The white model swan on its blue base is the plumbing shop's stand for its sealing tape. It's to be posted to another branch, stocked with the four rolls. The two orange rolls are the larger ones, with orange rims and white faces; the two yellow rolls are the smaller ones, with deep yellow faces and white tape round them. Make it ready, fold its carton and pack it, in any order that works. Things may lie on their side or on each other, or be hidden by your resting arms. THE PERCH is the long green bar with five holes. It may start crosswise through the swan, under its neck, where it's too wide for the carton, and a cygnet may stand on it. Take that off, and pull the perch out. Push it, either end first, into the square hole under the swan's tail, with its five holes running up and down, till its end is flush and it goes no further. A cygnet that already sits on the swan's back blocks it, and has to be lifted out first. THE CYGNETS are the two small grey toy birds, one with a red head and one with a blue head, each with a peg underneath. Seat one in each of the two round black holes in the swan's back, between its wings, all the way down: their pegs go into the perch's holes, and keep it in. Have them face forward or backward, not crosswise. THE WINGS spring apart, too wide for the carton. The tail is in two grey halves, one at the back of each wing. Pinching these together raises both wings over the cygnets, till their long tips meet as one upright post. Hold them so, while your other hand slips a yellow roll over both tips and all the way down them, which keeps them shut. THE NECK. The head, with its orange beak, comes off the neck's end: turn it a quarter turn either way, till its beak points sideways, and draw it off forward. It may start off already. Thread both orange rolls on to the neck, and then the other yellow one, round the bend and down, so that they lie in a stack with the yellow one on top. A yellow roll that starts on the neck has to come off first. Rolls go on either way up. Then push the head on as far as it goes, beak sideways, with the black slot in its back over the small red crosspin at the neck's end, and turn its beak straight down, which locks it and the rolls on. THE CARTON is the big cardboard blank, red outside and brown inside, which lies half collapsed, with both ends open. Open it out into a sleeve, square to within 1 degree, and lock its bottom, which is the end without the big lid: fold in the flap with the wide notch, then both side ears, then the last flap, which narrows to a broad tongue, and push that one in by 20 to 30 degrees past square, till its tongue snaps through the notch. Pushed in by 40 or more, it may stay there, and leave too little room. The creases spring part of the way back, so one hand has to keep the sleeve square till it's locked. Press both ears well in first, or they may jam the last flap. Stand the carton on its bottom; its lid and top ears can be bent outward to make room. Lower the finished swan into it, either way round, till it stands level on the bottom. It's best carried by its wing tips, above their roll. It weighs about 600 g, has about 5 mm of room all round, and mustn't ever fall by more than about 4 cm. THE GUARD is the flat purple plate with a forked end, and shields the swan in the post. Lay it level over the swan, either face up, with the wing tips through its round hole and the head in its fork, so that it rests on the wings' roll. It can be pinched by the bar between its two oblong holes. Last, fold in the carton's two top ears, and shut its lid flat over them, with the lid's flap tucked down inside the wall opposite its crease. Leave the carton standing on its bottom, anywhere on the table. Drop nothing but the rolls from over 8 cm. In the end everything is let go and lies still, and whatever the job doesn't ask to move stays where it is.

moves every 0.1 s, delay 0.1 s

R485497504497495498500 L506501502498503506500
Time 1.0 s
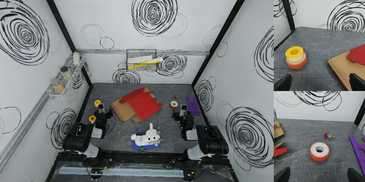C550 R589704375502526597600499498091 L432703377485524596599496517090

R471494508493489495500 L512501505497507512500
R470492509494488495500 L512501505496507513500
R466488510493486493500 L516501508496509516500
R463494508490485492500 L517502508495510518500
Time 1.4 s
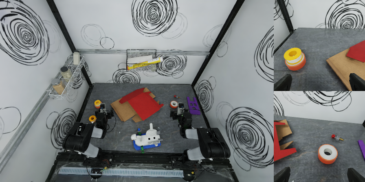C550 R582702377494530595600496507091 L434704377487525596599505512090

R466498505490487493500 L515503507495509516500
R463495503490485493500 L516503507494510517500
R462496500489484492500 L518504508494511518500
R467495499491486493500 L517503507495510516500
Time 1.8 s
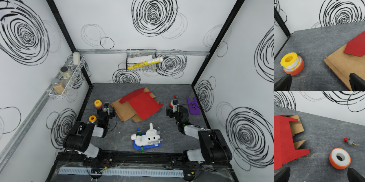C550 R572701380484539591597492521091 L439704379491527596598520504090

R464492497492485493500 L518504507495510517460
R462493493491484492500 L518505507494511519460
R466493494493486493500 L516505507494509516461
R464489492493484493460 L516504507494510517481
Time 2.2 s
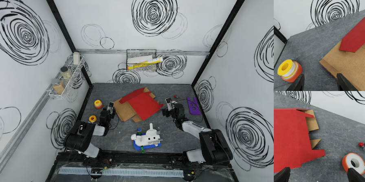C550 R560700380473548583592488536091 L444704381496529595593535493047

R463490488492483492460 L518505507494511519490
R469490489494485493475 L515505506495509516500
R466489485494484493495 L517505506494510517500
R466492481492483492500 L518506507493511518500
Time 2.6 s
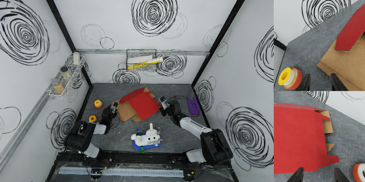C550 R550697379465555575585485551048 L448705383499533594586549484033

R470492483493485494500 L516505506495509516500
R468489481494484494500 L516505506494510517500
R468493477493483492500 L517508505493510519500
R472494479493485493500 L514506506494509516500
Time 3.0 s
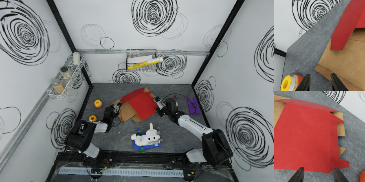C550 R540694375458562566576484563047 L453705384503537593575561473033

R471493476493483493500 L516505506494509517500
R472496472492482492500 L516507506494510519500
R476499474492484493500 L515506505495509516500
R474497470492483492500 L514506506494509517500
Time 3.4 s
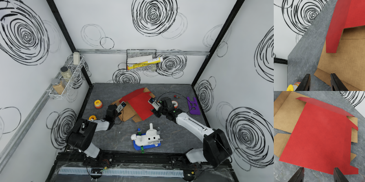C550 R530691369452568556563483575047 L458706386506541591561570464033

R475497466492482492500 L514507506494509518500
R478497470493484493500 L513505506495508516500
R479496466493483493500 L510508505496506513500
R481496463492482492500 L506511505496505511500
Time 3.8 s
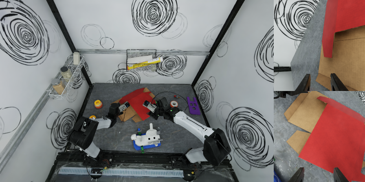C550 R522690361449574544550484585047 L463707388508545589547577457033

R484496467493484493500 L505510506497503508500
R485495463493483493500 L505508507498503507500
R486496459492482492500 L506507508499503506500
R488496463493484492500 L505506507499502505500
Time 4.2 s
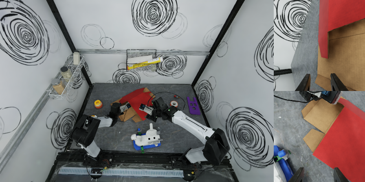C550 R517688352448579532535485592047 L463710389507549587539579453033

R489495459492483492500 L505507508500502503500
R492495456492482492500 L504507509
R494496460493484493500 L504505509
R497495457492483493500 L503503510
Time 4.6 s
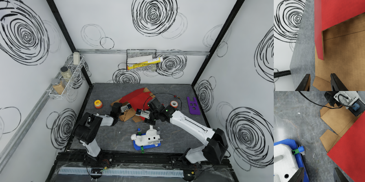C550 R512685342449584520519488597047 L464714390506552585535579450033

R499495454492482492500 L503499512503500499500
R500494459493483493500 L503498512503500499500
R501494459493483493500 L503497511503500499500
R503496462493485493500 L503497509503500499500
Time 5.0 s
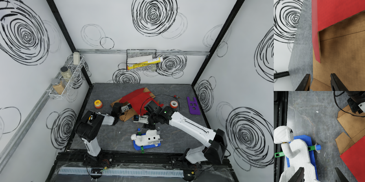C550 R510684331452587509503492600047 L465716391506552585535579449033

R503496463493486494500 L502498508503500500500
R503497467493488494500 L502498508
R502502475494491496500 L502497507
R501506482495493497500 L502496507
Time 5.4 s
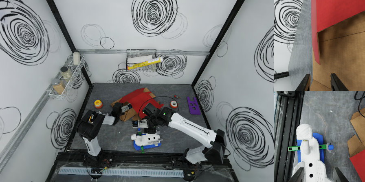C550 R509683322456590500491496599047 L465717392506552585535579449033

R500508486496495498500 L502495507503500499500
R500511487496496497500 L502496507
R500513487496496497500 L502496507
R499513489496496498500 L502497506
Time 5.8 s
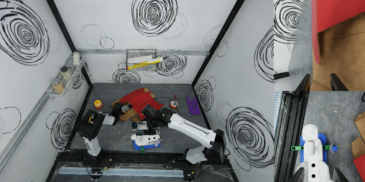C550 R509684320457590497487497599047 L465717392506551585535579450033

R499513490497497498500 L502496506
R499510491497497499500 L501496506
R500507491497497499500 L501496506
R501505493497498499500 L501497506
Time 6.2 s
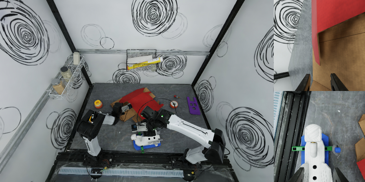C550 R509686319457590496486497599047 L465717392506551586535579450033

R501504493497498499500 L501497506
R501505492497498498500 L501496506
R502505492497498498500 L501496506
R502504492497498498500 L501496506
R502505493497498498500 L501496506
R502505493497498498500 L501496506
R502505493497498498500 L501497505
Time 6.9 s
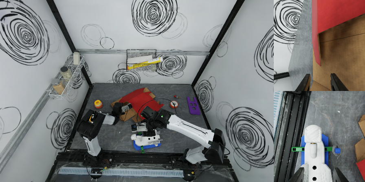C550 R508686319457590496486497599047 L465717392506551586535579450033

R502504493497498498500 L500498503
R502505493497498498500
R502504493497498498500
R502503493497498499500
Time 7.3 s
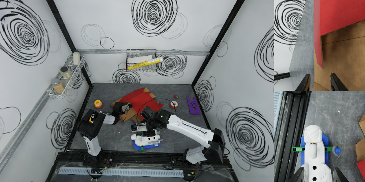C550 R508687318457590496485497599047 L465716393507550587535580451033

R502503493497498499500
R502503493497498499500
R502503493497498499500
R502503493497498499500
R502503494498499499500
R502503495
R502502495
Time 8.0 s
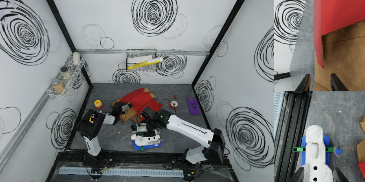C550 R508687318457590495485498599047 L465716393507550587535580452033

R502501496
R501500496
R501500497
R501500497
R501500497
R499513494 L502505504
R497525492498500499500 L503509508
R495532492 L504512514
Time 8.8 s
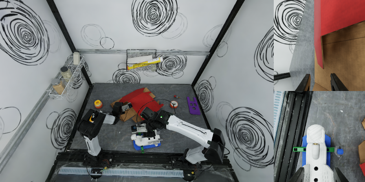C550 R508690317458591494484499599047 L466717394506550587535580451033

R491529496 L503512517
R489522501 L502510520
R490518502501502502500 L502510522
R492509503501502502500 L503509519
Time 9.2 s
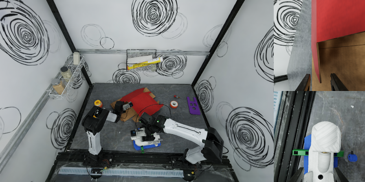C550 R508700314460591492483501598047 L466721400505550586535580451033

R494504503 L503508517
R496501503 L503505509
R499501502 L503502504
R500502501500502500460 L503501500
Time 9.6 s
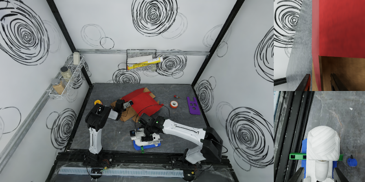C550 R506701315458590493483500599047 L467724405505550587536580452033

R501502501500502499460 L503501499
R501502501500502499474 L503501499
R501502500499501499485 L503501499
R501502500500501499485 L503501499
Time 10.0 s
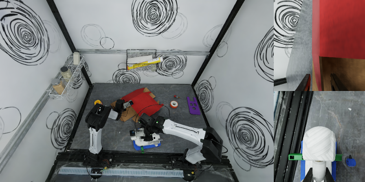C550 R506701315457590493484500599017 L467724405505549587536580452033

R501502500500501499485 L503501499
R501502500 L503501499500502499468
R501502500 L503501499500502499468
R501502500 L502501499500502500488
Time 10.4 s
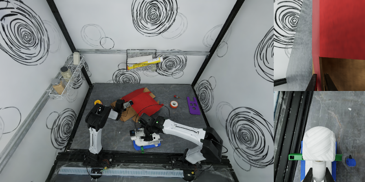C550 R506701315457590493484500599017 L467722407505547588536581455008

R501502500 L503517490493503501500
R501502500 L503515490494502500500
R501502500 L503515490494502500500
R501502500 L503515490494502500498
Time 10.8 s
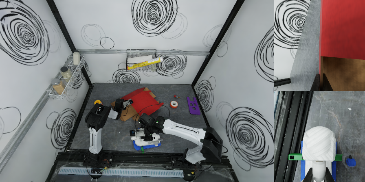C550 R506701315457590493484500599017 L466720408505545589536582457003

R501502500 L503515490494502500498
R501502500 L503515490494502500498
R501502500 L503515490494502500498
R502495500 L504514497494506500498
R502488500 L506514503494510500498
R510485504500503499490 L509513509494514500498
R516483509500506499490 L511513513494516501498
R525483516501509500490 L512513514495516501498
R533484522501511500490 L512513513495517502498
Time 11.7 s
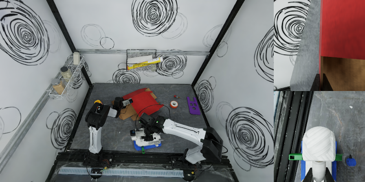C550 R507701316459591492486502599017 L468720412514545588532582453003

R538485524502512501490 L512513513495517502498
R537487522503511502490 L513513513495517502498
R534489520503510502490 L513513512494516502498
R531489518503509502490 L514513512494516502498
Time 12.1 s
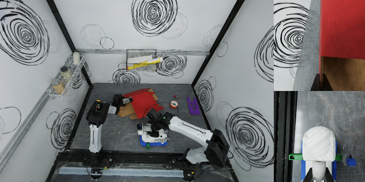C550 R519700323460592497500503600017 L470720418527545585524583449003

R523492514503507503490 L514513512494516502498
R517495510503504503490 L513513512495516502498
R508498505503501503490 L513513511495516502498
R504502504503501502490 L514513511495516502498
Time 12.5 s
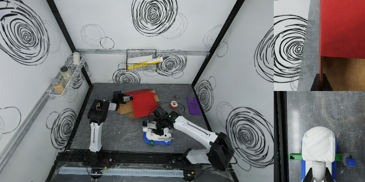C550 R527701327459591500508503600017 L474720425538545581516583446003

R503502504503501501490 L515513511495516502498
R503501504503501501490 L515513511495516502498
R502501505 L514513510495515502498
R502501505 L512513507494513501498
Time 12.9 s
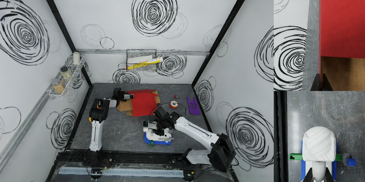C550 R527701326458591501507502600017 L478720431549545575507583445003

R502501505 L511513504494511501498
R502501505 L508513500494508501498
R502501505 L507513499494507501498
R502501505 L506513499495507501498
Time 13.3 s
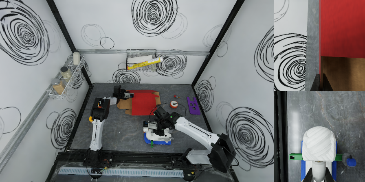C550 R527701326458591501508502600017 L481720434555546570502583444003

R502501505 L507513501495507501498
R502501505 L507513501495507501498
R502501505 L506513501495506501498
R502501505 L504513499495505501498
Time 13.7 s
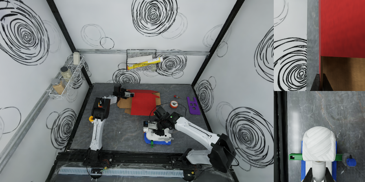C550 R527701326458591501508502600017 L483720436559546567498583444003

R502501505 L503513497495503501498
R502501505 L502514495495502501498
R502501505 L501513495495501501498
R502501505 L501513495495501501498
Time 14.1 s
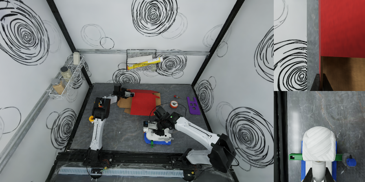C550 R527701326458591501508502600017 L483720437560546565497583445003

R502501505 L500513495495501501498
R502501505 L500513496495501501498
R502501505 L500513495495501501498
R502501505 L501513495495501501498
R502501505 L501513495495501501498
R502501505 L500513496495501501498
R502501505 L500514496495501501498
R502501505 L500513495495501501498
R502501505 L501513495495501501498
R502501505 L501513495495501501498
R502501505 L500513495495501501498
R502501505 L500513496495501501498
R502501505 L500513496495501501498
R502501505 L501514495494501501498
R502501505 L501513495495501501498
R501501505 L500513495495501501498
R502501505 L500513496495501500498
R502501505 L500514495494501500498
R502501505 L501514495495501500498
R502501505 L501513495495501500498
R502501505502501500531 L501513495495501500530
R502501505502501500531 L501513495495501500530
R501500505502501500524 L501512496495501500520
R502499504 L500506499
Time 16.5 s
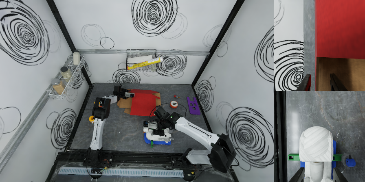C550 R527701327457590502508501600046 L483723435561548563496581442031

R502499503
R503499502 L500497502
R503500502 L500495503
R503500502 L500495503
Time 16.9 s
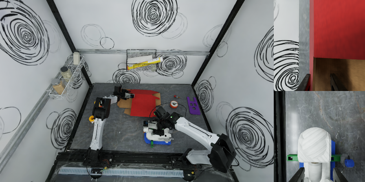C550 R527701327457590503508501600046 L483725434561550561495579439032

R506485501 L493488496
R510471501 L486481488
R510470501 L486480488
R514467503502505500500 L482467486503499501500
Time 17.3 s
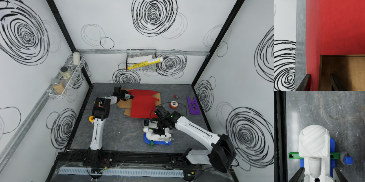C550 R528699328458591503508501600046 L482727432561552560495578438032

R520471500501508500500 L482459485504500501500
R528477502500515500500 L490451476502500501500
R532482506501520500500 L498444473501500501500
R525488505500517500500 L503450480
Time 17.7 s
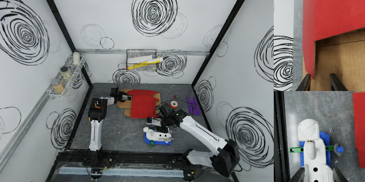C550 R533692329457590508517499599046 L477723424560555558495575434031

R523494503499517499500 L510456479499500501500
R523499502498517499500 L517464475495500501500
R527500503498519499500 L521468467492499502500
R527498504499520500500 L523466465491498502500
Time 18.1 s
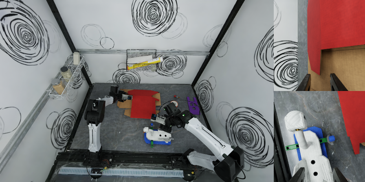C550 R540690331458589516532499595046 L480714417561558555494572431031

R526497505500520500500 L521464465491497502500
R526498505500520500500 L519466465490496502500
R519498503500515499500 L510474475493496502500
R519498504500515500500 L510478473492496502500
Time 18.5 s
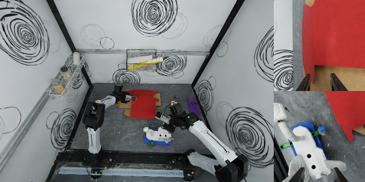C550 R547689333461589523549498587046 L488706406560564547492564424031

R521498504500516500500 L512479470490496502500
R525498505500519500500 L518476464489496503500
R519497504500515500500 L514475473494497502500
R518497504500515500500 L514473474494497501500
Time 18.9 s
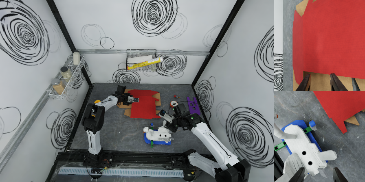C550 R553689335464589529561498580046 L494705396558571539490554416031

R520498504500516500500 L513473473493496501500
R525498505500519500500 L517471468491496502500
R519497503501514500500 L514469477496497501500
R519497503501514501500 L516467477496497501500
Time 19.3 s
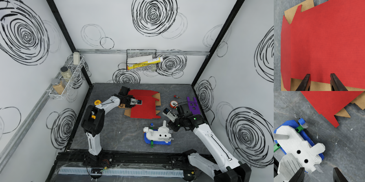C550 R558689337468589534571499570046 L499704386556577530489543410032

R520498504501516501500 L515469475495496501500
R524497506501519501500 L518469469493495501500
R518497504501514500500 L514471476496496500500
R518496505501514500500 L514471475495496500500
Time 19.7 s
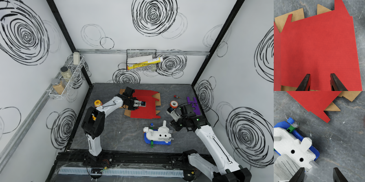C550 R564689338473588538580499560046 L505701377555581522488534407032

R520496506501516500500 L515471475494496500500
R524496507502519501500 L519471470493496501500
R518496505502515501500 L516473476496497500500
R517496505502514501500 L515475474495497500500
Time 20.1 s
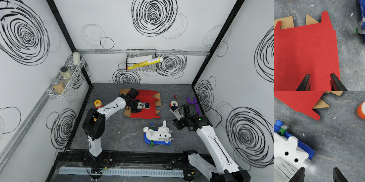C550 R570689339478588541588500548046 L511699368553584514488523403032

R518496506502515500500 L514477472494496500500
R522495507502517500500 L519475468493496500500
R517496505502514500500 L515476476496497499500
R516496505503513500500 L515478476495497499500
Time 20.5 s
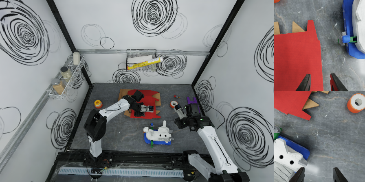C550 R574689340483588544593500536046 L517698358551586505488513402032

R515496505503512500500 L514481477495496499500
R516495505503512500500 L516481476495497499500
R514495504502511500500 L518482476495498499500
R511495503502509500500 L512483484497498498500
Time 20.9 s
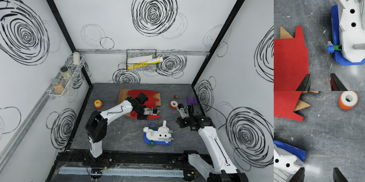C550 R578689341487588546596500527046 L521697350549587499490505401032

R509495503502508500500 L509490492498497498500
R509495503502507500500 L506496496499498498500
R508495503503506500500 L507499496
R508495503503506499500 L508502496
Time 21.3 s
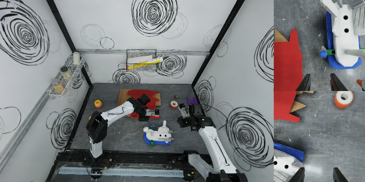C550 R580689342489588546598501522046 L524696347549587497491501400032

R507495503502506499500 L508504496500500499500
R507495503502506499500 L508505497
R507495503502505500500 L508505498
R507495503502505500500 L507504498
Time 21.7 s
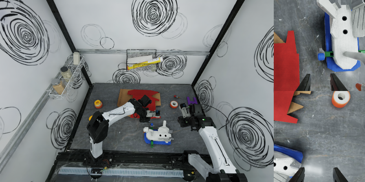C550 R581689342490588547598501519046 L525698345549587496491500400032

R506495503502504500500 L505501499
R504495502502503500500 L504499500
R503495502502503500500 L504498501
R503495502502503500500 L504498501
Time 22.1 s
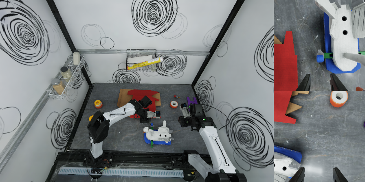C550 R582689342491588547598501518046 L526699345549587496491500400032

R503495502502503500500 L503498501
R503495502502503500500 L503498501
R503495502502503500500 L503498500
R503495502502503500500 L503498500
R503495502502502499500 L503498500
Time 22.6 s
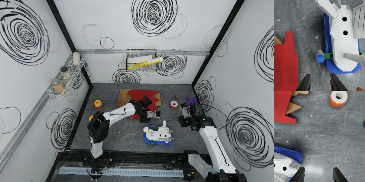C550 R582689342491588547599501517046 L526699345549587496492500400032

R502496502 L503498500
R502496502 L503498501
R501496501 L502498501
R501496501 L501498501
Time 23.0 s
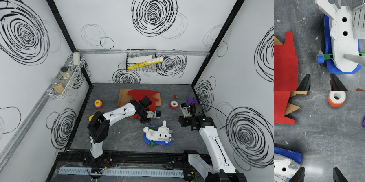C550 R582689342492587548599501516046 L526699345549587496491500400032

R501496501
R501496501
R500496501
R500496501
R501496501
R501496501
R500496501
R500496501
R501496501
R501496501
R500496501
R501496501
R501496501 L503508499500498500500
R500496501 L507517498500497500500
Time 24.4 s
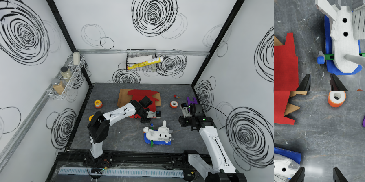C550 R582689342492587548599501516046 L527699345550587496492501400032

R500496501 L509524498500497500500
R501496501 L510524501
R501496501 L509520504
R500496501 L508520505
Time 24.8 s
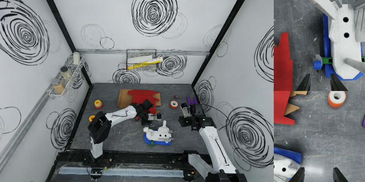C550 R582689342492587548599501516046 L528705343550587497493501400032

R500496501 L507518504
R501496501 L506517503
R501496501 L505517502
R500496501 L503514502
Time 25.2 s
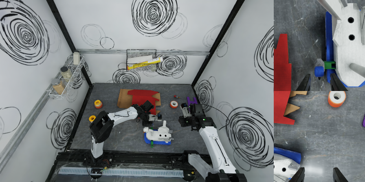C550 R582689342492587548599501516046 L530708343550586498494501400032

R501496501 L503514502
R501496501 L503515502
R500496501 L503517501
R500496501 L502516501
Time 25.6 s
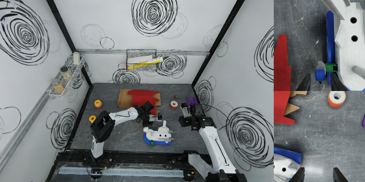C550 R582689342492587548599501516046 L531710344551586499494502400032

R501496501 L501513501
R501496501 L501509501
R500496501 L500508501
R500496501 L500508501
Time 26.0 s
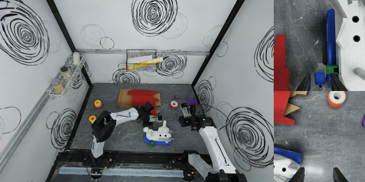C550 R582689342492587548599501516046 L531712344551586499494502400032

R501496501 L500509500
R501496501 L500508500
R500496501 L500508500
R500496501 L500508500
R501496501 L500508500
R501496501 L500508500
R500496501 L500507501499500501475
R501496501 L500505501499500501475
R501496501 L500502501500500500488
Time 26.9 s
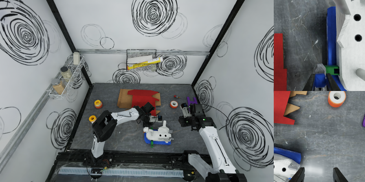C550 R582689342492587548599501516046 L531713344550587498494501400017

R500496501 L500501501500500500491
R500496501 L500501501500500500491
R501496501 L500501501500500500491
R501496501
R500496501
R500496501
R501496501
R501496501
R500496501
R500496501
R501496501
R501496501
R500496501
R500496501
R501496501
R501496501
R500496501
R500496501
R501496501
R501496501
R500496501
R500496501
R501496501
R501496501
R500496501
R500496501
R501496501
R501496501
R495492498502493498500 L500494500
R490488494502485495500 L500488500
R486485491502478494500 L499483499
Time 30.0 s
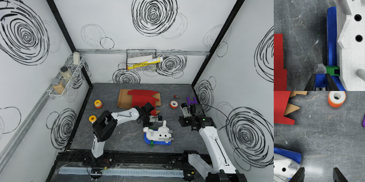C550 R582688342492587548599500517046 L532714344550587498494501400016

R482483489502474493500 L498477499
R480483487502471493500 L498469498
R479484485501470493500 L498461499
R479485484500470492500 L493455498500497499490
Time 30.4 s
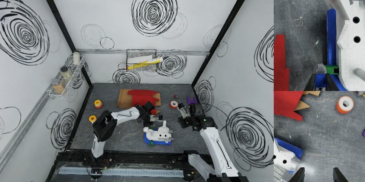C550 R578684340487587547593493537046 L532711344549587497494500400016

R479486484500470492500 L486451498501495499490
R480489484500471493500 L471456497501488499490
R481493484499472493500 L460456499502482498490
R485495486499478495500 L463464501502483497490
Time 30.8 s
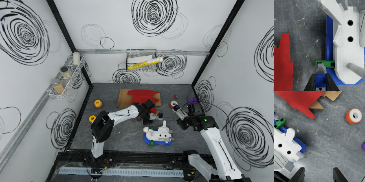C550 R573681338482588545579486560046 L529704344548588499499499400016

R485496487499478495500 L460472502501481498490
R485497487499477495500 L459478502501479499490
R486497489499480496500 L462482500501481499490
R485497488499479495500 L461476503503480497490
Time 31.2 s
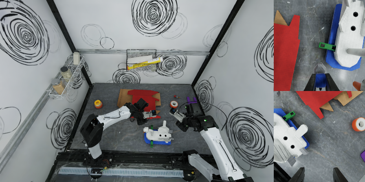C550 R569680335479589541565482574046 L517700344547588507517499401016

R484497487499478495500 L460474504503479496490
R486497488499480496500 L464476504503481497490
R487498488499479495500 L462477504503480497490
R486498488499478495500 L459479502503478498490
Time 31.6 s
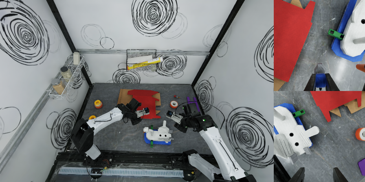C550 R565680333476590537550479584046 L506697346545588516535499406016

R486497488499480496500 L461482500502481498490
R487498488499479495500 L459480501503479498490
R486499487499478495500 L457481501503478498490
R487499488498480495500 L461484498502481499490
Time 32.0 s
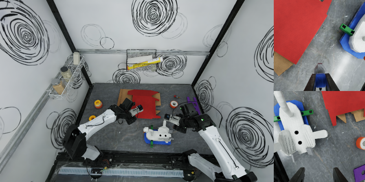C550 R562680331474591533533477591046 L495694348542587525552499414016

R487500487498480495500 L458484498501480499490
R487500487499479495500 L456484498501479499490
R489501488499481495500 L459487497501481500490
R489501487499479494500 L463487495501483500490
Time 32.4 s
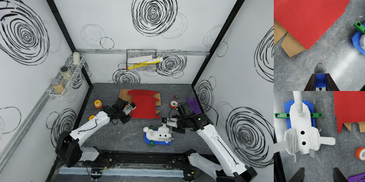C550 R557680328473592527515476596046 L484692350537587533567499426016

R488502486499477493500 L467488495501485500490
R486503485499474492500 L467489495501485500490
R486503485500473492500 L467489495502485500490
R487504485500472491500 L470489494502486499490
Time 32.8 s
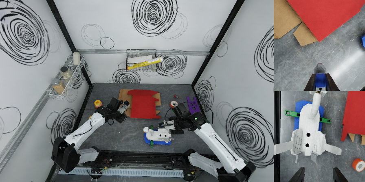C550 R553682325473594521493476597046 L475690351531587538577500437016

R487504485500472491500 L472489494502487499490
R487505485500472491500 L475490494501488500490
R488507485500472491500 L477491493501490500490
R488508485500472491500 L480491493501491500490
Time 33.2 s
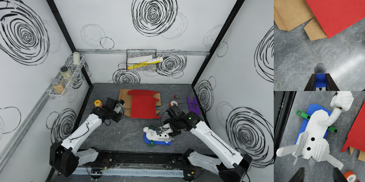C550 R547684322475596515466477591046 L468689351527587541584499446016

R488508485500472491500 L481490493502492500490
R488508485500472491500 L484491493502493500490
R488508486500472491500 L485491493503493500490
R488508487500472492500 L488492493503495499490
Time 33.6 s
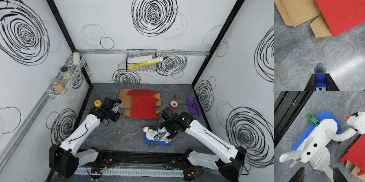C550 R542687318479597509441480578046 L464689352524587542587499451016

R487509487501472492500 L490492493502496499490
R487512487501472492500 L492492494502496499490
R487514487501472492500 L494492494502497500490
R488517488500472491500 L495492494502498500490
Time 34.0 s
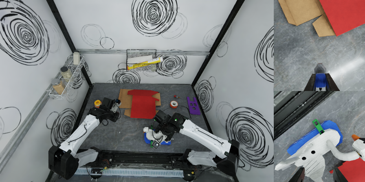C550 R537691315483599505422484560046 L462689352523587543589499454016

R488519487500472491500 L495492494503498500490
R489521487500472490500 L495491494503498499490
R490522486500471490500 L495491494503498499490
R491524486500472490500 L495491494503498499490
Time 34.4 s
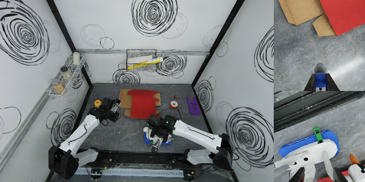C550 R531696312489599502408489537046 L462689351523588543589499454016

R493524487500473490500 L495491494503498500490
R498519489499480491500 L495491494503498500490
R503517492499486493500 L495493495
R506517494499491494500 L496496496
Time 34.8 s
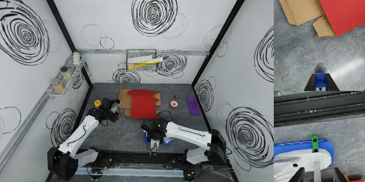C550 R526702309494600502402494516046 L462688351523587544589499454016

R508517494498493494500 L497496496
R507516493498494494500 L497496496
R506515493498494494500 L497496496
R507515493498495495500 L497496496
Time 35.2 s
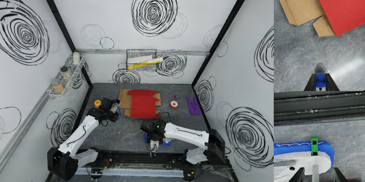C550 R526705309494600502401494513046 L462687351523587544589499454016

R508515493498495494500 L497496496
R508514493498495494500 L497497496
R508511494498496494500 L498498497
R508509494498496494500 L499500498
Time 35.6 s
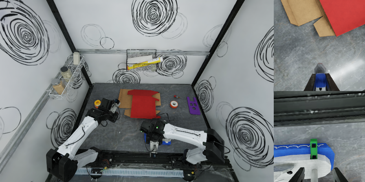C550 R525708309494600502401494511046 L462686350523586545589500455016

R509507493498496494500
R510506493498496494500
R510506493497496494500
R511506493497497494500
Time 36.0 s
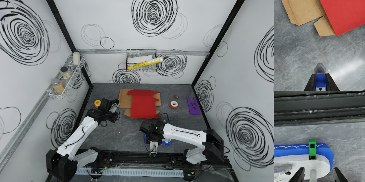C550 R525708309494600503401494511046 L461686350523586545589500455016

R511506492497497494500
R511506492497497494500
R511506492497497494500
R510506493497497494500
R510506493497497494500
R511506493497497494500
R511506493497497494500
R511506492497497494500
R511506492497497494500
R511506493497497494500
R510506493497497494500
R510506493497497494500
R511506493497497494500
R511505493497497494500
R511505492497497494500
R511506492497497494500
R511506493497497494500
R511505493497497494500
R511505493497497494500
R511515494497498494500
R512524496497498493500
R512530496497499493500
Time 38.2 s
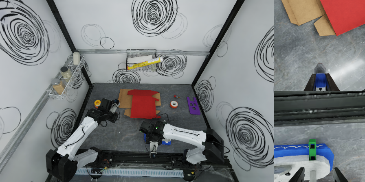C550 R525710309494600502401494510046 L461687350523586545589500455016

R510529496497498494500
R507522496498498495500
R506518497498498496500
R507516496498498496500
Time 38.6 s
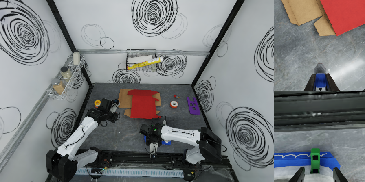C550 R526717309496600501401496510046 L461687350523586545589500455016

R509516495498498495500
R510515495498498495500
R509515495498498495500
R510515495498498495500
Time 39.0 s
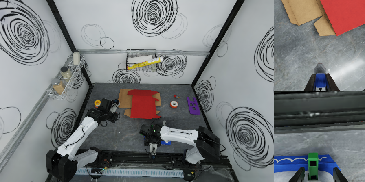C550 R525720309495600502401495510046 L461687350523586545589500455016

R510515495498498494500
R510512495498498494500
R510509495498498494500
R511506495497498494500
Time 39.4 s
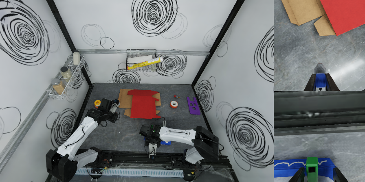C550 R525723309495600502401495510046 L461687350523586545589500455016

R512506494497498494500
R513506494497498494500
R512506493497498494500
R512506493497498494495
R512506493497498494495
R513506493497498494495
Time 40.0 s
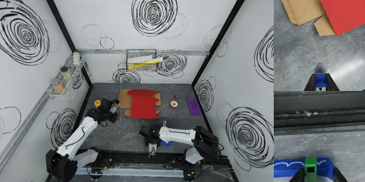C550 R525723310495600503401494510043 L461687350523586545589500455016

R513506493497498494495
R512505494497498494495
R510504494497498495495
R510504494497498495495
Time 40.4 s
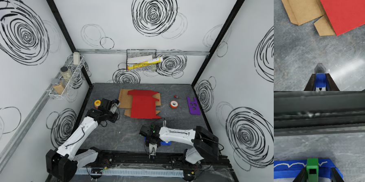C550 R525723309495600502401495510036 L461687350523586545589500455016

R510504494497498495495
R510504494497498495495
R509504494497498495495
R508503495498499496495
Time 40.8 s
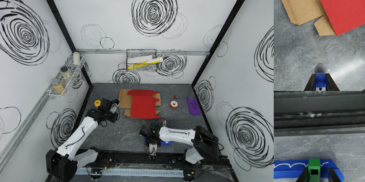C550 R526723309497600502400496509030 L461687350523586545589500455016

R506502496498499497495
R505501496498499497495
R505501497499499498495
R505501496499500498495
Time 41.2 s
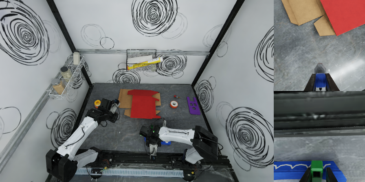C550 R527724309498600501400498509023 L461687350523586545589500455016

R504501497499500498495
R503500498499500498495
R503500498499500499495
R502500498499500499495
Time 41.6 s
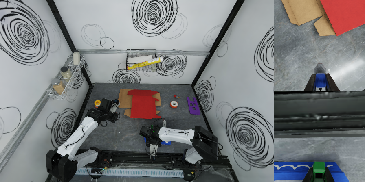C550 R528724308499600501400499509017 L461687350523586545589500455016

R502500498499500499495
R502500498499500499495
R501500498499500499509
R501500498
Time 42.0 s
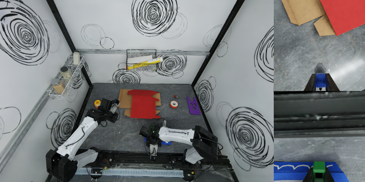C550 R528724308499600501400499509017 L461687350523586545589500455016

R501500498
R501500499
R502500498
R501500498
R501500498
R502500499
R502500499
R502500498
R501500498
R501500498
R501500498
R502500499
R502500499
R501500499
R501500498
R501500498
R501500498
R501500498
R502500499
hold
R502500499
R501500498
R501500498
R501500494
R501500491498500499500
R501500486
R501500482
R501500479
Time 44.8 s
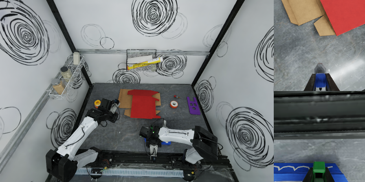C550 R527724307500600500400500508017 L461687350523586545589500455016

R501500480
R500499479
R500499477498501502500
R500499476497501502500
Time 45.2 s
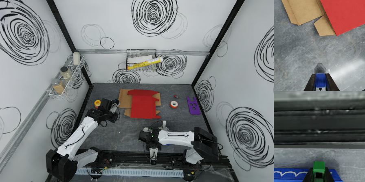C550 R527725302502600501400502507017 L461687350523586545589500455016

R500499476497502502500
R500499476497502502500
R499498475497502502500
R499498474496503502500
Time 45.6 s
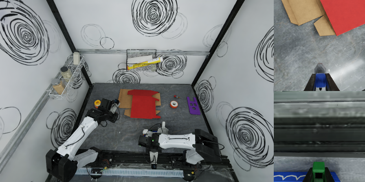C550 R527725297502600502400502506017 L461687350523586545589500455016

R499498475496503502500
R500498476496503502500
R500498477496503502500
R500498479496503502500
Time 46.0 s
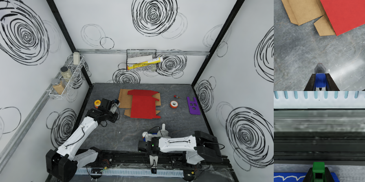C550 R526725292502600502400502506017 L461687350523586545589500455016

R501498484496503502500
R501498485496503502500
R500498484496503502500
R500498482496502502500
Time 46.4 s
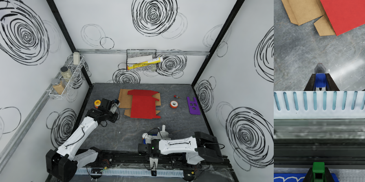C550 R526725289502600502400502506017 L461687350523586545589500455016

R500498482496502502500
R500498485496502502500
R501498488496503502500
R501498490496502502500
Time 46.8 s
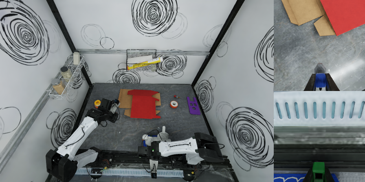C550 R526725287502600502400502507017 L461687350523586545589500455016

R501498490496502502500
R501498490496502502500
R501498490496502502500
R501498490496502502500
R501498491496502502500
R501498491496502502500
R500498492496502502500
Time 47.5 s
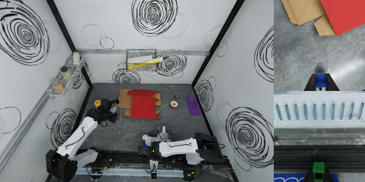C550 R526725286501600501400501507017 L461687350523586545589500455016

R501498495497502501500
R501498495498502501500
R500498495498502501500
R500498495498502501500
R501498495498502501500
R501498496498502501500
R501498496498502501500
R501498496498502501500
R501498496498502501500
R500498496498502502500
R501498496498502501500
R501498496
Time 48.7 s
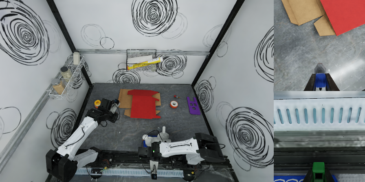C550 R526725286501600500400501507017 L461687350523586545589500455016

R500499497
R501499497
R500498497
R501499497 L509497492502506496490
R500498497 L518494484504513492490
R501499497 L525491477506518489490
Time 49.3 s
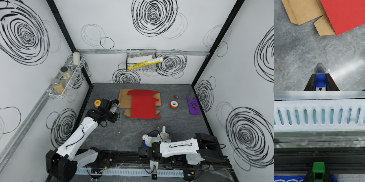C550 R526725285501600500400501507017 L461687349524586545589499454016

R501499497 L532488475508522487490
R501499497 L535489475508524487490
R501499497 L535490475508524487490
R501499497 L536491476508524487490
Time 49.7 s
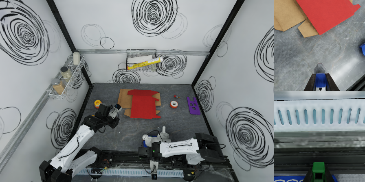C550 R526725285501600500400501507017 L468684340541580545579493439016

R501499497 L536492476509525486490
R501499498 L536494475509525486490
L536495475509525485490
L536495475509525485490
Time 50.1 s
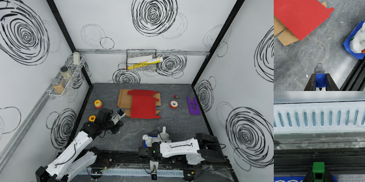C550 R526724285500600499400500508017 L476685332559571538563489423016

L536494475510525485490
L536494475511525484490
L536494474511524484490
L536496474511524483490
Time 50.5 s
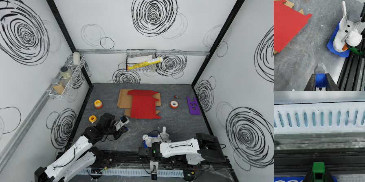C550 R526724285500600499400500508017 L485687323574561527543487411016

L536496475511524483490
L535498475512524483490
L534497475512524482490
L534497475513524481490
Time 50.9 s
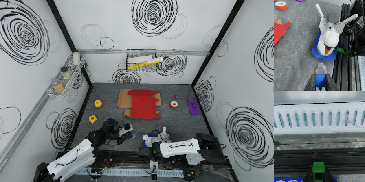C550 R526724284500600499400500509017 L494691314585550513521489403016

L533495477512522482490
L526491483511517485490
L524487488510513486490
L522487492509510487490
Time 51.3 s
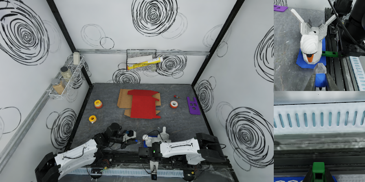C550 R526724284500600499400500509017 L501696307591541499502492400016

L522490492508509489490
L517491494506507491490
L514492496504505493490
L512492498504503494490
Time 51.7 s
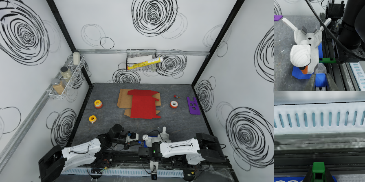C550 R526724284500600499400500509017 L506696305593535494495497400016

L513493498503502495490
L513496499502501496490
L512496500501500497490
L512496501501500497490
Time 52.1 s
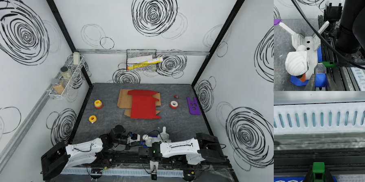C550 R526724284500600499400500509017 L509696304594533492492499400016

L509495501501500497490
L507494502502500497490
L505492502502500497490
L505492501502501497490
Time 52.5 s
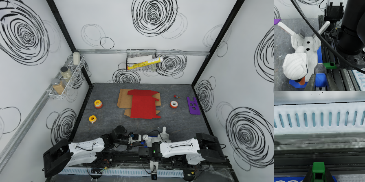C550 R526724284500600499400500509017 L510696304594533493493499400016

L504493500501501497490
L504493500501501497490
L504493500501501497490
L504494500501501497490
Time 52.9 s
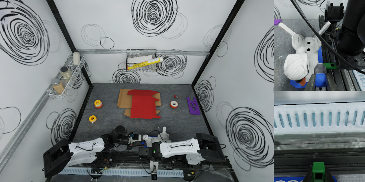C550 R526724284500600499400500509017 L511696304594533493493499400016

L504494500
L504494500
L504495500
L504495499
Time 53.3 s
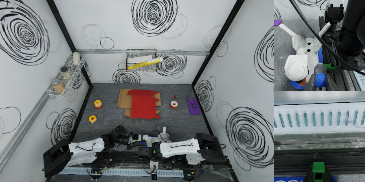C550 R526724284500600499400500509017 L511696304595532493493500400016

L504496499
L503496499
L503496500
L503496500
L503496500
L503496500
L503496500
L503496500
L503496499
L503496499
L503496499
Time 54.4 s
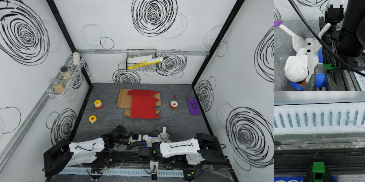C550 R526724284500600499400500509017 L511696304595532493493500400016

L503497499
L502497499
R499500500500500501490 L506498500
L509499500
L512500500
L513498501
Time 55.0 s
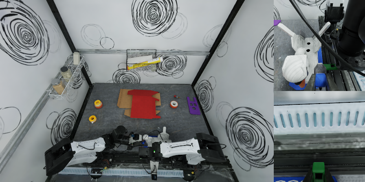C550 R526724284500600499400500509016 L512697304594533493493499400016

R499500504 L514494503502501497490
R499500507 L514492505502501496490
R499500510 L512490509503501496490
R498500513 L511489511503501496490
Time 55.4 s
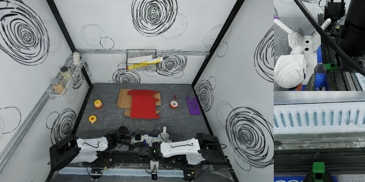C550 R527724285500600498400500509016 L514700304594534492492498400016

R498500514 L508488514503501496490
R498500513 L507488515503501496490
R497500513 L505489515503502496490
R497500514501497501490 L505490515503503496490
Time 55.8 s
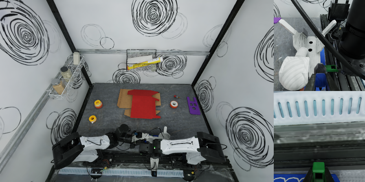C550 R527724288500600498401500511016 L515699307594534493493498400016

R497500514501496501490 L505490516503503496490
R496500514501496501490 L505490517503502496490
R495500513501496501490 L505490515504502496490
R495500512501495501490 L505490514504502497490
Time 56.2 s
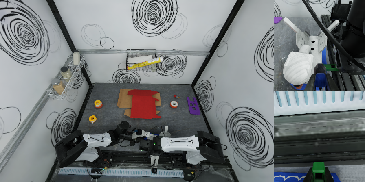C550 R528724292500600498401501513016 L516699312594533492493496400016

R494500511501495501490 L505489514504502497490
R493500511501494501490 L505490514504502497490
R492500511501494501490 L504492514504501497490
R491500511501494502490 L504493514504501498490
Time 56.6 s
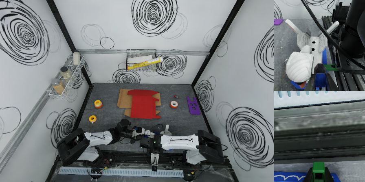C550 R529724294501600497401501514016 L516698314594532491491497400016

R490500509501494502490 L504493513504500498490
R490500508502494502490 L504493510503500498490
R489500505502494502490 L503493508503500498490
R489500505502494502490 L503493508503500498490
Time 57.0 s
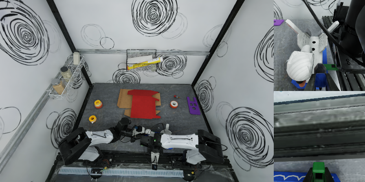C550 R529724296501600497401502514016 L516698316594532491491497400016

R489500505502494502490 L503493508503500498490
R489500505502494502490 L504494508503500498490
R489500505502494502490 L504494508503500499490
R489500505502494502490 L504493507503500499490
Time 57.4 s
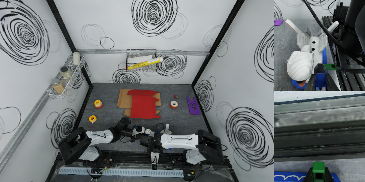C550 R529724296501600497401502514016 L516698316594532490491497400016

R489500505502494503490 L504493507503500498490
R489500505502495504490 L503493507504500498490
R489500504501495504490 L503493508504499498490
R489500504501496504490 L504493508504499498490
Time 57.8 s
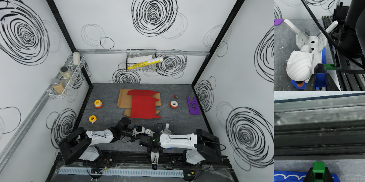C550 R530724296503600497401504512016 L516698316594532490490497401016

R489500503501496504490 L504493508503499498490
R488500503501496505490 L503493508503499498490
R488500503501496505490 L503493508503499498490
R488500503501496505490 L504493507503499498490
R488500503501496505490 L504493508503499498490
R488500503501496505490 L504493508503499498490
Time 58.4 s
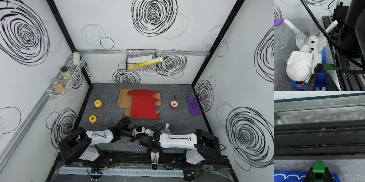C550 R530724296504600497401504512016 L516698316594532490490497401016

R488500503501497505490 L503493508503499498490
R490500502501497504490 L504493508504499498490
R490499502501498504490 L504493508504499498490
R490500502501499504490 L504493508504499498490
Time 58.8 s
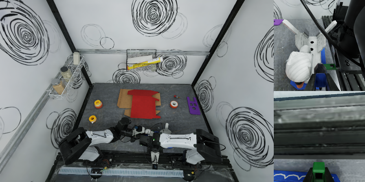C550 R530724296504600497401504510016 L516698316594532490490497401016

R490499503501499504490 L503493508503499498490
R490499503501499504490 L504493508503499498490
R490499503501499504490 L504493507503499498490
R490500502501499504490 L503493507503499498490
R490499502501499504490 L503493507503499498490
R490499502501499504490 L503493507503499498490
R492499501501500505490 L502491502503502497490
R495500501502501505490 L502489497503504496490
R497500500502501505490 L501488493503506495490
R499500499502502505490 L501487489503507495490
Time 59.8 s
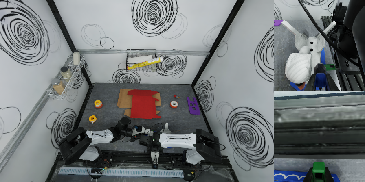C550 R530724297504600497401504510016 L516698316594532489489498401016

R499500499502502504490 L503488489502507495490
R498500500502502503490 L504490489502506496490
R498499500502502503490 L506492491501505497490
R498499500502502503490 L508494492501505497490
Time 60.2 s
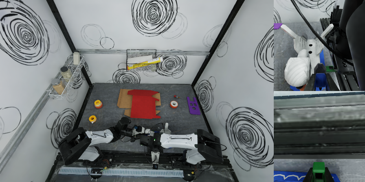C550 R530724297503600498400503509016 L517697315595530488487499401016

R498499499502502503490 L509496494500504498490
R498499499502502503490 L509498495500503498490
R498499500502502503490 L506499497499503499490
R498499500502502503490 L504499499
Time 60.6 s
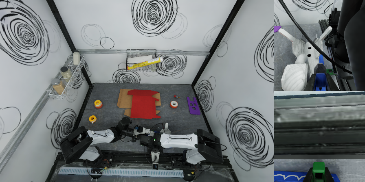C550 R530724297503600498400503509016 L519696314595528486485501401016

R498499499502502503490 L503498502
R498499500502502503490 L501498502
R498499500502502503490
R498499500502502503490
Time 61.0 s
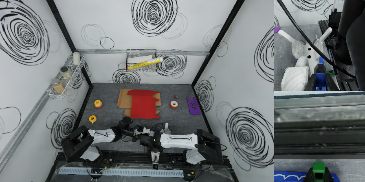C550 R530724297503600498400503509016 L519695315595527485484501401016

R498499500502502503490
R499499499501502503490
R498499499501502502490
hold
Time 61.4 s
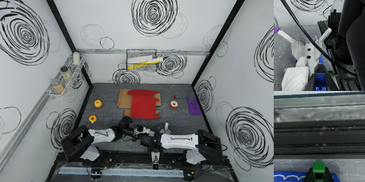C550 R530724297501600499400502509016 L519695315595527484483500401016

R498499499
hold
hold
hold
hold
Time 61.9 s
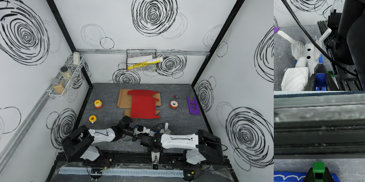C550 R530724297501600499400501509016 L520695315595527483483500401016

hold
hold
hold
hold
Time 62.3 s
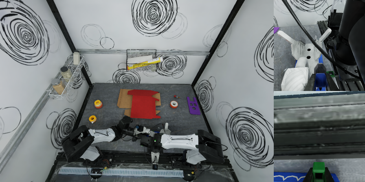C550 R529724297501600499401501510016 L520695315595527483483500401016

hold
R501499496499500501509
R501499493
R501500489
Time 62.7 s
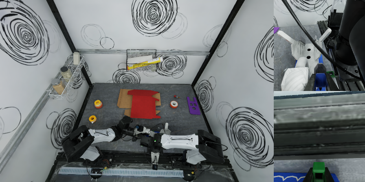C550 R529724296500600500401500511016 L520695315595527483483500401016

R501500487
R501500485
R501500485
R501500484
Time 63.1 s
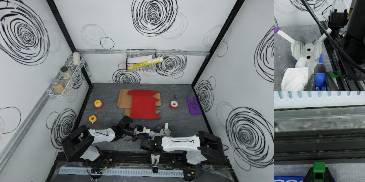C550 R528724293499600500400499510017 L519695315595527483483500402016

R502500484
R502500489
R502499490
R502500491
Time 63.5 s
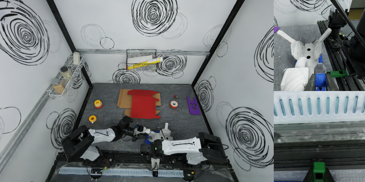C550 R528724288499600500400499509017 L519695315595527483483500402016

R502500490
R502500490
R502500490
R502499490
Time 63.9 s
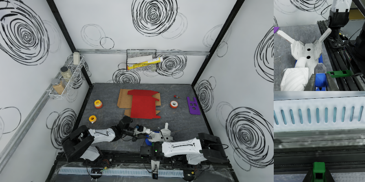C550 R528724285499600500400499509017 L519695315595527483483500402016

R502500492
R502500496
R503500498
R503500499
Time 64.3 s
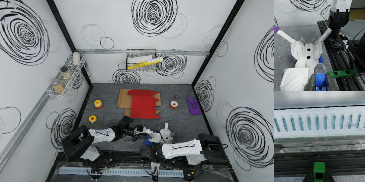C550 R527724283498600500400498509017 L519695315595527483483500402016

R503499499
R503500499
R503500499
R503500499
R503500499
R503500499
R503499500
R503500500
R503500500
R503500500
R503499500
R503500500
R503500500
R503500500
R503500500
R503500500
R503500500
R503500500
R503500500
R503500501
R503500501
R503500501
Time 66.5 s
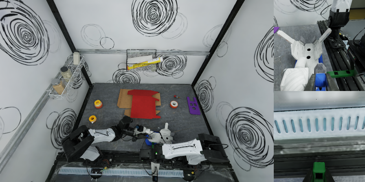C550 R527724283498600499401498510017 L519695315595527483483500402016

R502500495500501498490
R501500490
R500500484
R499500482
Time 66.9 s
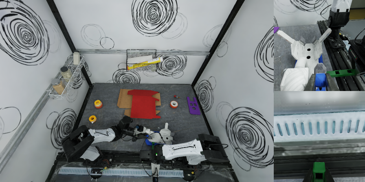C550 R528724281499600499400499509016 L519695315595527483483500401016

R498500482
R496499483
R496498483
R496496484
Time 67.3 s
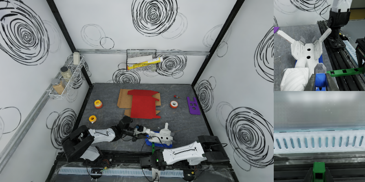C550 R527724275498600498400499508016 L519695315595527483483500401016

R497488486
R497480488
R498468494500504499490 L494500497
R500460499500505500490 L488500494
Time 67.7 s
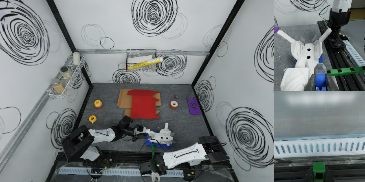C550 R526720270498600498400498509016 L519695315595527483483500401016

R502465503500505500490 L487500494
R504465510500510501490 L480499494
R506466517500515501490 L475499495
R505470517500515501490 L476500494
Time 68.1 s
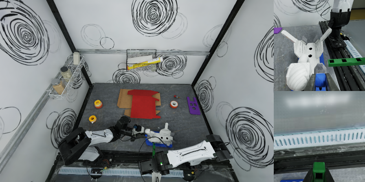C550 R526708270495600497401496515016 L516694316595527487486502401016

R502466519499517503490 L473500492498504501490
R502465520499519504490 L471501491498505502490
R501470519500517503490 L473502491497505502490
R501467519500518504490 L482504488497505502490
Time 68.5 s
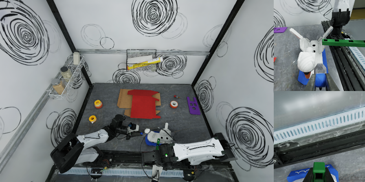C550 R526698276491600497406492532016 L508692318596526489488504401016

R501465520499519504490 L491507485496506502490
R501469519499517504490 L495506486496506501490
R501466519499518505490 L497504488496505501490
R502465519499519504490 L497503490497504500490
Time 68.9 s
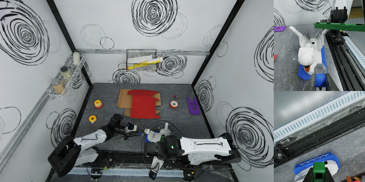C550 R527688282485599499413488549016 L505692318595528488486503401016

R501470517499516504490 L497503491497504500490
R501471520499519504490 L497502491497504500490
R504473521499521504490 L497502491497503500490
R505477525499525504490 L498502491497503500490
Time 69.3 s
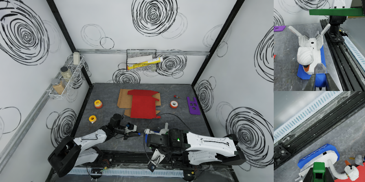C550 R528679288481598500424485564016 L505692317595528487486503401016

R506482526499526505490 L498502491497503500490
R508490526499526504490 L498502491497503500490
R507493526499527504490 L498502491497503500490
R506494526499527504490 L498502491497503500490
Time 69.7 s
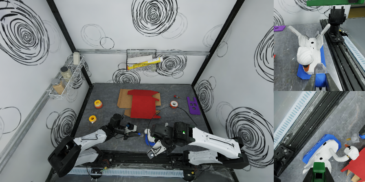C550 R531674296479598504444484581016 L505692317595528487486503401016

R506496527499527504490 L498502491497503500490
R507497527499527504490 L498502492497503500490
R507497527499527504490 L498501494498502500490
R508498526499527504490 L499501496
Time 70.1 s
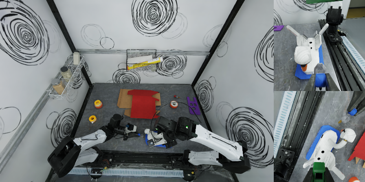C550 R535673304478597508469485594016 L505693316595527485484502401016

R509499526498527503490 L499501497
R511500524498527503490 L499501498
R512500523498527503490
R514501521498526503490 L500500498
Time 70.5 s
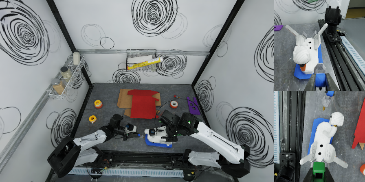C550 R540672311478597512497487599016 L505693316595527485484501401016

R515501521498527503490 L500500498
R515501521498527502490
R515501521498527502490
R515501521499527502490
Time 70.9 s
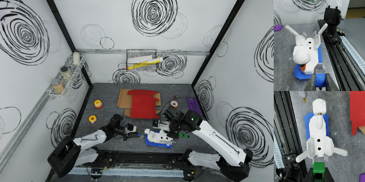C550 R546672317480597515524490596016 L505693316595527485484501401016

R516501522499527503490
R517501521499527503490
R518501520500527503490
R519501517500527504490
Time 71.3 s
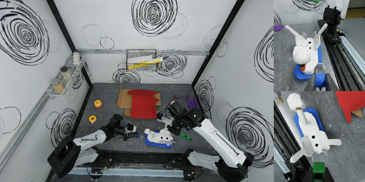C550 R552672322483597518550493586016 L504693316595527485484501401016

R520501516501527504490
R513500513502519503490
R510500513502517503490
R510500513502516503490
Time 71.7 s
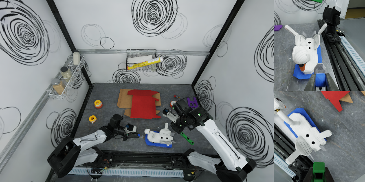C550 R559672324485596521570495572016 L504693316595527484483501401016

R512501514502517502490
R508500513503513502490
R505500512503510502490
R506500513503510502490
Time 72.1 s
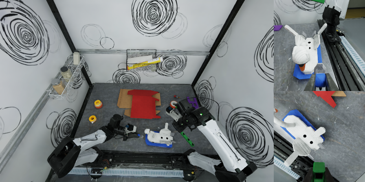C550 R562673325486596523579497561016 L504693316595527484483501401016

R507500513503511502490
R507500513503511502490
R507500513503511502490
R505499513503509501490
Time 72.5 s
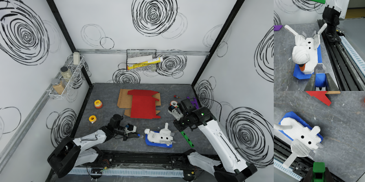C550 R565673326487596524585498553016 L504693316595527484483501401016

R502499512503506501490
R500499511503504500490
R500499510503503500490
R500499511504502500490
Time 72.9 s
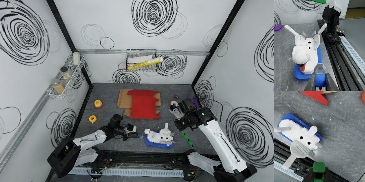C550 R566673327487596524587499549016 L504693316595527484483501401016

R500499510504502500490
R500499510504502500490
R500499510503502500490
R500500510503501500490
R500500510503501500490
R500500510503501500490
R500500510503501500490
R500500510503501500490
R499500509503501500490
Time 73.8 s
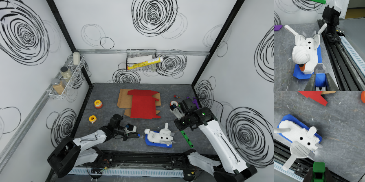C550 R566673327487596525588499548016 L504693316595527484483501401016

R499500508
R499500507
R500500507
R500500507
R500500507
R500500507
R500500507
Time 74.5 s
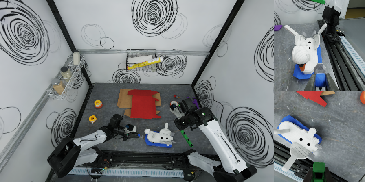C550 R566673328487596526588499548016 L504693316595527484483501401016

R500501506
R500501504
R500501503
R501501502
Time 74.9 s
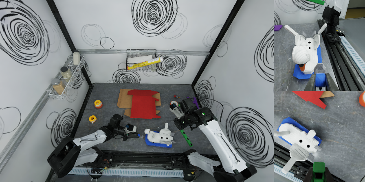C550 R565672329486595527588499548016 L504693316595527484483501401016

R501501502
R508501504500508500490
R516502507500516501490
R522502508499522502490
R523501506499525503490
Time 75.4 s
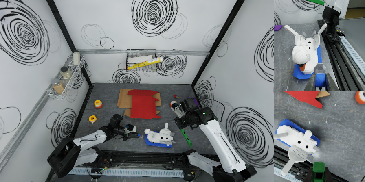C550 R568673330488595528592500539016 L504693316595527484483501401016

R523500504500526503490
R523500502500526503490
R524500501500526503490
R525500501500527503490
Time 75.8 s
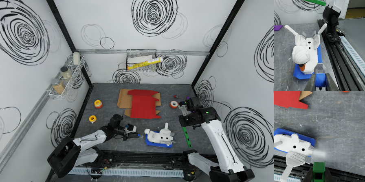C550 R576673331492595529599504514016 L504693316595527484483501401016

R525500500500527503490
R524501500500527503490
R524501499500527503490
R524501499500527503490
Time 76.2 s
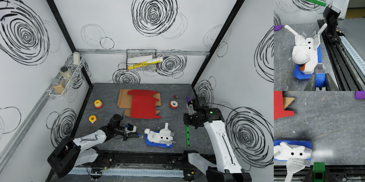C550 R584674331497595530599507486016 L504693316595527484483501401016

R524500497501527503490
R523500495501526503490
R523500494501526503490 L500501502496495505490
R523501493501527503490 L500502504492489509490
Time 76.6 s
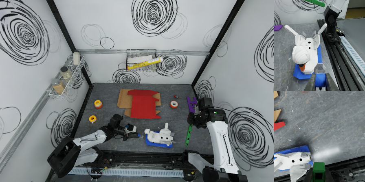C550 R591674330502595530591511460016 L504693315595528484484500401016

R523501493501527503490 L500502506489484513490
R522502492501527503490 L501502509487480515490
R522502492501527503490 L500503513486478517490
R522503492501526503490 L500504515486476517490
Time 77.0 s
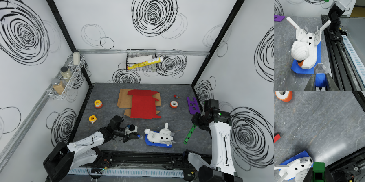C550 R598675328506595529576515436016 L504693314593536492495491401016

R522509491500526503490 L498505516486476518490
R520515491498526503490 L498505515486475518490
R518526490496525504490 L497504516486475518490
R518532489495525505490 L496503515487475517490
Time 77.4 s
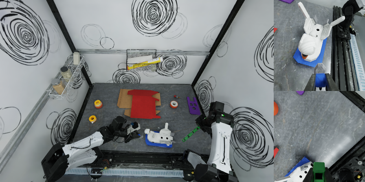C550 R605679325509596525555516418016 L505694316586551503515479403016

R513524493496518503490 L496503514491481513490
R513525494496517503490 L496505513491481513490
R514528495495518503490 L496506512490480514490
R512527494495515503490 L498503510492484512490
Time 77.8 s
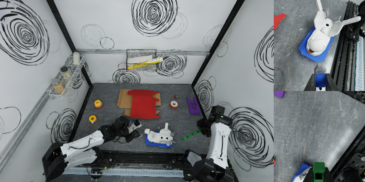C550 R608688321508598519536514408016 L505695318577562511534473410016

R513530492494517503490 L498501511492483512490
R514531492494518503490 L496502512491481513490
R512526493495515502490 L497502510493484511490
R513529492493516503490 L497501510493483512490
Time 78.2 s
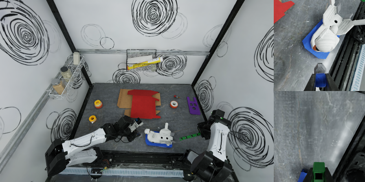C550 R611698318505599511519510402016 L505695319568572514549470418016

R515531492494518503490 L496503510492482513490
R513527492494516502490 L497502509493484511490
R511530491494515502490 L496502510492483512490
R511531493494514502490 L495503509491481514490
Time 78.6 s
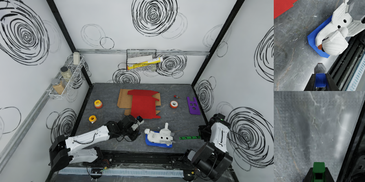C550 R615708316502600505502505400016 L505695320558580516562470428016

R508536494495512502490 L497502509490479516490
R505538495495509501490 L495503509489478517490
R500529498498505499490 L492504508489477519490
R498522500499503498490 L490505508489477519490
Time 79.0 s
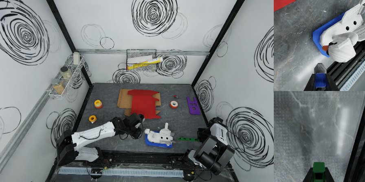C550 R615719314498600501492500400016 L506695322545588515576471442016

R495513501499502497490 L490505506489478520490
R491507501 L489506505488478520490
R487503500 L488506505488478520490
R486501498 L487506504488478521490
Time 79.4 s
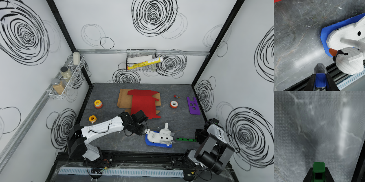C550 R613724315499600501490501400016 L506695324528595511590478461016

R491500497 L487506503489478521490
R495499495 L488506503489479521490
R499500495497501499490 L493508501492483518490
R499500494 L497509500494488514490
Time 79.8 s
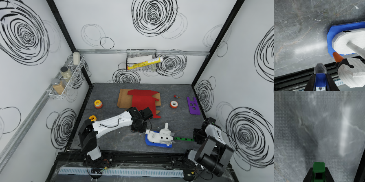C550 R611724316499600502490502401016 L507696325513599503597488481016

R499500494 L497508499497492511490
R499500494 L499507498498495509490
R499500494 L502505499500497507490
R499500494 L503505500500497507490
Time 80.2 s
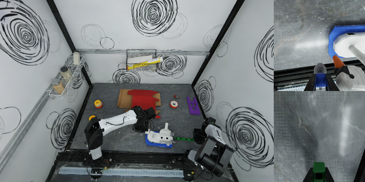C550 R611724316499600502489502401016 L509698325507600499599493488016

R499499495 L503506501500498506490
R498499496 L503506501500498506490
R498499497 L503505501501498506490
R498499497 L503504501501499505490
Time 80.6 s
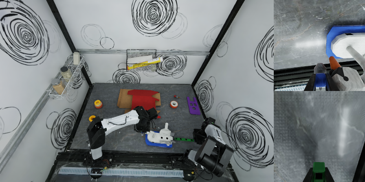C550 R611724315500600500490500401016 L511698325506600499599494489016

R498499497 L502504500501499505490
R499499497 L502504501501499504490
R499499497 L502505501501500504490
R498500498 L502505501501500504490
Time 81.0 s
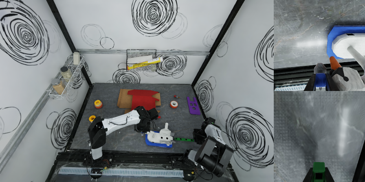C550 R611724315500600500490500401016 L511698325504600499599496490016

R498500498 L502505501501500503490
R498500497 L502505501501500503490
R499500497 L502505501501500503490
R499500497 L502505501501500503490
R499499498 L502505501501500503490
R499499498 L502504501
R499499498 L502503501
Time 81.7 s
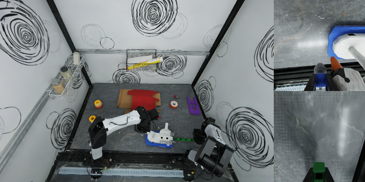C550 R611724315500600500490500401016 L510699325502600500599498490016

R499499498 L503501502
R499499498 L503500502
R499499498 L503500502
L503501502
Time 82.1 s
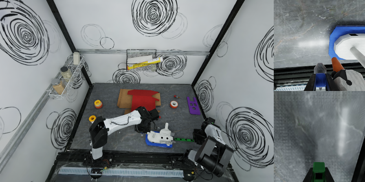C550 R610724314500600499490499401016 L510699324501600499599499490016

L503501502
L503500501
L503500502
L503500502
L503500501
L502501501
L502500501
L502500501
L502500501
R500500500501501500490 L502500501
R500500498 L502500501
R499500497 L502500501
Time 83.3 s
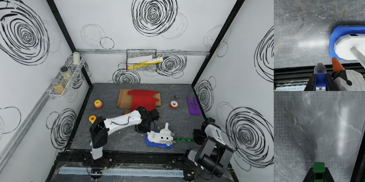C550 R610724314500600499490499401016 L511699324501600500600499490016

R499501495 L502500501
R498503493 L502500501
R497504492499501501490 L502500501
R497504493 L502500501
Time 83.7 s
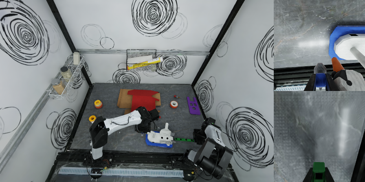C550 R610723314501600501489501401016 L511699324501600500600499490016

R497503494 L502500501
R498503496 L502501501
R498503496 L502500501
R498503496
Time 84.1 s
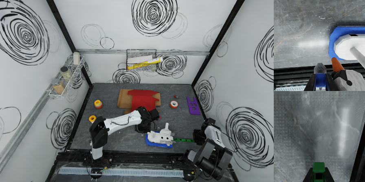C550 R610723313501600501489501401016 L511699325501600500600499490016

R498503496
R499503496
R499503496
R499503496
R499503496
R499503496
R498503497
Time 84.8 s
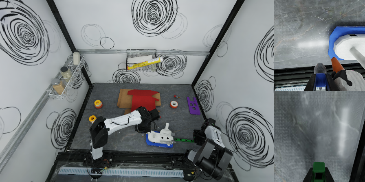C550 R610723313501600500489501401016 L511699325501600500599499490016

R499502498
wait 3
R497502500500501501490
R495504500501501502490
R493504500
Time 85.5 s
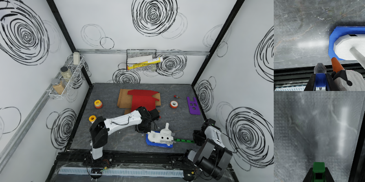C550 R609724312500600500488500401016 L511699325501600500599499490016

R492503502
R492500505
R491500506
R490500505
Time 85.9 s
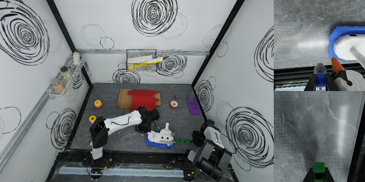C550 R608725311500600499488499401016 L511699325501600500599499490016

R489500504
R490501503501502502490
R490502502500502503490
R491502501500502504490
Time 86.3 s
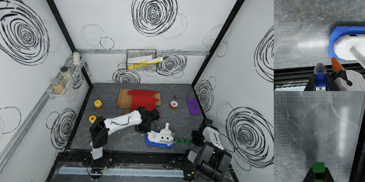C550 R607724312502600500488500401016 L511699325501600500599499490016

R493502501500501503490
R494502500
R495501500
R495501501
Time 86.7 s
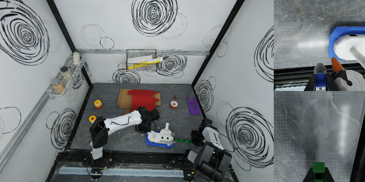C550 R606724312501600500487500401016 L511699325501600500599499490016

R495501501
R495501501
R495501501
R495501501
R496501500
R496501500
R497501500
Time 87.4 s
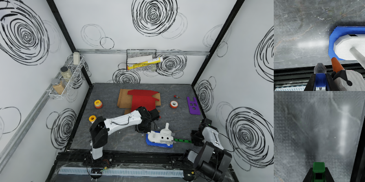C550 R606724312500600500486500401016 L511699325501600500599499490016

R498501500
hold
hold
hold
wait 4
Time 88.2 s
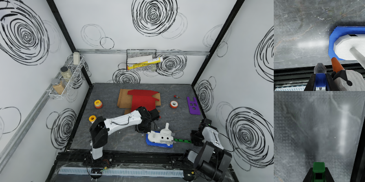C550 R605725312500600500486500401016 L511699325501600500599499490016

hold
R496499500500500501509
R493499500
R490499500
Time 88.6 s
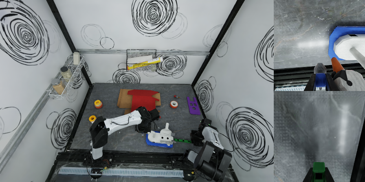C550 R605725313499600500487500401016 L511699325501600500599499490016

R488498500
R487498499
R486498499
R486498498
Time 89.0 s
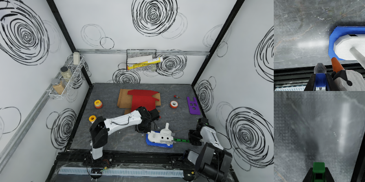C550 R601725314498600500488500401017 L511699325501600500599499490016

R486498499
R491498498
R492499498
R493499498
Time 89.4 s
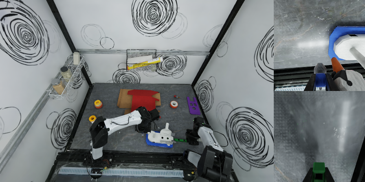C550 R596725314497600500488500401017 L511699325501600500599499490016

R492499499
R493498499
R493498499
R493498499
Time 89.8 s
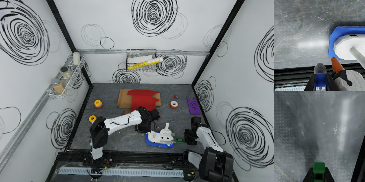C550 R593725314497600500488500401017 L511699325501600500599499490016

R495499499
R498499499
hold
R502499499
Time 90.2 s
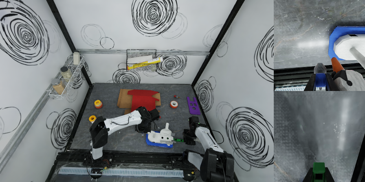C550 R591725314497600500487499401017 L511699325501600500599499490016

R502499500
R502499500
R502499500
R502499500
R502499500
R502499500
R502499500
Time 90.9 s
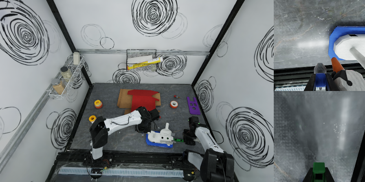C550 R591724314497600500487499401017 L511699325501600500599499490016

R503499500
R502499500
R502499500
R502500500
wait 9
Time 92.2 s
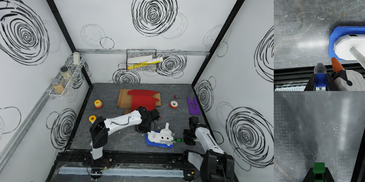C550 R591724314498600500486500401017 L511699325501600500599499490016

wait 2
R498500501
R495500501
R493500502
R490500502
R489500501
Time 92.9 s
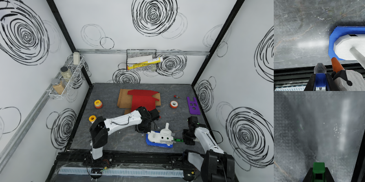C550 R590724314499600500487500401017 L511699325501600500599499490016

R488500501
R486500501
R485500501
R485500501
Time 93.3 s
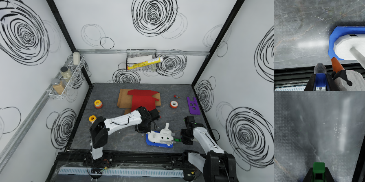C550 R587724315499600500488500401017 L511699325501600500599499490016

R487500501
R488500501
R489500501
R489499501
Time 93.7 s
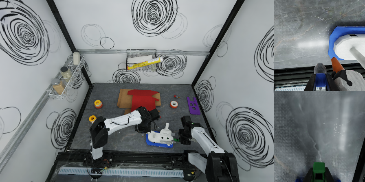C550 R584724315500600500488500401017 L511699325501600500599499490016

R488499502
R491499501
R493499501
R495499501
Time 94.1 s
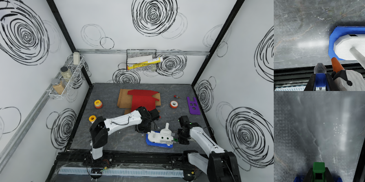C550 R582724315500600501487501401017 L511699325501600500599499490016

R495499501
R495499501
R495499501
R495499501
R495499501
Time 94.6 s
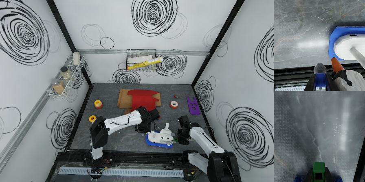C550 R582724315500600501486501401017 L511699325501600500599499490016

R496499501
R496499501
R496499501
R497499501
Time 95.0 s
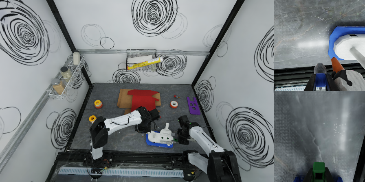C550 R581724315500600500486500401017 L511699325501600500599499490016

R497499501
R497499501
R497499501
R497499501
R497499501
R497499501
R498499501
R498499501
R498499501
R498499501
R498499501
R498499501
R498499501
R499499501
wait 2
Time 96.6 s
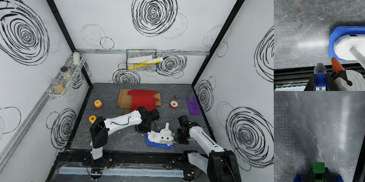C550 R581724315499600500486500401017 L511699325501600500599499490016

hold
hold
hold
R501500501500499500514
R501500501501499500514
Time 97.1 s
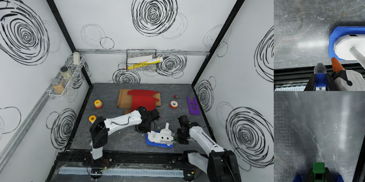C550 R580724316498600500486499401019 L511699325501600500599499490016

R502500501500499500509
R503501500
R508501500501499506500
R513501499502499512500
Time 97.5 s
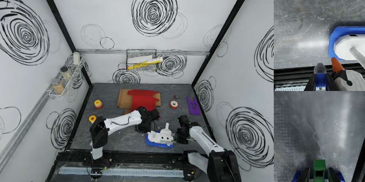C550 R579724316495600500486499401030 L511699325501600500599499490016

R516501498502498518500
R513501495503494520500
R510502493503491522500
R508501493503490523500
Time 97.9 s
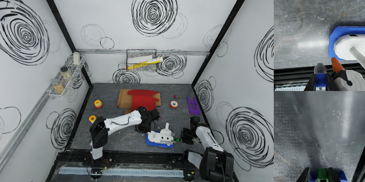C550 R586724316479598504479499402030 L511699325501600500599499490016

R507500495505490524500
R507498497507490524500
R502498498506490517470
R497498497505491510470
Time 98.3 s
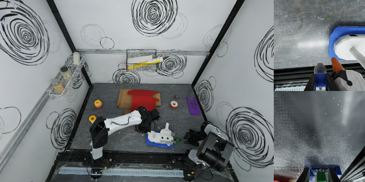C550 R591724315456590506480496402021 L511699325501600500599499490016

R494497497504492504489
R495498496502495503500
R496499496500497502500
R497499496
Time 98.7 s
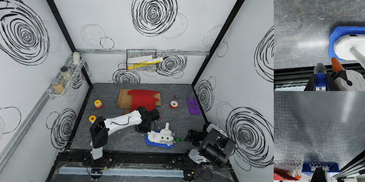C550 R591724315452587507486500401000 L511699325501600500599499490016

R492500496
R488500496
R484500496
R482501496
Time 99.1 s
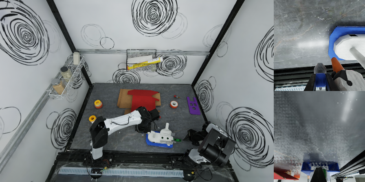C550 R589723316451587507488501401000 L511699325501600500599499490016

R481502495
R482503495
R483503496499502501500
R483503497499503501500
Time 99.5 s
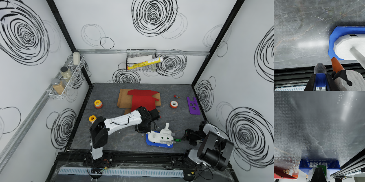C550 R585723316451587506489501401000 L511699325501600500599499490016

R483503497499503501500
R483503497499503501500
R483503497498503501500
R483504497498502501500
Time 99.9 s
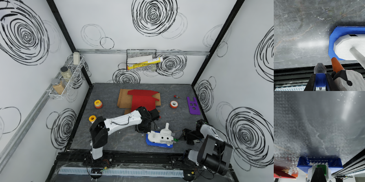C550 R580722317451587506489501401000 L511699325501600500599499490016

R484504497498503501500
R486504497499503501500
R487504497499503501500
R488504497499503501500
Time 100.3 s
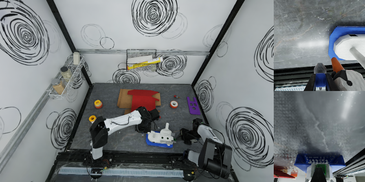C550 R575722317450587506489501401000 L511699325501600500599499490016

R491504497
R492504497
R492504497
R490505496
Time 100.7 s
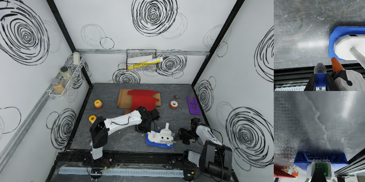C550 R573722318450586506488500401000 L511699325501600500599499490016

R490505496
R493505496
R496504496
R496504496
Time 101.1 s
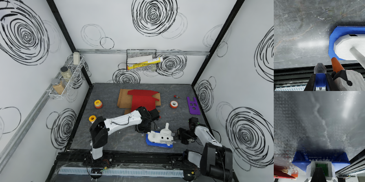C550 R571722318451587506487500401000 L511699325501600500599499490016

R496504496
R496504496
R496504496
R496504496
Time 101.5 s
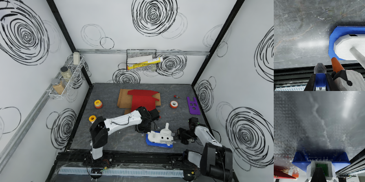C550 R571722318451587506486500401000 L511699325501600500599499490016

R496504496
R496503496
R496503496
R496503496
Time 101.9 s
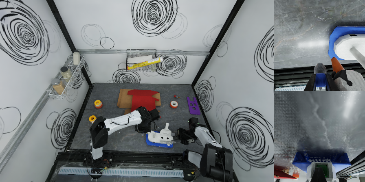C550 R571723318451587508486501401000 L511699325501600500599499490016

R509499497 L490493501
R523496499 L479486502
R529493511500500501500 L481476501502504498490
R530490524502499498500 L484466500504507496490
R521492522503496497500 L488469497504508497490
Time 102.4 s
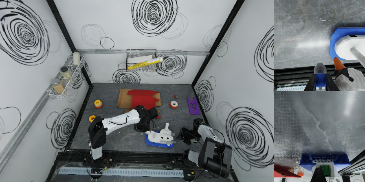C550 R577722320449586509481499402000 L509697326503600501599497489016

R518494526503498497500 L496469497505510496490
R516496530502501496500 L501470497506512496490
R517496539503503495500 L505467497507513495490
R515497534503503495500 L503471497506511496490
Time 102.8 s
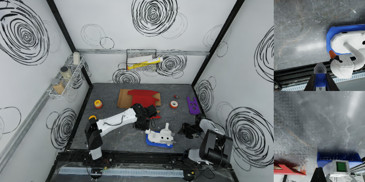C550 R582719329450586511483503401000 L510689326509599504598492481016

R515497535503504495500 L503469496507511495490
R516497537502505495500 L503468497507512495490
R518496544503505494500 L506464497508513494490
R516498536502504495500 L503469497508511495490
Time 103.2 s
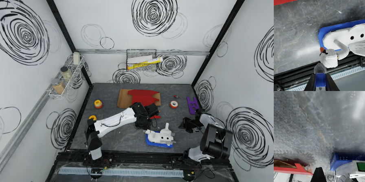C550 R585718340452587516480507402000 L514682326516599507595487470016

R516498535502505494521 L503470497508511495490
R516499537502505494521 L503470497508512495490
R518497544503506494515 L507465498509513494490
R516498536502505494500 L505471498508511495490
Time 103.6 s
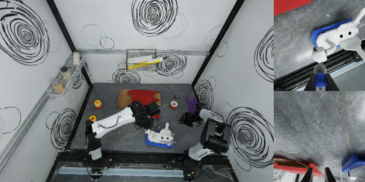C550 R588716352455587520477510403020 L518675325523597510590483460016

R517498536502505494500 L505474497507511496490
R517499537502505494500 L505478497507512497490
R519498544502506494500 L509474498508514495490
R517500535502505494500 L507481498507511497490
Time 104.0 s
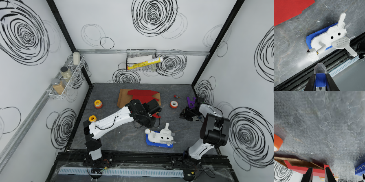C550 R592715363458588524473514405020 L521666325531594513584479450016

R517499536502505494500 L509488498506512498490
R517499537502505494500 L511493497505513499490
R519498545503506494500 L515493498506515499490
R517500535502505494500 L513494498505513499490
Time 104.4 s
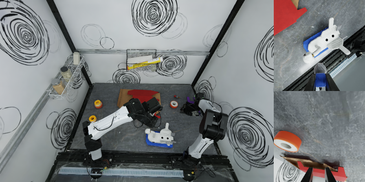C550 R595713375462588529470518406020 L524661324537592515577479440016

R517500535502505494500 L515496497505514500490
R518500537502506494500 L516498497505515500490
R520499544502506494500 L519499497505517500490
R517501534501505494500 L514501497504514500490
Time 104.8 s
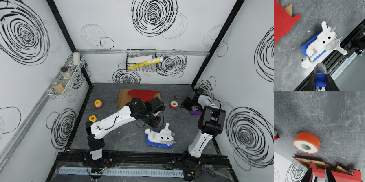C550 R599712387465588534467522408020 L528660324540591515569481430016

R517501533501505494500 L515500497505514500490
R517502534501506495500 L517499496505515499490
R519501542501507494500 L521498496506517498490
R517503533501506495500 L517500497504514499490
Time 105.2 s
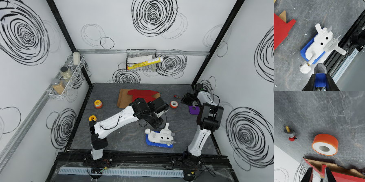C550 R602710398469587538464526410020 L532661323541590513559484421016

R516503531500506495500 L521504498505517498490
R517503532500506495500 L527508497507521498490
R517504536501506494500 L532519497507524497490
R516506533501505494500 L535527496508526496490
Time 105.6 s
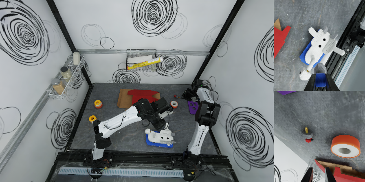C550 R605708410472586542461529413020 L538663323543590510546488412016

R513509519499504495500 L528524497506521496490
R511513512498504496500 L528528498506519496490
R510516508498503496500 L530529498506519495490
R509516508498503496500 L529532497506519495490
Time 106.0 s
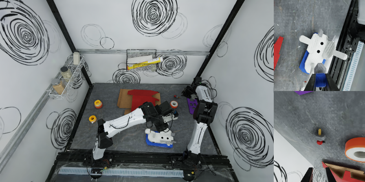C550 R607709416475586543459531414020 L544672322545589506528492404016

R509516509499502496500 L530536497505520495490
R509514510500502496500 L531537497505521495490
R509513510500502496500 L531534497505520494490
R510511511501502496500 L529535497505519495490
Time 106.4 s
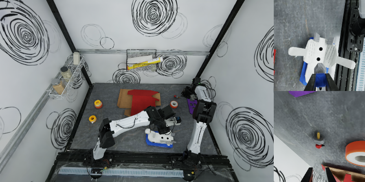C550 R607712417475587542459529414020 L550683321546589501511495401016

R510510510501502496500 L525532496505517495490
R509510509501502496500 L522528496504515495490
R509509509501502496500 L519523496503513495490
R509509509501502496500 L515519496502509496490
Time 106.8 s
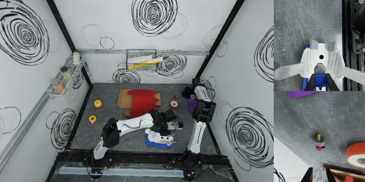C550 R607713417475587542458529414020 L556693321548588497497499400016

R509508509501502496500 L511517496501507497490
R510508508501502495500 L508516496501505497490
R510507508501502495500 L507516496500504498490
R510507508501502496500 L506515496500503498490
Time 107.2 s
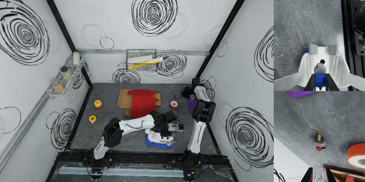C550 R607713418475587542458529414020 L558698321549587496492500400016

R510507508501502496500 L506513496500503498490
R510507508501502496500 L505514496500503498490
R509508507501501496500 L505513496500503499490
R509508507501501496500 L505510496500503499490
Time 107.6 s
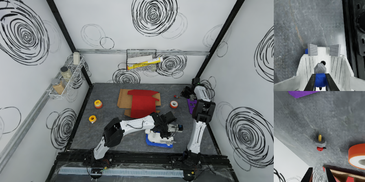C550 R607713418475587542458529414020 L558701321549587496492501400016

R509508507501501496500 L505508496
R509508507501502496500 L504507495
R509508507501502496500 L504506495
R508507506501501497500 L503507495
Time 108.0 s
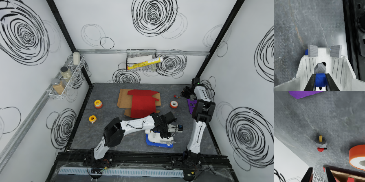C550 R607714418476587542458530414021 L558701321550587497491501400016

R507505505501501497500 L503507495
R507504504501501497500 L503507496
R507505504500501497500 L503507496
R507505504500501497500 L503507496
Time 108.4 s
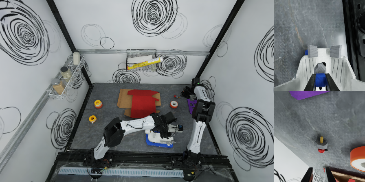C550 R607714419476587543458531415021 L559701321550587497491501400016

R507505503 L503507496
R506505502 L503507496
R506505502 L503506496
R506505502 L502506496
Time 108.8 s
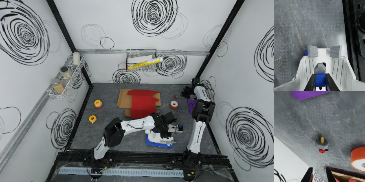C550 R608714419476587543458531415021 L559702321550587496490501400016

R506505502 L501504496
R506505502 L501502497
R506505502 L501502498
R505504502 L500502498
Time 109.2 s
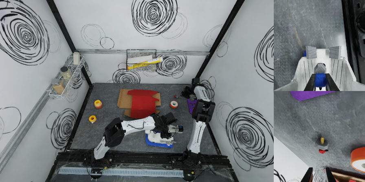C550 R608714419477587543458531415021 L559702321550587496490501401016

R504503502 L500502498
R503500502 L500502498
R502498502 L500502498
R502498502 L501501498
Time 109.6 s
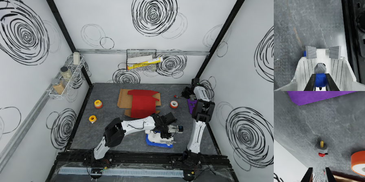C550 R609716419479588542458531415021 L559703321550587496490501401016

R501498502 L500501498
R501499502
R501499501
hold
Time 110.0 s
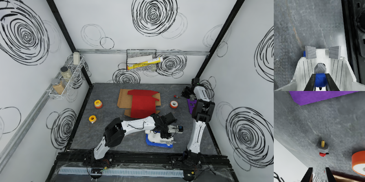C550 R609715420479588543458531415021 L559703321550587495489501401016

hold
L501501497
L501502495
L501502495
L501502496
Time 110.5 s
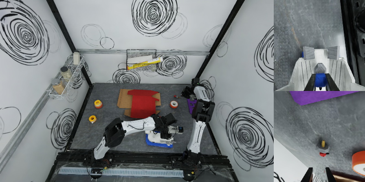C550 R609715420479588543458531415021 L559704319550587495489501401016

hold
L501498501
L500498502
L500499502
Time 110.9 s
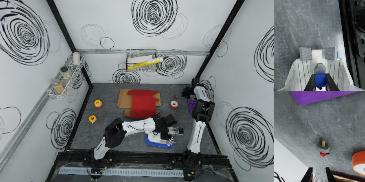C550 R609715420479588543458532415021 L559705318550587494488501401016

hold
L500499501
hold
hold
L500498501
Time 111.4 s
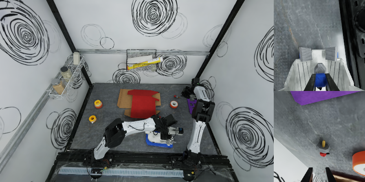C550 R609715420479588543458532415021 L559705318550587495488501401016

L500498501
L500498501
L500498501
L500498501
L500498501
L500498501
L500498501
L500498501
L500498501
L500498501
L500498501
L500498501
L500499501
L500498501
hold
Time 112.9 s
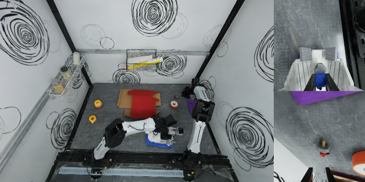C550 R609715420479588543458532415021 L559705318550587495488500401016

L500499501
hold
L500498501
L500498501
hold
L500499501
L500499501
L500499501
L500499501
L500500502
L500501501
L500503501
L500506501
L499510501
L499512501
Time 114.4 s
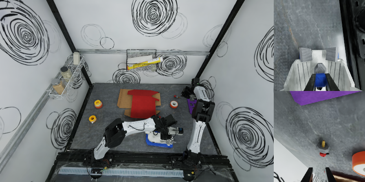C550 R609716420479588543458532415021 L559706318550586495488501401016

L500512502
L501511502
L501512501
L500514501
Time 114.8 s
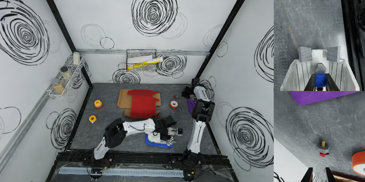C550 R609716420479588543458532415021 L559708319550586496489501401016

L501515500
L501513500
L501509500
L501508500
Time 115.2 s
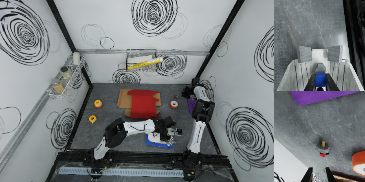C550 R609716420479588543458532415021 L559710319550586496489502401016

L501507500
L501508500
L501507500
L501508500
L501507500
L501507500
L501508500
L501508500
L501508500
L501508500
L501508500
L501507500
L501504500
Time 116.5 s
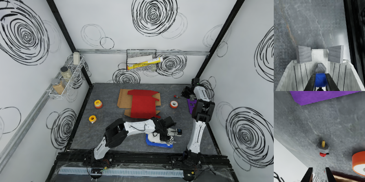C550 R609716420479588543458532415021 L559711319550587496489501401016

hold
hold
R500509500499501499500 L501501499500500499514
R500519500499502497500 L500502499500500499511
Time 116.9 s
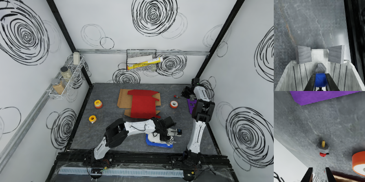C550 R609716420479588543458531415021 L559711319550587496489501401017

R500525502499503497500 L500502499500500499509
R499526505499503496500
R497521512501502497500 L494491500
R495522514 L489484500
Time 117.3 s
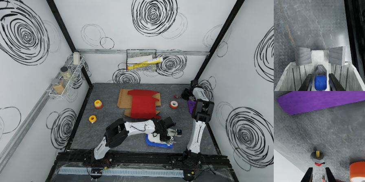C550 R609721419482589542458531415021 L560712319551586496489502401027

R496522510 L489483500
R497520508 L487477499
R498514508 L486472500
R498510509 L486469500
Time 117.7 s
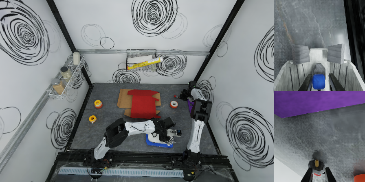C550 R608727421482589541458531415021 L559713318550587495489500401027

R498511508 L486467501
R497511508 L486470501
R497511508 L486472500
R497509507 L488476500
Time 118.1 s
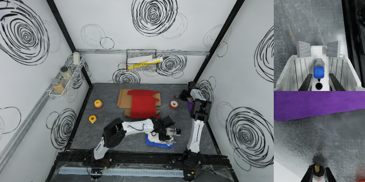C550 R608729421483589541458531415021 L557709319550586495489500401027

R497506507 L488476500
R498503507 L487475500
R498503506 L488474500
R498504506 L489474500
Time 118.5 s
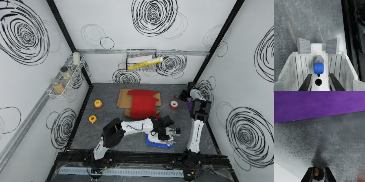C550 R608730422483589541458531415021 L556708319550587495490500401027

R498503506 L490476500
R498503506 L491479500
R498504506 L491480500
R498504506 L491480501
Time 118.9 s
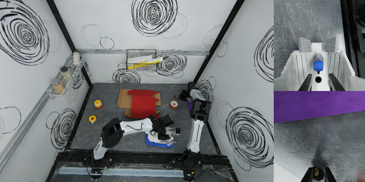C550 R608730422483589541458531415021 L555706319550587495490500401027

R498503506 L492480501
R498503506 L492480500
R498503506 L492480500
R498503506 L492479500
R498503505 L492479500
R498503504 L492480500
R499503503 L492479500
R499503503 L492479500
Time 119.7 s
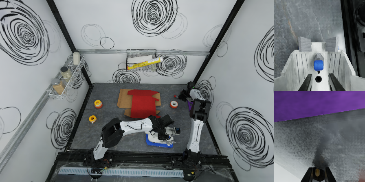C550 R608730422483589542458532415021 L555706319550587495490500401027

R499503503 L492479500
R499503503 L492479500
R499503503 L492479500
R499502503 L494482500
R499502502 L496489501
R499502500 L498498500
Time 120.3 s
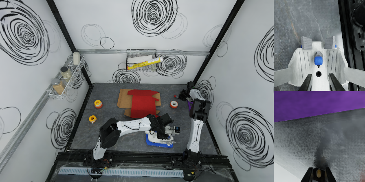C550 R608731423483589542458532415021 L554701319551586495489501401027

R499502500 L498503500
R500502499 L499503500
R500502499 L499503501
R499502499 L500503501
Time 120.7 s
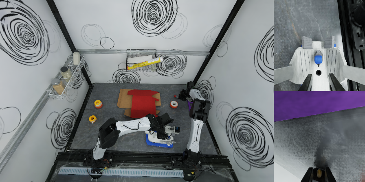C550 R608731423483589542457532415021 L553701319551586495489501401027

R499502499 L500503501
R500502499 L500503500
R500502499 L500503500
R500503499499500500492 L500503500
R500504499499500500492 L500503500
R500504499499500500495 L500503500
R500504499 L500503500
R500504499499500500487 L500503500
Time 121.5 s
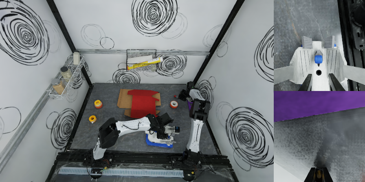C550 R608731423483589542457532415013 L553701319551586495489501401027

R500504499500500500487 L500503500
R499504499500500500495 L500502500
R499504499499500500495 L500502500
R499504497499500500495 L500502500
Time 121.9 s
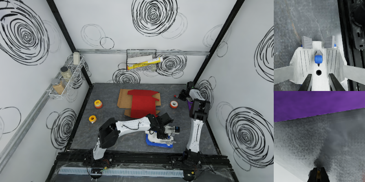C550 R608731424484589543457533416006 L553701319551586495489501401027

R499504497 L500502501
R499504497 L500502500
R499504497 L500502501
R499504497 L500502500
R499504497 L500502501
R499504497 L500502501
R499504497 L500502500
R499504496 L500502500
R499503497 L500502501
R499504496 L500502500
R499504496 L500502500
R499504496 L500502501
R499504496 L500502501
R499504496 L500502501
R499504496 L500502500
R499504496 L500502500
R499504496 L500502501
R499504496 L500502500
R499504496 L500502500
R499504496 L500502501
R499504496 L500502501
R499504496 L500502501
R499504496 L500502500
R499503496 L500502501
R499504496 L500502500
R499493496 L494486512505504497508
R499482496 L487469524511508494508
R495476493498498501495 L483458531515510492500
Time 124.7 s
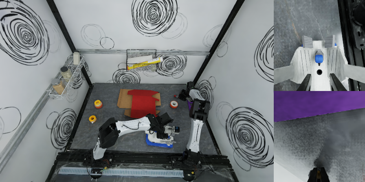C550 R608731424484589543457533416006 L552700320551586496487503401032

R490470491498496502495 L482450530516511490500
R488466492500495502495 L486453522515512490500
R477463487501491504495 L487461520515513491500
R468460482502486506495 L487467522515514491500
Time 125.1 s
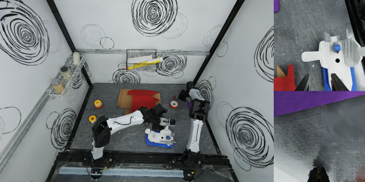C550 R606731421482591538458528414006 L547688331559581504480519404034

R466459482502485506495 L488472519514512492500
R463459481503484507495 L488475520514512491500
R462462480503483507495 L491476519515512489500
R463466477502483508495 L493478519514512489500
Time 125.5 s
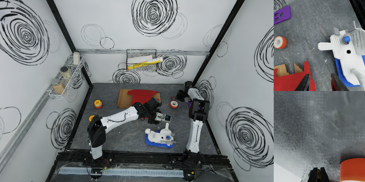C550 R596726416473590533467524408006 L542682339564577507473531409034

R461466477502482508495 L492478522515512488500
R460465476502482509495 L493478522516513487500
R461465476503483508495 L494479520516513488500
R460464474502482509495 L494481521517513487500
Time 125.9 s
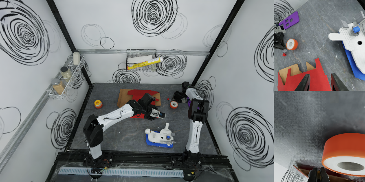C550 R585724409462589526480520404006 L537680347570571510468543416034

R459464473502482509495 L495483521518513487500
R462465475502483509495 L494485520517513487500
R461466473502483510495 L494486521517513487500
R460466472502482510495 L494487522518514486500
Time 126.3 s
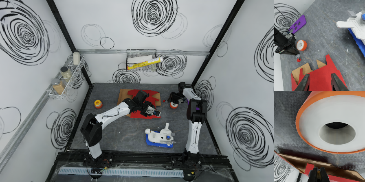C550 R573721403453586518495517402006 L533680355576564511464556426034

R462466473501483510495 L495489520517513487500
R461466472501483510495 L494496521518514487500
R460465471501483511495 L494502523518515487500
R467466474501486510495 L496507520516513489500
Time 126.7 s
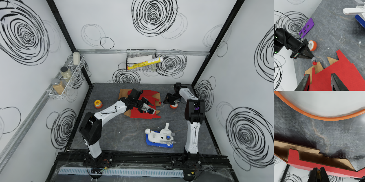C550 R561718396445583507509515402006 L529679363584553512464570439034

R470466476501487510495 L496517522515513490500
R473468477501488509495 L496525521515514490500
R476469479501489508495 L496525520514513490500
R479470482502491508495 L494526520514512490500
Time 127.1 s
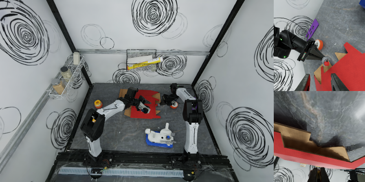C550 R552716391440580499520514403006 L525684371589545510465581452034

R483470485502492507495 L496521517514512490500
R487470488503494507495 L497518514513511491500
R489471489502495506495 L498516511511510492500
R491471491503496506495 L499513507508508494500
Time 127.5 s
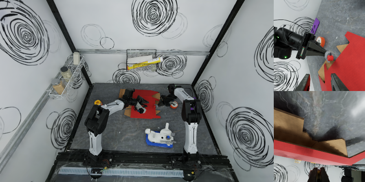C550 R548715388437578494526514405006 L522692378593537507468588465034

R492471492503497506495 L504512504506507495500
R493472493503497505495 L508510502504506496500
R494472493503497505495 L510510502502505497500
R494473493503497505495 L511509502502504497500
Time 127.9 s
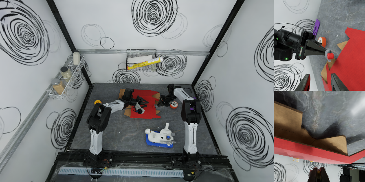C550 R547715387437577493528514405006 L522695380594533505470591471034

R494472493503498505495 L511506504502503497500
R494472494503498505495 L512505504503503497500
R494473494502498505495 L512504503502503497500
R494473494502498505495 L511503501501503497500
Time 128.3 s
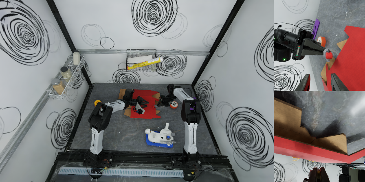C550 R546714386436577492529514405006 L523697381595532505470592473034

R495473494502498505495 L509502500500503498500
R495474495503498504495 L508501500
R496474496503498504495 L508501500
R496474497503499504495 L507503498
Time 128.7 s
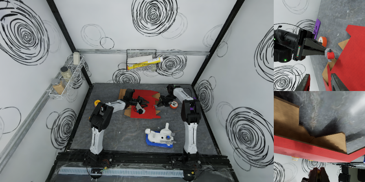C550 R546714386436576491529514405006 L524697381595531505471592475034

R496474497503499504495 L507505498
R496474497503499504495 L507505498
R496474497503499504495 L507505498
R496474497503499504495 L507504498
R497476498503499504495 L507504498
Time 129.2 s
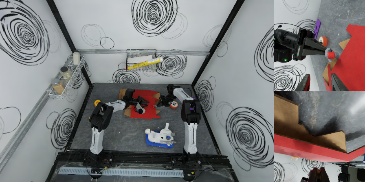C550 R545713385436576491529514405006 L524697382595531505471592475034

R497481499503499503495 L507504498
R498490500 L507504498
R499497500 L507504498
L505504498
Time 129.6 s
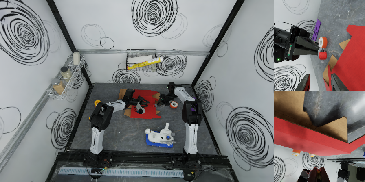C550 R545708385434575493530517406006 L525697382595531504471592475034

L503502498
hold
L501498501
hold
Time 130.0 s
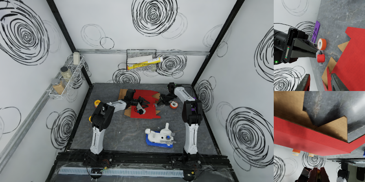C550 R544708385434575493530517406006 L526698381595531502471592475034

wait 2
L504501500
L507503500
L509505500
L510506501
L508505502
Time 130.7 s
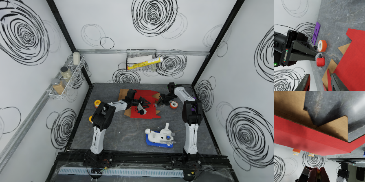C550 R544707385434574493530518406006 L528699380595530501471592475034

L507503504
L507502505
L508503505500497500500
L511505505500497500500
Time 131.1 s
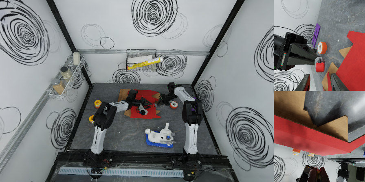C550 R544707385434574493530518406006 L531700380596529500472593475034

L512506505500496501500
L512505506500496501500
L510504506501496501500
L506502507501496501500
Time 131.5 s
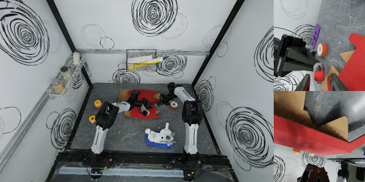C550 R544707385434574493530518406006 L535701379596529500472592474034

L505503507500497501500
L505503507500497501500
L507504506500497501500
L507505504500497501500
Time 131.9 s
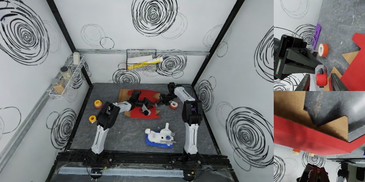C550 R544707385434574493530518406006 L537701380596529500472593475034

L505504504500497501500
L502503505500497501500
L500502506500496501500
L499501506501496501500
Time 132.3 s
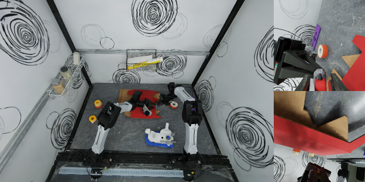C550 R544707385434574493530518406006 L538702379596529500472593475034

L499502506501497501500
L499502505500497501500
L499502505500497501472
L499502505500497501472
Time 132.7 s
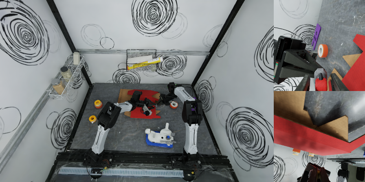C550 R544707385434574493530518406006 L538702380596529500472593475027

L499502505500497501487
L499502505501497501491
L499501505501497501491
L499502505501497501491
L499501505
L499501505
L499501505
L499501505
L499502505
L499501504
L499501503
L499501503
L499501503
L499501503
L499501503
L499501503
L499501503
L499501503
L499501503
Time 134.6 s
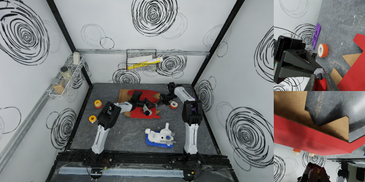C550 R544707385434574493530518406006 L538702380596529501472593474016

L499501503
L499501502
L499501502
L499501502
L499501502
L499501502
L499501502
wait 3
R500501498499500500520
R500500498499500500520
R500500498499500500515
R498499499 L500501494498503499490
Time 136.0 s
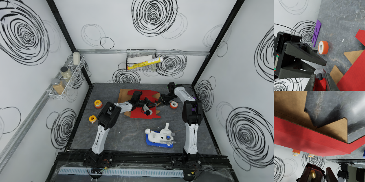C550 R545708385435575493530518406025 L539702382595530505472593475016

R506491500 L500501494498503499490
R514482501 L500501494498503499490
R519477500501499501500 L502489486494500502490
R520478497502498500500 L503479478489496506490
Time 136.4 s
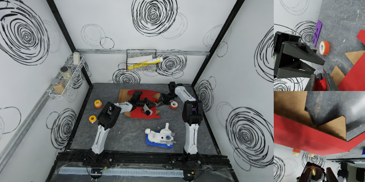C550 R546705385435575493530517406025 L539702382595530505473593475016

R520485496502497499500 L504469473488495507490
R522486493506495496500 L508450467489495506490
R524485492511493494500 L508442466489494506490
R524486491512493492500 L505450468488494506490
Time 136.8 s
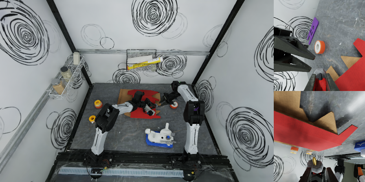C550 R551701382436576489533515407025 L540697377591539510467587463016

R528487485515491489500 L504456467486493508490
R531491481516489486500 L505458466484491509490
R527496485514490488500 L504463471487493507490
R530496487517489487500 L504463467486492507490
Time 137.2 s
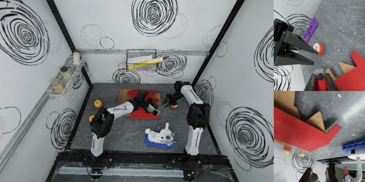C550 R556696375443582491542519411025 L542688369586550514463578450016

R534497486519488485500 L503465465485491508490
R538497481520486483500 L504467460483489510490
R540492483522485481500 L505466456482489510490
R540492485523485481500 L503471455481488510490
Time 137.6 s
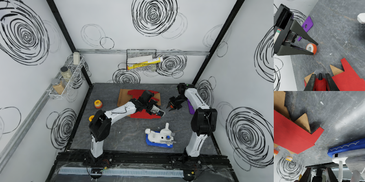C550 R564694365454589494555523419025 L545683360577561516461566436016

R540494484523484480500 L501476456481487511490
R541495484522484480500 L499484456480486512490
R541495485522484480500 L500489456480486512490
R541494486522484480500 L500500457479486512490
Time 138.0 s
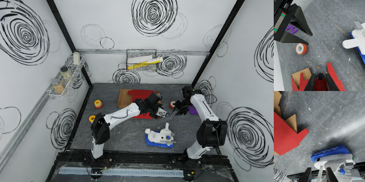C550 R573691355470595504569525433025 L547677348567572516464551422016

R541494486522484480500 L501512457478486514490
R540493486522484479500 L501525458477486515490
R540492487522484479500 L502530457477486515490
R530495496517488484500 L500521468483490511490
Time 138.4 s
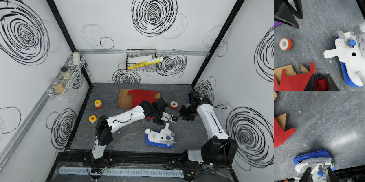C550 R582688344483597516582523448025 L549680337554583512471532410016

R529494499516489484500 L501520470484490509490
R530495498516488484500 L503520470484490508490
R528496497514490485500 L504518472486491506490
R529492496516490485500 L505521470486493506490
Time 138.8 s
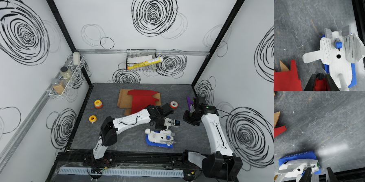C550 R589687338492596526589518459025 L550689330543590507480517403016

R527492498515489485500 L504520473487494505490
R527495497514490486500 L503519475488495505490
R522495502512492488500 L502516479489497504490
R519494504511492488500 L501515482491499503490
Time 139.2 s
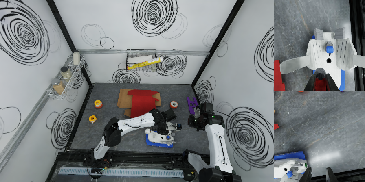C550 R595685332499594535594513468025 L551696324537593503488508401016

R518495506510493489500 L500513485493501501490
R518495506510494490500 L500512486494502501490
R518495506510495491500 L502511487494503500490
R516494507509495491500 L504507488495503498490
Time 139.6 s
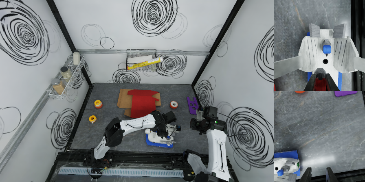C550 R598684329504592539596508473025 L550701323534594501491505401016

R514494508509494492500 L504508488495503498490
R513494508509494492500 L504509488495503499490
R513495508509495493500 L505506488495503498490
R511496510508496494500 L505504489496504498490
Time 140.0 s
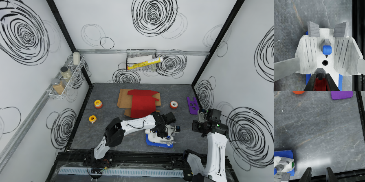C550 R600684327506590542597504477025 L550703323533594501492504400016

R509496512507497495500 L504503488495504498490
R508496513507498496500 L504501488495504498490
R509496513507499496500 L503500488495504498490
R509496513507499496500 L503501488495504499490
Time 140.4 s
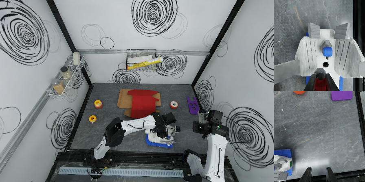C550 R601684326506590543598503480025 L551704323534594502492505400016

R509496514507500496500 L502500488495504499490
R509496514507500496500 L503500488495504499490
R509496514507500496500 L503500488495504499490
R509496513506500497500 L503500488495504499490
R508496513506500497500 L503500488495504499490
R508496513507500496500 L503500488495504499490
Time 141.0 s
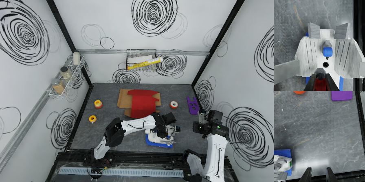C550 R601684326506590544598503480025 L551704323534594501492504400016

R508496513506500496500 L502499489496504499490
R509496513506500496500 L502499491497503499490
R510496513506501496500 L500498495498502499490
R510495513506501496500 L500498497
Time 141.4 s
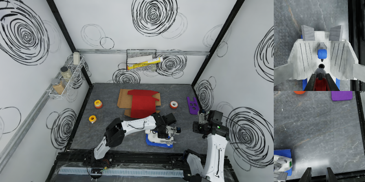C550 R601684326506590544598503480025 L551705321535594498490502401016

R509495513506500496500 L499499498
R509495513506501496500 L499499498
R509496513506501496500 L499499498
R510495513506501496500 L499499499
R510495513506500496500 L499499499
R510496513506501496500 L499499499
R509496513506500496500
R509495513506500496500
R509495513506501496500
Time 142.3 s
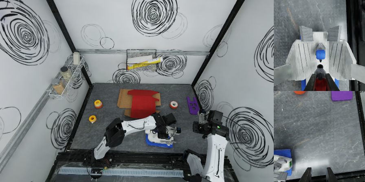C550 R601684326506590544598503480025 L551705320535594497489501401016

R509495513506501496500 L499498500
R510496513506501496500 L500497500
R510496513506501496500 L500497501
R510495513506501496500 L501498500
R510495513506501496500 L502499500501501501490
R510495513506501496500 L503499500
R510496513506501496500 L503501500
R510496513506501496500 L503502500
R509495513506501496500 L502502501
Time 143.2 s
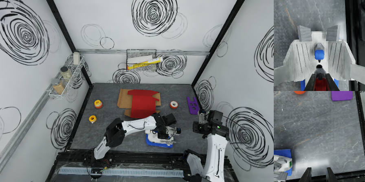C550 R601684326506590544598503480025 L551705320534594496488500401016

R509496513506501496500 L502505501
R510495513506501496500 L502507501
R510495513506501496500 L502511501
R510495513506501496500 L502514501
R510495513506501496500 L502515501
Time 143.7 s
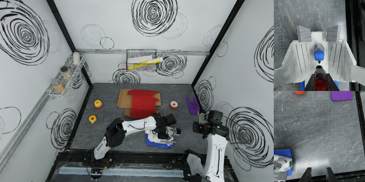C550 R601684326506590544598503480025 L551706319534594496488500401016

R510495513506501496500 L502514502
R510496513506501496500 L502514501
R508496512506500497500 L501515501
R507497510505500497500 L500513501
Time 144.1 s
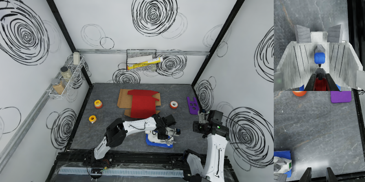C550 R601683327507589545598502480025 L552709320535594496488501401016

R506498508504500498500 L500511501
R505498508503500498500 L500508501
R504498508503500498500 L500506501
R504498508503500498500 L500506501
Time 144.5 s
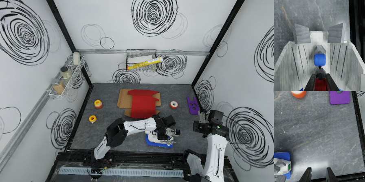C550 R602683328508588546598502480025 L552711320535594496488501401016

R505498507503500498500 L500506501
R505498507503500498500 L500506501
R505498507503500498500 L500506501
R504498507503500498500 L500506501
R505498507503500498500 L500505501
R505498507503500498500 L500502501
R505498507503500498500
R504498507503500498500
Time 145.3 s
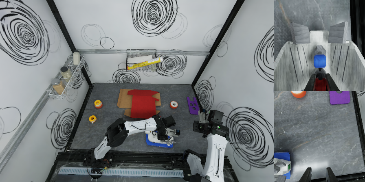C550 R602683328508588546598502480025 L552712320534594496488500401016

R504498507503500498500
R504499506503500498500
R504499505
R503499505
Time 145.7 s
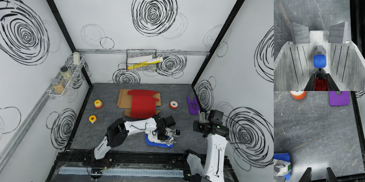C550 R602683329508588547598501480025 L552712320534594496488500401016

R503499505
R503499504
R504499504
R503499504
R503499504
R503499504
R503499504
R503499504
R504499504
R504499504 L500500500500500500514
R504499504 L500500500500500500511
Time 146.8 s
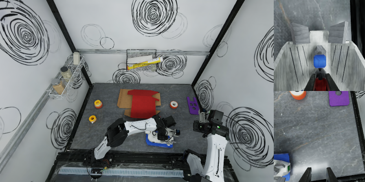C550 R602683329508588547598501480025 L552712320534594497488501401017

R503499504 L500500500500500500509
R503499504
R502499503 L495483499
R502499503 L490468499
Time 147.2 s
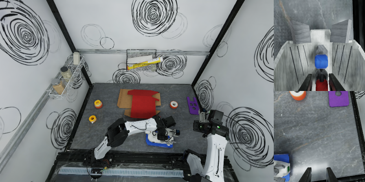C550 R603683329509588548598501480025 L552713320533594497488501401027

R502499502 L483457500499500495531
R503499502 L478446501499500490531
R503499502 L469443502498500483516
R502499502 L464446503497500477500
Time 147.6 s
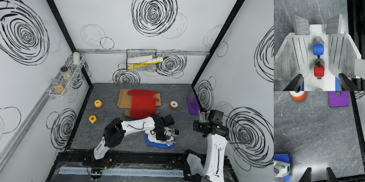C550 R603683329509587548598501480025 L547706320534594497488501401057

R502499502 L465454503497501473500
R502499502 L471457502498502470500
R502499502 L476460501499503467500
R502499503 L477461501499503466500
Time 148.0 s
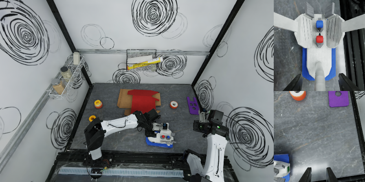C550 R603683329509587548598501480025 L532697322551586495491499400057

R502499502 L477464501499503465500
R502499502 L477465502500504464500
R502499502 L476468500500505464500
R502499502 L475470500501506464500
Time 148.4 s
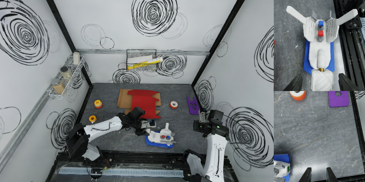C550 R603683329509587548598501480025 L520693324572569493493497400057

R502499502 L475473498502506464500
R502499502 L475475497503506465500
R502499502 L485475495504507472500
R502499502 L487475495505507474500
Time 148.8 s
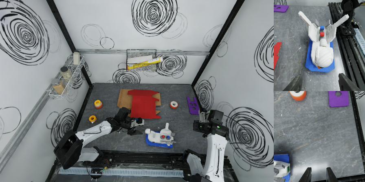C550 R603683329509587548598501480025 L509693326587548493494495400057

R502499502 L488476495505507476500
R502499502 L483481494503505478500
R502500502 L487482494503505481500
R501500502 L497482493504505485500
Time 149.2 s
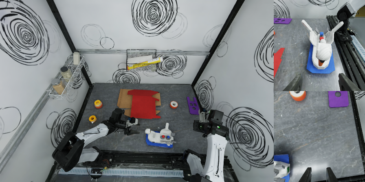C550 R603683329509587548598501480025 L505692327594532492492497400057

R501500502 L504484493504505488500
R502499501 L506488493503504491500
R502499501 L507494493501503493500
R502499501 L507497492500503494500
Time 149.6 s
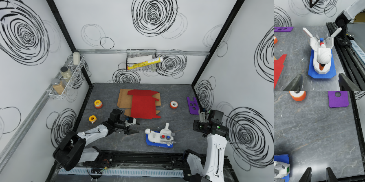C550 R603683329509587548598501480025 L505690327597524491491500400057

L507498493500502494500
R502499501 L505497495501502495500
R501499501 L502495496501501495500
R501499501 L501493497502501496500
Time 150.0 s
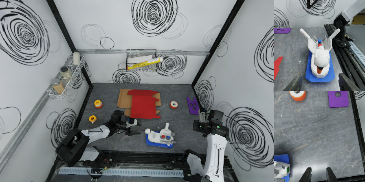C550 R603683329509587548598501480025 L507691326597522489489499401057

R502500501 L499494496501501497500
R502499501 L499496496
R502499501 L499496496
L499496496
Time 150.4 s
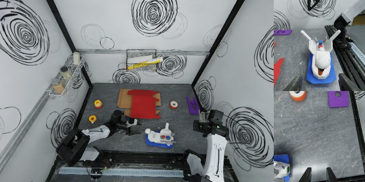C550 R603683329509587548598501480025 L508690326597520489489500401057

R502499501 L499496496
L499496495
L499496496
L499496496
L499496496
L499497495
L499496495
L499497495
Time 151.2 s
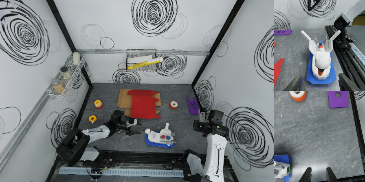C550 R603683330509587548598501480025 L508690326597520489489500401057

L499497496
L499497496
L499497496
L499497496
L499497496
L499497496
L499497497
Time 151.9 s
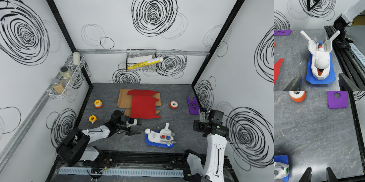C550 R603683330510587549598500480025 L508690326597520489489500401057

L499497498
L500497499
hold
hold
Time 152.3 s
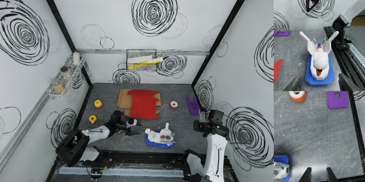C550 R603683330510587549598500480025 L507690325597519488488500401057

L508502498501499499500
L517506496501498498500
L522510498501498498500
L522512504500496499500
L516506509501494499500
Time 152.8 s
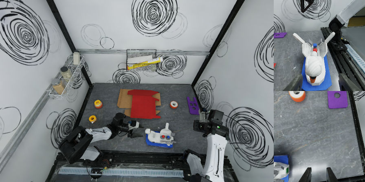C550 R603683330510587549598500480025 L512692321597518485485500401057

L514503509502494499500
L512502509502495499500
L512505509501496500500
L511506509500496500500
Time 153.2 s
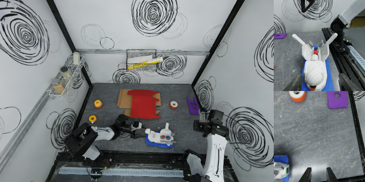C550 R603683330510587549598500480025 L516693321598517486486500401057

L511504509501496500500
L512502509501496500500
L512501509502496500500
L510500510502497499500
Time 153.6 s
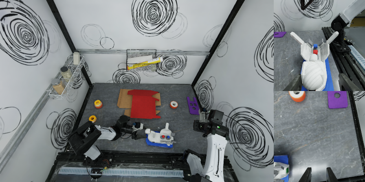C550 R603683330510587549598500480025 L518695321598517487487499401057

L507500510502497499500
L505499510501497500500
L504498510501497500500
L504498510501497500500
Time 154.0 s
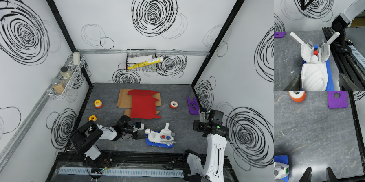C550 R603683330510587549598500480025 L520695321598517487487500401057

L504499509501497500500
L504499509501497500463
L504500509501497500463
L503500508501497500480
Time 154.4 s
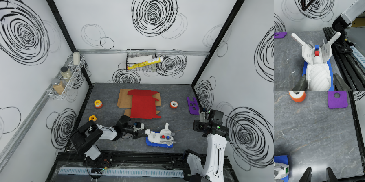C550 R603683330510587549598500480025 L520695321598517488487500401036

L503500508501497500487
L503500508501497500487
L503500507501497500487
L503500508
L503500507
L503500507
L503500507
L503500507
L503500507
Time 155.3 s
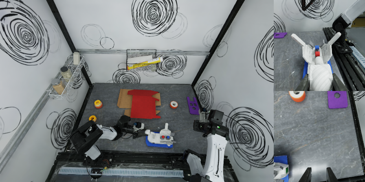C550 R603683330510587549598500480025 L520695321598517488487500401033

L503499506
L502499505
L502500504
L501500504
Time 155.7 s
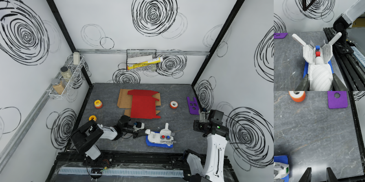C550 R603683330510587549598500480025 L520695322598516488488501401033

L502499504
L501499504
L501500504
L501500504
L501500504
L501500504
L501500504
L501500504
L501500503
L500500503
L500500502
L500500502
L500500502
L500500502
L500500502
L500500502492499501490
L500500502484499502490
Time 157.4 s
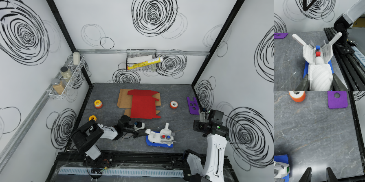C550 R603683330510587549598500480025 L521695322598516489488500401033

L500499502477500502490
L499500499473501502490
L498500498471502502490
L497500498471502502490
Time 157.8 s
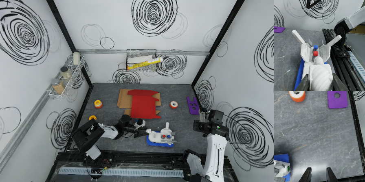C550 R603683330510587549598500480025 L521695323598517487490481402033

L497500498470502502490
L497500497470502502490
L497499497470502502490
L497499497470502502490
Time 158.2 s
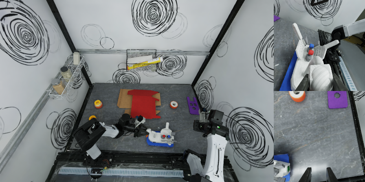C550 R603683330510587549598500480025 L521695323597515482491455411033

L497499497470502502490
L497499497470502502490
L497499497470502501490
L497499497470502501490
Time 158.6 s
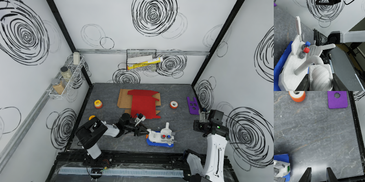C550 R603683330510587549598500480025 L522695323597513479493432427033

L497499497470502501490
L496499497470502502490
L496499497470502502490
L496499496470502502490
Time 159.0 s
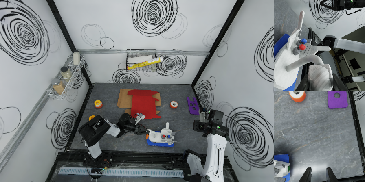C550 R603683330510587549598500480025 L522695323597508475495414449033

L496499496471502502490
L496499496471502502490
L496499496471502502490
L495499496471502502490
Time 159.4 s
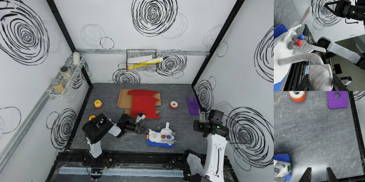C550 R603683330510587549598500480025 L522695323596504474497403475033

L494499496475502501490
L493500496479502501490
L491500496487502501490
L489500496492502501490
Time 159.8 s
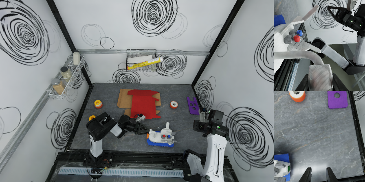C550 R603683330510587549598500480025 L522694323596500473499400498033

L484500496497502500490
L479501496
L474501496501502500490
L473500495502503500490
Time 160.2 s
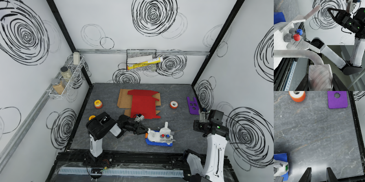C550 R603683330510587549598500480025 L519695324596499474500400502033

L478500493502503501490
L480499492502503502490
L481499491502504503490
L481499491502504503490
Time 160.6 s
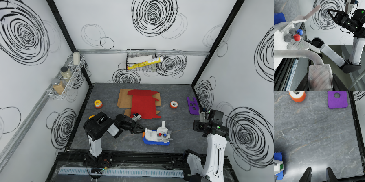C550 R603683330510587549598500480025 L514694326597500475500400501033

L482500491501504503490
L483500490501504503490
L483501490500504503490
L483501490500504503490
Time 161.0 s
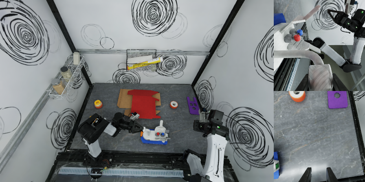C550 R603683330510587549598500480025 L511693327597503476503400499033

L485502489500505502490
L488503488499505502490
L491504488498505501490
L492503488498505501490
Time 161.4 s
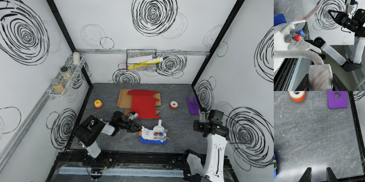C550 R603683330510587549598500480025 L509693327597505476504400497033

L492503488498505501490
L492503488498505500490
L493502488498505500490
L493502488498505500490
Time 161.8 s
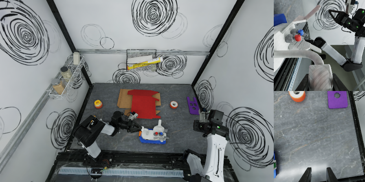C550 R603683330510587549598500480025 L509693327597505476505400497033

L493502488498505500490
L493502488498505500490
L493502488498505500490
L493502488498505500490
L494502488498505500490
L495501489499504500490
L497499491500504500490
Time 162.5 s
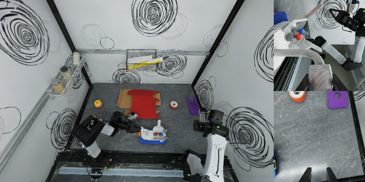C550 R603683330510587549598500480025 L508694326597505475505400499033

L498498492500504500490
L498498493500504500490
L499499493500504499490
L499499494500503499490
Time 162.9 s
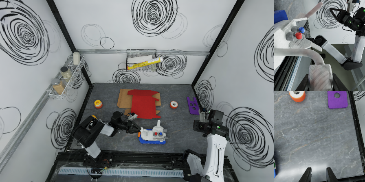C550 R603683330510587549598500480025 L507694326597506475506400499033

L499499494500503499490
L499499494500503499490
L499499494500503499490
L499499495500503499490
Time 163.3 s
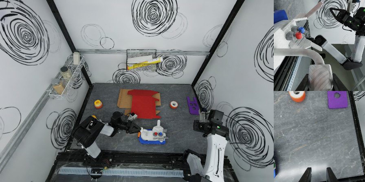C550 R603683330510587549598500480025 L507694325597505475505400499033

L499499495500503499490
L499498495500503499490
L499499495500503499490
L497503495504503506490
L495507495508502513490
L494512495511502519490
L492520494512500523490
L491528494511499526490
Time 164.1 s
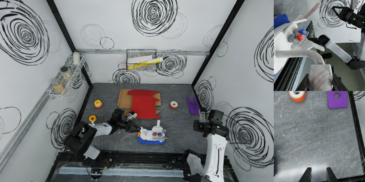C550 R603683330510587549598500480025 L507692326596515475512402487032

L488536492509498529490
L487543493508496532490
L484548494506493536490
L481554495506490539490
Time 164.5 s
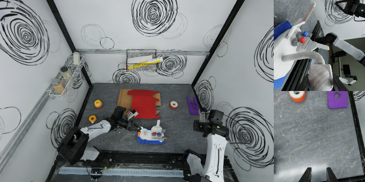C550 R603683330510587549598500480025 L507689325593528477519408467032

L477560497506488543490
L473567499505486546490
L471569500500485543490
L468572501494484540490
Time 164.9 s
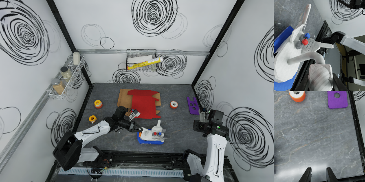C550 R603683330510587549598500480025 L509687324591539483527417450032

L465574501491484538490
L465574501489484537490
L465574501489484537490
L465574501488484537490
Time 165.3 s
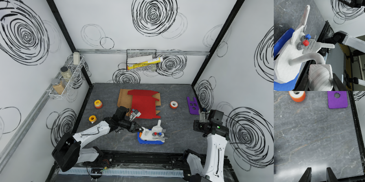C550 R603683330510587549598500480025 L510686323590541485528420447032

L466574501488484537490
L466574501488483537490
L466574501488484536490
L465574502488483536490
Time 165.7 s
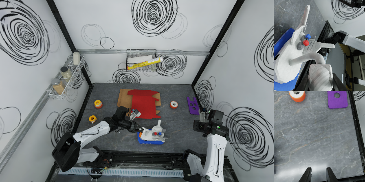C550 R603683330510587549598500480025 L510686323590541485528420447032

L465574502488483536490
L466574501488484536490
L466574501488484536490
L500500500500500500490
hold
L499502500
L499504502
L499504502
R487500500499492500521 L500506503500499500490
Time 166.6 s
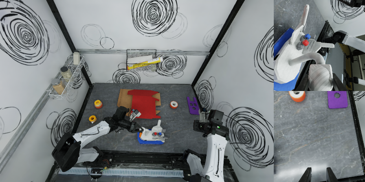C550 R603683330510587549598500480025 L510686323590541485527420447032

R475500499499484500521 L501508503501499498490
R465500498499477499511 L501510504501499497490
R461499497499474499500 L503510505502499496490
R460500496499473500500 L504510506502499495490
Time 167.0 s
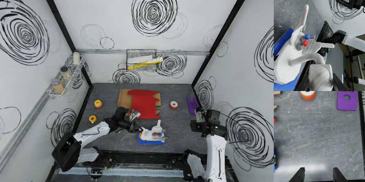C550 R597683330503587549600499494045 L509687323591538485525419447032

R460500496498473500500 L505511506501499494490
R460500496498473500500 L506511506501500494490
R460498496499473500500 L506509507501500493490
R461497497499474500500 L506508508501500493490
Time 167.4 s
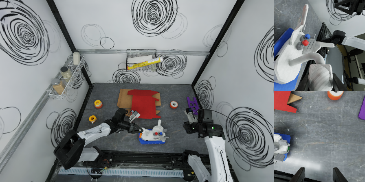C550 R584683330490588547597499523045 L510690324593532484519418446032

R461496497499474499500 L506508508501500492490
R461495498500474499500 L507507508502501492490
R461493499501474500500 L507506507502501492490
R462492500501475500500 L506504507502500493490
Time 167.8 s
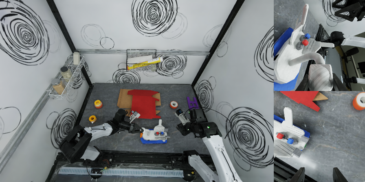C550 R572683328479589540587499549045 L511693325595525482512417446032

R461491501502474501500 L505503506502500493490
R460490502502474501500 L505501506502500494490
R459490502502473501500 L505501505502500494490
R458490501503473502500 L505501505502500495490
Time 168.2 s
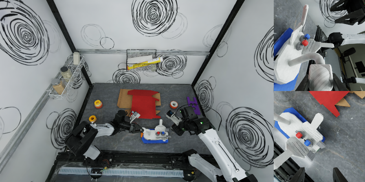C550 R560684328471591530571500570045 L512695326596520481507416446032

R458489501503473502500 L504502504501501495490
R458491500502473502500 L504502504501501495490
R457490501502472502500 L504503503501500495490
R457491500502472502500 L503503503501499497490
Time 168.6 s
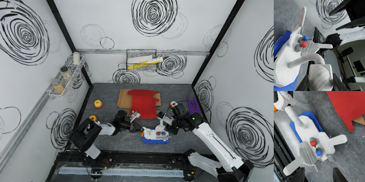C550 R548684328465591520550500587045 L513695327597515480502416445032

R457491499502471503500 L503503502
R459492498501473503500 L503504502
R463492498501475503500 L503504502
R468493498501479503500 L502504503
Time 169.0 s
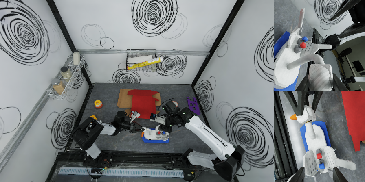C550 R537683328461592510526500597045 L513695327597513480500417445032

R476498497501485503500 L502503503
R483502497501489503500 L502504502
R487504498500493503500 L502504502
R489507498500494502500 L502504502
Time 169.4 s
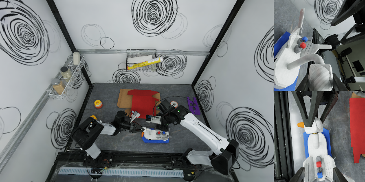C550 R531683328459591506513499599045 L513695327597513480500417445032

R490510497499495501500 L502504502
R490512496498495501500 L502504502
R490511496498495501500 L502504502
R491509496498496501500 L502503502
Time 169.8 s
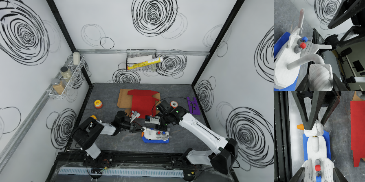C550 R529685329458591506511499599045 L513695327597512480499417444032

R492506496498496501500 L501503502
R493504496498497501500 L501503501
R494503496498497501500 L501503501
R495503495498497501500 L501503501
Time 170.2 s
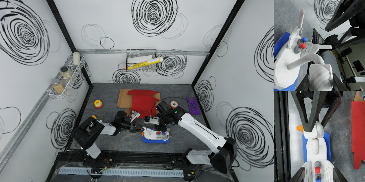C550 R529687329458591506510499599045 L513695327597512480499417444032

R495503495498497501500 L501503501
R495503495498497501500 L501503501
R495503495498497501500 L501503501
R495503495498497500500 L501503501
R496503495498497500500 L501503501
R496503495498497500500 L501503501
R496503495498497500500 L500503501
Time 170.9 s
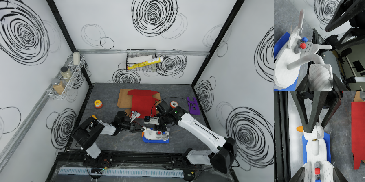C550 R528687329458591506510498600045 L513695327597512480499417444032

R496503495498497500500 L500503501
R496503495498497500500 L500503501
R496503495498497500500 L500503501
R496503495498497500500 L500503501
R497503496498498501500 L500503501
R498502497 L500503501
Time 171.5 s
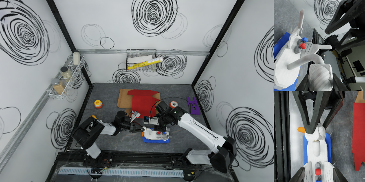C550 R528687328458591504508499600045 L513695327597512480499417444032

R499501498 L500503501
L500503501
L500503501
L500503501
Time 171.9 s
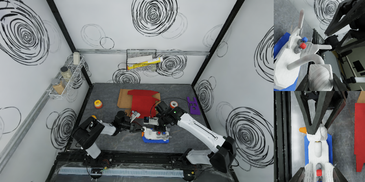C550 R527687328458591503508500600045 L513695327597512480499417444032

R496506499500498507495 L500503501493499501490
R492512499500496513495 L500503501488499501490
R490515499500496516500 L500503501483498500490
R487509503503496518500 L499504500481498500490
R486499505505497516500 L498504500484498501490
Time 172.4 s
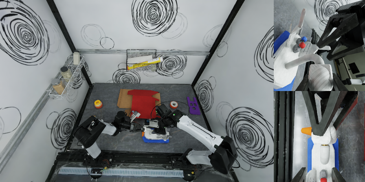C550 R527695326451587498504505600041 L514695328597510480499412452032

R487497506505498512500 L498504500485499501490
R489497506504499508500 L498504500486499501490
R492499505504500506500 L498504500487499501490
R494502504503500504500 L498504500488499501490
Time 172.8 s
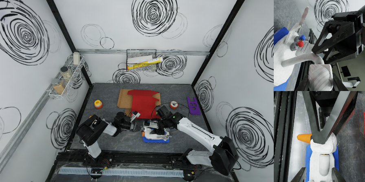C550 R524697326443582499502502600041 L514695328598507480499407462032

R495503504502501503500 L498505500487499501490
R495503504501501503500 L497505500486499501490
R495504503 L497505500485499501490
R496503501 L497505500487499502490
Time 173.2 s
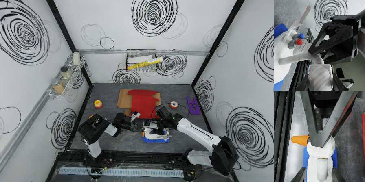C550 R523699327442581501502500600041 L514695328598505480499404471032

R497502501 L497505499487499502490
R497500501 L497505499485499502490
R498500501 L497505499485499501490
L497505499485499501490
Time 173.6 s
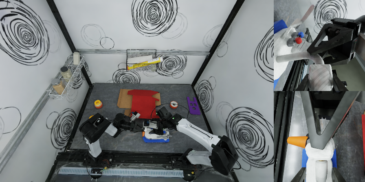C550 R522699327441581501501500600041 L514695328598503481499402481032

L497505499486499501490
L497506500487499502490
L497506500488499502490
L497506500490500502490
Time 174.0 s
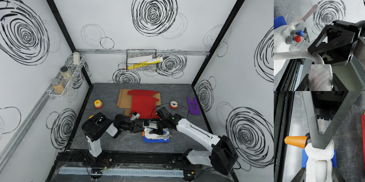C550 R522699328441581501501500600041 L514695328598501481499400491032

R499500499499501500466 L498506500491500502490
R500500500500501500466 L498506499493500502490
R500500499500500500484 L498506500494500502490
R500500497499500500492 L497506500495500502490
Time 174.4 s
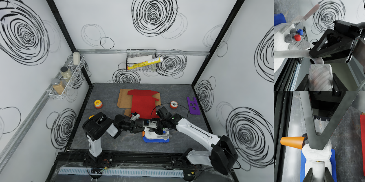C550 R522699328441581502503499600017 L514695327598500481499400496032

R500500497499499500492 L497506500496499502490
R500500497499499500492 L497506500496500502490
R500500497 L497506500496500502490
R500500497 L498506500497500502490
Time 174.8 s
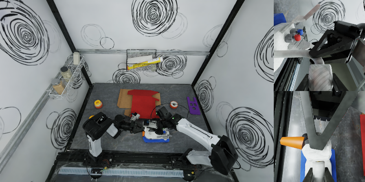C550 R522699328441581502503499600017 L514695328598500481499400497032

R500500497 L498506500497500502490
R500500497 L497506500497500502490
R500500497 L497506500497500502490
R500500497 L498506500497500502490
R500500497 L498506500497500502490
R500500497 L498506500497500502490
R500500497 L497506500497500502490
R500500497 L497506500497500502490
R500500497 L498506500497500502490
R500500497 L498506500497500502490
R500500498 L498506500497500502490
R500500498 L498506500497500502490
L498506500497500502490
L498506500497500502490
L498506500497500502490
L498506500497500502490
L498506500497500502490
L498506500497500502490
L498506500497500502490
R499500498499501500490 L498505500497500502490
R499500498499503500490 L498505500497500502490
R500500498500504500490 L498505501497500502490
R500500497500506500490 L498505501497500502490
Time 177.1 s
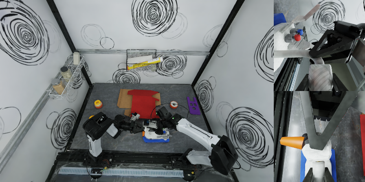C550 R522699328441581502503499600017 L514695327598500481499400497032

R500500497499507500490 L497504502497500502490
R501501497498507500490 L497504503497499502490
R502501498498506500490 L495505504496499502490
R503501498498506500490 L494505504496498502490
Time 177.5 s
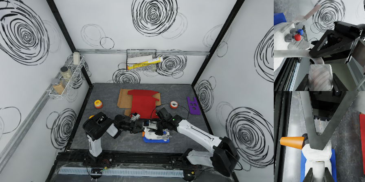C550 R522699327441581505505498600017 L514695327598499480499400497032

R505501499498506500490 L491505505496498502490
R506501500498506500490 L489505505497498502490
R507501500498505500490 L487505505497498502490
R509501500498505500490 L485505505497497502490
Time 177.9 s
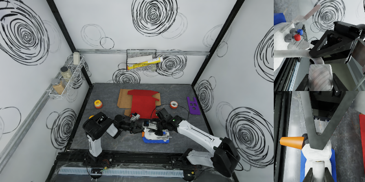C550 R521699327440580505506498600017 L513695327598499479499400497032

R511500500498505499490 L484504506497497502490
R513500501498505498490 L483504506497497503490
R515500500498505497490 L482504506497497503490
R516500499498505497490 L484503507497497502490
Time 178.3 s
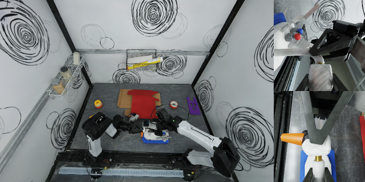C550 R521699327439579505506499600017 L511695326598500479499400497032

R517500499499504497490 L487503507498497502490
R518500499499504497490 L488503507498497502490
R517500499499504497490 L490503507498497502490
R515500500499504497490 L493501507499497501490
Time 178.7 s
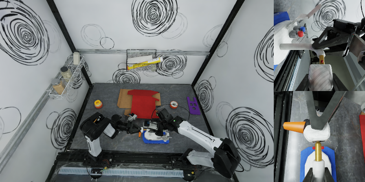C550 R522699326439579504506499600017 L507697327598501481502400501032

R511500504500504497490 L499493501504501498490
R510501507501505497490 L500490498506503497490
R509501508501505497490 L500490497506503497490
R509501508501505497490 L500490497506503497490
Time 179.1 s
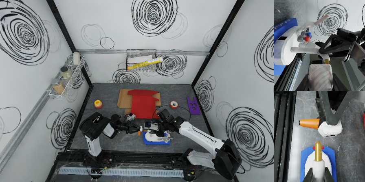C550 R523699325439579502505501600017 L506698330599503485504400505032

R509501508501505497490 L500489497506503497490
R509501508501505497490 L500489497506504497490
R509501508501505497490 L500489496506504497490
R509501508501505497490 L499489496507504496490
R508501507501505497490 L500488496507504496490
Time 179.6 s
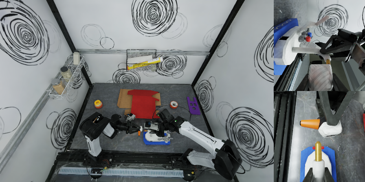C550 R523699325439579502505501600017 L506699330599504485505400507032

R506501506502504497490 L500488496508504496490
R505501506502504497490 L500487496508504496490
R505501506502504497490 L500486496508504496490
R505501506502504497490 L500486496508504496490
R505501506502504497490 L500486496508504496490
R505501506502504497490 L500486496508504496490
R505501506502503497490 L500486496508504496490
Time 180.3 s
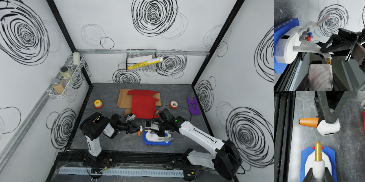C550 R524699325439579502506502600017 L506699330599504485505400507032

R504501505502503498490 L500487496508504496490
R503500505502502498490 L500487497507503496490
R502501505502502498490 L500489499506502497490
R502501504502501498490 L500491499505502497490
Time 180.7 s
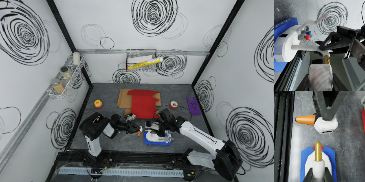C550 R525699325439579503508502600017 L506698329599503483504400504032

R502500504502501498490 L500491500505502498490
R502501504502501498490 L500492500504501498490
R502501504502501498490 L500492501504501498490
R502501504502501498490 L500494501503501498490
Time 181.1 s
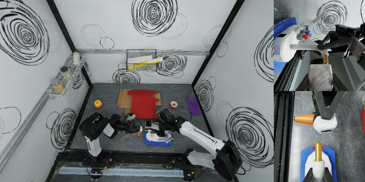C550 R525699325439579503508502600017 L506698328598502483503400503032

R502501504502501498490 L500494501503501498490
R502501505502502498490 L493495501504501499490
R502500506502504499490 L486496501504501501490
R502500506502504499490 L487497501505500503490
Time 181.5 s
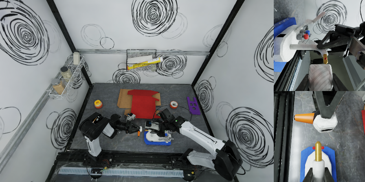C550 R525699325439579503508503600017 L505697329598502483503400502032

R502501506502504499490 L492500497504501505490
R501501505503503499490 L496506495503502507490
R500501505503502499490 L497510496501502508490
R500501505503502499490 L498509499502502508490
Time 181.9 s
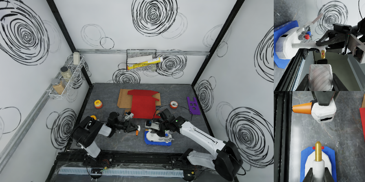C550 R525699326440580505511503599017 L502696329598507484506400495032

R499501505503501500490 L498508500502501508490
R500501505503502500490 L497508501504500510490
R500501505503502500490 L496509501504500511490
R499501505503502500490 L496509502505500512490
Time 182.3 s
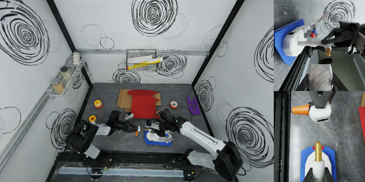C550 R526699326440580505513503599017 L502697329597515483514401491032

R499501504502502500490 L496511501505500513490
R499501504502503500490 L495514500507499517490
R499502505503503500490 L494515499510499521490
R499502505503502500490 L494515500512500523490
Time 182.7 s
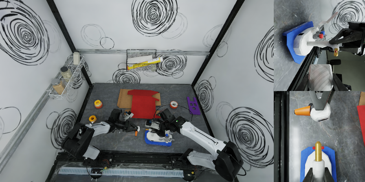C550 R526699326441580506515503599017 L501700330595528486526405484032

R499502505503501500490 L494516499512501525490
R499502505503501500531 L493518498512500526490
R499502504503501500531 L491518498512500527490
R497501504503500501521 L490517500513500526490
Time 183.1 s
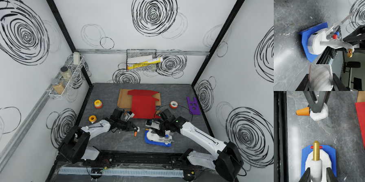C550 R527699327443582508518503598035 L500704330586550491546416472032

R493498502503498503500 L490515503513499526490
R496482501503497504500 L490514504514499526490
R500467500503497505500 L491513504514499526490
R498467501503496506500 L492507505511498519490
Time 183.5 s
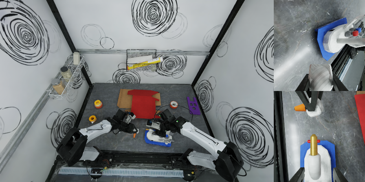C550 R529700327447584509521503598046 L499709330571570498564434461032

R497463502503498507540 L491507506511498518490
R499468498499499507540 L491507506512498520490
R501473497494504507525 L492506506514499522490
R501476498492509508506 L492506507515498523490
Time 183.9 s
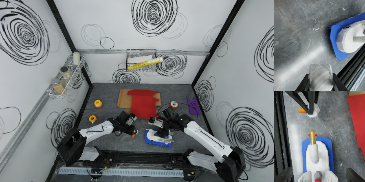C550 R533692327448585511526504597086 L497713330556582507575452455032

R499481497489512509500 L490509509515497525490
R499484497487514509500 L488511508514496526490
R498483499487516510500 L488513509514496526490
R498482500487517510500 L487514509514495525490
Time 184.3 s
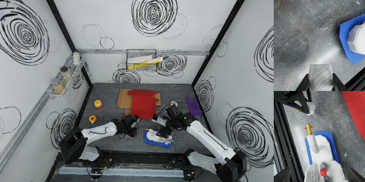C550 R538690326449586509542516590089 L497715330538590519581476447032

R496482500488515511500 L488514509510495519490
R494483501490513511500 L490512508507494512490
R493484501492510510500 L492509508505494507490
R491485501496506510500 L495506506504496504490
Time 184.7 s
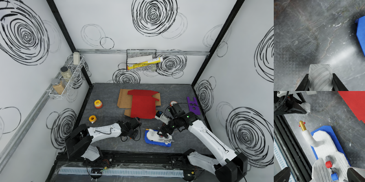C550 R541689325449586507558528576090 L494720331523593528584495446032

R490485502497506510500 L497508503502497503490
R491485503497506510500 L497511502502497503490
R492486504495508510500 L496514501501497504490
R492487504496506509500 L496513500501497504490
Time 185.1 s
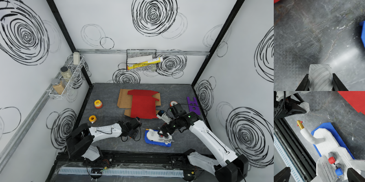C550 R543688324449586506566535567090 L494721332521593530585498447032

R489487505499502509500 L497509500501497503490
R487487505502499509500 L498505501501498502490
R486487506504497509500 L497504501501498502490
R486487506504497509500 L497504500501498502490
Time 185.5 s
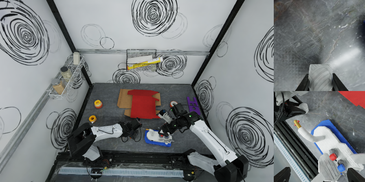C550 R544688324449586505570538560090 L494723332520593530585499447032

R486487506505497508500 L496505500500498502490
R486487506505496508500 L496505500500498502490
R486487507505496508500 L496504500500498502490
R487487507505496508500 L496504500500498502490
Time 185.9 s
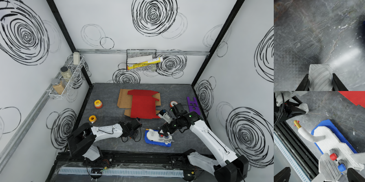C550 R544688324449586505571539559090 L494723332520593531585499447032

R486487507505496508500 L496504500500498502490
R486487507505496508500 L496505500500498502490
R486487507505496508500 L496504500500498502490
R486487507505496508500 L496504500500498502490
R486488507505496508500 L497504500500498502490
R486488507505495508500 L497504500500498502490
R486488507505495508500 L497504500500498502490
R486488507505495508500 L497503500500498502490
R486488507505496508500 L497503500500498502490
R486488507505496508500 L497503500
R487489507505496508500 L498502500
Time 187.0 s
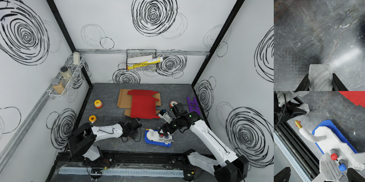C550 R544687324448585505570540559090 L494723332520593531585499448032

R488490507505496507500 L498502500
R488491507505496507500 L498502500
R489491507505496506500 L498502500
R489491507505496506500 L498502500
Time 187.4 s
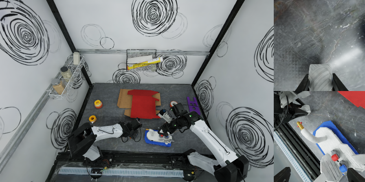C550 R543687324447585505570540559090 L494723332519593531585499448032

R489491506505496506500 L498502499
R490492506505496506500
R494492506500503506500 L499503499
R497492506495509507500 L500506499
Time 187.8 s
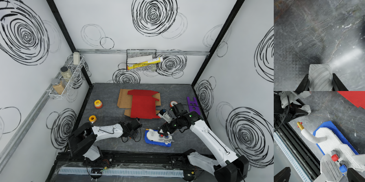C550 R543687324447585505570540559090 L494724332518593531586500449032

R501493505491514507500 L500508499
R502493503488517507500 L500508499
R503493501487518507500 L501506499
R503493500487518507500 L502505500
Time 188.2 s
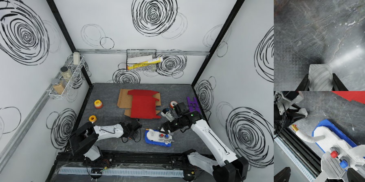C550 R546687325446584505577547543090 L493726332517594530586501449032

R503494500486518507500 L502504500
R503494500486519507500 L502505500
R503495500486519507500 L501506500
R503496500486519507500 L501506499
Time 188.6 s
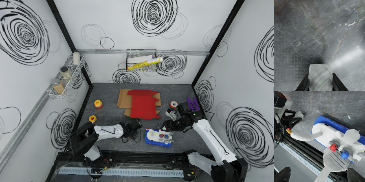C550 R550687324445584504583553517090 L493726332518593531586501449032

R503497500486519507500 L501506499
R503498500486519507500 L501506499
R504499500486519507500 L501506499
R504501499485519506500 L501506499
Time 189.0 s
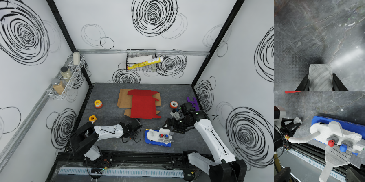C550 R554687324444583505582556491090 L493726332518593531586501449032

R505502499484519506500 L501506499
R505504498484518506500 L501506499
R505505498483519506500 L501506499
R504506498483519506500 L500506499
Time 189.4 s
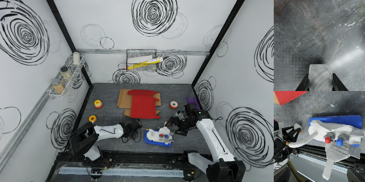C550 R558687324443582506576555465090 L493726332518593531586501449032

R504507497483519506500 L501506499
R505508497483519506500 L501506499
R505508498483519506500 L501506499
R506508498483519506500 L501506499
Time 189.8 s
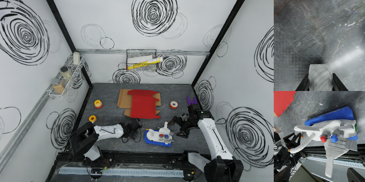C550 R561688323442582505565549442090 L493726332518593531586501449032

R505508498483519506500 L501506499
R505508498483520506500 L501506499
R505509497483520506500 L501506499
R506510498483520507500 L500506499
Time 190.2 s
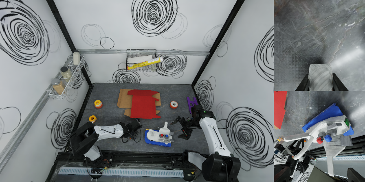C550 R565690323441581505549540422090 L493726332518593531586501449032

R506511498482520507500 L501506499
R505511498483519506500 L501506499
R505512497483519506500 L501506499
R505512497483520506500 L501506499
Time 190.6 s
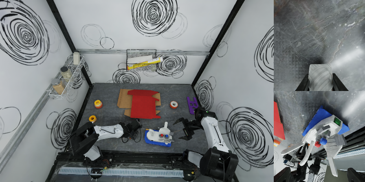C550 R569693322440580505529527408090 L493726332518593531586501449032

R505512497484519506500 L501506499
R504511498485517505500 L500506499
R503509498488514505500 L501506499
R502509499489513504500 L501506499
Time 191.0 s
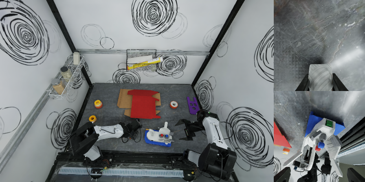C550 R572696321439579505509514401090 L493726332518593531586501449032

R502509499489512504500 L501506499
R503509499490512504500 L501506499
R503509499491510504500 L500506499
R501508499494506503500 L501506499
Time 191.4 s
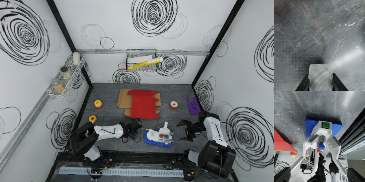C550 R574698321438578505496504400090 L493726332518593531586501449032

R498506500497503502500 L501506499
R497505500 L501506499
R497505499 L501506499
R497504499 L500506499
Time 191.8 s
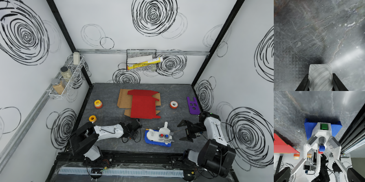C550 R574698321437578506491500400090 L493726332518593531586501449032

R497504499 L501506499
R498503500 L500506499
R498503500 L500506499
R497504500 L500506499
R497504500 L500506499
R497504499 L500506499
R498503499 L501506499
R497503499 L501506499
R497503499 L501506499
R497503499 L501506499
R497503499 L501506499
R497503499 L500506499
R497503499 L500506499
R498503500 L500506499
R498502501 L500506499
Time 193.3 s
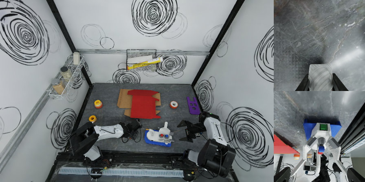C550 R574699321437577505491499400090 L493726332518593531586501449032

L501506499
L501506499
L500506499
L500506499
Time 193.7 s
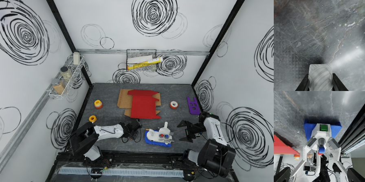C550 R574699321437578505491500400090 L493726332518593531586501449032

R500500496500503502500 L500506499500500500522
R502500492500507502500 L501506499500500500522
R502499493500506501500 L500505499500500500516
R501497495501503500500
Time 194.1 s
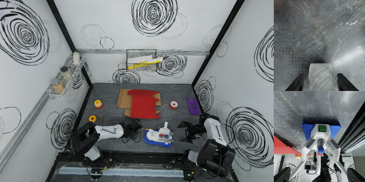C550 R574700320436577507487499401090 L493727332517593531586501449053

R499497498 L499486498
R499497498 L497471497
R498497497 L493465511500498496533
R498497497 L492463526501497492533
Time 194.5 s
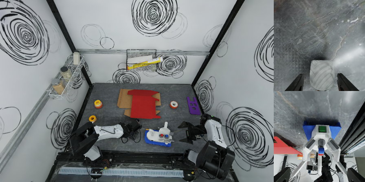C550 R575700319437577509485500401090 L492725332517594531586501449061

R498497497 L491474529500497492517
R498497497 L488483530500499493500
R498497498 L490486530500501492500
R499498498 L490484536502501490500
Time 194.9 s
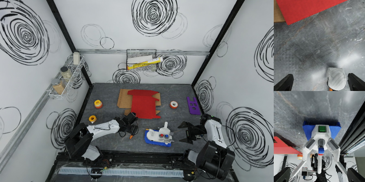C550 R575700319437577509485500401090 L488719341520592533590496457085

R499498499 L497484531503502491500
L497484532505503490500
L494485534505504490500
L488486539506502490500
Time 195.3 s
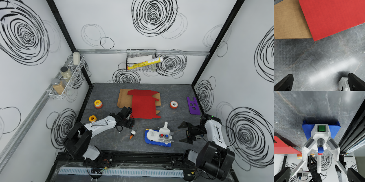C550 R574700319436577509485499401090 L482717351524591534592491461085

L492487533506503492500
L493485531508504492500
L489484532509504491500
L482483537510503491500
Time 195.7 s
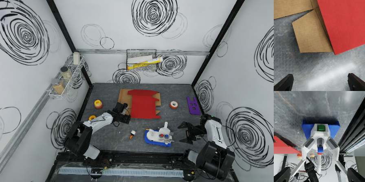C550 R574699319436577509485499401090 L476716360527588538592487464085

L487485531509503493500
L487485530510504493500
L485483530511504493500
L477482534512503493500
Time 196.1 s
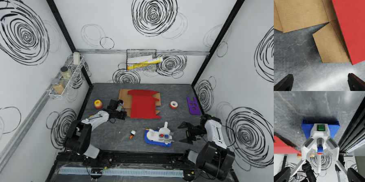C550 R574699319436577509485499401090 L468714369530585544593484466085

L483483529511503495500
L483483528512505495500
L480482527513505496500
L472481530514504495500
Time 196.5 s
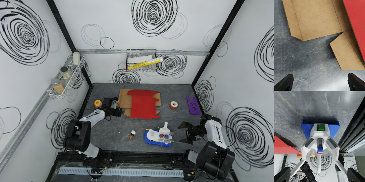C550 R574699319436577509485499401090 L459713376532581549593483468085

L478482526513503496500
L479481524514504497500
L476481523514504498500
L469481524515504498500
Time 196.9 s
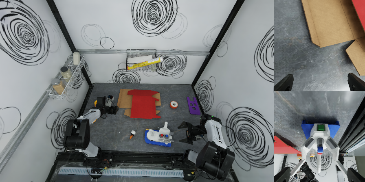C550 R574699319436577509485499401090 L449712381532576556594483470085

L475483521513504499500
L475481519514504500500
L473479518515505501500
L466479519517504501500
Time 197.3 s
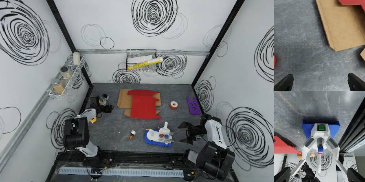C550 R574699319436577509485499401090 L438711385530572563595485471085

L472482517514503501500
L473481515515504502500
L471479513515505503500
L463478512517504503500
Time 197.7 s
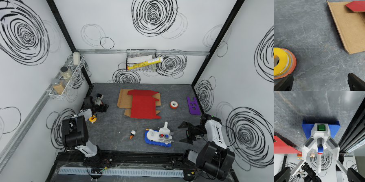C550 R574699319436577509485499401090 L427709388528567569596489473085

L470481511514504503500
L472481510514504504500
L474480509514505504500
L473480509515505505500
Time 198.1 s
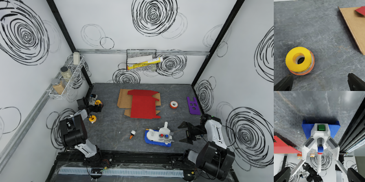C550 R574699319436577509485499401090 L415708389524562575597493475085

L473481508514504505500
L481481509513505504500
L489486511511505504500
L494490513510505503500
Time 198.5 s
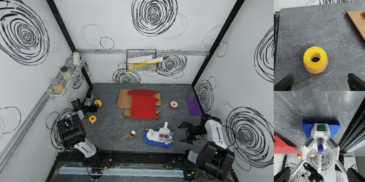C550 R574699319436577509485499401090 L406707389521557579597497476085

L497493513508505503500
L497494513508505502500
L497493512508504502500
L496492513508504502500
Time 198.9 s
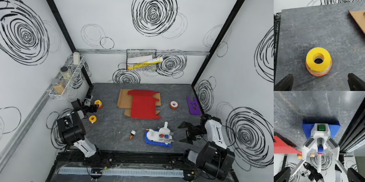C550 R574699319436577509485499401090 L405710391521556580597498476085

L496492512508504503500
L496490511508504502500
L497488509507504502500
L498486508507504502500
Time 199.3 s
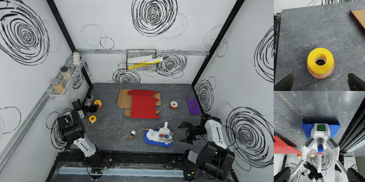C550 R574699319436577509485499401090 L405711392521555581597499475085

L499486508507504502500
L499486507507504502500
L499487507506504502500
L499488506506504501500
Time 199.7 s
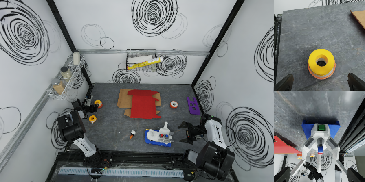C550 R574699319436577509485499401090 L404711392521555581597500476085

L499488506506504501500
L500488506506504501500
L500488506506504501500
L500488506506504501500
L500488506506504501500
L500489506505504501500
L500489506505504501500
L500489506505504501500
L500489506505504501500
L500489506505504501500
L500491505505503501500
L500494503504502501500
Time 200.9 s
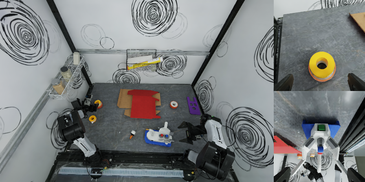C550 R574699319436577509485499401090 L404709393522552582596501474085

L500497501
hold
hold
hold
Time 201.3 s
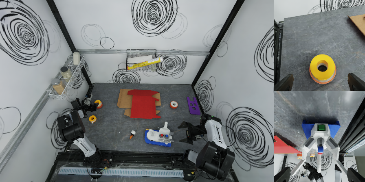C550 R574699319436577509485499401090 L404708394523550583596502473085

hold
hold
hold
hold
L502510504
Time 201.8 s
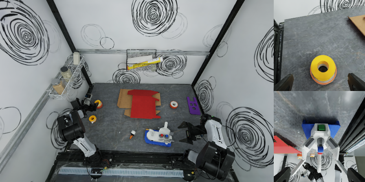C550 R574699319436577509485499401090 L404707394523550584596502472085

L503519509
L504525512
L504523513
L504512512
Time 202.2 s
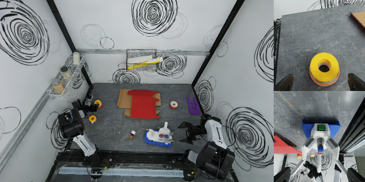C550 R574699319436577509485499401090 L404714396524551583596501472085

L502506512
L500504512
L499506511
L499506511
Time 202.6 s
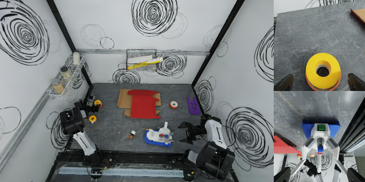C550 R574699319436577509485499401090 L405718398524550583596502471085

L499502509
L499500509
L499501510
L500504510
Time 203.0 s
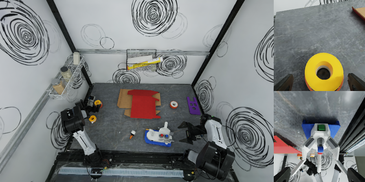C550 R574699319436577509485499401090 L405720399524550583596502471085

L500504509
L500501507
L499498506
L499497506
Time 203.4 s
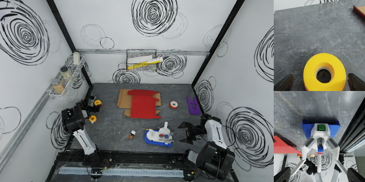C550 R574699319436577509485499401090 L406722400524550583596502471085

L499497505
L499498505
L499498505
L499498505
L499498505
L499498505
L500498504
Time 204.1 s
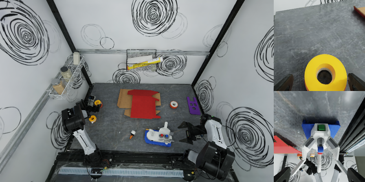C550 R574699319436577509485499401090 L405721401524550583596502472085

L500500502499499500460
L500501501499499500460
L500500500499499500478
L500501500499499499488
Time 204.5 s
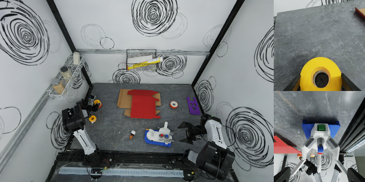C550 R574699319436577509485499401090 L405721402522550584596503473057

L500501499499500499488
L500501499500500499488
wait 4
R494511500 L502488498
R487522501 L504476497
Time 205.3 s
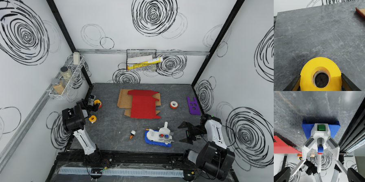C550 R574699319436577509485500401090 L405721402522550584596502473057

R488521501 L517471491499501500490
R493514501 L529467486500502500490
R499506504 L532472484
R499504502 L536483480499502500490
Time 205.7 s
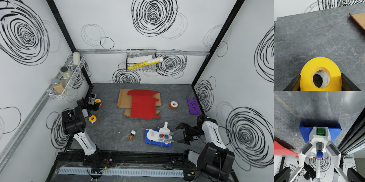C550 R571704319437577509486500401090 L410714400524549584596503471057

R498504499 L535491478498501499490
R498504498 L538491476498502500490
R498504498 L526489483
R498504498 L525486484
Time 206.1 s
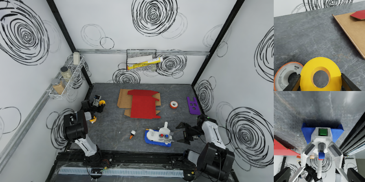C550 R572704320437577510486501401090 L423712394528550582594501467057

R497504498 L527487482500500501490
R497504497 L536488477
R497504497 L526488484
R497504497 L524489484500500500490
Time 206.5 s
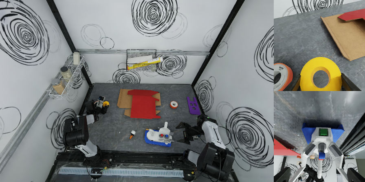C550 R572704320437577510485501401090 L433709389530550581593502464057

R497504497 L525491482
R497504497 L533492476498500500490
R498503497 L525492481
R499501499 L522492482499499500490
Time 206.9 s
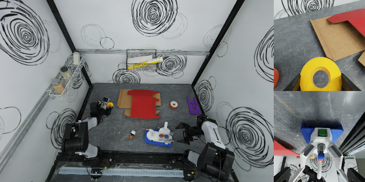C550 R571704319437577509485500401090 L443706384533549580592502461057

L524494481498499500490
L533494476
L524494481
L520495482499498501490
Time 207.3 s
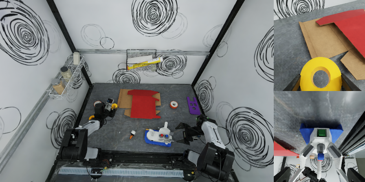C550 R571705319436577509485500401090 L454703378536549579591501458057

L521497481498498501490
L530495476
L521495481
L518495483499497501490
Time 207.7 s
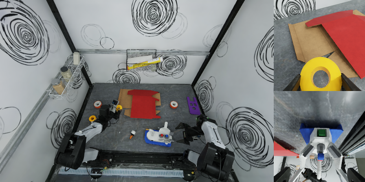C550 R571705319436577509485500401090 L464700373539549578589501455057

L518497482498497501490
L528496477
L518495482
L516494485499497501490
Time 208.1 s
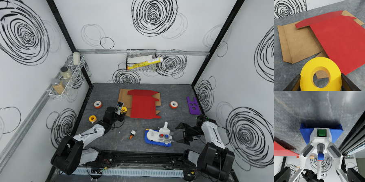C550 R571705319436577509485500401090 L475699367542550576588501452057

L517493485500496501490
L528489482500498501490
L519486488
L517482492503496499490
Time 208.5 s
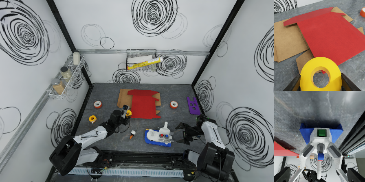C550 R571705319436577509485500401090 L484699360543553573586500449057

L519483490502495499490
L529482484502498500490
L519485490502497500490
L516489492501496501490
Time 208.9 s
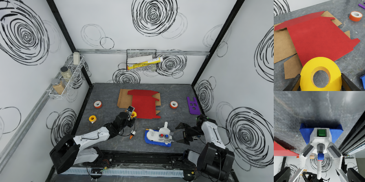C550 R571705319436577509485500401090 L494695355546551573585500447057

L518492489500496502490
L529490485
L519490490
L517490492501496501490
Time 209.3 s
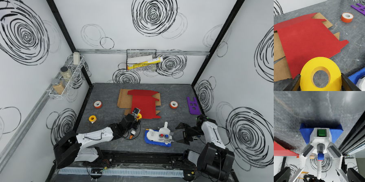C550 R571705319436577509485500401090 L504693350548551572583500445057

L518490490501496501490
L528488485501498501490
L519490489
L517490491501497501490
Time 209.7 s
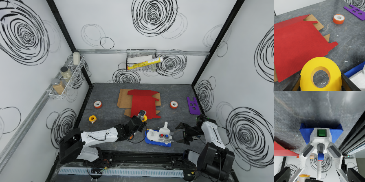C550 R571705319436577509485500401090 L514690345549551570582499443057

L519490490501497502490
L528488486
L519490489
L516491490501497502490
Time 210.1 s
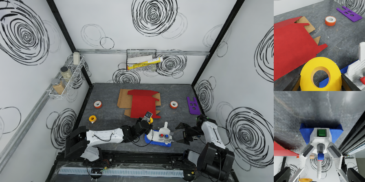C550 R571705319436577509485500401090 L524688339551551569581499441057

L518491490501497502490
L527489487501498502490
L519491489
L517492490502498502490
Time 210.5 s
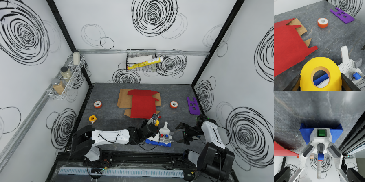C550 R571705319436577509485500401090 L533685334552551568580498440057

L518491490502498503490
L527489486502499503490
L519491489502499502490
L514493491502498502490
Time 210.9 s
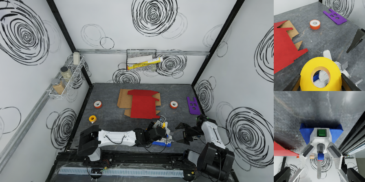C550 R571705319436577509485500401090 L543683329554551567578497438057

L511496494502497503490
L514495494502497503490
L513495492502498503490
L507496495502498503490
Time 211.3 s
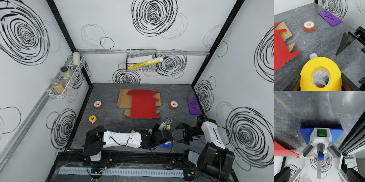C550 R571705319436577509485500401090 L550682326555551566578497437057

L501501499502497503490
L497505501502497503490
L495507501502497503490
L496507501502497502490
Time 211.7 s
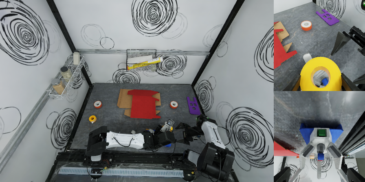C550 R571705319436577509485500401090 L552683324555552566578498437057

L496508501502498502490
L496510501502498502490
L495509501502498502490
L495507501502498502490
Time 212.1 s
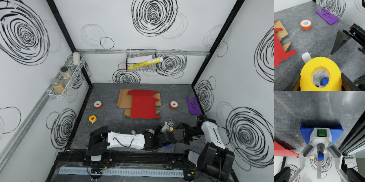C550 R571705319436577509485500401090 L553684324555552566578498437057

L495505501503498502490
L495503501503498502490
L494504501502498502490
L494504502502498502490
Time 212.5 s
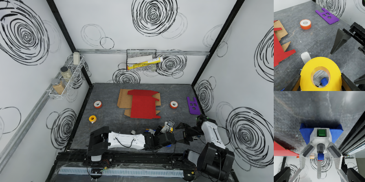C550 R571705319436577509485500401090 L553685324555552566577497437057

L494504502502497502490
L494504502502497503490
L494504502502498503490
L494503502503498503490
L493501502503498502490
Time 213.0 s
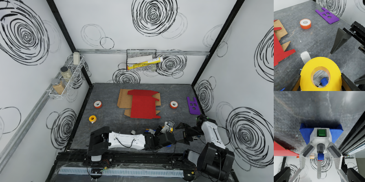C550 R571705319436577509485500401090 L553686324555552566578497437057

L493501502503498502490
L493502502503498502490
L493501502503498503490
L493501502503498503490
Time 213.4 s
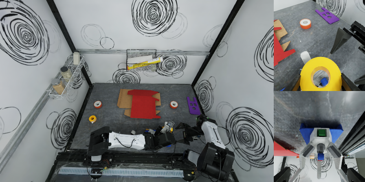C550 R571705319436577509485500401090 L553686324555552566578497437057

L493501502503498503490
L493501502503498503490
L493501502503498503490
L493501502503498503490
L494501502502498502490
L495501501
L497500501
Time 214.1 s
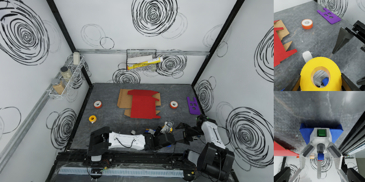C550 R571705319436577509485500401090 L552686324554551567579499438057

L497499500
L498500500
L498500500
L498500500
R496507499 L497499498
R492513498 L497497497
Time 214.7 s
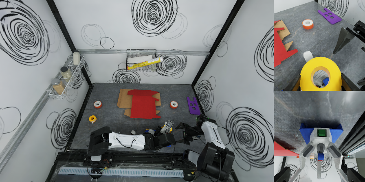C550 R571705319436577509485500401090 L552686324553551568579499439057

R493512498 L497498497
R493512499500502500500 L496496496501500500490
R495511502502503500500 L496495497
R495510501 L496495497
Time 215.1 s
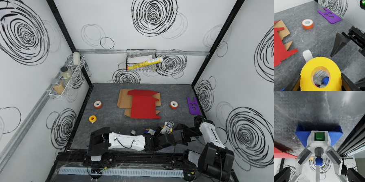C550 R569708319436577508486498401090 L552686323553551568579500438057

R495509501 L497492497
R496508503 L497490497
R495508502 L496490497501500498490
R496509502 L496490498
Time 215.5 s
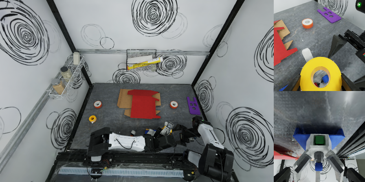C550 R567711319436576509485499401090 L552687322553551568579501438057

R495509501 L496490500
R496509502 L497488500
R497507502 L498487500501499497490
R499504502 L498487501501499497490
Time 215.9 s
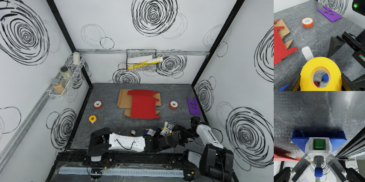C550 R566713319436576509485499401090 L552688322552551568578502438057

R499503501 L498487500501499497490
R499502499 L498487500500500497490
R499502499 L498487500500500497490
R499502498500500500460 L498487500500500497490
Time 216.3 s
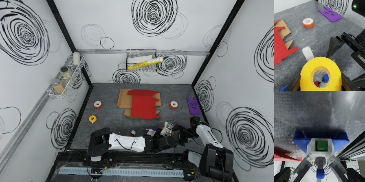C550 R566713320436577510484499401090 L551687322552551569579502438057

R499502498500500500460 L498487500500500497490
R499502499500500500460 L498487500500500497490
R500503499500500499460 L498487500500500497490
R501503499500500499467 L499488500
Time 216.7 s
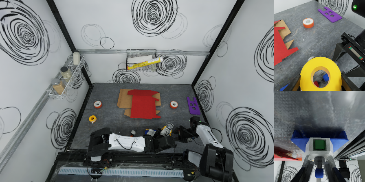C550 R565713320436576509484499401033 L551686322553550569579501439057

R501502499500500499484
R501502499500500499490 L500504499
R501502499500500499490 L501503500
R501502499500500499490 L501502499
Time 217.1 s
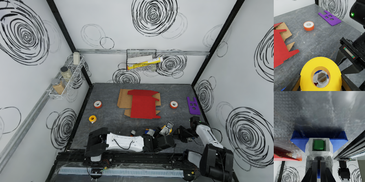C550 R565713320436576509485499401019 L551684322553549569579500439057

R501502499 L501502499
R501502499 L501502500
R501502499 L501502500
R501502499 L501502499
R501502499 L501502499
R501502499 L501502500
R501502499 L501502499
R501502499 L501502500
R501502499 L501502500
R501502499 L501502500
R501502499 L501502500
R500502499 L501502500
R500502499 L501502499
R501502499 L501502499
R501502499
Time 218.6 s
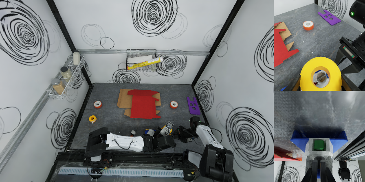C550 R565713320436576510484500401019 L551684322553549569579500438057

R501502499
R501502499 L501504500
R501502499 L501508501
R500502499 L501511501
L501515500
R501502499 L502516500
R501502499 L504518500
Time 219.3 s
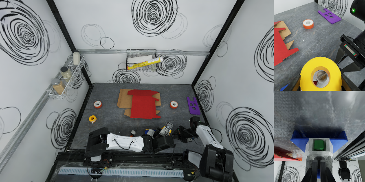C550 R565713320436576510484500401019 L550686322553550568579501438057

R501502499 L504520501
R501502499 L504525501
R500502499 L503529500
R500502499 L502531500
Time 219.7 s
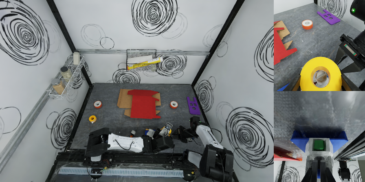C550 R565713320436576510484500401019 L551687322555548569579498438057

L500530499499500503490
L500525500499500503490
L499523500499500503490
L499523500499500503490
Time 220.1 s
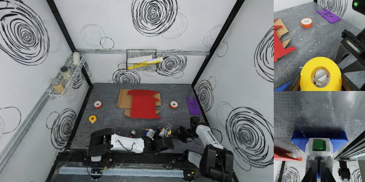C550 R565713320436576510484500401019 L551691322555547569579498438057

L499525499499500504490
L499527499499500504490
L499525499499500504490
L498521500500500504490
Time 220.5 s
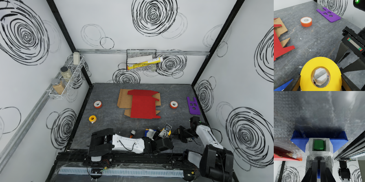C550 R565713320436576510484500401019 L552694322555547569579498438057

L498518500500500504490
L498518500499500504490
L498518500499500504490
L498518500499500504490
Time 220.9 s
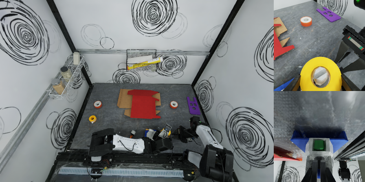C550 R565713320436576510484500401019 L552694322555547569579497438057

L498518499499500504490
L498518499499500504490
L498518499499500504490
L498518500499500504490
L498518500499500504490
L498516499500500504490
L499513499500500503490
L498512500500500503490
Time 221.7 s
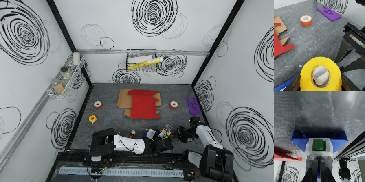C550 R565713320436576510484500401019 L552696322555548568579498438057

L498512501500500503490
L498511500500500503490
L498511500500500503490
L498511500500500503490
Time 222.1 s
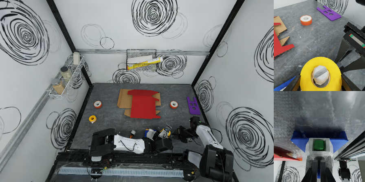C550 R565713320436576510484500401019 L552696322555548568579498438057

L498511500500500503490
L498511500500500503490
L498511500500500503490
L498510500500500503490
L498508500500500503490
L498505500
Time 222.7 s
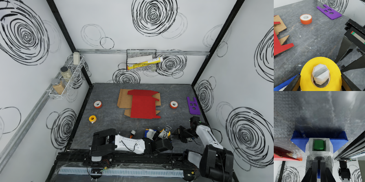C550 R565713320436576510484500401019 L552697322555548568579499438057

L498503500
L498503500
L498503500
L499504500
L498504500
L498503500
L498503500
L498502500
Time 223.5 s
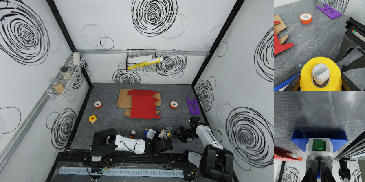C550 R565713320436576510484500401019 L552698322555548568579499438057

R500501499500500500532 L498502500
R500501499500500500532 L498502500
R500500500500500500521 L498502500
R500497502 L498502500
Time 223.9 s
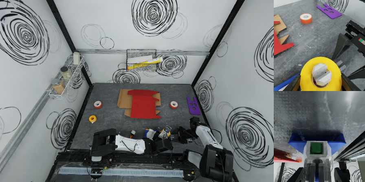C550 R565715319437577509484499401049 L552698322555548568579499438057

R499496503 L498502500
R499496502 L498502500
R499496503 L498502500
R499496502 L498502501
R499496502 L498502501
R499496502 L499502500
R502490502 L499502500499500502528
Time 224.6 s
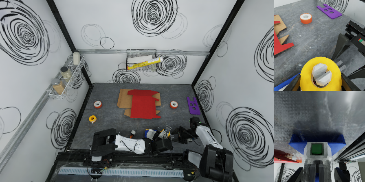C550 R566715319437578509484499401049 L552698322555548568579499438057

R505484501 L499502500499500502528
R508480501 L500501500500500501519
R509477501 L504495500
R508478499 L506492500500500495500
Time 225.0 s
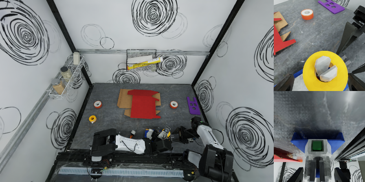C550 R567712319437577510483499401049 L550701322552552568579503438083

R506480497 L506492501500500495500
R505481497 L502479494500500495500
R505482498 L498466488500500495500
R503486499 L498465490500500494500
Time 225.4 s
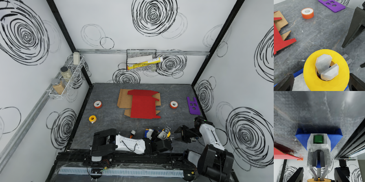C550 R570708319437577510483499401049 L549702321550553568578505438083

R503487499 L497448487501499491500
R503488499 L496438487501498489500
R503487500 L488436492500499490507
R503487501 L481438498499500492507
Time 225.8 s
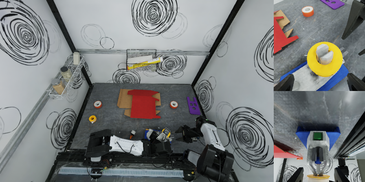C550 R571706318437577510484500401049 L545696317550555567577507437085

R502489500 L471451510498501495500
R501491500 L467464517496503498500
R501492501 L466477520496504501500
R501492501 L478485512497504500500
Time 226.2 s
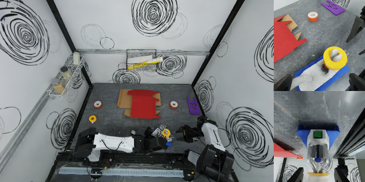C550 R571705318437577510484500401049 L536685320550557566577505437089

R501492502 L485487506497506500500
R501493502 L489487506497506499500
R500493502 L488485507498506498500
R500493502 L489481509499504496500
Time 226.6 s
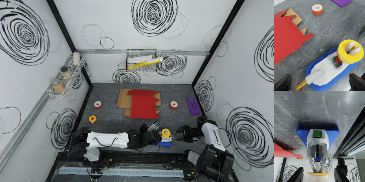C550 R571705318437577510484500401049 L528686324547563562575508435089

R500493502 L492481505499505495500
R500493502 L496481504500504495500
R500493502 L497482504500504495500
R500494502 L498482504500503494500
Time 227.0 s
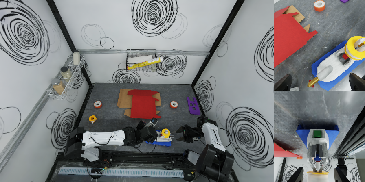C550 R571704318437577510484500401049 L524686326547566559574508433089

R500496501 L497482505500503494500
R500498500 L497481505501503494500
L500480503501503493500
L503480501502502493500
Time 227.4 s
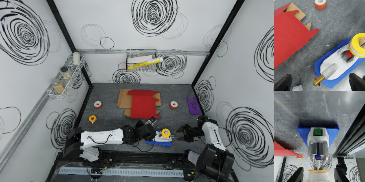C550 R572704318437577509485499401049 L522686328546568558573509432089

L505480501502502492500
L505480501502502492500
R499499501 L505480501502502492500
L505479501502501492500
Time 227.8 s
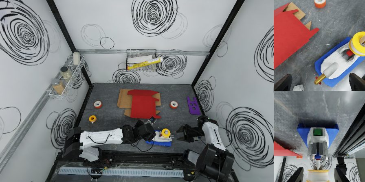C550 R572704318437577509485499401049 L521686327546568557572509431089

L505479502502501492500
L505479502502501491500
L506479502502501491500
L506478502502501491500
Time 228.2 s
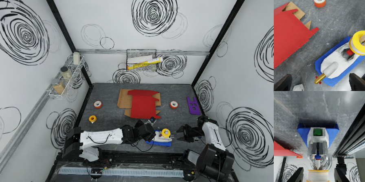C550 R572703318437577509485499401049 L521686327546568557571509431089

L506478502503501491500
L506478503503500491500
L506478503503500491500
L506478503503500491500
L506478503503500491500
L506478503503500491500
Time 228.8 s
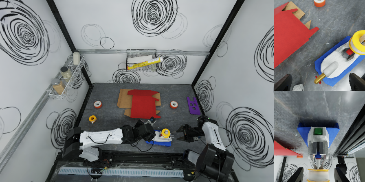C550 R571703318436577510485499401049 L521686327546568556571509431089

L506479503503500491500
L506484502502500493500
L505490502501500496500
L503495502
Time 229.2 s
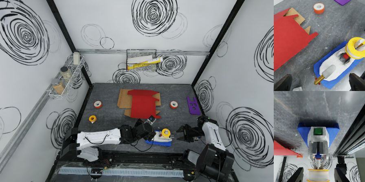C550 R571703318436577510485499401049 L522682327550565557572506431089

L503496502
L503496501
L503496501
L503496501
L503496501
L491497509499502501500
L478498516497504503500
L466499521496505505500
L473503510496506506500
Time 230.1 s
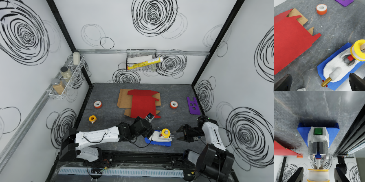C550 R571703318436577510485499401050 L518680333550565558573505432089

L474510506495509508500
L472515506493510510500
L463517512492509511500
L473512506494508509500
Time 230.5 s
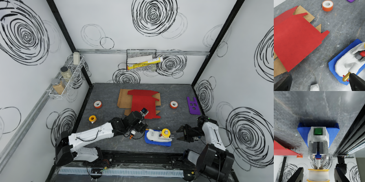C550 R571703318436577510485499401050 L508680340548569555571506430089

L475512503494510509500
L473513504493511509500
L465513511492510510500
L475509505494509507500
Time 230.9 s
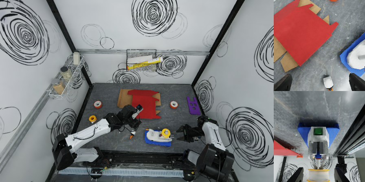C550 R571703318436577510485499401050 L498683346544574550568509427089

L479506503494511506500
L478504506494512506500
L469504513493510507500
L479504508494509505500
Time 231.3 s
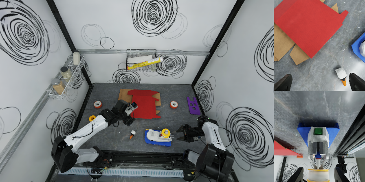C550 R571703318436577510485499401050 L487684351540579546564511424089

L481509506493511506500
L478511507492511507500
L470510513491510507500
L479508508493509505500
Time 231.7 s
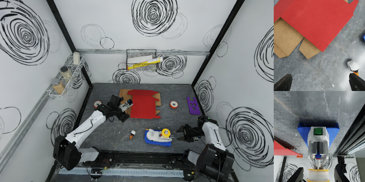C550 R571703318436577510485499401050 L478686357536583541560513421089

L481509506492510505500
L479510507491511505500
L471510513491510506500
L479509507492508504500
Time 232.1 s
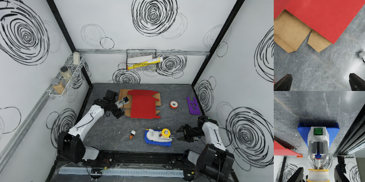C550 R571703318436577510484499401050 L468687363532587537556514418089

L480510505492510504500
L479510507491510504500
L471511513490510505500
L479511507491508503500
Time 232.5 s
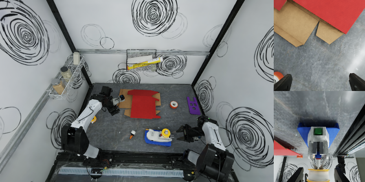C550 R571703318436577510484499401050 L459689369527591532551514415089

L480512505491509503500
L478512505491509504500
L472512512490509505500
L479512507491506503500
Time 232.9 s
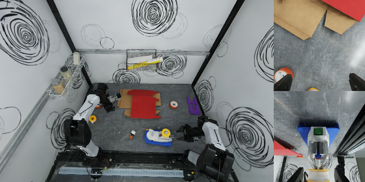C550 R571703318436577510484499401050 L450691375523593527546514412089

L478513506490507504500
L475514505490507505500
L469515512489508506500
L475515505490505504500
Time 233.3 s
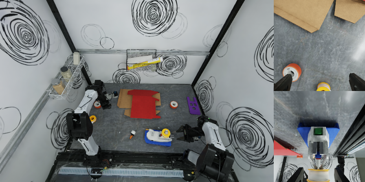C550 R572703318436577510484500401050 L441693381519596523541514410089

L476516504489506504500
L475516504489507504500
L469516510489507505500
L477517504489505504500
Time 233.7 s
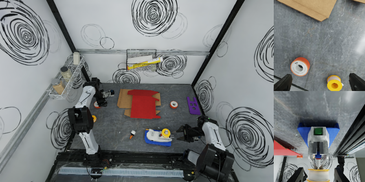C550 R572703318436577510484500401050 L431695388513597519537513408089

L477519501488505504500
L476519502488506504500
L470520509488507505500
L477520502489505503500
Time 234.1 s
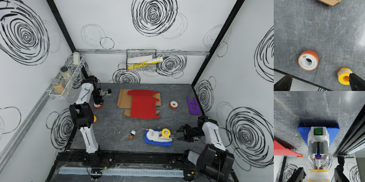C550 R572703318436577510484500401050 L422697394507599516533513406089

L477522500487505503500
L480521498487505502500
L478520503488505503500
L480523499488504502500
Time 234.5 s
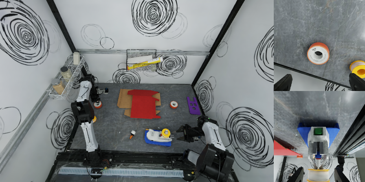C550 R572703318436577510484500401050 L413700400501599513529512405089

L489520491488503500500
L496522489489503499500
L501522488490502498500
L501524490491502498500
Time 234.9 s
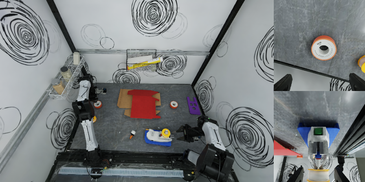C550 R572703318436577510484500401050 L407703402497599510526510404089

L501527491491501498500
L501529492491501497500
L501529492491501497500
L501529492491501497500
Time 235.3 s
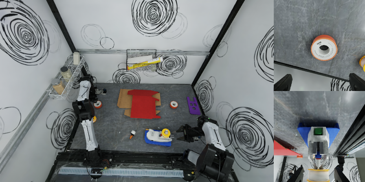C550 R572703318436577510484500401050 L406705402496600509525509404089

L501527492492500497500
L502524491492500497500
L503522491492500497500
L504520491492500497500
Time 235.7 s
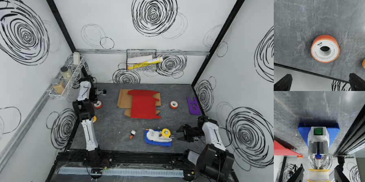C550 R572703318436577510484500401050 L406708403496600508525509404089

L504520490492500497500
L504519490492500497500
L504518490492500497500
L505518490492500497500
L505518490492500496500
L505518490492500496500
L505518490492500496500
L505518490492500496500
L505517490492500496500
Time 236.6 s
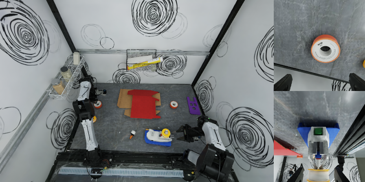C550 R572703318436577510484500401050 L405709403495600507525508403089

L505515490493500497500
L504508493496500497500
L504502495498500498500
L504501495498500498500
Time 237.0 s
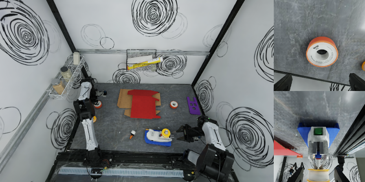C550 R572703318436577510484500401050 L406712402496600503525504403089

L504501495498500498500
L504501495
L504501495
L504501495498500498500
L504501495
L504501495
L504501495498500498500
L504501495498500498500
L504501495
R503501514503494496500 L502511496498499498500
R505502527505487492500 L500521497498499498500
R508503538508482488500 L499527499
R509506542509481486500 L498528503
R511507541510481485500 L499527505
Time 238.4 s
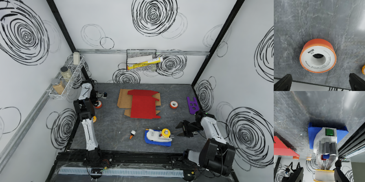C550 R573703326441580506496505400050 L405718400497600500525501403089

R511508541510480485500 L500528505
R512508542510479485540 L501525504
R512509541510478484540 L501523503
R512509541510477484521 L501516503
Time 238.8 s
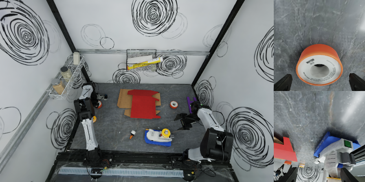C550 R575703339451587503516513402079 L405725400497600500526501403089

R512508541510477484500 L501510503
R512508541510477484500 L501507502
R512509541510477483500 L502506500
R512509541510476483500 L502506499
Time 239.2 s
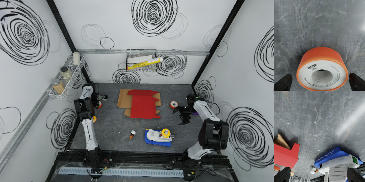C550 R578704353463593503538518409089 L405727401497600502526503403089

R512509542510476483500 L502506499
R513509543510476483500 L502506498
R513509543509476483500 L503506498
R513509543509476483500 L503506498
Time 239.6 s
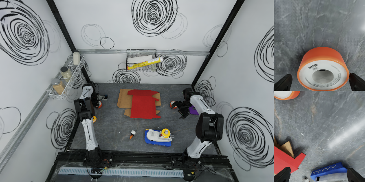C550 R581705365476597506559520422089 L405727401497600502526503403089

R512509543509476483500 L503506498
R512510543510476483500 L503506498499499498469
R512509544510476483500 L503506498499499498469
R512509545510476482500 L502505499499499498483
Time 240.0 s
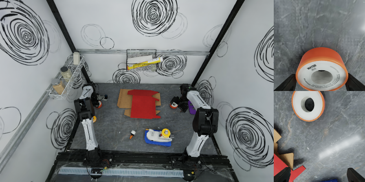C550 R584706378488599511577517438089 L405727401497600502526503403073

R512509547510476482500 L502505499499500498489
R509508534507482486500 L502505499499500498489
R508508532506483487500 L502505499499500498489
R508508529506484488500 L502505499
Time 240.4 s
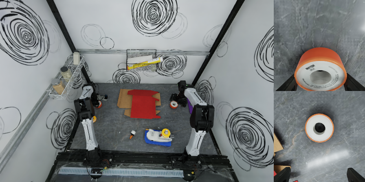C550 R587707389498598518589510455089 L405727401497600502526503403071

R507508531506485488500 L502505499
R504509524505488491500 L502505499
R503513519503491493500 L502505499
R502516515503493494500 L502504499
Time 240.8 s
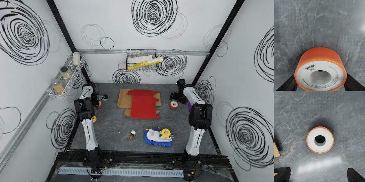C550 R589707395503597522594505465089 L405727401497600502526503403071

R502518514502495495500 L502504499
R501519512502496496500 L502504499
R501520510501496496500 L502504499
R501522508500496496500 L502504499
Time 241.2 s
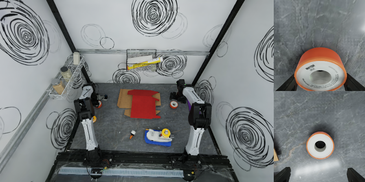C550 R589709398504597525595504468089 L405727401497600502526503403071

R501523507499497496500 L502504499
R501523505499497497500 L502504499
R500521504499497497500 L502504499
R500518503499497497500 L502504499
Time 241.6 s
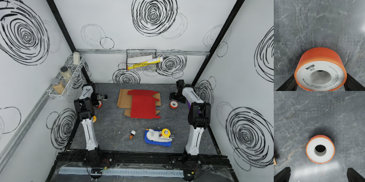C550 R590711399505597526595504469089 L405727401498600502526503403071

R500516503499498497500 L502504499
R500516502499498497500 L502504499
R500516502498498497500 L502504499
R500516501498498497500 L502504499
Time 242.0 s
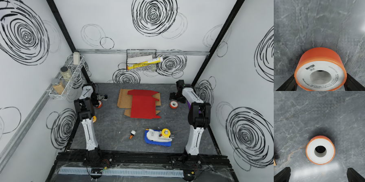C550 R590711399505596526595503470089 L405727401498600502526503403071

R500515501498498497500 L502504499
R500515501499498497500 L502504499
R500515501499498497500 L502504499
R500515501498498497500 L502504499
R500513502499498497500 L502504499
R500513502499498497500 L502504499
R499513502499498497500 L502504499
R500513502499498498500 L502504499
R500513502499498498500 L502504499
R500513502499498498500 L502504499
R499513502499498498500 L502504499
R499513502499498498500 L502504499
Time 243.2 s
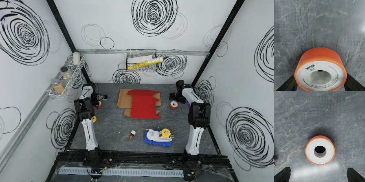C550 R590712399505596526595503470089 L405727401498600502526503403071

R500513501499498498500 L502504499
R500512501498498498500 L502504499
R500511500498498498500 L502504499
R500511501498498498500 L502504499
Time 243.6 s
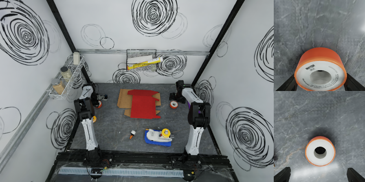C550 R590713400505596526595503470089 L405727401498600502526503403071

R500509501 L502504499
R500509501 L502504499
R500508501 L502504499
R500508501 L502504499
R500508501 L502504499
R499498499 L504491497
R499487498 L506479496499500498490
R499496500 L517474488500501493490
R500506503 L527470481501503489490
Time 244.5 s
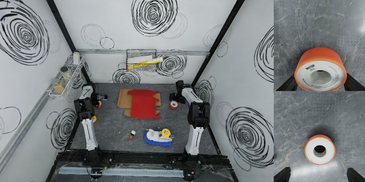C550 R590712399505597524596502471089 L406727401500600501526501403071

R500514503 L528470481502503489490
R501514502 L534467478503504487490
R501512501 L536466479505504486490
R500509501 L538464478506505486490
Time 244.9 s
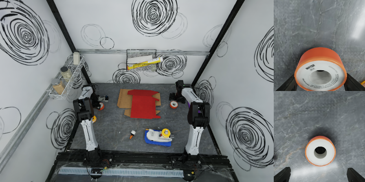C550 R590713400505597525596502471089 L413726393513599496524493403071

R500507501 L540462481508505485490
R500507501 L541461484510506485490
R501507501 L541462484511505485490
R501507501 L542463484511505484490
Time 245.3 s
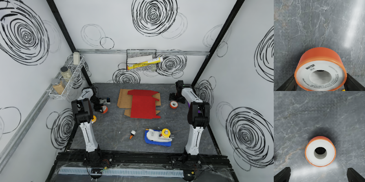C550 R590713400505597525596502471089 L424722383530595493520487403071

R500507500 L542464484511505484490
R500507501 L541466485511505484490
R500507501 L541466483511506484490
R500507501 L542466482511506483490
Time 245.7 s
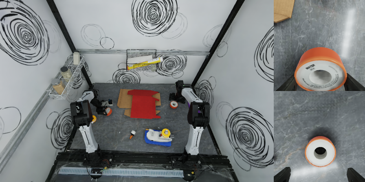C550 R590713400505597525596502471089 L435719375546589493514485402071

R500507500 L541466482511505483490
R501507501 L542467482510505483490
R500506500 L542467481510505483490
R500506500 L541468481510505483490
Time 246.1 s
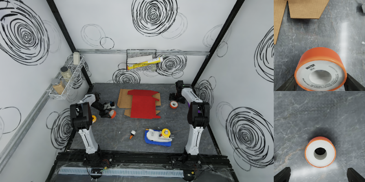C550 R590714400506597525596502471089 L447715367560580493508485402071

R500505500 L542468480510505482490
R500505500 L542468480511504482490
R500505500 L541469480510504482490
R500505500 L541469480510504481490
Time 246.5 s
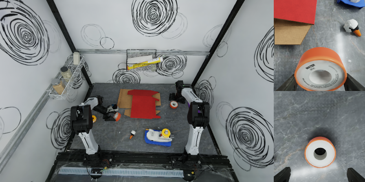C550 R590714400506597525596502471089 L458712359572568491502485401071

R500505499 L541469480510504481490
R500503499 L540470480510504481490
L541469479510504481490
L541469480510503480490
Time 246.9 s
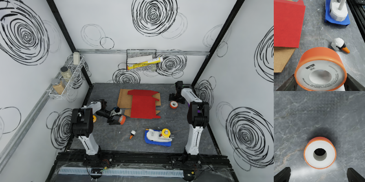C550 R590715400506597524596501472089 L470709351583555488494486401071

L539470480509502480490
L536471483509502481490
L532471486508501482490
L531471488508501483490
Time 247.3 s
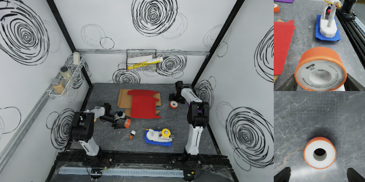C550 R590715400506597524596501472089 L481705342590541485489490401071

L530472488508501483490
L526473491508501485490
L522474494508501487490
L520474497508501488490
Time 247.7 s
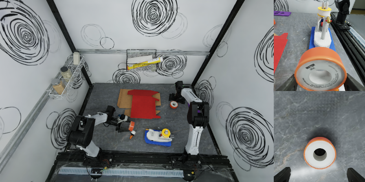C550 R590715400506597524596501472089 L489703336594529484486491401071

L519475497508501489490
L519475495508501489490
L519474496509501489490
L523473495510501490490
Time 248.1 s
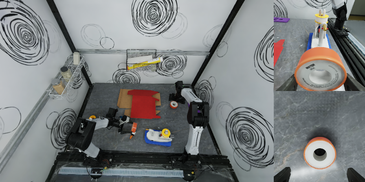C550 R590715400506597524596501472089 L494703333596522483485490402071

L525472497511501491490
L521473500511501492490
L518476504511499495490
L516481506510497497490
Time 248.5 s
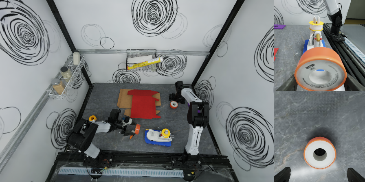C550 R590715400506597524596501472089 L500700329596516479480493402071

L516485504508497499490
L512487505507496499490
L510489505507496499490
L510489506507496499490
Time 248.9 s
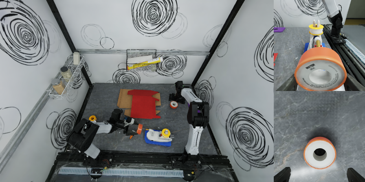C550 R590715400506597524596501472089 L504698329596517479480494402071

L512489504507497500490
L512489504507497500490
L511487505508497499490
L509486507508497498490
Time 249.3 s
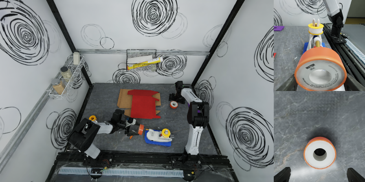C550 R590715400506597524596501472089 L506699328596518479480493402071

L507485508508497498490
L506484509509497497490
L506483509509497497490
L505484508509497497490
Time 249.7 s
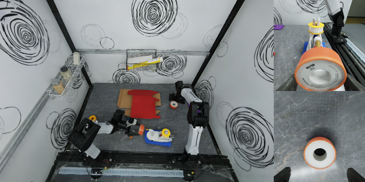C550 R590715400506597524596501472089 L506700328596519480481493402071

L505484508509497497490
L505483507509497497490
L505483507508498497490
L505483507508498497490
L505483507508498497490
L505484506508498497490
L505484506508498497490
L505484506508498497490
L505484506508498497490
L505484506508498497490
L504484506508498497490
L503485505507498497490
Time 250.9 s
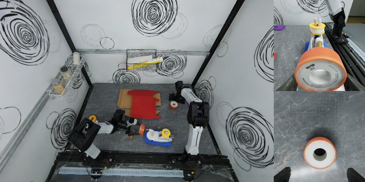C550 R590715400506597524596501472089 L507699329596520481482495402071

L501489503505499498490
L501493502503499498490
L501494501503499499490
L501494501503499499490
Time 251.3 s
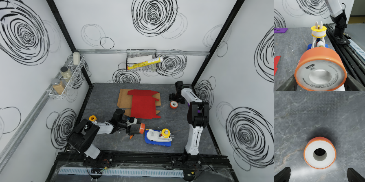C550 R590715400506597524596501472089 L508697330597519482482498402071

L500495501
L500495501
L500495501
L500495501
L501493498503497499490
L502490495504495498490
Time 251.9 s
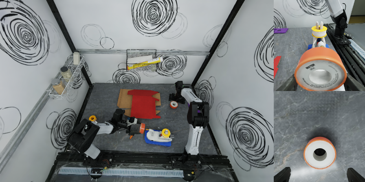C550 R590715400506597524596501472089 L508697330597519483483499401071

L502491494504495499490
L501496496502496499490
L500500500501497500490
L500502499
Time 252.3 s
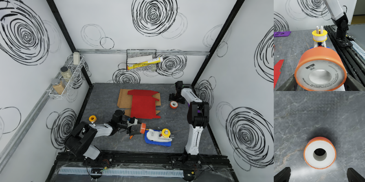C550 R590715400506597524596501472089 L509694329598518487486503401071

L500503498
L500503497
L500503497
L500503497
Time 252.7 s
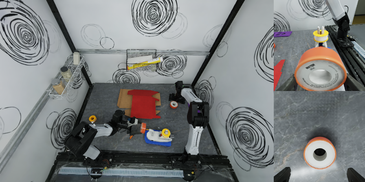C550 R590715400506597524596501472089 L510694329598518488487503401071

L500503498
L499503498
L499504498
L499504498
L499504498
L499504498
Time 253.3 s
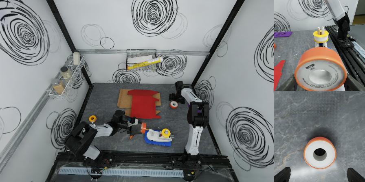C550 R590715400506597524596501472089 L510694329598518488487503401071

L499504498
L499504497
L499504498
L499504498
L498504498
L498504498
L498504498
L499504498
L499504498
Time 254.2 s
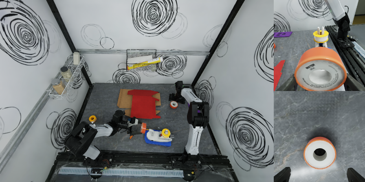C550 R590715400506597524596501472089 L510694329598518488487503401071

L499503499
L499502499
L499502499
L499502499
L499502499
L499502499
L499503499
L499502499
hold
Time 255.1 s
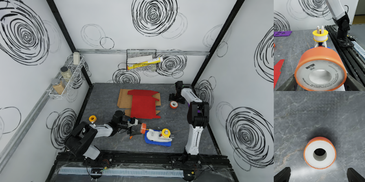C550 R590715400506597524596501472089 L510694328598518488487503401071

hold
L500500500500500501490
hold
hold
hold
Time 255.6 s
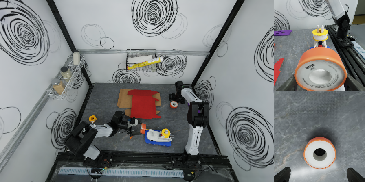C550 R590715400506597524596501472089 L509695328598518488487502401071

hold
hold
L501498501
L501497501
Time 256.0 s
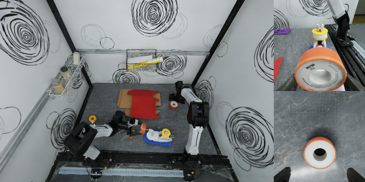C550 R590715400506597524596501472089 L509695328597519488488501401071

L501498501
L501498501
L501497501
L501497501
L501497501
L501497501
L501497501
L501497501
L501498501
L501498501
hold
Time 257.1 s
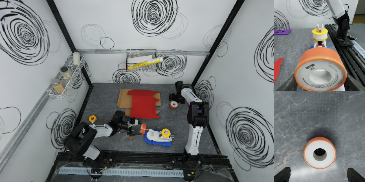C550 R590715400506597524596501472089 L509695328597519488487502401071

L505499501
L508499500500500501490
L511500500
L511501501499499503490
L511503501499498504490
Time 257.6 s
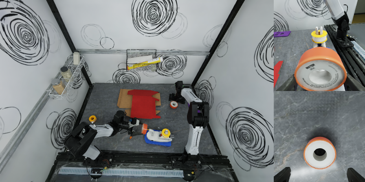C550 R590715400506597524596501472089 L512694327597519487486504401071

L511504502498498505490
L507505502498498504490
L506505502498498504490
L506505502498498503490
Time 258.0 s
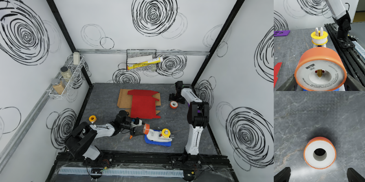C550 R590715400506597524596501472089 L515693327597522488487504401071

L507504501499499503490
L507503501499499503490
L508504501499499504490
L508503501499499503490
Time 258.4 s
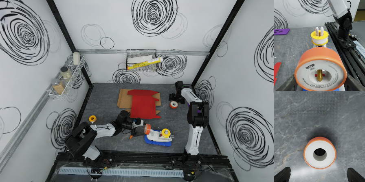C550 R590715400506597524596501472089 L517694327596525488487503401071

L505503502
L503502503
L502502503
L502502502
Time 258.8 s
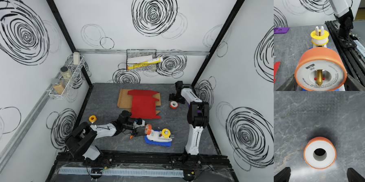C550 R590715400506597524596501472089 L518694326596527489488503401071

L502502502
L502502502
L502502502
L502502502
L501502502
L501502502
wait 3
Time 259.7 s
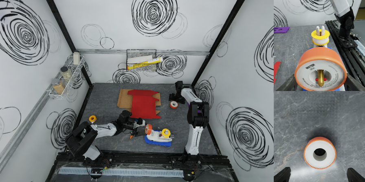C550 R590715400506597524596501472089 L519694327596527489488502401071

hold
L505501500500500505490
L510501499501500510490
L511502498501500515490
L507505498501499519490
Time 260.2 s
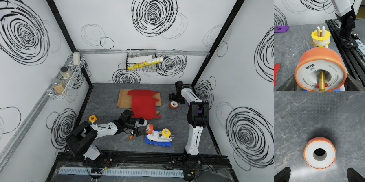C550 R590715400506597524596501472089 L522694327594531488487503401071

L503507498501499521490
L500507497502499522490
L499507497503499523490
L498508496503499525490
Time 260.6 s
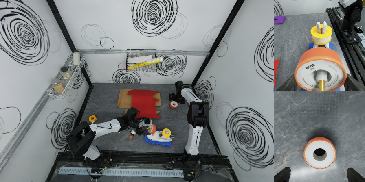C550 R590715400506597524596501472089 L525694327587548490487503401071

L497510496502499527490
L496514496501499529490
L494517496501498530490
L493518496501498531490
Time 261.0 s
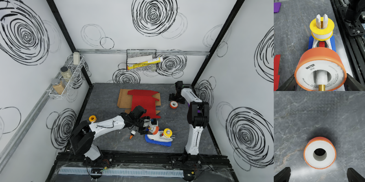C550 R590715400506597524596501472089 L528693327575566493487504401071

L491517496501498531490
L491515496502499530490
L490515496502499530490
L490515495501499530490
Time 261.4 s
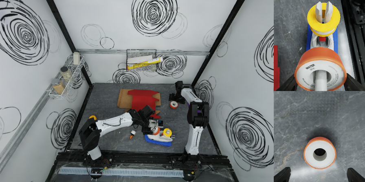C550 R590715400506597524596501472089 L530695327554584497487505401071

L490513494501499530490
L490511494501499530490
L489508493501498530490
L489506492500498530490
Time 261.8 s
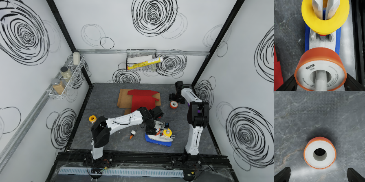C550 R590715400506597524596501472089 L532697327531595501485506401071

L486506492499498523490
L483506492498498516490
L481506492498498511490
L485503494498498508490
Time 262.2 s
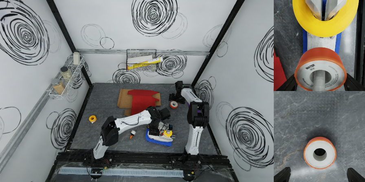C550 R590715400506597524596501472089 L532698327514599503484506401071

L489502494498498506490
L490502494498498505490
L491502494498499505490
L491502494498499504490
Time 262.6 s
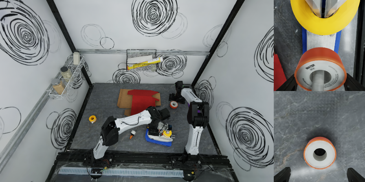C550 R590715400506597524596501472089 L531698327512599504485506401071

L491502494498499504490
L491502494498499504490
L491502494498499504490
L491502494498499504490
L491502494498499504490
L492502495498500504490
L494501496498500503490
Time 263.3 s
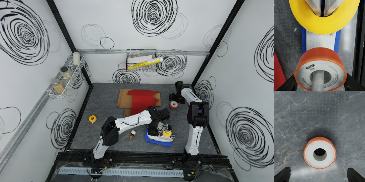C550 R590715400506597524596501472089 L530699326510599503486505401071

L495501497
L497501498
L498501498
L498501498
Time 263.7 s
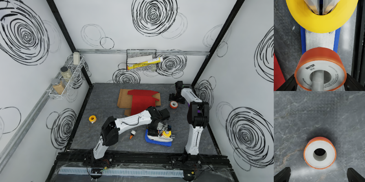C550 R590715400506597524596501472089 L529699326509600503486504401071

L498501498
L498501498
L498501498
L498501498
L498501498
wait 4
R501510501 L500501499500500500517
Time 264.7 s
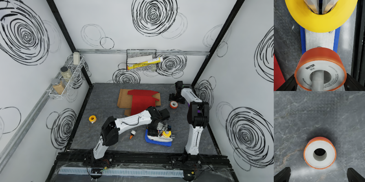C550 R590715400506597524596501472089 L529699326508600503486504401071

R501520501 L500501499500500500517
R501528502 L500501499499500500512
R501531503
R502530506 L488493502499500497500
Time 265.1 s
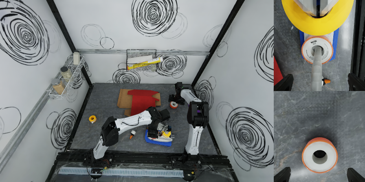C550 R590719399506597524596501472089 L529699325508600502485503401086

R502529506 L478485504499500494500
R502524506 L474479504500500492500
R502521505 L478470508501500489500
R502515504 L485472509502501489500
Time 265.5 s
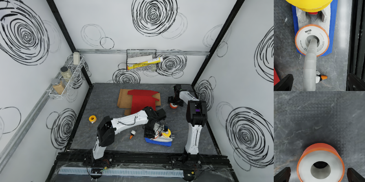C550 R590727401506597524596501472089 L523698324509600499487500401086

R502510502 L487479506501502491500
R502508500 L487486505501502493500
R502507499 L488487505501502493500
R502507498 L492487505502502494500
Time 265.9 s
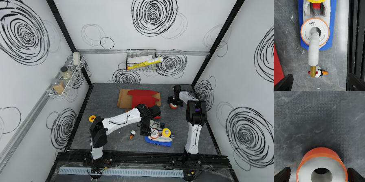C550 R590728402506596526596501472089 L518692325516599499487501401086

R502507498 L493486505502502493500
R502507498 L494487504502501494500
R502507498 L493489504501501495500
R502507498 L494488505502501495500
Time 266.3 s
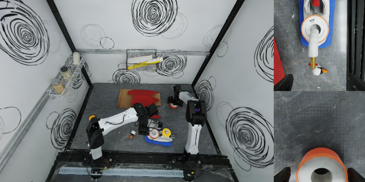C550 R590728402506596526596501472089 L516690326519598499487501401086

R502507498 L493489505502501495500
R502506498 L492490504501501495500
R502506498 L493489504501501495500
R502506498499501500469 L495490504502501495500
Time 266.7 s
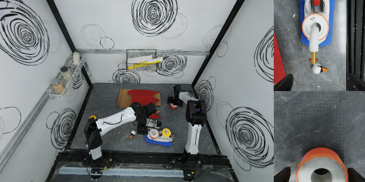C550 R590729402506596526596501472089 L515689326521598498487501401086

R502506499499501500469 L496491503502502496500
R502506499499501500483 L497493503502501496500
R502506498499501500489 L498493504502501497500
R502506498499501500489 L498494504502501497500
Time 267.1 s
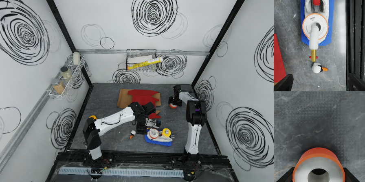C550 R590729402506596526596501472071 L514688326522598498487501401086

R502506498499501500489 L498493504502501497500
R502506498 L498493504502501497500
R502506498 L498493504502501497500
R502505498 L498493504502501497500
R502505498 L498493504502501497500
R502505498 L498494504502500497500
R502506498 L499496502
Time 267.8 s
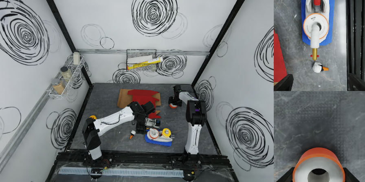C550 R590729402506596526596501472071 L513687327523597499486502401086

R502505498
R502505498
R501505498
R501505498
R502505498
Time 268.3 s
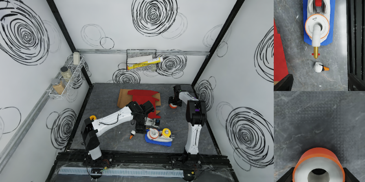C550 R590729402506596526596501472071 L513686327524597500486503401086

R502505498
R502505498
R501505498
R500493498 L496501509500499493500
R499481497 L493503517501498485500
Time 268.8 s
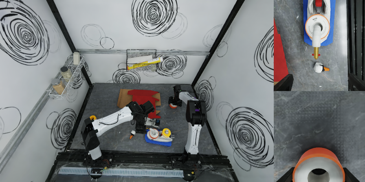C550 R590729402506596526596501472071 L513687327525597500486503401086

R490475493497500506490 L490502524502497479500
R479469490497500512490 L495497526503497475500
R466466489497500519490 L501495527504499472500
R457463488498501524490 L503495527504499472500
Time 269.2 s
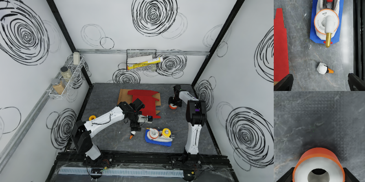C550 R588728399502598520596504472071 L506690334540591501494504400086

R450459487498501527490 L503496527505500471500
R447457487499501528490 L504494528505500471500
R446456487499501529490 L503492528506500470500
R446457486498501529490 L503490528506500470500
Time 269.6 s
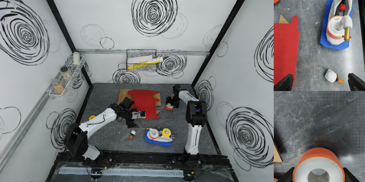C550 R576724395480597515592524470071 L503692342561579504501505400086

R446460484497501529490 L502489527507500470500
R446462481496500529490 L502487527507500470500
R446463479495500530490 L501486528507500470500
R447461480496500530490 L500486528507500470500
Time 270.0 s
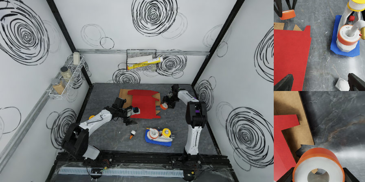C550 R562719391457590512583544467071 L500694350579561509507506400086

R447459481497501531490 L499489528506500471500
R447457483498501531490 L498494528504500471500
R453458488499501528490 L499494524503500475500
R460460493500500524490 L499491520504500479500
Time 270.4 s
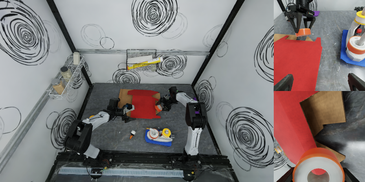C550 R548715384437577507570560461071 L497694358591538514513506401086

R466462495501500521490 L500488517504501482500
R469463495501500520490 L499489516504500483500
R470463493501500520490 L498494515502500485500
R470463493502500519490 L497497513501500486500
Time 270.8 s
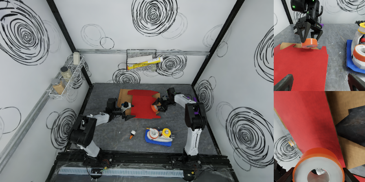C550 R539712382425566506559569458071 L496692363596521517516506401086

R471462493502500519490 L497496513502500486500
R471462494502499519490 L497496513502499487500
R464459492502499523490 L502496512502499489500
R458457489501499527490 L507495512502499490500
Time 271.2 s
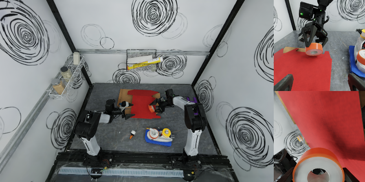C550 R532710379418556505548575455071 L495693367598510518517504402086

R459456489501499527490 L508495509502499493500
R464454494502498525490 L508497508501499495500
R470453499504499523490 L509496507501499496500
R473453499505499521490 L509499508500499497500
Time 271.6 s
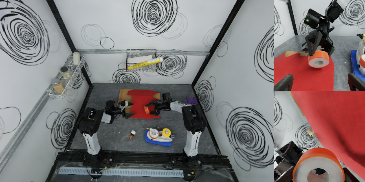C550 R521708375409541505533580450071 L495692368598503518518505402086

R480458498505498516490 L507502509
R480458498506497515490 L505502509
R482459498506497515490 L504502509
R483463496506497514490 L505503508
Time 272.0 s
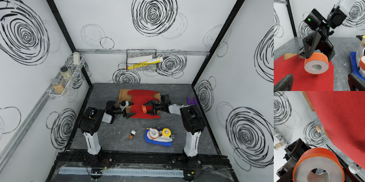C550 R515704375405530506522583448071 L497691368599501517517505402086

R487467495505497511490 L505503508
R489469497506497510490 L505504508
R490471497505497510490 L504504508
R489474495505496510490 L504504509
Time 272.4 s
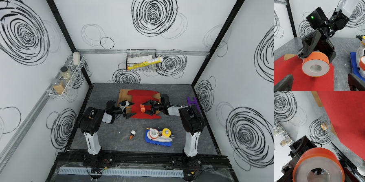C550 R512701374403523507516584448071 L497691368599501517517505402086

R488476494504496510490 L504504508
R488478494504496509490 L505504508
R491483495504497507490 L504505508
R494486496503497505490 L504505508
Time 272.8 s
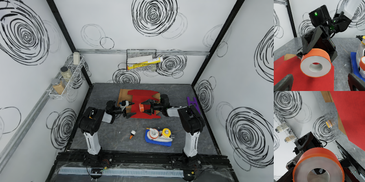C550 R510697374402516507510586449071 L497691368599501517517505402086

R496489497503497504490 L504504508
R497490498503497503490 L504504508
R497491497503497503490 L504504508
R497492497503497502490 L504504508
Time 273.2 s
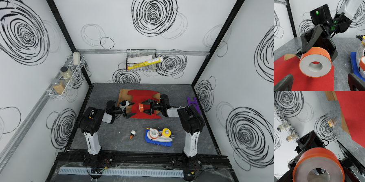C550 R509696374401514507509586450071 L497691368599501517517505402086

R497492497503497502490 L504504508
R497493497503497502490 L504504508
R497493497503497502490 L503504506
R497492497503497502490 L501502504
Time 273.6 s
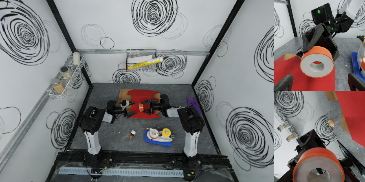C550 R509696374401514507508586450071 L498692369598501518517504402086

R497493497503497502490 L500500502
R497492497503497502490
R497492497503497502490
R497493497503497502490
R497493497503497502490
R497493497503497502490
R497493497503497502490
R497492497503497502490
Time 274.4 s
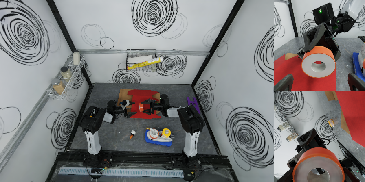C550 R509696374401514507508586450071 L498692370598501518518504402086

R497493497503497502490
R498494498502498502490
R499495499
R499495499
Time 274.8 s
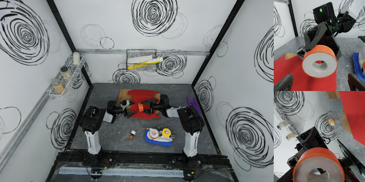C550 R508695373401513506508587451071 L498692370598501518518504402086

R499497499
R499497499
R499497499
R499497499 L504502501
R499497499 L507504503
R499498499 L508504503
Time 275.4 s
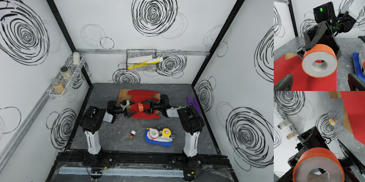C550 R508695373401512506508587451071 L498692370598501518518504402086

R499498499 L507503503500499499500
R500498500 L504501502
L503499501
L503498501
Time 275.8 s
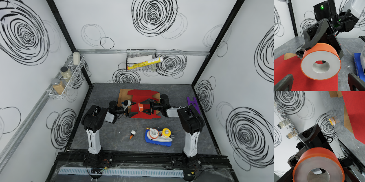C550 R508695373401512506508587452071 L501694371598501519519503402086

L503498501
L505498501
L507499502
L511500502
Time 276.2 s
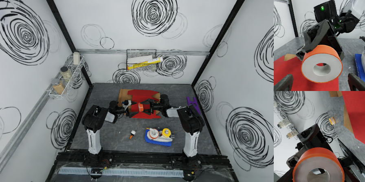C550 R508695373401512505508587452071 L502693371598500519519504402086

L512501503
L512502503
L510502503
L506502503
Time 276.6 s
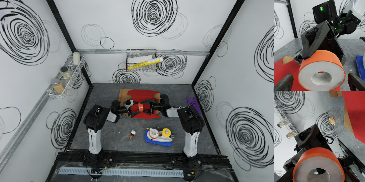C550 R508694373401512505508587452071 L506693372598500518518505402086

L505502503
L506503503
L508503502
L508504502
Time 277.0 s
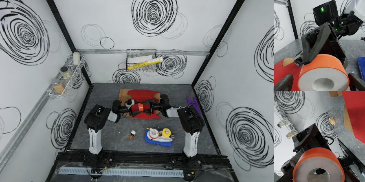C550 R508694373401512505508587452071 L508692373598499519519506402086

L505504501497500501500
L502505502497500501500
L500505501497500501500
L500505500497500501500
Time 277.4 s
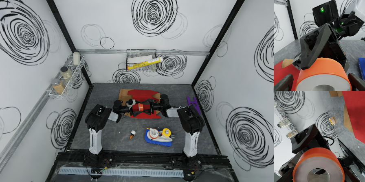C550 R508694373401512505508587452071 L509692373598499519519506402086

L500505500
L500504500
L500504500497500501472
L500504500497500501472
L500504500498499501486
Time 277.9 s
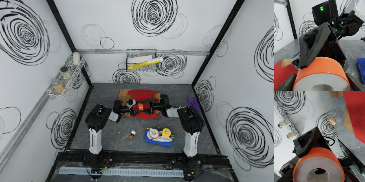C550 R508694373401512506508587452071 L510692373598499518518505402072

L499504501498499501488
L499504501498499501488
L499504501498499501488
L499504501
L499504501
L499504501
L499504501
L499504501
L499504501
L499503501
L499503501
L499503501
L499503501
L499503501
L500503500
L500503500
L500503500
L499502501
L499502501
L499502500
L500502500
L500502500
L500502500
L499502500
L499502500
L499502500
L500502500
hold
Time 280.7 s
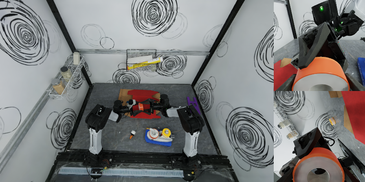C550 R508695373401512506508587451071 L510693373598500518518504402071

R499499499501499500517 L500502500
R499499499501499500517 L500502500
R499499499501499500513
R499499503 L500495497503502499490
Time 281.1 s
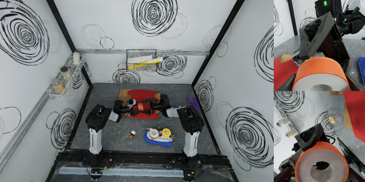C550 R508694372401511503509587452086 L510695374598503520520500402071

R506499504 L500491496505502498490
R511499505500503499500 L501490495506503497490
R514499505499503499500 L499489479507507498490
R515499505499504498500 L496488464507510498490
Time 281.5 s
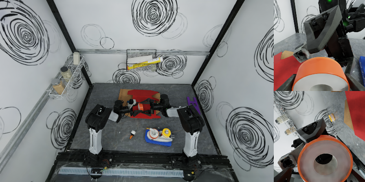C550 R509694371401511500509588454086 L509697374597505522523497403071

R515498505499504498500 L495488451507514499490
R516495509501506499500 L495485443507517499490
R516493510502507499500 L495481442509519499490
R512495505500505499500 L496476444511518498490
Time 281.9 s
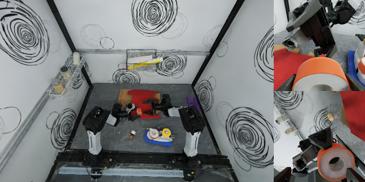C550 R513694371401511500509588453087 L506700363598509516517493402071

R508498502499504498500 L499475459512515497490
R508500501498503498500 L499479459511515497490
R509500501498504498500 L498482455510516497490
R510500501497504498500 L496483446509518497490
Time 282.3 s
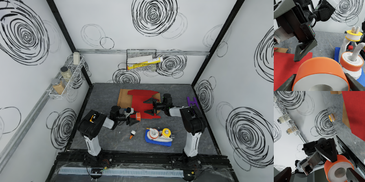C550 R514693372401511501509589454087 L504698351599510507508494401071

R510500502497504498500 L497480444509519497490
R510500502497504498500 L499481448509518497490
R508500501498503498500 L500483456509515497490
R508500501498503498500 L506486465508513497490
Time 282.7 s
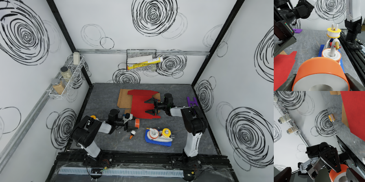C550 R516693372401511501509588454087 L502697338599512496497494400071

R507500501498503498500 L510487472507511498490
R506500501497504498500 L509486480508509497490
R506499502497504498500 L510485488508507497490
R505499502498504498500 L511485493509505496490
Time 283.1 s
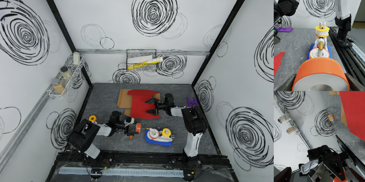C550 R517693372401511501509589454087 L504698330598515489490493401071

R505500502498504498500 L513484494509504496490
R504500502497504498500 L511481497509504495490
R504500502497504499500 L511480500509504494490
R504500502497504499500 L511479501509504494490
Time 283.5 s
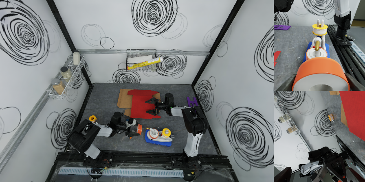C550 R518693372401511501509589455087 L507699328598518488489493401071

R504500502497504499500 L513480499509504494490
R504500502497504498500 L513481498508504495490
R504501502497504498500 L511482499508504495490
R504501502497504498500 L509482500507503494490
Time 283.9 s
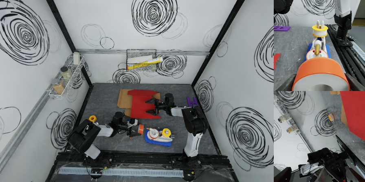C550 R518693371401511501509589455087 L509698328598518488489494401071

R504500502497504498500 L506482500507503494490
R504500502497504498500 L505482499507504494490
R504500503497504498500 L505481499507504493490
R504500503498504498500 L505481499507505493490
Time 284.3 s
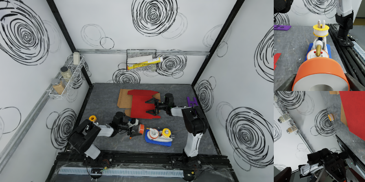C550 R518693371401511501509588454087 L510699328597519489490494401071

R504500503498504499500 L505481499507505493490
R504499503498504499500 L505480499508505493490
R504499503498504499500 L505481498508505493490
R503500503497504498500 L505481498507505493490
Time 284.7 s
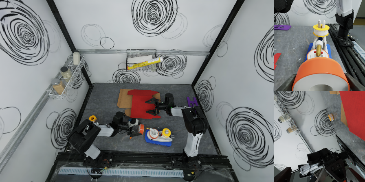C550 R518693371401511501509589455087 L510699328597520489490494401071

R504500503497504498500 L505481498507505493490
R503500502497504498500 L505481498507505493490
R503500503497504498500 L505481498508505493490
R503500503498504498500 L505481498508505493490
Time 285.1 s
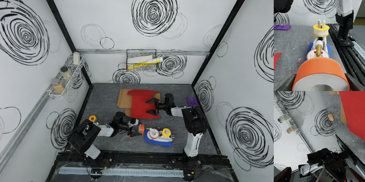C550 R518693371401511501509588454087 L510699328597520489490494401071

R503500503498504498500 L505481498507505493490
R503500503498504498500 L505481498507505493490
R504500503498504499500 L505481498507505493490
R503499503498504499500 L505481498508505493490
R503499503498504499500 L505481498508505493490
R504500503497504498500 L505481498507505493490
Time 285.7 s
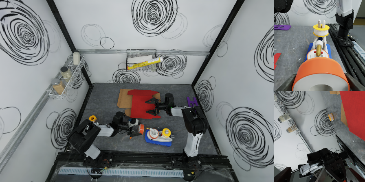C550 R518693371401511501509589455087 L510699328597520489490494401071

R504501503496504498500 L505481498507505493490
R503501503496504498500 L505481498507505493490
R503500503497504498500 L505481498508505493490
R503500503497504498500 L505481498508505493490
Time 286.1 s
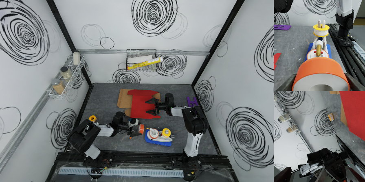C550 R518693371401511500509589455087 L510699328597520489490494401071

R503500503497504498500 L505481498507505493490
R503500503497504498500 L505481498507505493490
R503499503498504498500 L507480500507506494490
R503499503498504499500 L509480502508507496490
R503500504498504499500 L510480502508508496490
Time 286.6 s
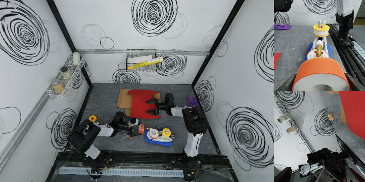C550 R518693371401511500510588454087 L510698329597520489490494401071

R503501504498504499500 L509482500508508496490
R503501503498504499500 L508484498507508496490
R503501503498504499500 L507484496506507495490
R503501503498504499500 L507483496507507494490
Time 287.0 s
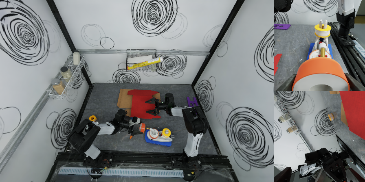C550 R518693371401511501509588454087 L512698330597523487488494401071

R502501503498504498500 L506483496507506494490
R503501504498504498500 L507483497507506494490
R503501503498504498500 L507482498507506493490
R502501504498504499500 L508481498508506493490
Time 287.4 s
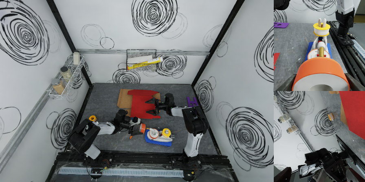C550 R518693371401511501509588454087 L512698330596524486487493401071

R502500504499504499500 L507481499508505493490
R502500504499504499500 L507481499508505493490
R502501504498504499500 L507481499508505493490
R502501504498504498500 L507480499508505493490
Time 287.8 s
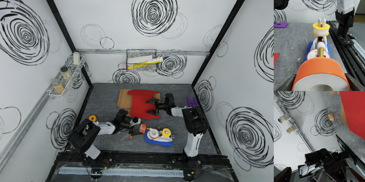C550 R518693371401511501509588454087 L512699329596524486487493401071

R503501504498504498500 L507480499508505492490
R503501503498504498500 L506480499508505492490
R502501504499504499500 L506480500508505492490
R502500504499504499500 L506480500508505492490
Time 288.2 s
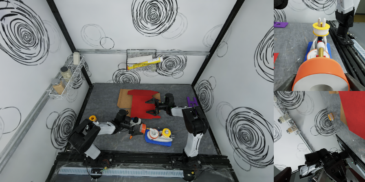C550 R518693371401511501509588453087 L513699329596525485487493401071

R502500504499504499500 L506480500508505492490
R502501504498504499500 L506480500508505492490
R503501504498504498500 L506480500508505492490
R503501504498504498500 L505481499508505492490
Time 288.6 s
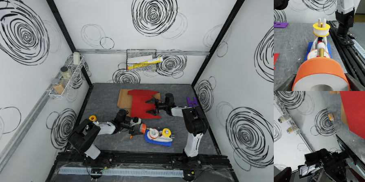C550 R518693371401511501509588454087 L513698330596524485487494401071

R502502503498504498500 L504484498507504494490
R502501504499504499500 L502489498505503495490
R502501504499504499500 L502492498504502497490
R502501504499504499500 L502492499504502497490
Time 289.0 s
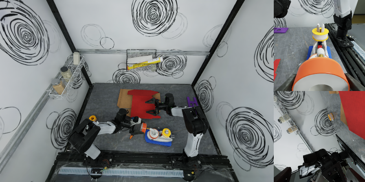C550 R518693371401511501509588454087 L514696330596521484484497401071

R502501504498504499500 L501493499503502497490
R502502503498504498500 L501493499503502497490
R502502503498504498500 L501493499503502497490
R502502503498504498500 L501494499503501497490
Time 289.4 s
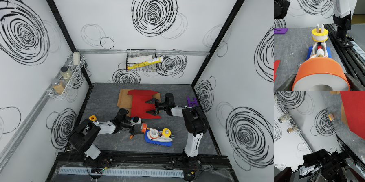C550 R518692371401511501509588454087 L514695329596521484484498401071

R502502503498504498500 L501493500503501497490
R502502503498504498500 L501494499503501497490
R502501504498504498500 L501495499502501498490
R502501504499504499500 L500495499502501498490
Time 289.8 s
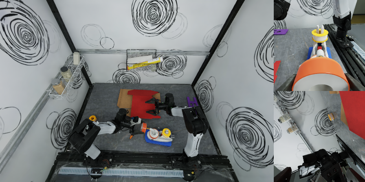C550 R518693371401511501509588454087 L514695330596520484483499401071

R502501504499504499500 L500495499
R502501504499504499500 L500495499
R502501503498504498500 L500495499
R502502503498504498500 L500495499
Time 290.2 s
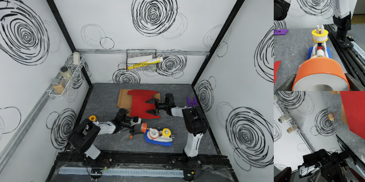C550 R518692371401511501509588454087 L514695330597520484483499401071

R502502503498504498500 L500495499
R503501504498504498500 L500495499
R502501504498504498500 L500496499
R502501504498504499500 L500496500
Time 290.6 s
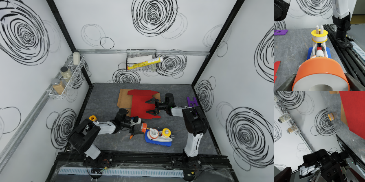C550 R518693371401511501509588453087 L514695329597520483483499401071

R502501504499504499500 L500497500
R502501504499504499500 L500497500
R502501504499504499500 L500498500
R502502503498504498500 L500498500
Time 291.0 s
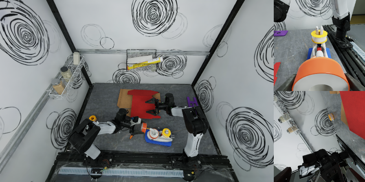C550 R518692371401511501509588454087 L514694329597520483483500402071

R502502503498504498500 L500498500
R503502503498504498500 L500498500
R503502504498504498500 L500498500
R502501504498504498500
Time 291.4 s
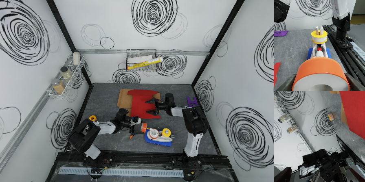C550 R518693371401511501509588454087 L514694329597519483483500402071

R502501503498504499500
R502501504499504499500
R502501504499504499500
R502501504499504498500
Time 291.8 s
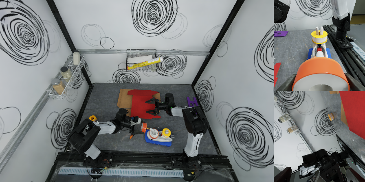C550 R518693371401511501509588454087 L514694329597519483483500402071

R502502504498504498500
R502502503498504498500
R502501504498504499500
R502501504499504499500
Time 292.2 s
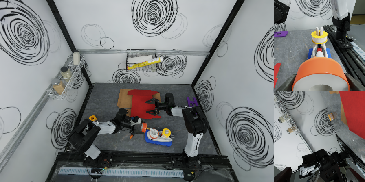C550 R518693371401511501509588454087 L514694329597519483483501402071

R502501504499504499500
R502502503498504498500
R502502503498504498500
R502502503498504498500
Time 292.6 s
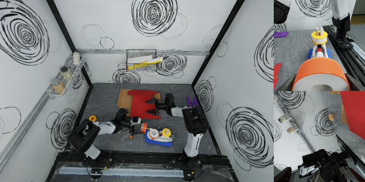C550 R518692371401511501509588454087 L514694329597519483483501402071

R502502504498504498500
R502502504498504498500
R502501504498504498500
R502501504499504499500
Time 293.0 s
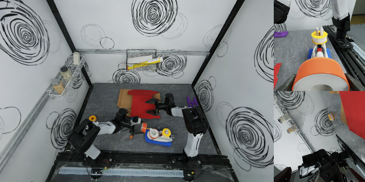C550 R518693371401511501509588453087 L514694329597519483483501402071

R502501504499504499500
R502501504499504499500
R502501504498504498500
R503502504498504498500 L504500499
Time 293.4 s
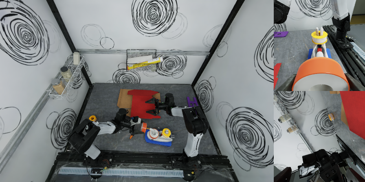C550 R518692371401511501509588454087 L514694329597519483483501402071

R502502503498504498500 L508500499500500502490
R502501504499504499500 L511501499
R502501504499504499500 L512501502500499503490
R502501504499504499500 L512501504500498504490
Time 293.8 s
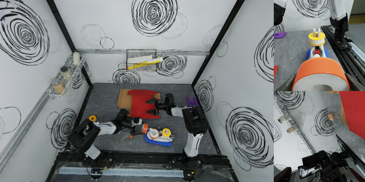C550 R518693371401511501509588454087 L516693327596519481480502402071

R502502503498504498500 L512503504499497505490
R502502503498504498500 L509505504499497505490
R502502503498504498500 L508506504498497505490
R502502504498504498500 L508505504499498505490
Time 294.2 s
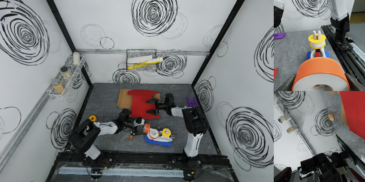C550 R518693371401511501509588454087 L519693327596521481480502402071

R502502504498504498500 L509504504499498505490
R502501504498504498500 L509505504499498505490
R502501504499504499500 L510505503499498505490
R502501504499504499500 L509505503500498504490
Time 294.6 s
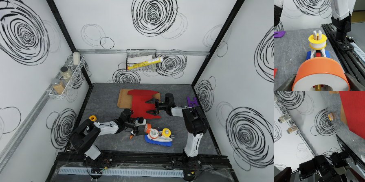C550 R518693371401511501509588453087 L521693327595524482481501402071

R502501504499504499500 L507505503500499504490
R502501504498504498500 L504505504
R502502503498504498500 L503504504
R502502503498504498500 L503504504
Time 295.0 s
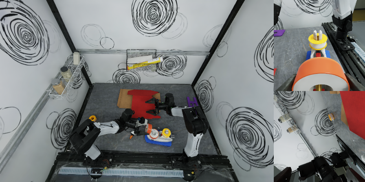C550 R518693371401511501509588454087 L523693327595526482482501402071

R502501504498504499500 L503504504
R502501504498504499500 L503504504
R502501504498504498500 L503504504
R502502504498504498500 L503504504
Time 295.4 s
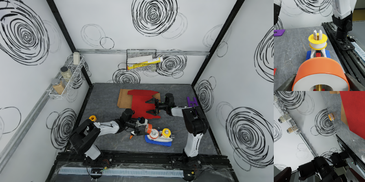C550 R518692371401511501509588454087 L523693327595526482481501402071

R502502503498504498500 L503504504
R502501504499504499500 L502504503
R502501504499504499500 L501504503
R502501504499504499500 L500503501
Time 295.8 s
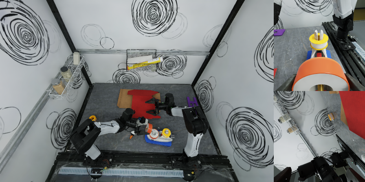C550 R518693371401511501509588454087 L523693327595527483482501402071

R502502504498504498500 L500503501
R502502503498504498500 L500503501
R502502503498504498500 L500504501
R502501503498503499500 L500503501
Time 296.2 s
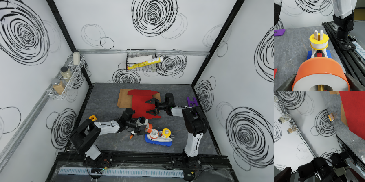C550 R518693371401511501509588454087 L523693327595527483482501402071

R502501502498503499500 L500503501
R502502502498503499500 L500503501
R502502502498503499500 L500503501
R502501503499503499500 L500503501
R502501503499503499500 L500503500
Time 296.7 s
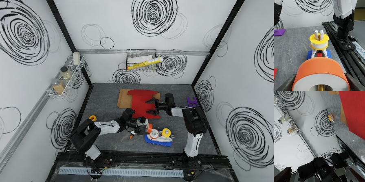C550 R518693371401511501509588453087 L523693328595527483482501402071

R502501503499503499500 L500503500
R502501503499503499500 L500502500
R502501503499503499500 L500502500
R502501503499503499500
R502500503499503499500
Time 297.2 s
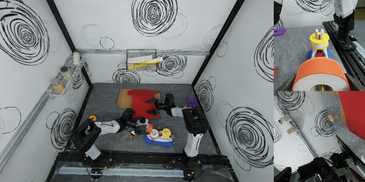C550 R518693371401511502509588453087 L523693328595527483482501402071

hold
hold
L503502499500499505490
L507503498501499510490
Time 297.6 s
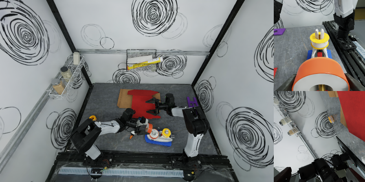C550 R519693372401512504509588453087 L524694328594528483482501402071

L508504498502499514490
L506505499502499517490
L502508499502499520490
L500508498502499522490
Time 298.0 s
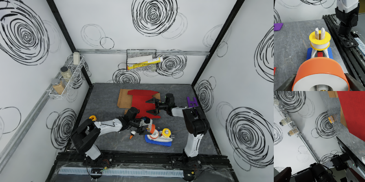C550 R519693372401512504509588453087 L528694327590540483482501402071

L499508498503499523490
L499509498503499524490
L499512499503499525490
L498514499503499526490
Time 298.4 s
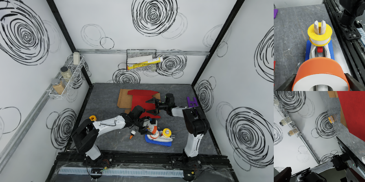C550 R519693372401512504509588453087 L530694327580559486482501402071

L497514499503498527490
L496514498504498527490
L495513498504499527490
L494512499503499527490
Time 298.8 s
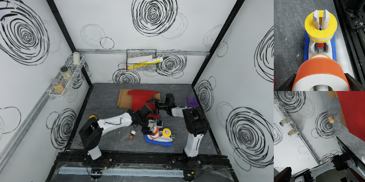C550 R519693372401512504509587452087 L532697327562578489482501402071

L493511499503499527490
L492511498503498527490
L491510498503498527490
L491508498503498527490
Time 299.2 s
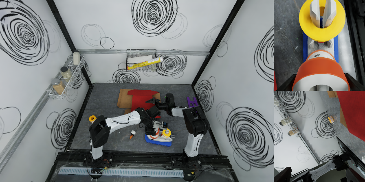C550 R519693372401512504509587452087 L533700327540591494481502402071

L490507497502497528490
L489505497502497528490
L488504497501497521490
L486504497500497514490
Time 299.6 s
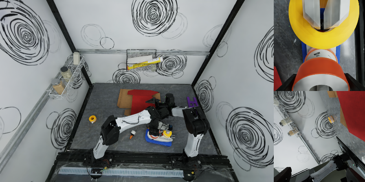C550 R519693372401512504509587452087 L535702327517598498480502402071

L485503497499496508490
L489500497499497505490
L493500498499497503490
L494500498499497502490
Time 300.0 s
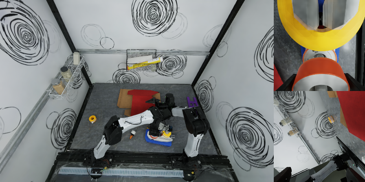C550 R519693372401512504509587452087 L533702327510600500480501402071

L495500497499497502490
L495499497499497502490
L495499497499497502490
L495500497499498502490
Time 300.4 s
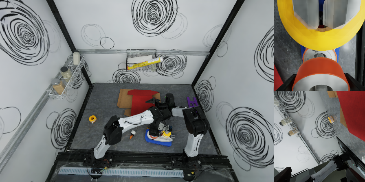C550 R519693372401512504509587452087 L533702327510600500481502402071

L495500497499498502490
L495499497
L495499497
L495499497
L495499497
L495500497
L496499497
L497499498
L498499498
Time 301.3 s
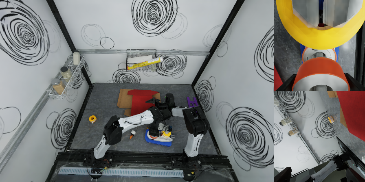C550 R519693372401512504509587452087 L532702327508600500482501402071

L498499498
L498499498
L499499498
L499499498
L498499498
L498499498
L498499498499499500516
L498499498499499500516
L498499498499499500513
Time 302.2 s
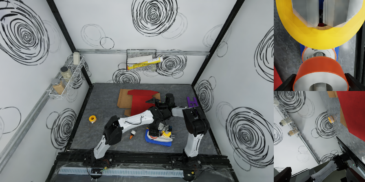C550 R519693372401512504509587452087 L532702327508600500482501402079

L498499498
L486490500498499497500
L474481501498499493500
L465472503498500489500
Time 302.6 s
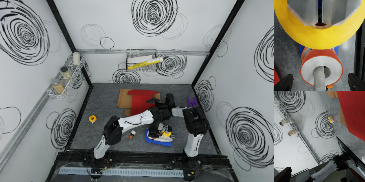C550 R519693372401512504509587452087 L530703326508600499482500402086

L463462508499500485500
L465466511500501486500
L464477509500501489500
L472489505499502494500
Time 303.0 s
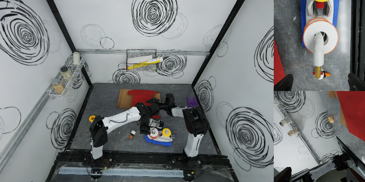C550 R519693372401512504509587452087 L517693329519598498486500401086

L470498505499501497500
L467501507499501498500
L459504508499499500500
L457502511500499500500
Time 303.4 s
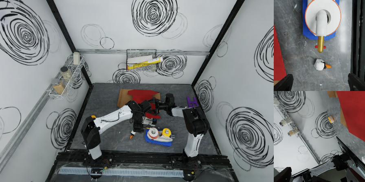C550 R519693372401512504509587452087 L507693331520598497488499401086

L458502510501499500500
L457504510501499500500
L469503506
L469503506501501500500
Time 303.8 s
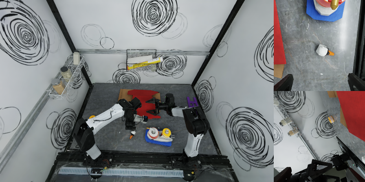C550 R519693372401512504509587452087 L493694336519598498494499400086

L467504507501500501500
L458507508500499502500
L468504507
L467504505500501502500
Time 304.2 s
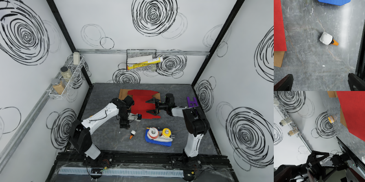C550 R519693372401512504509587452087 L483696339518598498498499400086

L464505505500501502500
L455507506500499503500
L465505504
L466505503501501503500
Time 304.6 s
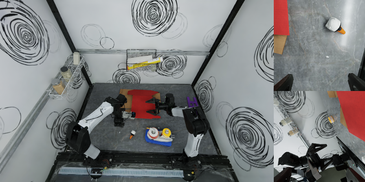C550 R519693372401512504509587452087 L472697343517599499503499400086

L463506503500501503500
L455507506500499504500
L465505504500500504500
L467505502500502504500
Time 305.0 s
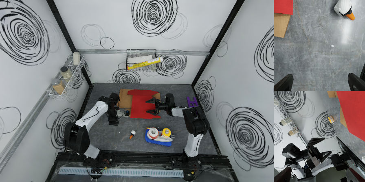C550 R519693372401512504509587452087 L461699347514599500507499400086

L464507502499501504500
L455509504499499504500
L465507502499500503500
L467509502499502503500
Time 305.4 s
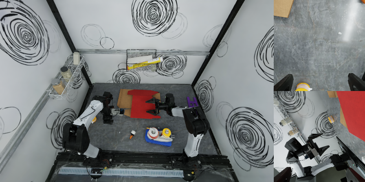C550 R519693372401512504509587452087 L450700350512599502511501401086

L464510503498501503500
L456512506498500504500
L466512503497500504500
L468511504497501504500
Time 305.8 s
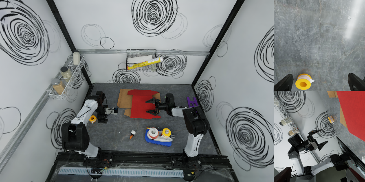C550 R519693372401512504509587452087 L439701352509600503515501401086

L466509506498501503500
L457509509498499503500
L466506508499500503500
L467506508500501503500
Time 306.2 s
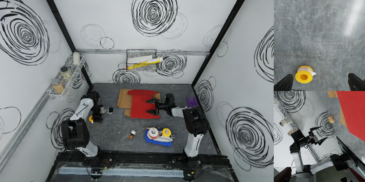C550 R519693372401512504509587452087 L428704355506600501518500402086

L465507508500501503500
L457508510499499503500
L466507508499500503500
L468507507499500503500
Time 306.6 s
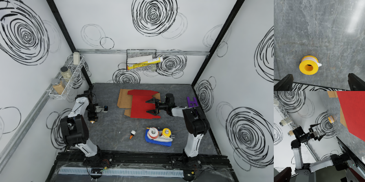C550 R519693372401512504509587452087 L417705358504600502522501402086

L469507506498501503500
L467508507498500503500
L467508506498499503500
L478507502
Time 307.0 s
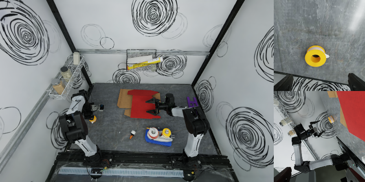C550 R519693372401512504509587452087 L408707362501600502524502403086

L485509501
L490512499
L491515499
L492516498
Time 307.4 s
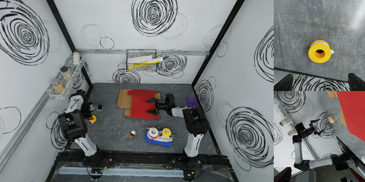C550 R519693372401512504509587452087 L404708363500600503524503403086

L493517496
L494517494497501500500
L495518493496500500500
L495517493496500500500
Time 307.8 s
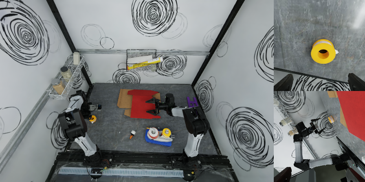C550 R519693372401512504509587452087 L403711364499600504524504403086

L496515493496500499500
L497512493496500499500
L497510492496501499500
L498509492496501499500
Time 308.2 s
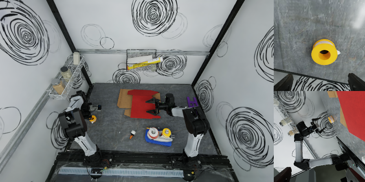C550 R519693372401512504509587452087 L402712365498600504524504403086

L498509492496501499500
L498509492496501499500
L498509492496501499500
L498509492496501499500
L499509492496500499500
L498509492496500499500
L499508492496500499500
L499507493497501499500
L500506493497501499500
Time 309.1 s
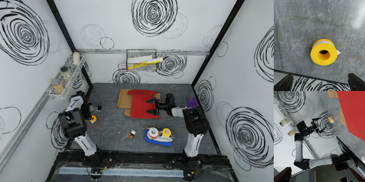C550 R519693372401512504509587452087 L402713364498600503524503403086

L500506493497501499500
L500506494
L500506494
L500506494
L500506494
L500506494
L500505494
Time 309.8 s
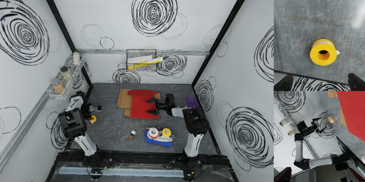C550 R519693372401512504509587452087 L402714364499600503524503403086

L500503496
L500501497
L500501498
L500501498
L500501498
L503510498
L505519498499499500500
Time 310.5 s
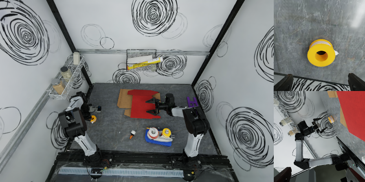C550 R519693372401512504509587452087 L402715363499600501523501403086

L505525499
L503524503
L501516506
L500512507503499501500
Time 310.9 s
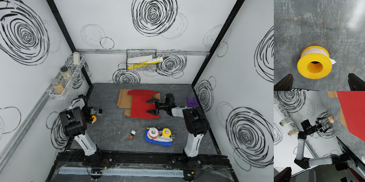C550 R519693372401512504509587452087 L403722361500600498523498403086

L500510507503499501500
L501510506
L501510504
L501507504
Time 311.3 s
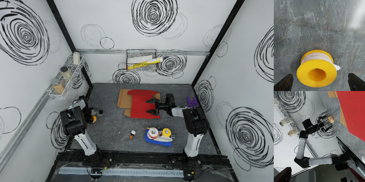C550 R519693372401512504509587452087 L402726361500600499523499403086

L502506504
L501507504
L502508503
L502507503
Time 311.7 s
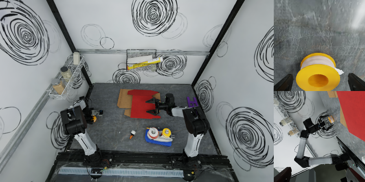C550 R519693372401512504509587452087 L402728362499600500523500403086

L502503503
L502501503
L502500502
L502500502
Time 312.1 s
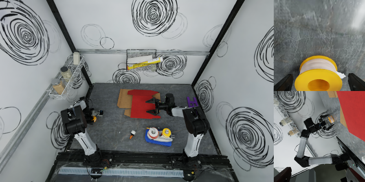C550 R519693372401512504509587452087 L402729362499600500523500403086

L502499502
L502499502501499500460
L502499502501499500460
L502499502501499500477
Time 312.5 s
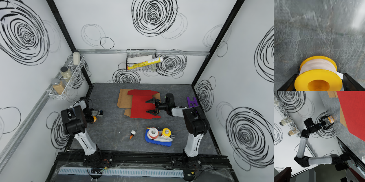C550 R519693372401512504509587452087 L402729362499600500523500403062

L502500501500499500488
L502500502500499500488
L502500502500499500488
L502500502
L502499502
L502500502
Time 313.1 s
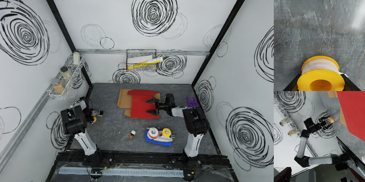C550 R519693372401512504509587452087 L402729362499600500524501403057

L502500502
L502500501
L502500501
L502499502
L502500501
L502500501
L502499501
L502499501
L502499502
L502499501
L502499501
L502500501
L502500501
L502500501
L502500501
L502500501
L502499501
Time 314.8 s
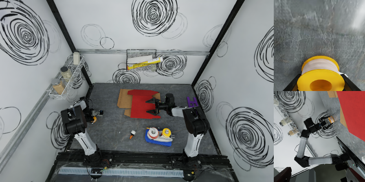C550 R519693372401512504509587452087 L402729362499600500524500403057

L502499501
L502500501
L502500501
L502499501
hold
L503487501501500498490
L505474500
L519469497501502492490
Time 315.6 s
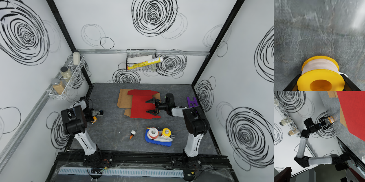C550 R519693372401512504509587452087 L402729362499600499525500403057

L531465495503503487490
L530469495504503487490
L535473493504503484490
L541477490503504482490
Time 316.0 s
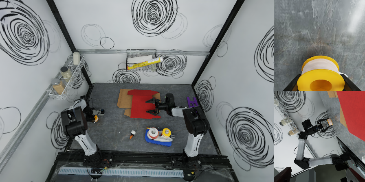C550 R519693372401512504509587452087 L409723360508600499522498403057

L542480489503504482490
L546479486503505480490
L547478486503505479490
L544478488503504480490
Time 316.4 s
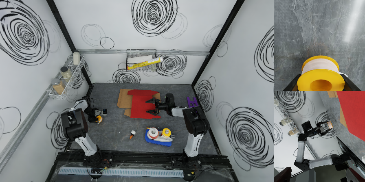C550 R519693372401512504509587452087 L420720357523597499519495402057

L546478488504505479490
L548477487504505478490
L544478487504505479490
L546476488504505478490
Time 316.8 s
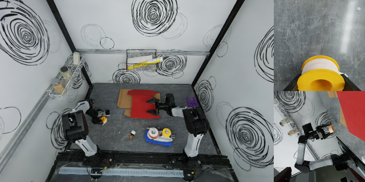C550 R519693372401512504509587452087 L432717353540592498514492401057

L548476488504505477490
L545477488504504479490
L546476487504504478490
L546474488505504477490
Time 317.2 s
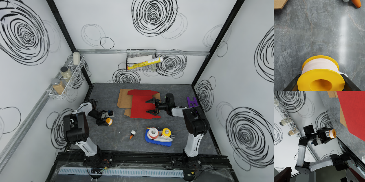C550 R519693372401512504509587452087 L444715349555583495507490401057

L543475490505503479490
L544474490505503478490
L545474491505503477490
L542475493505502478490
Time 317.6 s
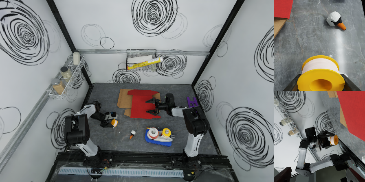C550 R519693372401512504509587452087 L457711344568573492500489401057

L543474494505502477490
L544473495506501476490
L540474496506501478490
L541473496506501477490
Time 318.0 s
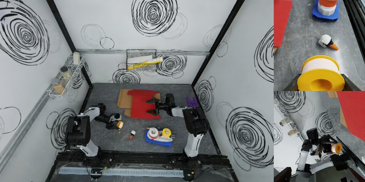C550 R519693372401512504509587452087 L469708340580559488493490401057

L543471497506501476490
L540472497505501477490
L535472499505500478490
L531472502505499479490
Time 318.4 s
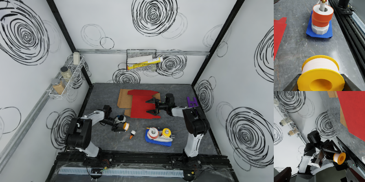C550 R519693372401512504509587452087 L481706335588546485488492401057

L531472501505500479490
L531472500506501479490
L529472502506501480490
L527471503507502482490
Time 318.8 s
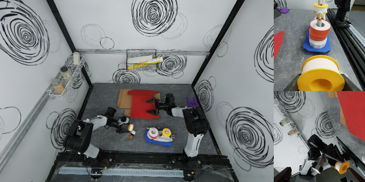C550 R519693372401512504509587452087 L490704332593533485487491401057

L526469504508502482490
L526469503508502483490
L527472502508502485490
L527473503508502487490
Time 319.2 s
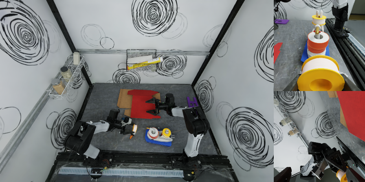C550 R519693372401512504509587452087 L498701330596522484485493401057

L521476504507501490490
L517480505507500493490
L515484506507499496490
L514488505507498497490
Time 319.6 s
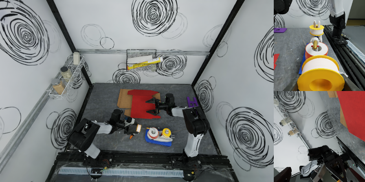C550 R519693372401512504509587452087 L505698329597516481481495402057

L510489506506498498490
L509488508507498498490
L509489508507498498490
L511488507507499498490
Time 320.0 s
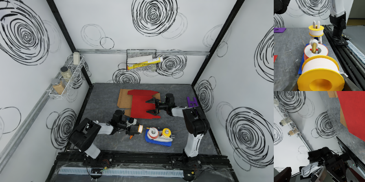C550 R519693372401512504509587452087 L508698328597517481482495402057

L512489507506499498490
L510489508506498498490
L507489508506498497490
L505488508507498497490
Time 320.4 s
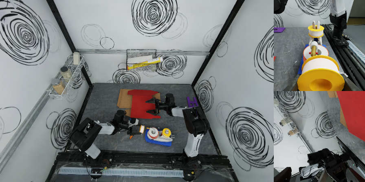C550 R519693372401512504509587452087 L510698328596518481482495402057

L504487508507499496490
L504487508507499496490
L503487508507499496490
L503487507507499496490
L503487507507499496490
L503487507507500496490
L503487507507500496490
L503487507507500496490
L503487507507500496490
L503487507507500496490
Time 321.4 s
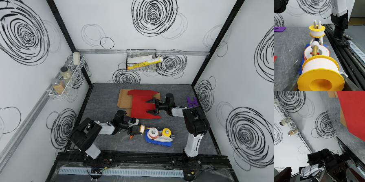C550 R519693372401512504509587452087 L510698328597519482483495402057

L503489506506500497490
L501492504505500497490
L500495502503500498490
L500496501503500499490
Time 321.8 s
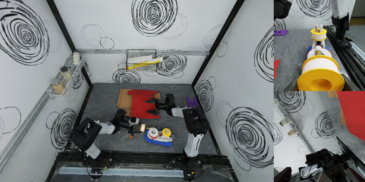C550 R519693372401512504509587452087 L511696330597517483483498402057

L500497500
L499498500
L499498500
L499498500
L499498500
L499498500
L499498500
L500498500
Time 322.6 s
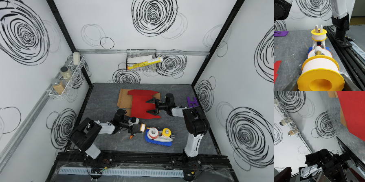C550 R519693372401512504509587452087 L511696330597517483483500402057

L500498500
L502498501
L504499502500500502490
L504499503
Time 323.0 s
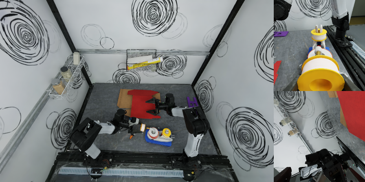C550 R519693372401512504509587452087 L512696330597517483482501402057

L505500502
L504501500500500502490
L504501499
L504501500
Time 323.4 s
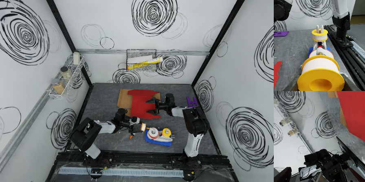C550 R519693372401512504509587452087 L513695330597518483482501402057

L504500500
L503500500
L503500500
L502501500
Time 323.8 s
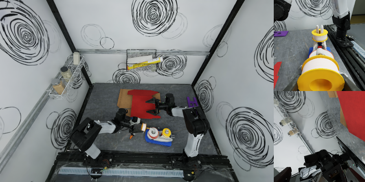C550 R519693372401512504509587452087 L513695330597519482482501402057

L502501500
hold
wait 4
L505500500500500502490
L508500499
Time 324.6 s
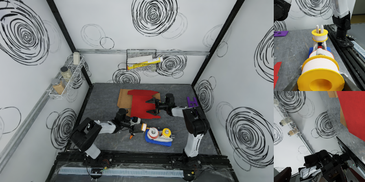C550 R519693372401512504509587452087 L514695330597519483482501402057

L510501498500500503490
L510502498499499504490
L510503499499499504490
L510503500500499504490
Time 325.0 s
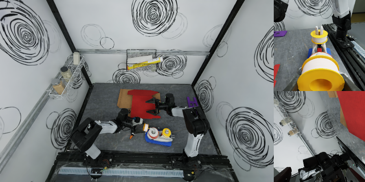C550 R519693372401512504509587452087 L517695329596521482481501402057

L509503500500499504490
L508503500500499504490
L506504500499499504490
L506504500499499504490
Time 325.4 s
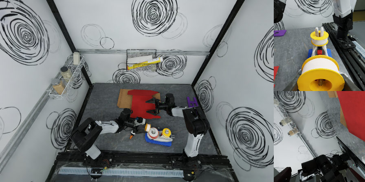C550 R519693372401512504509587452087 L520695329595524482481502402057

L507504500500499504490
L507504500500499504490
L504503500
L502502501
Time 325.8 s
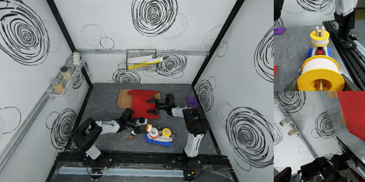C550 R519693372401512504509587452087 L523695328595527483482501402057

L500502501
hold
hold
hold
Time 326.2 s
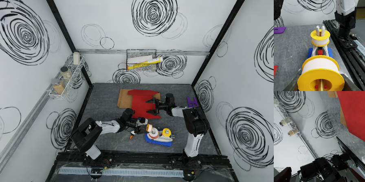C550 R519693372401512504509587452087 L523695329595528483483500402057

L504503500501500505490
L507503499502500510490
L509504499503500515490
L506506498503500518490
L502506499503499520490
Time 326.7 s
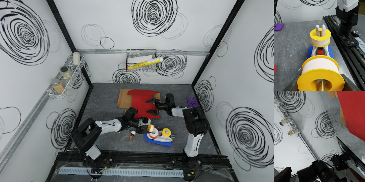C550 R519693372401512504509587452087 L526696328591537483482501402057

L500506498503499521490
L500506498503499522490
L500506498504499523490
L500507498504500524490
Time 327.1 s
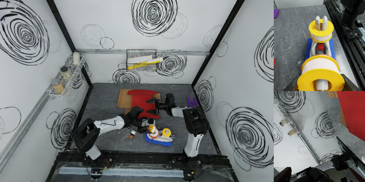C550 R519693372401512504509587452087 L528696328582555486482501402057

L499510499503499526490
L497514499503499527490
L496515498503499528490
L495515498503499528490
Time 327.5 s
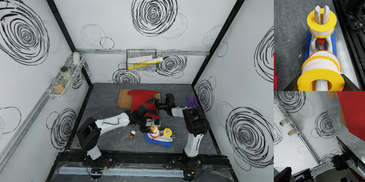C550 R519693372401512504509587452087 L530697328567574489482502402057

L495514497503499528490
L493513497503499528490
L492512498502499527490
L492511497502499527490
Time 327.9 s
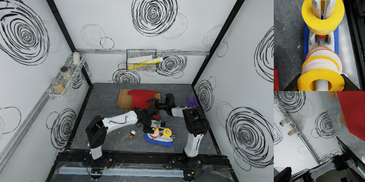C550 R519693372401512504509587452087 L531699328545589494481503402057

L492510497502498528490
L492508497503498528490
L492506497503497528490
L490506497501497521490
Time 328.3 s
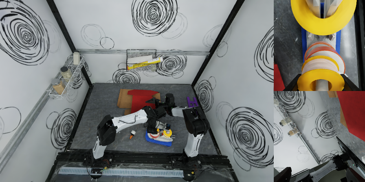C550 R519693372401512504509587452087 L533701328521598499479503402057

L488506497500496514490
L487506496498496508490
L491503496498497505490
L494503496498498503490
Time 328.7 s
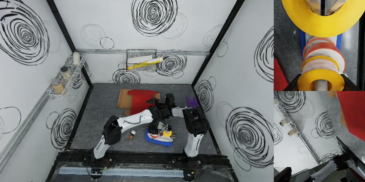C550 R519693372401512504509587452087 L531701328509600501480503402057

L496502496498498503490
L496503496498498502490
L497502496498498502490
L497502497498498502490
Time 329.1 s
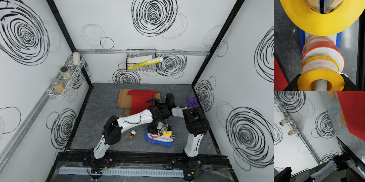C550 R519693372401512504509587452087 L531701328508600501480503402057

L497502496498498502490
L497502496498498502490
L497502497498498502490
L497502497498498502490
L497502497498498502490
L498502497498498502490
L498502497498498502490
L498502497
L499502497
L499502497
L499502497
L499502497
L499502497
L499502497
L499502497
L499502497
L499503497499499501516
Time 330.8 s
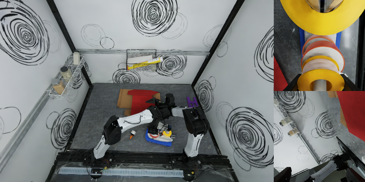C550 R519693372401512504509587452087 L530701328507600501480503402057

L499503497499499501516
R502498493507496498500 L499503497499499501512
R503496487513493495500 L498503498
R505493482519491493500 L486494500498499498500
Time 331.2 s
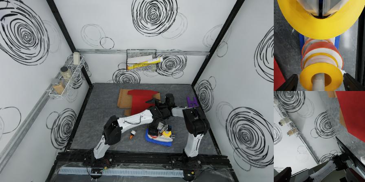C550 R519694371401513503510588454087 L531701328507600501481503402071

R506488480524489493500 L475485502497499494500
R507490477525488493500 L465476502497499491500
R508495475523487492500 L462465506498499487500
R508498473522487492500 L467466506500498485500
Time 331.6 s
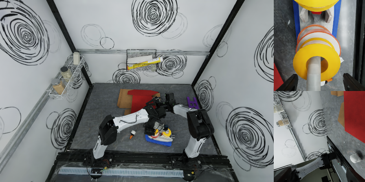C550 R520690367402521498521595477087 L523699328510600498483500401071

R508498473522487492500 L471475503500497486500
R508497473523488491500 L477490499500492489500
R508496474523488491500 L481500498500487490500
R508494475524488491460 L485505498501482491500
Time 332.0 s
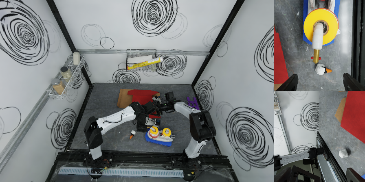C550 R522689361405529493529596501087 L513692329522598500489502401071

R509494476524488491460 L487506500502478490500
R508494475523487491473 L489506502504475490486
R507494475523487490492 L488506504505473490486
R506494475523487490500 L488506506505472490492
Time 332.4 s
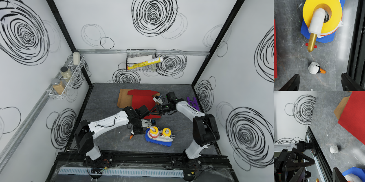C550 R525687355409540491536589526043 L508695327527596505508503400062

R506494475524487490500 L488506506505471490500
R506494475523487491500 L488507506505471491500
R507496475522487491500 L488507506505471491500
R507499474521488490500 L488507505506472491500
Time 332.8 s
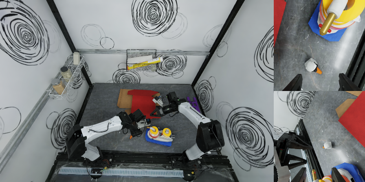C550 R526684349413549492539576552041 L503699327531594515533504406058

R508501474521488489500 L487507505506472491500
R508502473520488489500 L486507505506472491500
R509502475520488489500 L486507506506471490500
R509503475519488489500 L485508506506471491500
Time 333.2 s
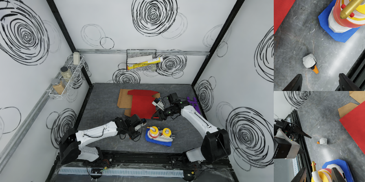C550 R528681343419558497538557573041 L499702326532592525555503417058

R509503475519488489500 L485508505506471491500
R509503475519489489500 L486508506506471491500
R510503476520489489500 L485508506506472491500
R509504478518490490500 L489510509505478493500
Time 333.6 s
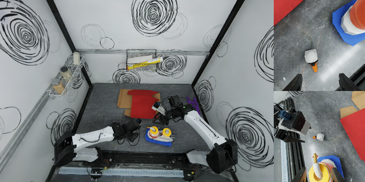C550 R529679337424565502532534588041 L494706325530589535574502433058

R509504482515491491500 L493511510505484494500
R507506485511493491500 L497511511504489496500
R506507489507495492500 L498510509504492497500
R506508489506495493500 L498509508504494498500
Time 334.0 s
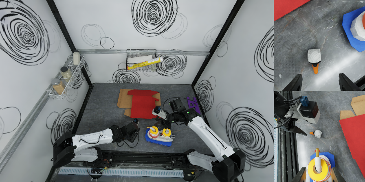C550 R531677332428569509526515595041 L493709326529587540583499444058

R506507489506496494500 L497510507503495499500
R506506487507495494500 L496510506503496500500
R505504486508495494500 L496511506503496500500
R505505489506496494500 L495510506502497501500
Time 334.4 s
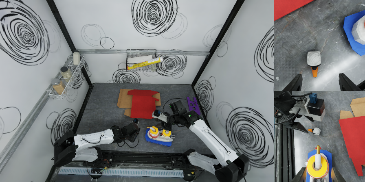C550 R531676330431571512522505597041 L494710327529586541584498446058

R504507492502497495500 L495508505502497501500
R504508495499499496500 L495506505502497501500
R503509495498499496500 L496505504502498500500
R502509495497499497500 L495505504502497501500
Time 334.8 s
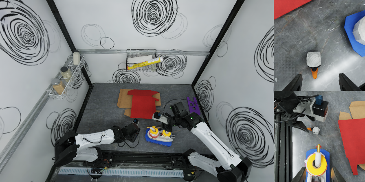C550 R532676329432572515520499598041 L494711327529586542584498446058

R502508495497499497500 L495505504502497501500
R502508495497500497500 L494506503502497501500
R502508495497500497500 L494505504502497501500
R501508495497500498500 L494505504502497501500
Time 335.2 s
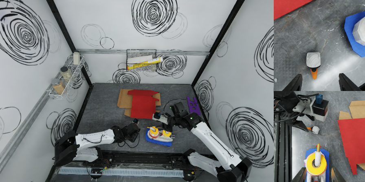C550 R532676329433572515520498598041 L494711327529586542584497446058

R501508494497500498500 L493505504502498501500
R501507495497500498500 L493505504502498501500
R501505495497500498500 L494505504502498501500
R501505496497500498500 L494505503502498501500
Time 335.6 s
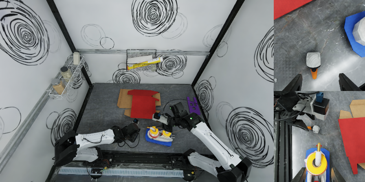C550 R532677328433573515520498598041 L494712327529586542584497446058

R501505496497500498500 L494505503502498501500
R501505496497500498500 L494505503502498501500
R501505496497500498500 L494505503502498501500
R501505496497500498500 L494505503502498501500
R501504496 L495503503502498501500
R500504497 L497500504
R500503498 L499499503
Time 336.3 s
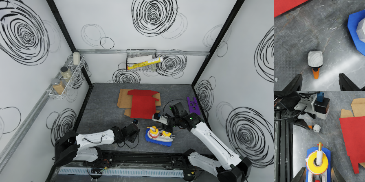C550 R532677328434574514519499598041 L493713327528586543585499447058

R500502499 L499499502
R500502500 L499499502
R500502500 L499500502
L499500502
L499500501
L498500501
L498500501
L498509506
L497518511
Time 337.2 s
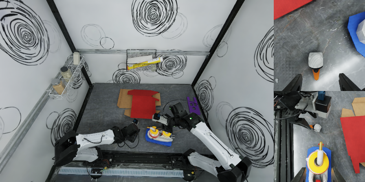C550 R532678327434574513519500598041 L493713328528585544585499447058

L498525512
L502525510
L507516507
L508511506501502498500
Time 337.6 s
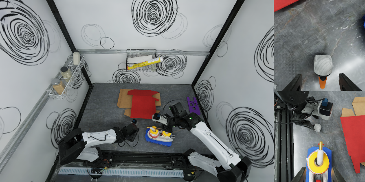C550 R532678327434574513519500598041 L491721331525586544587501450058

L508509505501502498500
L506510504
L504511503
L503507502
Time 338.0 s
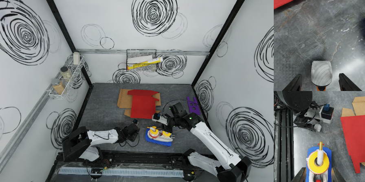C550 R532678327434574513519500598041 L493724332526586545586500450058

L503507502
L503508502
L502511502
L501509500
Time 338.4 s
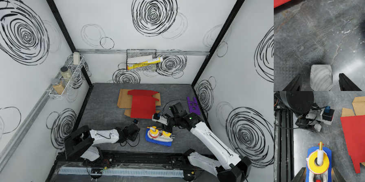C550 R532678327434574513519500598041 L494725333527585545586500450058

L501505500
L502502500
L501503499
L501503499
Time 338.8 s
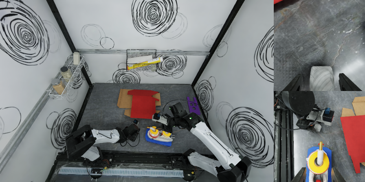C550 R532678327434574513519500598041 L494727333527585545586500450058

L500503499
L500503498
L500503498499502500462
L500503498499502500462
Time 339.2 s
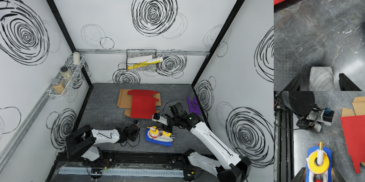C550 R532678327434574513519500598041 L494726334527585546586500450049

L500503498499502500480
L500503498498502501488
L500503498498502501488
L499503498499502501488
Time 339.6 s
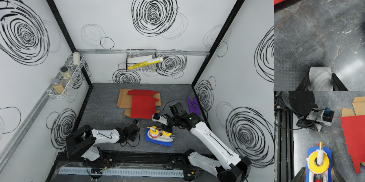C550 R532678327434574513519500598041 L494726333527585546586499449032

L499503498
L499503498
L499503499
L499503499
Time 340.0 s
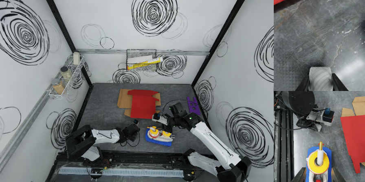C550 R532678327434574513519500598041 L494726333528585545586500449032

L499503499
L499503499
L499503499
L499503499
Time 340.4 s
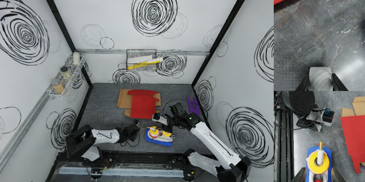C550 R532678327434574513519500598041 L494727333528585545585500448032

R496512501 L499490499498500500490
R491524501 L499478499
R492522502 L501472498495500495490
R494510505 L505466500493501489490
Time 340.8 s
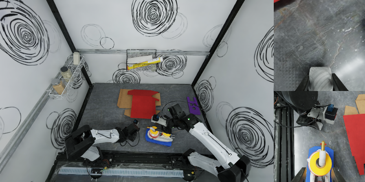C550 R532683326435576510518502598041 L493725333527586543586499448032

R495497508504501503500 L508469500489501484490
R496495507503501503500 L510474498486503481490
R498497504502501502500 L513476496485505479490
R498497503 L515475495485506478490
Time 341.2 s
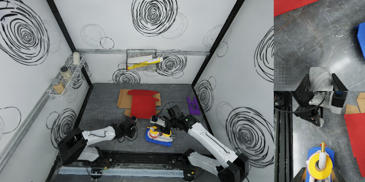C550 R531684327435575511519501598041 L493719334538586535586482451032

R499498503 L518472494486506476490
R499498503 L519470494486506475490
R499498503 L520468495487506475490
R499498503 L520466496487506474490
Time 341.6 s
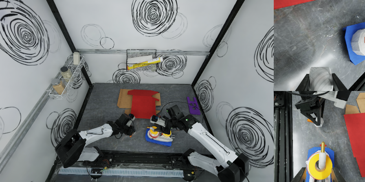C550 R531684327435575511519502598041 L494716334553582520580459456032

R499498503 L521465497487506473490
R499498502 L520464498487505473490
R499499502 L520465499486505473490
L520466499486505473490
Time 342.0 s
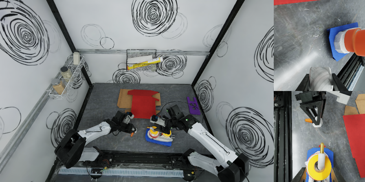C550 R530684327434574512519501598041 L496711333570571508568438462032

L519466499486505473490
L519465498486505472490
L518465498486505472490
L516466497485505473490
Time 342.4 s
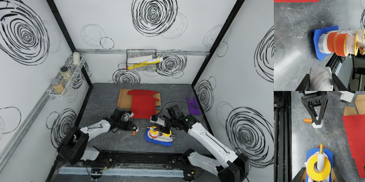C550 R530684328434574513519500598041 L499705334583555497553419473032

L514469496486505475490
L511472495487505477490
L510474495489505479490
L508475496490505482490
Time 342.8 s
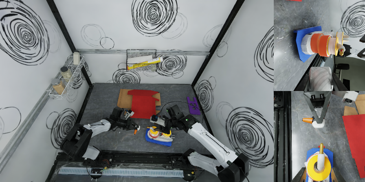C550 R530684328434574513519501598041 L502700333593536490535407485032

L508476497492504483490
L507476498493504484490
L506478498493504485490
L504480499496504488490
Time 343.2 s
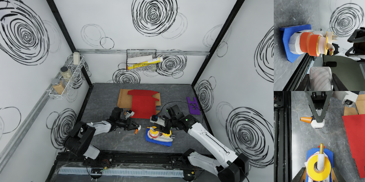C550 R530684328434574513519501598041 L504697333596523486522403495032

L503482500498503491490
L502485499500503494490
L502489498500503496490
L501492497500503497490
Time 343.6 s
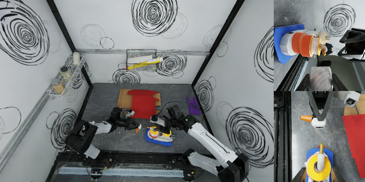C550 R530684328434574513519501598041 L504695333598516485516401497032

L501493498500503497490
L501493498500503497490
L501494497500503498490
L501494498500502498490
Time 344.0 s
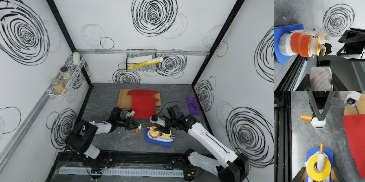C550 R530684328434574513519501598041 L505694333598515485515401498032

L501494498500502498490
L501494497500502498490
L500494497501502498490
L500494497501502498490
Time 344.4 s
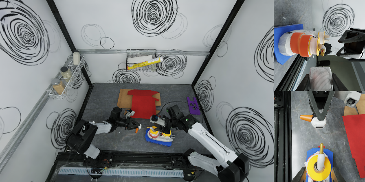C550 R530684328434574513519501598041 L505694333598515485515401498032

L501494498501502498490
L501494498501502498490
L501493498501502498490
L501494498501503498490
L501494498501502498490
L501494498501502498490
L501494498501502498490
L501494498501502498490
L501494498501502498490
L501494498
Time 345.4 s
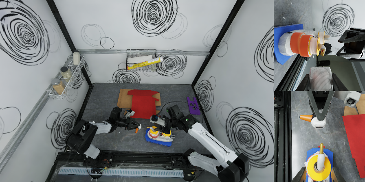C550 R530684328434574513519501598041 L505694333598515485515401498032

L501495498
L501495498
R498512502500502500500 L503495498500503498490
R496524505500504500500 L505496498500503497490
R493532505500504500500 L507497498500503496490
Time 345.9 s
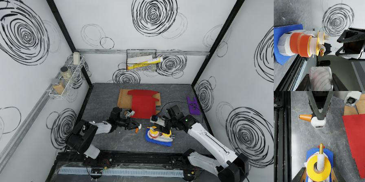C550 R530686328434574513520501598041 L505694333598515485514401497032

R489528507502503500500 L508497498500503496490
R489515509503502501500 L507495497500503496490
R489511510503502501500 L507494497501503496490
R491511509503502501500 L508494497501503496490
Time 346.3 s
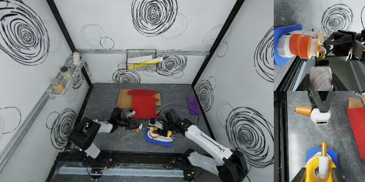C550 R529695328435575513522502597041 L506695334598512484512401499032

R493510505 L509496496500503496490
R496507504 L509497496500503496490
R497502505 L509496497500502496490
R497501504 L509495498501502496490
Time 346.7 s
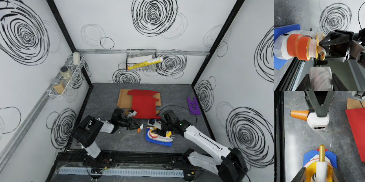C550 R527697329434574515523500597041 L508695333598510483510400499032

R498502503 L510495498501502495490
R498503502 L509496499501501496490
R498503502 L509496500501501496490
R499503502 L509495500502501496490
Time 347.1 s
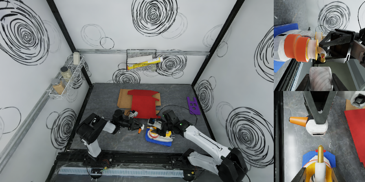C550 R527697329434573516524500597041 L510696333598507481507400500032

R499503501 L510496500502501496490
R499503501 L511496501501500495490
R499503501499500499467 L509494502502500496490
R499503501499500499467 L506493503502500497490
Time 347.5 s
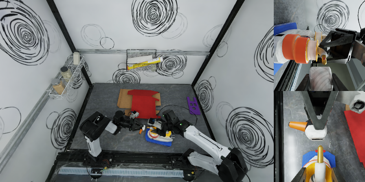C550 R527697329434573516524500597032 L512697332598504480505400501032

R499503501499500499484 L504491503503500497490
R499503501499500499492 L504492503503500498490
R499503501499500499492 L504492503503500498490
R499503501499500499492 L504493503
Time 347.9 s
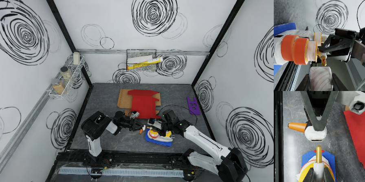C550 R527697329434573516524500597017 L512696332598503480504400501032

R499503500 L504493503
R499503500 L504493503
R499503501 L504493503
R499503501 L504494502
R499503501 L503496501
R499503500 L501497500
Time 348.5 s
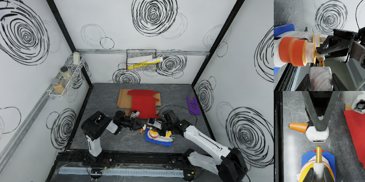C550 R527697329434573516524500597016 L513695333598503480503400500032

R499503500 L501498500
R499503500 L501498500
R499503500 L501498500
R499503501
R499503500
R499503500
R499503500
R499503500
R499503500
R499503501 L502498500
R499503500 L504498500
R499503500 L506498499
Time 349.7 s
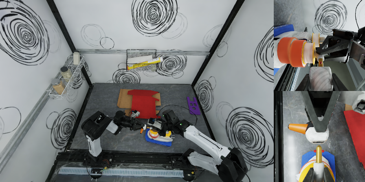C550 R527697329434573516524500597016 L514695333598502480502400499032

R499503500 L507499499
R499503500 L508500499
R499503500 L508500500
R499503500 L508500499
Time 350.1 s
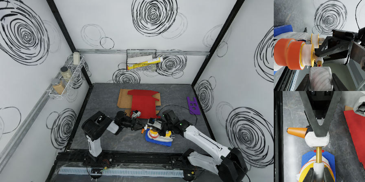C550 R527697329434573516524500597016 L516694332598502480502400499032

R499503500 L510500498
R499503500 L510500498
R499503500 L509500498
R499503500 L509500498
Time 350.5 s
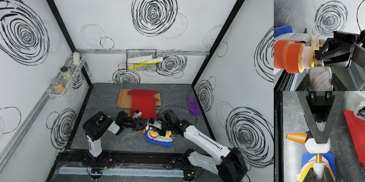C550 R527697329434573516524500597016 L518695332598503481503400500032

R499503500 L510500498
R499503500 L509500498
R499503500 L506500499
R499503500 L503500499
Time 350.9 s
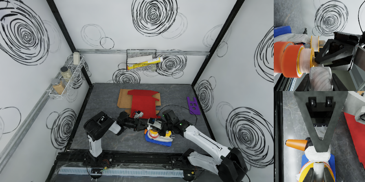C550 R527697329434573516524500597016 L520695331598503481503400500032

R499503500 L503500499
R499503500 L503500499
R499503500 L503500499
R499503500 L503500499
R499503500 L502500499
R499503500 L502500499
R499503500 L502499499508501498490
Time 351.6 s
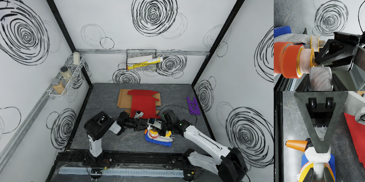C550 R527697329434573516524500597016 L521695331598503481503400499032

R499503500 L502499499516501496490
R499503500 L501499499524501495490
R499503500 L501499499528501494490
R499503500 L501499499531501494490
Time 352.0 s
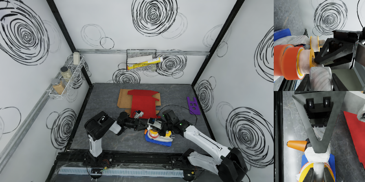C550 R527697329434573516524500597016 L521695331598502480500401488032

R499503500 L500499499532501494490
R499503500 L500499499532501494490
R499503500 L500499499532500494490
R499503500 L500499499532500494490
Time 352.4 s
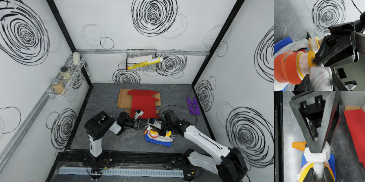C550 R527697329434573516524500597016 L521694331598502480494408462032

R499503500 L499499499533500494490
R499503500 L499499499533501494490
R499503500 L499499499533501494490
R499503500 L499499499532501494490
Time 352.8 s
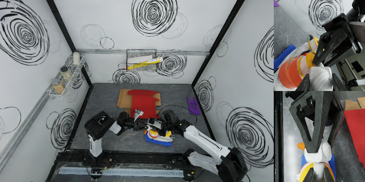C550 R527697329434573516524500597016 L521694331598502480489422438032

R499503500 L499499499532500494490
R499503500 L499499499532500494490
R499503500 L499500499532500494490
R499503500 L499500499533500494490
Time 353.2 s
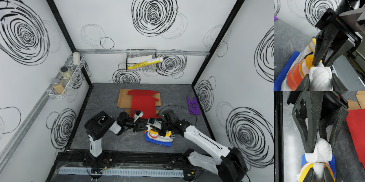C550 R527697329434573516524500597016 L521694331598502480484443420032

R499503500 L499500499533501493490
R499503500 L499500499533501493490
R499503500 L499500499532501494490
R499503500 L499500499532500494490
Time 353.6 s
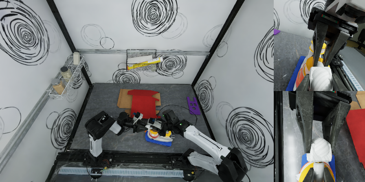C550 R527697329434573516524500597016 L520694330598501479480469407032

R499503500 L499500499532500494490
R499503500 L499500500523500496490
R499503500 L499501499515500497490
R499503500 L499501500508500499524
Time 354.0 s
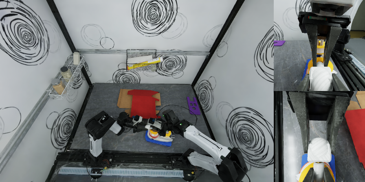C550 R527697329434573516524500597016 L520694330598501479479494402032

R499503500 L499501500505500499524
R499503500 L499501500503500500517
R499503500 L498503500
R499503500 L498504500
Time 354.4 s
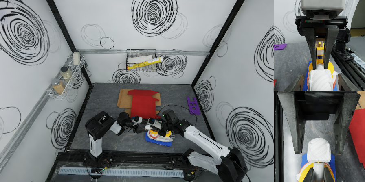C550 R527697329434573516524500597016 L521693330598500479479500402055

R499503500 L498505500
R499503500 L498505500
R499503500 L498505500
R499503500 L498504500
R499503500 L498505500
R499503500 L498504500
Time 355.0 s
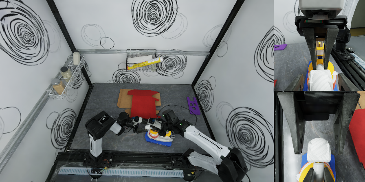C550 R527697329434573516524500597016 L521693330598500479479501402055

R499503500 L498504500
R499503500 L498504500
R499503500 L498504500
R499503500 L498505500
R499503500 L498504500
R499503500 L498504500
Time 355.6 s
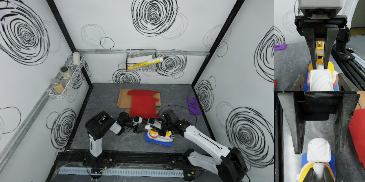C550 R527697329434573516524500597016 L521693330598500479479502402055

R499503500 L498503500
R499503500 L498503500
R499503500 L498503500
R499503500 L498503500
R499503500 L498503500
R499503500 L498503501
R499503500 L498503500
R499503500 L498502500
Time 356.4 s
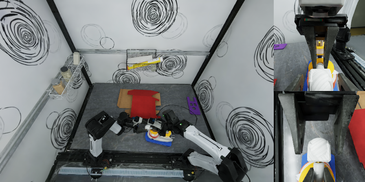C550 R527697329434573516524500597016 L521693330598500479479501402055

R499503500 L499502499
R499503500 L499502500
R499503500 L499502500
R499503500 L498501500
R499503500 L498501500
R499503500 L499501500
R499503500 L492500501500499503500
R499503500 L486499502501499507500
R499503500 L480497503502499509500
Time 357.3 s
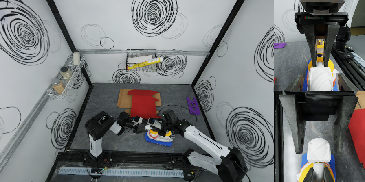C550 R527697329434573516524500597016 L520694330598502479479500402055

R499503500 L478498502502500511500
R499503500 L478507501501501512500
R499503500 L479512501501501512500
R499503500 L480512503502500511500
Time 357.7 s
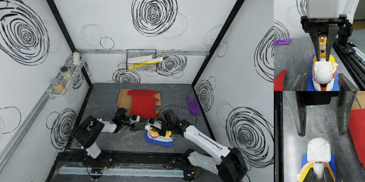C550 R527697329434573516524500597016 L514691333598511483482505402055

R499503500 L479509503503500510500
R499503500 L474510508509498510500
R499503500 L468512513514496511500
R499503500499500498514 L464515517517494512500
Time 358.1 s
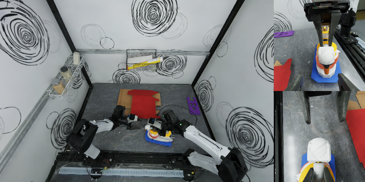C550 R527697329434573516524500597016 L507694336597522488485510402055

R499503500499500498513 L462517518519493512500
R499502500500500499509 L462517519520494512477
R500498501 L463516519522494512477
R501498501500500494500 L464515520522494512488
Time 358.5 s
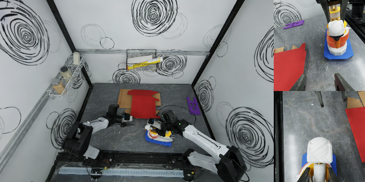C550 R527698329435574515524501597028 L495699344594534502493527404039

R501498500499500488500 L464513520523494511500
R502498500498500482500 L463514520523493511500
R504499500497500479500 L463515519522493511500
R508500500497501478500 L463516519522493512500
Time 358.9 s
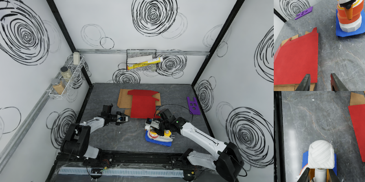C550 R525698329442581512522501598028 L484703352589541519497547412033

R510501499496501477500 L464513521523493511500
R511501498496501477500 L465513522524493511500
R511500497496501477500 L467513522522494510500
R511500497497501482500 L477510516516496508500
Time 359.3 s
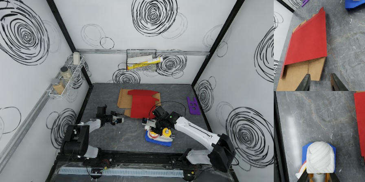C550 R525698329460591508521501598028 L472708359582544537499565424033

R512500497497501482500 L488510513511498505500
R512500496497501481500 L495511509508499503500
R510499497498501484500 L497514509506499502500
R510499497499501489500 L497514508505498502500
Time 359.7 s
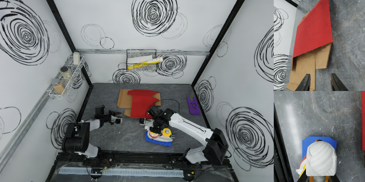C550 R526699329475597505521501598028 L468711363578544545497574433033

R510498497499501493500 L500512508504499501500
R509498498499501495500 L504511507
R507498498499501496500 L504509504
R506498499500500496500 L505508502
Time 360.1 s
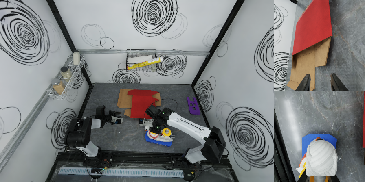C550 R527699329479598505522500598028 L468714366576544548496577436033

R506498499500500496500 L505507502
R506498499500500496500 L505508500
R506498499500500497500 L506509500497499498500
R506498499500500497500 L506509500497499498500
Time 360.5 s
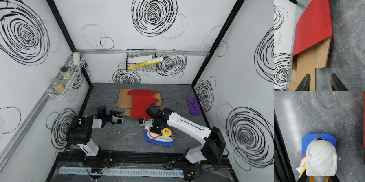C550 R527699329480598505522500598028 L469716367576543549495578438033

R504498498 L506509499497499498500
R504498499 L504509499497499498500
R504498499499500498472 L503507498497499498500
R504498499499500498472 L503507498497499498500
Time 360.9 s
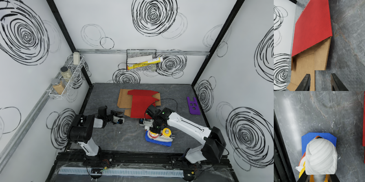C550 R527699329481598505522500598022 L470717368576543549495579439033

R503499498499500498485 L503506497496500498500
R503499498500500498485 L503506496496500498500
R503499498500500498485 L502505496496500498500
R503499498 L502505496496500498500
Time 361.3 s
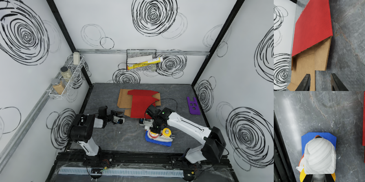C550 R527699329481598505523500597017 L470717368576543549495579439033

R503499498 L502505496496500498500
R503499498 L502505496496500497500
R503499498 L502505496496500497500
R503499498 L502505496496500498500
R503498498 L502503496497500498500
R503499498 L502503496497500498500
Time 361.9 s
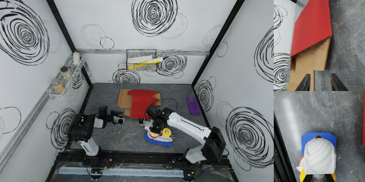C550 R527699329481598505523500597017 L470718368576543549496578438033

R502499498 L502503496497500498500
R502499498 L502503496497500498500
R503499498 L502503497498500498500
R503499498 L502503497
R503499498 L502503497
R503499498 L502503496497500498500
R503499498 L502503496497500498500
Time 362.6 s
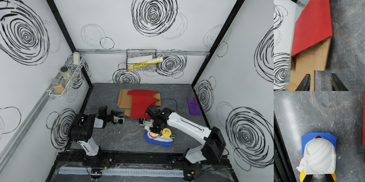C550 R527699329481598505523500597017 L470718368576543550496578438033

R502499498 L502503496497501499500
R502499498 L502502497
R502499499 L502502497
R502499499 L502502497
R502499499 L502502497
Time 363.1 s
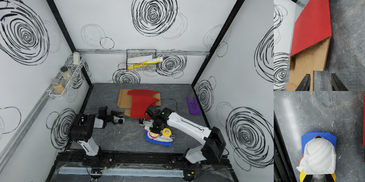C550 R527699329481598505523500597017 L470718368576543549496578437033

R502499499 L502502498
R502499499 L501501499
R502499499
R502499499
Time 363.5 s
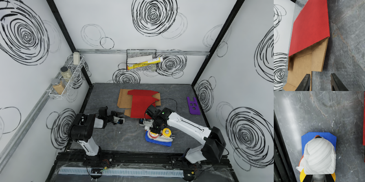C550 R528699329481598505523500597017 L470719368576544548496577436033

R502499499
hold
hold
R499498501
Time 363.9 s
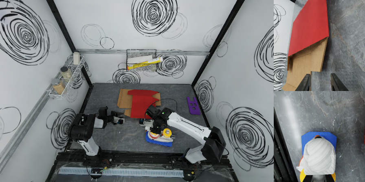C550 R528699328482598504523500597017 L470719367576544548496576436033

R499498501 L500498501
R499498501
R499498502
R499498502
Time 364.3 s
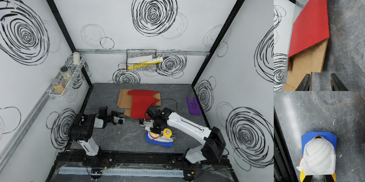C550 R528699328483598504523500597017 L471719367576544547496577436033

R498498502
R498498502
R498498502
R496492503
R494484503
R490483507501506502490
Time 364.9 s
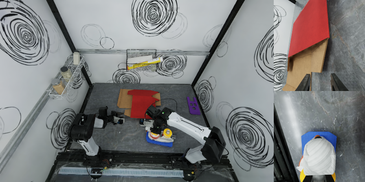C550 R529698328484599502522501597017 L471719367576544547496577436033

R486484511502511503490
R485490515502517503490
R486494517502521503490
R486496519502524503490
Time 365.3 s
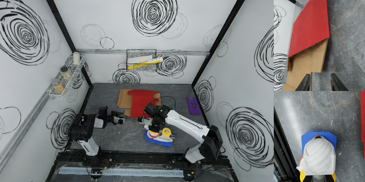C550 R526695329485599503530502595017 L471719367576544547496577436033

R486495520503525503490
R484494521503526504490
R483493521503526504490
R484494520503527504490
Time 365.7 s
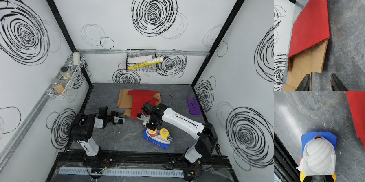C550 R524696334488599506550501587017 L471719367576544547496577436033

R485494519503527504490
R487495517503527504490
R489494516503527504490
R491494514503527504490
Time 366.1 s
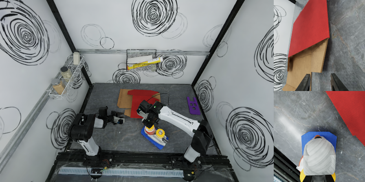C550 R521695338490599509569500572017 L471719367576544547496577436033

R492494512503527504490
R493495511503527504490
R493495511502526504490
R493495511502526504490
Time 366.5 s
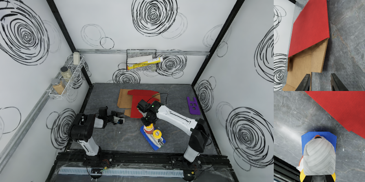C550 R520695340493599513584499554017 L471719367576544547496577436033

R493494512502527504490
R493494511503527504490
R493495510503527504490
R494495508502526504490
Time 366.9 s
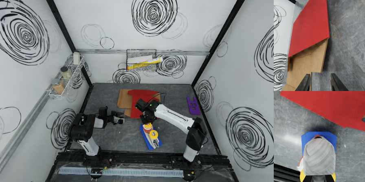C550 R520695342497599514595498532017 L471719367576544547496577436033

R495495506502526504490
R496495504502526504490
R497495503502526504490
R497495502502527504490
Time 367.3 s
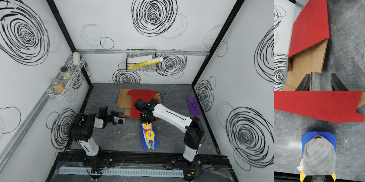C550 R520695343502599515599497510017 L471719367576544547496577436033

R497495502502527504490
R497496502502527505490
R497496501502526505490
R497496501502526505490
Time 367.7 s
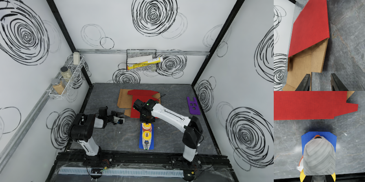C550 R521695342506599515599496486017 L471719367576544547496577436033

R497496500502526504490
R496496499502527504490
R496496497502527504490
R496496494502527505490
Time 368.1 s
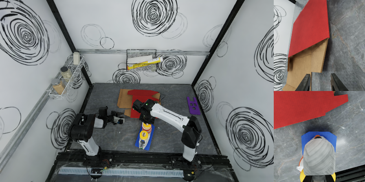C550 R522695341510598514593496463017 L471719367576544547496577436033

R496495492502527505490
R495495491502527505490
R495496490502527504490
R495496490502527504490
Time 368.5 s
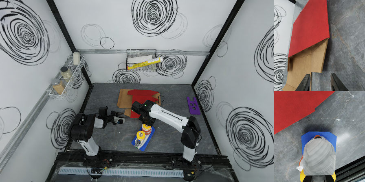C550 R522695338513598512582496442017 L471719367576544547496577436033

R495497490501527504490
R495497490501527505490
R495497490501526505490
R494500491501522505490
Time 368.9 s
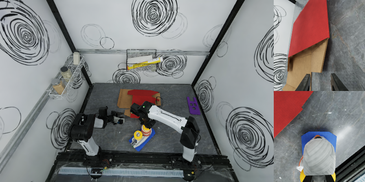C550 R522695334517598510566496425017 L471719367576544547496577436033

R494502493501518505490
R493503495500513505490
R494506497500509505490
R495509498499506504490
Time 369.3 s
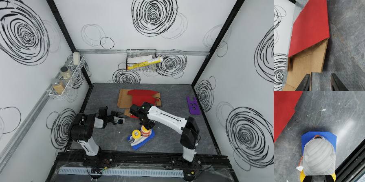C550 R522695333518598509554498416017 L471719367576544547496577436033

R495511498499504504490
R493510498499503505490
R492507500500502505490
R491505500500502506490
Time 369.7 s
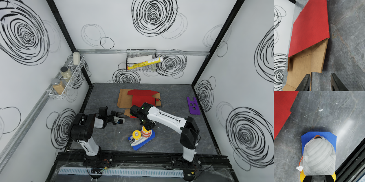C550 R523697332519598508552497415017 L471719367576544547496577436033

R491505500500502506490
R491505500500502506490
R491505500500502506490
R491505500500502506490
R492505501501502505490
R491504502501502505490
R492503502501501504490
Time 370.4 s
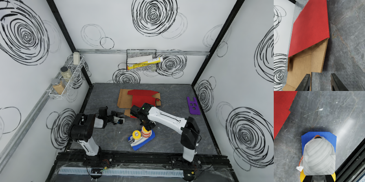C550 R523698332518598508551498414017 L471719367576544547496577436033

R493502502501501503490
R495500502
R497498501
R499498500
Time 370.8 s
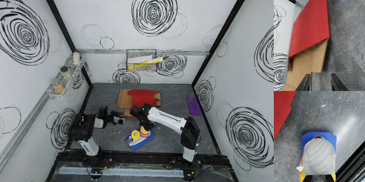C550 R521699332515598508550500414017 L471719367577544547496577436033

R500498500
R500498500
R500498500500500500531 L506503503501501499500
R500498500500500500531 L513506506501502498500
R500498501500499500524 L518510509
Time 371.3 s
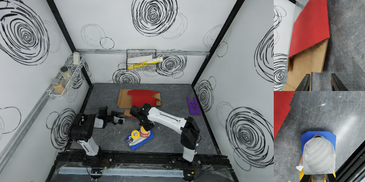C550 R521699332514599508550499414034 L471719368577543547496577436033

R501497502 L521513511
R501497502 L521512515
R501497502 L520511518
R499484501502496501500 L517510518501497499500
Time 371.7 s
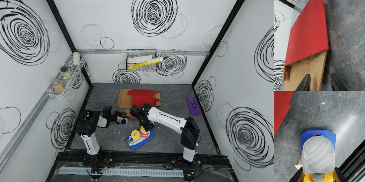C550 R520699332514599507550499414046 L478722370579542544494577437033

R497470500504493502500 L515511516500496499500
R498463500505489502500 L509509512500496499500
R503462499507486501500 L504506508500496500500
R512471503509483499500 L500504505500497500500
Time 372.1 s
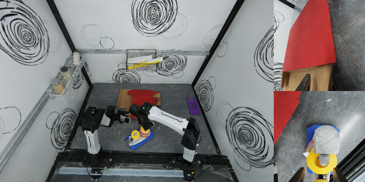C550 R517692332508599511555505416046 L483724373579541545495578437033

R517479508512481497500 L499504504
R519486515515478496500 L500504503
R520493519518477496500 L500505503
R517496522519476496500 L499503503499498500468
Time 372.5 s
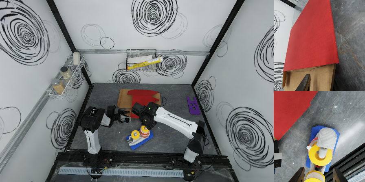C550 R520686332504598520568512428046 L483724374579541545495578438033

R515495525520476498500 L499502503499498500468
R512493528521476499500 L499501503499498500488
R512492529522476499500 L498516493489497501500
R511491530522476499460 L498513494490497501500
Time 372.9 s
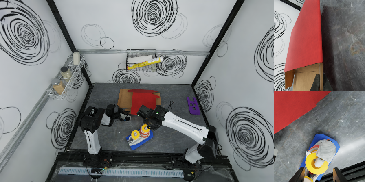C550 R525686335497594534583521448046 L484720376580537548496583444003

R510491529523476499460 L498511496491497501500
R509490529523476499475 L498505499488497501498
R509490529523476499500 L498500502486497501498
R508488529523476499500 L498495503482498501498
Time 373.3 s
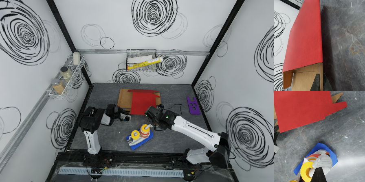C550 R530685340487588547592528472000 L484720377580538547495581441003

R507488528523476500500 L497492503479498501498
R505488526522475500500 L496495496476499501498
R503488525522475501500 L495499489473500501498
R502487524522474501500 L494504482470500502498
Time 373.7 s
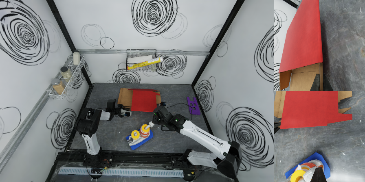C550 R535684345476579557595531497000 L485714380579545542494574433003

R501486523522473501500 L494507478468501502498
R501485523522473501500 L494508475468501502498
R500484522523473501500 L494507473468502502498
R500485520523472502500 L495507471468502502498
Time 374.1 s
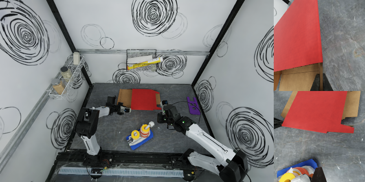C550 R540684351463570561593530522000 L484712379578554531492558419003

R500484519523471502500 L495506471468503502498
R500483518524471502500 L496508471467503502498
R498482517524471502500 L496511470466503502498
R498484516524470501500 L496517470464502502498
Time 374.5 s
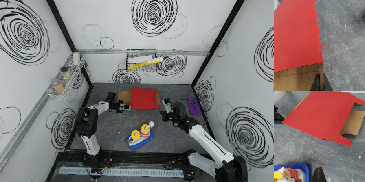C550 R544683356449560561585526546000 L483708378577561518488543410003

R499486515524470501500 L496518469464502502498
R497490511519477501500 L497517472470501502498
R497491508518478501500 L497514474474501502498
R498491507517480501500 L497514475476500502498
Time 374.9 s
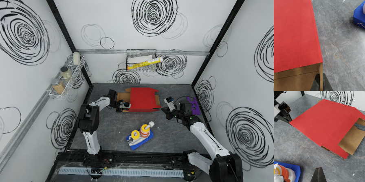C550 R546680361435550557573518566000 L483709375576565504485524404003

R500492508516481501500 L497513479477500502498
R500492508513486501500 L497514481480500502498
R499489507514487501500 L496514481481500502498
R500487509514487501500 L496513481482499502498
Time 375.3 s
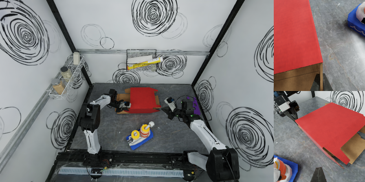C550 R547681361427546551562514577000 L483708374576565497483515403003

R503486512515487501500 L496513482482499502498
R504486512515486501500 L496513483483499502498
R502488508513489501500 L496513485484499502498
R500490505510492501500 L496513485485499502498
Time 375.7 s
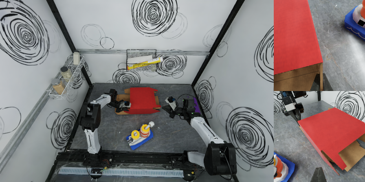C550 R548680364422541547554507584000 L483709373575566494483510402003

R499492503507495501500 L496513485486499502498
R499493504506497500500 L496512485487499502498
R500494505505498500500 L496513486487499502498
R501494505504498500500 L496513486488499502498
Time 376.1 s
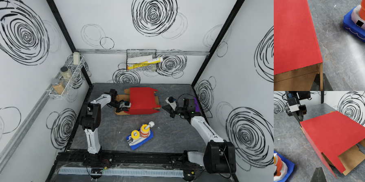C550 R548679364420539545550504586000 L483709373575566492482508402003

R501494505504498500500 L496513487488498502498
R501494505504498501500 L496513487488498502498
R501495505503499501500 L496513487488498502498
R501496505503499501500 L496513487488498502498
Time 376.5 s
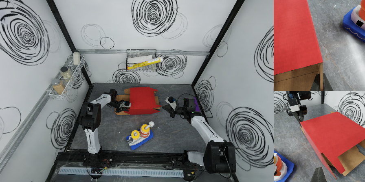C550 R548679364419539545549503587000 L483709373575566492482508402003

R501496505503499501500 L496513487488498502498
R501496505503499501500 L497512487489499502498
R501496505503499501500 L497510489490499502498
R501496505503499500500 L498506491493499501498
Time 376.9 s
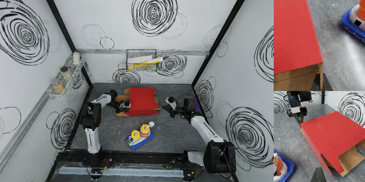C550 R548678364419539544549503587000 L482710371575565489483503402003

R502496505503499500500 L498505493495499502498
R502496505503500500500 L498504495496499502498
R501496505503500500500 L498505495496499502498
R501496504 L498505495496499502498
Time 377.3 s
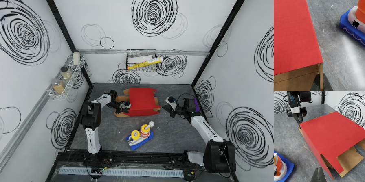C550 R548679364419539544549503587000 L482711371575565488483501401003

R501496504 L498505495496499502498
R501496504 L498505495496499502498
R501496504 L498505495496499502498
R501496504 L498505495496499502498
R501496504 L498504495497500502498
R501497504 L498504496498500502498
R500498502 L498504497
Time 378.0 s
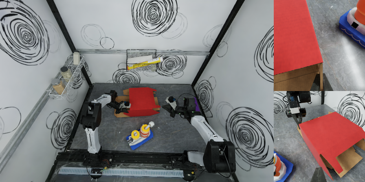C550 R548678364419538545549502587000 L482711370575565487484500401003

R500499501 L498504497
L498504498
L498504498
L498504498
R499510507501497503500 L498504498
R499521514502494505500 L498504498
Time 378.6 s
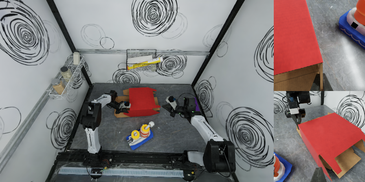C550 R548678365419538545549501587000 L482711370575565487484499401003

R499532520503491507500 L498504498
R498536519504490508500 L498504498
R497534517506489508500 L498504498
R496531515507489509500 L498504498
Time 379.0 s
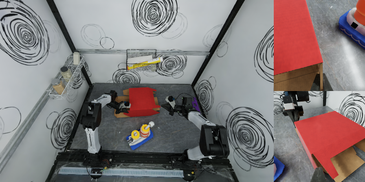C550 R548688373414532540543504590000 L482711370575565487484499401003

R496529515507489509500 L498503498
R496528516507489509500 L498503499
R494525515508489508500 L499503499
R493524514508489507500 L499503499
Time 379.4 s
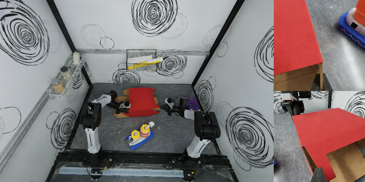C550 R548701378408524532534506594000 L482711370575564487484499401003

R487525506506490505500 L499503499
R482529500504491503500 L499503499
R474530495502491501500 L498503499
R466529493500489500500 L499503499
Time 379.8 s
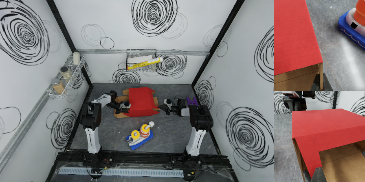C550 R546709382405517525525501597000 L482711369575564487484499401003

R459522492499488499500 L499503500
R456515491499488499500 L499502500
R468510490498491499500 L499502501
R481509491497495499500 L499503501
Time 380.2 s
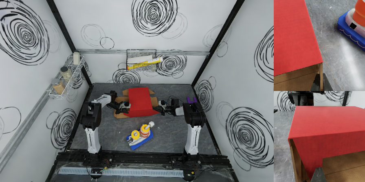C550 R535714382402516514514498599000 L482711369575564486484497401003

R504506493496499499500 L499503502
R519504494496500499500 L499503502
R532501494495503499500 L500503498508501502498
R540496493495505498500 L501503494515501502498
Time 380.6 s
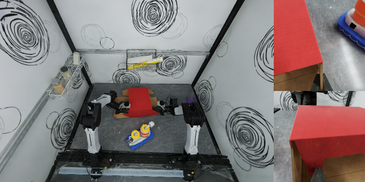C550 R535714382402517513512497599000 L482711369576564486485497401003

R536490489495505497500 L501501492521500503498
R527484485497504496500 L502501492524500505498
R519483484497503496500 L504501496524501504498
R516487483497504496500 L504501498523501504498
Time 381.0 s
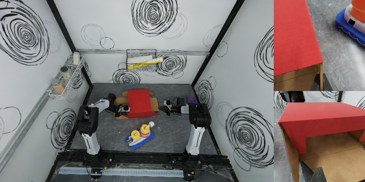C550 R548712382404520520520498598000 L481711364576565497485512402003

R516492483495504496500 L504500501518501503498
R516496483494505495500 L504499504515501502498
R511500486494504496500 L503499506511501502498
R508500485494504496500 L503499507510501501498
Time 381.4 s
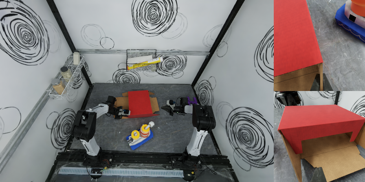C550 R553708380405522524524496597000 L481712362575566505486524404003

R507501485494504496500 L503499507509502502498
R507500486494503497500 L503498507509502502498
R508499488495503497500 L503498508508502502498
R507500488495503497500 L503498508508502502498
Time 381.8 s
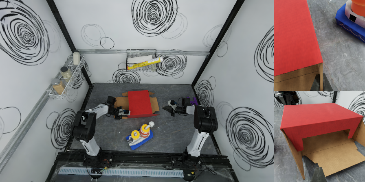C550 R556707379407524527527497596000 L481712362575566506486524404003

R505500488495503497500 L503498508508502502498
R504499488495503497500 L503498509506502501498
R504500488495502497500 L503498510505502501498
R503502488494502497500 L503497511503502501498
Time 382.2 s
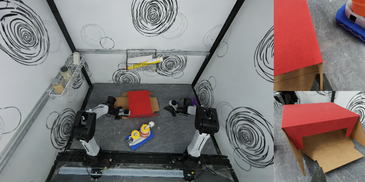C550 R558706378408526529529496596000 L481712362575566506487524404003

R503502489494502498500 L502497512502502501498
R501502490495502498500 L502497511503503501498
R500501490496501498500 L502498510505502501498
R499502490496501499500 L501498509506502501498
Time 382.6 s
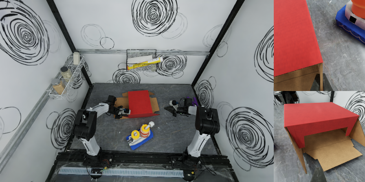C550 R559706378408527530530497595000 L482711362575566503486520403003

R499502490495501499500 L501498509506502501498
R499502490495501499500 L501498509506502501498
R499502490495501499500 L501498509506502501498
R499502490495501499500 L501498509506502501498
R499502490495501499500 L501498509506502501498
R499502490495501499500 L501498509506501501498
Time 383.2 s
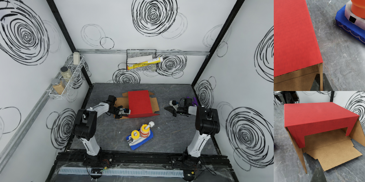C550 R559706378408527530530497595000 L482711362575567502485520403003

R499502490495501499500 L501498509506501500498
R499502490495501499500 L501498509506501500498
R499501492496501499500 L501498509506501500498
R500501495497500499500 L501498509506501501498
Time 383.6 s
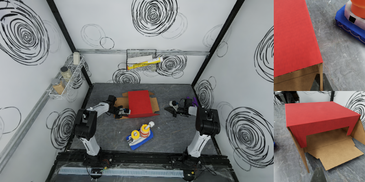C550 R559706376409528530530498595000 L482711362575567502485520403003

R500502498 L501498509506501500498
R500502499 L501498509506501500498
L501498509506501500498
L501498509506501500498
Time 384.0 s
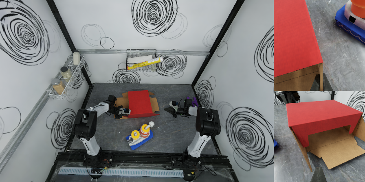C550 R559706375409529529530501595000 L482711362575567502485520403003

L501498509506501500498
L501498509506501500498
L501498509506501500523
L501498509506501500523
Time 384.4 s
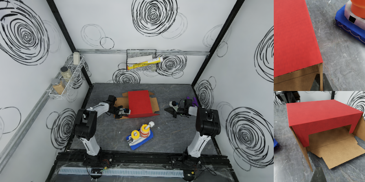C550 R559706375409529529530501595000 L482712363574567502485520403006

L503495509506501499516
L506488508507502496500
L506486507506502495500
L507486507506502495500
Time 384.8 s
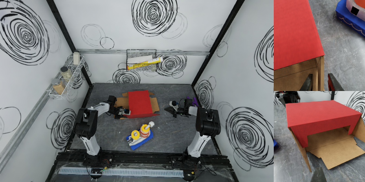C550 R559706375409529529530500595000 L480715363571571502485518403025

L507486507506502495500
L507486507506502495500
L507486507506502495500
L507485507506502495500
L509486504506499493500
L512487501505495490500
L514488497504492488500
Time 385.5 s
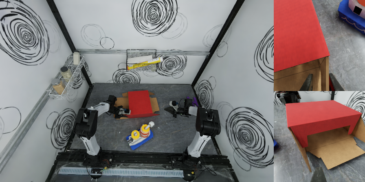C550 R559706375409529529530500595000 L481715364571570505486521403025

L514486495503490487500
L512482501504493488500
L512481503505493488500
L513482503505492488500
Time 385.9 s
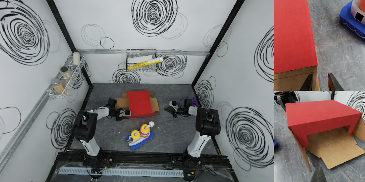C550 R559706375409529529530500595000 L483716362575566511495521402025

L512485499504494489500
L512483499504493489500
L512483501504492488500
L511483500504494489500
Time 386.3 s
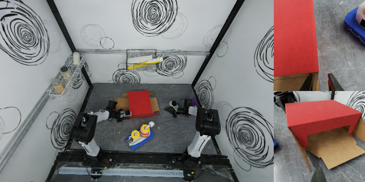C550 R559706375409529529530500595000 L485716361577561517504522403025

L509483502504496491500
L506483503504498493500
L505484502504500494500
L504486500503501495500
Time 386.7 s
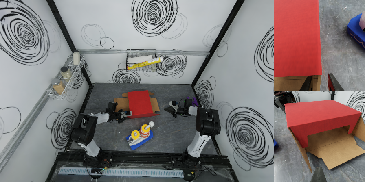C550 R559706375409529529530500595000 L486715361579558521510522403025

L504486499503501495500
L504486499503501495500
L504487499503501495500
L504487499503501495500
L504487499503501495500
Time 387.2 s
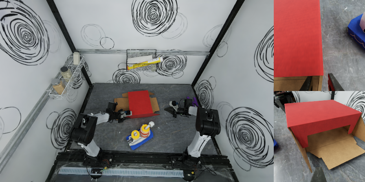C550 R559706375409529529530500595000 L486715361579557522510522403025

L504487498503501496500
L504487498503501496500
L504487498503501496500
L504487498503501496500
L504487498503501496500
L504487498503501496500
L504489498503502496500
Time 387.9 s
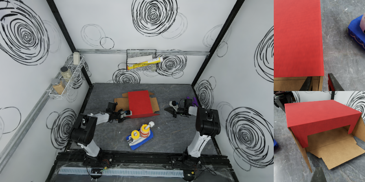C550 R559706375409529529530500595000 L486714361579557522511523403025

L503493499502501497500
L501498499
hold
hold
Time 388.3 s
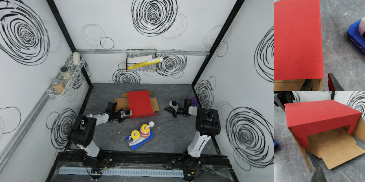C550 R559706375409529529530500595000 L487712361581554523511524404025

hold
L503498499
L505497498501499499500
L506497498
L503498499
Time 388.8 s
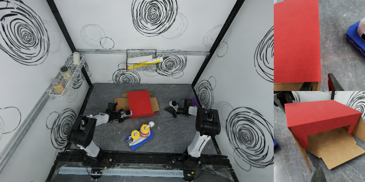C550 R559706375409529529530500595000 L488711360582553522511524404025

L500499502
L499500503
L499500503
L499501502
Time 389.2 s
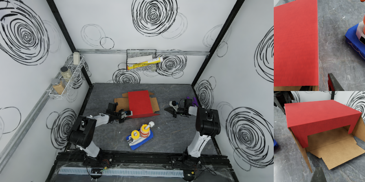C550 R559706375409529529530500595000 L489711360582552523511524404025

L499501502
L499501502
L499501502
L499501502
L499501502
L498501502
L499501502
L499501502
L498501502
L498501502
L498501502
L498501502
L498501502
L498501502
L499501502
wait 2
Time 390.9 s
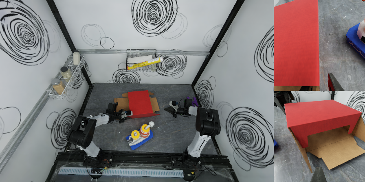C550 R559706375409529529530500595000 L489711360582553523512525404025

L499500501500500500475
L500500501500500500475
L500500500500500500492
hold
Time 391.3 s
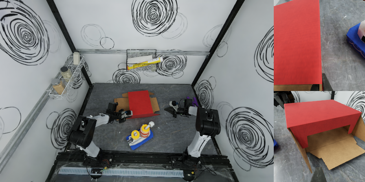C550 R559706375409529529530500595000 L489711360582553524512525404003

hold
hold
L498500503498504500498
L497499506495508499498
L496499508493512498498
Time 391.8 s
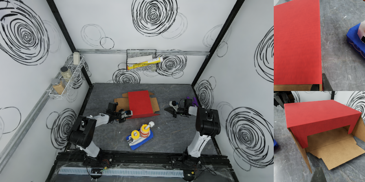C550 R559706375409529529530500595000 L489711361581553523511524404003

L496501507491514497498
L497502502489516496498
L498503497487517495498
R497500492500503500500 L498504494485517495498
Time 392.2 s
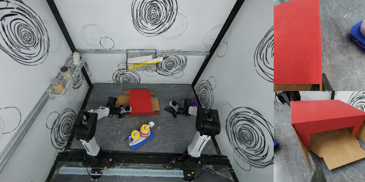C550 R559706375409529529530500595000 L487709368583554513502522402003

R495501484500506499500 L497505491483516494498
R493501476499508499500 L497505489482514493498
R493493479502510498500 L496505487480511491498
R492488484505510498500 L495504486479508488498
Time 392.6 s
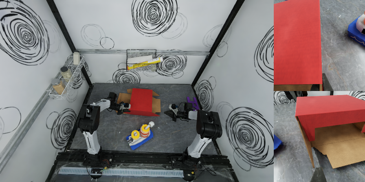C550 R558710368410531532536505593000 L486709372585553499488517402003

R492490484505510498500 L495502487477506486498
R493491485504510498500 L498500486480504488498
R494492485504511498500 L501498485483502490498
R495492487504510498500 L502499484485501493498
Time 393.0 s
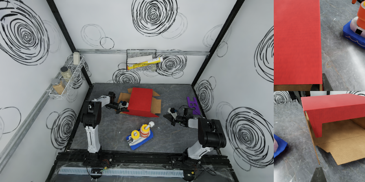C550 R555709361414532540543504590000 L483710373587548490484509402003

R495492489504509498500 L503499486486500494498
R496492493503508498500 L503500488487500494498
R497493493503507499500 L503500489487499494498
R499494496503506499500 L503500490487499494498
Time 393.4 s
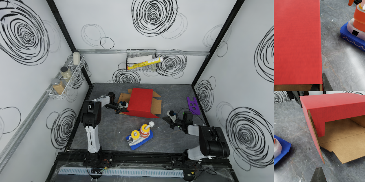C550 R553708356418534546550503587000 L483710372588547488483508402003

R499495496503505499500 L503500490487499494498
R498494496503504499500 L503500490487499494498
R498494496504503499500 L503500490487499494498
R498495495504503499500 L503501490487499494498
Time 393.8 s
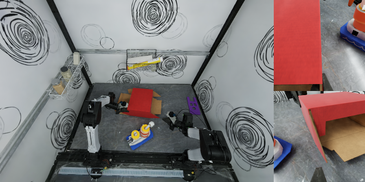C550 R552708354420535549553504585000 L483710372588547488483508402003

R498496495503504499500 L503501490487499494498
R498495494503503499500 L502501491488499495498
R498494496504503500500 L501500492489499496498
R499494498504503500500 L501500492490499497498
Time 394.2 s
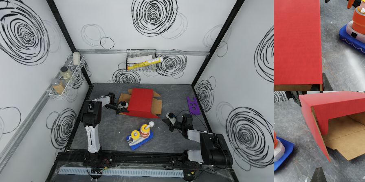C550 R551708352421535550555503584000 L484710371589545487483506402003

R499496498503502500500 L501501492490499497498
R499495499503502499500 L501501492490499497498
R500494500504501499500 L501501492490499497498
R500494500504501500500 L501501492490499497498
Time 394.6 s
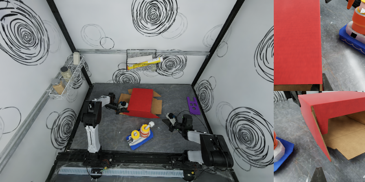C550 R551708352422535551556503583000 L484710371589544487483506402003

R500496499503501500500 L501501492490499497498
R500496499503501500500 L501501493491499498498
R500496499503501500500 L500502495493499498498
R500496499503501500500 L500501496495500499498
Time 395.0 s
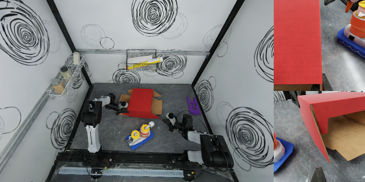C550 R551708352422535552556503583000 L484710370590542485483502401003

R500496499503501500500 L500501497496500500498
R499496500503501500500 L500501498497500500498
R499496501
R499498501
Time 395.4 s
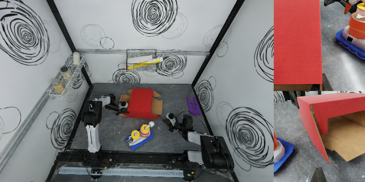C550 R551708351422534553557502582000 L484710369590541484483499401003

hold
hold
hold
hold
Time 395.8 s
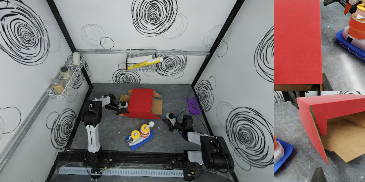C550 R551707352422534553557501582000 L484710369590540484483499401003

hold
hold
hold
hold
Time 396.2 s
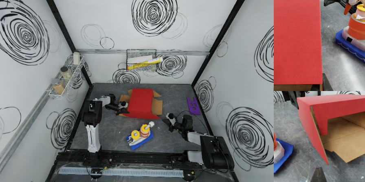C550 R551707352422534553557501582000 L484710369590540484483498401003

hold
R488502505
R475505509
R468507513
R470507519500503500500
R482498528503506500500
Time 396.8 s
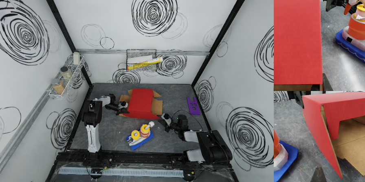C550 R542711351420536549553503585000 L484710369590540484483498401003

R490491536506507501500
R498488540507507501500
R500490538506505501500
R495495532503502501500
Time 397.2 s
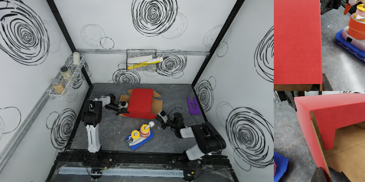C550 R539710359423535553557500582000 L484710369590540484483498401003

R490497529502500501500
R484499524501499501500
R479501519500498501500
R474502512500497501500
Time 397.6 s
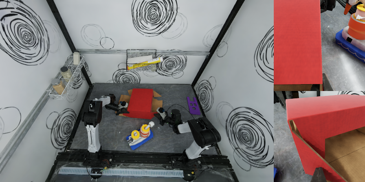C550 R536711366422534553556501583000 L484710369590540484483498401003

R473503509499497501500
R479501506500497501500
R485499504501497502500 L504499499
R502497501501498501500 L505499498
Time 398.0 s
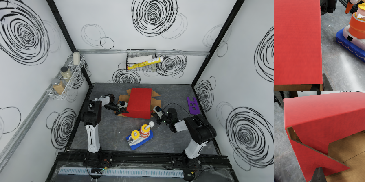C550 R531712368422535552556502583000 L483710369590541485485496401003

R517495500502499501500 L505499498
R530492497502500500500 L505499499
R540489494502501500500 L504499499
R541485495
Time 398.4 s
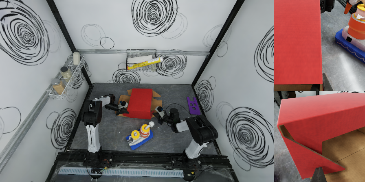C550 R537711368423535554558502581000 L484710369590541483484496401003

R537486496501496499500 L499499502
R527494509499492498500 L499499502
R516498523498490498500 L499499502
R507500527498490499500 L499499502
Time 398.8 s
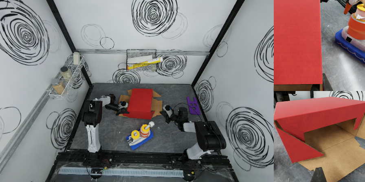C550 R549706370424534556559499580000 L484710369590541483483496401003

R506506529497490499500 L499499502
R507510529496491499500 L499499502
R508508530496492499500 L499499502
R509506533497492499500
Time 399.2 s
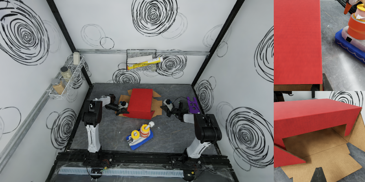C550 R552705382421535551554498584000 L484710369590541483483496401003

R509506533497491500500
R508508531496492500500
R509509531496492500500
R509509531495492500500
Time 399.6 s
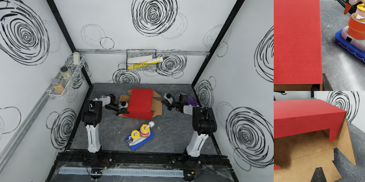C550 R554705395419536547549496587000 L484710369590541483483496401003

R509508529495492500500
R511509530495492500500
R510510527494492501500
R510511526494492501500
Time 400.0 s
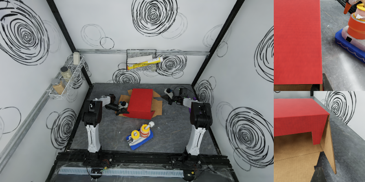C550 R557704408418537542544495590000 L484710369590541483483497401003

R507513513493494502500
R506512508493495502500
R505512506494495503500
R506509511495495503500
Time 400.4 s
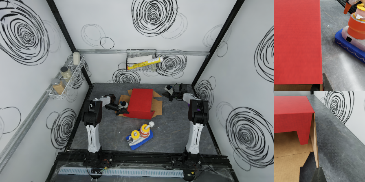C550 R559705416416539538540496592000 L484710369590541483483497401003

R506509506495496503500
R506510503495497503500
R505510501495497503500
R505509504496497503500
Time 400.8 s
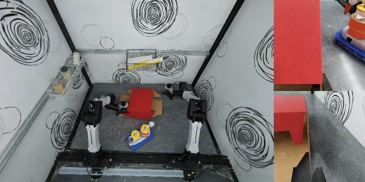C550 R560705420416540536538496592000 L484710369590541484483497401003

R505508505496497503500
R506508505496497503500
R506509505496497503500
R505509502496497503500
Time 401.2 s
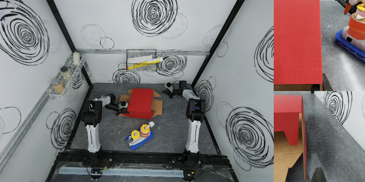C550 R561705423415540535537496593000 L484710369590541484483497401003

R504510498495498503500
R504510495495498503500
R504509496496498504500
R504508497497498503500
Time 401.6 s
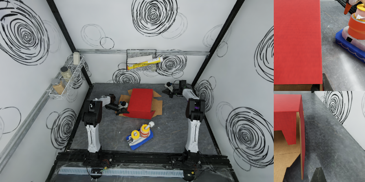C550 R561705423415541534536497593000 L484710369590541484483497401003

R504508498497499504500
R504508498497499503500
R504508498497499504500
R504508498497499504500
R504508498497499504500
R504508498497499503500
R504508498497499503500
R504509498497499503500
R504508498497499504500
R504508498497499504500
R504508498497499503500
R504509498497499503500
R504509498497499504500
R504509498497499504500
R504509498497499503500
R504509498496499503500
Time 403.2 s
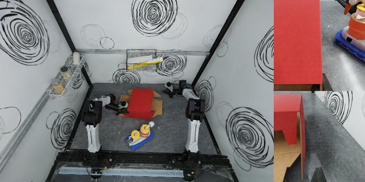C550 R561705423415541534536496593000 L484710369590541484483497401003

R504509498496499503500
R504509498496499504500
R504508498497499504500
R504508498497499503500
R504509498497499503500
R492512496497499504500
R479514493497500504500
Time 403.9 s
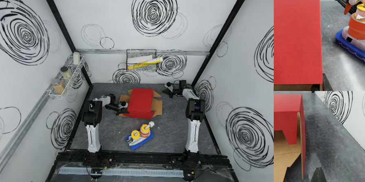C550 R561705423415541534536496593000 L484710369590541484483497401003

R471516491496500504500
R465507492498500503500
R471490494502499502500
R480483491503499502500
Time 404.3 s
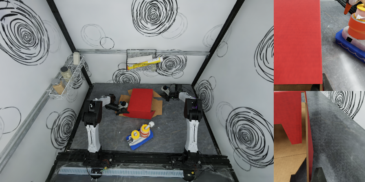C550 R552715419414541531535504593000 L484710369590541484483497401003

R488482486502499503500
R491486482500499503500
R488490481500498503500
R484491480500498503500
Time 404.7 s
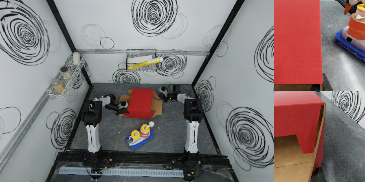C550 R548713415414540531535503594000 L484710369590541484483497401003

R478492483501498502500
R475492486502499501500
R473491496504500500500
R472491502505501500500
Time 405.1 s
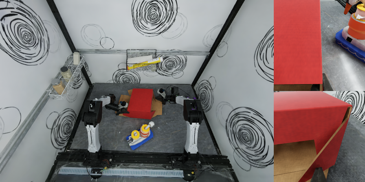C550 R543713411414540531535503594000 L484710369590541484483498401003

R477491502504500501500
R482491499502498502500
R502489498 L503500498
R518488498501498502500 L503500498
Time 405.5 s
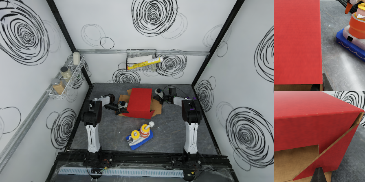C550 R539714412415540534537500593000 L483710369590541485484498401003

R530485498500498502500 L503500498
R539482498 L502500498
R545476497501499502500
R544470495503499502500
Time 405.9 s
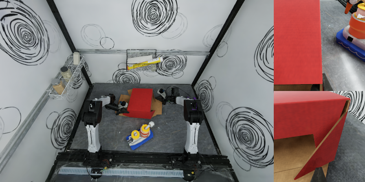C550 R547714411415541534538502592000 L484710369590541484483499401003

R533473479503500504500
R523477467504501506500
R513484467503500506500
R510488468505502507500
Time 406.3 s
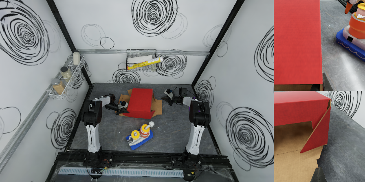C550 R559709405417540538542502591000 L484710369590541484483499401003

R510489469506503507500
R510490468505504507500
R512489471507505508500
R513489472508506508500
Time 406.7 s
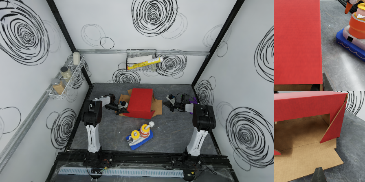C550 R560710392417536542546503589000 L484710369590541484483499401003

R510491477507504507500
R508494482507504507500
R506495487508504506500
R506498484506503506500
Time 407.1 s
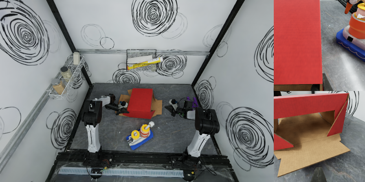C550 R562712383418530549552503586000 L484710369590541484483499401003

R505495490506502505500
R505493495507502504500
R504495495506501503500
R503499493504501503500
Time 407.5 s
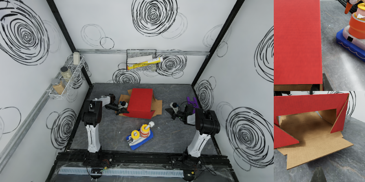C550 R563713379419526553555501584000 L484710369590541484483498401003

R504501493503501503500
R504503493502501503500
R504505493501501503500
R503508493500501503500
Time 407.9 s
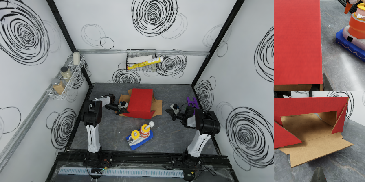C550 R563713377420523555557499582000 L484710369590541484483498401003

R503509494499501503500
R503507496
R503505498
R503505499
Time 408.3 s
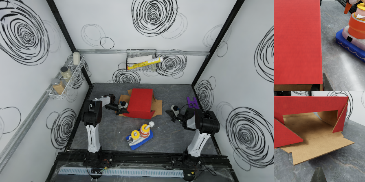C550 R563713376420521557558498582000 L484710369590541484483498401003

R503506498
R503507498497499502500
R503508498497499502500
R503508498497499502500
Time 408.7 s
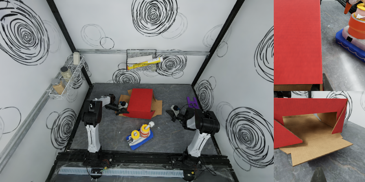C550 R563713376420520557558497582000 L484710369590541484483498401003

R502507498497499502500
R502506498497499501500
R502506498
R502506498
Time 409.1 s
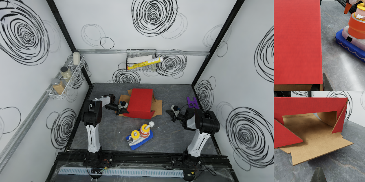C550 R563713376420521557558498582000 L484710369590541484483498401003

R502505499
R502505499
R502505499
R502505499
R502505499
R502505499
R502505499
R502505499
R502505499
R502504499
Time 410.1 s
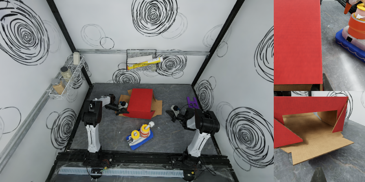C550 R563714375420521556558499582000 L484710369590541484483498401003

R502504500
R501502500
hold
hold
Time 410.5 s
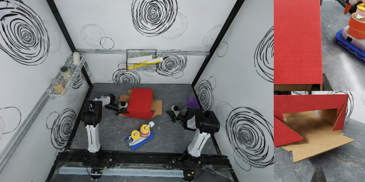C550 R564715375420521556557501582000 L484710369590541484483498401003

hold
R495507506501502500500
R489514510501505499500
R484515512502505500500
R480510513504504500500
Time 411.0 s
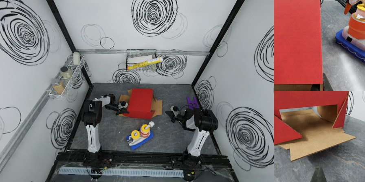C550 R562718376420522556558502581000 L484710369590541484483497401003

R482502517507504501500
R483498521509504502500
R489494518509504502500
R495492513507504501500
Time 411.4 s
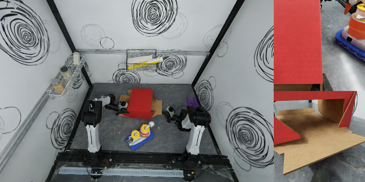C550 R556723379420520557558500582000 L484710369590541484483497401003

R496485504503504501500
R494481499500503501500
R490476497
R489471498
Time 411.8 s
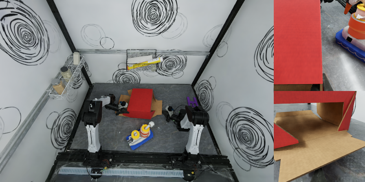C550 R554721380421518558559499581000 L484710369590541484484497401003

R488469502502501501500
R487469504503500501500
R486468506504500501500
R484464508506500501500
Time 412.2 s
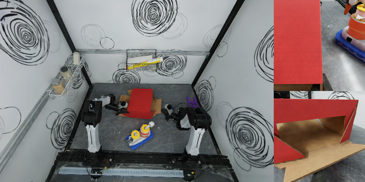C550 R551714380420517558558498581000 L484710369590540484484497401003

R481464507506500501500
R478464505505499502500 L500502500
R473467503505498502500 L501504500
R467466501505497503500 L502505499501502503498
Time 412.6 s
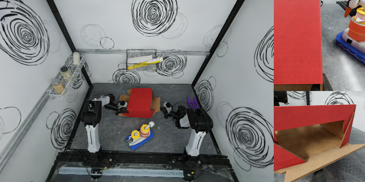C550 R549710382422519560561499579000 L483708369591538485485497401003

R464471500505495503500 L503506498501502503498
R466476499504495502500 L503505499501502502498
R473483500503497502500 L503504499
R482487500 L503503499
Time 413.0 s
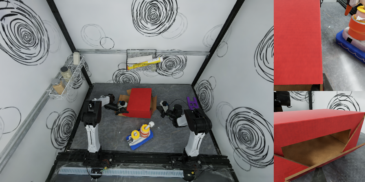C550 R541707383421519558559500581000 L483709369590540485485497401003

R483487501502499502500 L504502499
R483488501 L504501499
R481488501502499502500 L504501499
R481490501 L504501499
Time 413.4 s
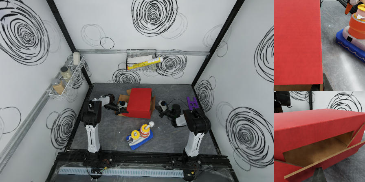C550 R538707383421519558559501581000 L483710369590541485485497401003

R481491501 L504501499
R483492501501499502500 L504501499
R486492501 L504501499
R489493501 L504501499
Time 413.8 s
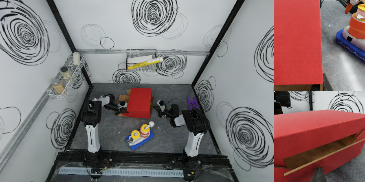C550 R536707383421519558559501580000 L483710369590541485485497401003

R490493500 L504501499
R490493500 L504501499
R490493500 L503501500
R490493500 L503500500
R490493500 L503500500
R492493500 L503500500
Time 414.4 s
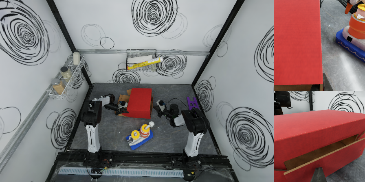C550 R535707383421520558559502580000 L483710369590541485485497401003

R495493501 L502501500
R498493501
R498493501503500501500
R498493501503500500500
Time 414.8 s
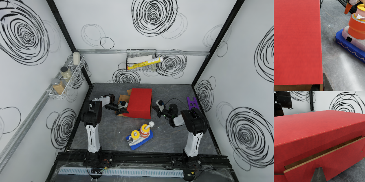C550 R533707383421520558559502581000 L483710369590541484484496401003

R498493501503500500500
R498493501503500500500
R499493501503499501500
R499493501503499501500
R499493501503499501500
R499493501503499501500
R499493501503499501500
R499493501503499501500
R499493501503499501500
R499494501
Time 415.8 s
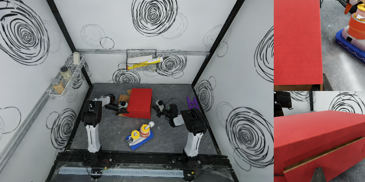C550 R533706383421519558559502581000 L483710369590541484484497401003

R499496500
hold
hold
R496501496
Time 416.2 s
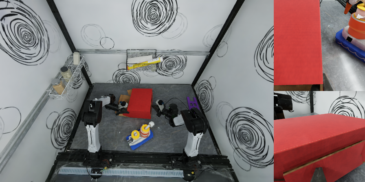C550 R533705384420517558559501581000 L484710369590541484484497401003

R492501494501499501500
R488503492
R487506492500499501500
R487509492498498500500
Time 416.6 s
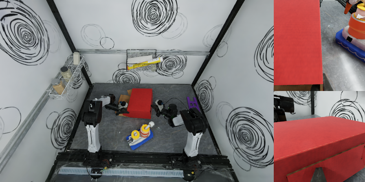C550 R531704384420515558558499581000 L484710369590541484484497401003

R485511491497497500500
R482512489497495499500
R479513488496494499500
R476515487496493499500 L502499499
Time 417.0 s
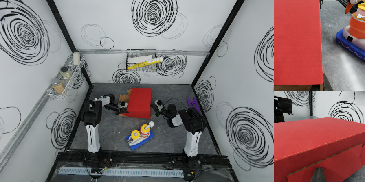C550 R530704384421513560560498580000 L483710369590541485485497401003

R474516486495492498500 L503499498
R474517485495491498500 L503499498
R473518484494490498500 L503499498
R472519482494489498500 L505499497
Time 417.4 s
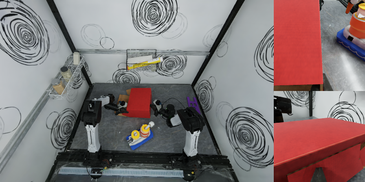C550 R528704386421512560560496580000 L482710370590541485485497401003

R470520481493489498500 L505499497
R474520481493490498500 L505499497
R476518482494491498500 L505499497
R481516484494492498500 L505499497
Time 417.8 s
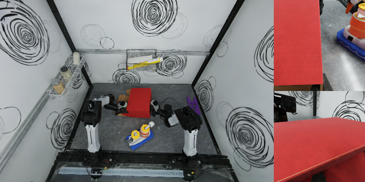C550 R522706385419513557557497582000 L482710370590541485485497401003

R485515484494493498500 L505499498
R488513485494493498500 L505499498
R488513485494493498500 L505499498
R499512485494495498500 L505499498
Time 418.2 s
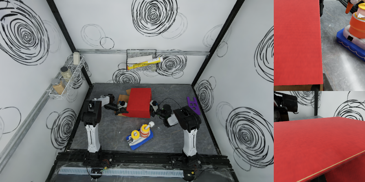C550 R521707384418513556556497583000 L482710370590541485485497401003

R510512484494496498500 L505499498
R521511484494498498500 L505499498
R530510484494500498500 L505499498
R537509486494502497500 L502499499
R541507489495504497500
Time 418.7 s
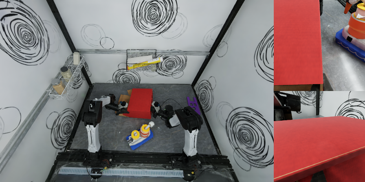C550 R525707381417514554554499584000 L484710369590541483483498402003

R545506489496504496500 L497499501
R548506488495504495500 L497499502
R547506485495502495500 L497499502
R543505484495502495500 L495499502
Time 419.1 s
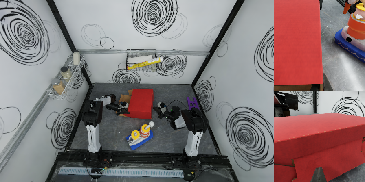C550 R537706379418515556556499583000 L485710368590541483482498402003

R537507483495501495500 L495499503
R524510485494500495500 L494499503
R520511486494500496500 L494499503
R519512487493501496500 L494499503
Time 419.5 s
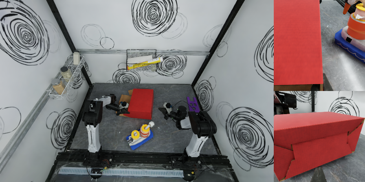C550 R547705377419517556556498583000 L485710368590541482482498402003

R521511487494502497500 L495499503
R521510488494503497500 L495499503
R518510488494502497500 L495499503
R516510489494502497500 L495499503
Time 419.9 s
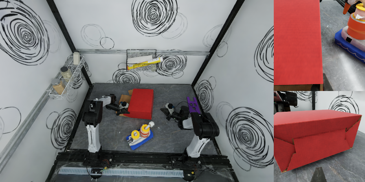C550 R551705375419519555556498583000 L485710368590541482482498402003

R516509489494502497500 L495499503
R516509489494502498500 L495499503
R515509490495502498500 L495499503
R512509491495502498500 L496499502
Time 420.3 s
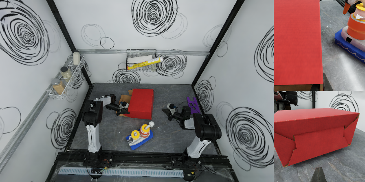C550 R554705374419521555556498583000 L485710368590541482482498402003

R509509491495502498500 L496499502
R507508492495503499500 L496499502
R507507493496503499500 L497499502
R507507494496503499500 L497499502
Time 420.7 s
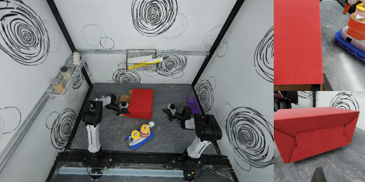C550 R554705373419521554555498583000 L485710368590541483482498402003

R507508494496503499500 L497499501
R507508494496503499500 L497499501
R507508494496503499500 L497499501
R507507494496503499500 L497499501
R507507494496503499500 L497499501
R507507494496503499500 L497499501
R506506495497503499500 L498500501
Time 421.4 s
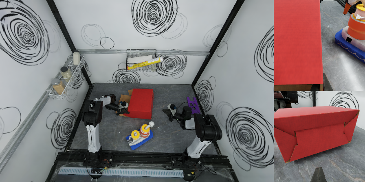C550 R555706373419522554555499583000 L485710369590541483482498402003

R506506495497503499500
R506505496497503499500
R506504497497503499500
R506504497497503499500
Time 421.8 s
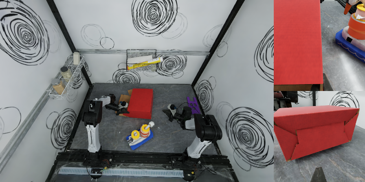C550 R555706372419522554555499583000 L484710369590540483483498401003

R506504497497503499500
R506505497497503499500
R506505497497503499500
R505505497498502499500
R504505497498502499500
R504505497498502499500
R504505497498502499500
R504505498498502499500
R504504498498502499500
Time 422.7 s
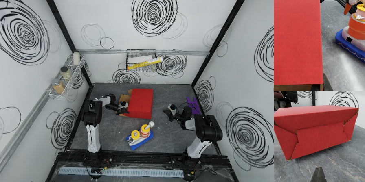C550 R555706372419522554556500583000 L484710369590540483483498401003

R503504498
R503503499
R503503499
R505497499 L498493497506501506498
R506490499 L496486495512503511498
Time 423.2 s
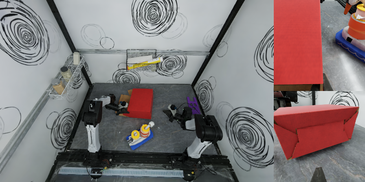C550 R555706372419523554556501583000 L484710369590540484483498401003

R507485499 L494479493517504517498
R507483500 L493472494522506519498
R506484501 L493467494524507520498
R506483501 L494467492523507522498
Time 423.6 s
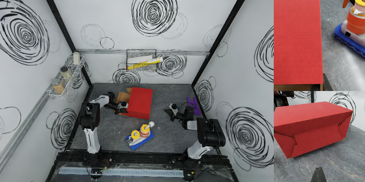C550 R557701371420523556557499582000 L482705367583554488481506402003

R505482500 L493468492522507523498
R506482499 L492467493521506524498
R505482499 L490466495521505524498
R505482500 L489465497522505525498
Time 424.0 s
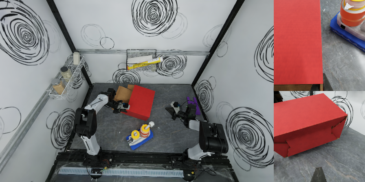C550 R559695372421523556558499582000 L480697364569572493474517405003

R504482499 L488466497521504525498
R504482499 L488467497521503526498
R496481499 L487469497520502527498
R489481499 L486470497519502527498
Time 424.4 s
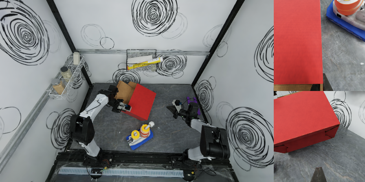C550 R560690372421523556558499582000 L478689360551586502465523409003

R477480499498501500500 L485472499518502527498
R467480499498503500500 L483473500518501527498
R462479501497505501500 L483476500517501528498
R464479503497508501500 L482477500517501528498
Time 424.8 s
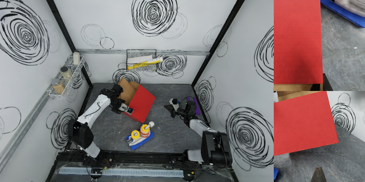C550 R551684370419523554555499583000 L476685357528595510455522413003

R479485507498508501500 L485478503515500520498
R480483509499509501500 L484480504515500520498
R476480510500509501500 L485480504515501521498
R479480509501508501500 L488480504514501518498
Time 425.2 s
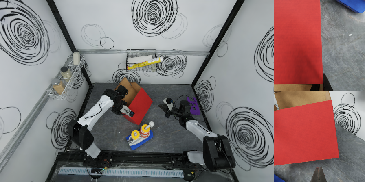C550 R541681369420525555557501582000 L473683355508598516449517416003

R475476507502507501500 L487483503514502519498
R475476509501509501500 L486485504514502521498
R480479508501508501500 L489486506513502517498
R479480507500507501500 L490489506512503518498
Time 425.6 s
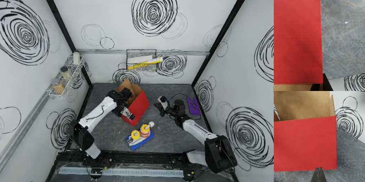C550 R531676368421525557558500581000 L471682353490597521443512419003

R482483508500508501500 L489492507512502518498
R480482508500508501500 L490494507512503518498
R485486506500506501500 L492495507510502514498
R490490508499507500500 L491497507509502513498
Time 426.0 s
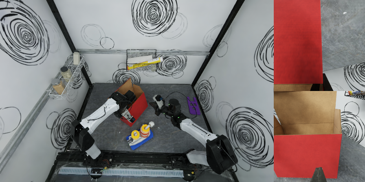C550 R523671368422523558560499580000 L469681352479594527439509421003

R492494509498507500500 L492497507509502513498
R489493507498505500500 L494498506509502512498
R489494507499505500500 L495497507508502511498
R491495508498505500500 L494496507508502510498
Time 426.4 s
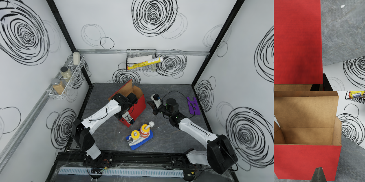C550 R520668368424523560562499579000 L468682351472591530438506422003

R492496507498504500500 L494496508508502510498
R492496507499504501500 L494496507508502510498
R492496507499504501500 L495496507508502510498
R493497506499504501500 L495496507508502509498
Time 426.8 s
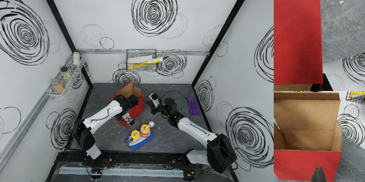C550 R517668368425524561563500578000 L468683351467589531437504423003

R495495507499503501500 L496495507507502507498
R497495507500503501500 L496494508507502506498
R498496507500503501500 L497493508507501505498
R498498507 L497493508507501505498
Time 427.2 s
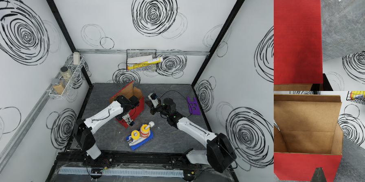C550 R516667368425524561563500577000 L467684351465588532436502423003

R498498506 L497493508507501505498
R498498506 L498493508506502505498
R498497506 L498493508506502505498
R498497506 L498493508506502504498
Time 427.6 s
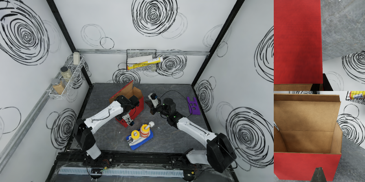C550 R516667369425524562564500577000 L467684351464588532437502423003

R498497506 L498492508507502504498
R498497506 L498492508507502504498
R498497506 L498492508507502504498
R498498505 L498492508507502504498
R498498503 L498492508507502504498
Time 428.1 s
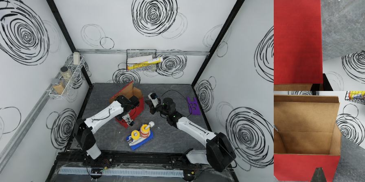C550 R516667369426524562565501576000 L467684351464588532437502423003

R499498501 L498492508507502504498
R499498501 L499493508506502503498
R499498501 L499494507505501502498
R499497501 L499495505504501501498
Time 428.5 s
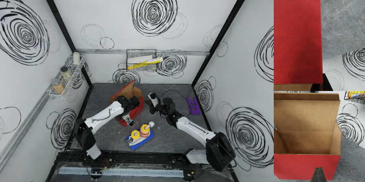C550 R516667370426525563565501576000 L467683351462586535436502423003

R499497501 L500496504503501501498
R499498501 L500496504503501500498
R499498501 L501497503
L501497503
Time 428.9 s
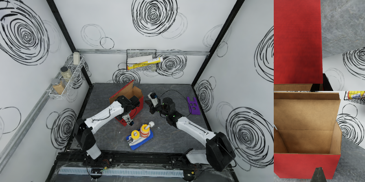C550 R516667370426524563565501576000 L466683352461585536436503424003

L500497503
L500497503
L500497503
L500497503
R488498510 L500499503
R477498519501500501500 L500502502501501501498
R477498520 L500503502
R476499521502501502500 L499504501
R475496523503501503500 L500505502500501502498
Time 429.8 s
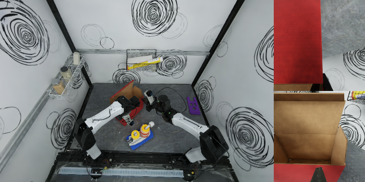C550 R509668375426525562565501576000 L467683352461585536436503424003

R477494521503501503500 L500505502
R476494522503501503500 L500505502
R475495524503501503500 L500508502499501502498
R478494521503501503500 L501507502
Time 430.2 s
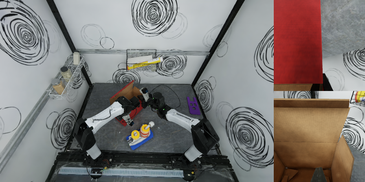C550 R501668383426523563565501576000 L466685352461585536436503424003

R476497522502501502500 L501505502
R474498523502501502500 L501504502
R477497520 L501503502
R476501521 L500503501
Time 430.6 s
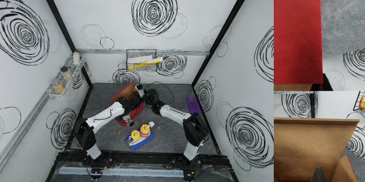C550 R492666391425519564565501576000 L466686352460585536436502424003

R475503522501501501500 L500503501
R472503526 L500503501
R473508525 L500502501
R475511522 L500502501
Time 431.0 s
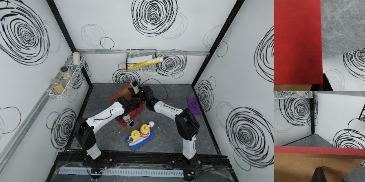C550 R483665399425515564565500576000 L466686352460585536436502424003

R476513521 L501502501
R476514521497500498500 L501502501
R476515521497500498500 L501502501
R484514514497500498500 L501502501
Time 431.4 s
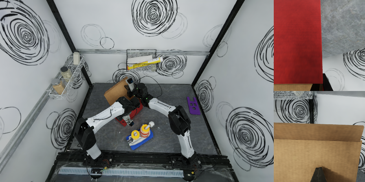C550 R475665406425514564565500576000 L466686352460584536436502424003

R493515506497501497500 L501502501
R511515491496501497500 L501502500
R523514481497500497500
R534512472497500497500
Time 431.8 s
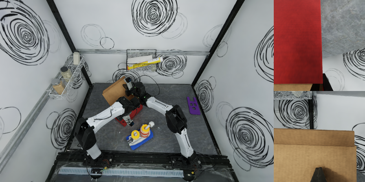C550 R473668408425515564565500576000 L466686352460584536436502424003

R529497478
R529478479504500503500
R532472477505500504500
R541478472504500503500
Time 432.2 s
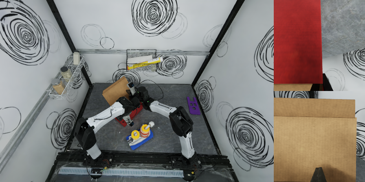C550 R480674400426522563565501576000 L466686352460584536435501424003

R532481480504500503500
R531482480504499503500
R532486477503499502500
R539492471
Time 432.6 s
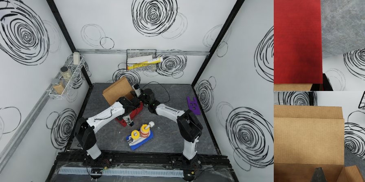C550 R489670393426520564566501575000 L467686353460584536435501424003

R531489478503499501500
R532487481503499501540
R534492481503499499540
R533498481502499498535
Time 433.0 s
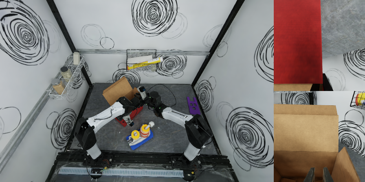C550 R499669386426519565566502575027 L467686353460584536435501424003

R532500490501499495511
R527504497501498493506
R525510501499498492500
R521513501499498491500
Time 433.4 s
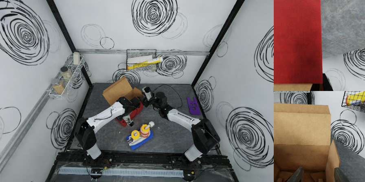C550 R508668385427520566567499574050 L467686353460584536435501424003

R516511500499497492500
R513507500499497493500
R511504501500498494500
R510502503500498495500
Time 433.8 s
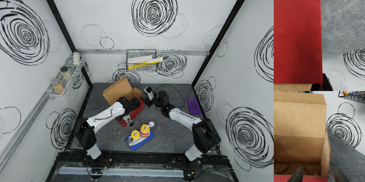C550 R512671387429527565567497574050 L467686353460584536435501424003

R509501503501498495500
R509502504500498495500
R508504503500498495500
R506505501500498496500
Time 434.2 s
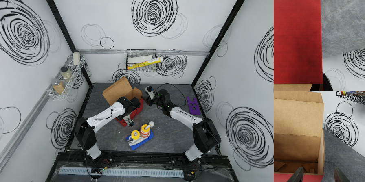C550 R514671388430529565567494574050 L467686353460584536435501424003

R504507500499498497500
R503507499499498498500
R503506499
R503506500
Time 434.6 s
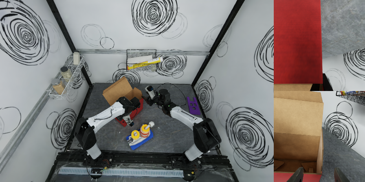C550 R515671388430529565566493575050 L467686353460584536435501424003

R503506500
R504506500
R504506500
R503506500
R503506500
R503506500
R503506500
R503506500
R503506500
R503506500
R502505499
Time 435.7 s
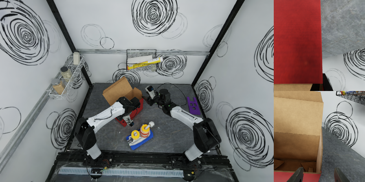C550 R515671389429530564566493575050 L467686353460584536435501424003

R501504499
R500503499
R500502499
R500502499
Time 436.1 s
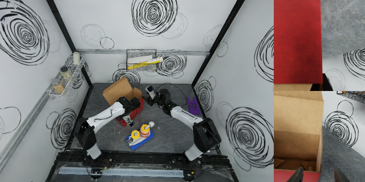C550 R516672388429530564565493576050 L467686353460584536435501424003

R500502499
R500502499
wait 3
R495505506499501500500
R489508513498502501500
R484509519
R483504521500503502500
R481497519501502503500
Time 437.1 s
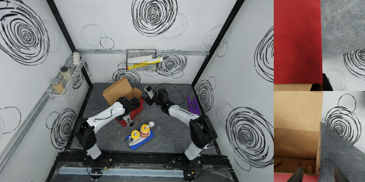C550 R514677392430534563565495576050 L467686353460584536435501424003

R480494517502502503500
R479494517503502503500
R479496517502502503500
R485496512502502503500
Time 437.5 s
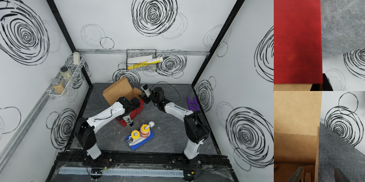C550 R508679398430534563566495575050 L467686353460584536435501424003

R492494507502502503500
R496491503502502503500
R497489503502501503500
R497490502502501503460
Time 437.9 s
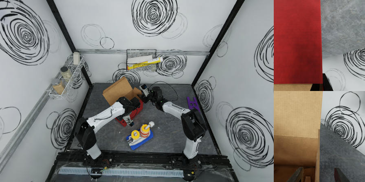C550 R506680399430534563565495575050 L467686353460584536435501424003

R497490502502501503460
R497490503502502502469
R497491503502502502490
R497491503502502502500
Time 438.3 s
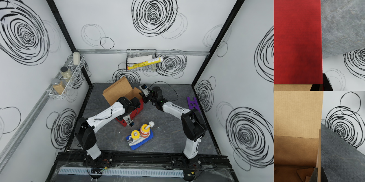C550 R506680399430534563565495576003 L467686353460584536435501424003

R497491503502502502500
R497491503502502502500
R498491504496502507498
R499491505490501512498
R501491507485502516498
R500491506482501519498
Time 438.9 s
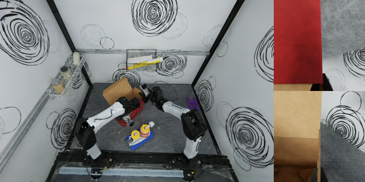C550 R506680400428534561565501576003 L466686352459584536435501424003

R500492506480502520498
R501493506480502520498
R501493507479502520498
R501494506479502520498
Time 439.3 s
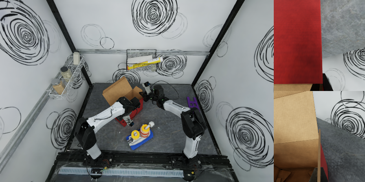C550 R506680400423532555563526573003 L466686353459584536435501424003

R501494507479502520498
R501495507480502520498
R500495507479502520498
R501496507479502520498
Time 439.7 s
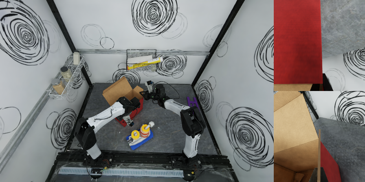C550 R507681401418529549557550565003 L466686352459584536435501424003

R501497507479502519498
R501497507479502519498
R501498507479502519498
R501499507479502519498
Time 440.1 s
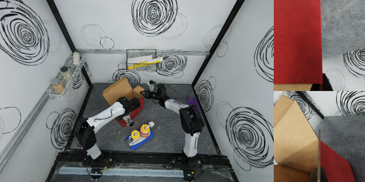C550 R508682402413523544546571553003 L466686352459584536435501424003

R501500507479502519498
R501500506479503519498
R501501506479503519498 L500500501500500500518
R502502505479503518498 L500500501500500500518
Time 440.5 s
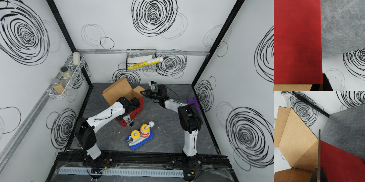C550 R508683403410516540532587537003 L466686353459584536435501424005

R502501504484503514498 L500500500500500500513
R503501503490502509498
R503500502495502505498 L496489501
R503500501498502503498 L493479502
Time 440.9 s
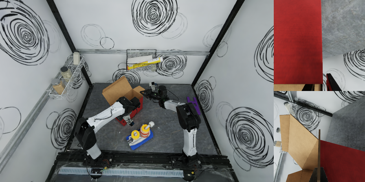C550 R508683404409511540522595523003 L467686353460584536435502424020

R503500501 L491471503
R502500501 L489470502
R502500501 L487476499497500502500
R502500501 L489486497496500503500
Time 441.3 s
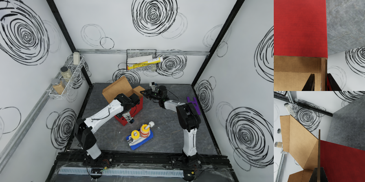C550 R508683404409511540521595522003 L467679355462584538435505424020

R502500501 L491493496496500503500
R502500501 L490498492499500501500
R502500501 L488499491501500499500
R502500501 L487499489503499498500
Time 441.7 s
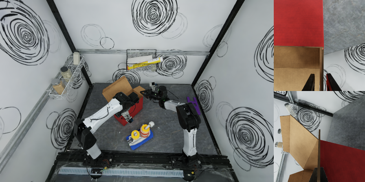C550 R508683404409510540520595522003 L465677354461584537434503425020

L488495491505499496500
L490493493506499495500
L489494492505499496500
L488495490504499497500
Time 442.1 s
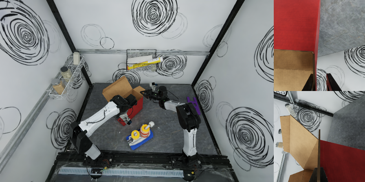C550 R508683403409510540520596521003 L463678352464584540434508425020

L488495490503499498500
L489495492
L490495493
L491495494
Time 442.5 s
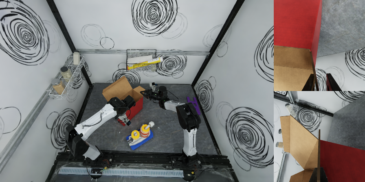C550 R508683403409510540520596521003 L462678351467584543435513425020

L491495494
L491495494
L491495495
L491495494
L491496495
L492497495
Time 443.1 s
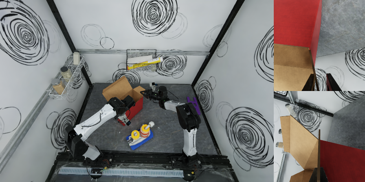C550 R508683403409510540520596522003 L462678351467584544435513425020

L492498496
L492498496
L492498496
L492498496
L492498496
L494498496
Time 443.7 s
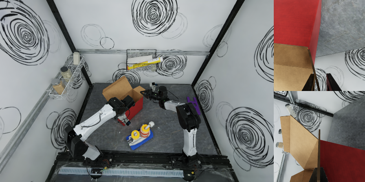C550 R508683403409510540520596522003 L461677351467584544435514425020

L495498496
L497499497
L497499498
L498499498
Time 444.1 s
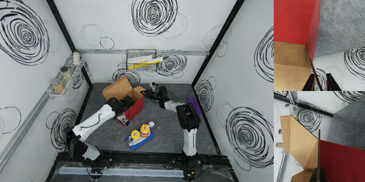C550 R508683404409510541520596522003 L461677350467584543435513425020

L498499498
L498499498
L498499498
L498499498
L498499499
hold
L491501491505500497500
L483502482510500493500
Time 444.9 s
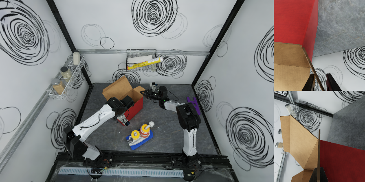C550 R508683404409510541520595522003 L460677350466584543435512425020

L479497477511500491500
L482488479511500491500
L494485487507498490500
R497500499 L503486490503496490500
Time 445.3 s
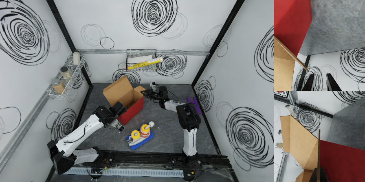C550 R509683404410510542520595522003 L451675340472582550437524426020

R496499498503498497498 L515489493500492485500
R497498498507498494498 L525489494500488479500
R497496499510498491498 L533491493500486474500
R497494499511499489498 L536494493499485473500
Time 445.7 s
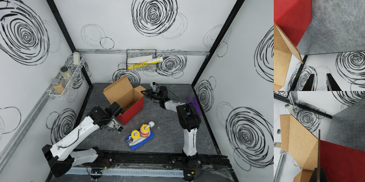C550 R509684405410510542523594526003 L451671337477584549445530422020

R497495498508499491540 L537496492497484472525
R498496497505500493540 L538496493496483472525
R498494497502499496540 L539498492495483472513
R497490496502499498529 L540499492494483472500
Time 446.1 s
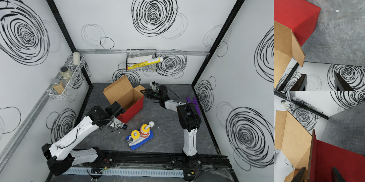C550 R510685405411515543530590532045 L458670333489589544464537414044

R496487496502498500522 L541501492493483472500
R495486496502498500508 L542500492493483472500
R509481490502498500500 L543500493493483471500
R521477483503498499500 L544500494494483471500
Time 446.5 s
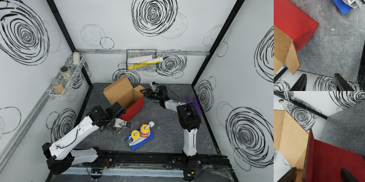C550 R510686406411516543532589532070 L464671328500594535486535407044

R521477483503498500500 L538499498497487476500
R526472480504498500500 L537501498497487476500
R526471477504496499500 L538501497498487474500
R519478477502495499500 L534500499499489477500
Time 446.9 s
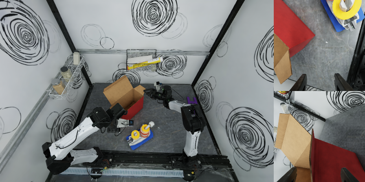C550 R519683403413516546534589532070 L471672325512594531504530405044

R524481480501496497500 L537499499499489476500
R529488482499496494500 L539499500499488475500
R525493482497496494500 L537499500499490478500
R529498485496497491500 L536498500499489477500
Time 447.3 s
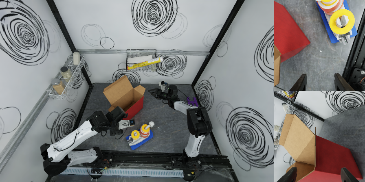C550 R529680401414519547537587533070 L475675322522593530519526405044

R529503486494497488500 L537498501499489476500
R530505487493497487500 L537500500499489476500
R533501490494497486500 L538499500499489476500
R535500491494497485500 L539499500499488475500
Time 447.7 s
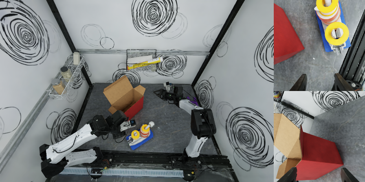C550 R541684400418532548548584526070 L480678320531590530531520407044

R535500490494497485500 L539498500499488475500
R536505490492498484500 L536497501499490476500
R536512489490499484500 L534494503500491478500
R536517490489499484500 L532492504500493480500
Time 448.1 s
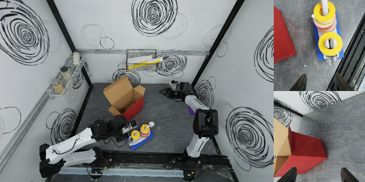C550 R555684401425546548561576522070 L485682317539587531543512411044

R536522491487499484464 L531492504501494482500
R537524491486500484464 L529492504501494482500
R537522490487500484481 L527492503501495483500
R537519489487500484500 L525493504501496485500
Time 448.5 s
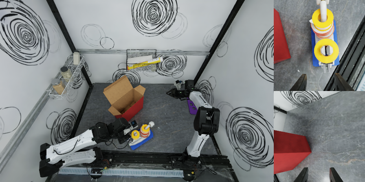C550 R569689402436561546574566515035 L488684316545584531549506413044

R538518490488500484500 L525493505502497487500
R537517491488500485500 L524495506502498488500
R537518490487501485500 L523495506502499489500
R537518491487501485500 L522496507503499490500
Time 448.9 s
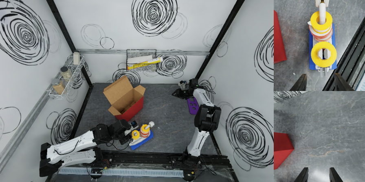C550 R583694403449575543584553507035 L490686316548582532552503415044

R536516491487501485500 L522495507503500490500
R537516491487501485500 L521495507503500490500
R538516490487501485500 L521495506502500490500
R538516490488502486500 L521494506502500491500
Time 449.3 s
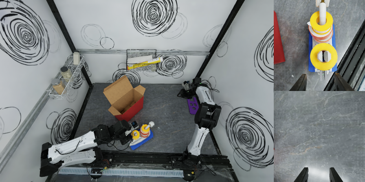C550 R597699404464585538592539501035 L491688317549581532552503415044

R538516490487502486500 L520493506502500491500
R538516491487502485500 L520494506502500491500
R537515492488502486500 L519495505502500491500
R536515491488502486500 L519494505502500492500
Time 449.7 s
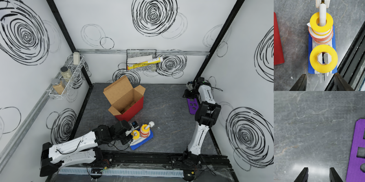C550 R611704405480593532597523495035 L492689317549581533553502415044

R534514490488502487500 L519492505502500492500
R530512490489502488500 L519491505502500492500
R523510490489501491500 L518491505502500492500
R512506489491501495500 L518491505502500492500
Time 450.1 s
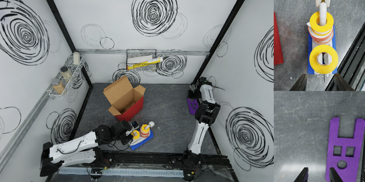C550 R624708405495597526599507491035 L492689317549581533553502415044

R505508490493500497500 L518491505502500492500
R499511489493500499500 L518491504502501492500
R498514491494500500500 L518491504502501492500
R497515492494500501500 L518491504502501492500
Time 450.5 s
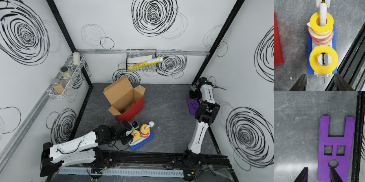C550 R628710405501597523599501490035 L492689317549581533553502415044

R496517492494500502500 L518491504502501492500
R496517492494500502500 L517492504502501492500
R496517492495500502500 L516492504502501493500
R496516493495500502500 L513493503502500494500
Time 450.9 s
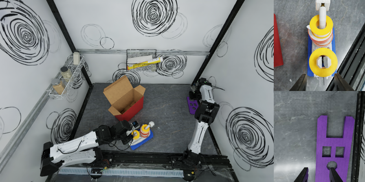C550 R629713405503598522599499490035 L493689318551579533553501415044

R495513493495500502500 L511494503501500495500
R495509493496500502500 L510494502501500495500
R494507492496500502500 L509494503501500495500
R493506492495500503500 L509494503502500495500
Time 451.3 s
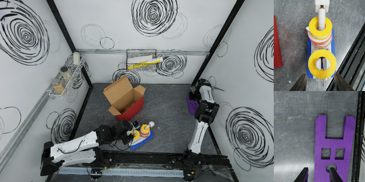C550 R630715405504598521599499489035 L494689318551579533553501415044

R493504492495500503500 L509494503502500495500
R493503492496500503500 L509494503501500496500
R493502492496500503500 L509493502501500495500
R493502492496500503500 L509493502501500495500
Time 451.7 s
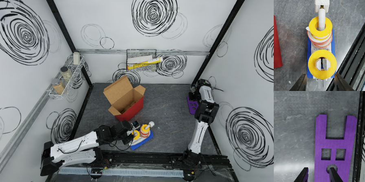C550 R630716405503598521599499489035 L494689318552579533553501415044

R493502492496500503500 L509493502502500495500
R493502492496500503500 L509493503502500495500
R493502492496500503500 L509493503502501495500
R494502493496500502500 L508493503501501495500
R494501494497500502500 L508493503501501496500
R496500497 L508493503502501496500
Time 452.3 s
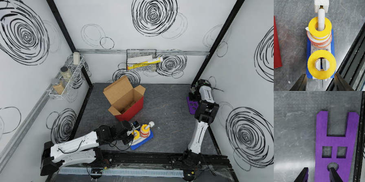C550 R629716403503598519599499489035 L494689317552579533553501415044

R496500499 L508493502502501496500
R496500500 L508493503502500496500
R497500500 L508493503502500496500
R497500500 L508493503502500496500
R497500501 L508493503501500496500
R497500500 L508493503501500496500
R497500500 L508493503501501496500
R497500500 L508493503501500496500
R497500500 L508493503502500496500
R496500500 L508493503502500496500
R497500500 L508493503502500496500
R497500500 L511499504501501496490
R497500500 L514504506501501496490
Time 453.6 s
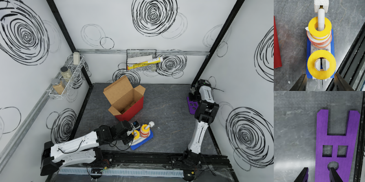C550 R629716403502598518599500489035 L494689317552579533553501415042

R497500501 L515506506501501496494
R497500501 L514506506502501495500
R497500500 L514502506503501494500
R497500501 L514501506503501494500
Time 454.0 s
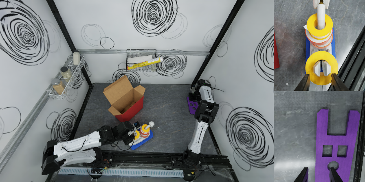C550 R629716403502598518599500489035 L495693318551580533553501415035

R497500501 L514498506503501494500
R497500501 L512499505502501495500
R497500501 L511500505502501495500
R498500501 L510501504502501495500
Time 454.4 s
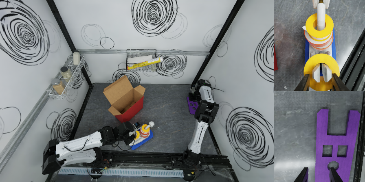C550 R629716403502598518599500489035 L497695318552579533553501415035

R498499501 L509500503502501496500
R498500501 L507500502501501497500
R497500501 L506500502
R497499501 L505500502
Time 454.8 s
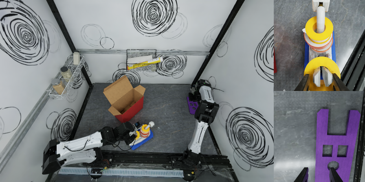C550 R629716403502598518599500489035 L498695319553577534553500415035

R497500501 L506500502
R497500501 L506500501
R497500501 L506500501
R498500501 L505500501
R498500501 L505500502
R497500501 L505500502
R497499501 L505500501
R497499501 L505500501
R498500501 L505500501
R498499501 L505500502
R497499501 L505500501
R497500501 L505500501
R497499501 L505500501
R498499501 L505500502
R497500501 L505500501
R498500501 L505500501
R497499501 L504500501
R497500501 L504500501
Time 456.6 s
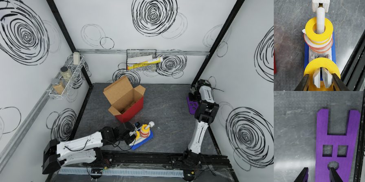C550 R629716403502598518599500489035 L498695319554577534553500415035

R497500501 L504500501
R498499501 L504500501
R498499501 L504500501
R497500501 L503500500
R497499501 L502500500
R497500501
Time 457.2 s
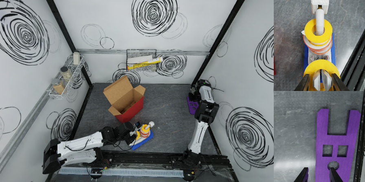C550 R629716403502598518599500489035 L499695319555577534553500415035

R498500501 L501500500500501500466
R498500501 L501500500500501500466
R497500501 L501493500500500500481
R497500501 L501485500500500500481
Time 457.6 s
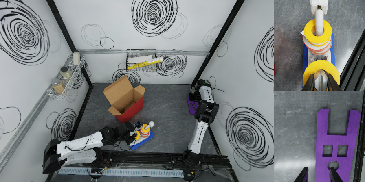C550 R629716403502598518599500489035 L499695319555576534553500415020

R497499501 L500477504501500500481
R498499501 L500469508501499499490
R497500501 L500461516502498498490
R498499501 L502454524503497496490
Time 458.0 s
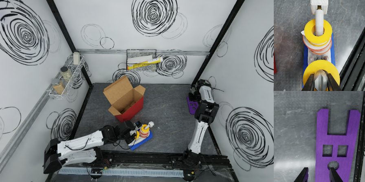C550 R629716403502598518599500489035 L498694319552579532553499415020

R497499501 L505447531505496494490
R498500501 L509441534507496491490
R497499501 L513433534510496488490
R497500501 L515428532511497486490
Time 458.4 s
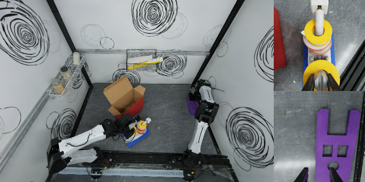C550 R629716403502598518599500489035 L495689326544584531558500418020

R497499501 L515425529511497486490
R498499501 L514425527511496487490
R498500501 L512426525511496488490
R497499501 L510426523511495488490
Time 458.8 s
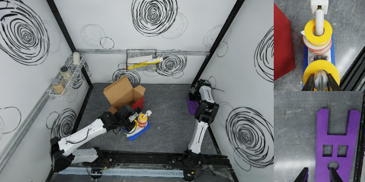C550 R629716403502598518599500489035 L497677333545582535561499421020

R497499501 L508426523511494488490
R497500501 L507426522511493489490
R498499501 L506425522511493489490
R498500501 L504425521511492488490
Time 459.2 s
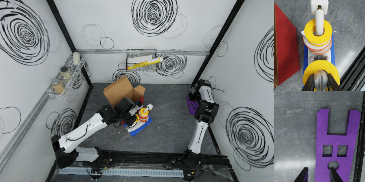C550 R629716403502598518599500489035 L498664337545581537564500423020

R497500501 L502426521511491488490
R497499501 L501426519511491488490
R497499501 L501427518511491489490
R498499501 L500427518511490489490
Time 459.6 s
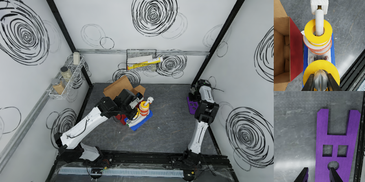C550 R629716403502598518599500489035 L499651341544580540568500426020

R498499501 L499441514510492489490
R497499501 L498455510510494490490
R497499502 L497466506509495491490
R497499501 L498468506509496491490
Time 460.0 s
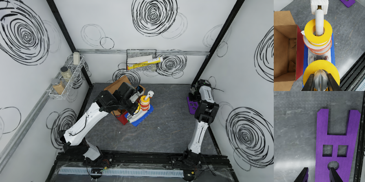C550 R629716403502598518599500489035 L499643343543579543571500429020

R498499501 L501465508510496489490
R498499501 L504463510512496488490
R497500501 L504462511512497488490
R497499501 L504462511512497488490
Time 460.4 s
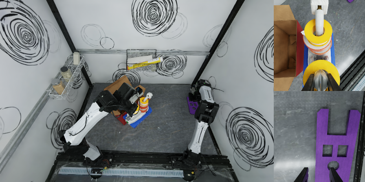C550 R629716403502598518599500489035 L498644343541581541571500430020

R497500501 L504462510512497488490
R497500501 L505461510512497488490
R498499501 L505461510512497488490
R498499501 L505461510512497487490
R498499501 L504461510513497487490
R497499502 L504461510513497487490
R497499502 L504461510513497487490
R497499502 L504461510513497487490
R498499502 L504461510513497487490
R498499501 L504462510512497488490
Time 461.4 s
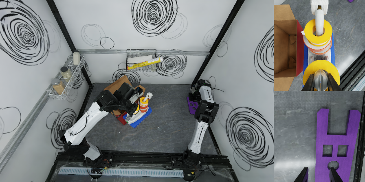C550 R629716403502598518599500489035 L498644343541581542571500430020

R498499501 L504463509512498488490
R498499502 L504469507510498490490
R497499501 L504478505508499492490
R497499501 L504482505506499493490
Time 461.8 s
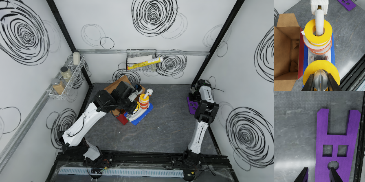C550 R629716403502598518599500489035 L498639344544577546572500431020

R497499502 L504483505506499493490
R498500501 L505483505506499493490
R498499501 L505483505506500493490
R498499501 L505482513505502492490
R497499501 L505482521504504491490
R497499501 L501481531505504492490
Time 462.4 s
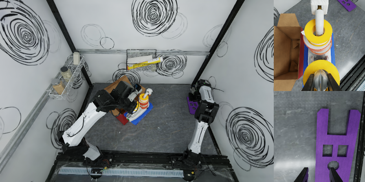C550 R629716403502598518599500489035 L497638345545576546573498432020

R497499501 L500483536505505493490
R498499501 L497489538505505496490
R498499501 L493493536505506497490
R498499501 L490493534505507497490
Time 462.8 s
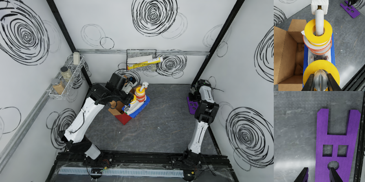C550 R629716403502598518599500489035 L492636356545574549576497435020

R498499501 L487491533506508497490
R499499501 L488489532506508497490
R499499501 L491491529505509497490
L500493519504509497490
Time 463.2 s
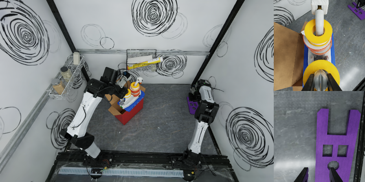C550 R629716403502598518599500489035 L483635367544574552577499436020

R498499501 L502495514503509497490
R498499501 L503496511503509497490
R499499501 L505494509503509496490
L503494511503507496490
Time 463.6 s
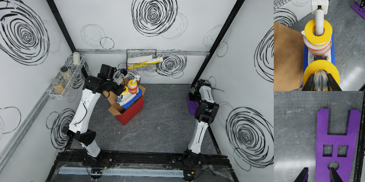C550 R629716403502598518599500489035 L479635372544574551575501434020

L503494512503507496490
R499499501 L504494511503507496490
R499499501 L507495508503507496490
R499499501 L508495507502507496490
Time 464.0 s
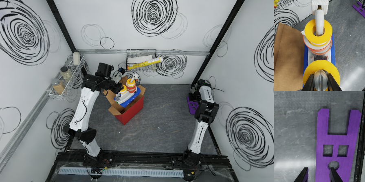C550 R629716403502598518599500489035 L476635374544574552575501434020

L509496507502507496490
L507496509502507495490
L507497508502506496490
L509497507504506495490
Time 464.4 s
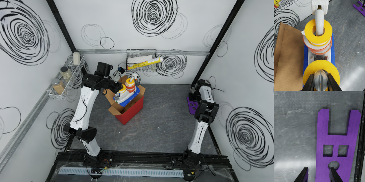C550 R629716403502598518599500490035 L475635376544574551575501434020

L511497507505507495490
L511497506505507495490
L511491504507506495490
L511485503508506494490
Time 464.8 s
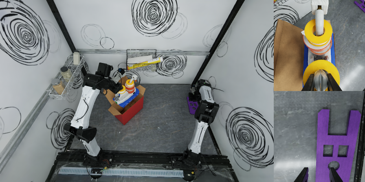C550 R628716403502598518599500490035 L474639377543576549575501434020

L511483502508506494490
L511482501508506494490
L511482500508506494490
L511482500508506494490
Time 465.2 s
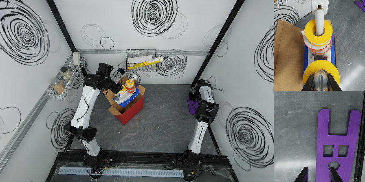C550 R628716403502598518599500489035 L474639377543575550575501434020

L511482500508506494490
L510483500508506494490
L510483500507506494490
L510484500507505494490
L509486500506505495490
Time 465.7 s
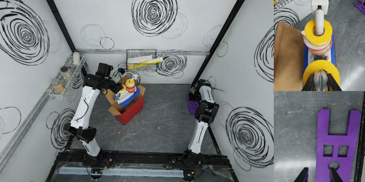C550 R629716403502598518599500489035 L475638378545574550574501433020

L508486500506504495490
L508486499505505495490
L508487498504505496490
L509487498504505496490
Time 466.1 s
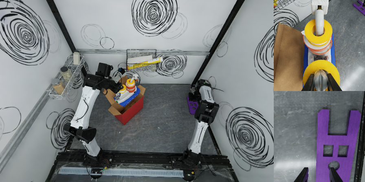C550 R629716403502598518599500489035 L475638378545574551574501432020

L508487498503505496490
L509488497503505496490
L509490497502505496490
L509493497500506497490
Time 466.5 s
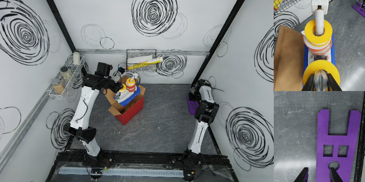C550 R629716403502598518599500489035 L475636377546573551573502432020

L509493497500506497490
L510494498500505497490
L511499501499505497490
L510503502499505497490
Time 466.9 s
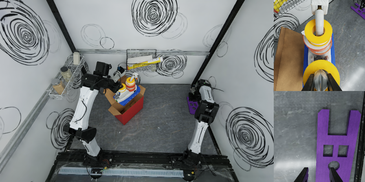C550 R629716403502598518599500489035 L475634376546572552573502431020

L509502503499504497490
L510502504499504497490
L510502504499505497490
L510502504499504497490
L510502504499505497490
L510501504500504497490
L510501504500504497490
L510501504499504498490
L510500505498504498490
L509500505496504499490
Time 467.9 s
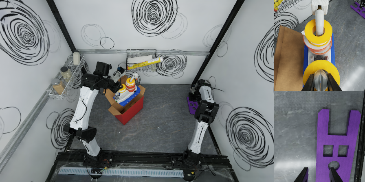C550 R629716403502598518599500489035 L475634376546573551573502431020

L509501505496503499490
L508504503495503499490
L507507500493503500490
L507508500493503500490
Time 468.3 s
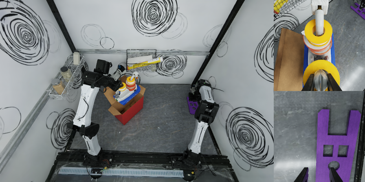C550 R629716403502598518599500489035 L475632377546573550573501431020

L507509500493503501490
L507511499493503500490
L507511498494503500490
L507510500495503500490
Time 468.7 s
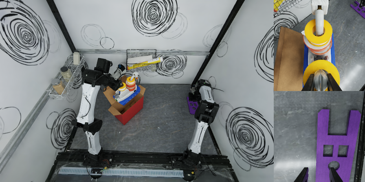C550 R629716403502598518599500489035 L475632377545575548573500431020

L507508501496503500490
L508507503497503499490
L508506503498503499490
L508506503498503499490
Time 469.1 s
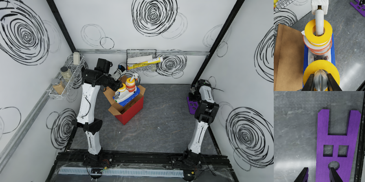C550 R629716403502598518599500489035 L475633376545576547573499431020

L508506503498503499490
L508507505498502499490
L508508506
L508511506
L507513507498502500490
L507511506
L506501504503501499490
L506496502505502498490
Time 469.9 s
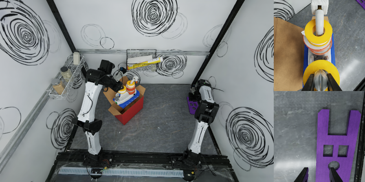C550 R629716403502598518599500489035 L475640378542580542573497432020

L506493500506502497490
L506494499505502497490
L506496500504502497490
L507498501504502498490
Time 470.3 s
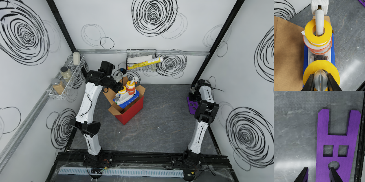C550 R629716403502598518599500489035 L475641378542580543573498432020

L507500502504502498490
L507501501503502498490
L507499500503502498490
L507498500504502497490
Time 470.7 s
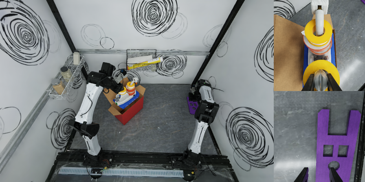C550 R629716403502598518599500489035 L475644379541581542573498432020

L507498500504502497490
L506499499504502497490
L507500499503502498490
L507503500503502498490
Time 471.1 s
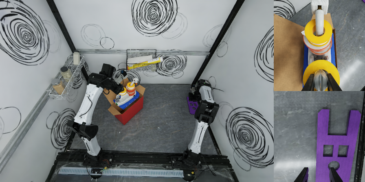C550 R629716403502598518599500489035 L475646379542580543573499432020

L507506500503502498490
L506506500503502498490
L506503501503502498490
L506498501504502497490
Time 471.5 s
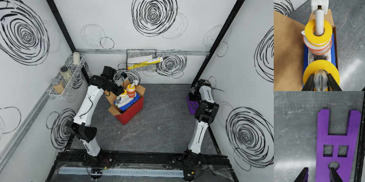C550 R629716403502598518599500489035 L476651379541581542573498432020

L507497501505502497490
L507499500505502497490
L506499500504502497490
L506497500504502497490
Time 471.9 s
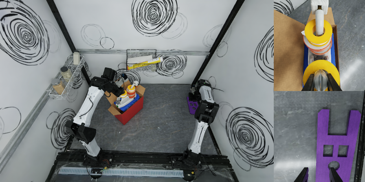C550 R629716403502598518599500489035 L476653379541581542573498432020

L506494500504502497490
L506492500504502497490
L506491499504502497490
L506491499504502497490
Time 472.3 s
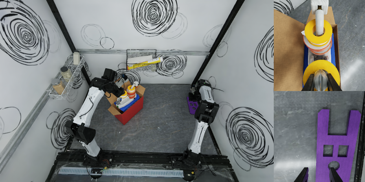C550 R629716403502598518599500489035 L476654379541581542573498432020

L506491499504502497490
L506491499503502497490
L506491499503502498490
L506497495504502497490
L506503492505502496490
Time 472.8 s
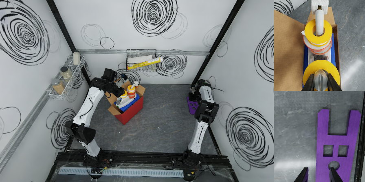C550 R629716403502598518599500489035 L476654379541580543573499432020

L506510490506502496490
L506511491506502495490
L508512497507502495490
L509513502507502495490
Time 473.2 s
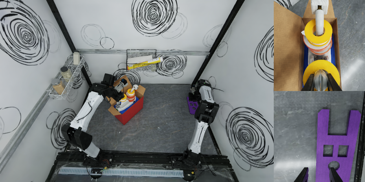C550 R629716403502598518599500489035 L475661375542580543573499432020

L510517505507502495490
L510519506506502495490
L510520506506502495490
L510519506506502495490
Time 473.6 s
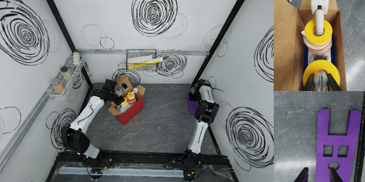C550 R629716403502598518599500489035 L475671374542580544573499432020

L510518506507502495490
L509517506507502495490
L509515506507502495490
L509514507506502495490
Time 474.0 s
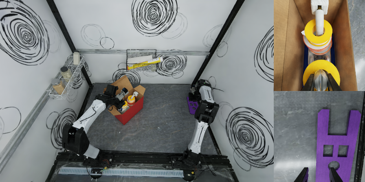C550 R629716403502598518599500489035 L475682374542580544573499432020

L509511507506502495490
L509508507505502495490
L509502506505502495490
L509502505504502495490
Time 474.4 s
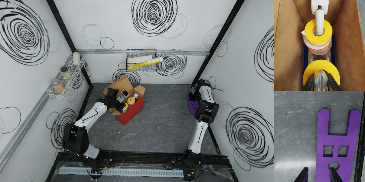C550 R629716403502598518599500489035 L475689375542579545573500432020

L509504505504502496490
L508504504503502496490
L507504503502501496490
L506502503501501497490
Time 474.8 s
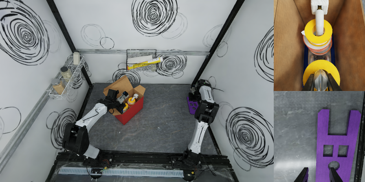C550 R629716403502598518599500489035 L475691375542578546573501432020

L505502503501501497490
L504503502
L504505502500501498490
L504506501
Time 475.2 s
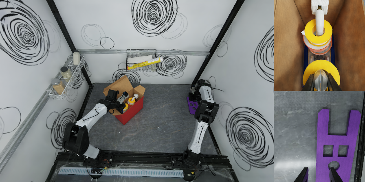C550 R629716403502598518599500489035 L476691375543578546573501432020

L503506501500501498490
L502507502499500499490
L502506502
L503504503
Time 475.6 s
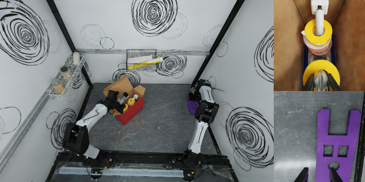C550 R629716403502598518599500489035 L475692375542578546573501432020

L503504503
L503504502
L503504502500501498517
L503504502500501498517
L503504502500501498515
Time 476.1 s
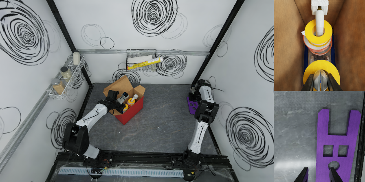C550 R629716403502598518599500489035 L476691376543577548573502432028

L501512494495501500500
L499518490491500501500
L498522487489500502500
L498522487489500502500
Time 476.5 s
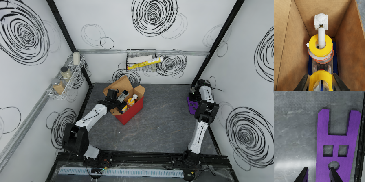C550 R629716403502598518599500489035 L477688379545572553573505432036

L498522487489500502500
L498522487489500502500
L498522486489500502500
L498523486489500502500
L498522486489500502500
L498522487489501502500
L498522486489501502500
L498522486489501502500
L498522487489500502500
L498522487489500502500
L498522487489500502500
L497522487489500503500
L497522487489500503500
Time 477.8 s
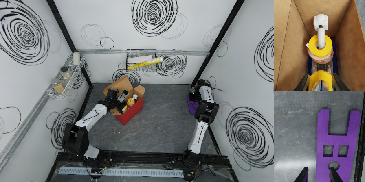C550 R629716403502598518599500489035 L477688379545572553573504432036

L498521488490500502500
L498520489491500502500
L498520489491500502500
L498520489491501502500
L498520489491501502500
L498520489491501502500
L498520489491500502500
L498520489491500502500
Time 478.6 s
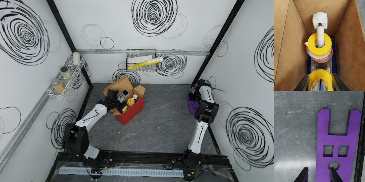C550 R629716403502598518599500489034 L477688378545572552573503432036

L498519491492500502500
L498518491492500502500
L498518491492500502500
R500510500499501501500 L495504488492500502500
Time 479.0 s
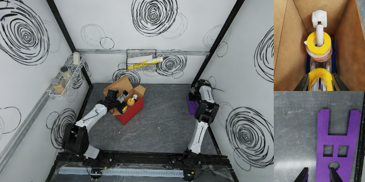C550 R628716403502598518599500489035 L477689378545573551573503432036

R501520499498502501500 L492489484493500502500
R501526499497502502500 L489477483494500502500
R500529498497502502500 L489471482495501501500
R499526499 L490475481495501501500
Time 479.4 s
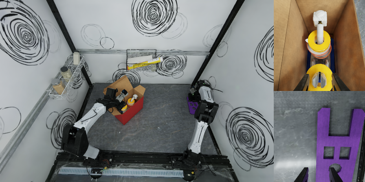C550 R628720403501599516599501489034 L475684376544575550574502433036

R499523500 L493490483494502502500
R500521502 L496504485493502502500
R500519502 L497510487493502503500
R499518501 L498509490495501502500
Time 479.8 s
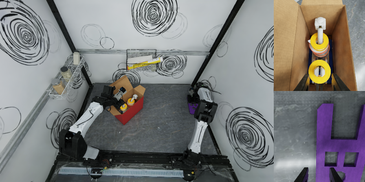C550 R628726403500599515599501488034 L473677374544574550574501433036

R499516500 L498507492496501502500
R499516500 L498507493496501502500
R499516500 L499507493496501502500
R499516500 L498506493496501502500
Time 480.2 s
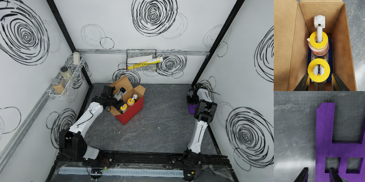C550 R629729403501599515599501488035 L473678374544575549574500433036

R499516499 L499506493497501502500
R499513499 L499506493497501502500
R499510498 L498506494497501502500
R498508498 L498506494497501502500
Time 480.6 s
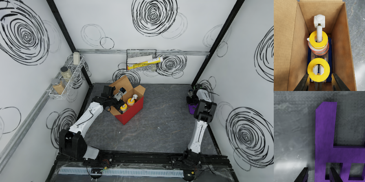C550 R629731403501599516599501488034 L473678374544575549574500433036

R498507498 L499506494497501502500
R498507498 L499506494497501502500
R499507498 L499506493497501502500
R499507497 L499506494497501502500
R499506498 L499506494497501502500
R498507498 L498506494497501502500
R498506497 L499506494497501502500
R498506497 L499506494497501502500
R499507497 L499506494497501502500
R499506497 L499506493497501502500
R498506497 L499506494497501502500
R498506498 L498506494497501502500
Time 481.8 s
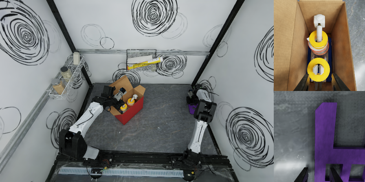C550 R629732404501599516599501488034 L473678374544576548574500433036

R498506498 L498505495497501502500
R499506497 L499505495497501501500
R499506497 L499505495
R499506498 L499504495
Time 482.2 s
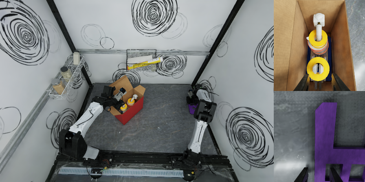C550 R629732404501599516599501488034 L473678373544576548574500433036

R498506498 L499504496
R498506498 L499504496
R498506497 L499504496
R499506497 L499504496
R499506497 L499504496
R498506498 L499504496
R498506498499500501473 L500503497
R498506498499500500473 L500502498
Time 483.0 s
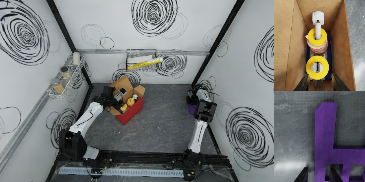C550 R629732404501599516599501488027 L473679372544577547573499432036

R499506497499500500487
R499506497499500501492
R500506497499501501492
R499506497499500500492
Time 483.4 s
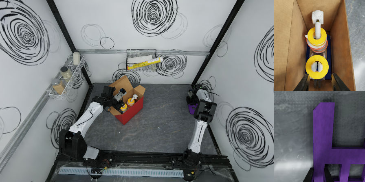C550 R629732404501599516599501488016 L473679372544577546573499432036

R498506498
R498506497
R499506497
R500506497
R500506497
R499506497
R499506497
R499506497
R500506497
R500506497
R500506497
R499506497
R499506497
R499493497499501501490 L510499496495500495500
R498480496 L520497492489500489500
R489469490501501506490 L529495490484499484500
R480459487503502511490 L535492490481499481500
R471454482505503516490 L536493489480498481491
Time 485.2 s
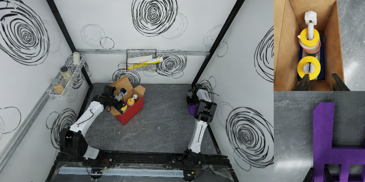C550 R627731402498599514599504488016 L477678370551577539572487432036

R465449479507504519490 L534494488480498482491
R470453484508504517490 L527495490483498485495
R470455485509504518490 L527494491484498485500
R468457486509504519490 L528494491483498484500
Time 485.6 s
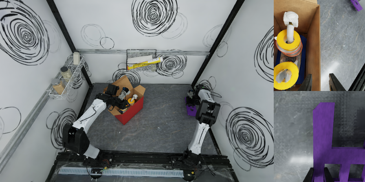C550 R618722396483597517597520485016 L485676366562574527569465437028

R471462486508504518490 L526494493485498486500
R469458488509504518490 L527493493485498485500
R468456487510504519490 L529491494485498484500
R471459489510503517490 L527491496487499486500
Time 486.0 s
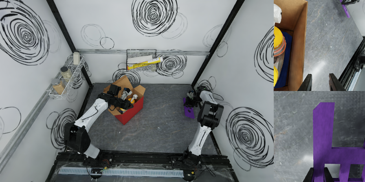C550 R609717390467592521591537482016 L492675363571569517564448444028

R469457488510504518490 L528492496486499485500
R467456487510504520490 L529492496485499484500
R470460488509504518490 L527492497487499485500
R469458487510504519490 L528493496486499485500
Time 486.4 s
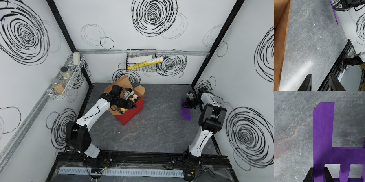C550 R600710384453584526583552480016 L499673360579560510557433453028

R468457486511504520490 L529496495484499485500
R470460487510503518490 L526498495485499486500
R469457487510503519490 L527498495484499486500
R467456488511504520490 L528496495484499485500
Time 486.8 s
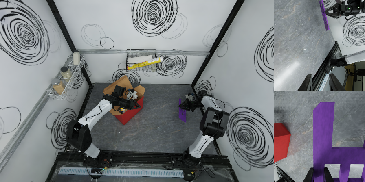C550 R591703379441574532572566480016 L506671358586551503548420463028

R469460487510503519490 L526495497486499486500
R468458486510503520490 L527494496486499485500
R466456487511503521490 L528493496485499484500
R468460488510502519490 L526493497487499486500
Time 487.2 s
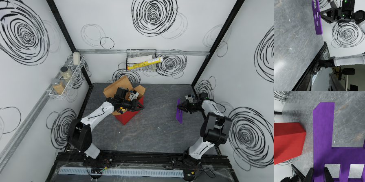C550 R583696374432562539559578479016 L512670355592540497538411476028

R466457487510502520490 L524491498488499486500
R465455487511502521490 L523490500489499486500
R469459486510501519490 L520493500490499488500
R472460488510501517490 L518495500492500491500
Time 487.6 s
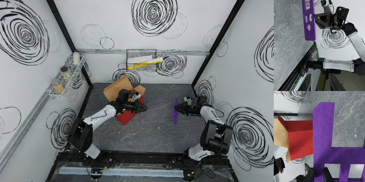C550 R574690368424547545543588481016 L518668353596528494527405488028

R476461492510501516490 L516495501494500493500
R476464490510501516490 L515497502496500494500
R475463490510500515490 L514500501496500495500
R476462490511500515490 L513503501496500496500
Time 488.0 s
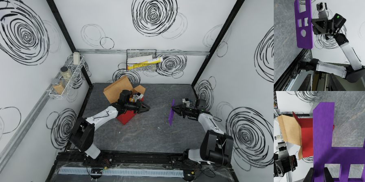C550 R566684364420534549529594482016 L522666352597521493521402493028

R477461490511500515490 L513503501497500497500
R477461489511500514490 L512503502498499498500
R477459489511500514490 L512504502498499498500
R478458489512501514490 L511504503
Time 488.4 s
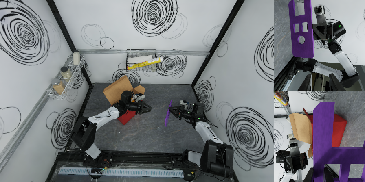C550 R559680360417522552516598484016 L525666351598518491518402495028

R479459489512502514490 L510506504
R480460490512503513490 L509506505
R481458490512504513490 L509506505499498499500
R489463494512504509490 L508506505
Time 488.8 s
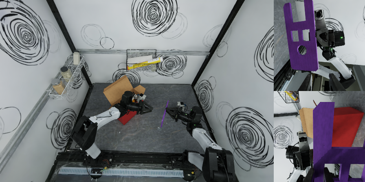C550 R552675356415509552502599487016 L527666350598517491517402496028

R491465494512504509490 L507505505
R492468494511505509490 L506505505
R489471492510504509490 L505506505
R491471492510504508490 L505506504
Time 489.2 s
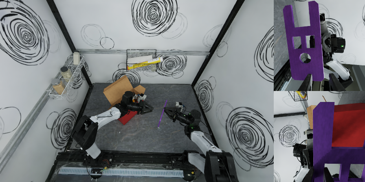C550 R547670354416501554494599490016 L527666351598516491516401496028

R494471494511504507490 L505506504
R496473494510504506490 L505507504
R496475494510504506490 L505507505
R496476494510504506490 L505507505
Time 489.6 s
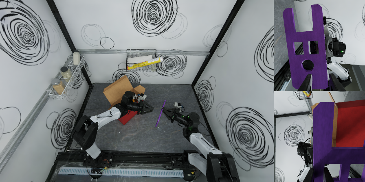C550 R544667353417495555489599492016 L528666350598516491516401496028

R496476493510503506490 L505507505
R498478495509503505490 L505507504
R500478496509503504490 L505506504
R501480496509503503490 L504505504
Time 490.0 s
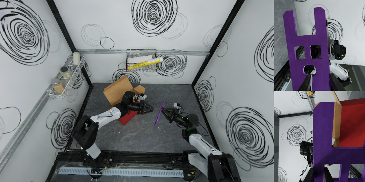C550 R543666352417492556485599493016 L528666351598516491516401497028

R502481496509502502490 L503504503
R501482496508502502490 L503504503
R501483496508502502490 L503504503
R501483496508502502490 L503504503
R501483495508501501490 L503504503
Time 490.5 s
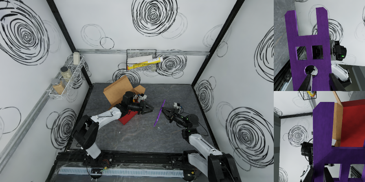C550 R543666352418491557484599493016 L528666351598516491516401497028

R501483495508501501490 L503504503
R501483495508501501490 L502504502
R501484495508501501490 L501502501
R501484495508501501490
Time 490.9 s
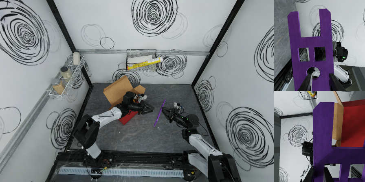C550 R543665352418490557484599494016 L529667351598517492516401497028

R501484495508501501490
R501484495508501501490
R501484496508501501490
R501484495508501501490
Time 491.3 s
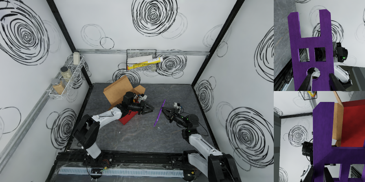C550 R543665352418490557484599494016 L529668352598516492516401497028

R500486496507501501490
R500488497506501501490
R501489498506501501490
R500489498506501501490
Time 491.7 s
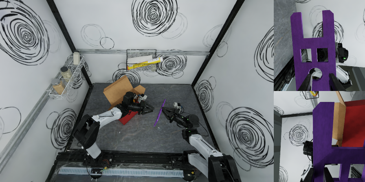C550 R543664352418489557484599496016 L529668351598516492516401497028

R500489498506501501490
R500490498505501501490
R501490498505501501490
R501490498505501501490
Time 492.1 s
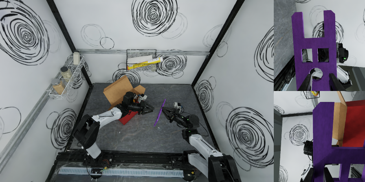C550 R543664351418488556484599497016 L529668351598516492516401497028

R500490498505501501490
R500491498505501501490
R501491498505501501490
R500491498505501501490
R500491498504501501490
R500491498504501501490
R500492498504501501490
R500492498504501501490
R501492498504501501490
R500491498504501501490
R500491498504501501490
R501492498504501501490
R501492498504501501490
R500491498504501501490
R500492498504501501490
R500492498504501501490
R501491498504501501490
R501491498504501501490
R500491498504501501490
R500492498504501501490 L504501500499500499500
R501492498504501501490 L509503500498501499500
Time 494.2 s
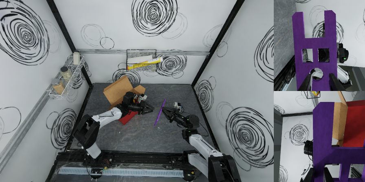C550 R543663351418488556484599497016 L529668351598516492516401497028

R501492498504501501490 L513506500497501498500
R500492498504501501490 L514509501497501498500
R501491498504501501490 L513508503497501498500
R501492498504501501490 L511505503498501498500
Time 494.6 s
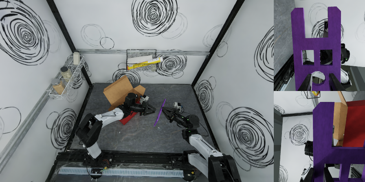C550 R543663351418488556484599497016 L533670350598515490515401500028

R500491498504501501490 L510503503
R500491498504501501490 L510501503499500497500
R501492498504501501490 L510500503499500497500
R500492498504501501490 L510501504499500497500
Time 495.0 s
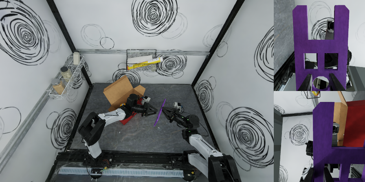C550 R543663351418488556484599497016 L535671350598514488514401502028

R500491498504501501490 L508501504
R501491498504501501490 L506500504
R501492498504501501490 L504498504
R500491498504501501490 L503497504
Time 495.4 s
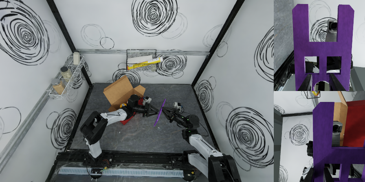C550 R543663351418488556484599497016 L537672350599512488513401503028

R500491498504501501490 L502498504
R501492498504501501490 L502498504
R501491498504501501490 L502498504
R500491498504501501490 L502499504
R500492498504501501490 L502499504
R501492498504501501490 L502499504
R501492498504501501490 L502499504
R500492498504501501490 L502499504
R500491498504501501490 L502498504
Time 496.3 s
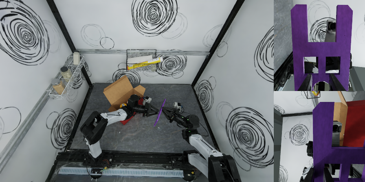C550 R543663351418488556484599497016 L537672350599512488512401503028

R500492498504501501490 L502497503
R501491498504501501490 L501496502
R501491498504501501490 L501496502
R500492498504501501490 L501497502
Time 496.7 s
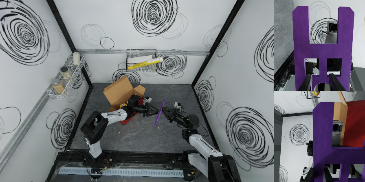C550 R543663351418488556484599497016 L538673350599512488512401503028

R500492498504501501490 L501496502
R500491498504501501490 L501497502
R501491498504501501490 L501497501
R501492498504501501490 L501497501
R500492498504501501490 L501497501
R500492498504501501490 L501497501
R500491498504501501490 L501497501
R500491498504501501490 L501497501
R500491498504501501490 L501498501
R501491498504501501490
R501492498504501501490
R500492498504501501490 L501500500
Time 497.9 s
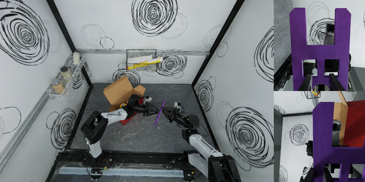C550 R543663351418488556484599497016 L538672351599511488512401503028

R500492499504501501490 L503499500
R500493499503501501490 L505499499
R501493498503501501490 L506500499
R501493499503501500490 L507502499
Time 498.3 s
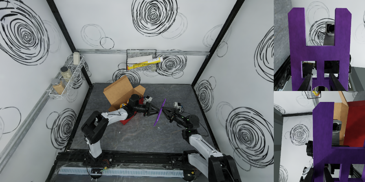C550 R543663351419488557483599498016 L539671351599511488511401502028

R501494498503501500490 L508502500
R500494499503501500490 L507502500
R500495499 L507501500
R500495499 L508501500
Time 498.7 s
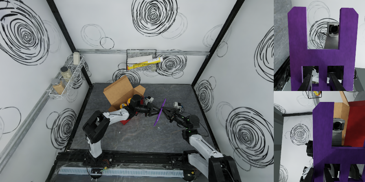C550 R543662351419487557483599498016 L541672350599511488512401503028

R501495499 L508500499
R501495500 L505500499
R501495500 L502500498
R501496500 L501501497
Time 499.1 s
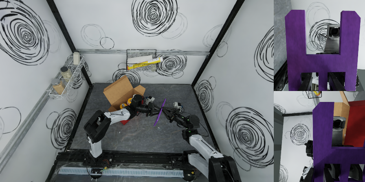C550 R543662351419487557483599498016 L543672351599511489512401503028

R501495500 L501501497
R501496500 L501501497
R501496500 L501501497
R501496500 L501501497500502500478
R501496500 L501501497500502500478
R501495500 L500501497500501500491
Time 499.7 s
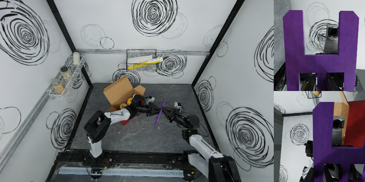C550 R543663351418487557483599498016 L543672351599511489511401502014

R501494500503501500490 L500502498499501500494
R501494500503501500490 L500502498499501500494
R501494500503501500490 L500502498499501500494
R501494500503501500490 L500502497
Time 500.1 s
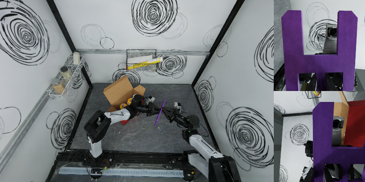C550 R543663351419488557483599498016 L543672351599511489511401502012

R501494500503501500490 L500502497
R501495500503501501490 L500502498
R500495500 L500502498
R500495500 L500503498
R501495500 L500503498
R501495500 L500503498
R500495500 L500503498
R500495500 L499503498
R501495500 L500503497
R500495500 L499503498
R500495500 L499503498
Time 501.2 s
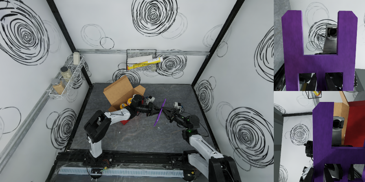C550 R543662351419487557483599499016 L543671351599510489511401502012

R500495500 L500503498
R500495500 L499503497
R500496500 L499503497
R500496500 L499503497
R500496500 L499503497
R500496500 L499503497
R500496500 L499503497
R500496500 L499503497
R500496500 L499503498
R500496500 L499504497
R500497500 L499504498
R500497500 L499504497
R500497500 L499504497
R500497500501500500518 L499504497
R500497500501500500518 L499504497
R500498500501500500514 L499505497
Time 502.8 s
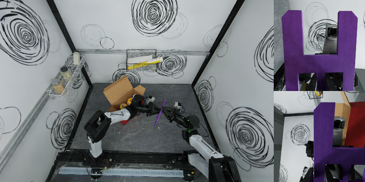C550 R543661351419486557483599501025 L544671350599510489510401502012

L498503501
R504504497 L498502502
R509505493 L498503502
R510505492 L492500505502501505490
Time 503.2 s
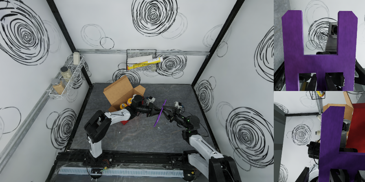C550 R543661351420484558483598502032 L544671349599510487511401502012

R509505491498498499500 L486498509504501508490
R508505493498498499500 L481496513507501511490
R508505494498498499500 L475493517508499512490
R507505493498498500500 L471492518509498513490
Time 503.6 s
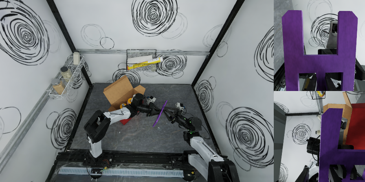C550 R546660349420484558483598504032 L543672350597516484517401499012

R504510493495496499500 L472486512511501511490
R503514493493496499500 L474480508513503510490
R504514494493496499500 L473478507513503510490
R503514494493496499500 L472480506513503510490
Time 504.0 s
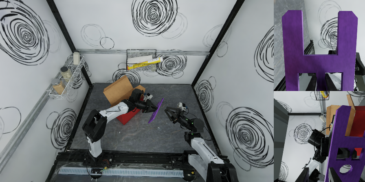C550 R548659348421482558483598507032 L537673355594530485529404493012

R503515494493496499500 L471482506512503510490
R503514494493496499500 L471485506512503511490
R503514494493496499500 L471486507512503511490
R503514494493496499500 L465490511514503515490
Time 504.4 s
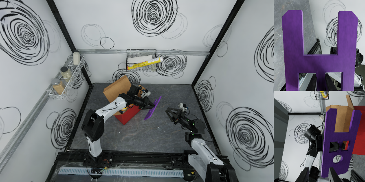C550 R550659347420482558483598507032 L531669358591539485536408483012

R504514494493496499500 L459496514515504519490
R503514494493497500500 L454502518516505523490
R503514494493497500500 L451509517515505526490
R501513495493496500500 L450514513514506527490
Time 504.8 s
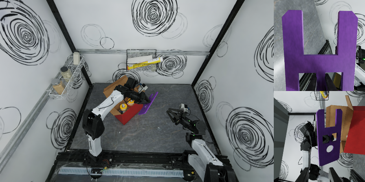C550 R551660346420482558483598507032 L522663364585552491547418467012

R501513496493497499500 L448515510514506527490
R500513497493497499500 L448514511515507527490
R500513498492497499500 L448512512516506526490
R500515499491497499500 L448512514517506526490
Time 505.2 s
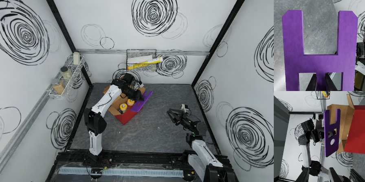C550 R551659345420481557483598509032 L510666370571570497561436453012

R500515500491497500500 L448513515518506525490
R500515500491497500500 L448513517518506525490
R500515500491497500500 L448513519517506526490
R500515500492497499500 L448513519516506526490
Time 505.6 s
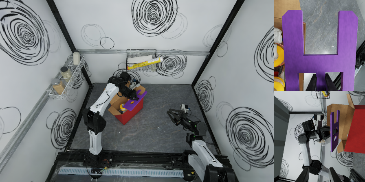C550 R551659344420481557483598508032 L498670376555583508570459441012

R500515500492497499500 L450513518514506526490
R500515501492498499500 L460509513510505521490
R500515501492498500500 L466513509508504518490
R500515501492498500500 L471516507505503515490
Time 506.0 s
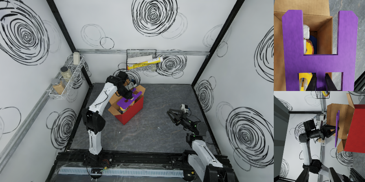C550 R551659344420481557483598508032 L488673381539591517572482433012

R500515501492498500500 L474517506504502513490
R500515501491498500500 L479511506505501509490
R500515501491498500500 L484507506505501506490
R500514501492498499500 L487503504505500504490
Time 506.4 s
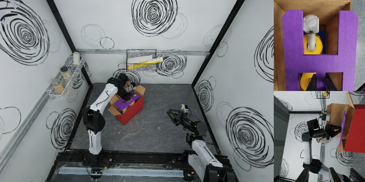C550 R551659344420482557483598508032 L484681382530594517572489431012

R500513501492498499500 L488498503506500502490
R500513501493498499500 L488496503506500502490
R500512501493498499500 L489493502506500502490
R500511500494498499500 L489490502506500501490
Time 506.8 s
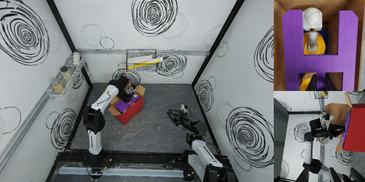C550 R551660344419483557483598506032 L484687382528595516572490431012

R500510500494498500500 L489488501506500501490
R500510501494498500500 L488486500505500501490
R500510501494499500500 L489483501505499501490
R500510500495499499500 L489483500505499501490
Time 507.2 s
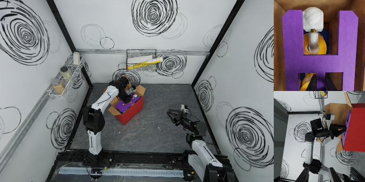C550 R551661344419483557483598505032 L484688383528594517572491431012

R500509500495499499500 L489483500505499501490
R501509500495499499500 L489483500505499501490
R500509500495498499500 L488483499504499501490
R500509500495498499500 L488484499504499502490
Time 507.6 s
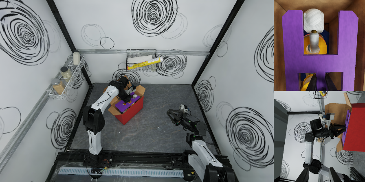C550 R551661344419483557483598505032 L484688383529594518572491431012

R500509500495498499500 L488484499504499502490
R500509500495499499500 L488484499504499502490
R500509500495499499500 L489484498504499502490
R500509500495499499500 L489484498504499501490
R501509501495499499500 L490485498503500501490
R500509501496499499500 L491489498
R500508500496499499500 L492491498
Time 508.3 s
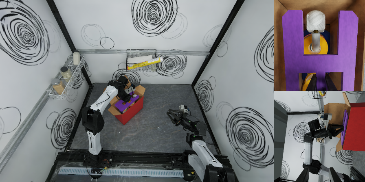C550 R551661344419484557483598504032 L483686383528594520572493431012

R500507500497499499500 L492491498
R500507500497499499500 L492491498
R500506500497499499500 L492491498
R500506500497499499500 L492491498
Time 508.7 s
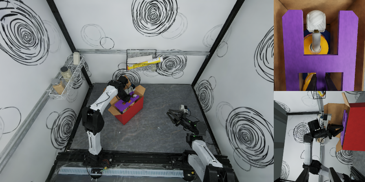C550 R551661345419484557483598503032 L483686384528594520572493431012

R500506500497499499500 L493491498
R500506500 L493491498
R500505500 L493491498
R500504499 L493491498
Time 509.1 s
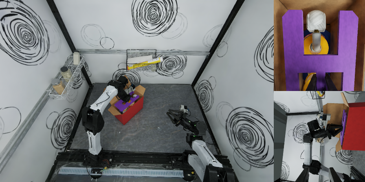C550 R551662345419485557483598502032 L483686384528594520572493431012

R500504499 L493491498
R500503499 L493491498
R500503500 L493491498
R500504500 L495491499
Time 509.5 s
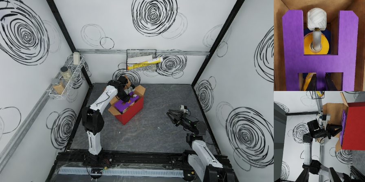C550 R551662345419485557483598501032 L482686383528594519572493431012

R500503500 L498492500
R500503500 L499495500
R500503500 L500497500
R500503500 L499501501
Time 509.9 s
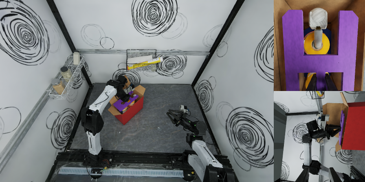C550 R551662345419485557483599501032 L481685383528594520572494431012

R500503500 L499503501501500501490
R500503500 L499506502
R500502500 L499508502501501501490
L500507502
L500505502
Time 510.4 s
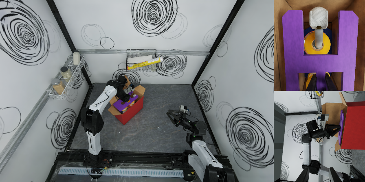C550 R551663344419486557483599501032 L481685383527594520572494430012

L500503502
L500503502
L500503501
L500503501
L500504501
L500504501
L500503501
L500503501
L500503501
L500503501
L500503501
L500503501
L500503501
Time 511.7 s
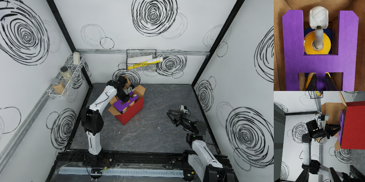C550 R551663344419486557483599500032 L481686383527594520571495430012

L500502501
hold
hold
hold
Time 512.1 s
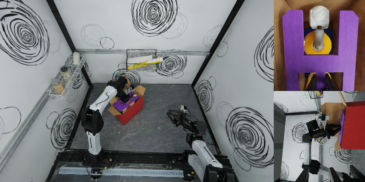C550 R551663344419486557483599500032 L481687383527594520571495430012

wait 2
L500504500
L501509500
L501513500500500501490
L502514501
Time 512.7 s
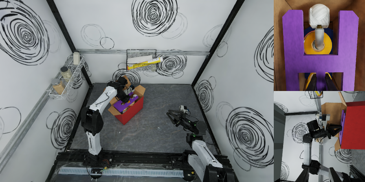C550 R551663344419486557483599500032 L481688383527594520571495430012

L502513502
L502511503
L502508503
L503507503
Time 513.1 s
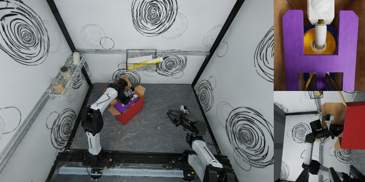C550 R551663344419486557483599500032 L480693383525595520572495430012

L503507502
L502507501
L502505501
L502502501
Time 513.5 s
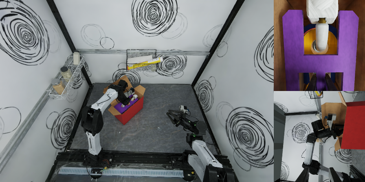C550 R551663344419486557483599500032 L480696383526595520572496430012

L502500501
hold
hold
hold
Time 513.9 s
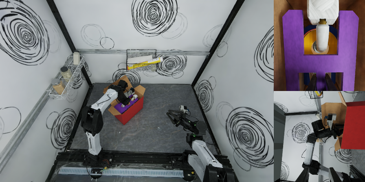C550 R551663344419486557483599500032 L481696384526594521572496430012

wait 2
L501501500500500500514
L501501500500500500514
L501491500500500500512
L500481500
L500471499
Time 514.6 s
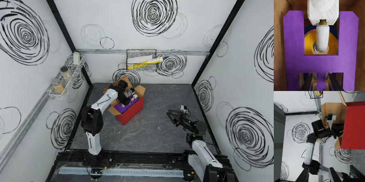C550 R551663344419486557483599500032 L481695384526594521572496430025

L501466499
L500469496
L499473493496500502500
L499486493495500502500
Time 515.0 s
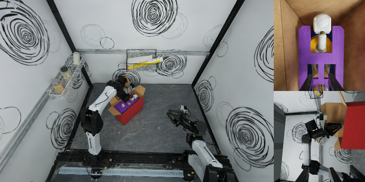C550 R551663344419486557483599500032 L481683385528593526572498430025

L499500493493500502500
L499512493492500503500
L500514495493500502500
L501513498495500502500
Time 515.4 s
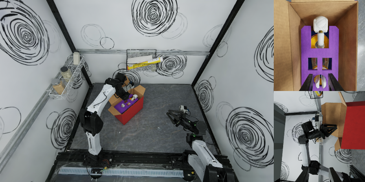C550 R551663344419486557483599500032 L480678384527593525572498430025

L502512500495500502500
L502512500495500502500
L502512500495500501500
L503512500496500501500
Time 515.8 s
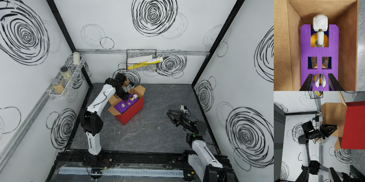C550 R551663344419486557483599500032 L480678384527593525572498430025

L503511501496500501500
L503512501496500501500
L503512501496500501500
L503512501496500501500
L503512501496500501500
L503511501496501501500
L503511501496500501500
L502507500497500501500
L502503499
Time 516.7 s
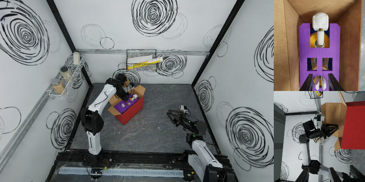C550 R551663344419486557483599500032 L480680384526594523572497430025

L501501499
hold
hold
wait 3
L501502500
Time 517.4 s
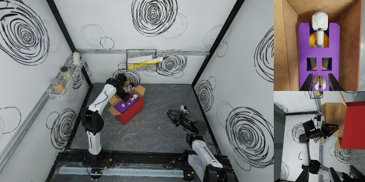C550 R551663344419486557483599500032 L480680384526594522571497430025

L501503500
L500502500
hold
hold
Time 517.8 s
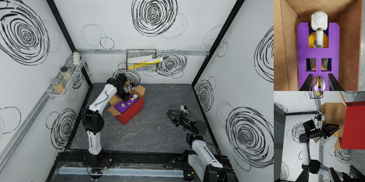C550 R551663344419486557483599500032 L481681384526594521571496430025

hold
R498502508504500497500 L494493489502500498500
R496505516507500493500 L488487476504500497500
R495504522511500490500 L482481465506500495500
R495499517512500491500 L486473473508500494500
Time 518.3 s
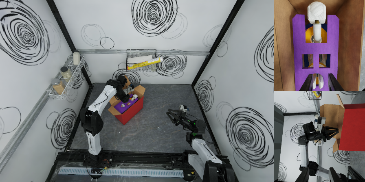C550 R552665348419489557486599500032 L479683379525595519572495430025

R494495515515500490500 L487467477511500492500
R493495517517500489500 L486472476511500492500
R492498522517500488500 L483478467508501493500
R494499518513500491500 L487480475508501494500
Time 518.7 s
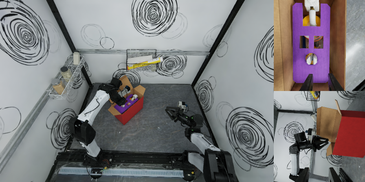C550 R551667354417492555496600509032 L474676369529592525573496431025

R494499517514500490500 L488477475509502494500
R493499519515500489500 L487480472509502493500
R490501523515499488500 L483480465508502493500
R492502518511500491500 L487481474508502494500
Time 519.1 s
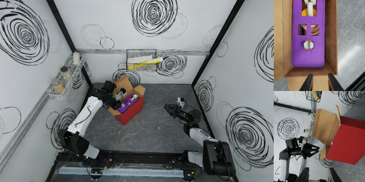C550 R549668360416494554506598520032 L468671361533589530573496432025

R492504519511500490500 L487482472510503493475
R491505522512499489500 L485489468510503492475
R489506526513499488500 L482492465510502492492
R487508529514498486468 L480492467515503489500
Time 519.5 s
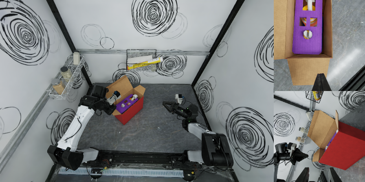C550 R547669367415497553515594531032 L462667351537585537574497433000

R485510531516498484468 L480497469519504486500
R488508524513498487488 L487502478516504489500
R486510525514498486500 L497505491516506490500
R484512527515497485500 L504507504516508491500
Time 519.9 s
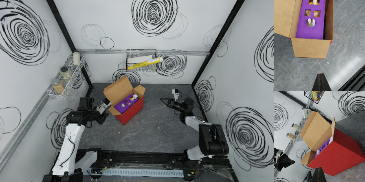C550 R544670377414501551527586543000 L453667341544576548577497436000

R480513533517495483500 L501514508515506491500
R479514534518495482500 L500514509516505491500
R478515532519494482500 L502510511518505492500
R477516530519494481500 L503508513518505493500
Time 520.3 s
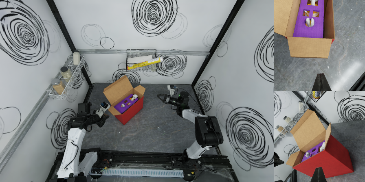C550 R539672388412507547537572559000 L452675342550569552576494435000

R476517528519493482500 L503507515517505494500
R476518527518492482500 L502507516516504494500
R475519525518491482500 L502505514516504495500
R475520524517491482500 L502502512515504496500
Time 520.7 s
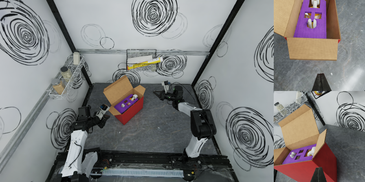C550 R533675399411513544544551574000 L452682345555562556575494434000

R474521521517490483500 L502499510514503497500
R474521519516490483500 L502497509513503497500
R481519511511492487500 L502496506511503498500
R482519507510492488500 L502495504509502498500
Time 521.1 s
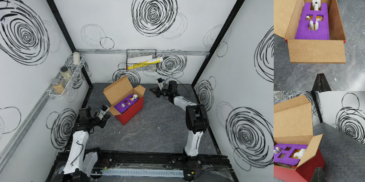C550 R526677407410520539543528585000 L452684347557556560574496433000

R483518506509492490500 L502495503508502499500
R482517508509492490500 L502496501507502499500
R485516504505494493500 L502497500506502499500
R487515501504494493500 L502496500506502499500
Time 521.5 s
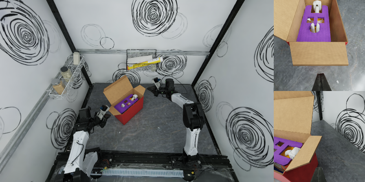C550 R523679411410524536540514591000 L452684348558554561574498432000

R488513501503495494500 L502496500505502499500
R487512503503495495500 L502496499505502499500
R487513502503495495500 L502497499505502499500
R487514502502495495500 L502497499505502499500
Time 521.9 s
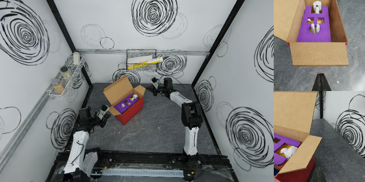C550 R520680412410527534537505593000 L452684349558554561574498432000

R487514502502495495500 L502497499505502499500
R488513501501496496500 L502497499505502499500
R490512498499496497500 L502497499505502499500
R493512497498497498500 L501497499504501499500
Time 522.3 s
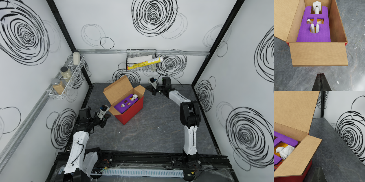C550 R518681414410529533534499594000 L452684348558553562573498432000

R494510497497498499500 L501496500504501500500
R494510497497498499500 L500498501
R494509497497498499500 L500499500
R494509497497498499500
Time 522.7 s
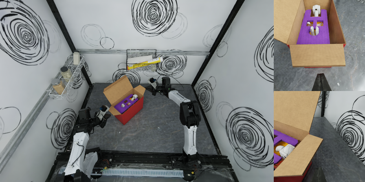C550 R518682414410530532533498594000 L452683348559551563573500432000

R494509498497499500500
R494508498497499500500
R494509498497499500500
R494509498497499500500
R494509497497499500500
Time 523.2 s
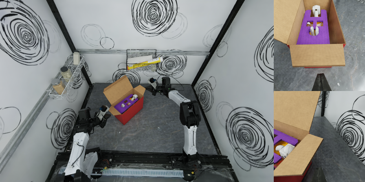C550 R518682414410530532533498594000 L452683348559551563573500431000

R494508497497498500500
R494508497497498500500
R494508497497498500500
R494508497496498500500
R494508497496498500500
R493508497497498500500
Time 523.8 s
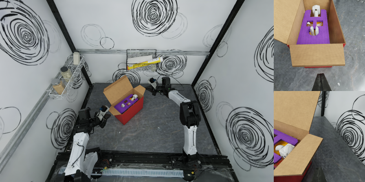C550 R518682414410530532533498594000 L452683348559551563573501431000

R493508497497498500500
R494508497497498500500
R494509497497498500500
R494509497497498500500
R494509497497499500500
R494509497497499500500
R494509497496499500500
R493509497496498501500
R487501489496498500500 L507492507
R480493481496498500500 L513485514
R474486473496498498500 L518478521498499501500
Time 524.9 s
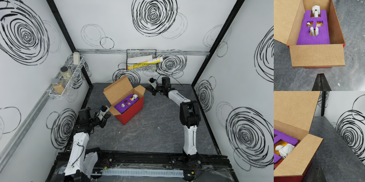C550 R517682414410531532533498594000 L453683348560550562572501430000

R472479468495499496500 L516471527497497503500
R473475465495501493500 L514475531494495506500
R475476464494503490500 L513480531492494508500
R476487466492506486500 L513493529489493510500
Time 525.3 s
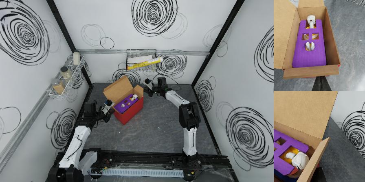C550 R509679407412536530532498595000 L461676355561554558569500427000

R477497468491508482500 L514500528487493512500
R481506473490509480500 L512512525485493514500
R484512473489510479500 L510519523483493516500
R487521475487510479500 L505528517483493516500
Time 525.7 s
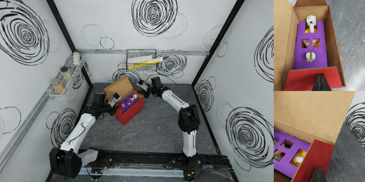C550 R502678401422552534539497592000 L469676363554566551569499428000

R491530477485511478500 L502533513484494517500
R496528482486509484500 L497526506488494513500
R500529487488507489500 L494517503492495509500
R510519486489505493500 L489495496496495506500
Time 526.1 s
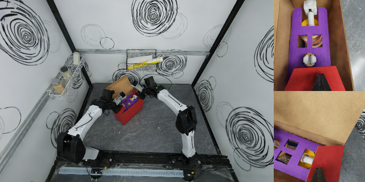C550 R498678396434565537545495589000 L472683367545578543570499429000

R514506482490503495500 L485480491497496505500
R518494478491502496500 L485473488497497504500
R520481475493501497500 L485470487498497504500
R515479477495501499500 L488480488498498503500
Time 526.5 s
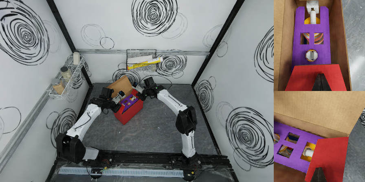C550 R500681393438571534547498589000 L469679366542580542572499430000

R511482484 L492490491498499503500
R506488490 L494497494498499503500
R504494493 L495498496499499503500
R503495493 L496497498
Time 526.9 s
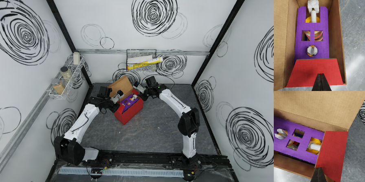C550 R503677390439572533547499588000 L468676364542581541572498431000

R502495494 L496496499
R502494494 L496496499
R502494494 L496496499
R502494494 L496496499
R502494494 L496496499
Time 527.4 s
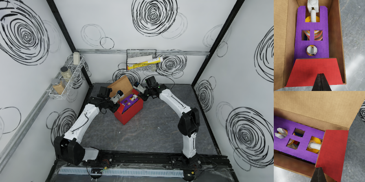C550 R503677390439572533547499588000 L468676364542581541572498431000

R501494494 L497495499
R502494494 L497495500
R502494495 L497495500
R501494495 L497495500
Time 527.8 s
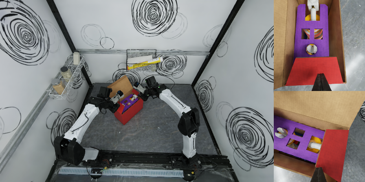C550 R503677390439572533547499588000 L468676363541582540572498431000

R501493495 L497494500
R501493495 L497494500
R501493495 L497494500
R501493495 L497494501
R501493495 L498494501
R501494496 L498495501
R500495496 L498497500
R500496496 L498497500
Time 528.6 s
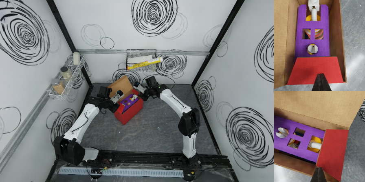C550 R503677389439572533547499588000 L467676363540582541572499431000

R500496496 L498497500
R500496496 L499497500
R500496496 L498497500
R500496496 L499496500
R500496497 L499496500
R500498497 L499496500
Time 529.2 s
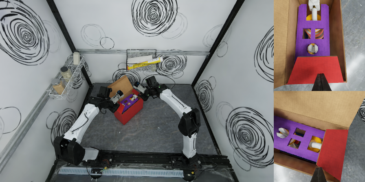C550 R503676389439572533547500588000 L467676363540582541572499431000

R500500498 L499497500
R500502498 L499497500
R500502499 L499497500
R500502499 L499497500
R495497487501502502500 L494483502502498496500
R491492476502504504500 L489470504503497491500
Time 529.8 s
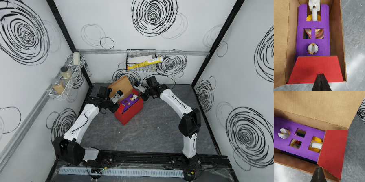C550 R504675389439572533548500588000 L467675363540582541573499431000

R488486468504507507500 L486458506504497486500
R485482479506506507500 L493468502503499488500
R484480481507507508500 L496471499501501486500
R485483483507510508500 L496471498500501484500
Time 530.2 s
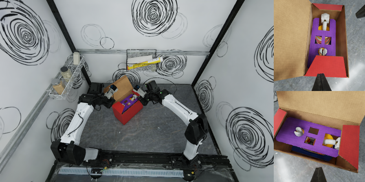C550 R501672377437569536551502586000 L461663367544575549577496436000

R486488478506511507500 L492465501501500482500
R483485476507510507500 L489464504503499479540
R484481480508510508500 L489468505502500475540
R488482485507511508500 L487479506502499472530
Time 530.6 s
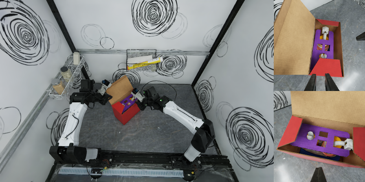C550 R497668367436564543556501583000 L455651368553565555578488439027

R490485486506511507500 L487484508503499471506
R490487488506511506500 L488494510504500470500
R490489489505510506500 L488501511506500469500
R491491491505509506500 L487511511507499470500
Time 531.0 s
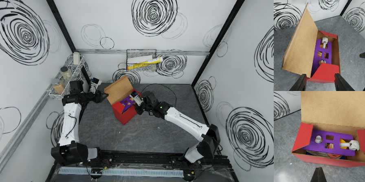C550 R494664360435558549561501579000 L447649371563549560577470444045

R493491493505509505500 L485516511510499470500
R495493498504507504500 L492508509510501478500
R496493500504506503500 L494503509510502483500
R497495502504505503500 L496499509511502487500
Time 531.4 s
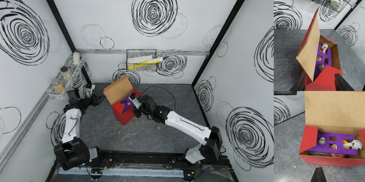C550 R492662355436555554565502576000 L441657373570531565570452448045

R496497500503504502500 L495508507509501487500
R495496499503504502500 L492515506506500486500
R494495498503504502500 L495513510507500487500
R495495497504504503500 L497513514507500487500
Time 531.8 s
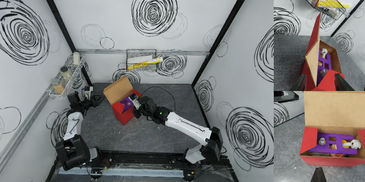C550 R492661354437554556567502574000 L439661375571519568565446446045

R496495499504503503500 L500509512505501490500
R497496501503503502500 L505504513504502493500
R496496503503503502500 L510497513504502497500
R496497503503502502500 L513499513503503498500
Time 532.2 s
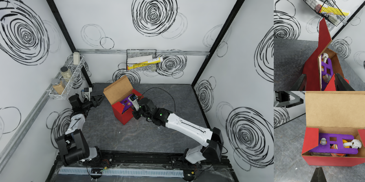C550 R491661353437553557568502573000 L438664379572510569561443445045

R495497502503502502500 L509504510
R496497502503502501500 L506505510
R496497502503502501500 L505504510
R496498502502501501500 L507504511
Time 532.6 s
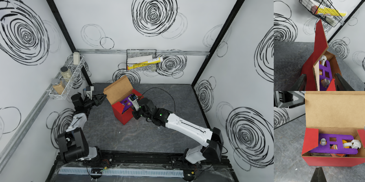C550 R491661353437552558569502573000 L441663381573508568559444442045

R496498503 L507505512
R496498503 L506504513
R496498503 L506502512
R496498503 L503502510
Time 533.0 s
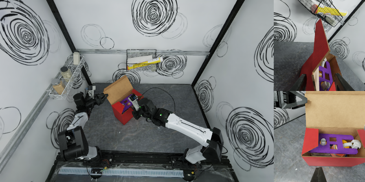C550 R491661353437552558569502573000 L444664383573508567559443443045

R496498503 L502502507
R496498503 L501503506
R497498502 L501503505
R497500502 L501503505
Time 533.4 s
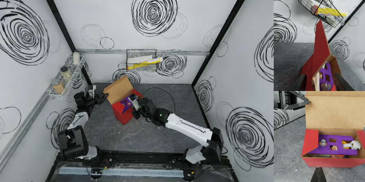C550 R491660353437551559569502573000 L444664383573508568559443443045

R498501501 L502503505
R498502501 L501503505
R498503501 L501503505
R498503501 L502503505
R498503500 L502503505
R498503500 L502503505
R498503500 L501503505
R499503501 L501503505
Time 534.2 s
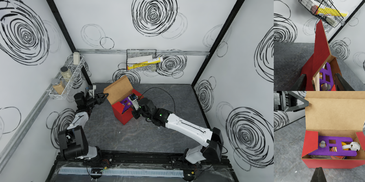C550 R491659354437550559569501572000 L444664384573508568559443443045

R499503501 L501503504
R499503501 L501502503
R499503500 L501502503
R499503500 L501502503
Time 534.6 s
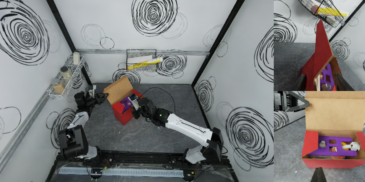C550 R491659354437550559569501572000 L444664384573508568559443443045

R499503501 L501502503
R499503501 L501502503
R499503501 L501502503
R499503501 L501502503
R499503501 L501502502
R499503500
R499503500
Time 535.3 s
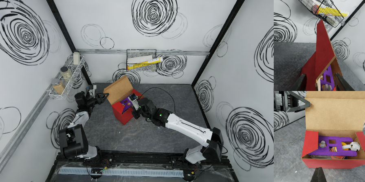C550 R491659354437550559569501572000 L444664384573508568559443443045

R499503500
R498503501 L499501501498498498480
R498504500 L497503502497497496480
R498504500 L497503502497498496465
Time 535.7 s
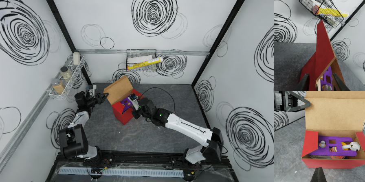C550 R491659354437550559569501572000 L444664385573507568559442443031

R499503500 L498504501498499497475
R499503500 L499506500498499498492
R499503501 L500505499
R499503500 L500505499
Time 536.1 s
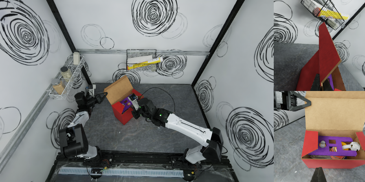C550 R491659354437550560569501572000 L444664386572506569558440445003

R499503500 L500505499
R499503500 L504502495504500506498
R499503501 L509499491510500512498
R499503500 L513496486515500518498
R499503500 L517494483518500522498
R499503500 L518496482519500523498
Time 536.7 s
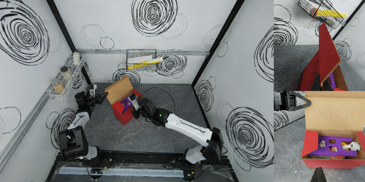C550 R491659354437550559569501572000 L446662384571507570563450440003

R499503500 L517497483519499523498
R499503500 L517500482519499522498
R499503500 L517501482519499523498
R499502500 L517503483518499523498
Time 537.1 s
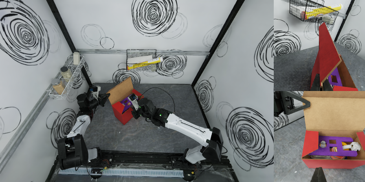C550 R490660354437550559569501572000 L451659379570507571571477433003

L516504483518499523498
L516507483518499522498
L515508483518499523498
L515510483518499523498
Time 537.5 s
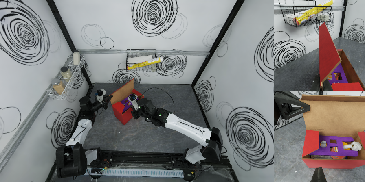C550 R490660354437550559569501572000 L456659374568507573573506432003

L515511484518499523498
L514513484518499523498
L513514485518499523498
L512516485519499523498
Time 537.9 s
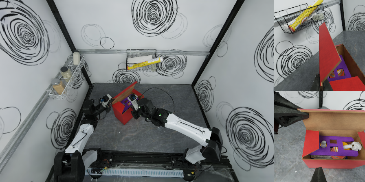C550 R490660354437550559569501572000 L461660370566507574569533435003

L512517486519499523498
L511519487519498524498
L511519488519498524498
L510521488519498524498
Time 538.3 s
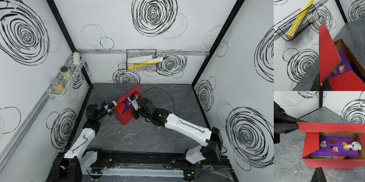C550 R490660354437550559569501572000 L466664366565506576560558444003

L508522489519498524498
R497507502 L506522491518498523498
R494514505 L505522492518498522498
R492520506 L504521493516498520498
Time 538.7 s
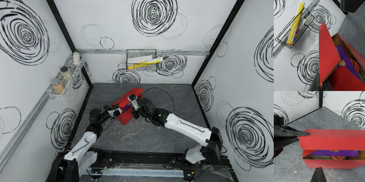C550 R490660354437550559569501572000 L469669362564504577546578457003

R491525507 L503520493515498519498
R494518505 L501515496510498514498
R494514505 L500512497508498511498
R495510505 L499511497507498510498
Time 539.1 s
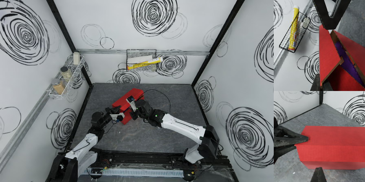C550 R487667356438552559569501572000 L471672361564503577535588468003

R495512505501499501500 L499511497507499509498
R497511504 L498509498505499508498
R497511504 L498508498504499506498
R497509504 L498507498504498506498
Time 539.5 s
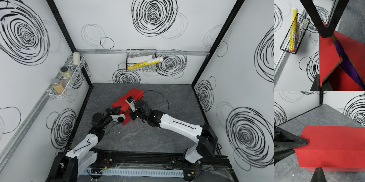C550 R486670357437551559569501572000 L472674360563503577531591471003

R497510504 L498507498504498506498
R498513504 L498507498503498505498
R498514504 L497506498503499505498
R499511503 L497506499503499505498
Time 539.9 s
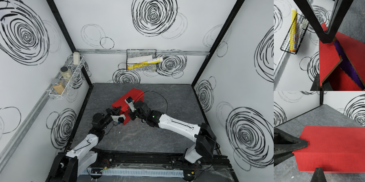C550 R485672357437550559569501572000 L472674360563503577530591473003

R500507502 L497506499503499505498
R501504502 L497506498503499505498
R501504502 L497506498502499504498
R501505501 L497506498502499504498
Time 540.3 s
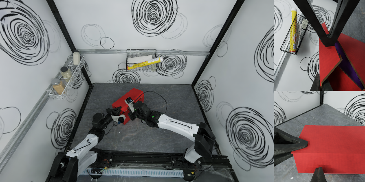C550 R484673358437550559569501572000 L472674360563503577529592473003

R501505501 L497506498502499504498
R501505501 L497506498502499504498
R502505502 L497506498502499504498
R502505502 L497506498502499504498
R501505501 L498505498502499504498
R500505500 L498504499501499503498
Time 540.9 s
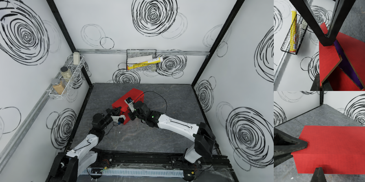C550 R484673358437550559569501572000 L472675360563502577528593474003

R500505500 L499503499
R501504499 L498503500
R501503500 L498503500
L498503500
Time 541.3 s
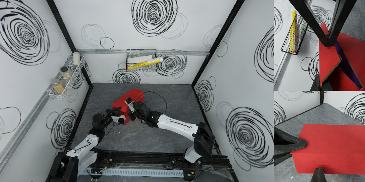C550 R484674358437550559569501573000 L472675360563502577527593475003

L499503500
L498503500
L498503500
L498503500
L498503500
L498502500
L498502500
L498503500
L498502500
L498502500
L498503500
R502504500500500499500 L499502499
R503508500499500498500 L499502499
R504513501498501497500 L499501499
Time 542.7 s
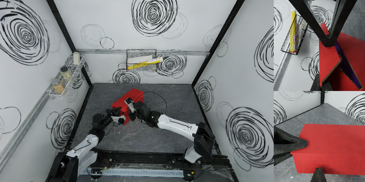C550 R484674358436550558568501573000 L472675360563503577526593475003

R505517501497501495500 L499500499
R506520501497501495500 L500500498
R506523502496502494500
R506524502496502494500 L500500498
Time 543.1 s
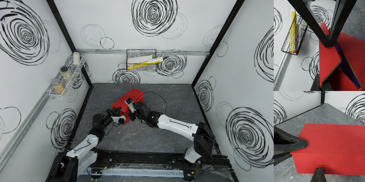C550 R484675358436550558568501573000 L472675359563503578526594476003

R506524503496502494500 L501499498
R505524504496502494500 L501500498
R504524504497502495500 L501500497
R502522505497502495500 L501500497
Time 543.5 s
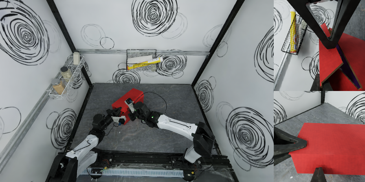C550 R484676358436550558568501574000 L472675359562503578525594476003

R502520506498502496500 L501501497
R501518506498502497500 L501501497
R501516507499502497500 L502501497
R500514508499502498500 L502501496
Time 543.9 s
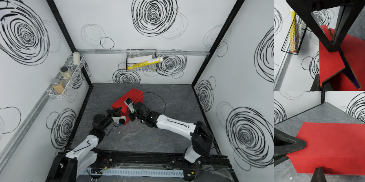C550 R483677358436550558568501574000 L472675359562503578525594476003

R499512509500503499500 L502502496
R498509510 L503502496
R497506511501503500500 L503502496
R496504512501503501500 L504502496
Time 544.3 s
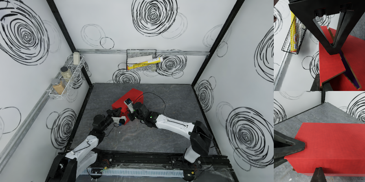C550 R482678359436550558568502574000 L472676359561503579525594477003

R495501513502503502500 L504502496
R495500513502503502500 L505501495499502498498
R495497513502503502500 L506501494498503498498
R494495514502503502500 L507501494498503497498
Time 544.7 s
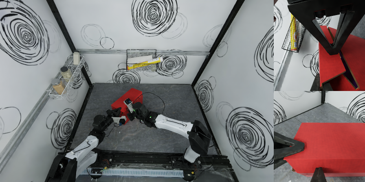C550 R482679360435549558568502574000 L471676359559503581525594478003

R494494514503503503500 L508501493498504497498
R494494514502503503500 L508501493498504497498
R495494513502503503500 L509501493498505497498
R496494512502503502500 L509501492498506497498
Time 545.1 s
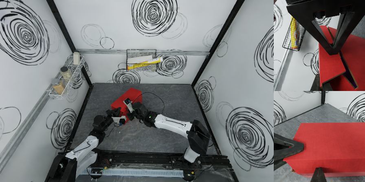C550 R481679360435549558568502574000 L471676360557503582525594479003

R496494512502503502500 L510501492498506497498
R496494512502503502500 L510501492498506497498
R496494512502503502500 L510501492498506497498
R497494512502503502500 L510501492498506497498
R497494512502503502500 L510501492498507497498
R497494512502503502500 L510501492498507497498
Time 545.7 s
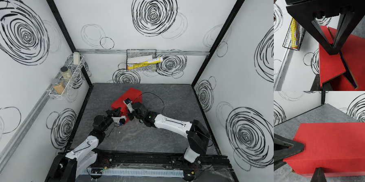C550 R481679361435549558568502574000 L471676360557503582525594479003

R495495513502503502500 L511500491498507497498
R494495514502503502500 L512501491498507497498
R493496515502503502500 L512501490498507497498
R492497515502503502500 L514501489497507497498
R492498515502503502500 L515500488497508497498
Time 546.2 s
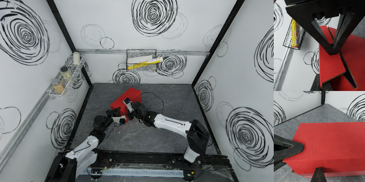C550 R480679361435549559568501574000 L470676360555503583526595480003

R492498516502503502500 L517500487497509497498
R492498515502503502500 L518500487497510497498
R494499514502503502500 L519500487498511497498
R495499513502503502500 L519500486498512497498
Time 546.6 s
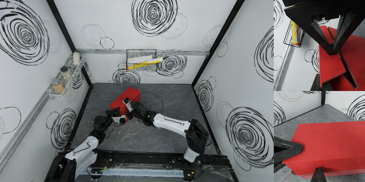C550 R479679362435548559567501574000 L469676360552503585526595481003

R495499513502503502500 L520500486498512497498
R495499513502503502500 L520500486498513497498
R495499513502503502500 L520500486498513497498
R495499513501503502500 L520500486498513497498
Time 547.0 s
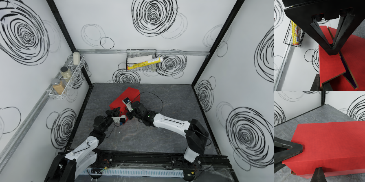C550 R479679362435548559567501574000 L469676360552503585526595481003

R495499513501503502500 L520500486498513497498
R493499514501503502500 L520500486498513497498
R492500515501503502500 L521501485498513497498
R491501516502503502500 L522500484498513497498
R491502516502503503500 L524500483497514497498
R490502516501503503500 L526500482497514497498
R490503517501503502500 L527500482497515497498
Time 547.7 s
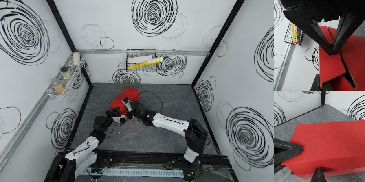C550 R479679362435548559567501574000 L468676361550503587526595482003

R490503516501503502500 L527500481497516496498
R492503515501503502500 L529500481498518496498
R493503514501503502500 L530500480498519496498
R494503514501503502500 L531500480498519496498
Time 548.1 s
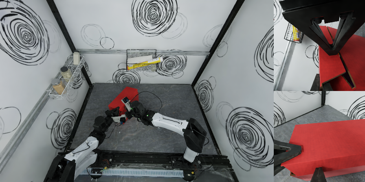C550 R478679363435548559567501574000 L468676361547503588527595482003

R494503514501503502500 L531500480498519496498
R494503514501503502500 L530500480498519496498
R494503514501503502500 L530500480498519496498
R494503513501503502500 L531500480498519496498
R494503512501503502500 L528500482498518497498
R495502511501503502500 L525500484498516497498
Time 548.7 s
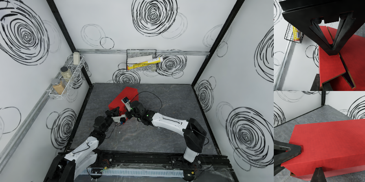C550 R478679363435548559567501574000 L468677361547503588527595483003

R495502509 L523500485498515497498
R496502508501502501500 L521500487498513498498
R497502507 L518500488498512498498
R497501505 L516500490499510498498
R498501504500501501500 L513500492499509498498
R498501503 L511499493499507499498
R499500501500500500500 L509500495499506499498
R501499500 L506499496499504499498
R503496500500497500500 L504499498499503499498
R505493499500496499500 L502499499499502499498
R508490498500494499500 L501498499499501498498
R510486497500493499500 L501497500498501497498
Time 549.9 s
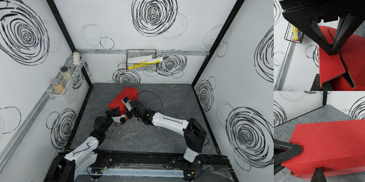C550 R478679363433549557565501576000 L468677361547503588526595483003

R508486497500495499500 L500496501498500496498
R508484496500495500500 L499496501497500496498
R506480493500494500500 L499495501497500495498
R506478492501494501500 L499494501496500494498
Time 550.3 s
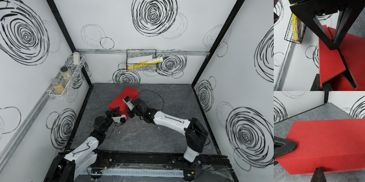C550 R480679364433551553562501578000 L468676361547503588527595482003

R506475493501494502500 L499494502496500494498
R505472493502494502500 L499493502496500493498
R505472493502494502500 L499493502496501493498
R504473494502495502500 L499494502496501494498
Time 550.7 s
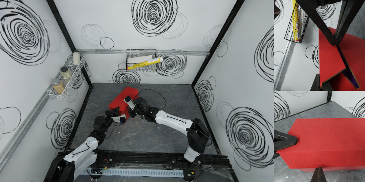C550 R482679363431553550559501581000 L468676361547503588529594481003

R502474495502496503500 L500494502496501495498
R500474496502497504500 L501495502497501495498
R499473496502498504500 L501495502497501496498
R499473497503499504500 L501496501497501496498
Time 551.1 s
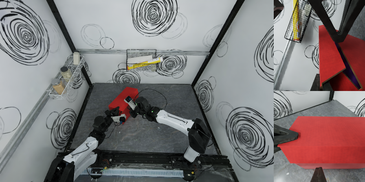C550 R483679362430554547556501583000 L468675361547503588530593480003

R499473497503499504500 L501496502497501496498
R499473498503499504500 L501496502497501496498
R499473498503499504500 L500496502497501496498
R499472498503499504500 L501496502497501496498
R499473498503499504500 L501496501497501497498
R499473498503499504500 L501496501497501497498
R499473498503499504500 L501496502497501497498
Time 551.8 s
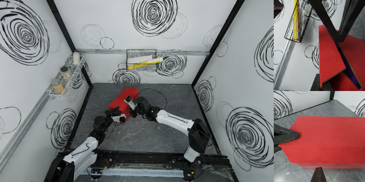C550 R483679362430554547556501583000 L468675361547503588531593480003

R499473498503499504500 L500496502498501497498
R499473498503499505500 L500496502498501497498
R499474498503500505500 L501496501498501497498
R499474498503500505500 L501496501498501497498
R499474498503500505500 L501496501498501497498
R499474498503500505500 L501496502498501497498
R499474498503500505500 L500496502498501497498
R499476498503500504500 L501496501498501497498
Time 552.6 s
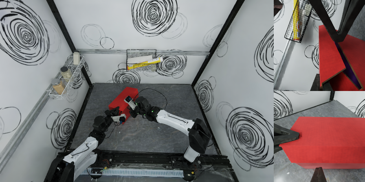C550 R483677362430554547556501583000 L468675361547503588531593480003

R499482499502500503500 L501497501498501497498
R499492500 L501497501498501497498
L501497501498501498498
R500502500 L501497501498501498498
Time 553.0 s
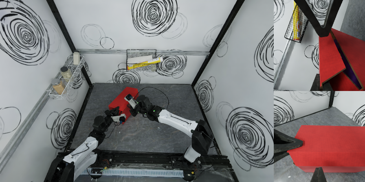C550 R483671362428549549556500583000 L468675361547503588531593480003

R500502500 L501497501498501498498
R500502500 L501497501498501498498
R500503499 L501497501498501498514
R500503499 L501498501498501498509
R500503500 L501498501499501498506
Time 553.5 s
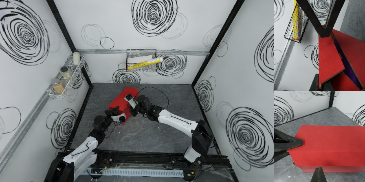C550 R483671362428549549556500583000 L468675361548504588532592479010

R500503500 L500498501
R500503500 L498499501
R499503499 L497500501
R499503499 L495501501
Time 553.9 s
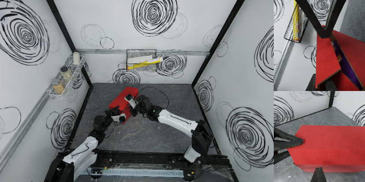C550 R483671362428549549556500583000 L468675361549504587532592478012

R500502500 L494501501
R500503500 L493502500
R500502500 L493503500
R500502500 L494503500
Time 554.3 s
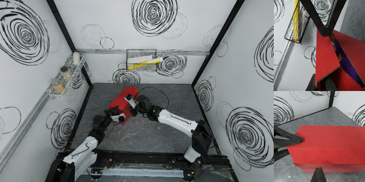C550 R483671362428549549556500583000 L467674361549503587532592478012

R500503500 L495504500
R498504500 L497505500
R497506500 L497505500
R496508500 L497505500
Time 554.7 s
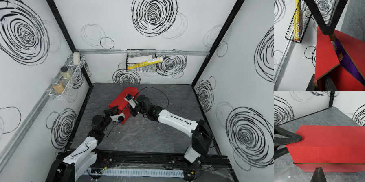C550 R483671362428549549556500583000 L466674361549503587532592479012

R496509501 L497505500
R495511502 L497505500
R494513502 L497505500
R493515502 L497505500
R492517502 L497505500
R491520501 L498505500498499500488
R491523500497500498500 L498505500498499500488
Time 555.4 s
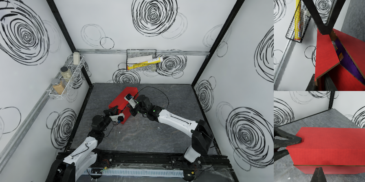C550 R483670363427548549556500583000 L466674361549502587534592479008

R492523500497500498500 L499505500
R493521500497500498500 L499504500
R494520500498500498500 L499504500
R495520500497500497500 L499504500
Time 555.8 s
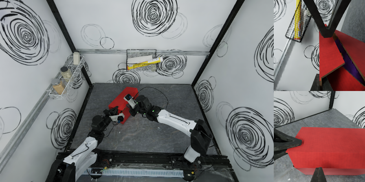C550 R482671363427548549556500583000 L466674361549502587535591478003

R495520500497500497500 L499504500
R495521499497500497500 L499504500
R495520499497500497500 L499504500
R495520499497500497500 L500504500
R495520499497500497500 L500504500
R495520499497500497500 L500504500
R495520499497500497500 L500504500
R497518500498500498500 L500504500
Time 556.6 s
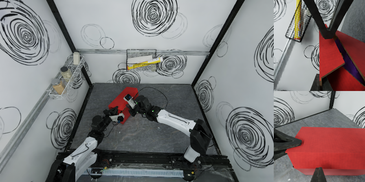C550 R481673363427548548555500583000 L466674361549502587535591478003

R499511501 L500504500
R501505501 L500504500
R501503500 L500504500
R501504500 L500504500
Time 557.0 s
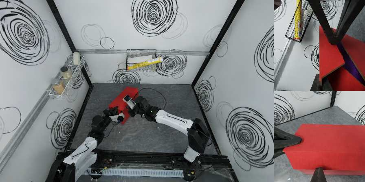C550 R480675363427550548555501583000 L466674361549502587535591478003

R502505500 L500503501
R502505500 L500503501
R502505500 L500503501
R502505500 L500503501
R502505500 L500503501
R502504500 L500503501
R501504500 L500503500
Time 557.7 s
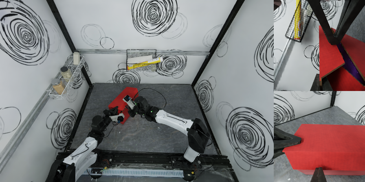C550 R480675363427549548555501583000 L466674361549502587535591478003

R501504500 L500503501
R501503500 L500503501
R501503500 L500503500
R501503500 L500503500
R502503499 L500503501499500501514
R504503499 L500503501499500501510
R505502498 L500502501499500500507
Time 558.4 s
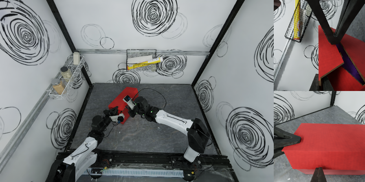C550 R480676363428550548555501583000 L466675361549504587533592478010

R506500497 L500497501
R505497498 L499498500
R504494499 L498499500
R503491499 L496499500
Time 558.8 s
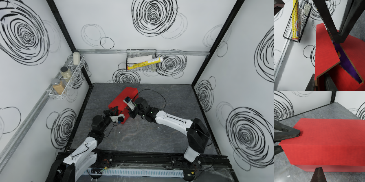C550 R481679362428552547555501583000 L466676361549505587531592478013

R502490500 L496499500
R503490500 L497498499
R503490500 L499498498
R503490500 L499498498502501498500
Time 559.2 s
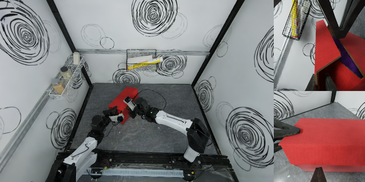C550 R481679362428552547555501583000 L464676361548506588531592477013

R503490500 L500498498
R502490499 L500497498
R502490499 L501497498502501499500
R501492500 L502497498
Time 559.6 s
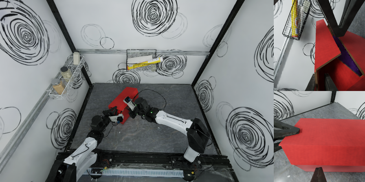C550 R481679362428552547555501583000 L464677361547505588531592478013

R500493500 L502497498503501499500
R500493500 L502497498503501499500
R499494500 L502497498503501499500
R498494500 L502496499503501499500
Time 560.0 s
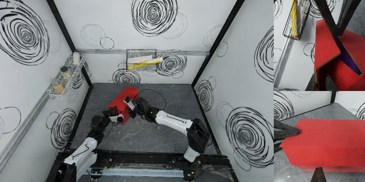C550 R481678362428551547555501583000 L463677361547505588529593479013

R497495500 L502496499503501499500
R497496500 L502496499503501499487
R496496500500501501500 L502496499503501498487
R496497500 L502497499
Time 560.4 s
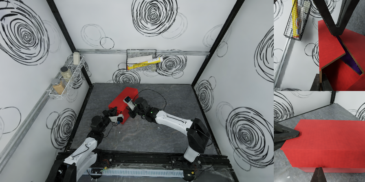C550 R481678362428551548556501583000 L463677361547504588529594480004

R496497500 L502496499
R496497500 L502495499
R497497500 L503495499
R497497500 L503496499
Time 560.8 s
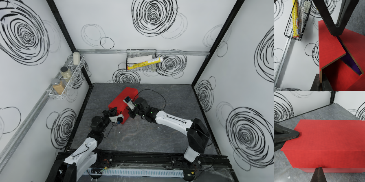C550 R481678362428551548556501583000 L463677361547504588529594481003

R497497501 L503496499
R497497501 L502495499
R497497501 L502495499
R497497501 L502495499
R497497501 L503495499
R497497501 L503495499
R497497501 L502495499
R498498501 L502496499
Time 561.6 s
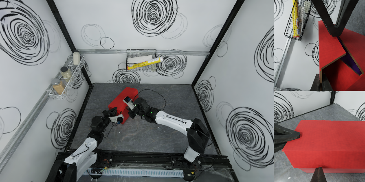C550 R480678362428550548556501583000 L463677361547504588529594481003

L502496499
R500503500 L503496499
R500503500 L503496499
R500503500 L502497500
R500503500 L502497500
R500503500 L502496499
R500503500 L503494499
R500503500 L503495499
R500503500 L503496499
R500503500 L502495499
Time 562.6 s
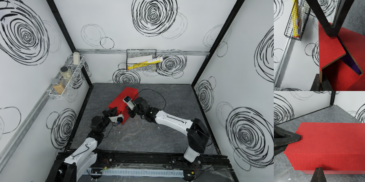C550 R480677362428550548556501583000 L463677361547504588529594481003

L502495499
L502496499
L503496499
L503496499
R500503500500500499500 L503496499
R500506500499500498500 L503496499
R499509500 L504495498
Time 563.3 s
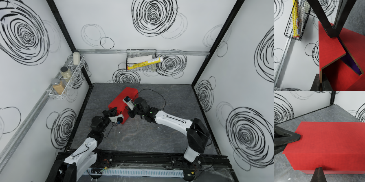C550 R480677362428550548556501583000 L463677361547504588529594481003

R499511500499499497500 L505495498
R499510500 L505495498
R499512500499499497500 L506494498
R498512500 L506494497
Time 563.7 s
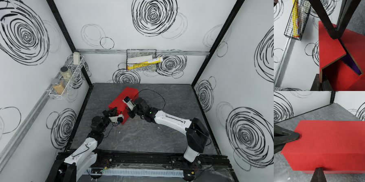C550 R480679362429551548556501583000 L463677361547504588529594481003

R497512501 L506494497
R496510501499499499500 L506494497
R496509501 L506495497
R496507501500499500500 L507495496501502498498
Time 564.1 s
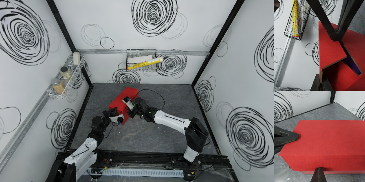C550 R479679363429552548557501582000 L464677361546504589529594481003

R495507502 L507495496501502498498
R494505502501499501500 L507496496501503498498
R493504503 L507496496501503498498
R492503504 L508497496501503498498
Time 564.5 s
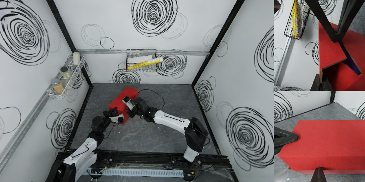C550 R479680363429552548557501582000 L464677361545504589529594481003

R491501504502499502500 L508497496501503498498
R490500504502499503500 L508497495501503498498
R490498504503499503500 L508498495501504498498
R489496505503499504500 L509498495501504498498
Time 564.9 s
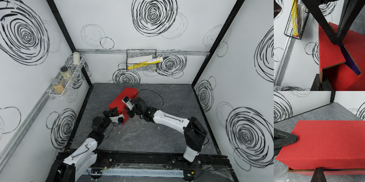C550 R478680364429552548557501582000 L464677361545504589529594481003

R489494505503499504500 L510498495501504498498
R488493506504499504500 L510499494501504498498
R487491506504499505500 L511499494501505498498
R488491505504499505500 L511499494501505498498
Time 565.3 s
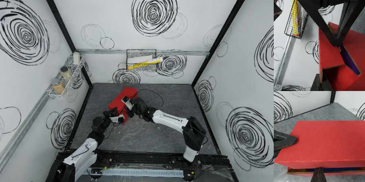C550 R477680364429552548556501583000 L463677361543504590529594482003

R490490505504499505500 L512498494501506497498
R490490504504499505500 L512498494500506497498
R490490504504499505500 L512498494500507497498
R490490504504499505500 L512498494500507497498
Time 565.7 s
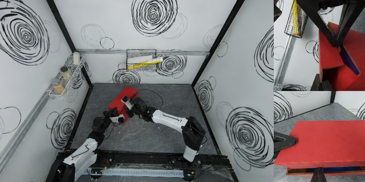C550 R477681364429552548556501583000 L463677361542504590529594483003

R491490504504499505500 L512498494500507497498
R491490504504499505500 L512498494500507497498
R490490504504499505500 L512498494500507497498
R490490504504499505500 L512498494500506497498
R490490504504499505500 L512498494500506497498
R491490504504499505500 L511498494500506497498
R491490504504499505500 L511498494500506497498
R491490504504499505500 L511498495500506497498
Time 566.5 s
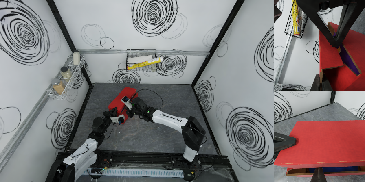C550 R477681364429552548556501583000 L463677361542504591529594483003

R492491503504499505500 L510500495501506499498
R494492502504499505500 L510502495502506500498
R495494502504499505500 L510503495503506502498
R496495501504499505500 L510504495503506503498
R496496501504499505500 L510504495504507504498
R496496502504499505500 L509504495504506504498
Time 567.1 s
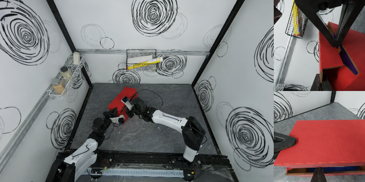C550 R477681364429552548556501583000 L464678360542502591527595485003

R496496502504499505500 L509504495504506504498
R496496502504499505500 L509505495504506504498
R496496502504499505500 L508505496504506504498
R496496502504499505500 L508506496504506505498
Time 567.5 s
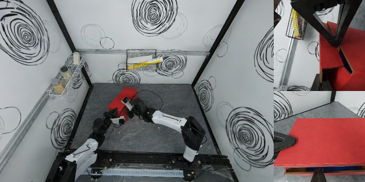C550 R477683364429552548556501583000 L464679360543501590523597488003

R496498502504499505500 L507508496503506505498
R496499502504499505500 L507509496503506506498
R496501502503499504500 L507510495503506507498
R496502502503499504500 L507511495503506508498
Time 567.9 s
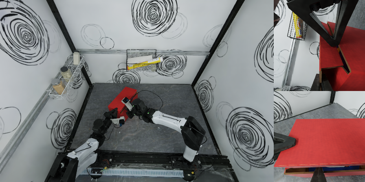C550 R477683364429550549557501582000 L464679361543499590521597491003

R497502501503499503500 L507511495502506507498
R497502501503499503500 L508510495501506506498
R497502501502499503500 L508509495500506505498
R497502501502499503500 L508508494500506504498
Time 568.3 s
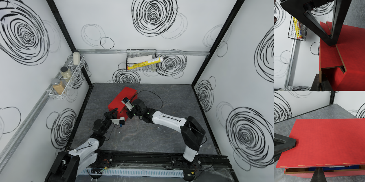C550 R477683365428549549557500582000 L464680361543498590518598493004

R497502501502499502500 L508508494500506504497
R497502501502499502500 L508508494500506504498
R497502501502499502500 L508509495499506504498
R497502501502499502500 L508509495499506504498
R499500499502499502500 L506508496499505503498
R502499498502499502500 L505507497499504503498
R505498497502499502500 L504506497500503502498
R507496496 L503506498500502501498
R510493497499498498500 L501505499500501501498
R512489498497498495500 L500503500500500499498
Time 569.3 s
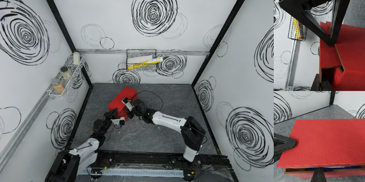C550 R477683364428549550557500582000 L464680361543498590516598494004

R514482502494497490500 L500502500
R513474505493497487500 L500503500
R514476509491497485500
R514493507489496481500
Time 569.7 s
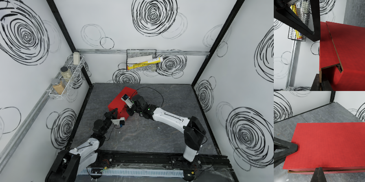C550 R478674366430554547556500583000 L464681361543498590516599495004

R509515504487496480500
R505527502487496481500
R502528500490497486500
R499523501493498490500
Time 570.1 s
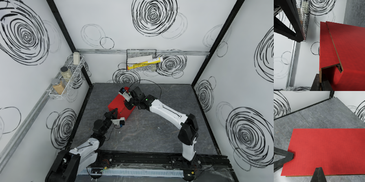C550 R477671371437565542555500584000 L464681361543498590516599495003

R500521500495498493500
R499519501497498495500
R503522500497498496500 L499501499499500498514
R504524499497499496500 L499499499499500498507
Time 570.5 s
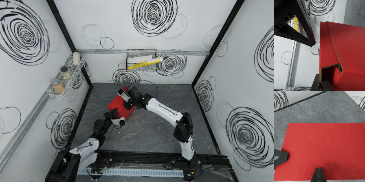C550 R476676371440570538555501584000 L464681361543498590516599495004

R505521499498499496500 L495500494
R505518499498499497500 L491502491497498499500
R505514500498499497500 L485500487498497499500
R505514500498499497500 L482500486498496499500
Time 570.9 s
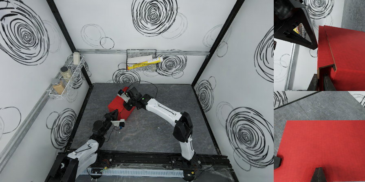C550 R476678371441571538555501584000 L465681357547499588515599493010

R505514499498499497500 L479498489498495499500
R505514499498499497500 L480495491498495499500
R506520499497499496500 L479492496498495499500
R508527498496499495500 L479488499498495499500
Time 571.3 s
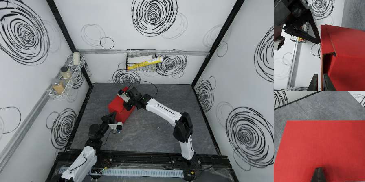C550 R476678371441571538555501584000 L461680352547499588515599493010

R509532497496499494500 L481485503499496499500
R511538495494499492500 L483476504502496498500
R512539494494499491500 L486473504504497498500
R512538494494499491500 L487473504505496498500
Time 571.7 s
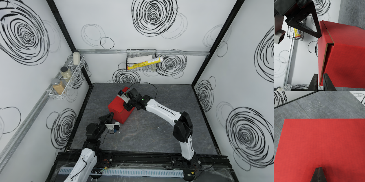C550 R475680372441571538555501584000 L457680351547504588515598488010

R513540493493499491500 L488474504505496499500
R513537494493499491500 L489475504506496499500
R514537493493499490500 L489475504506495499500
R514538493493499490500 L490476504506495499500
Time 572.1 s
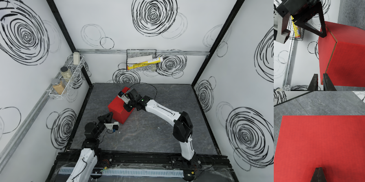C550 R476682371441572538555501584000 L456679351548505588515598486010

R514541492492499490500 L489475505507494499500
R515543492492499489500 L488475505507494499500
R515543492492499489500 L488476505507493499500
R516544492492499489500 L488476505507493499500
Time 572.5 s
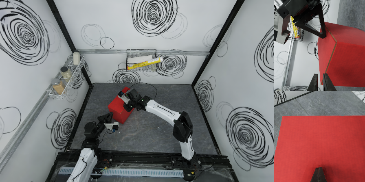C550 R476682371441571538555501584000 L456679351549505587515598486010

R516543492492499489500 L489475505507494499500
R516543491492499488500 L489475506507493499500
R516543490491499488500 L489475506508494499500
R517543491491499488500 L489476506507493499500
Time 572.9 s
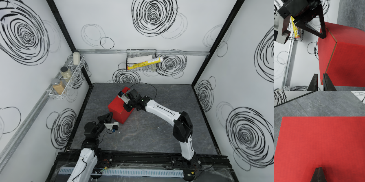C550 R475682372441571538555501584000 L456679351549505587515598485010

R517543491491499488500 L488476506507493499500
R517543491491499488500 L488476506507493499500
R517543491491499488500 L488476506507493499500
R517543491491499488500 L488476506507493499500
R516543490491499488500 L488476506507493499500
R516543490491499488500 L489476506507493499500
R516543490491499488500 L489476506507493499500
R517543491491499488500 L488476506507493499500
R517543491491499488500 L487476506507493499500
R517543491491499488500 L488476506507493499500
R517543491491499488500 L489476506507493499500
R517543491491499488500 L489476506507493499500
R516543490491499488500 L488476506508493499500
R516543490491499488500 L487476506507493499500
R516543490491499488500 L488476506507493499500
R517543491491499488500 L489476506507493499500
R517543491491499488500 L488476506507493499500
R517543491491499488500 L488476506507493499500
R517543491491499488500 L488476506507493499500
R516543490491499488500 L488476506507493499500
R514531491491499488500 L484471506504493494540
R512518493491499488500 L480466505501493488540
R511506495491499488500 L476462505498493484531
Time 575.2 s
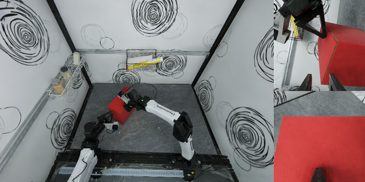C550 R475682372441572537555501584000 L455678351548506587517597484039

R509494496493499490500 L478463503496494482511
R508483496495499493500 L481467502495496483506
R508475497497499495500 L483471501495497483500
R516480495498499497540 L484475501496497485500
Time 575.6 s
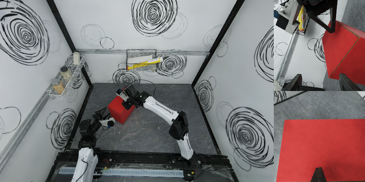C550 R475677372445576535555502584000 L450671352546505589532592478059

R525488493499499499540 L485477502496496487500
R534501489500499500540 L488479502498496490500
R537494488503498504521 L489480503499496492500
R534479493507498510513 L489481504500496494500
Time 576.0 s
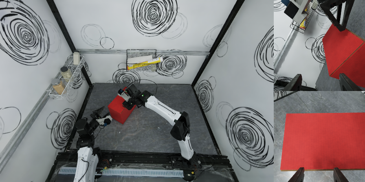C550 R480678369448579532555503583052 L448669351548506588542586471059

R528471496510498514500 L487481504501495495500
R530474495511497516500 L487480504502494496500
R535481493512497516500 L487480504503494497500
R536484493512497515500 L488480504503494498500
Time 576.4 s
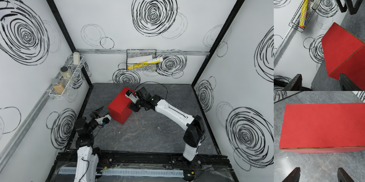C550 R492675366442572537556503583059 L447668351549507587547582467059

R524481496511497513500 L488480504503494499500
R517479496510496512500 L488481504504494499500
R515482496509496511500 L488482505504494500500
R518489493507496509500 L488483505504494500500
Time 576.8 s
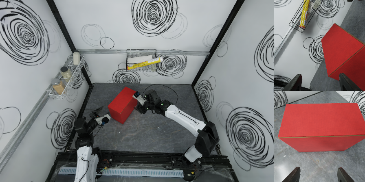C550 R500674365435563542556502583059 L447667351549507587548581466059

R519489494507497508500 L489483505504494500500
R515488494507497507500 L488482505504494500500
R512489494506496507500 L488482505505494500500
R511490494506496506500 L488482505505494501500
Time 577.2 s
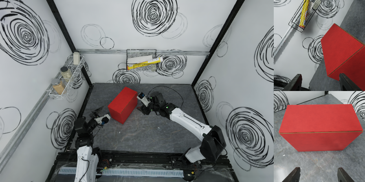C550 R506673364431558544556502583059 L447668351549507587549580465059

R511492494505497505500 L489482505505494501500
R511493493505497505500 L489481505505493501500
R511492493505497504500 L488481505505493501500
R509492495504498504500 L488481505505493501500
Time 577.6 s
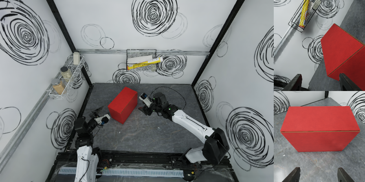C550 R508673363429554545555502583059 L447668351550508587549580465059

R506492496503498503500 L488481505505493501500
R504494495503498502500 L488482505505493501500
R504496495502498502500 L488482505505493501500
R505496495502498502500 L488482505505493501500
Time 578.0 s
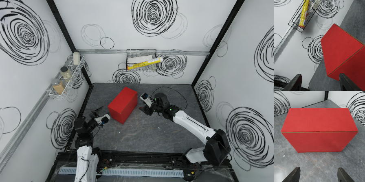C550 R509672363428552546555502584059 L447668351550508587549580465059

R505496495502498501500 L488482505505493501500
R505496495502498501500 L488482505505493501500
R505496495502498501500 L489484504505494501500
R505496495502498501500 L492489504504495501500
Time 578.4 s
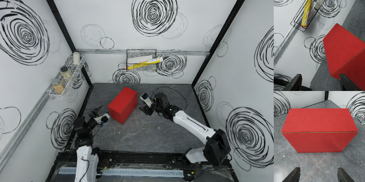C550 R509672363428552546555502584059 L446665351547506588550580468059

R505496495502498501500 L495493502503497501500
R505496495502498501500 L497495502
R504497496 L498495501
R502498497 L498495501
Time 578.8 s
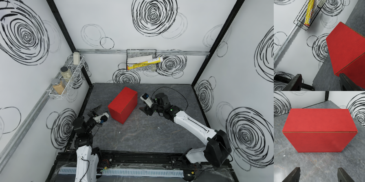C550 R509671363427551546554501584059 L445664352545505589551581470059

L499495501
L499495501
L499495501
L498495501
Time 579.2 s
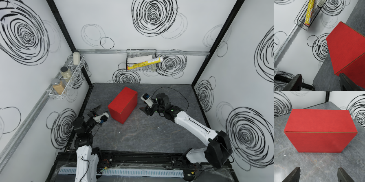C550 R510670362427551546553501585059 L445664352545505589551581470059

L499495501
L499496501
L499496501
L499496501
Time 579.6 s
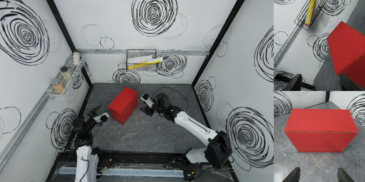C550 R510671362427551545553501585059 L444664352544505589551581471059

L500497500
L500497500
L499497501
L499497501
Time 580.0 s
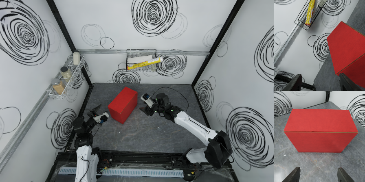C550 R510671362427551545553501585059 L444664352544505589551581471059

L500497500
L500497500
L500497500
L500497500
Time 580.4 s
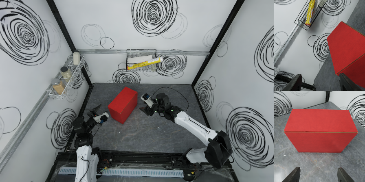C550 R510671362427551546553501585059 L444664352544505589551581471059

L500497500
L499497500
L499497500
L500497500
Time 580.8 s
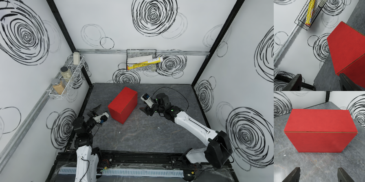C550 R510671362427551546553501585059 L444664352544505590551581471059

L500497500
L500497500
done
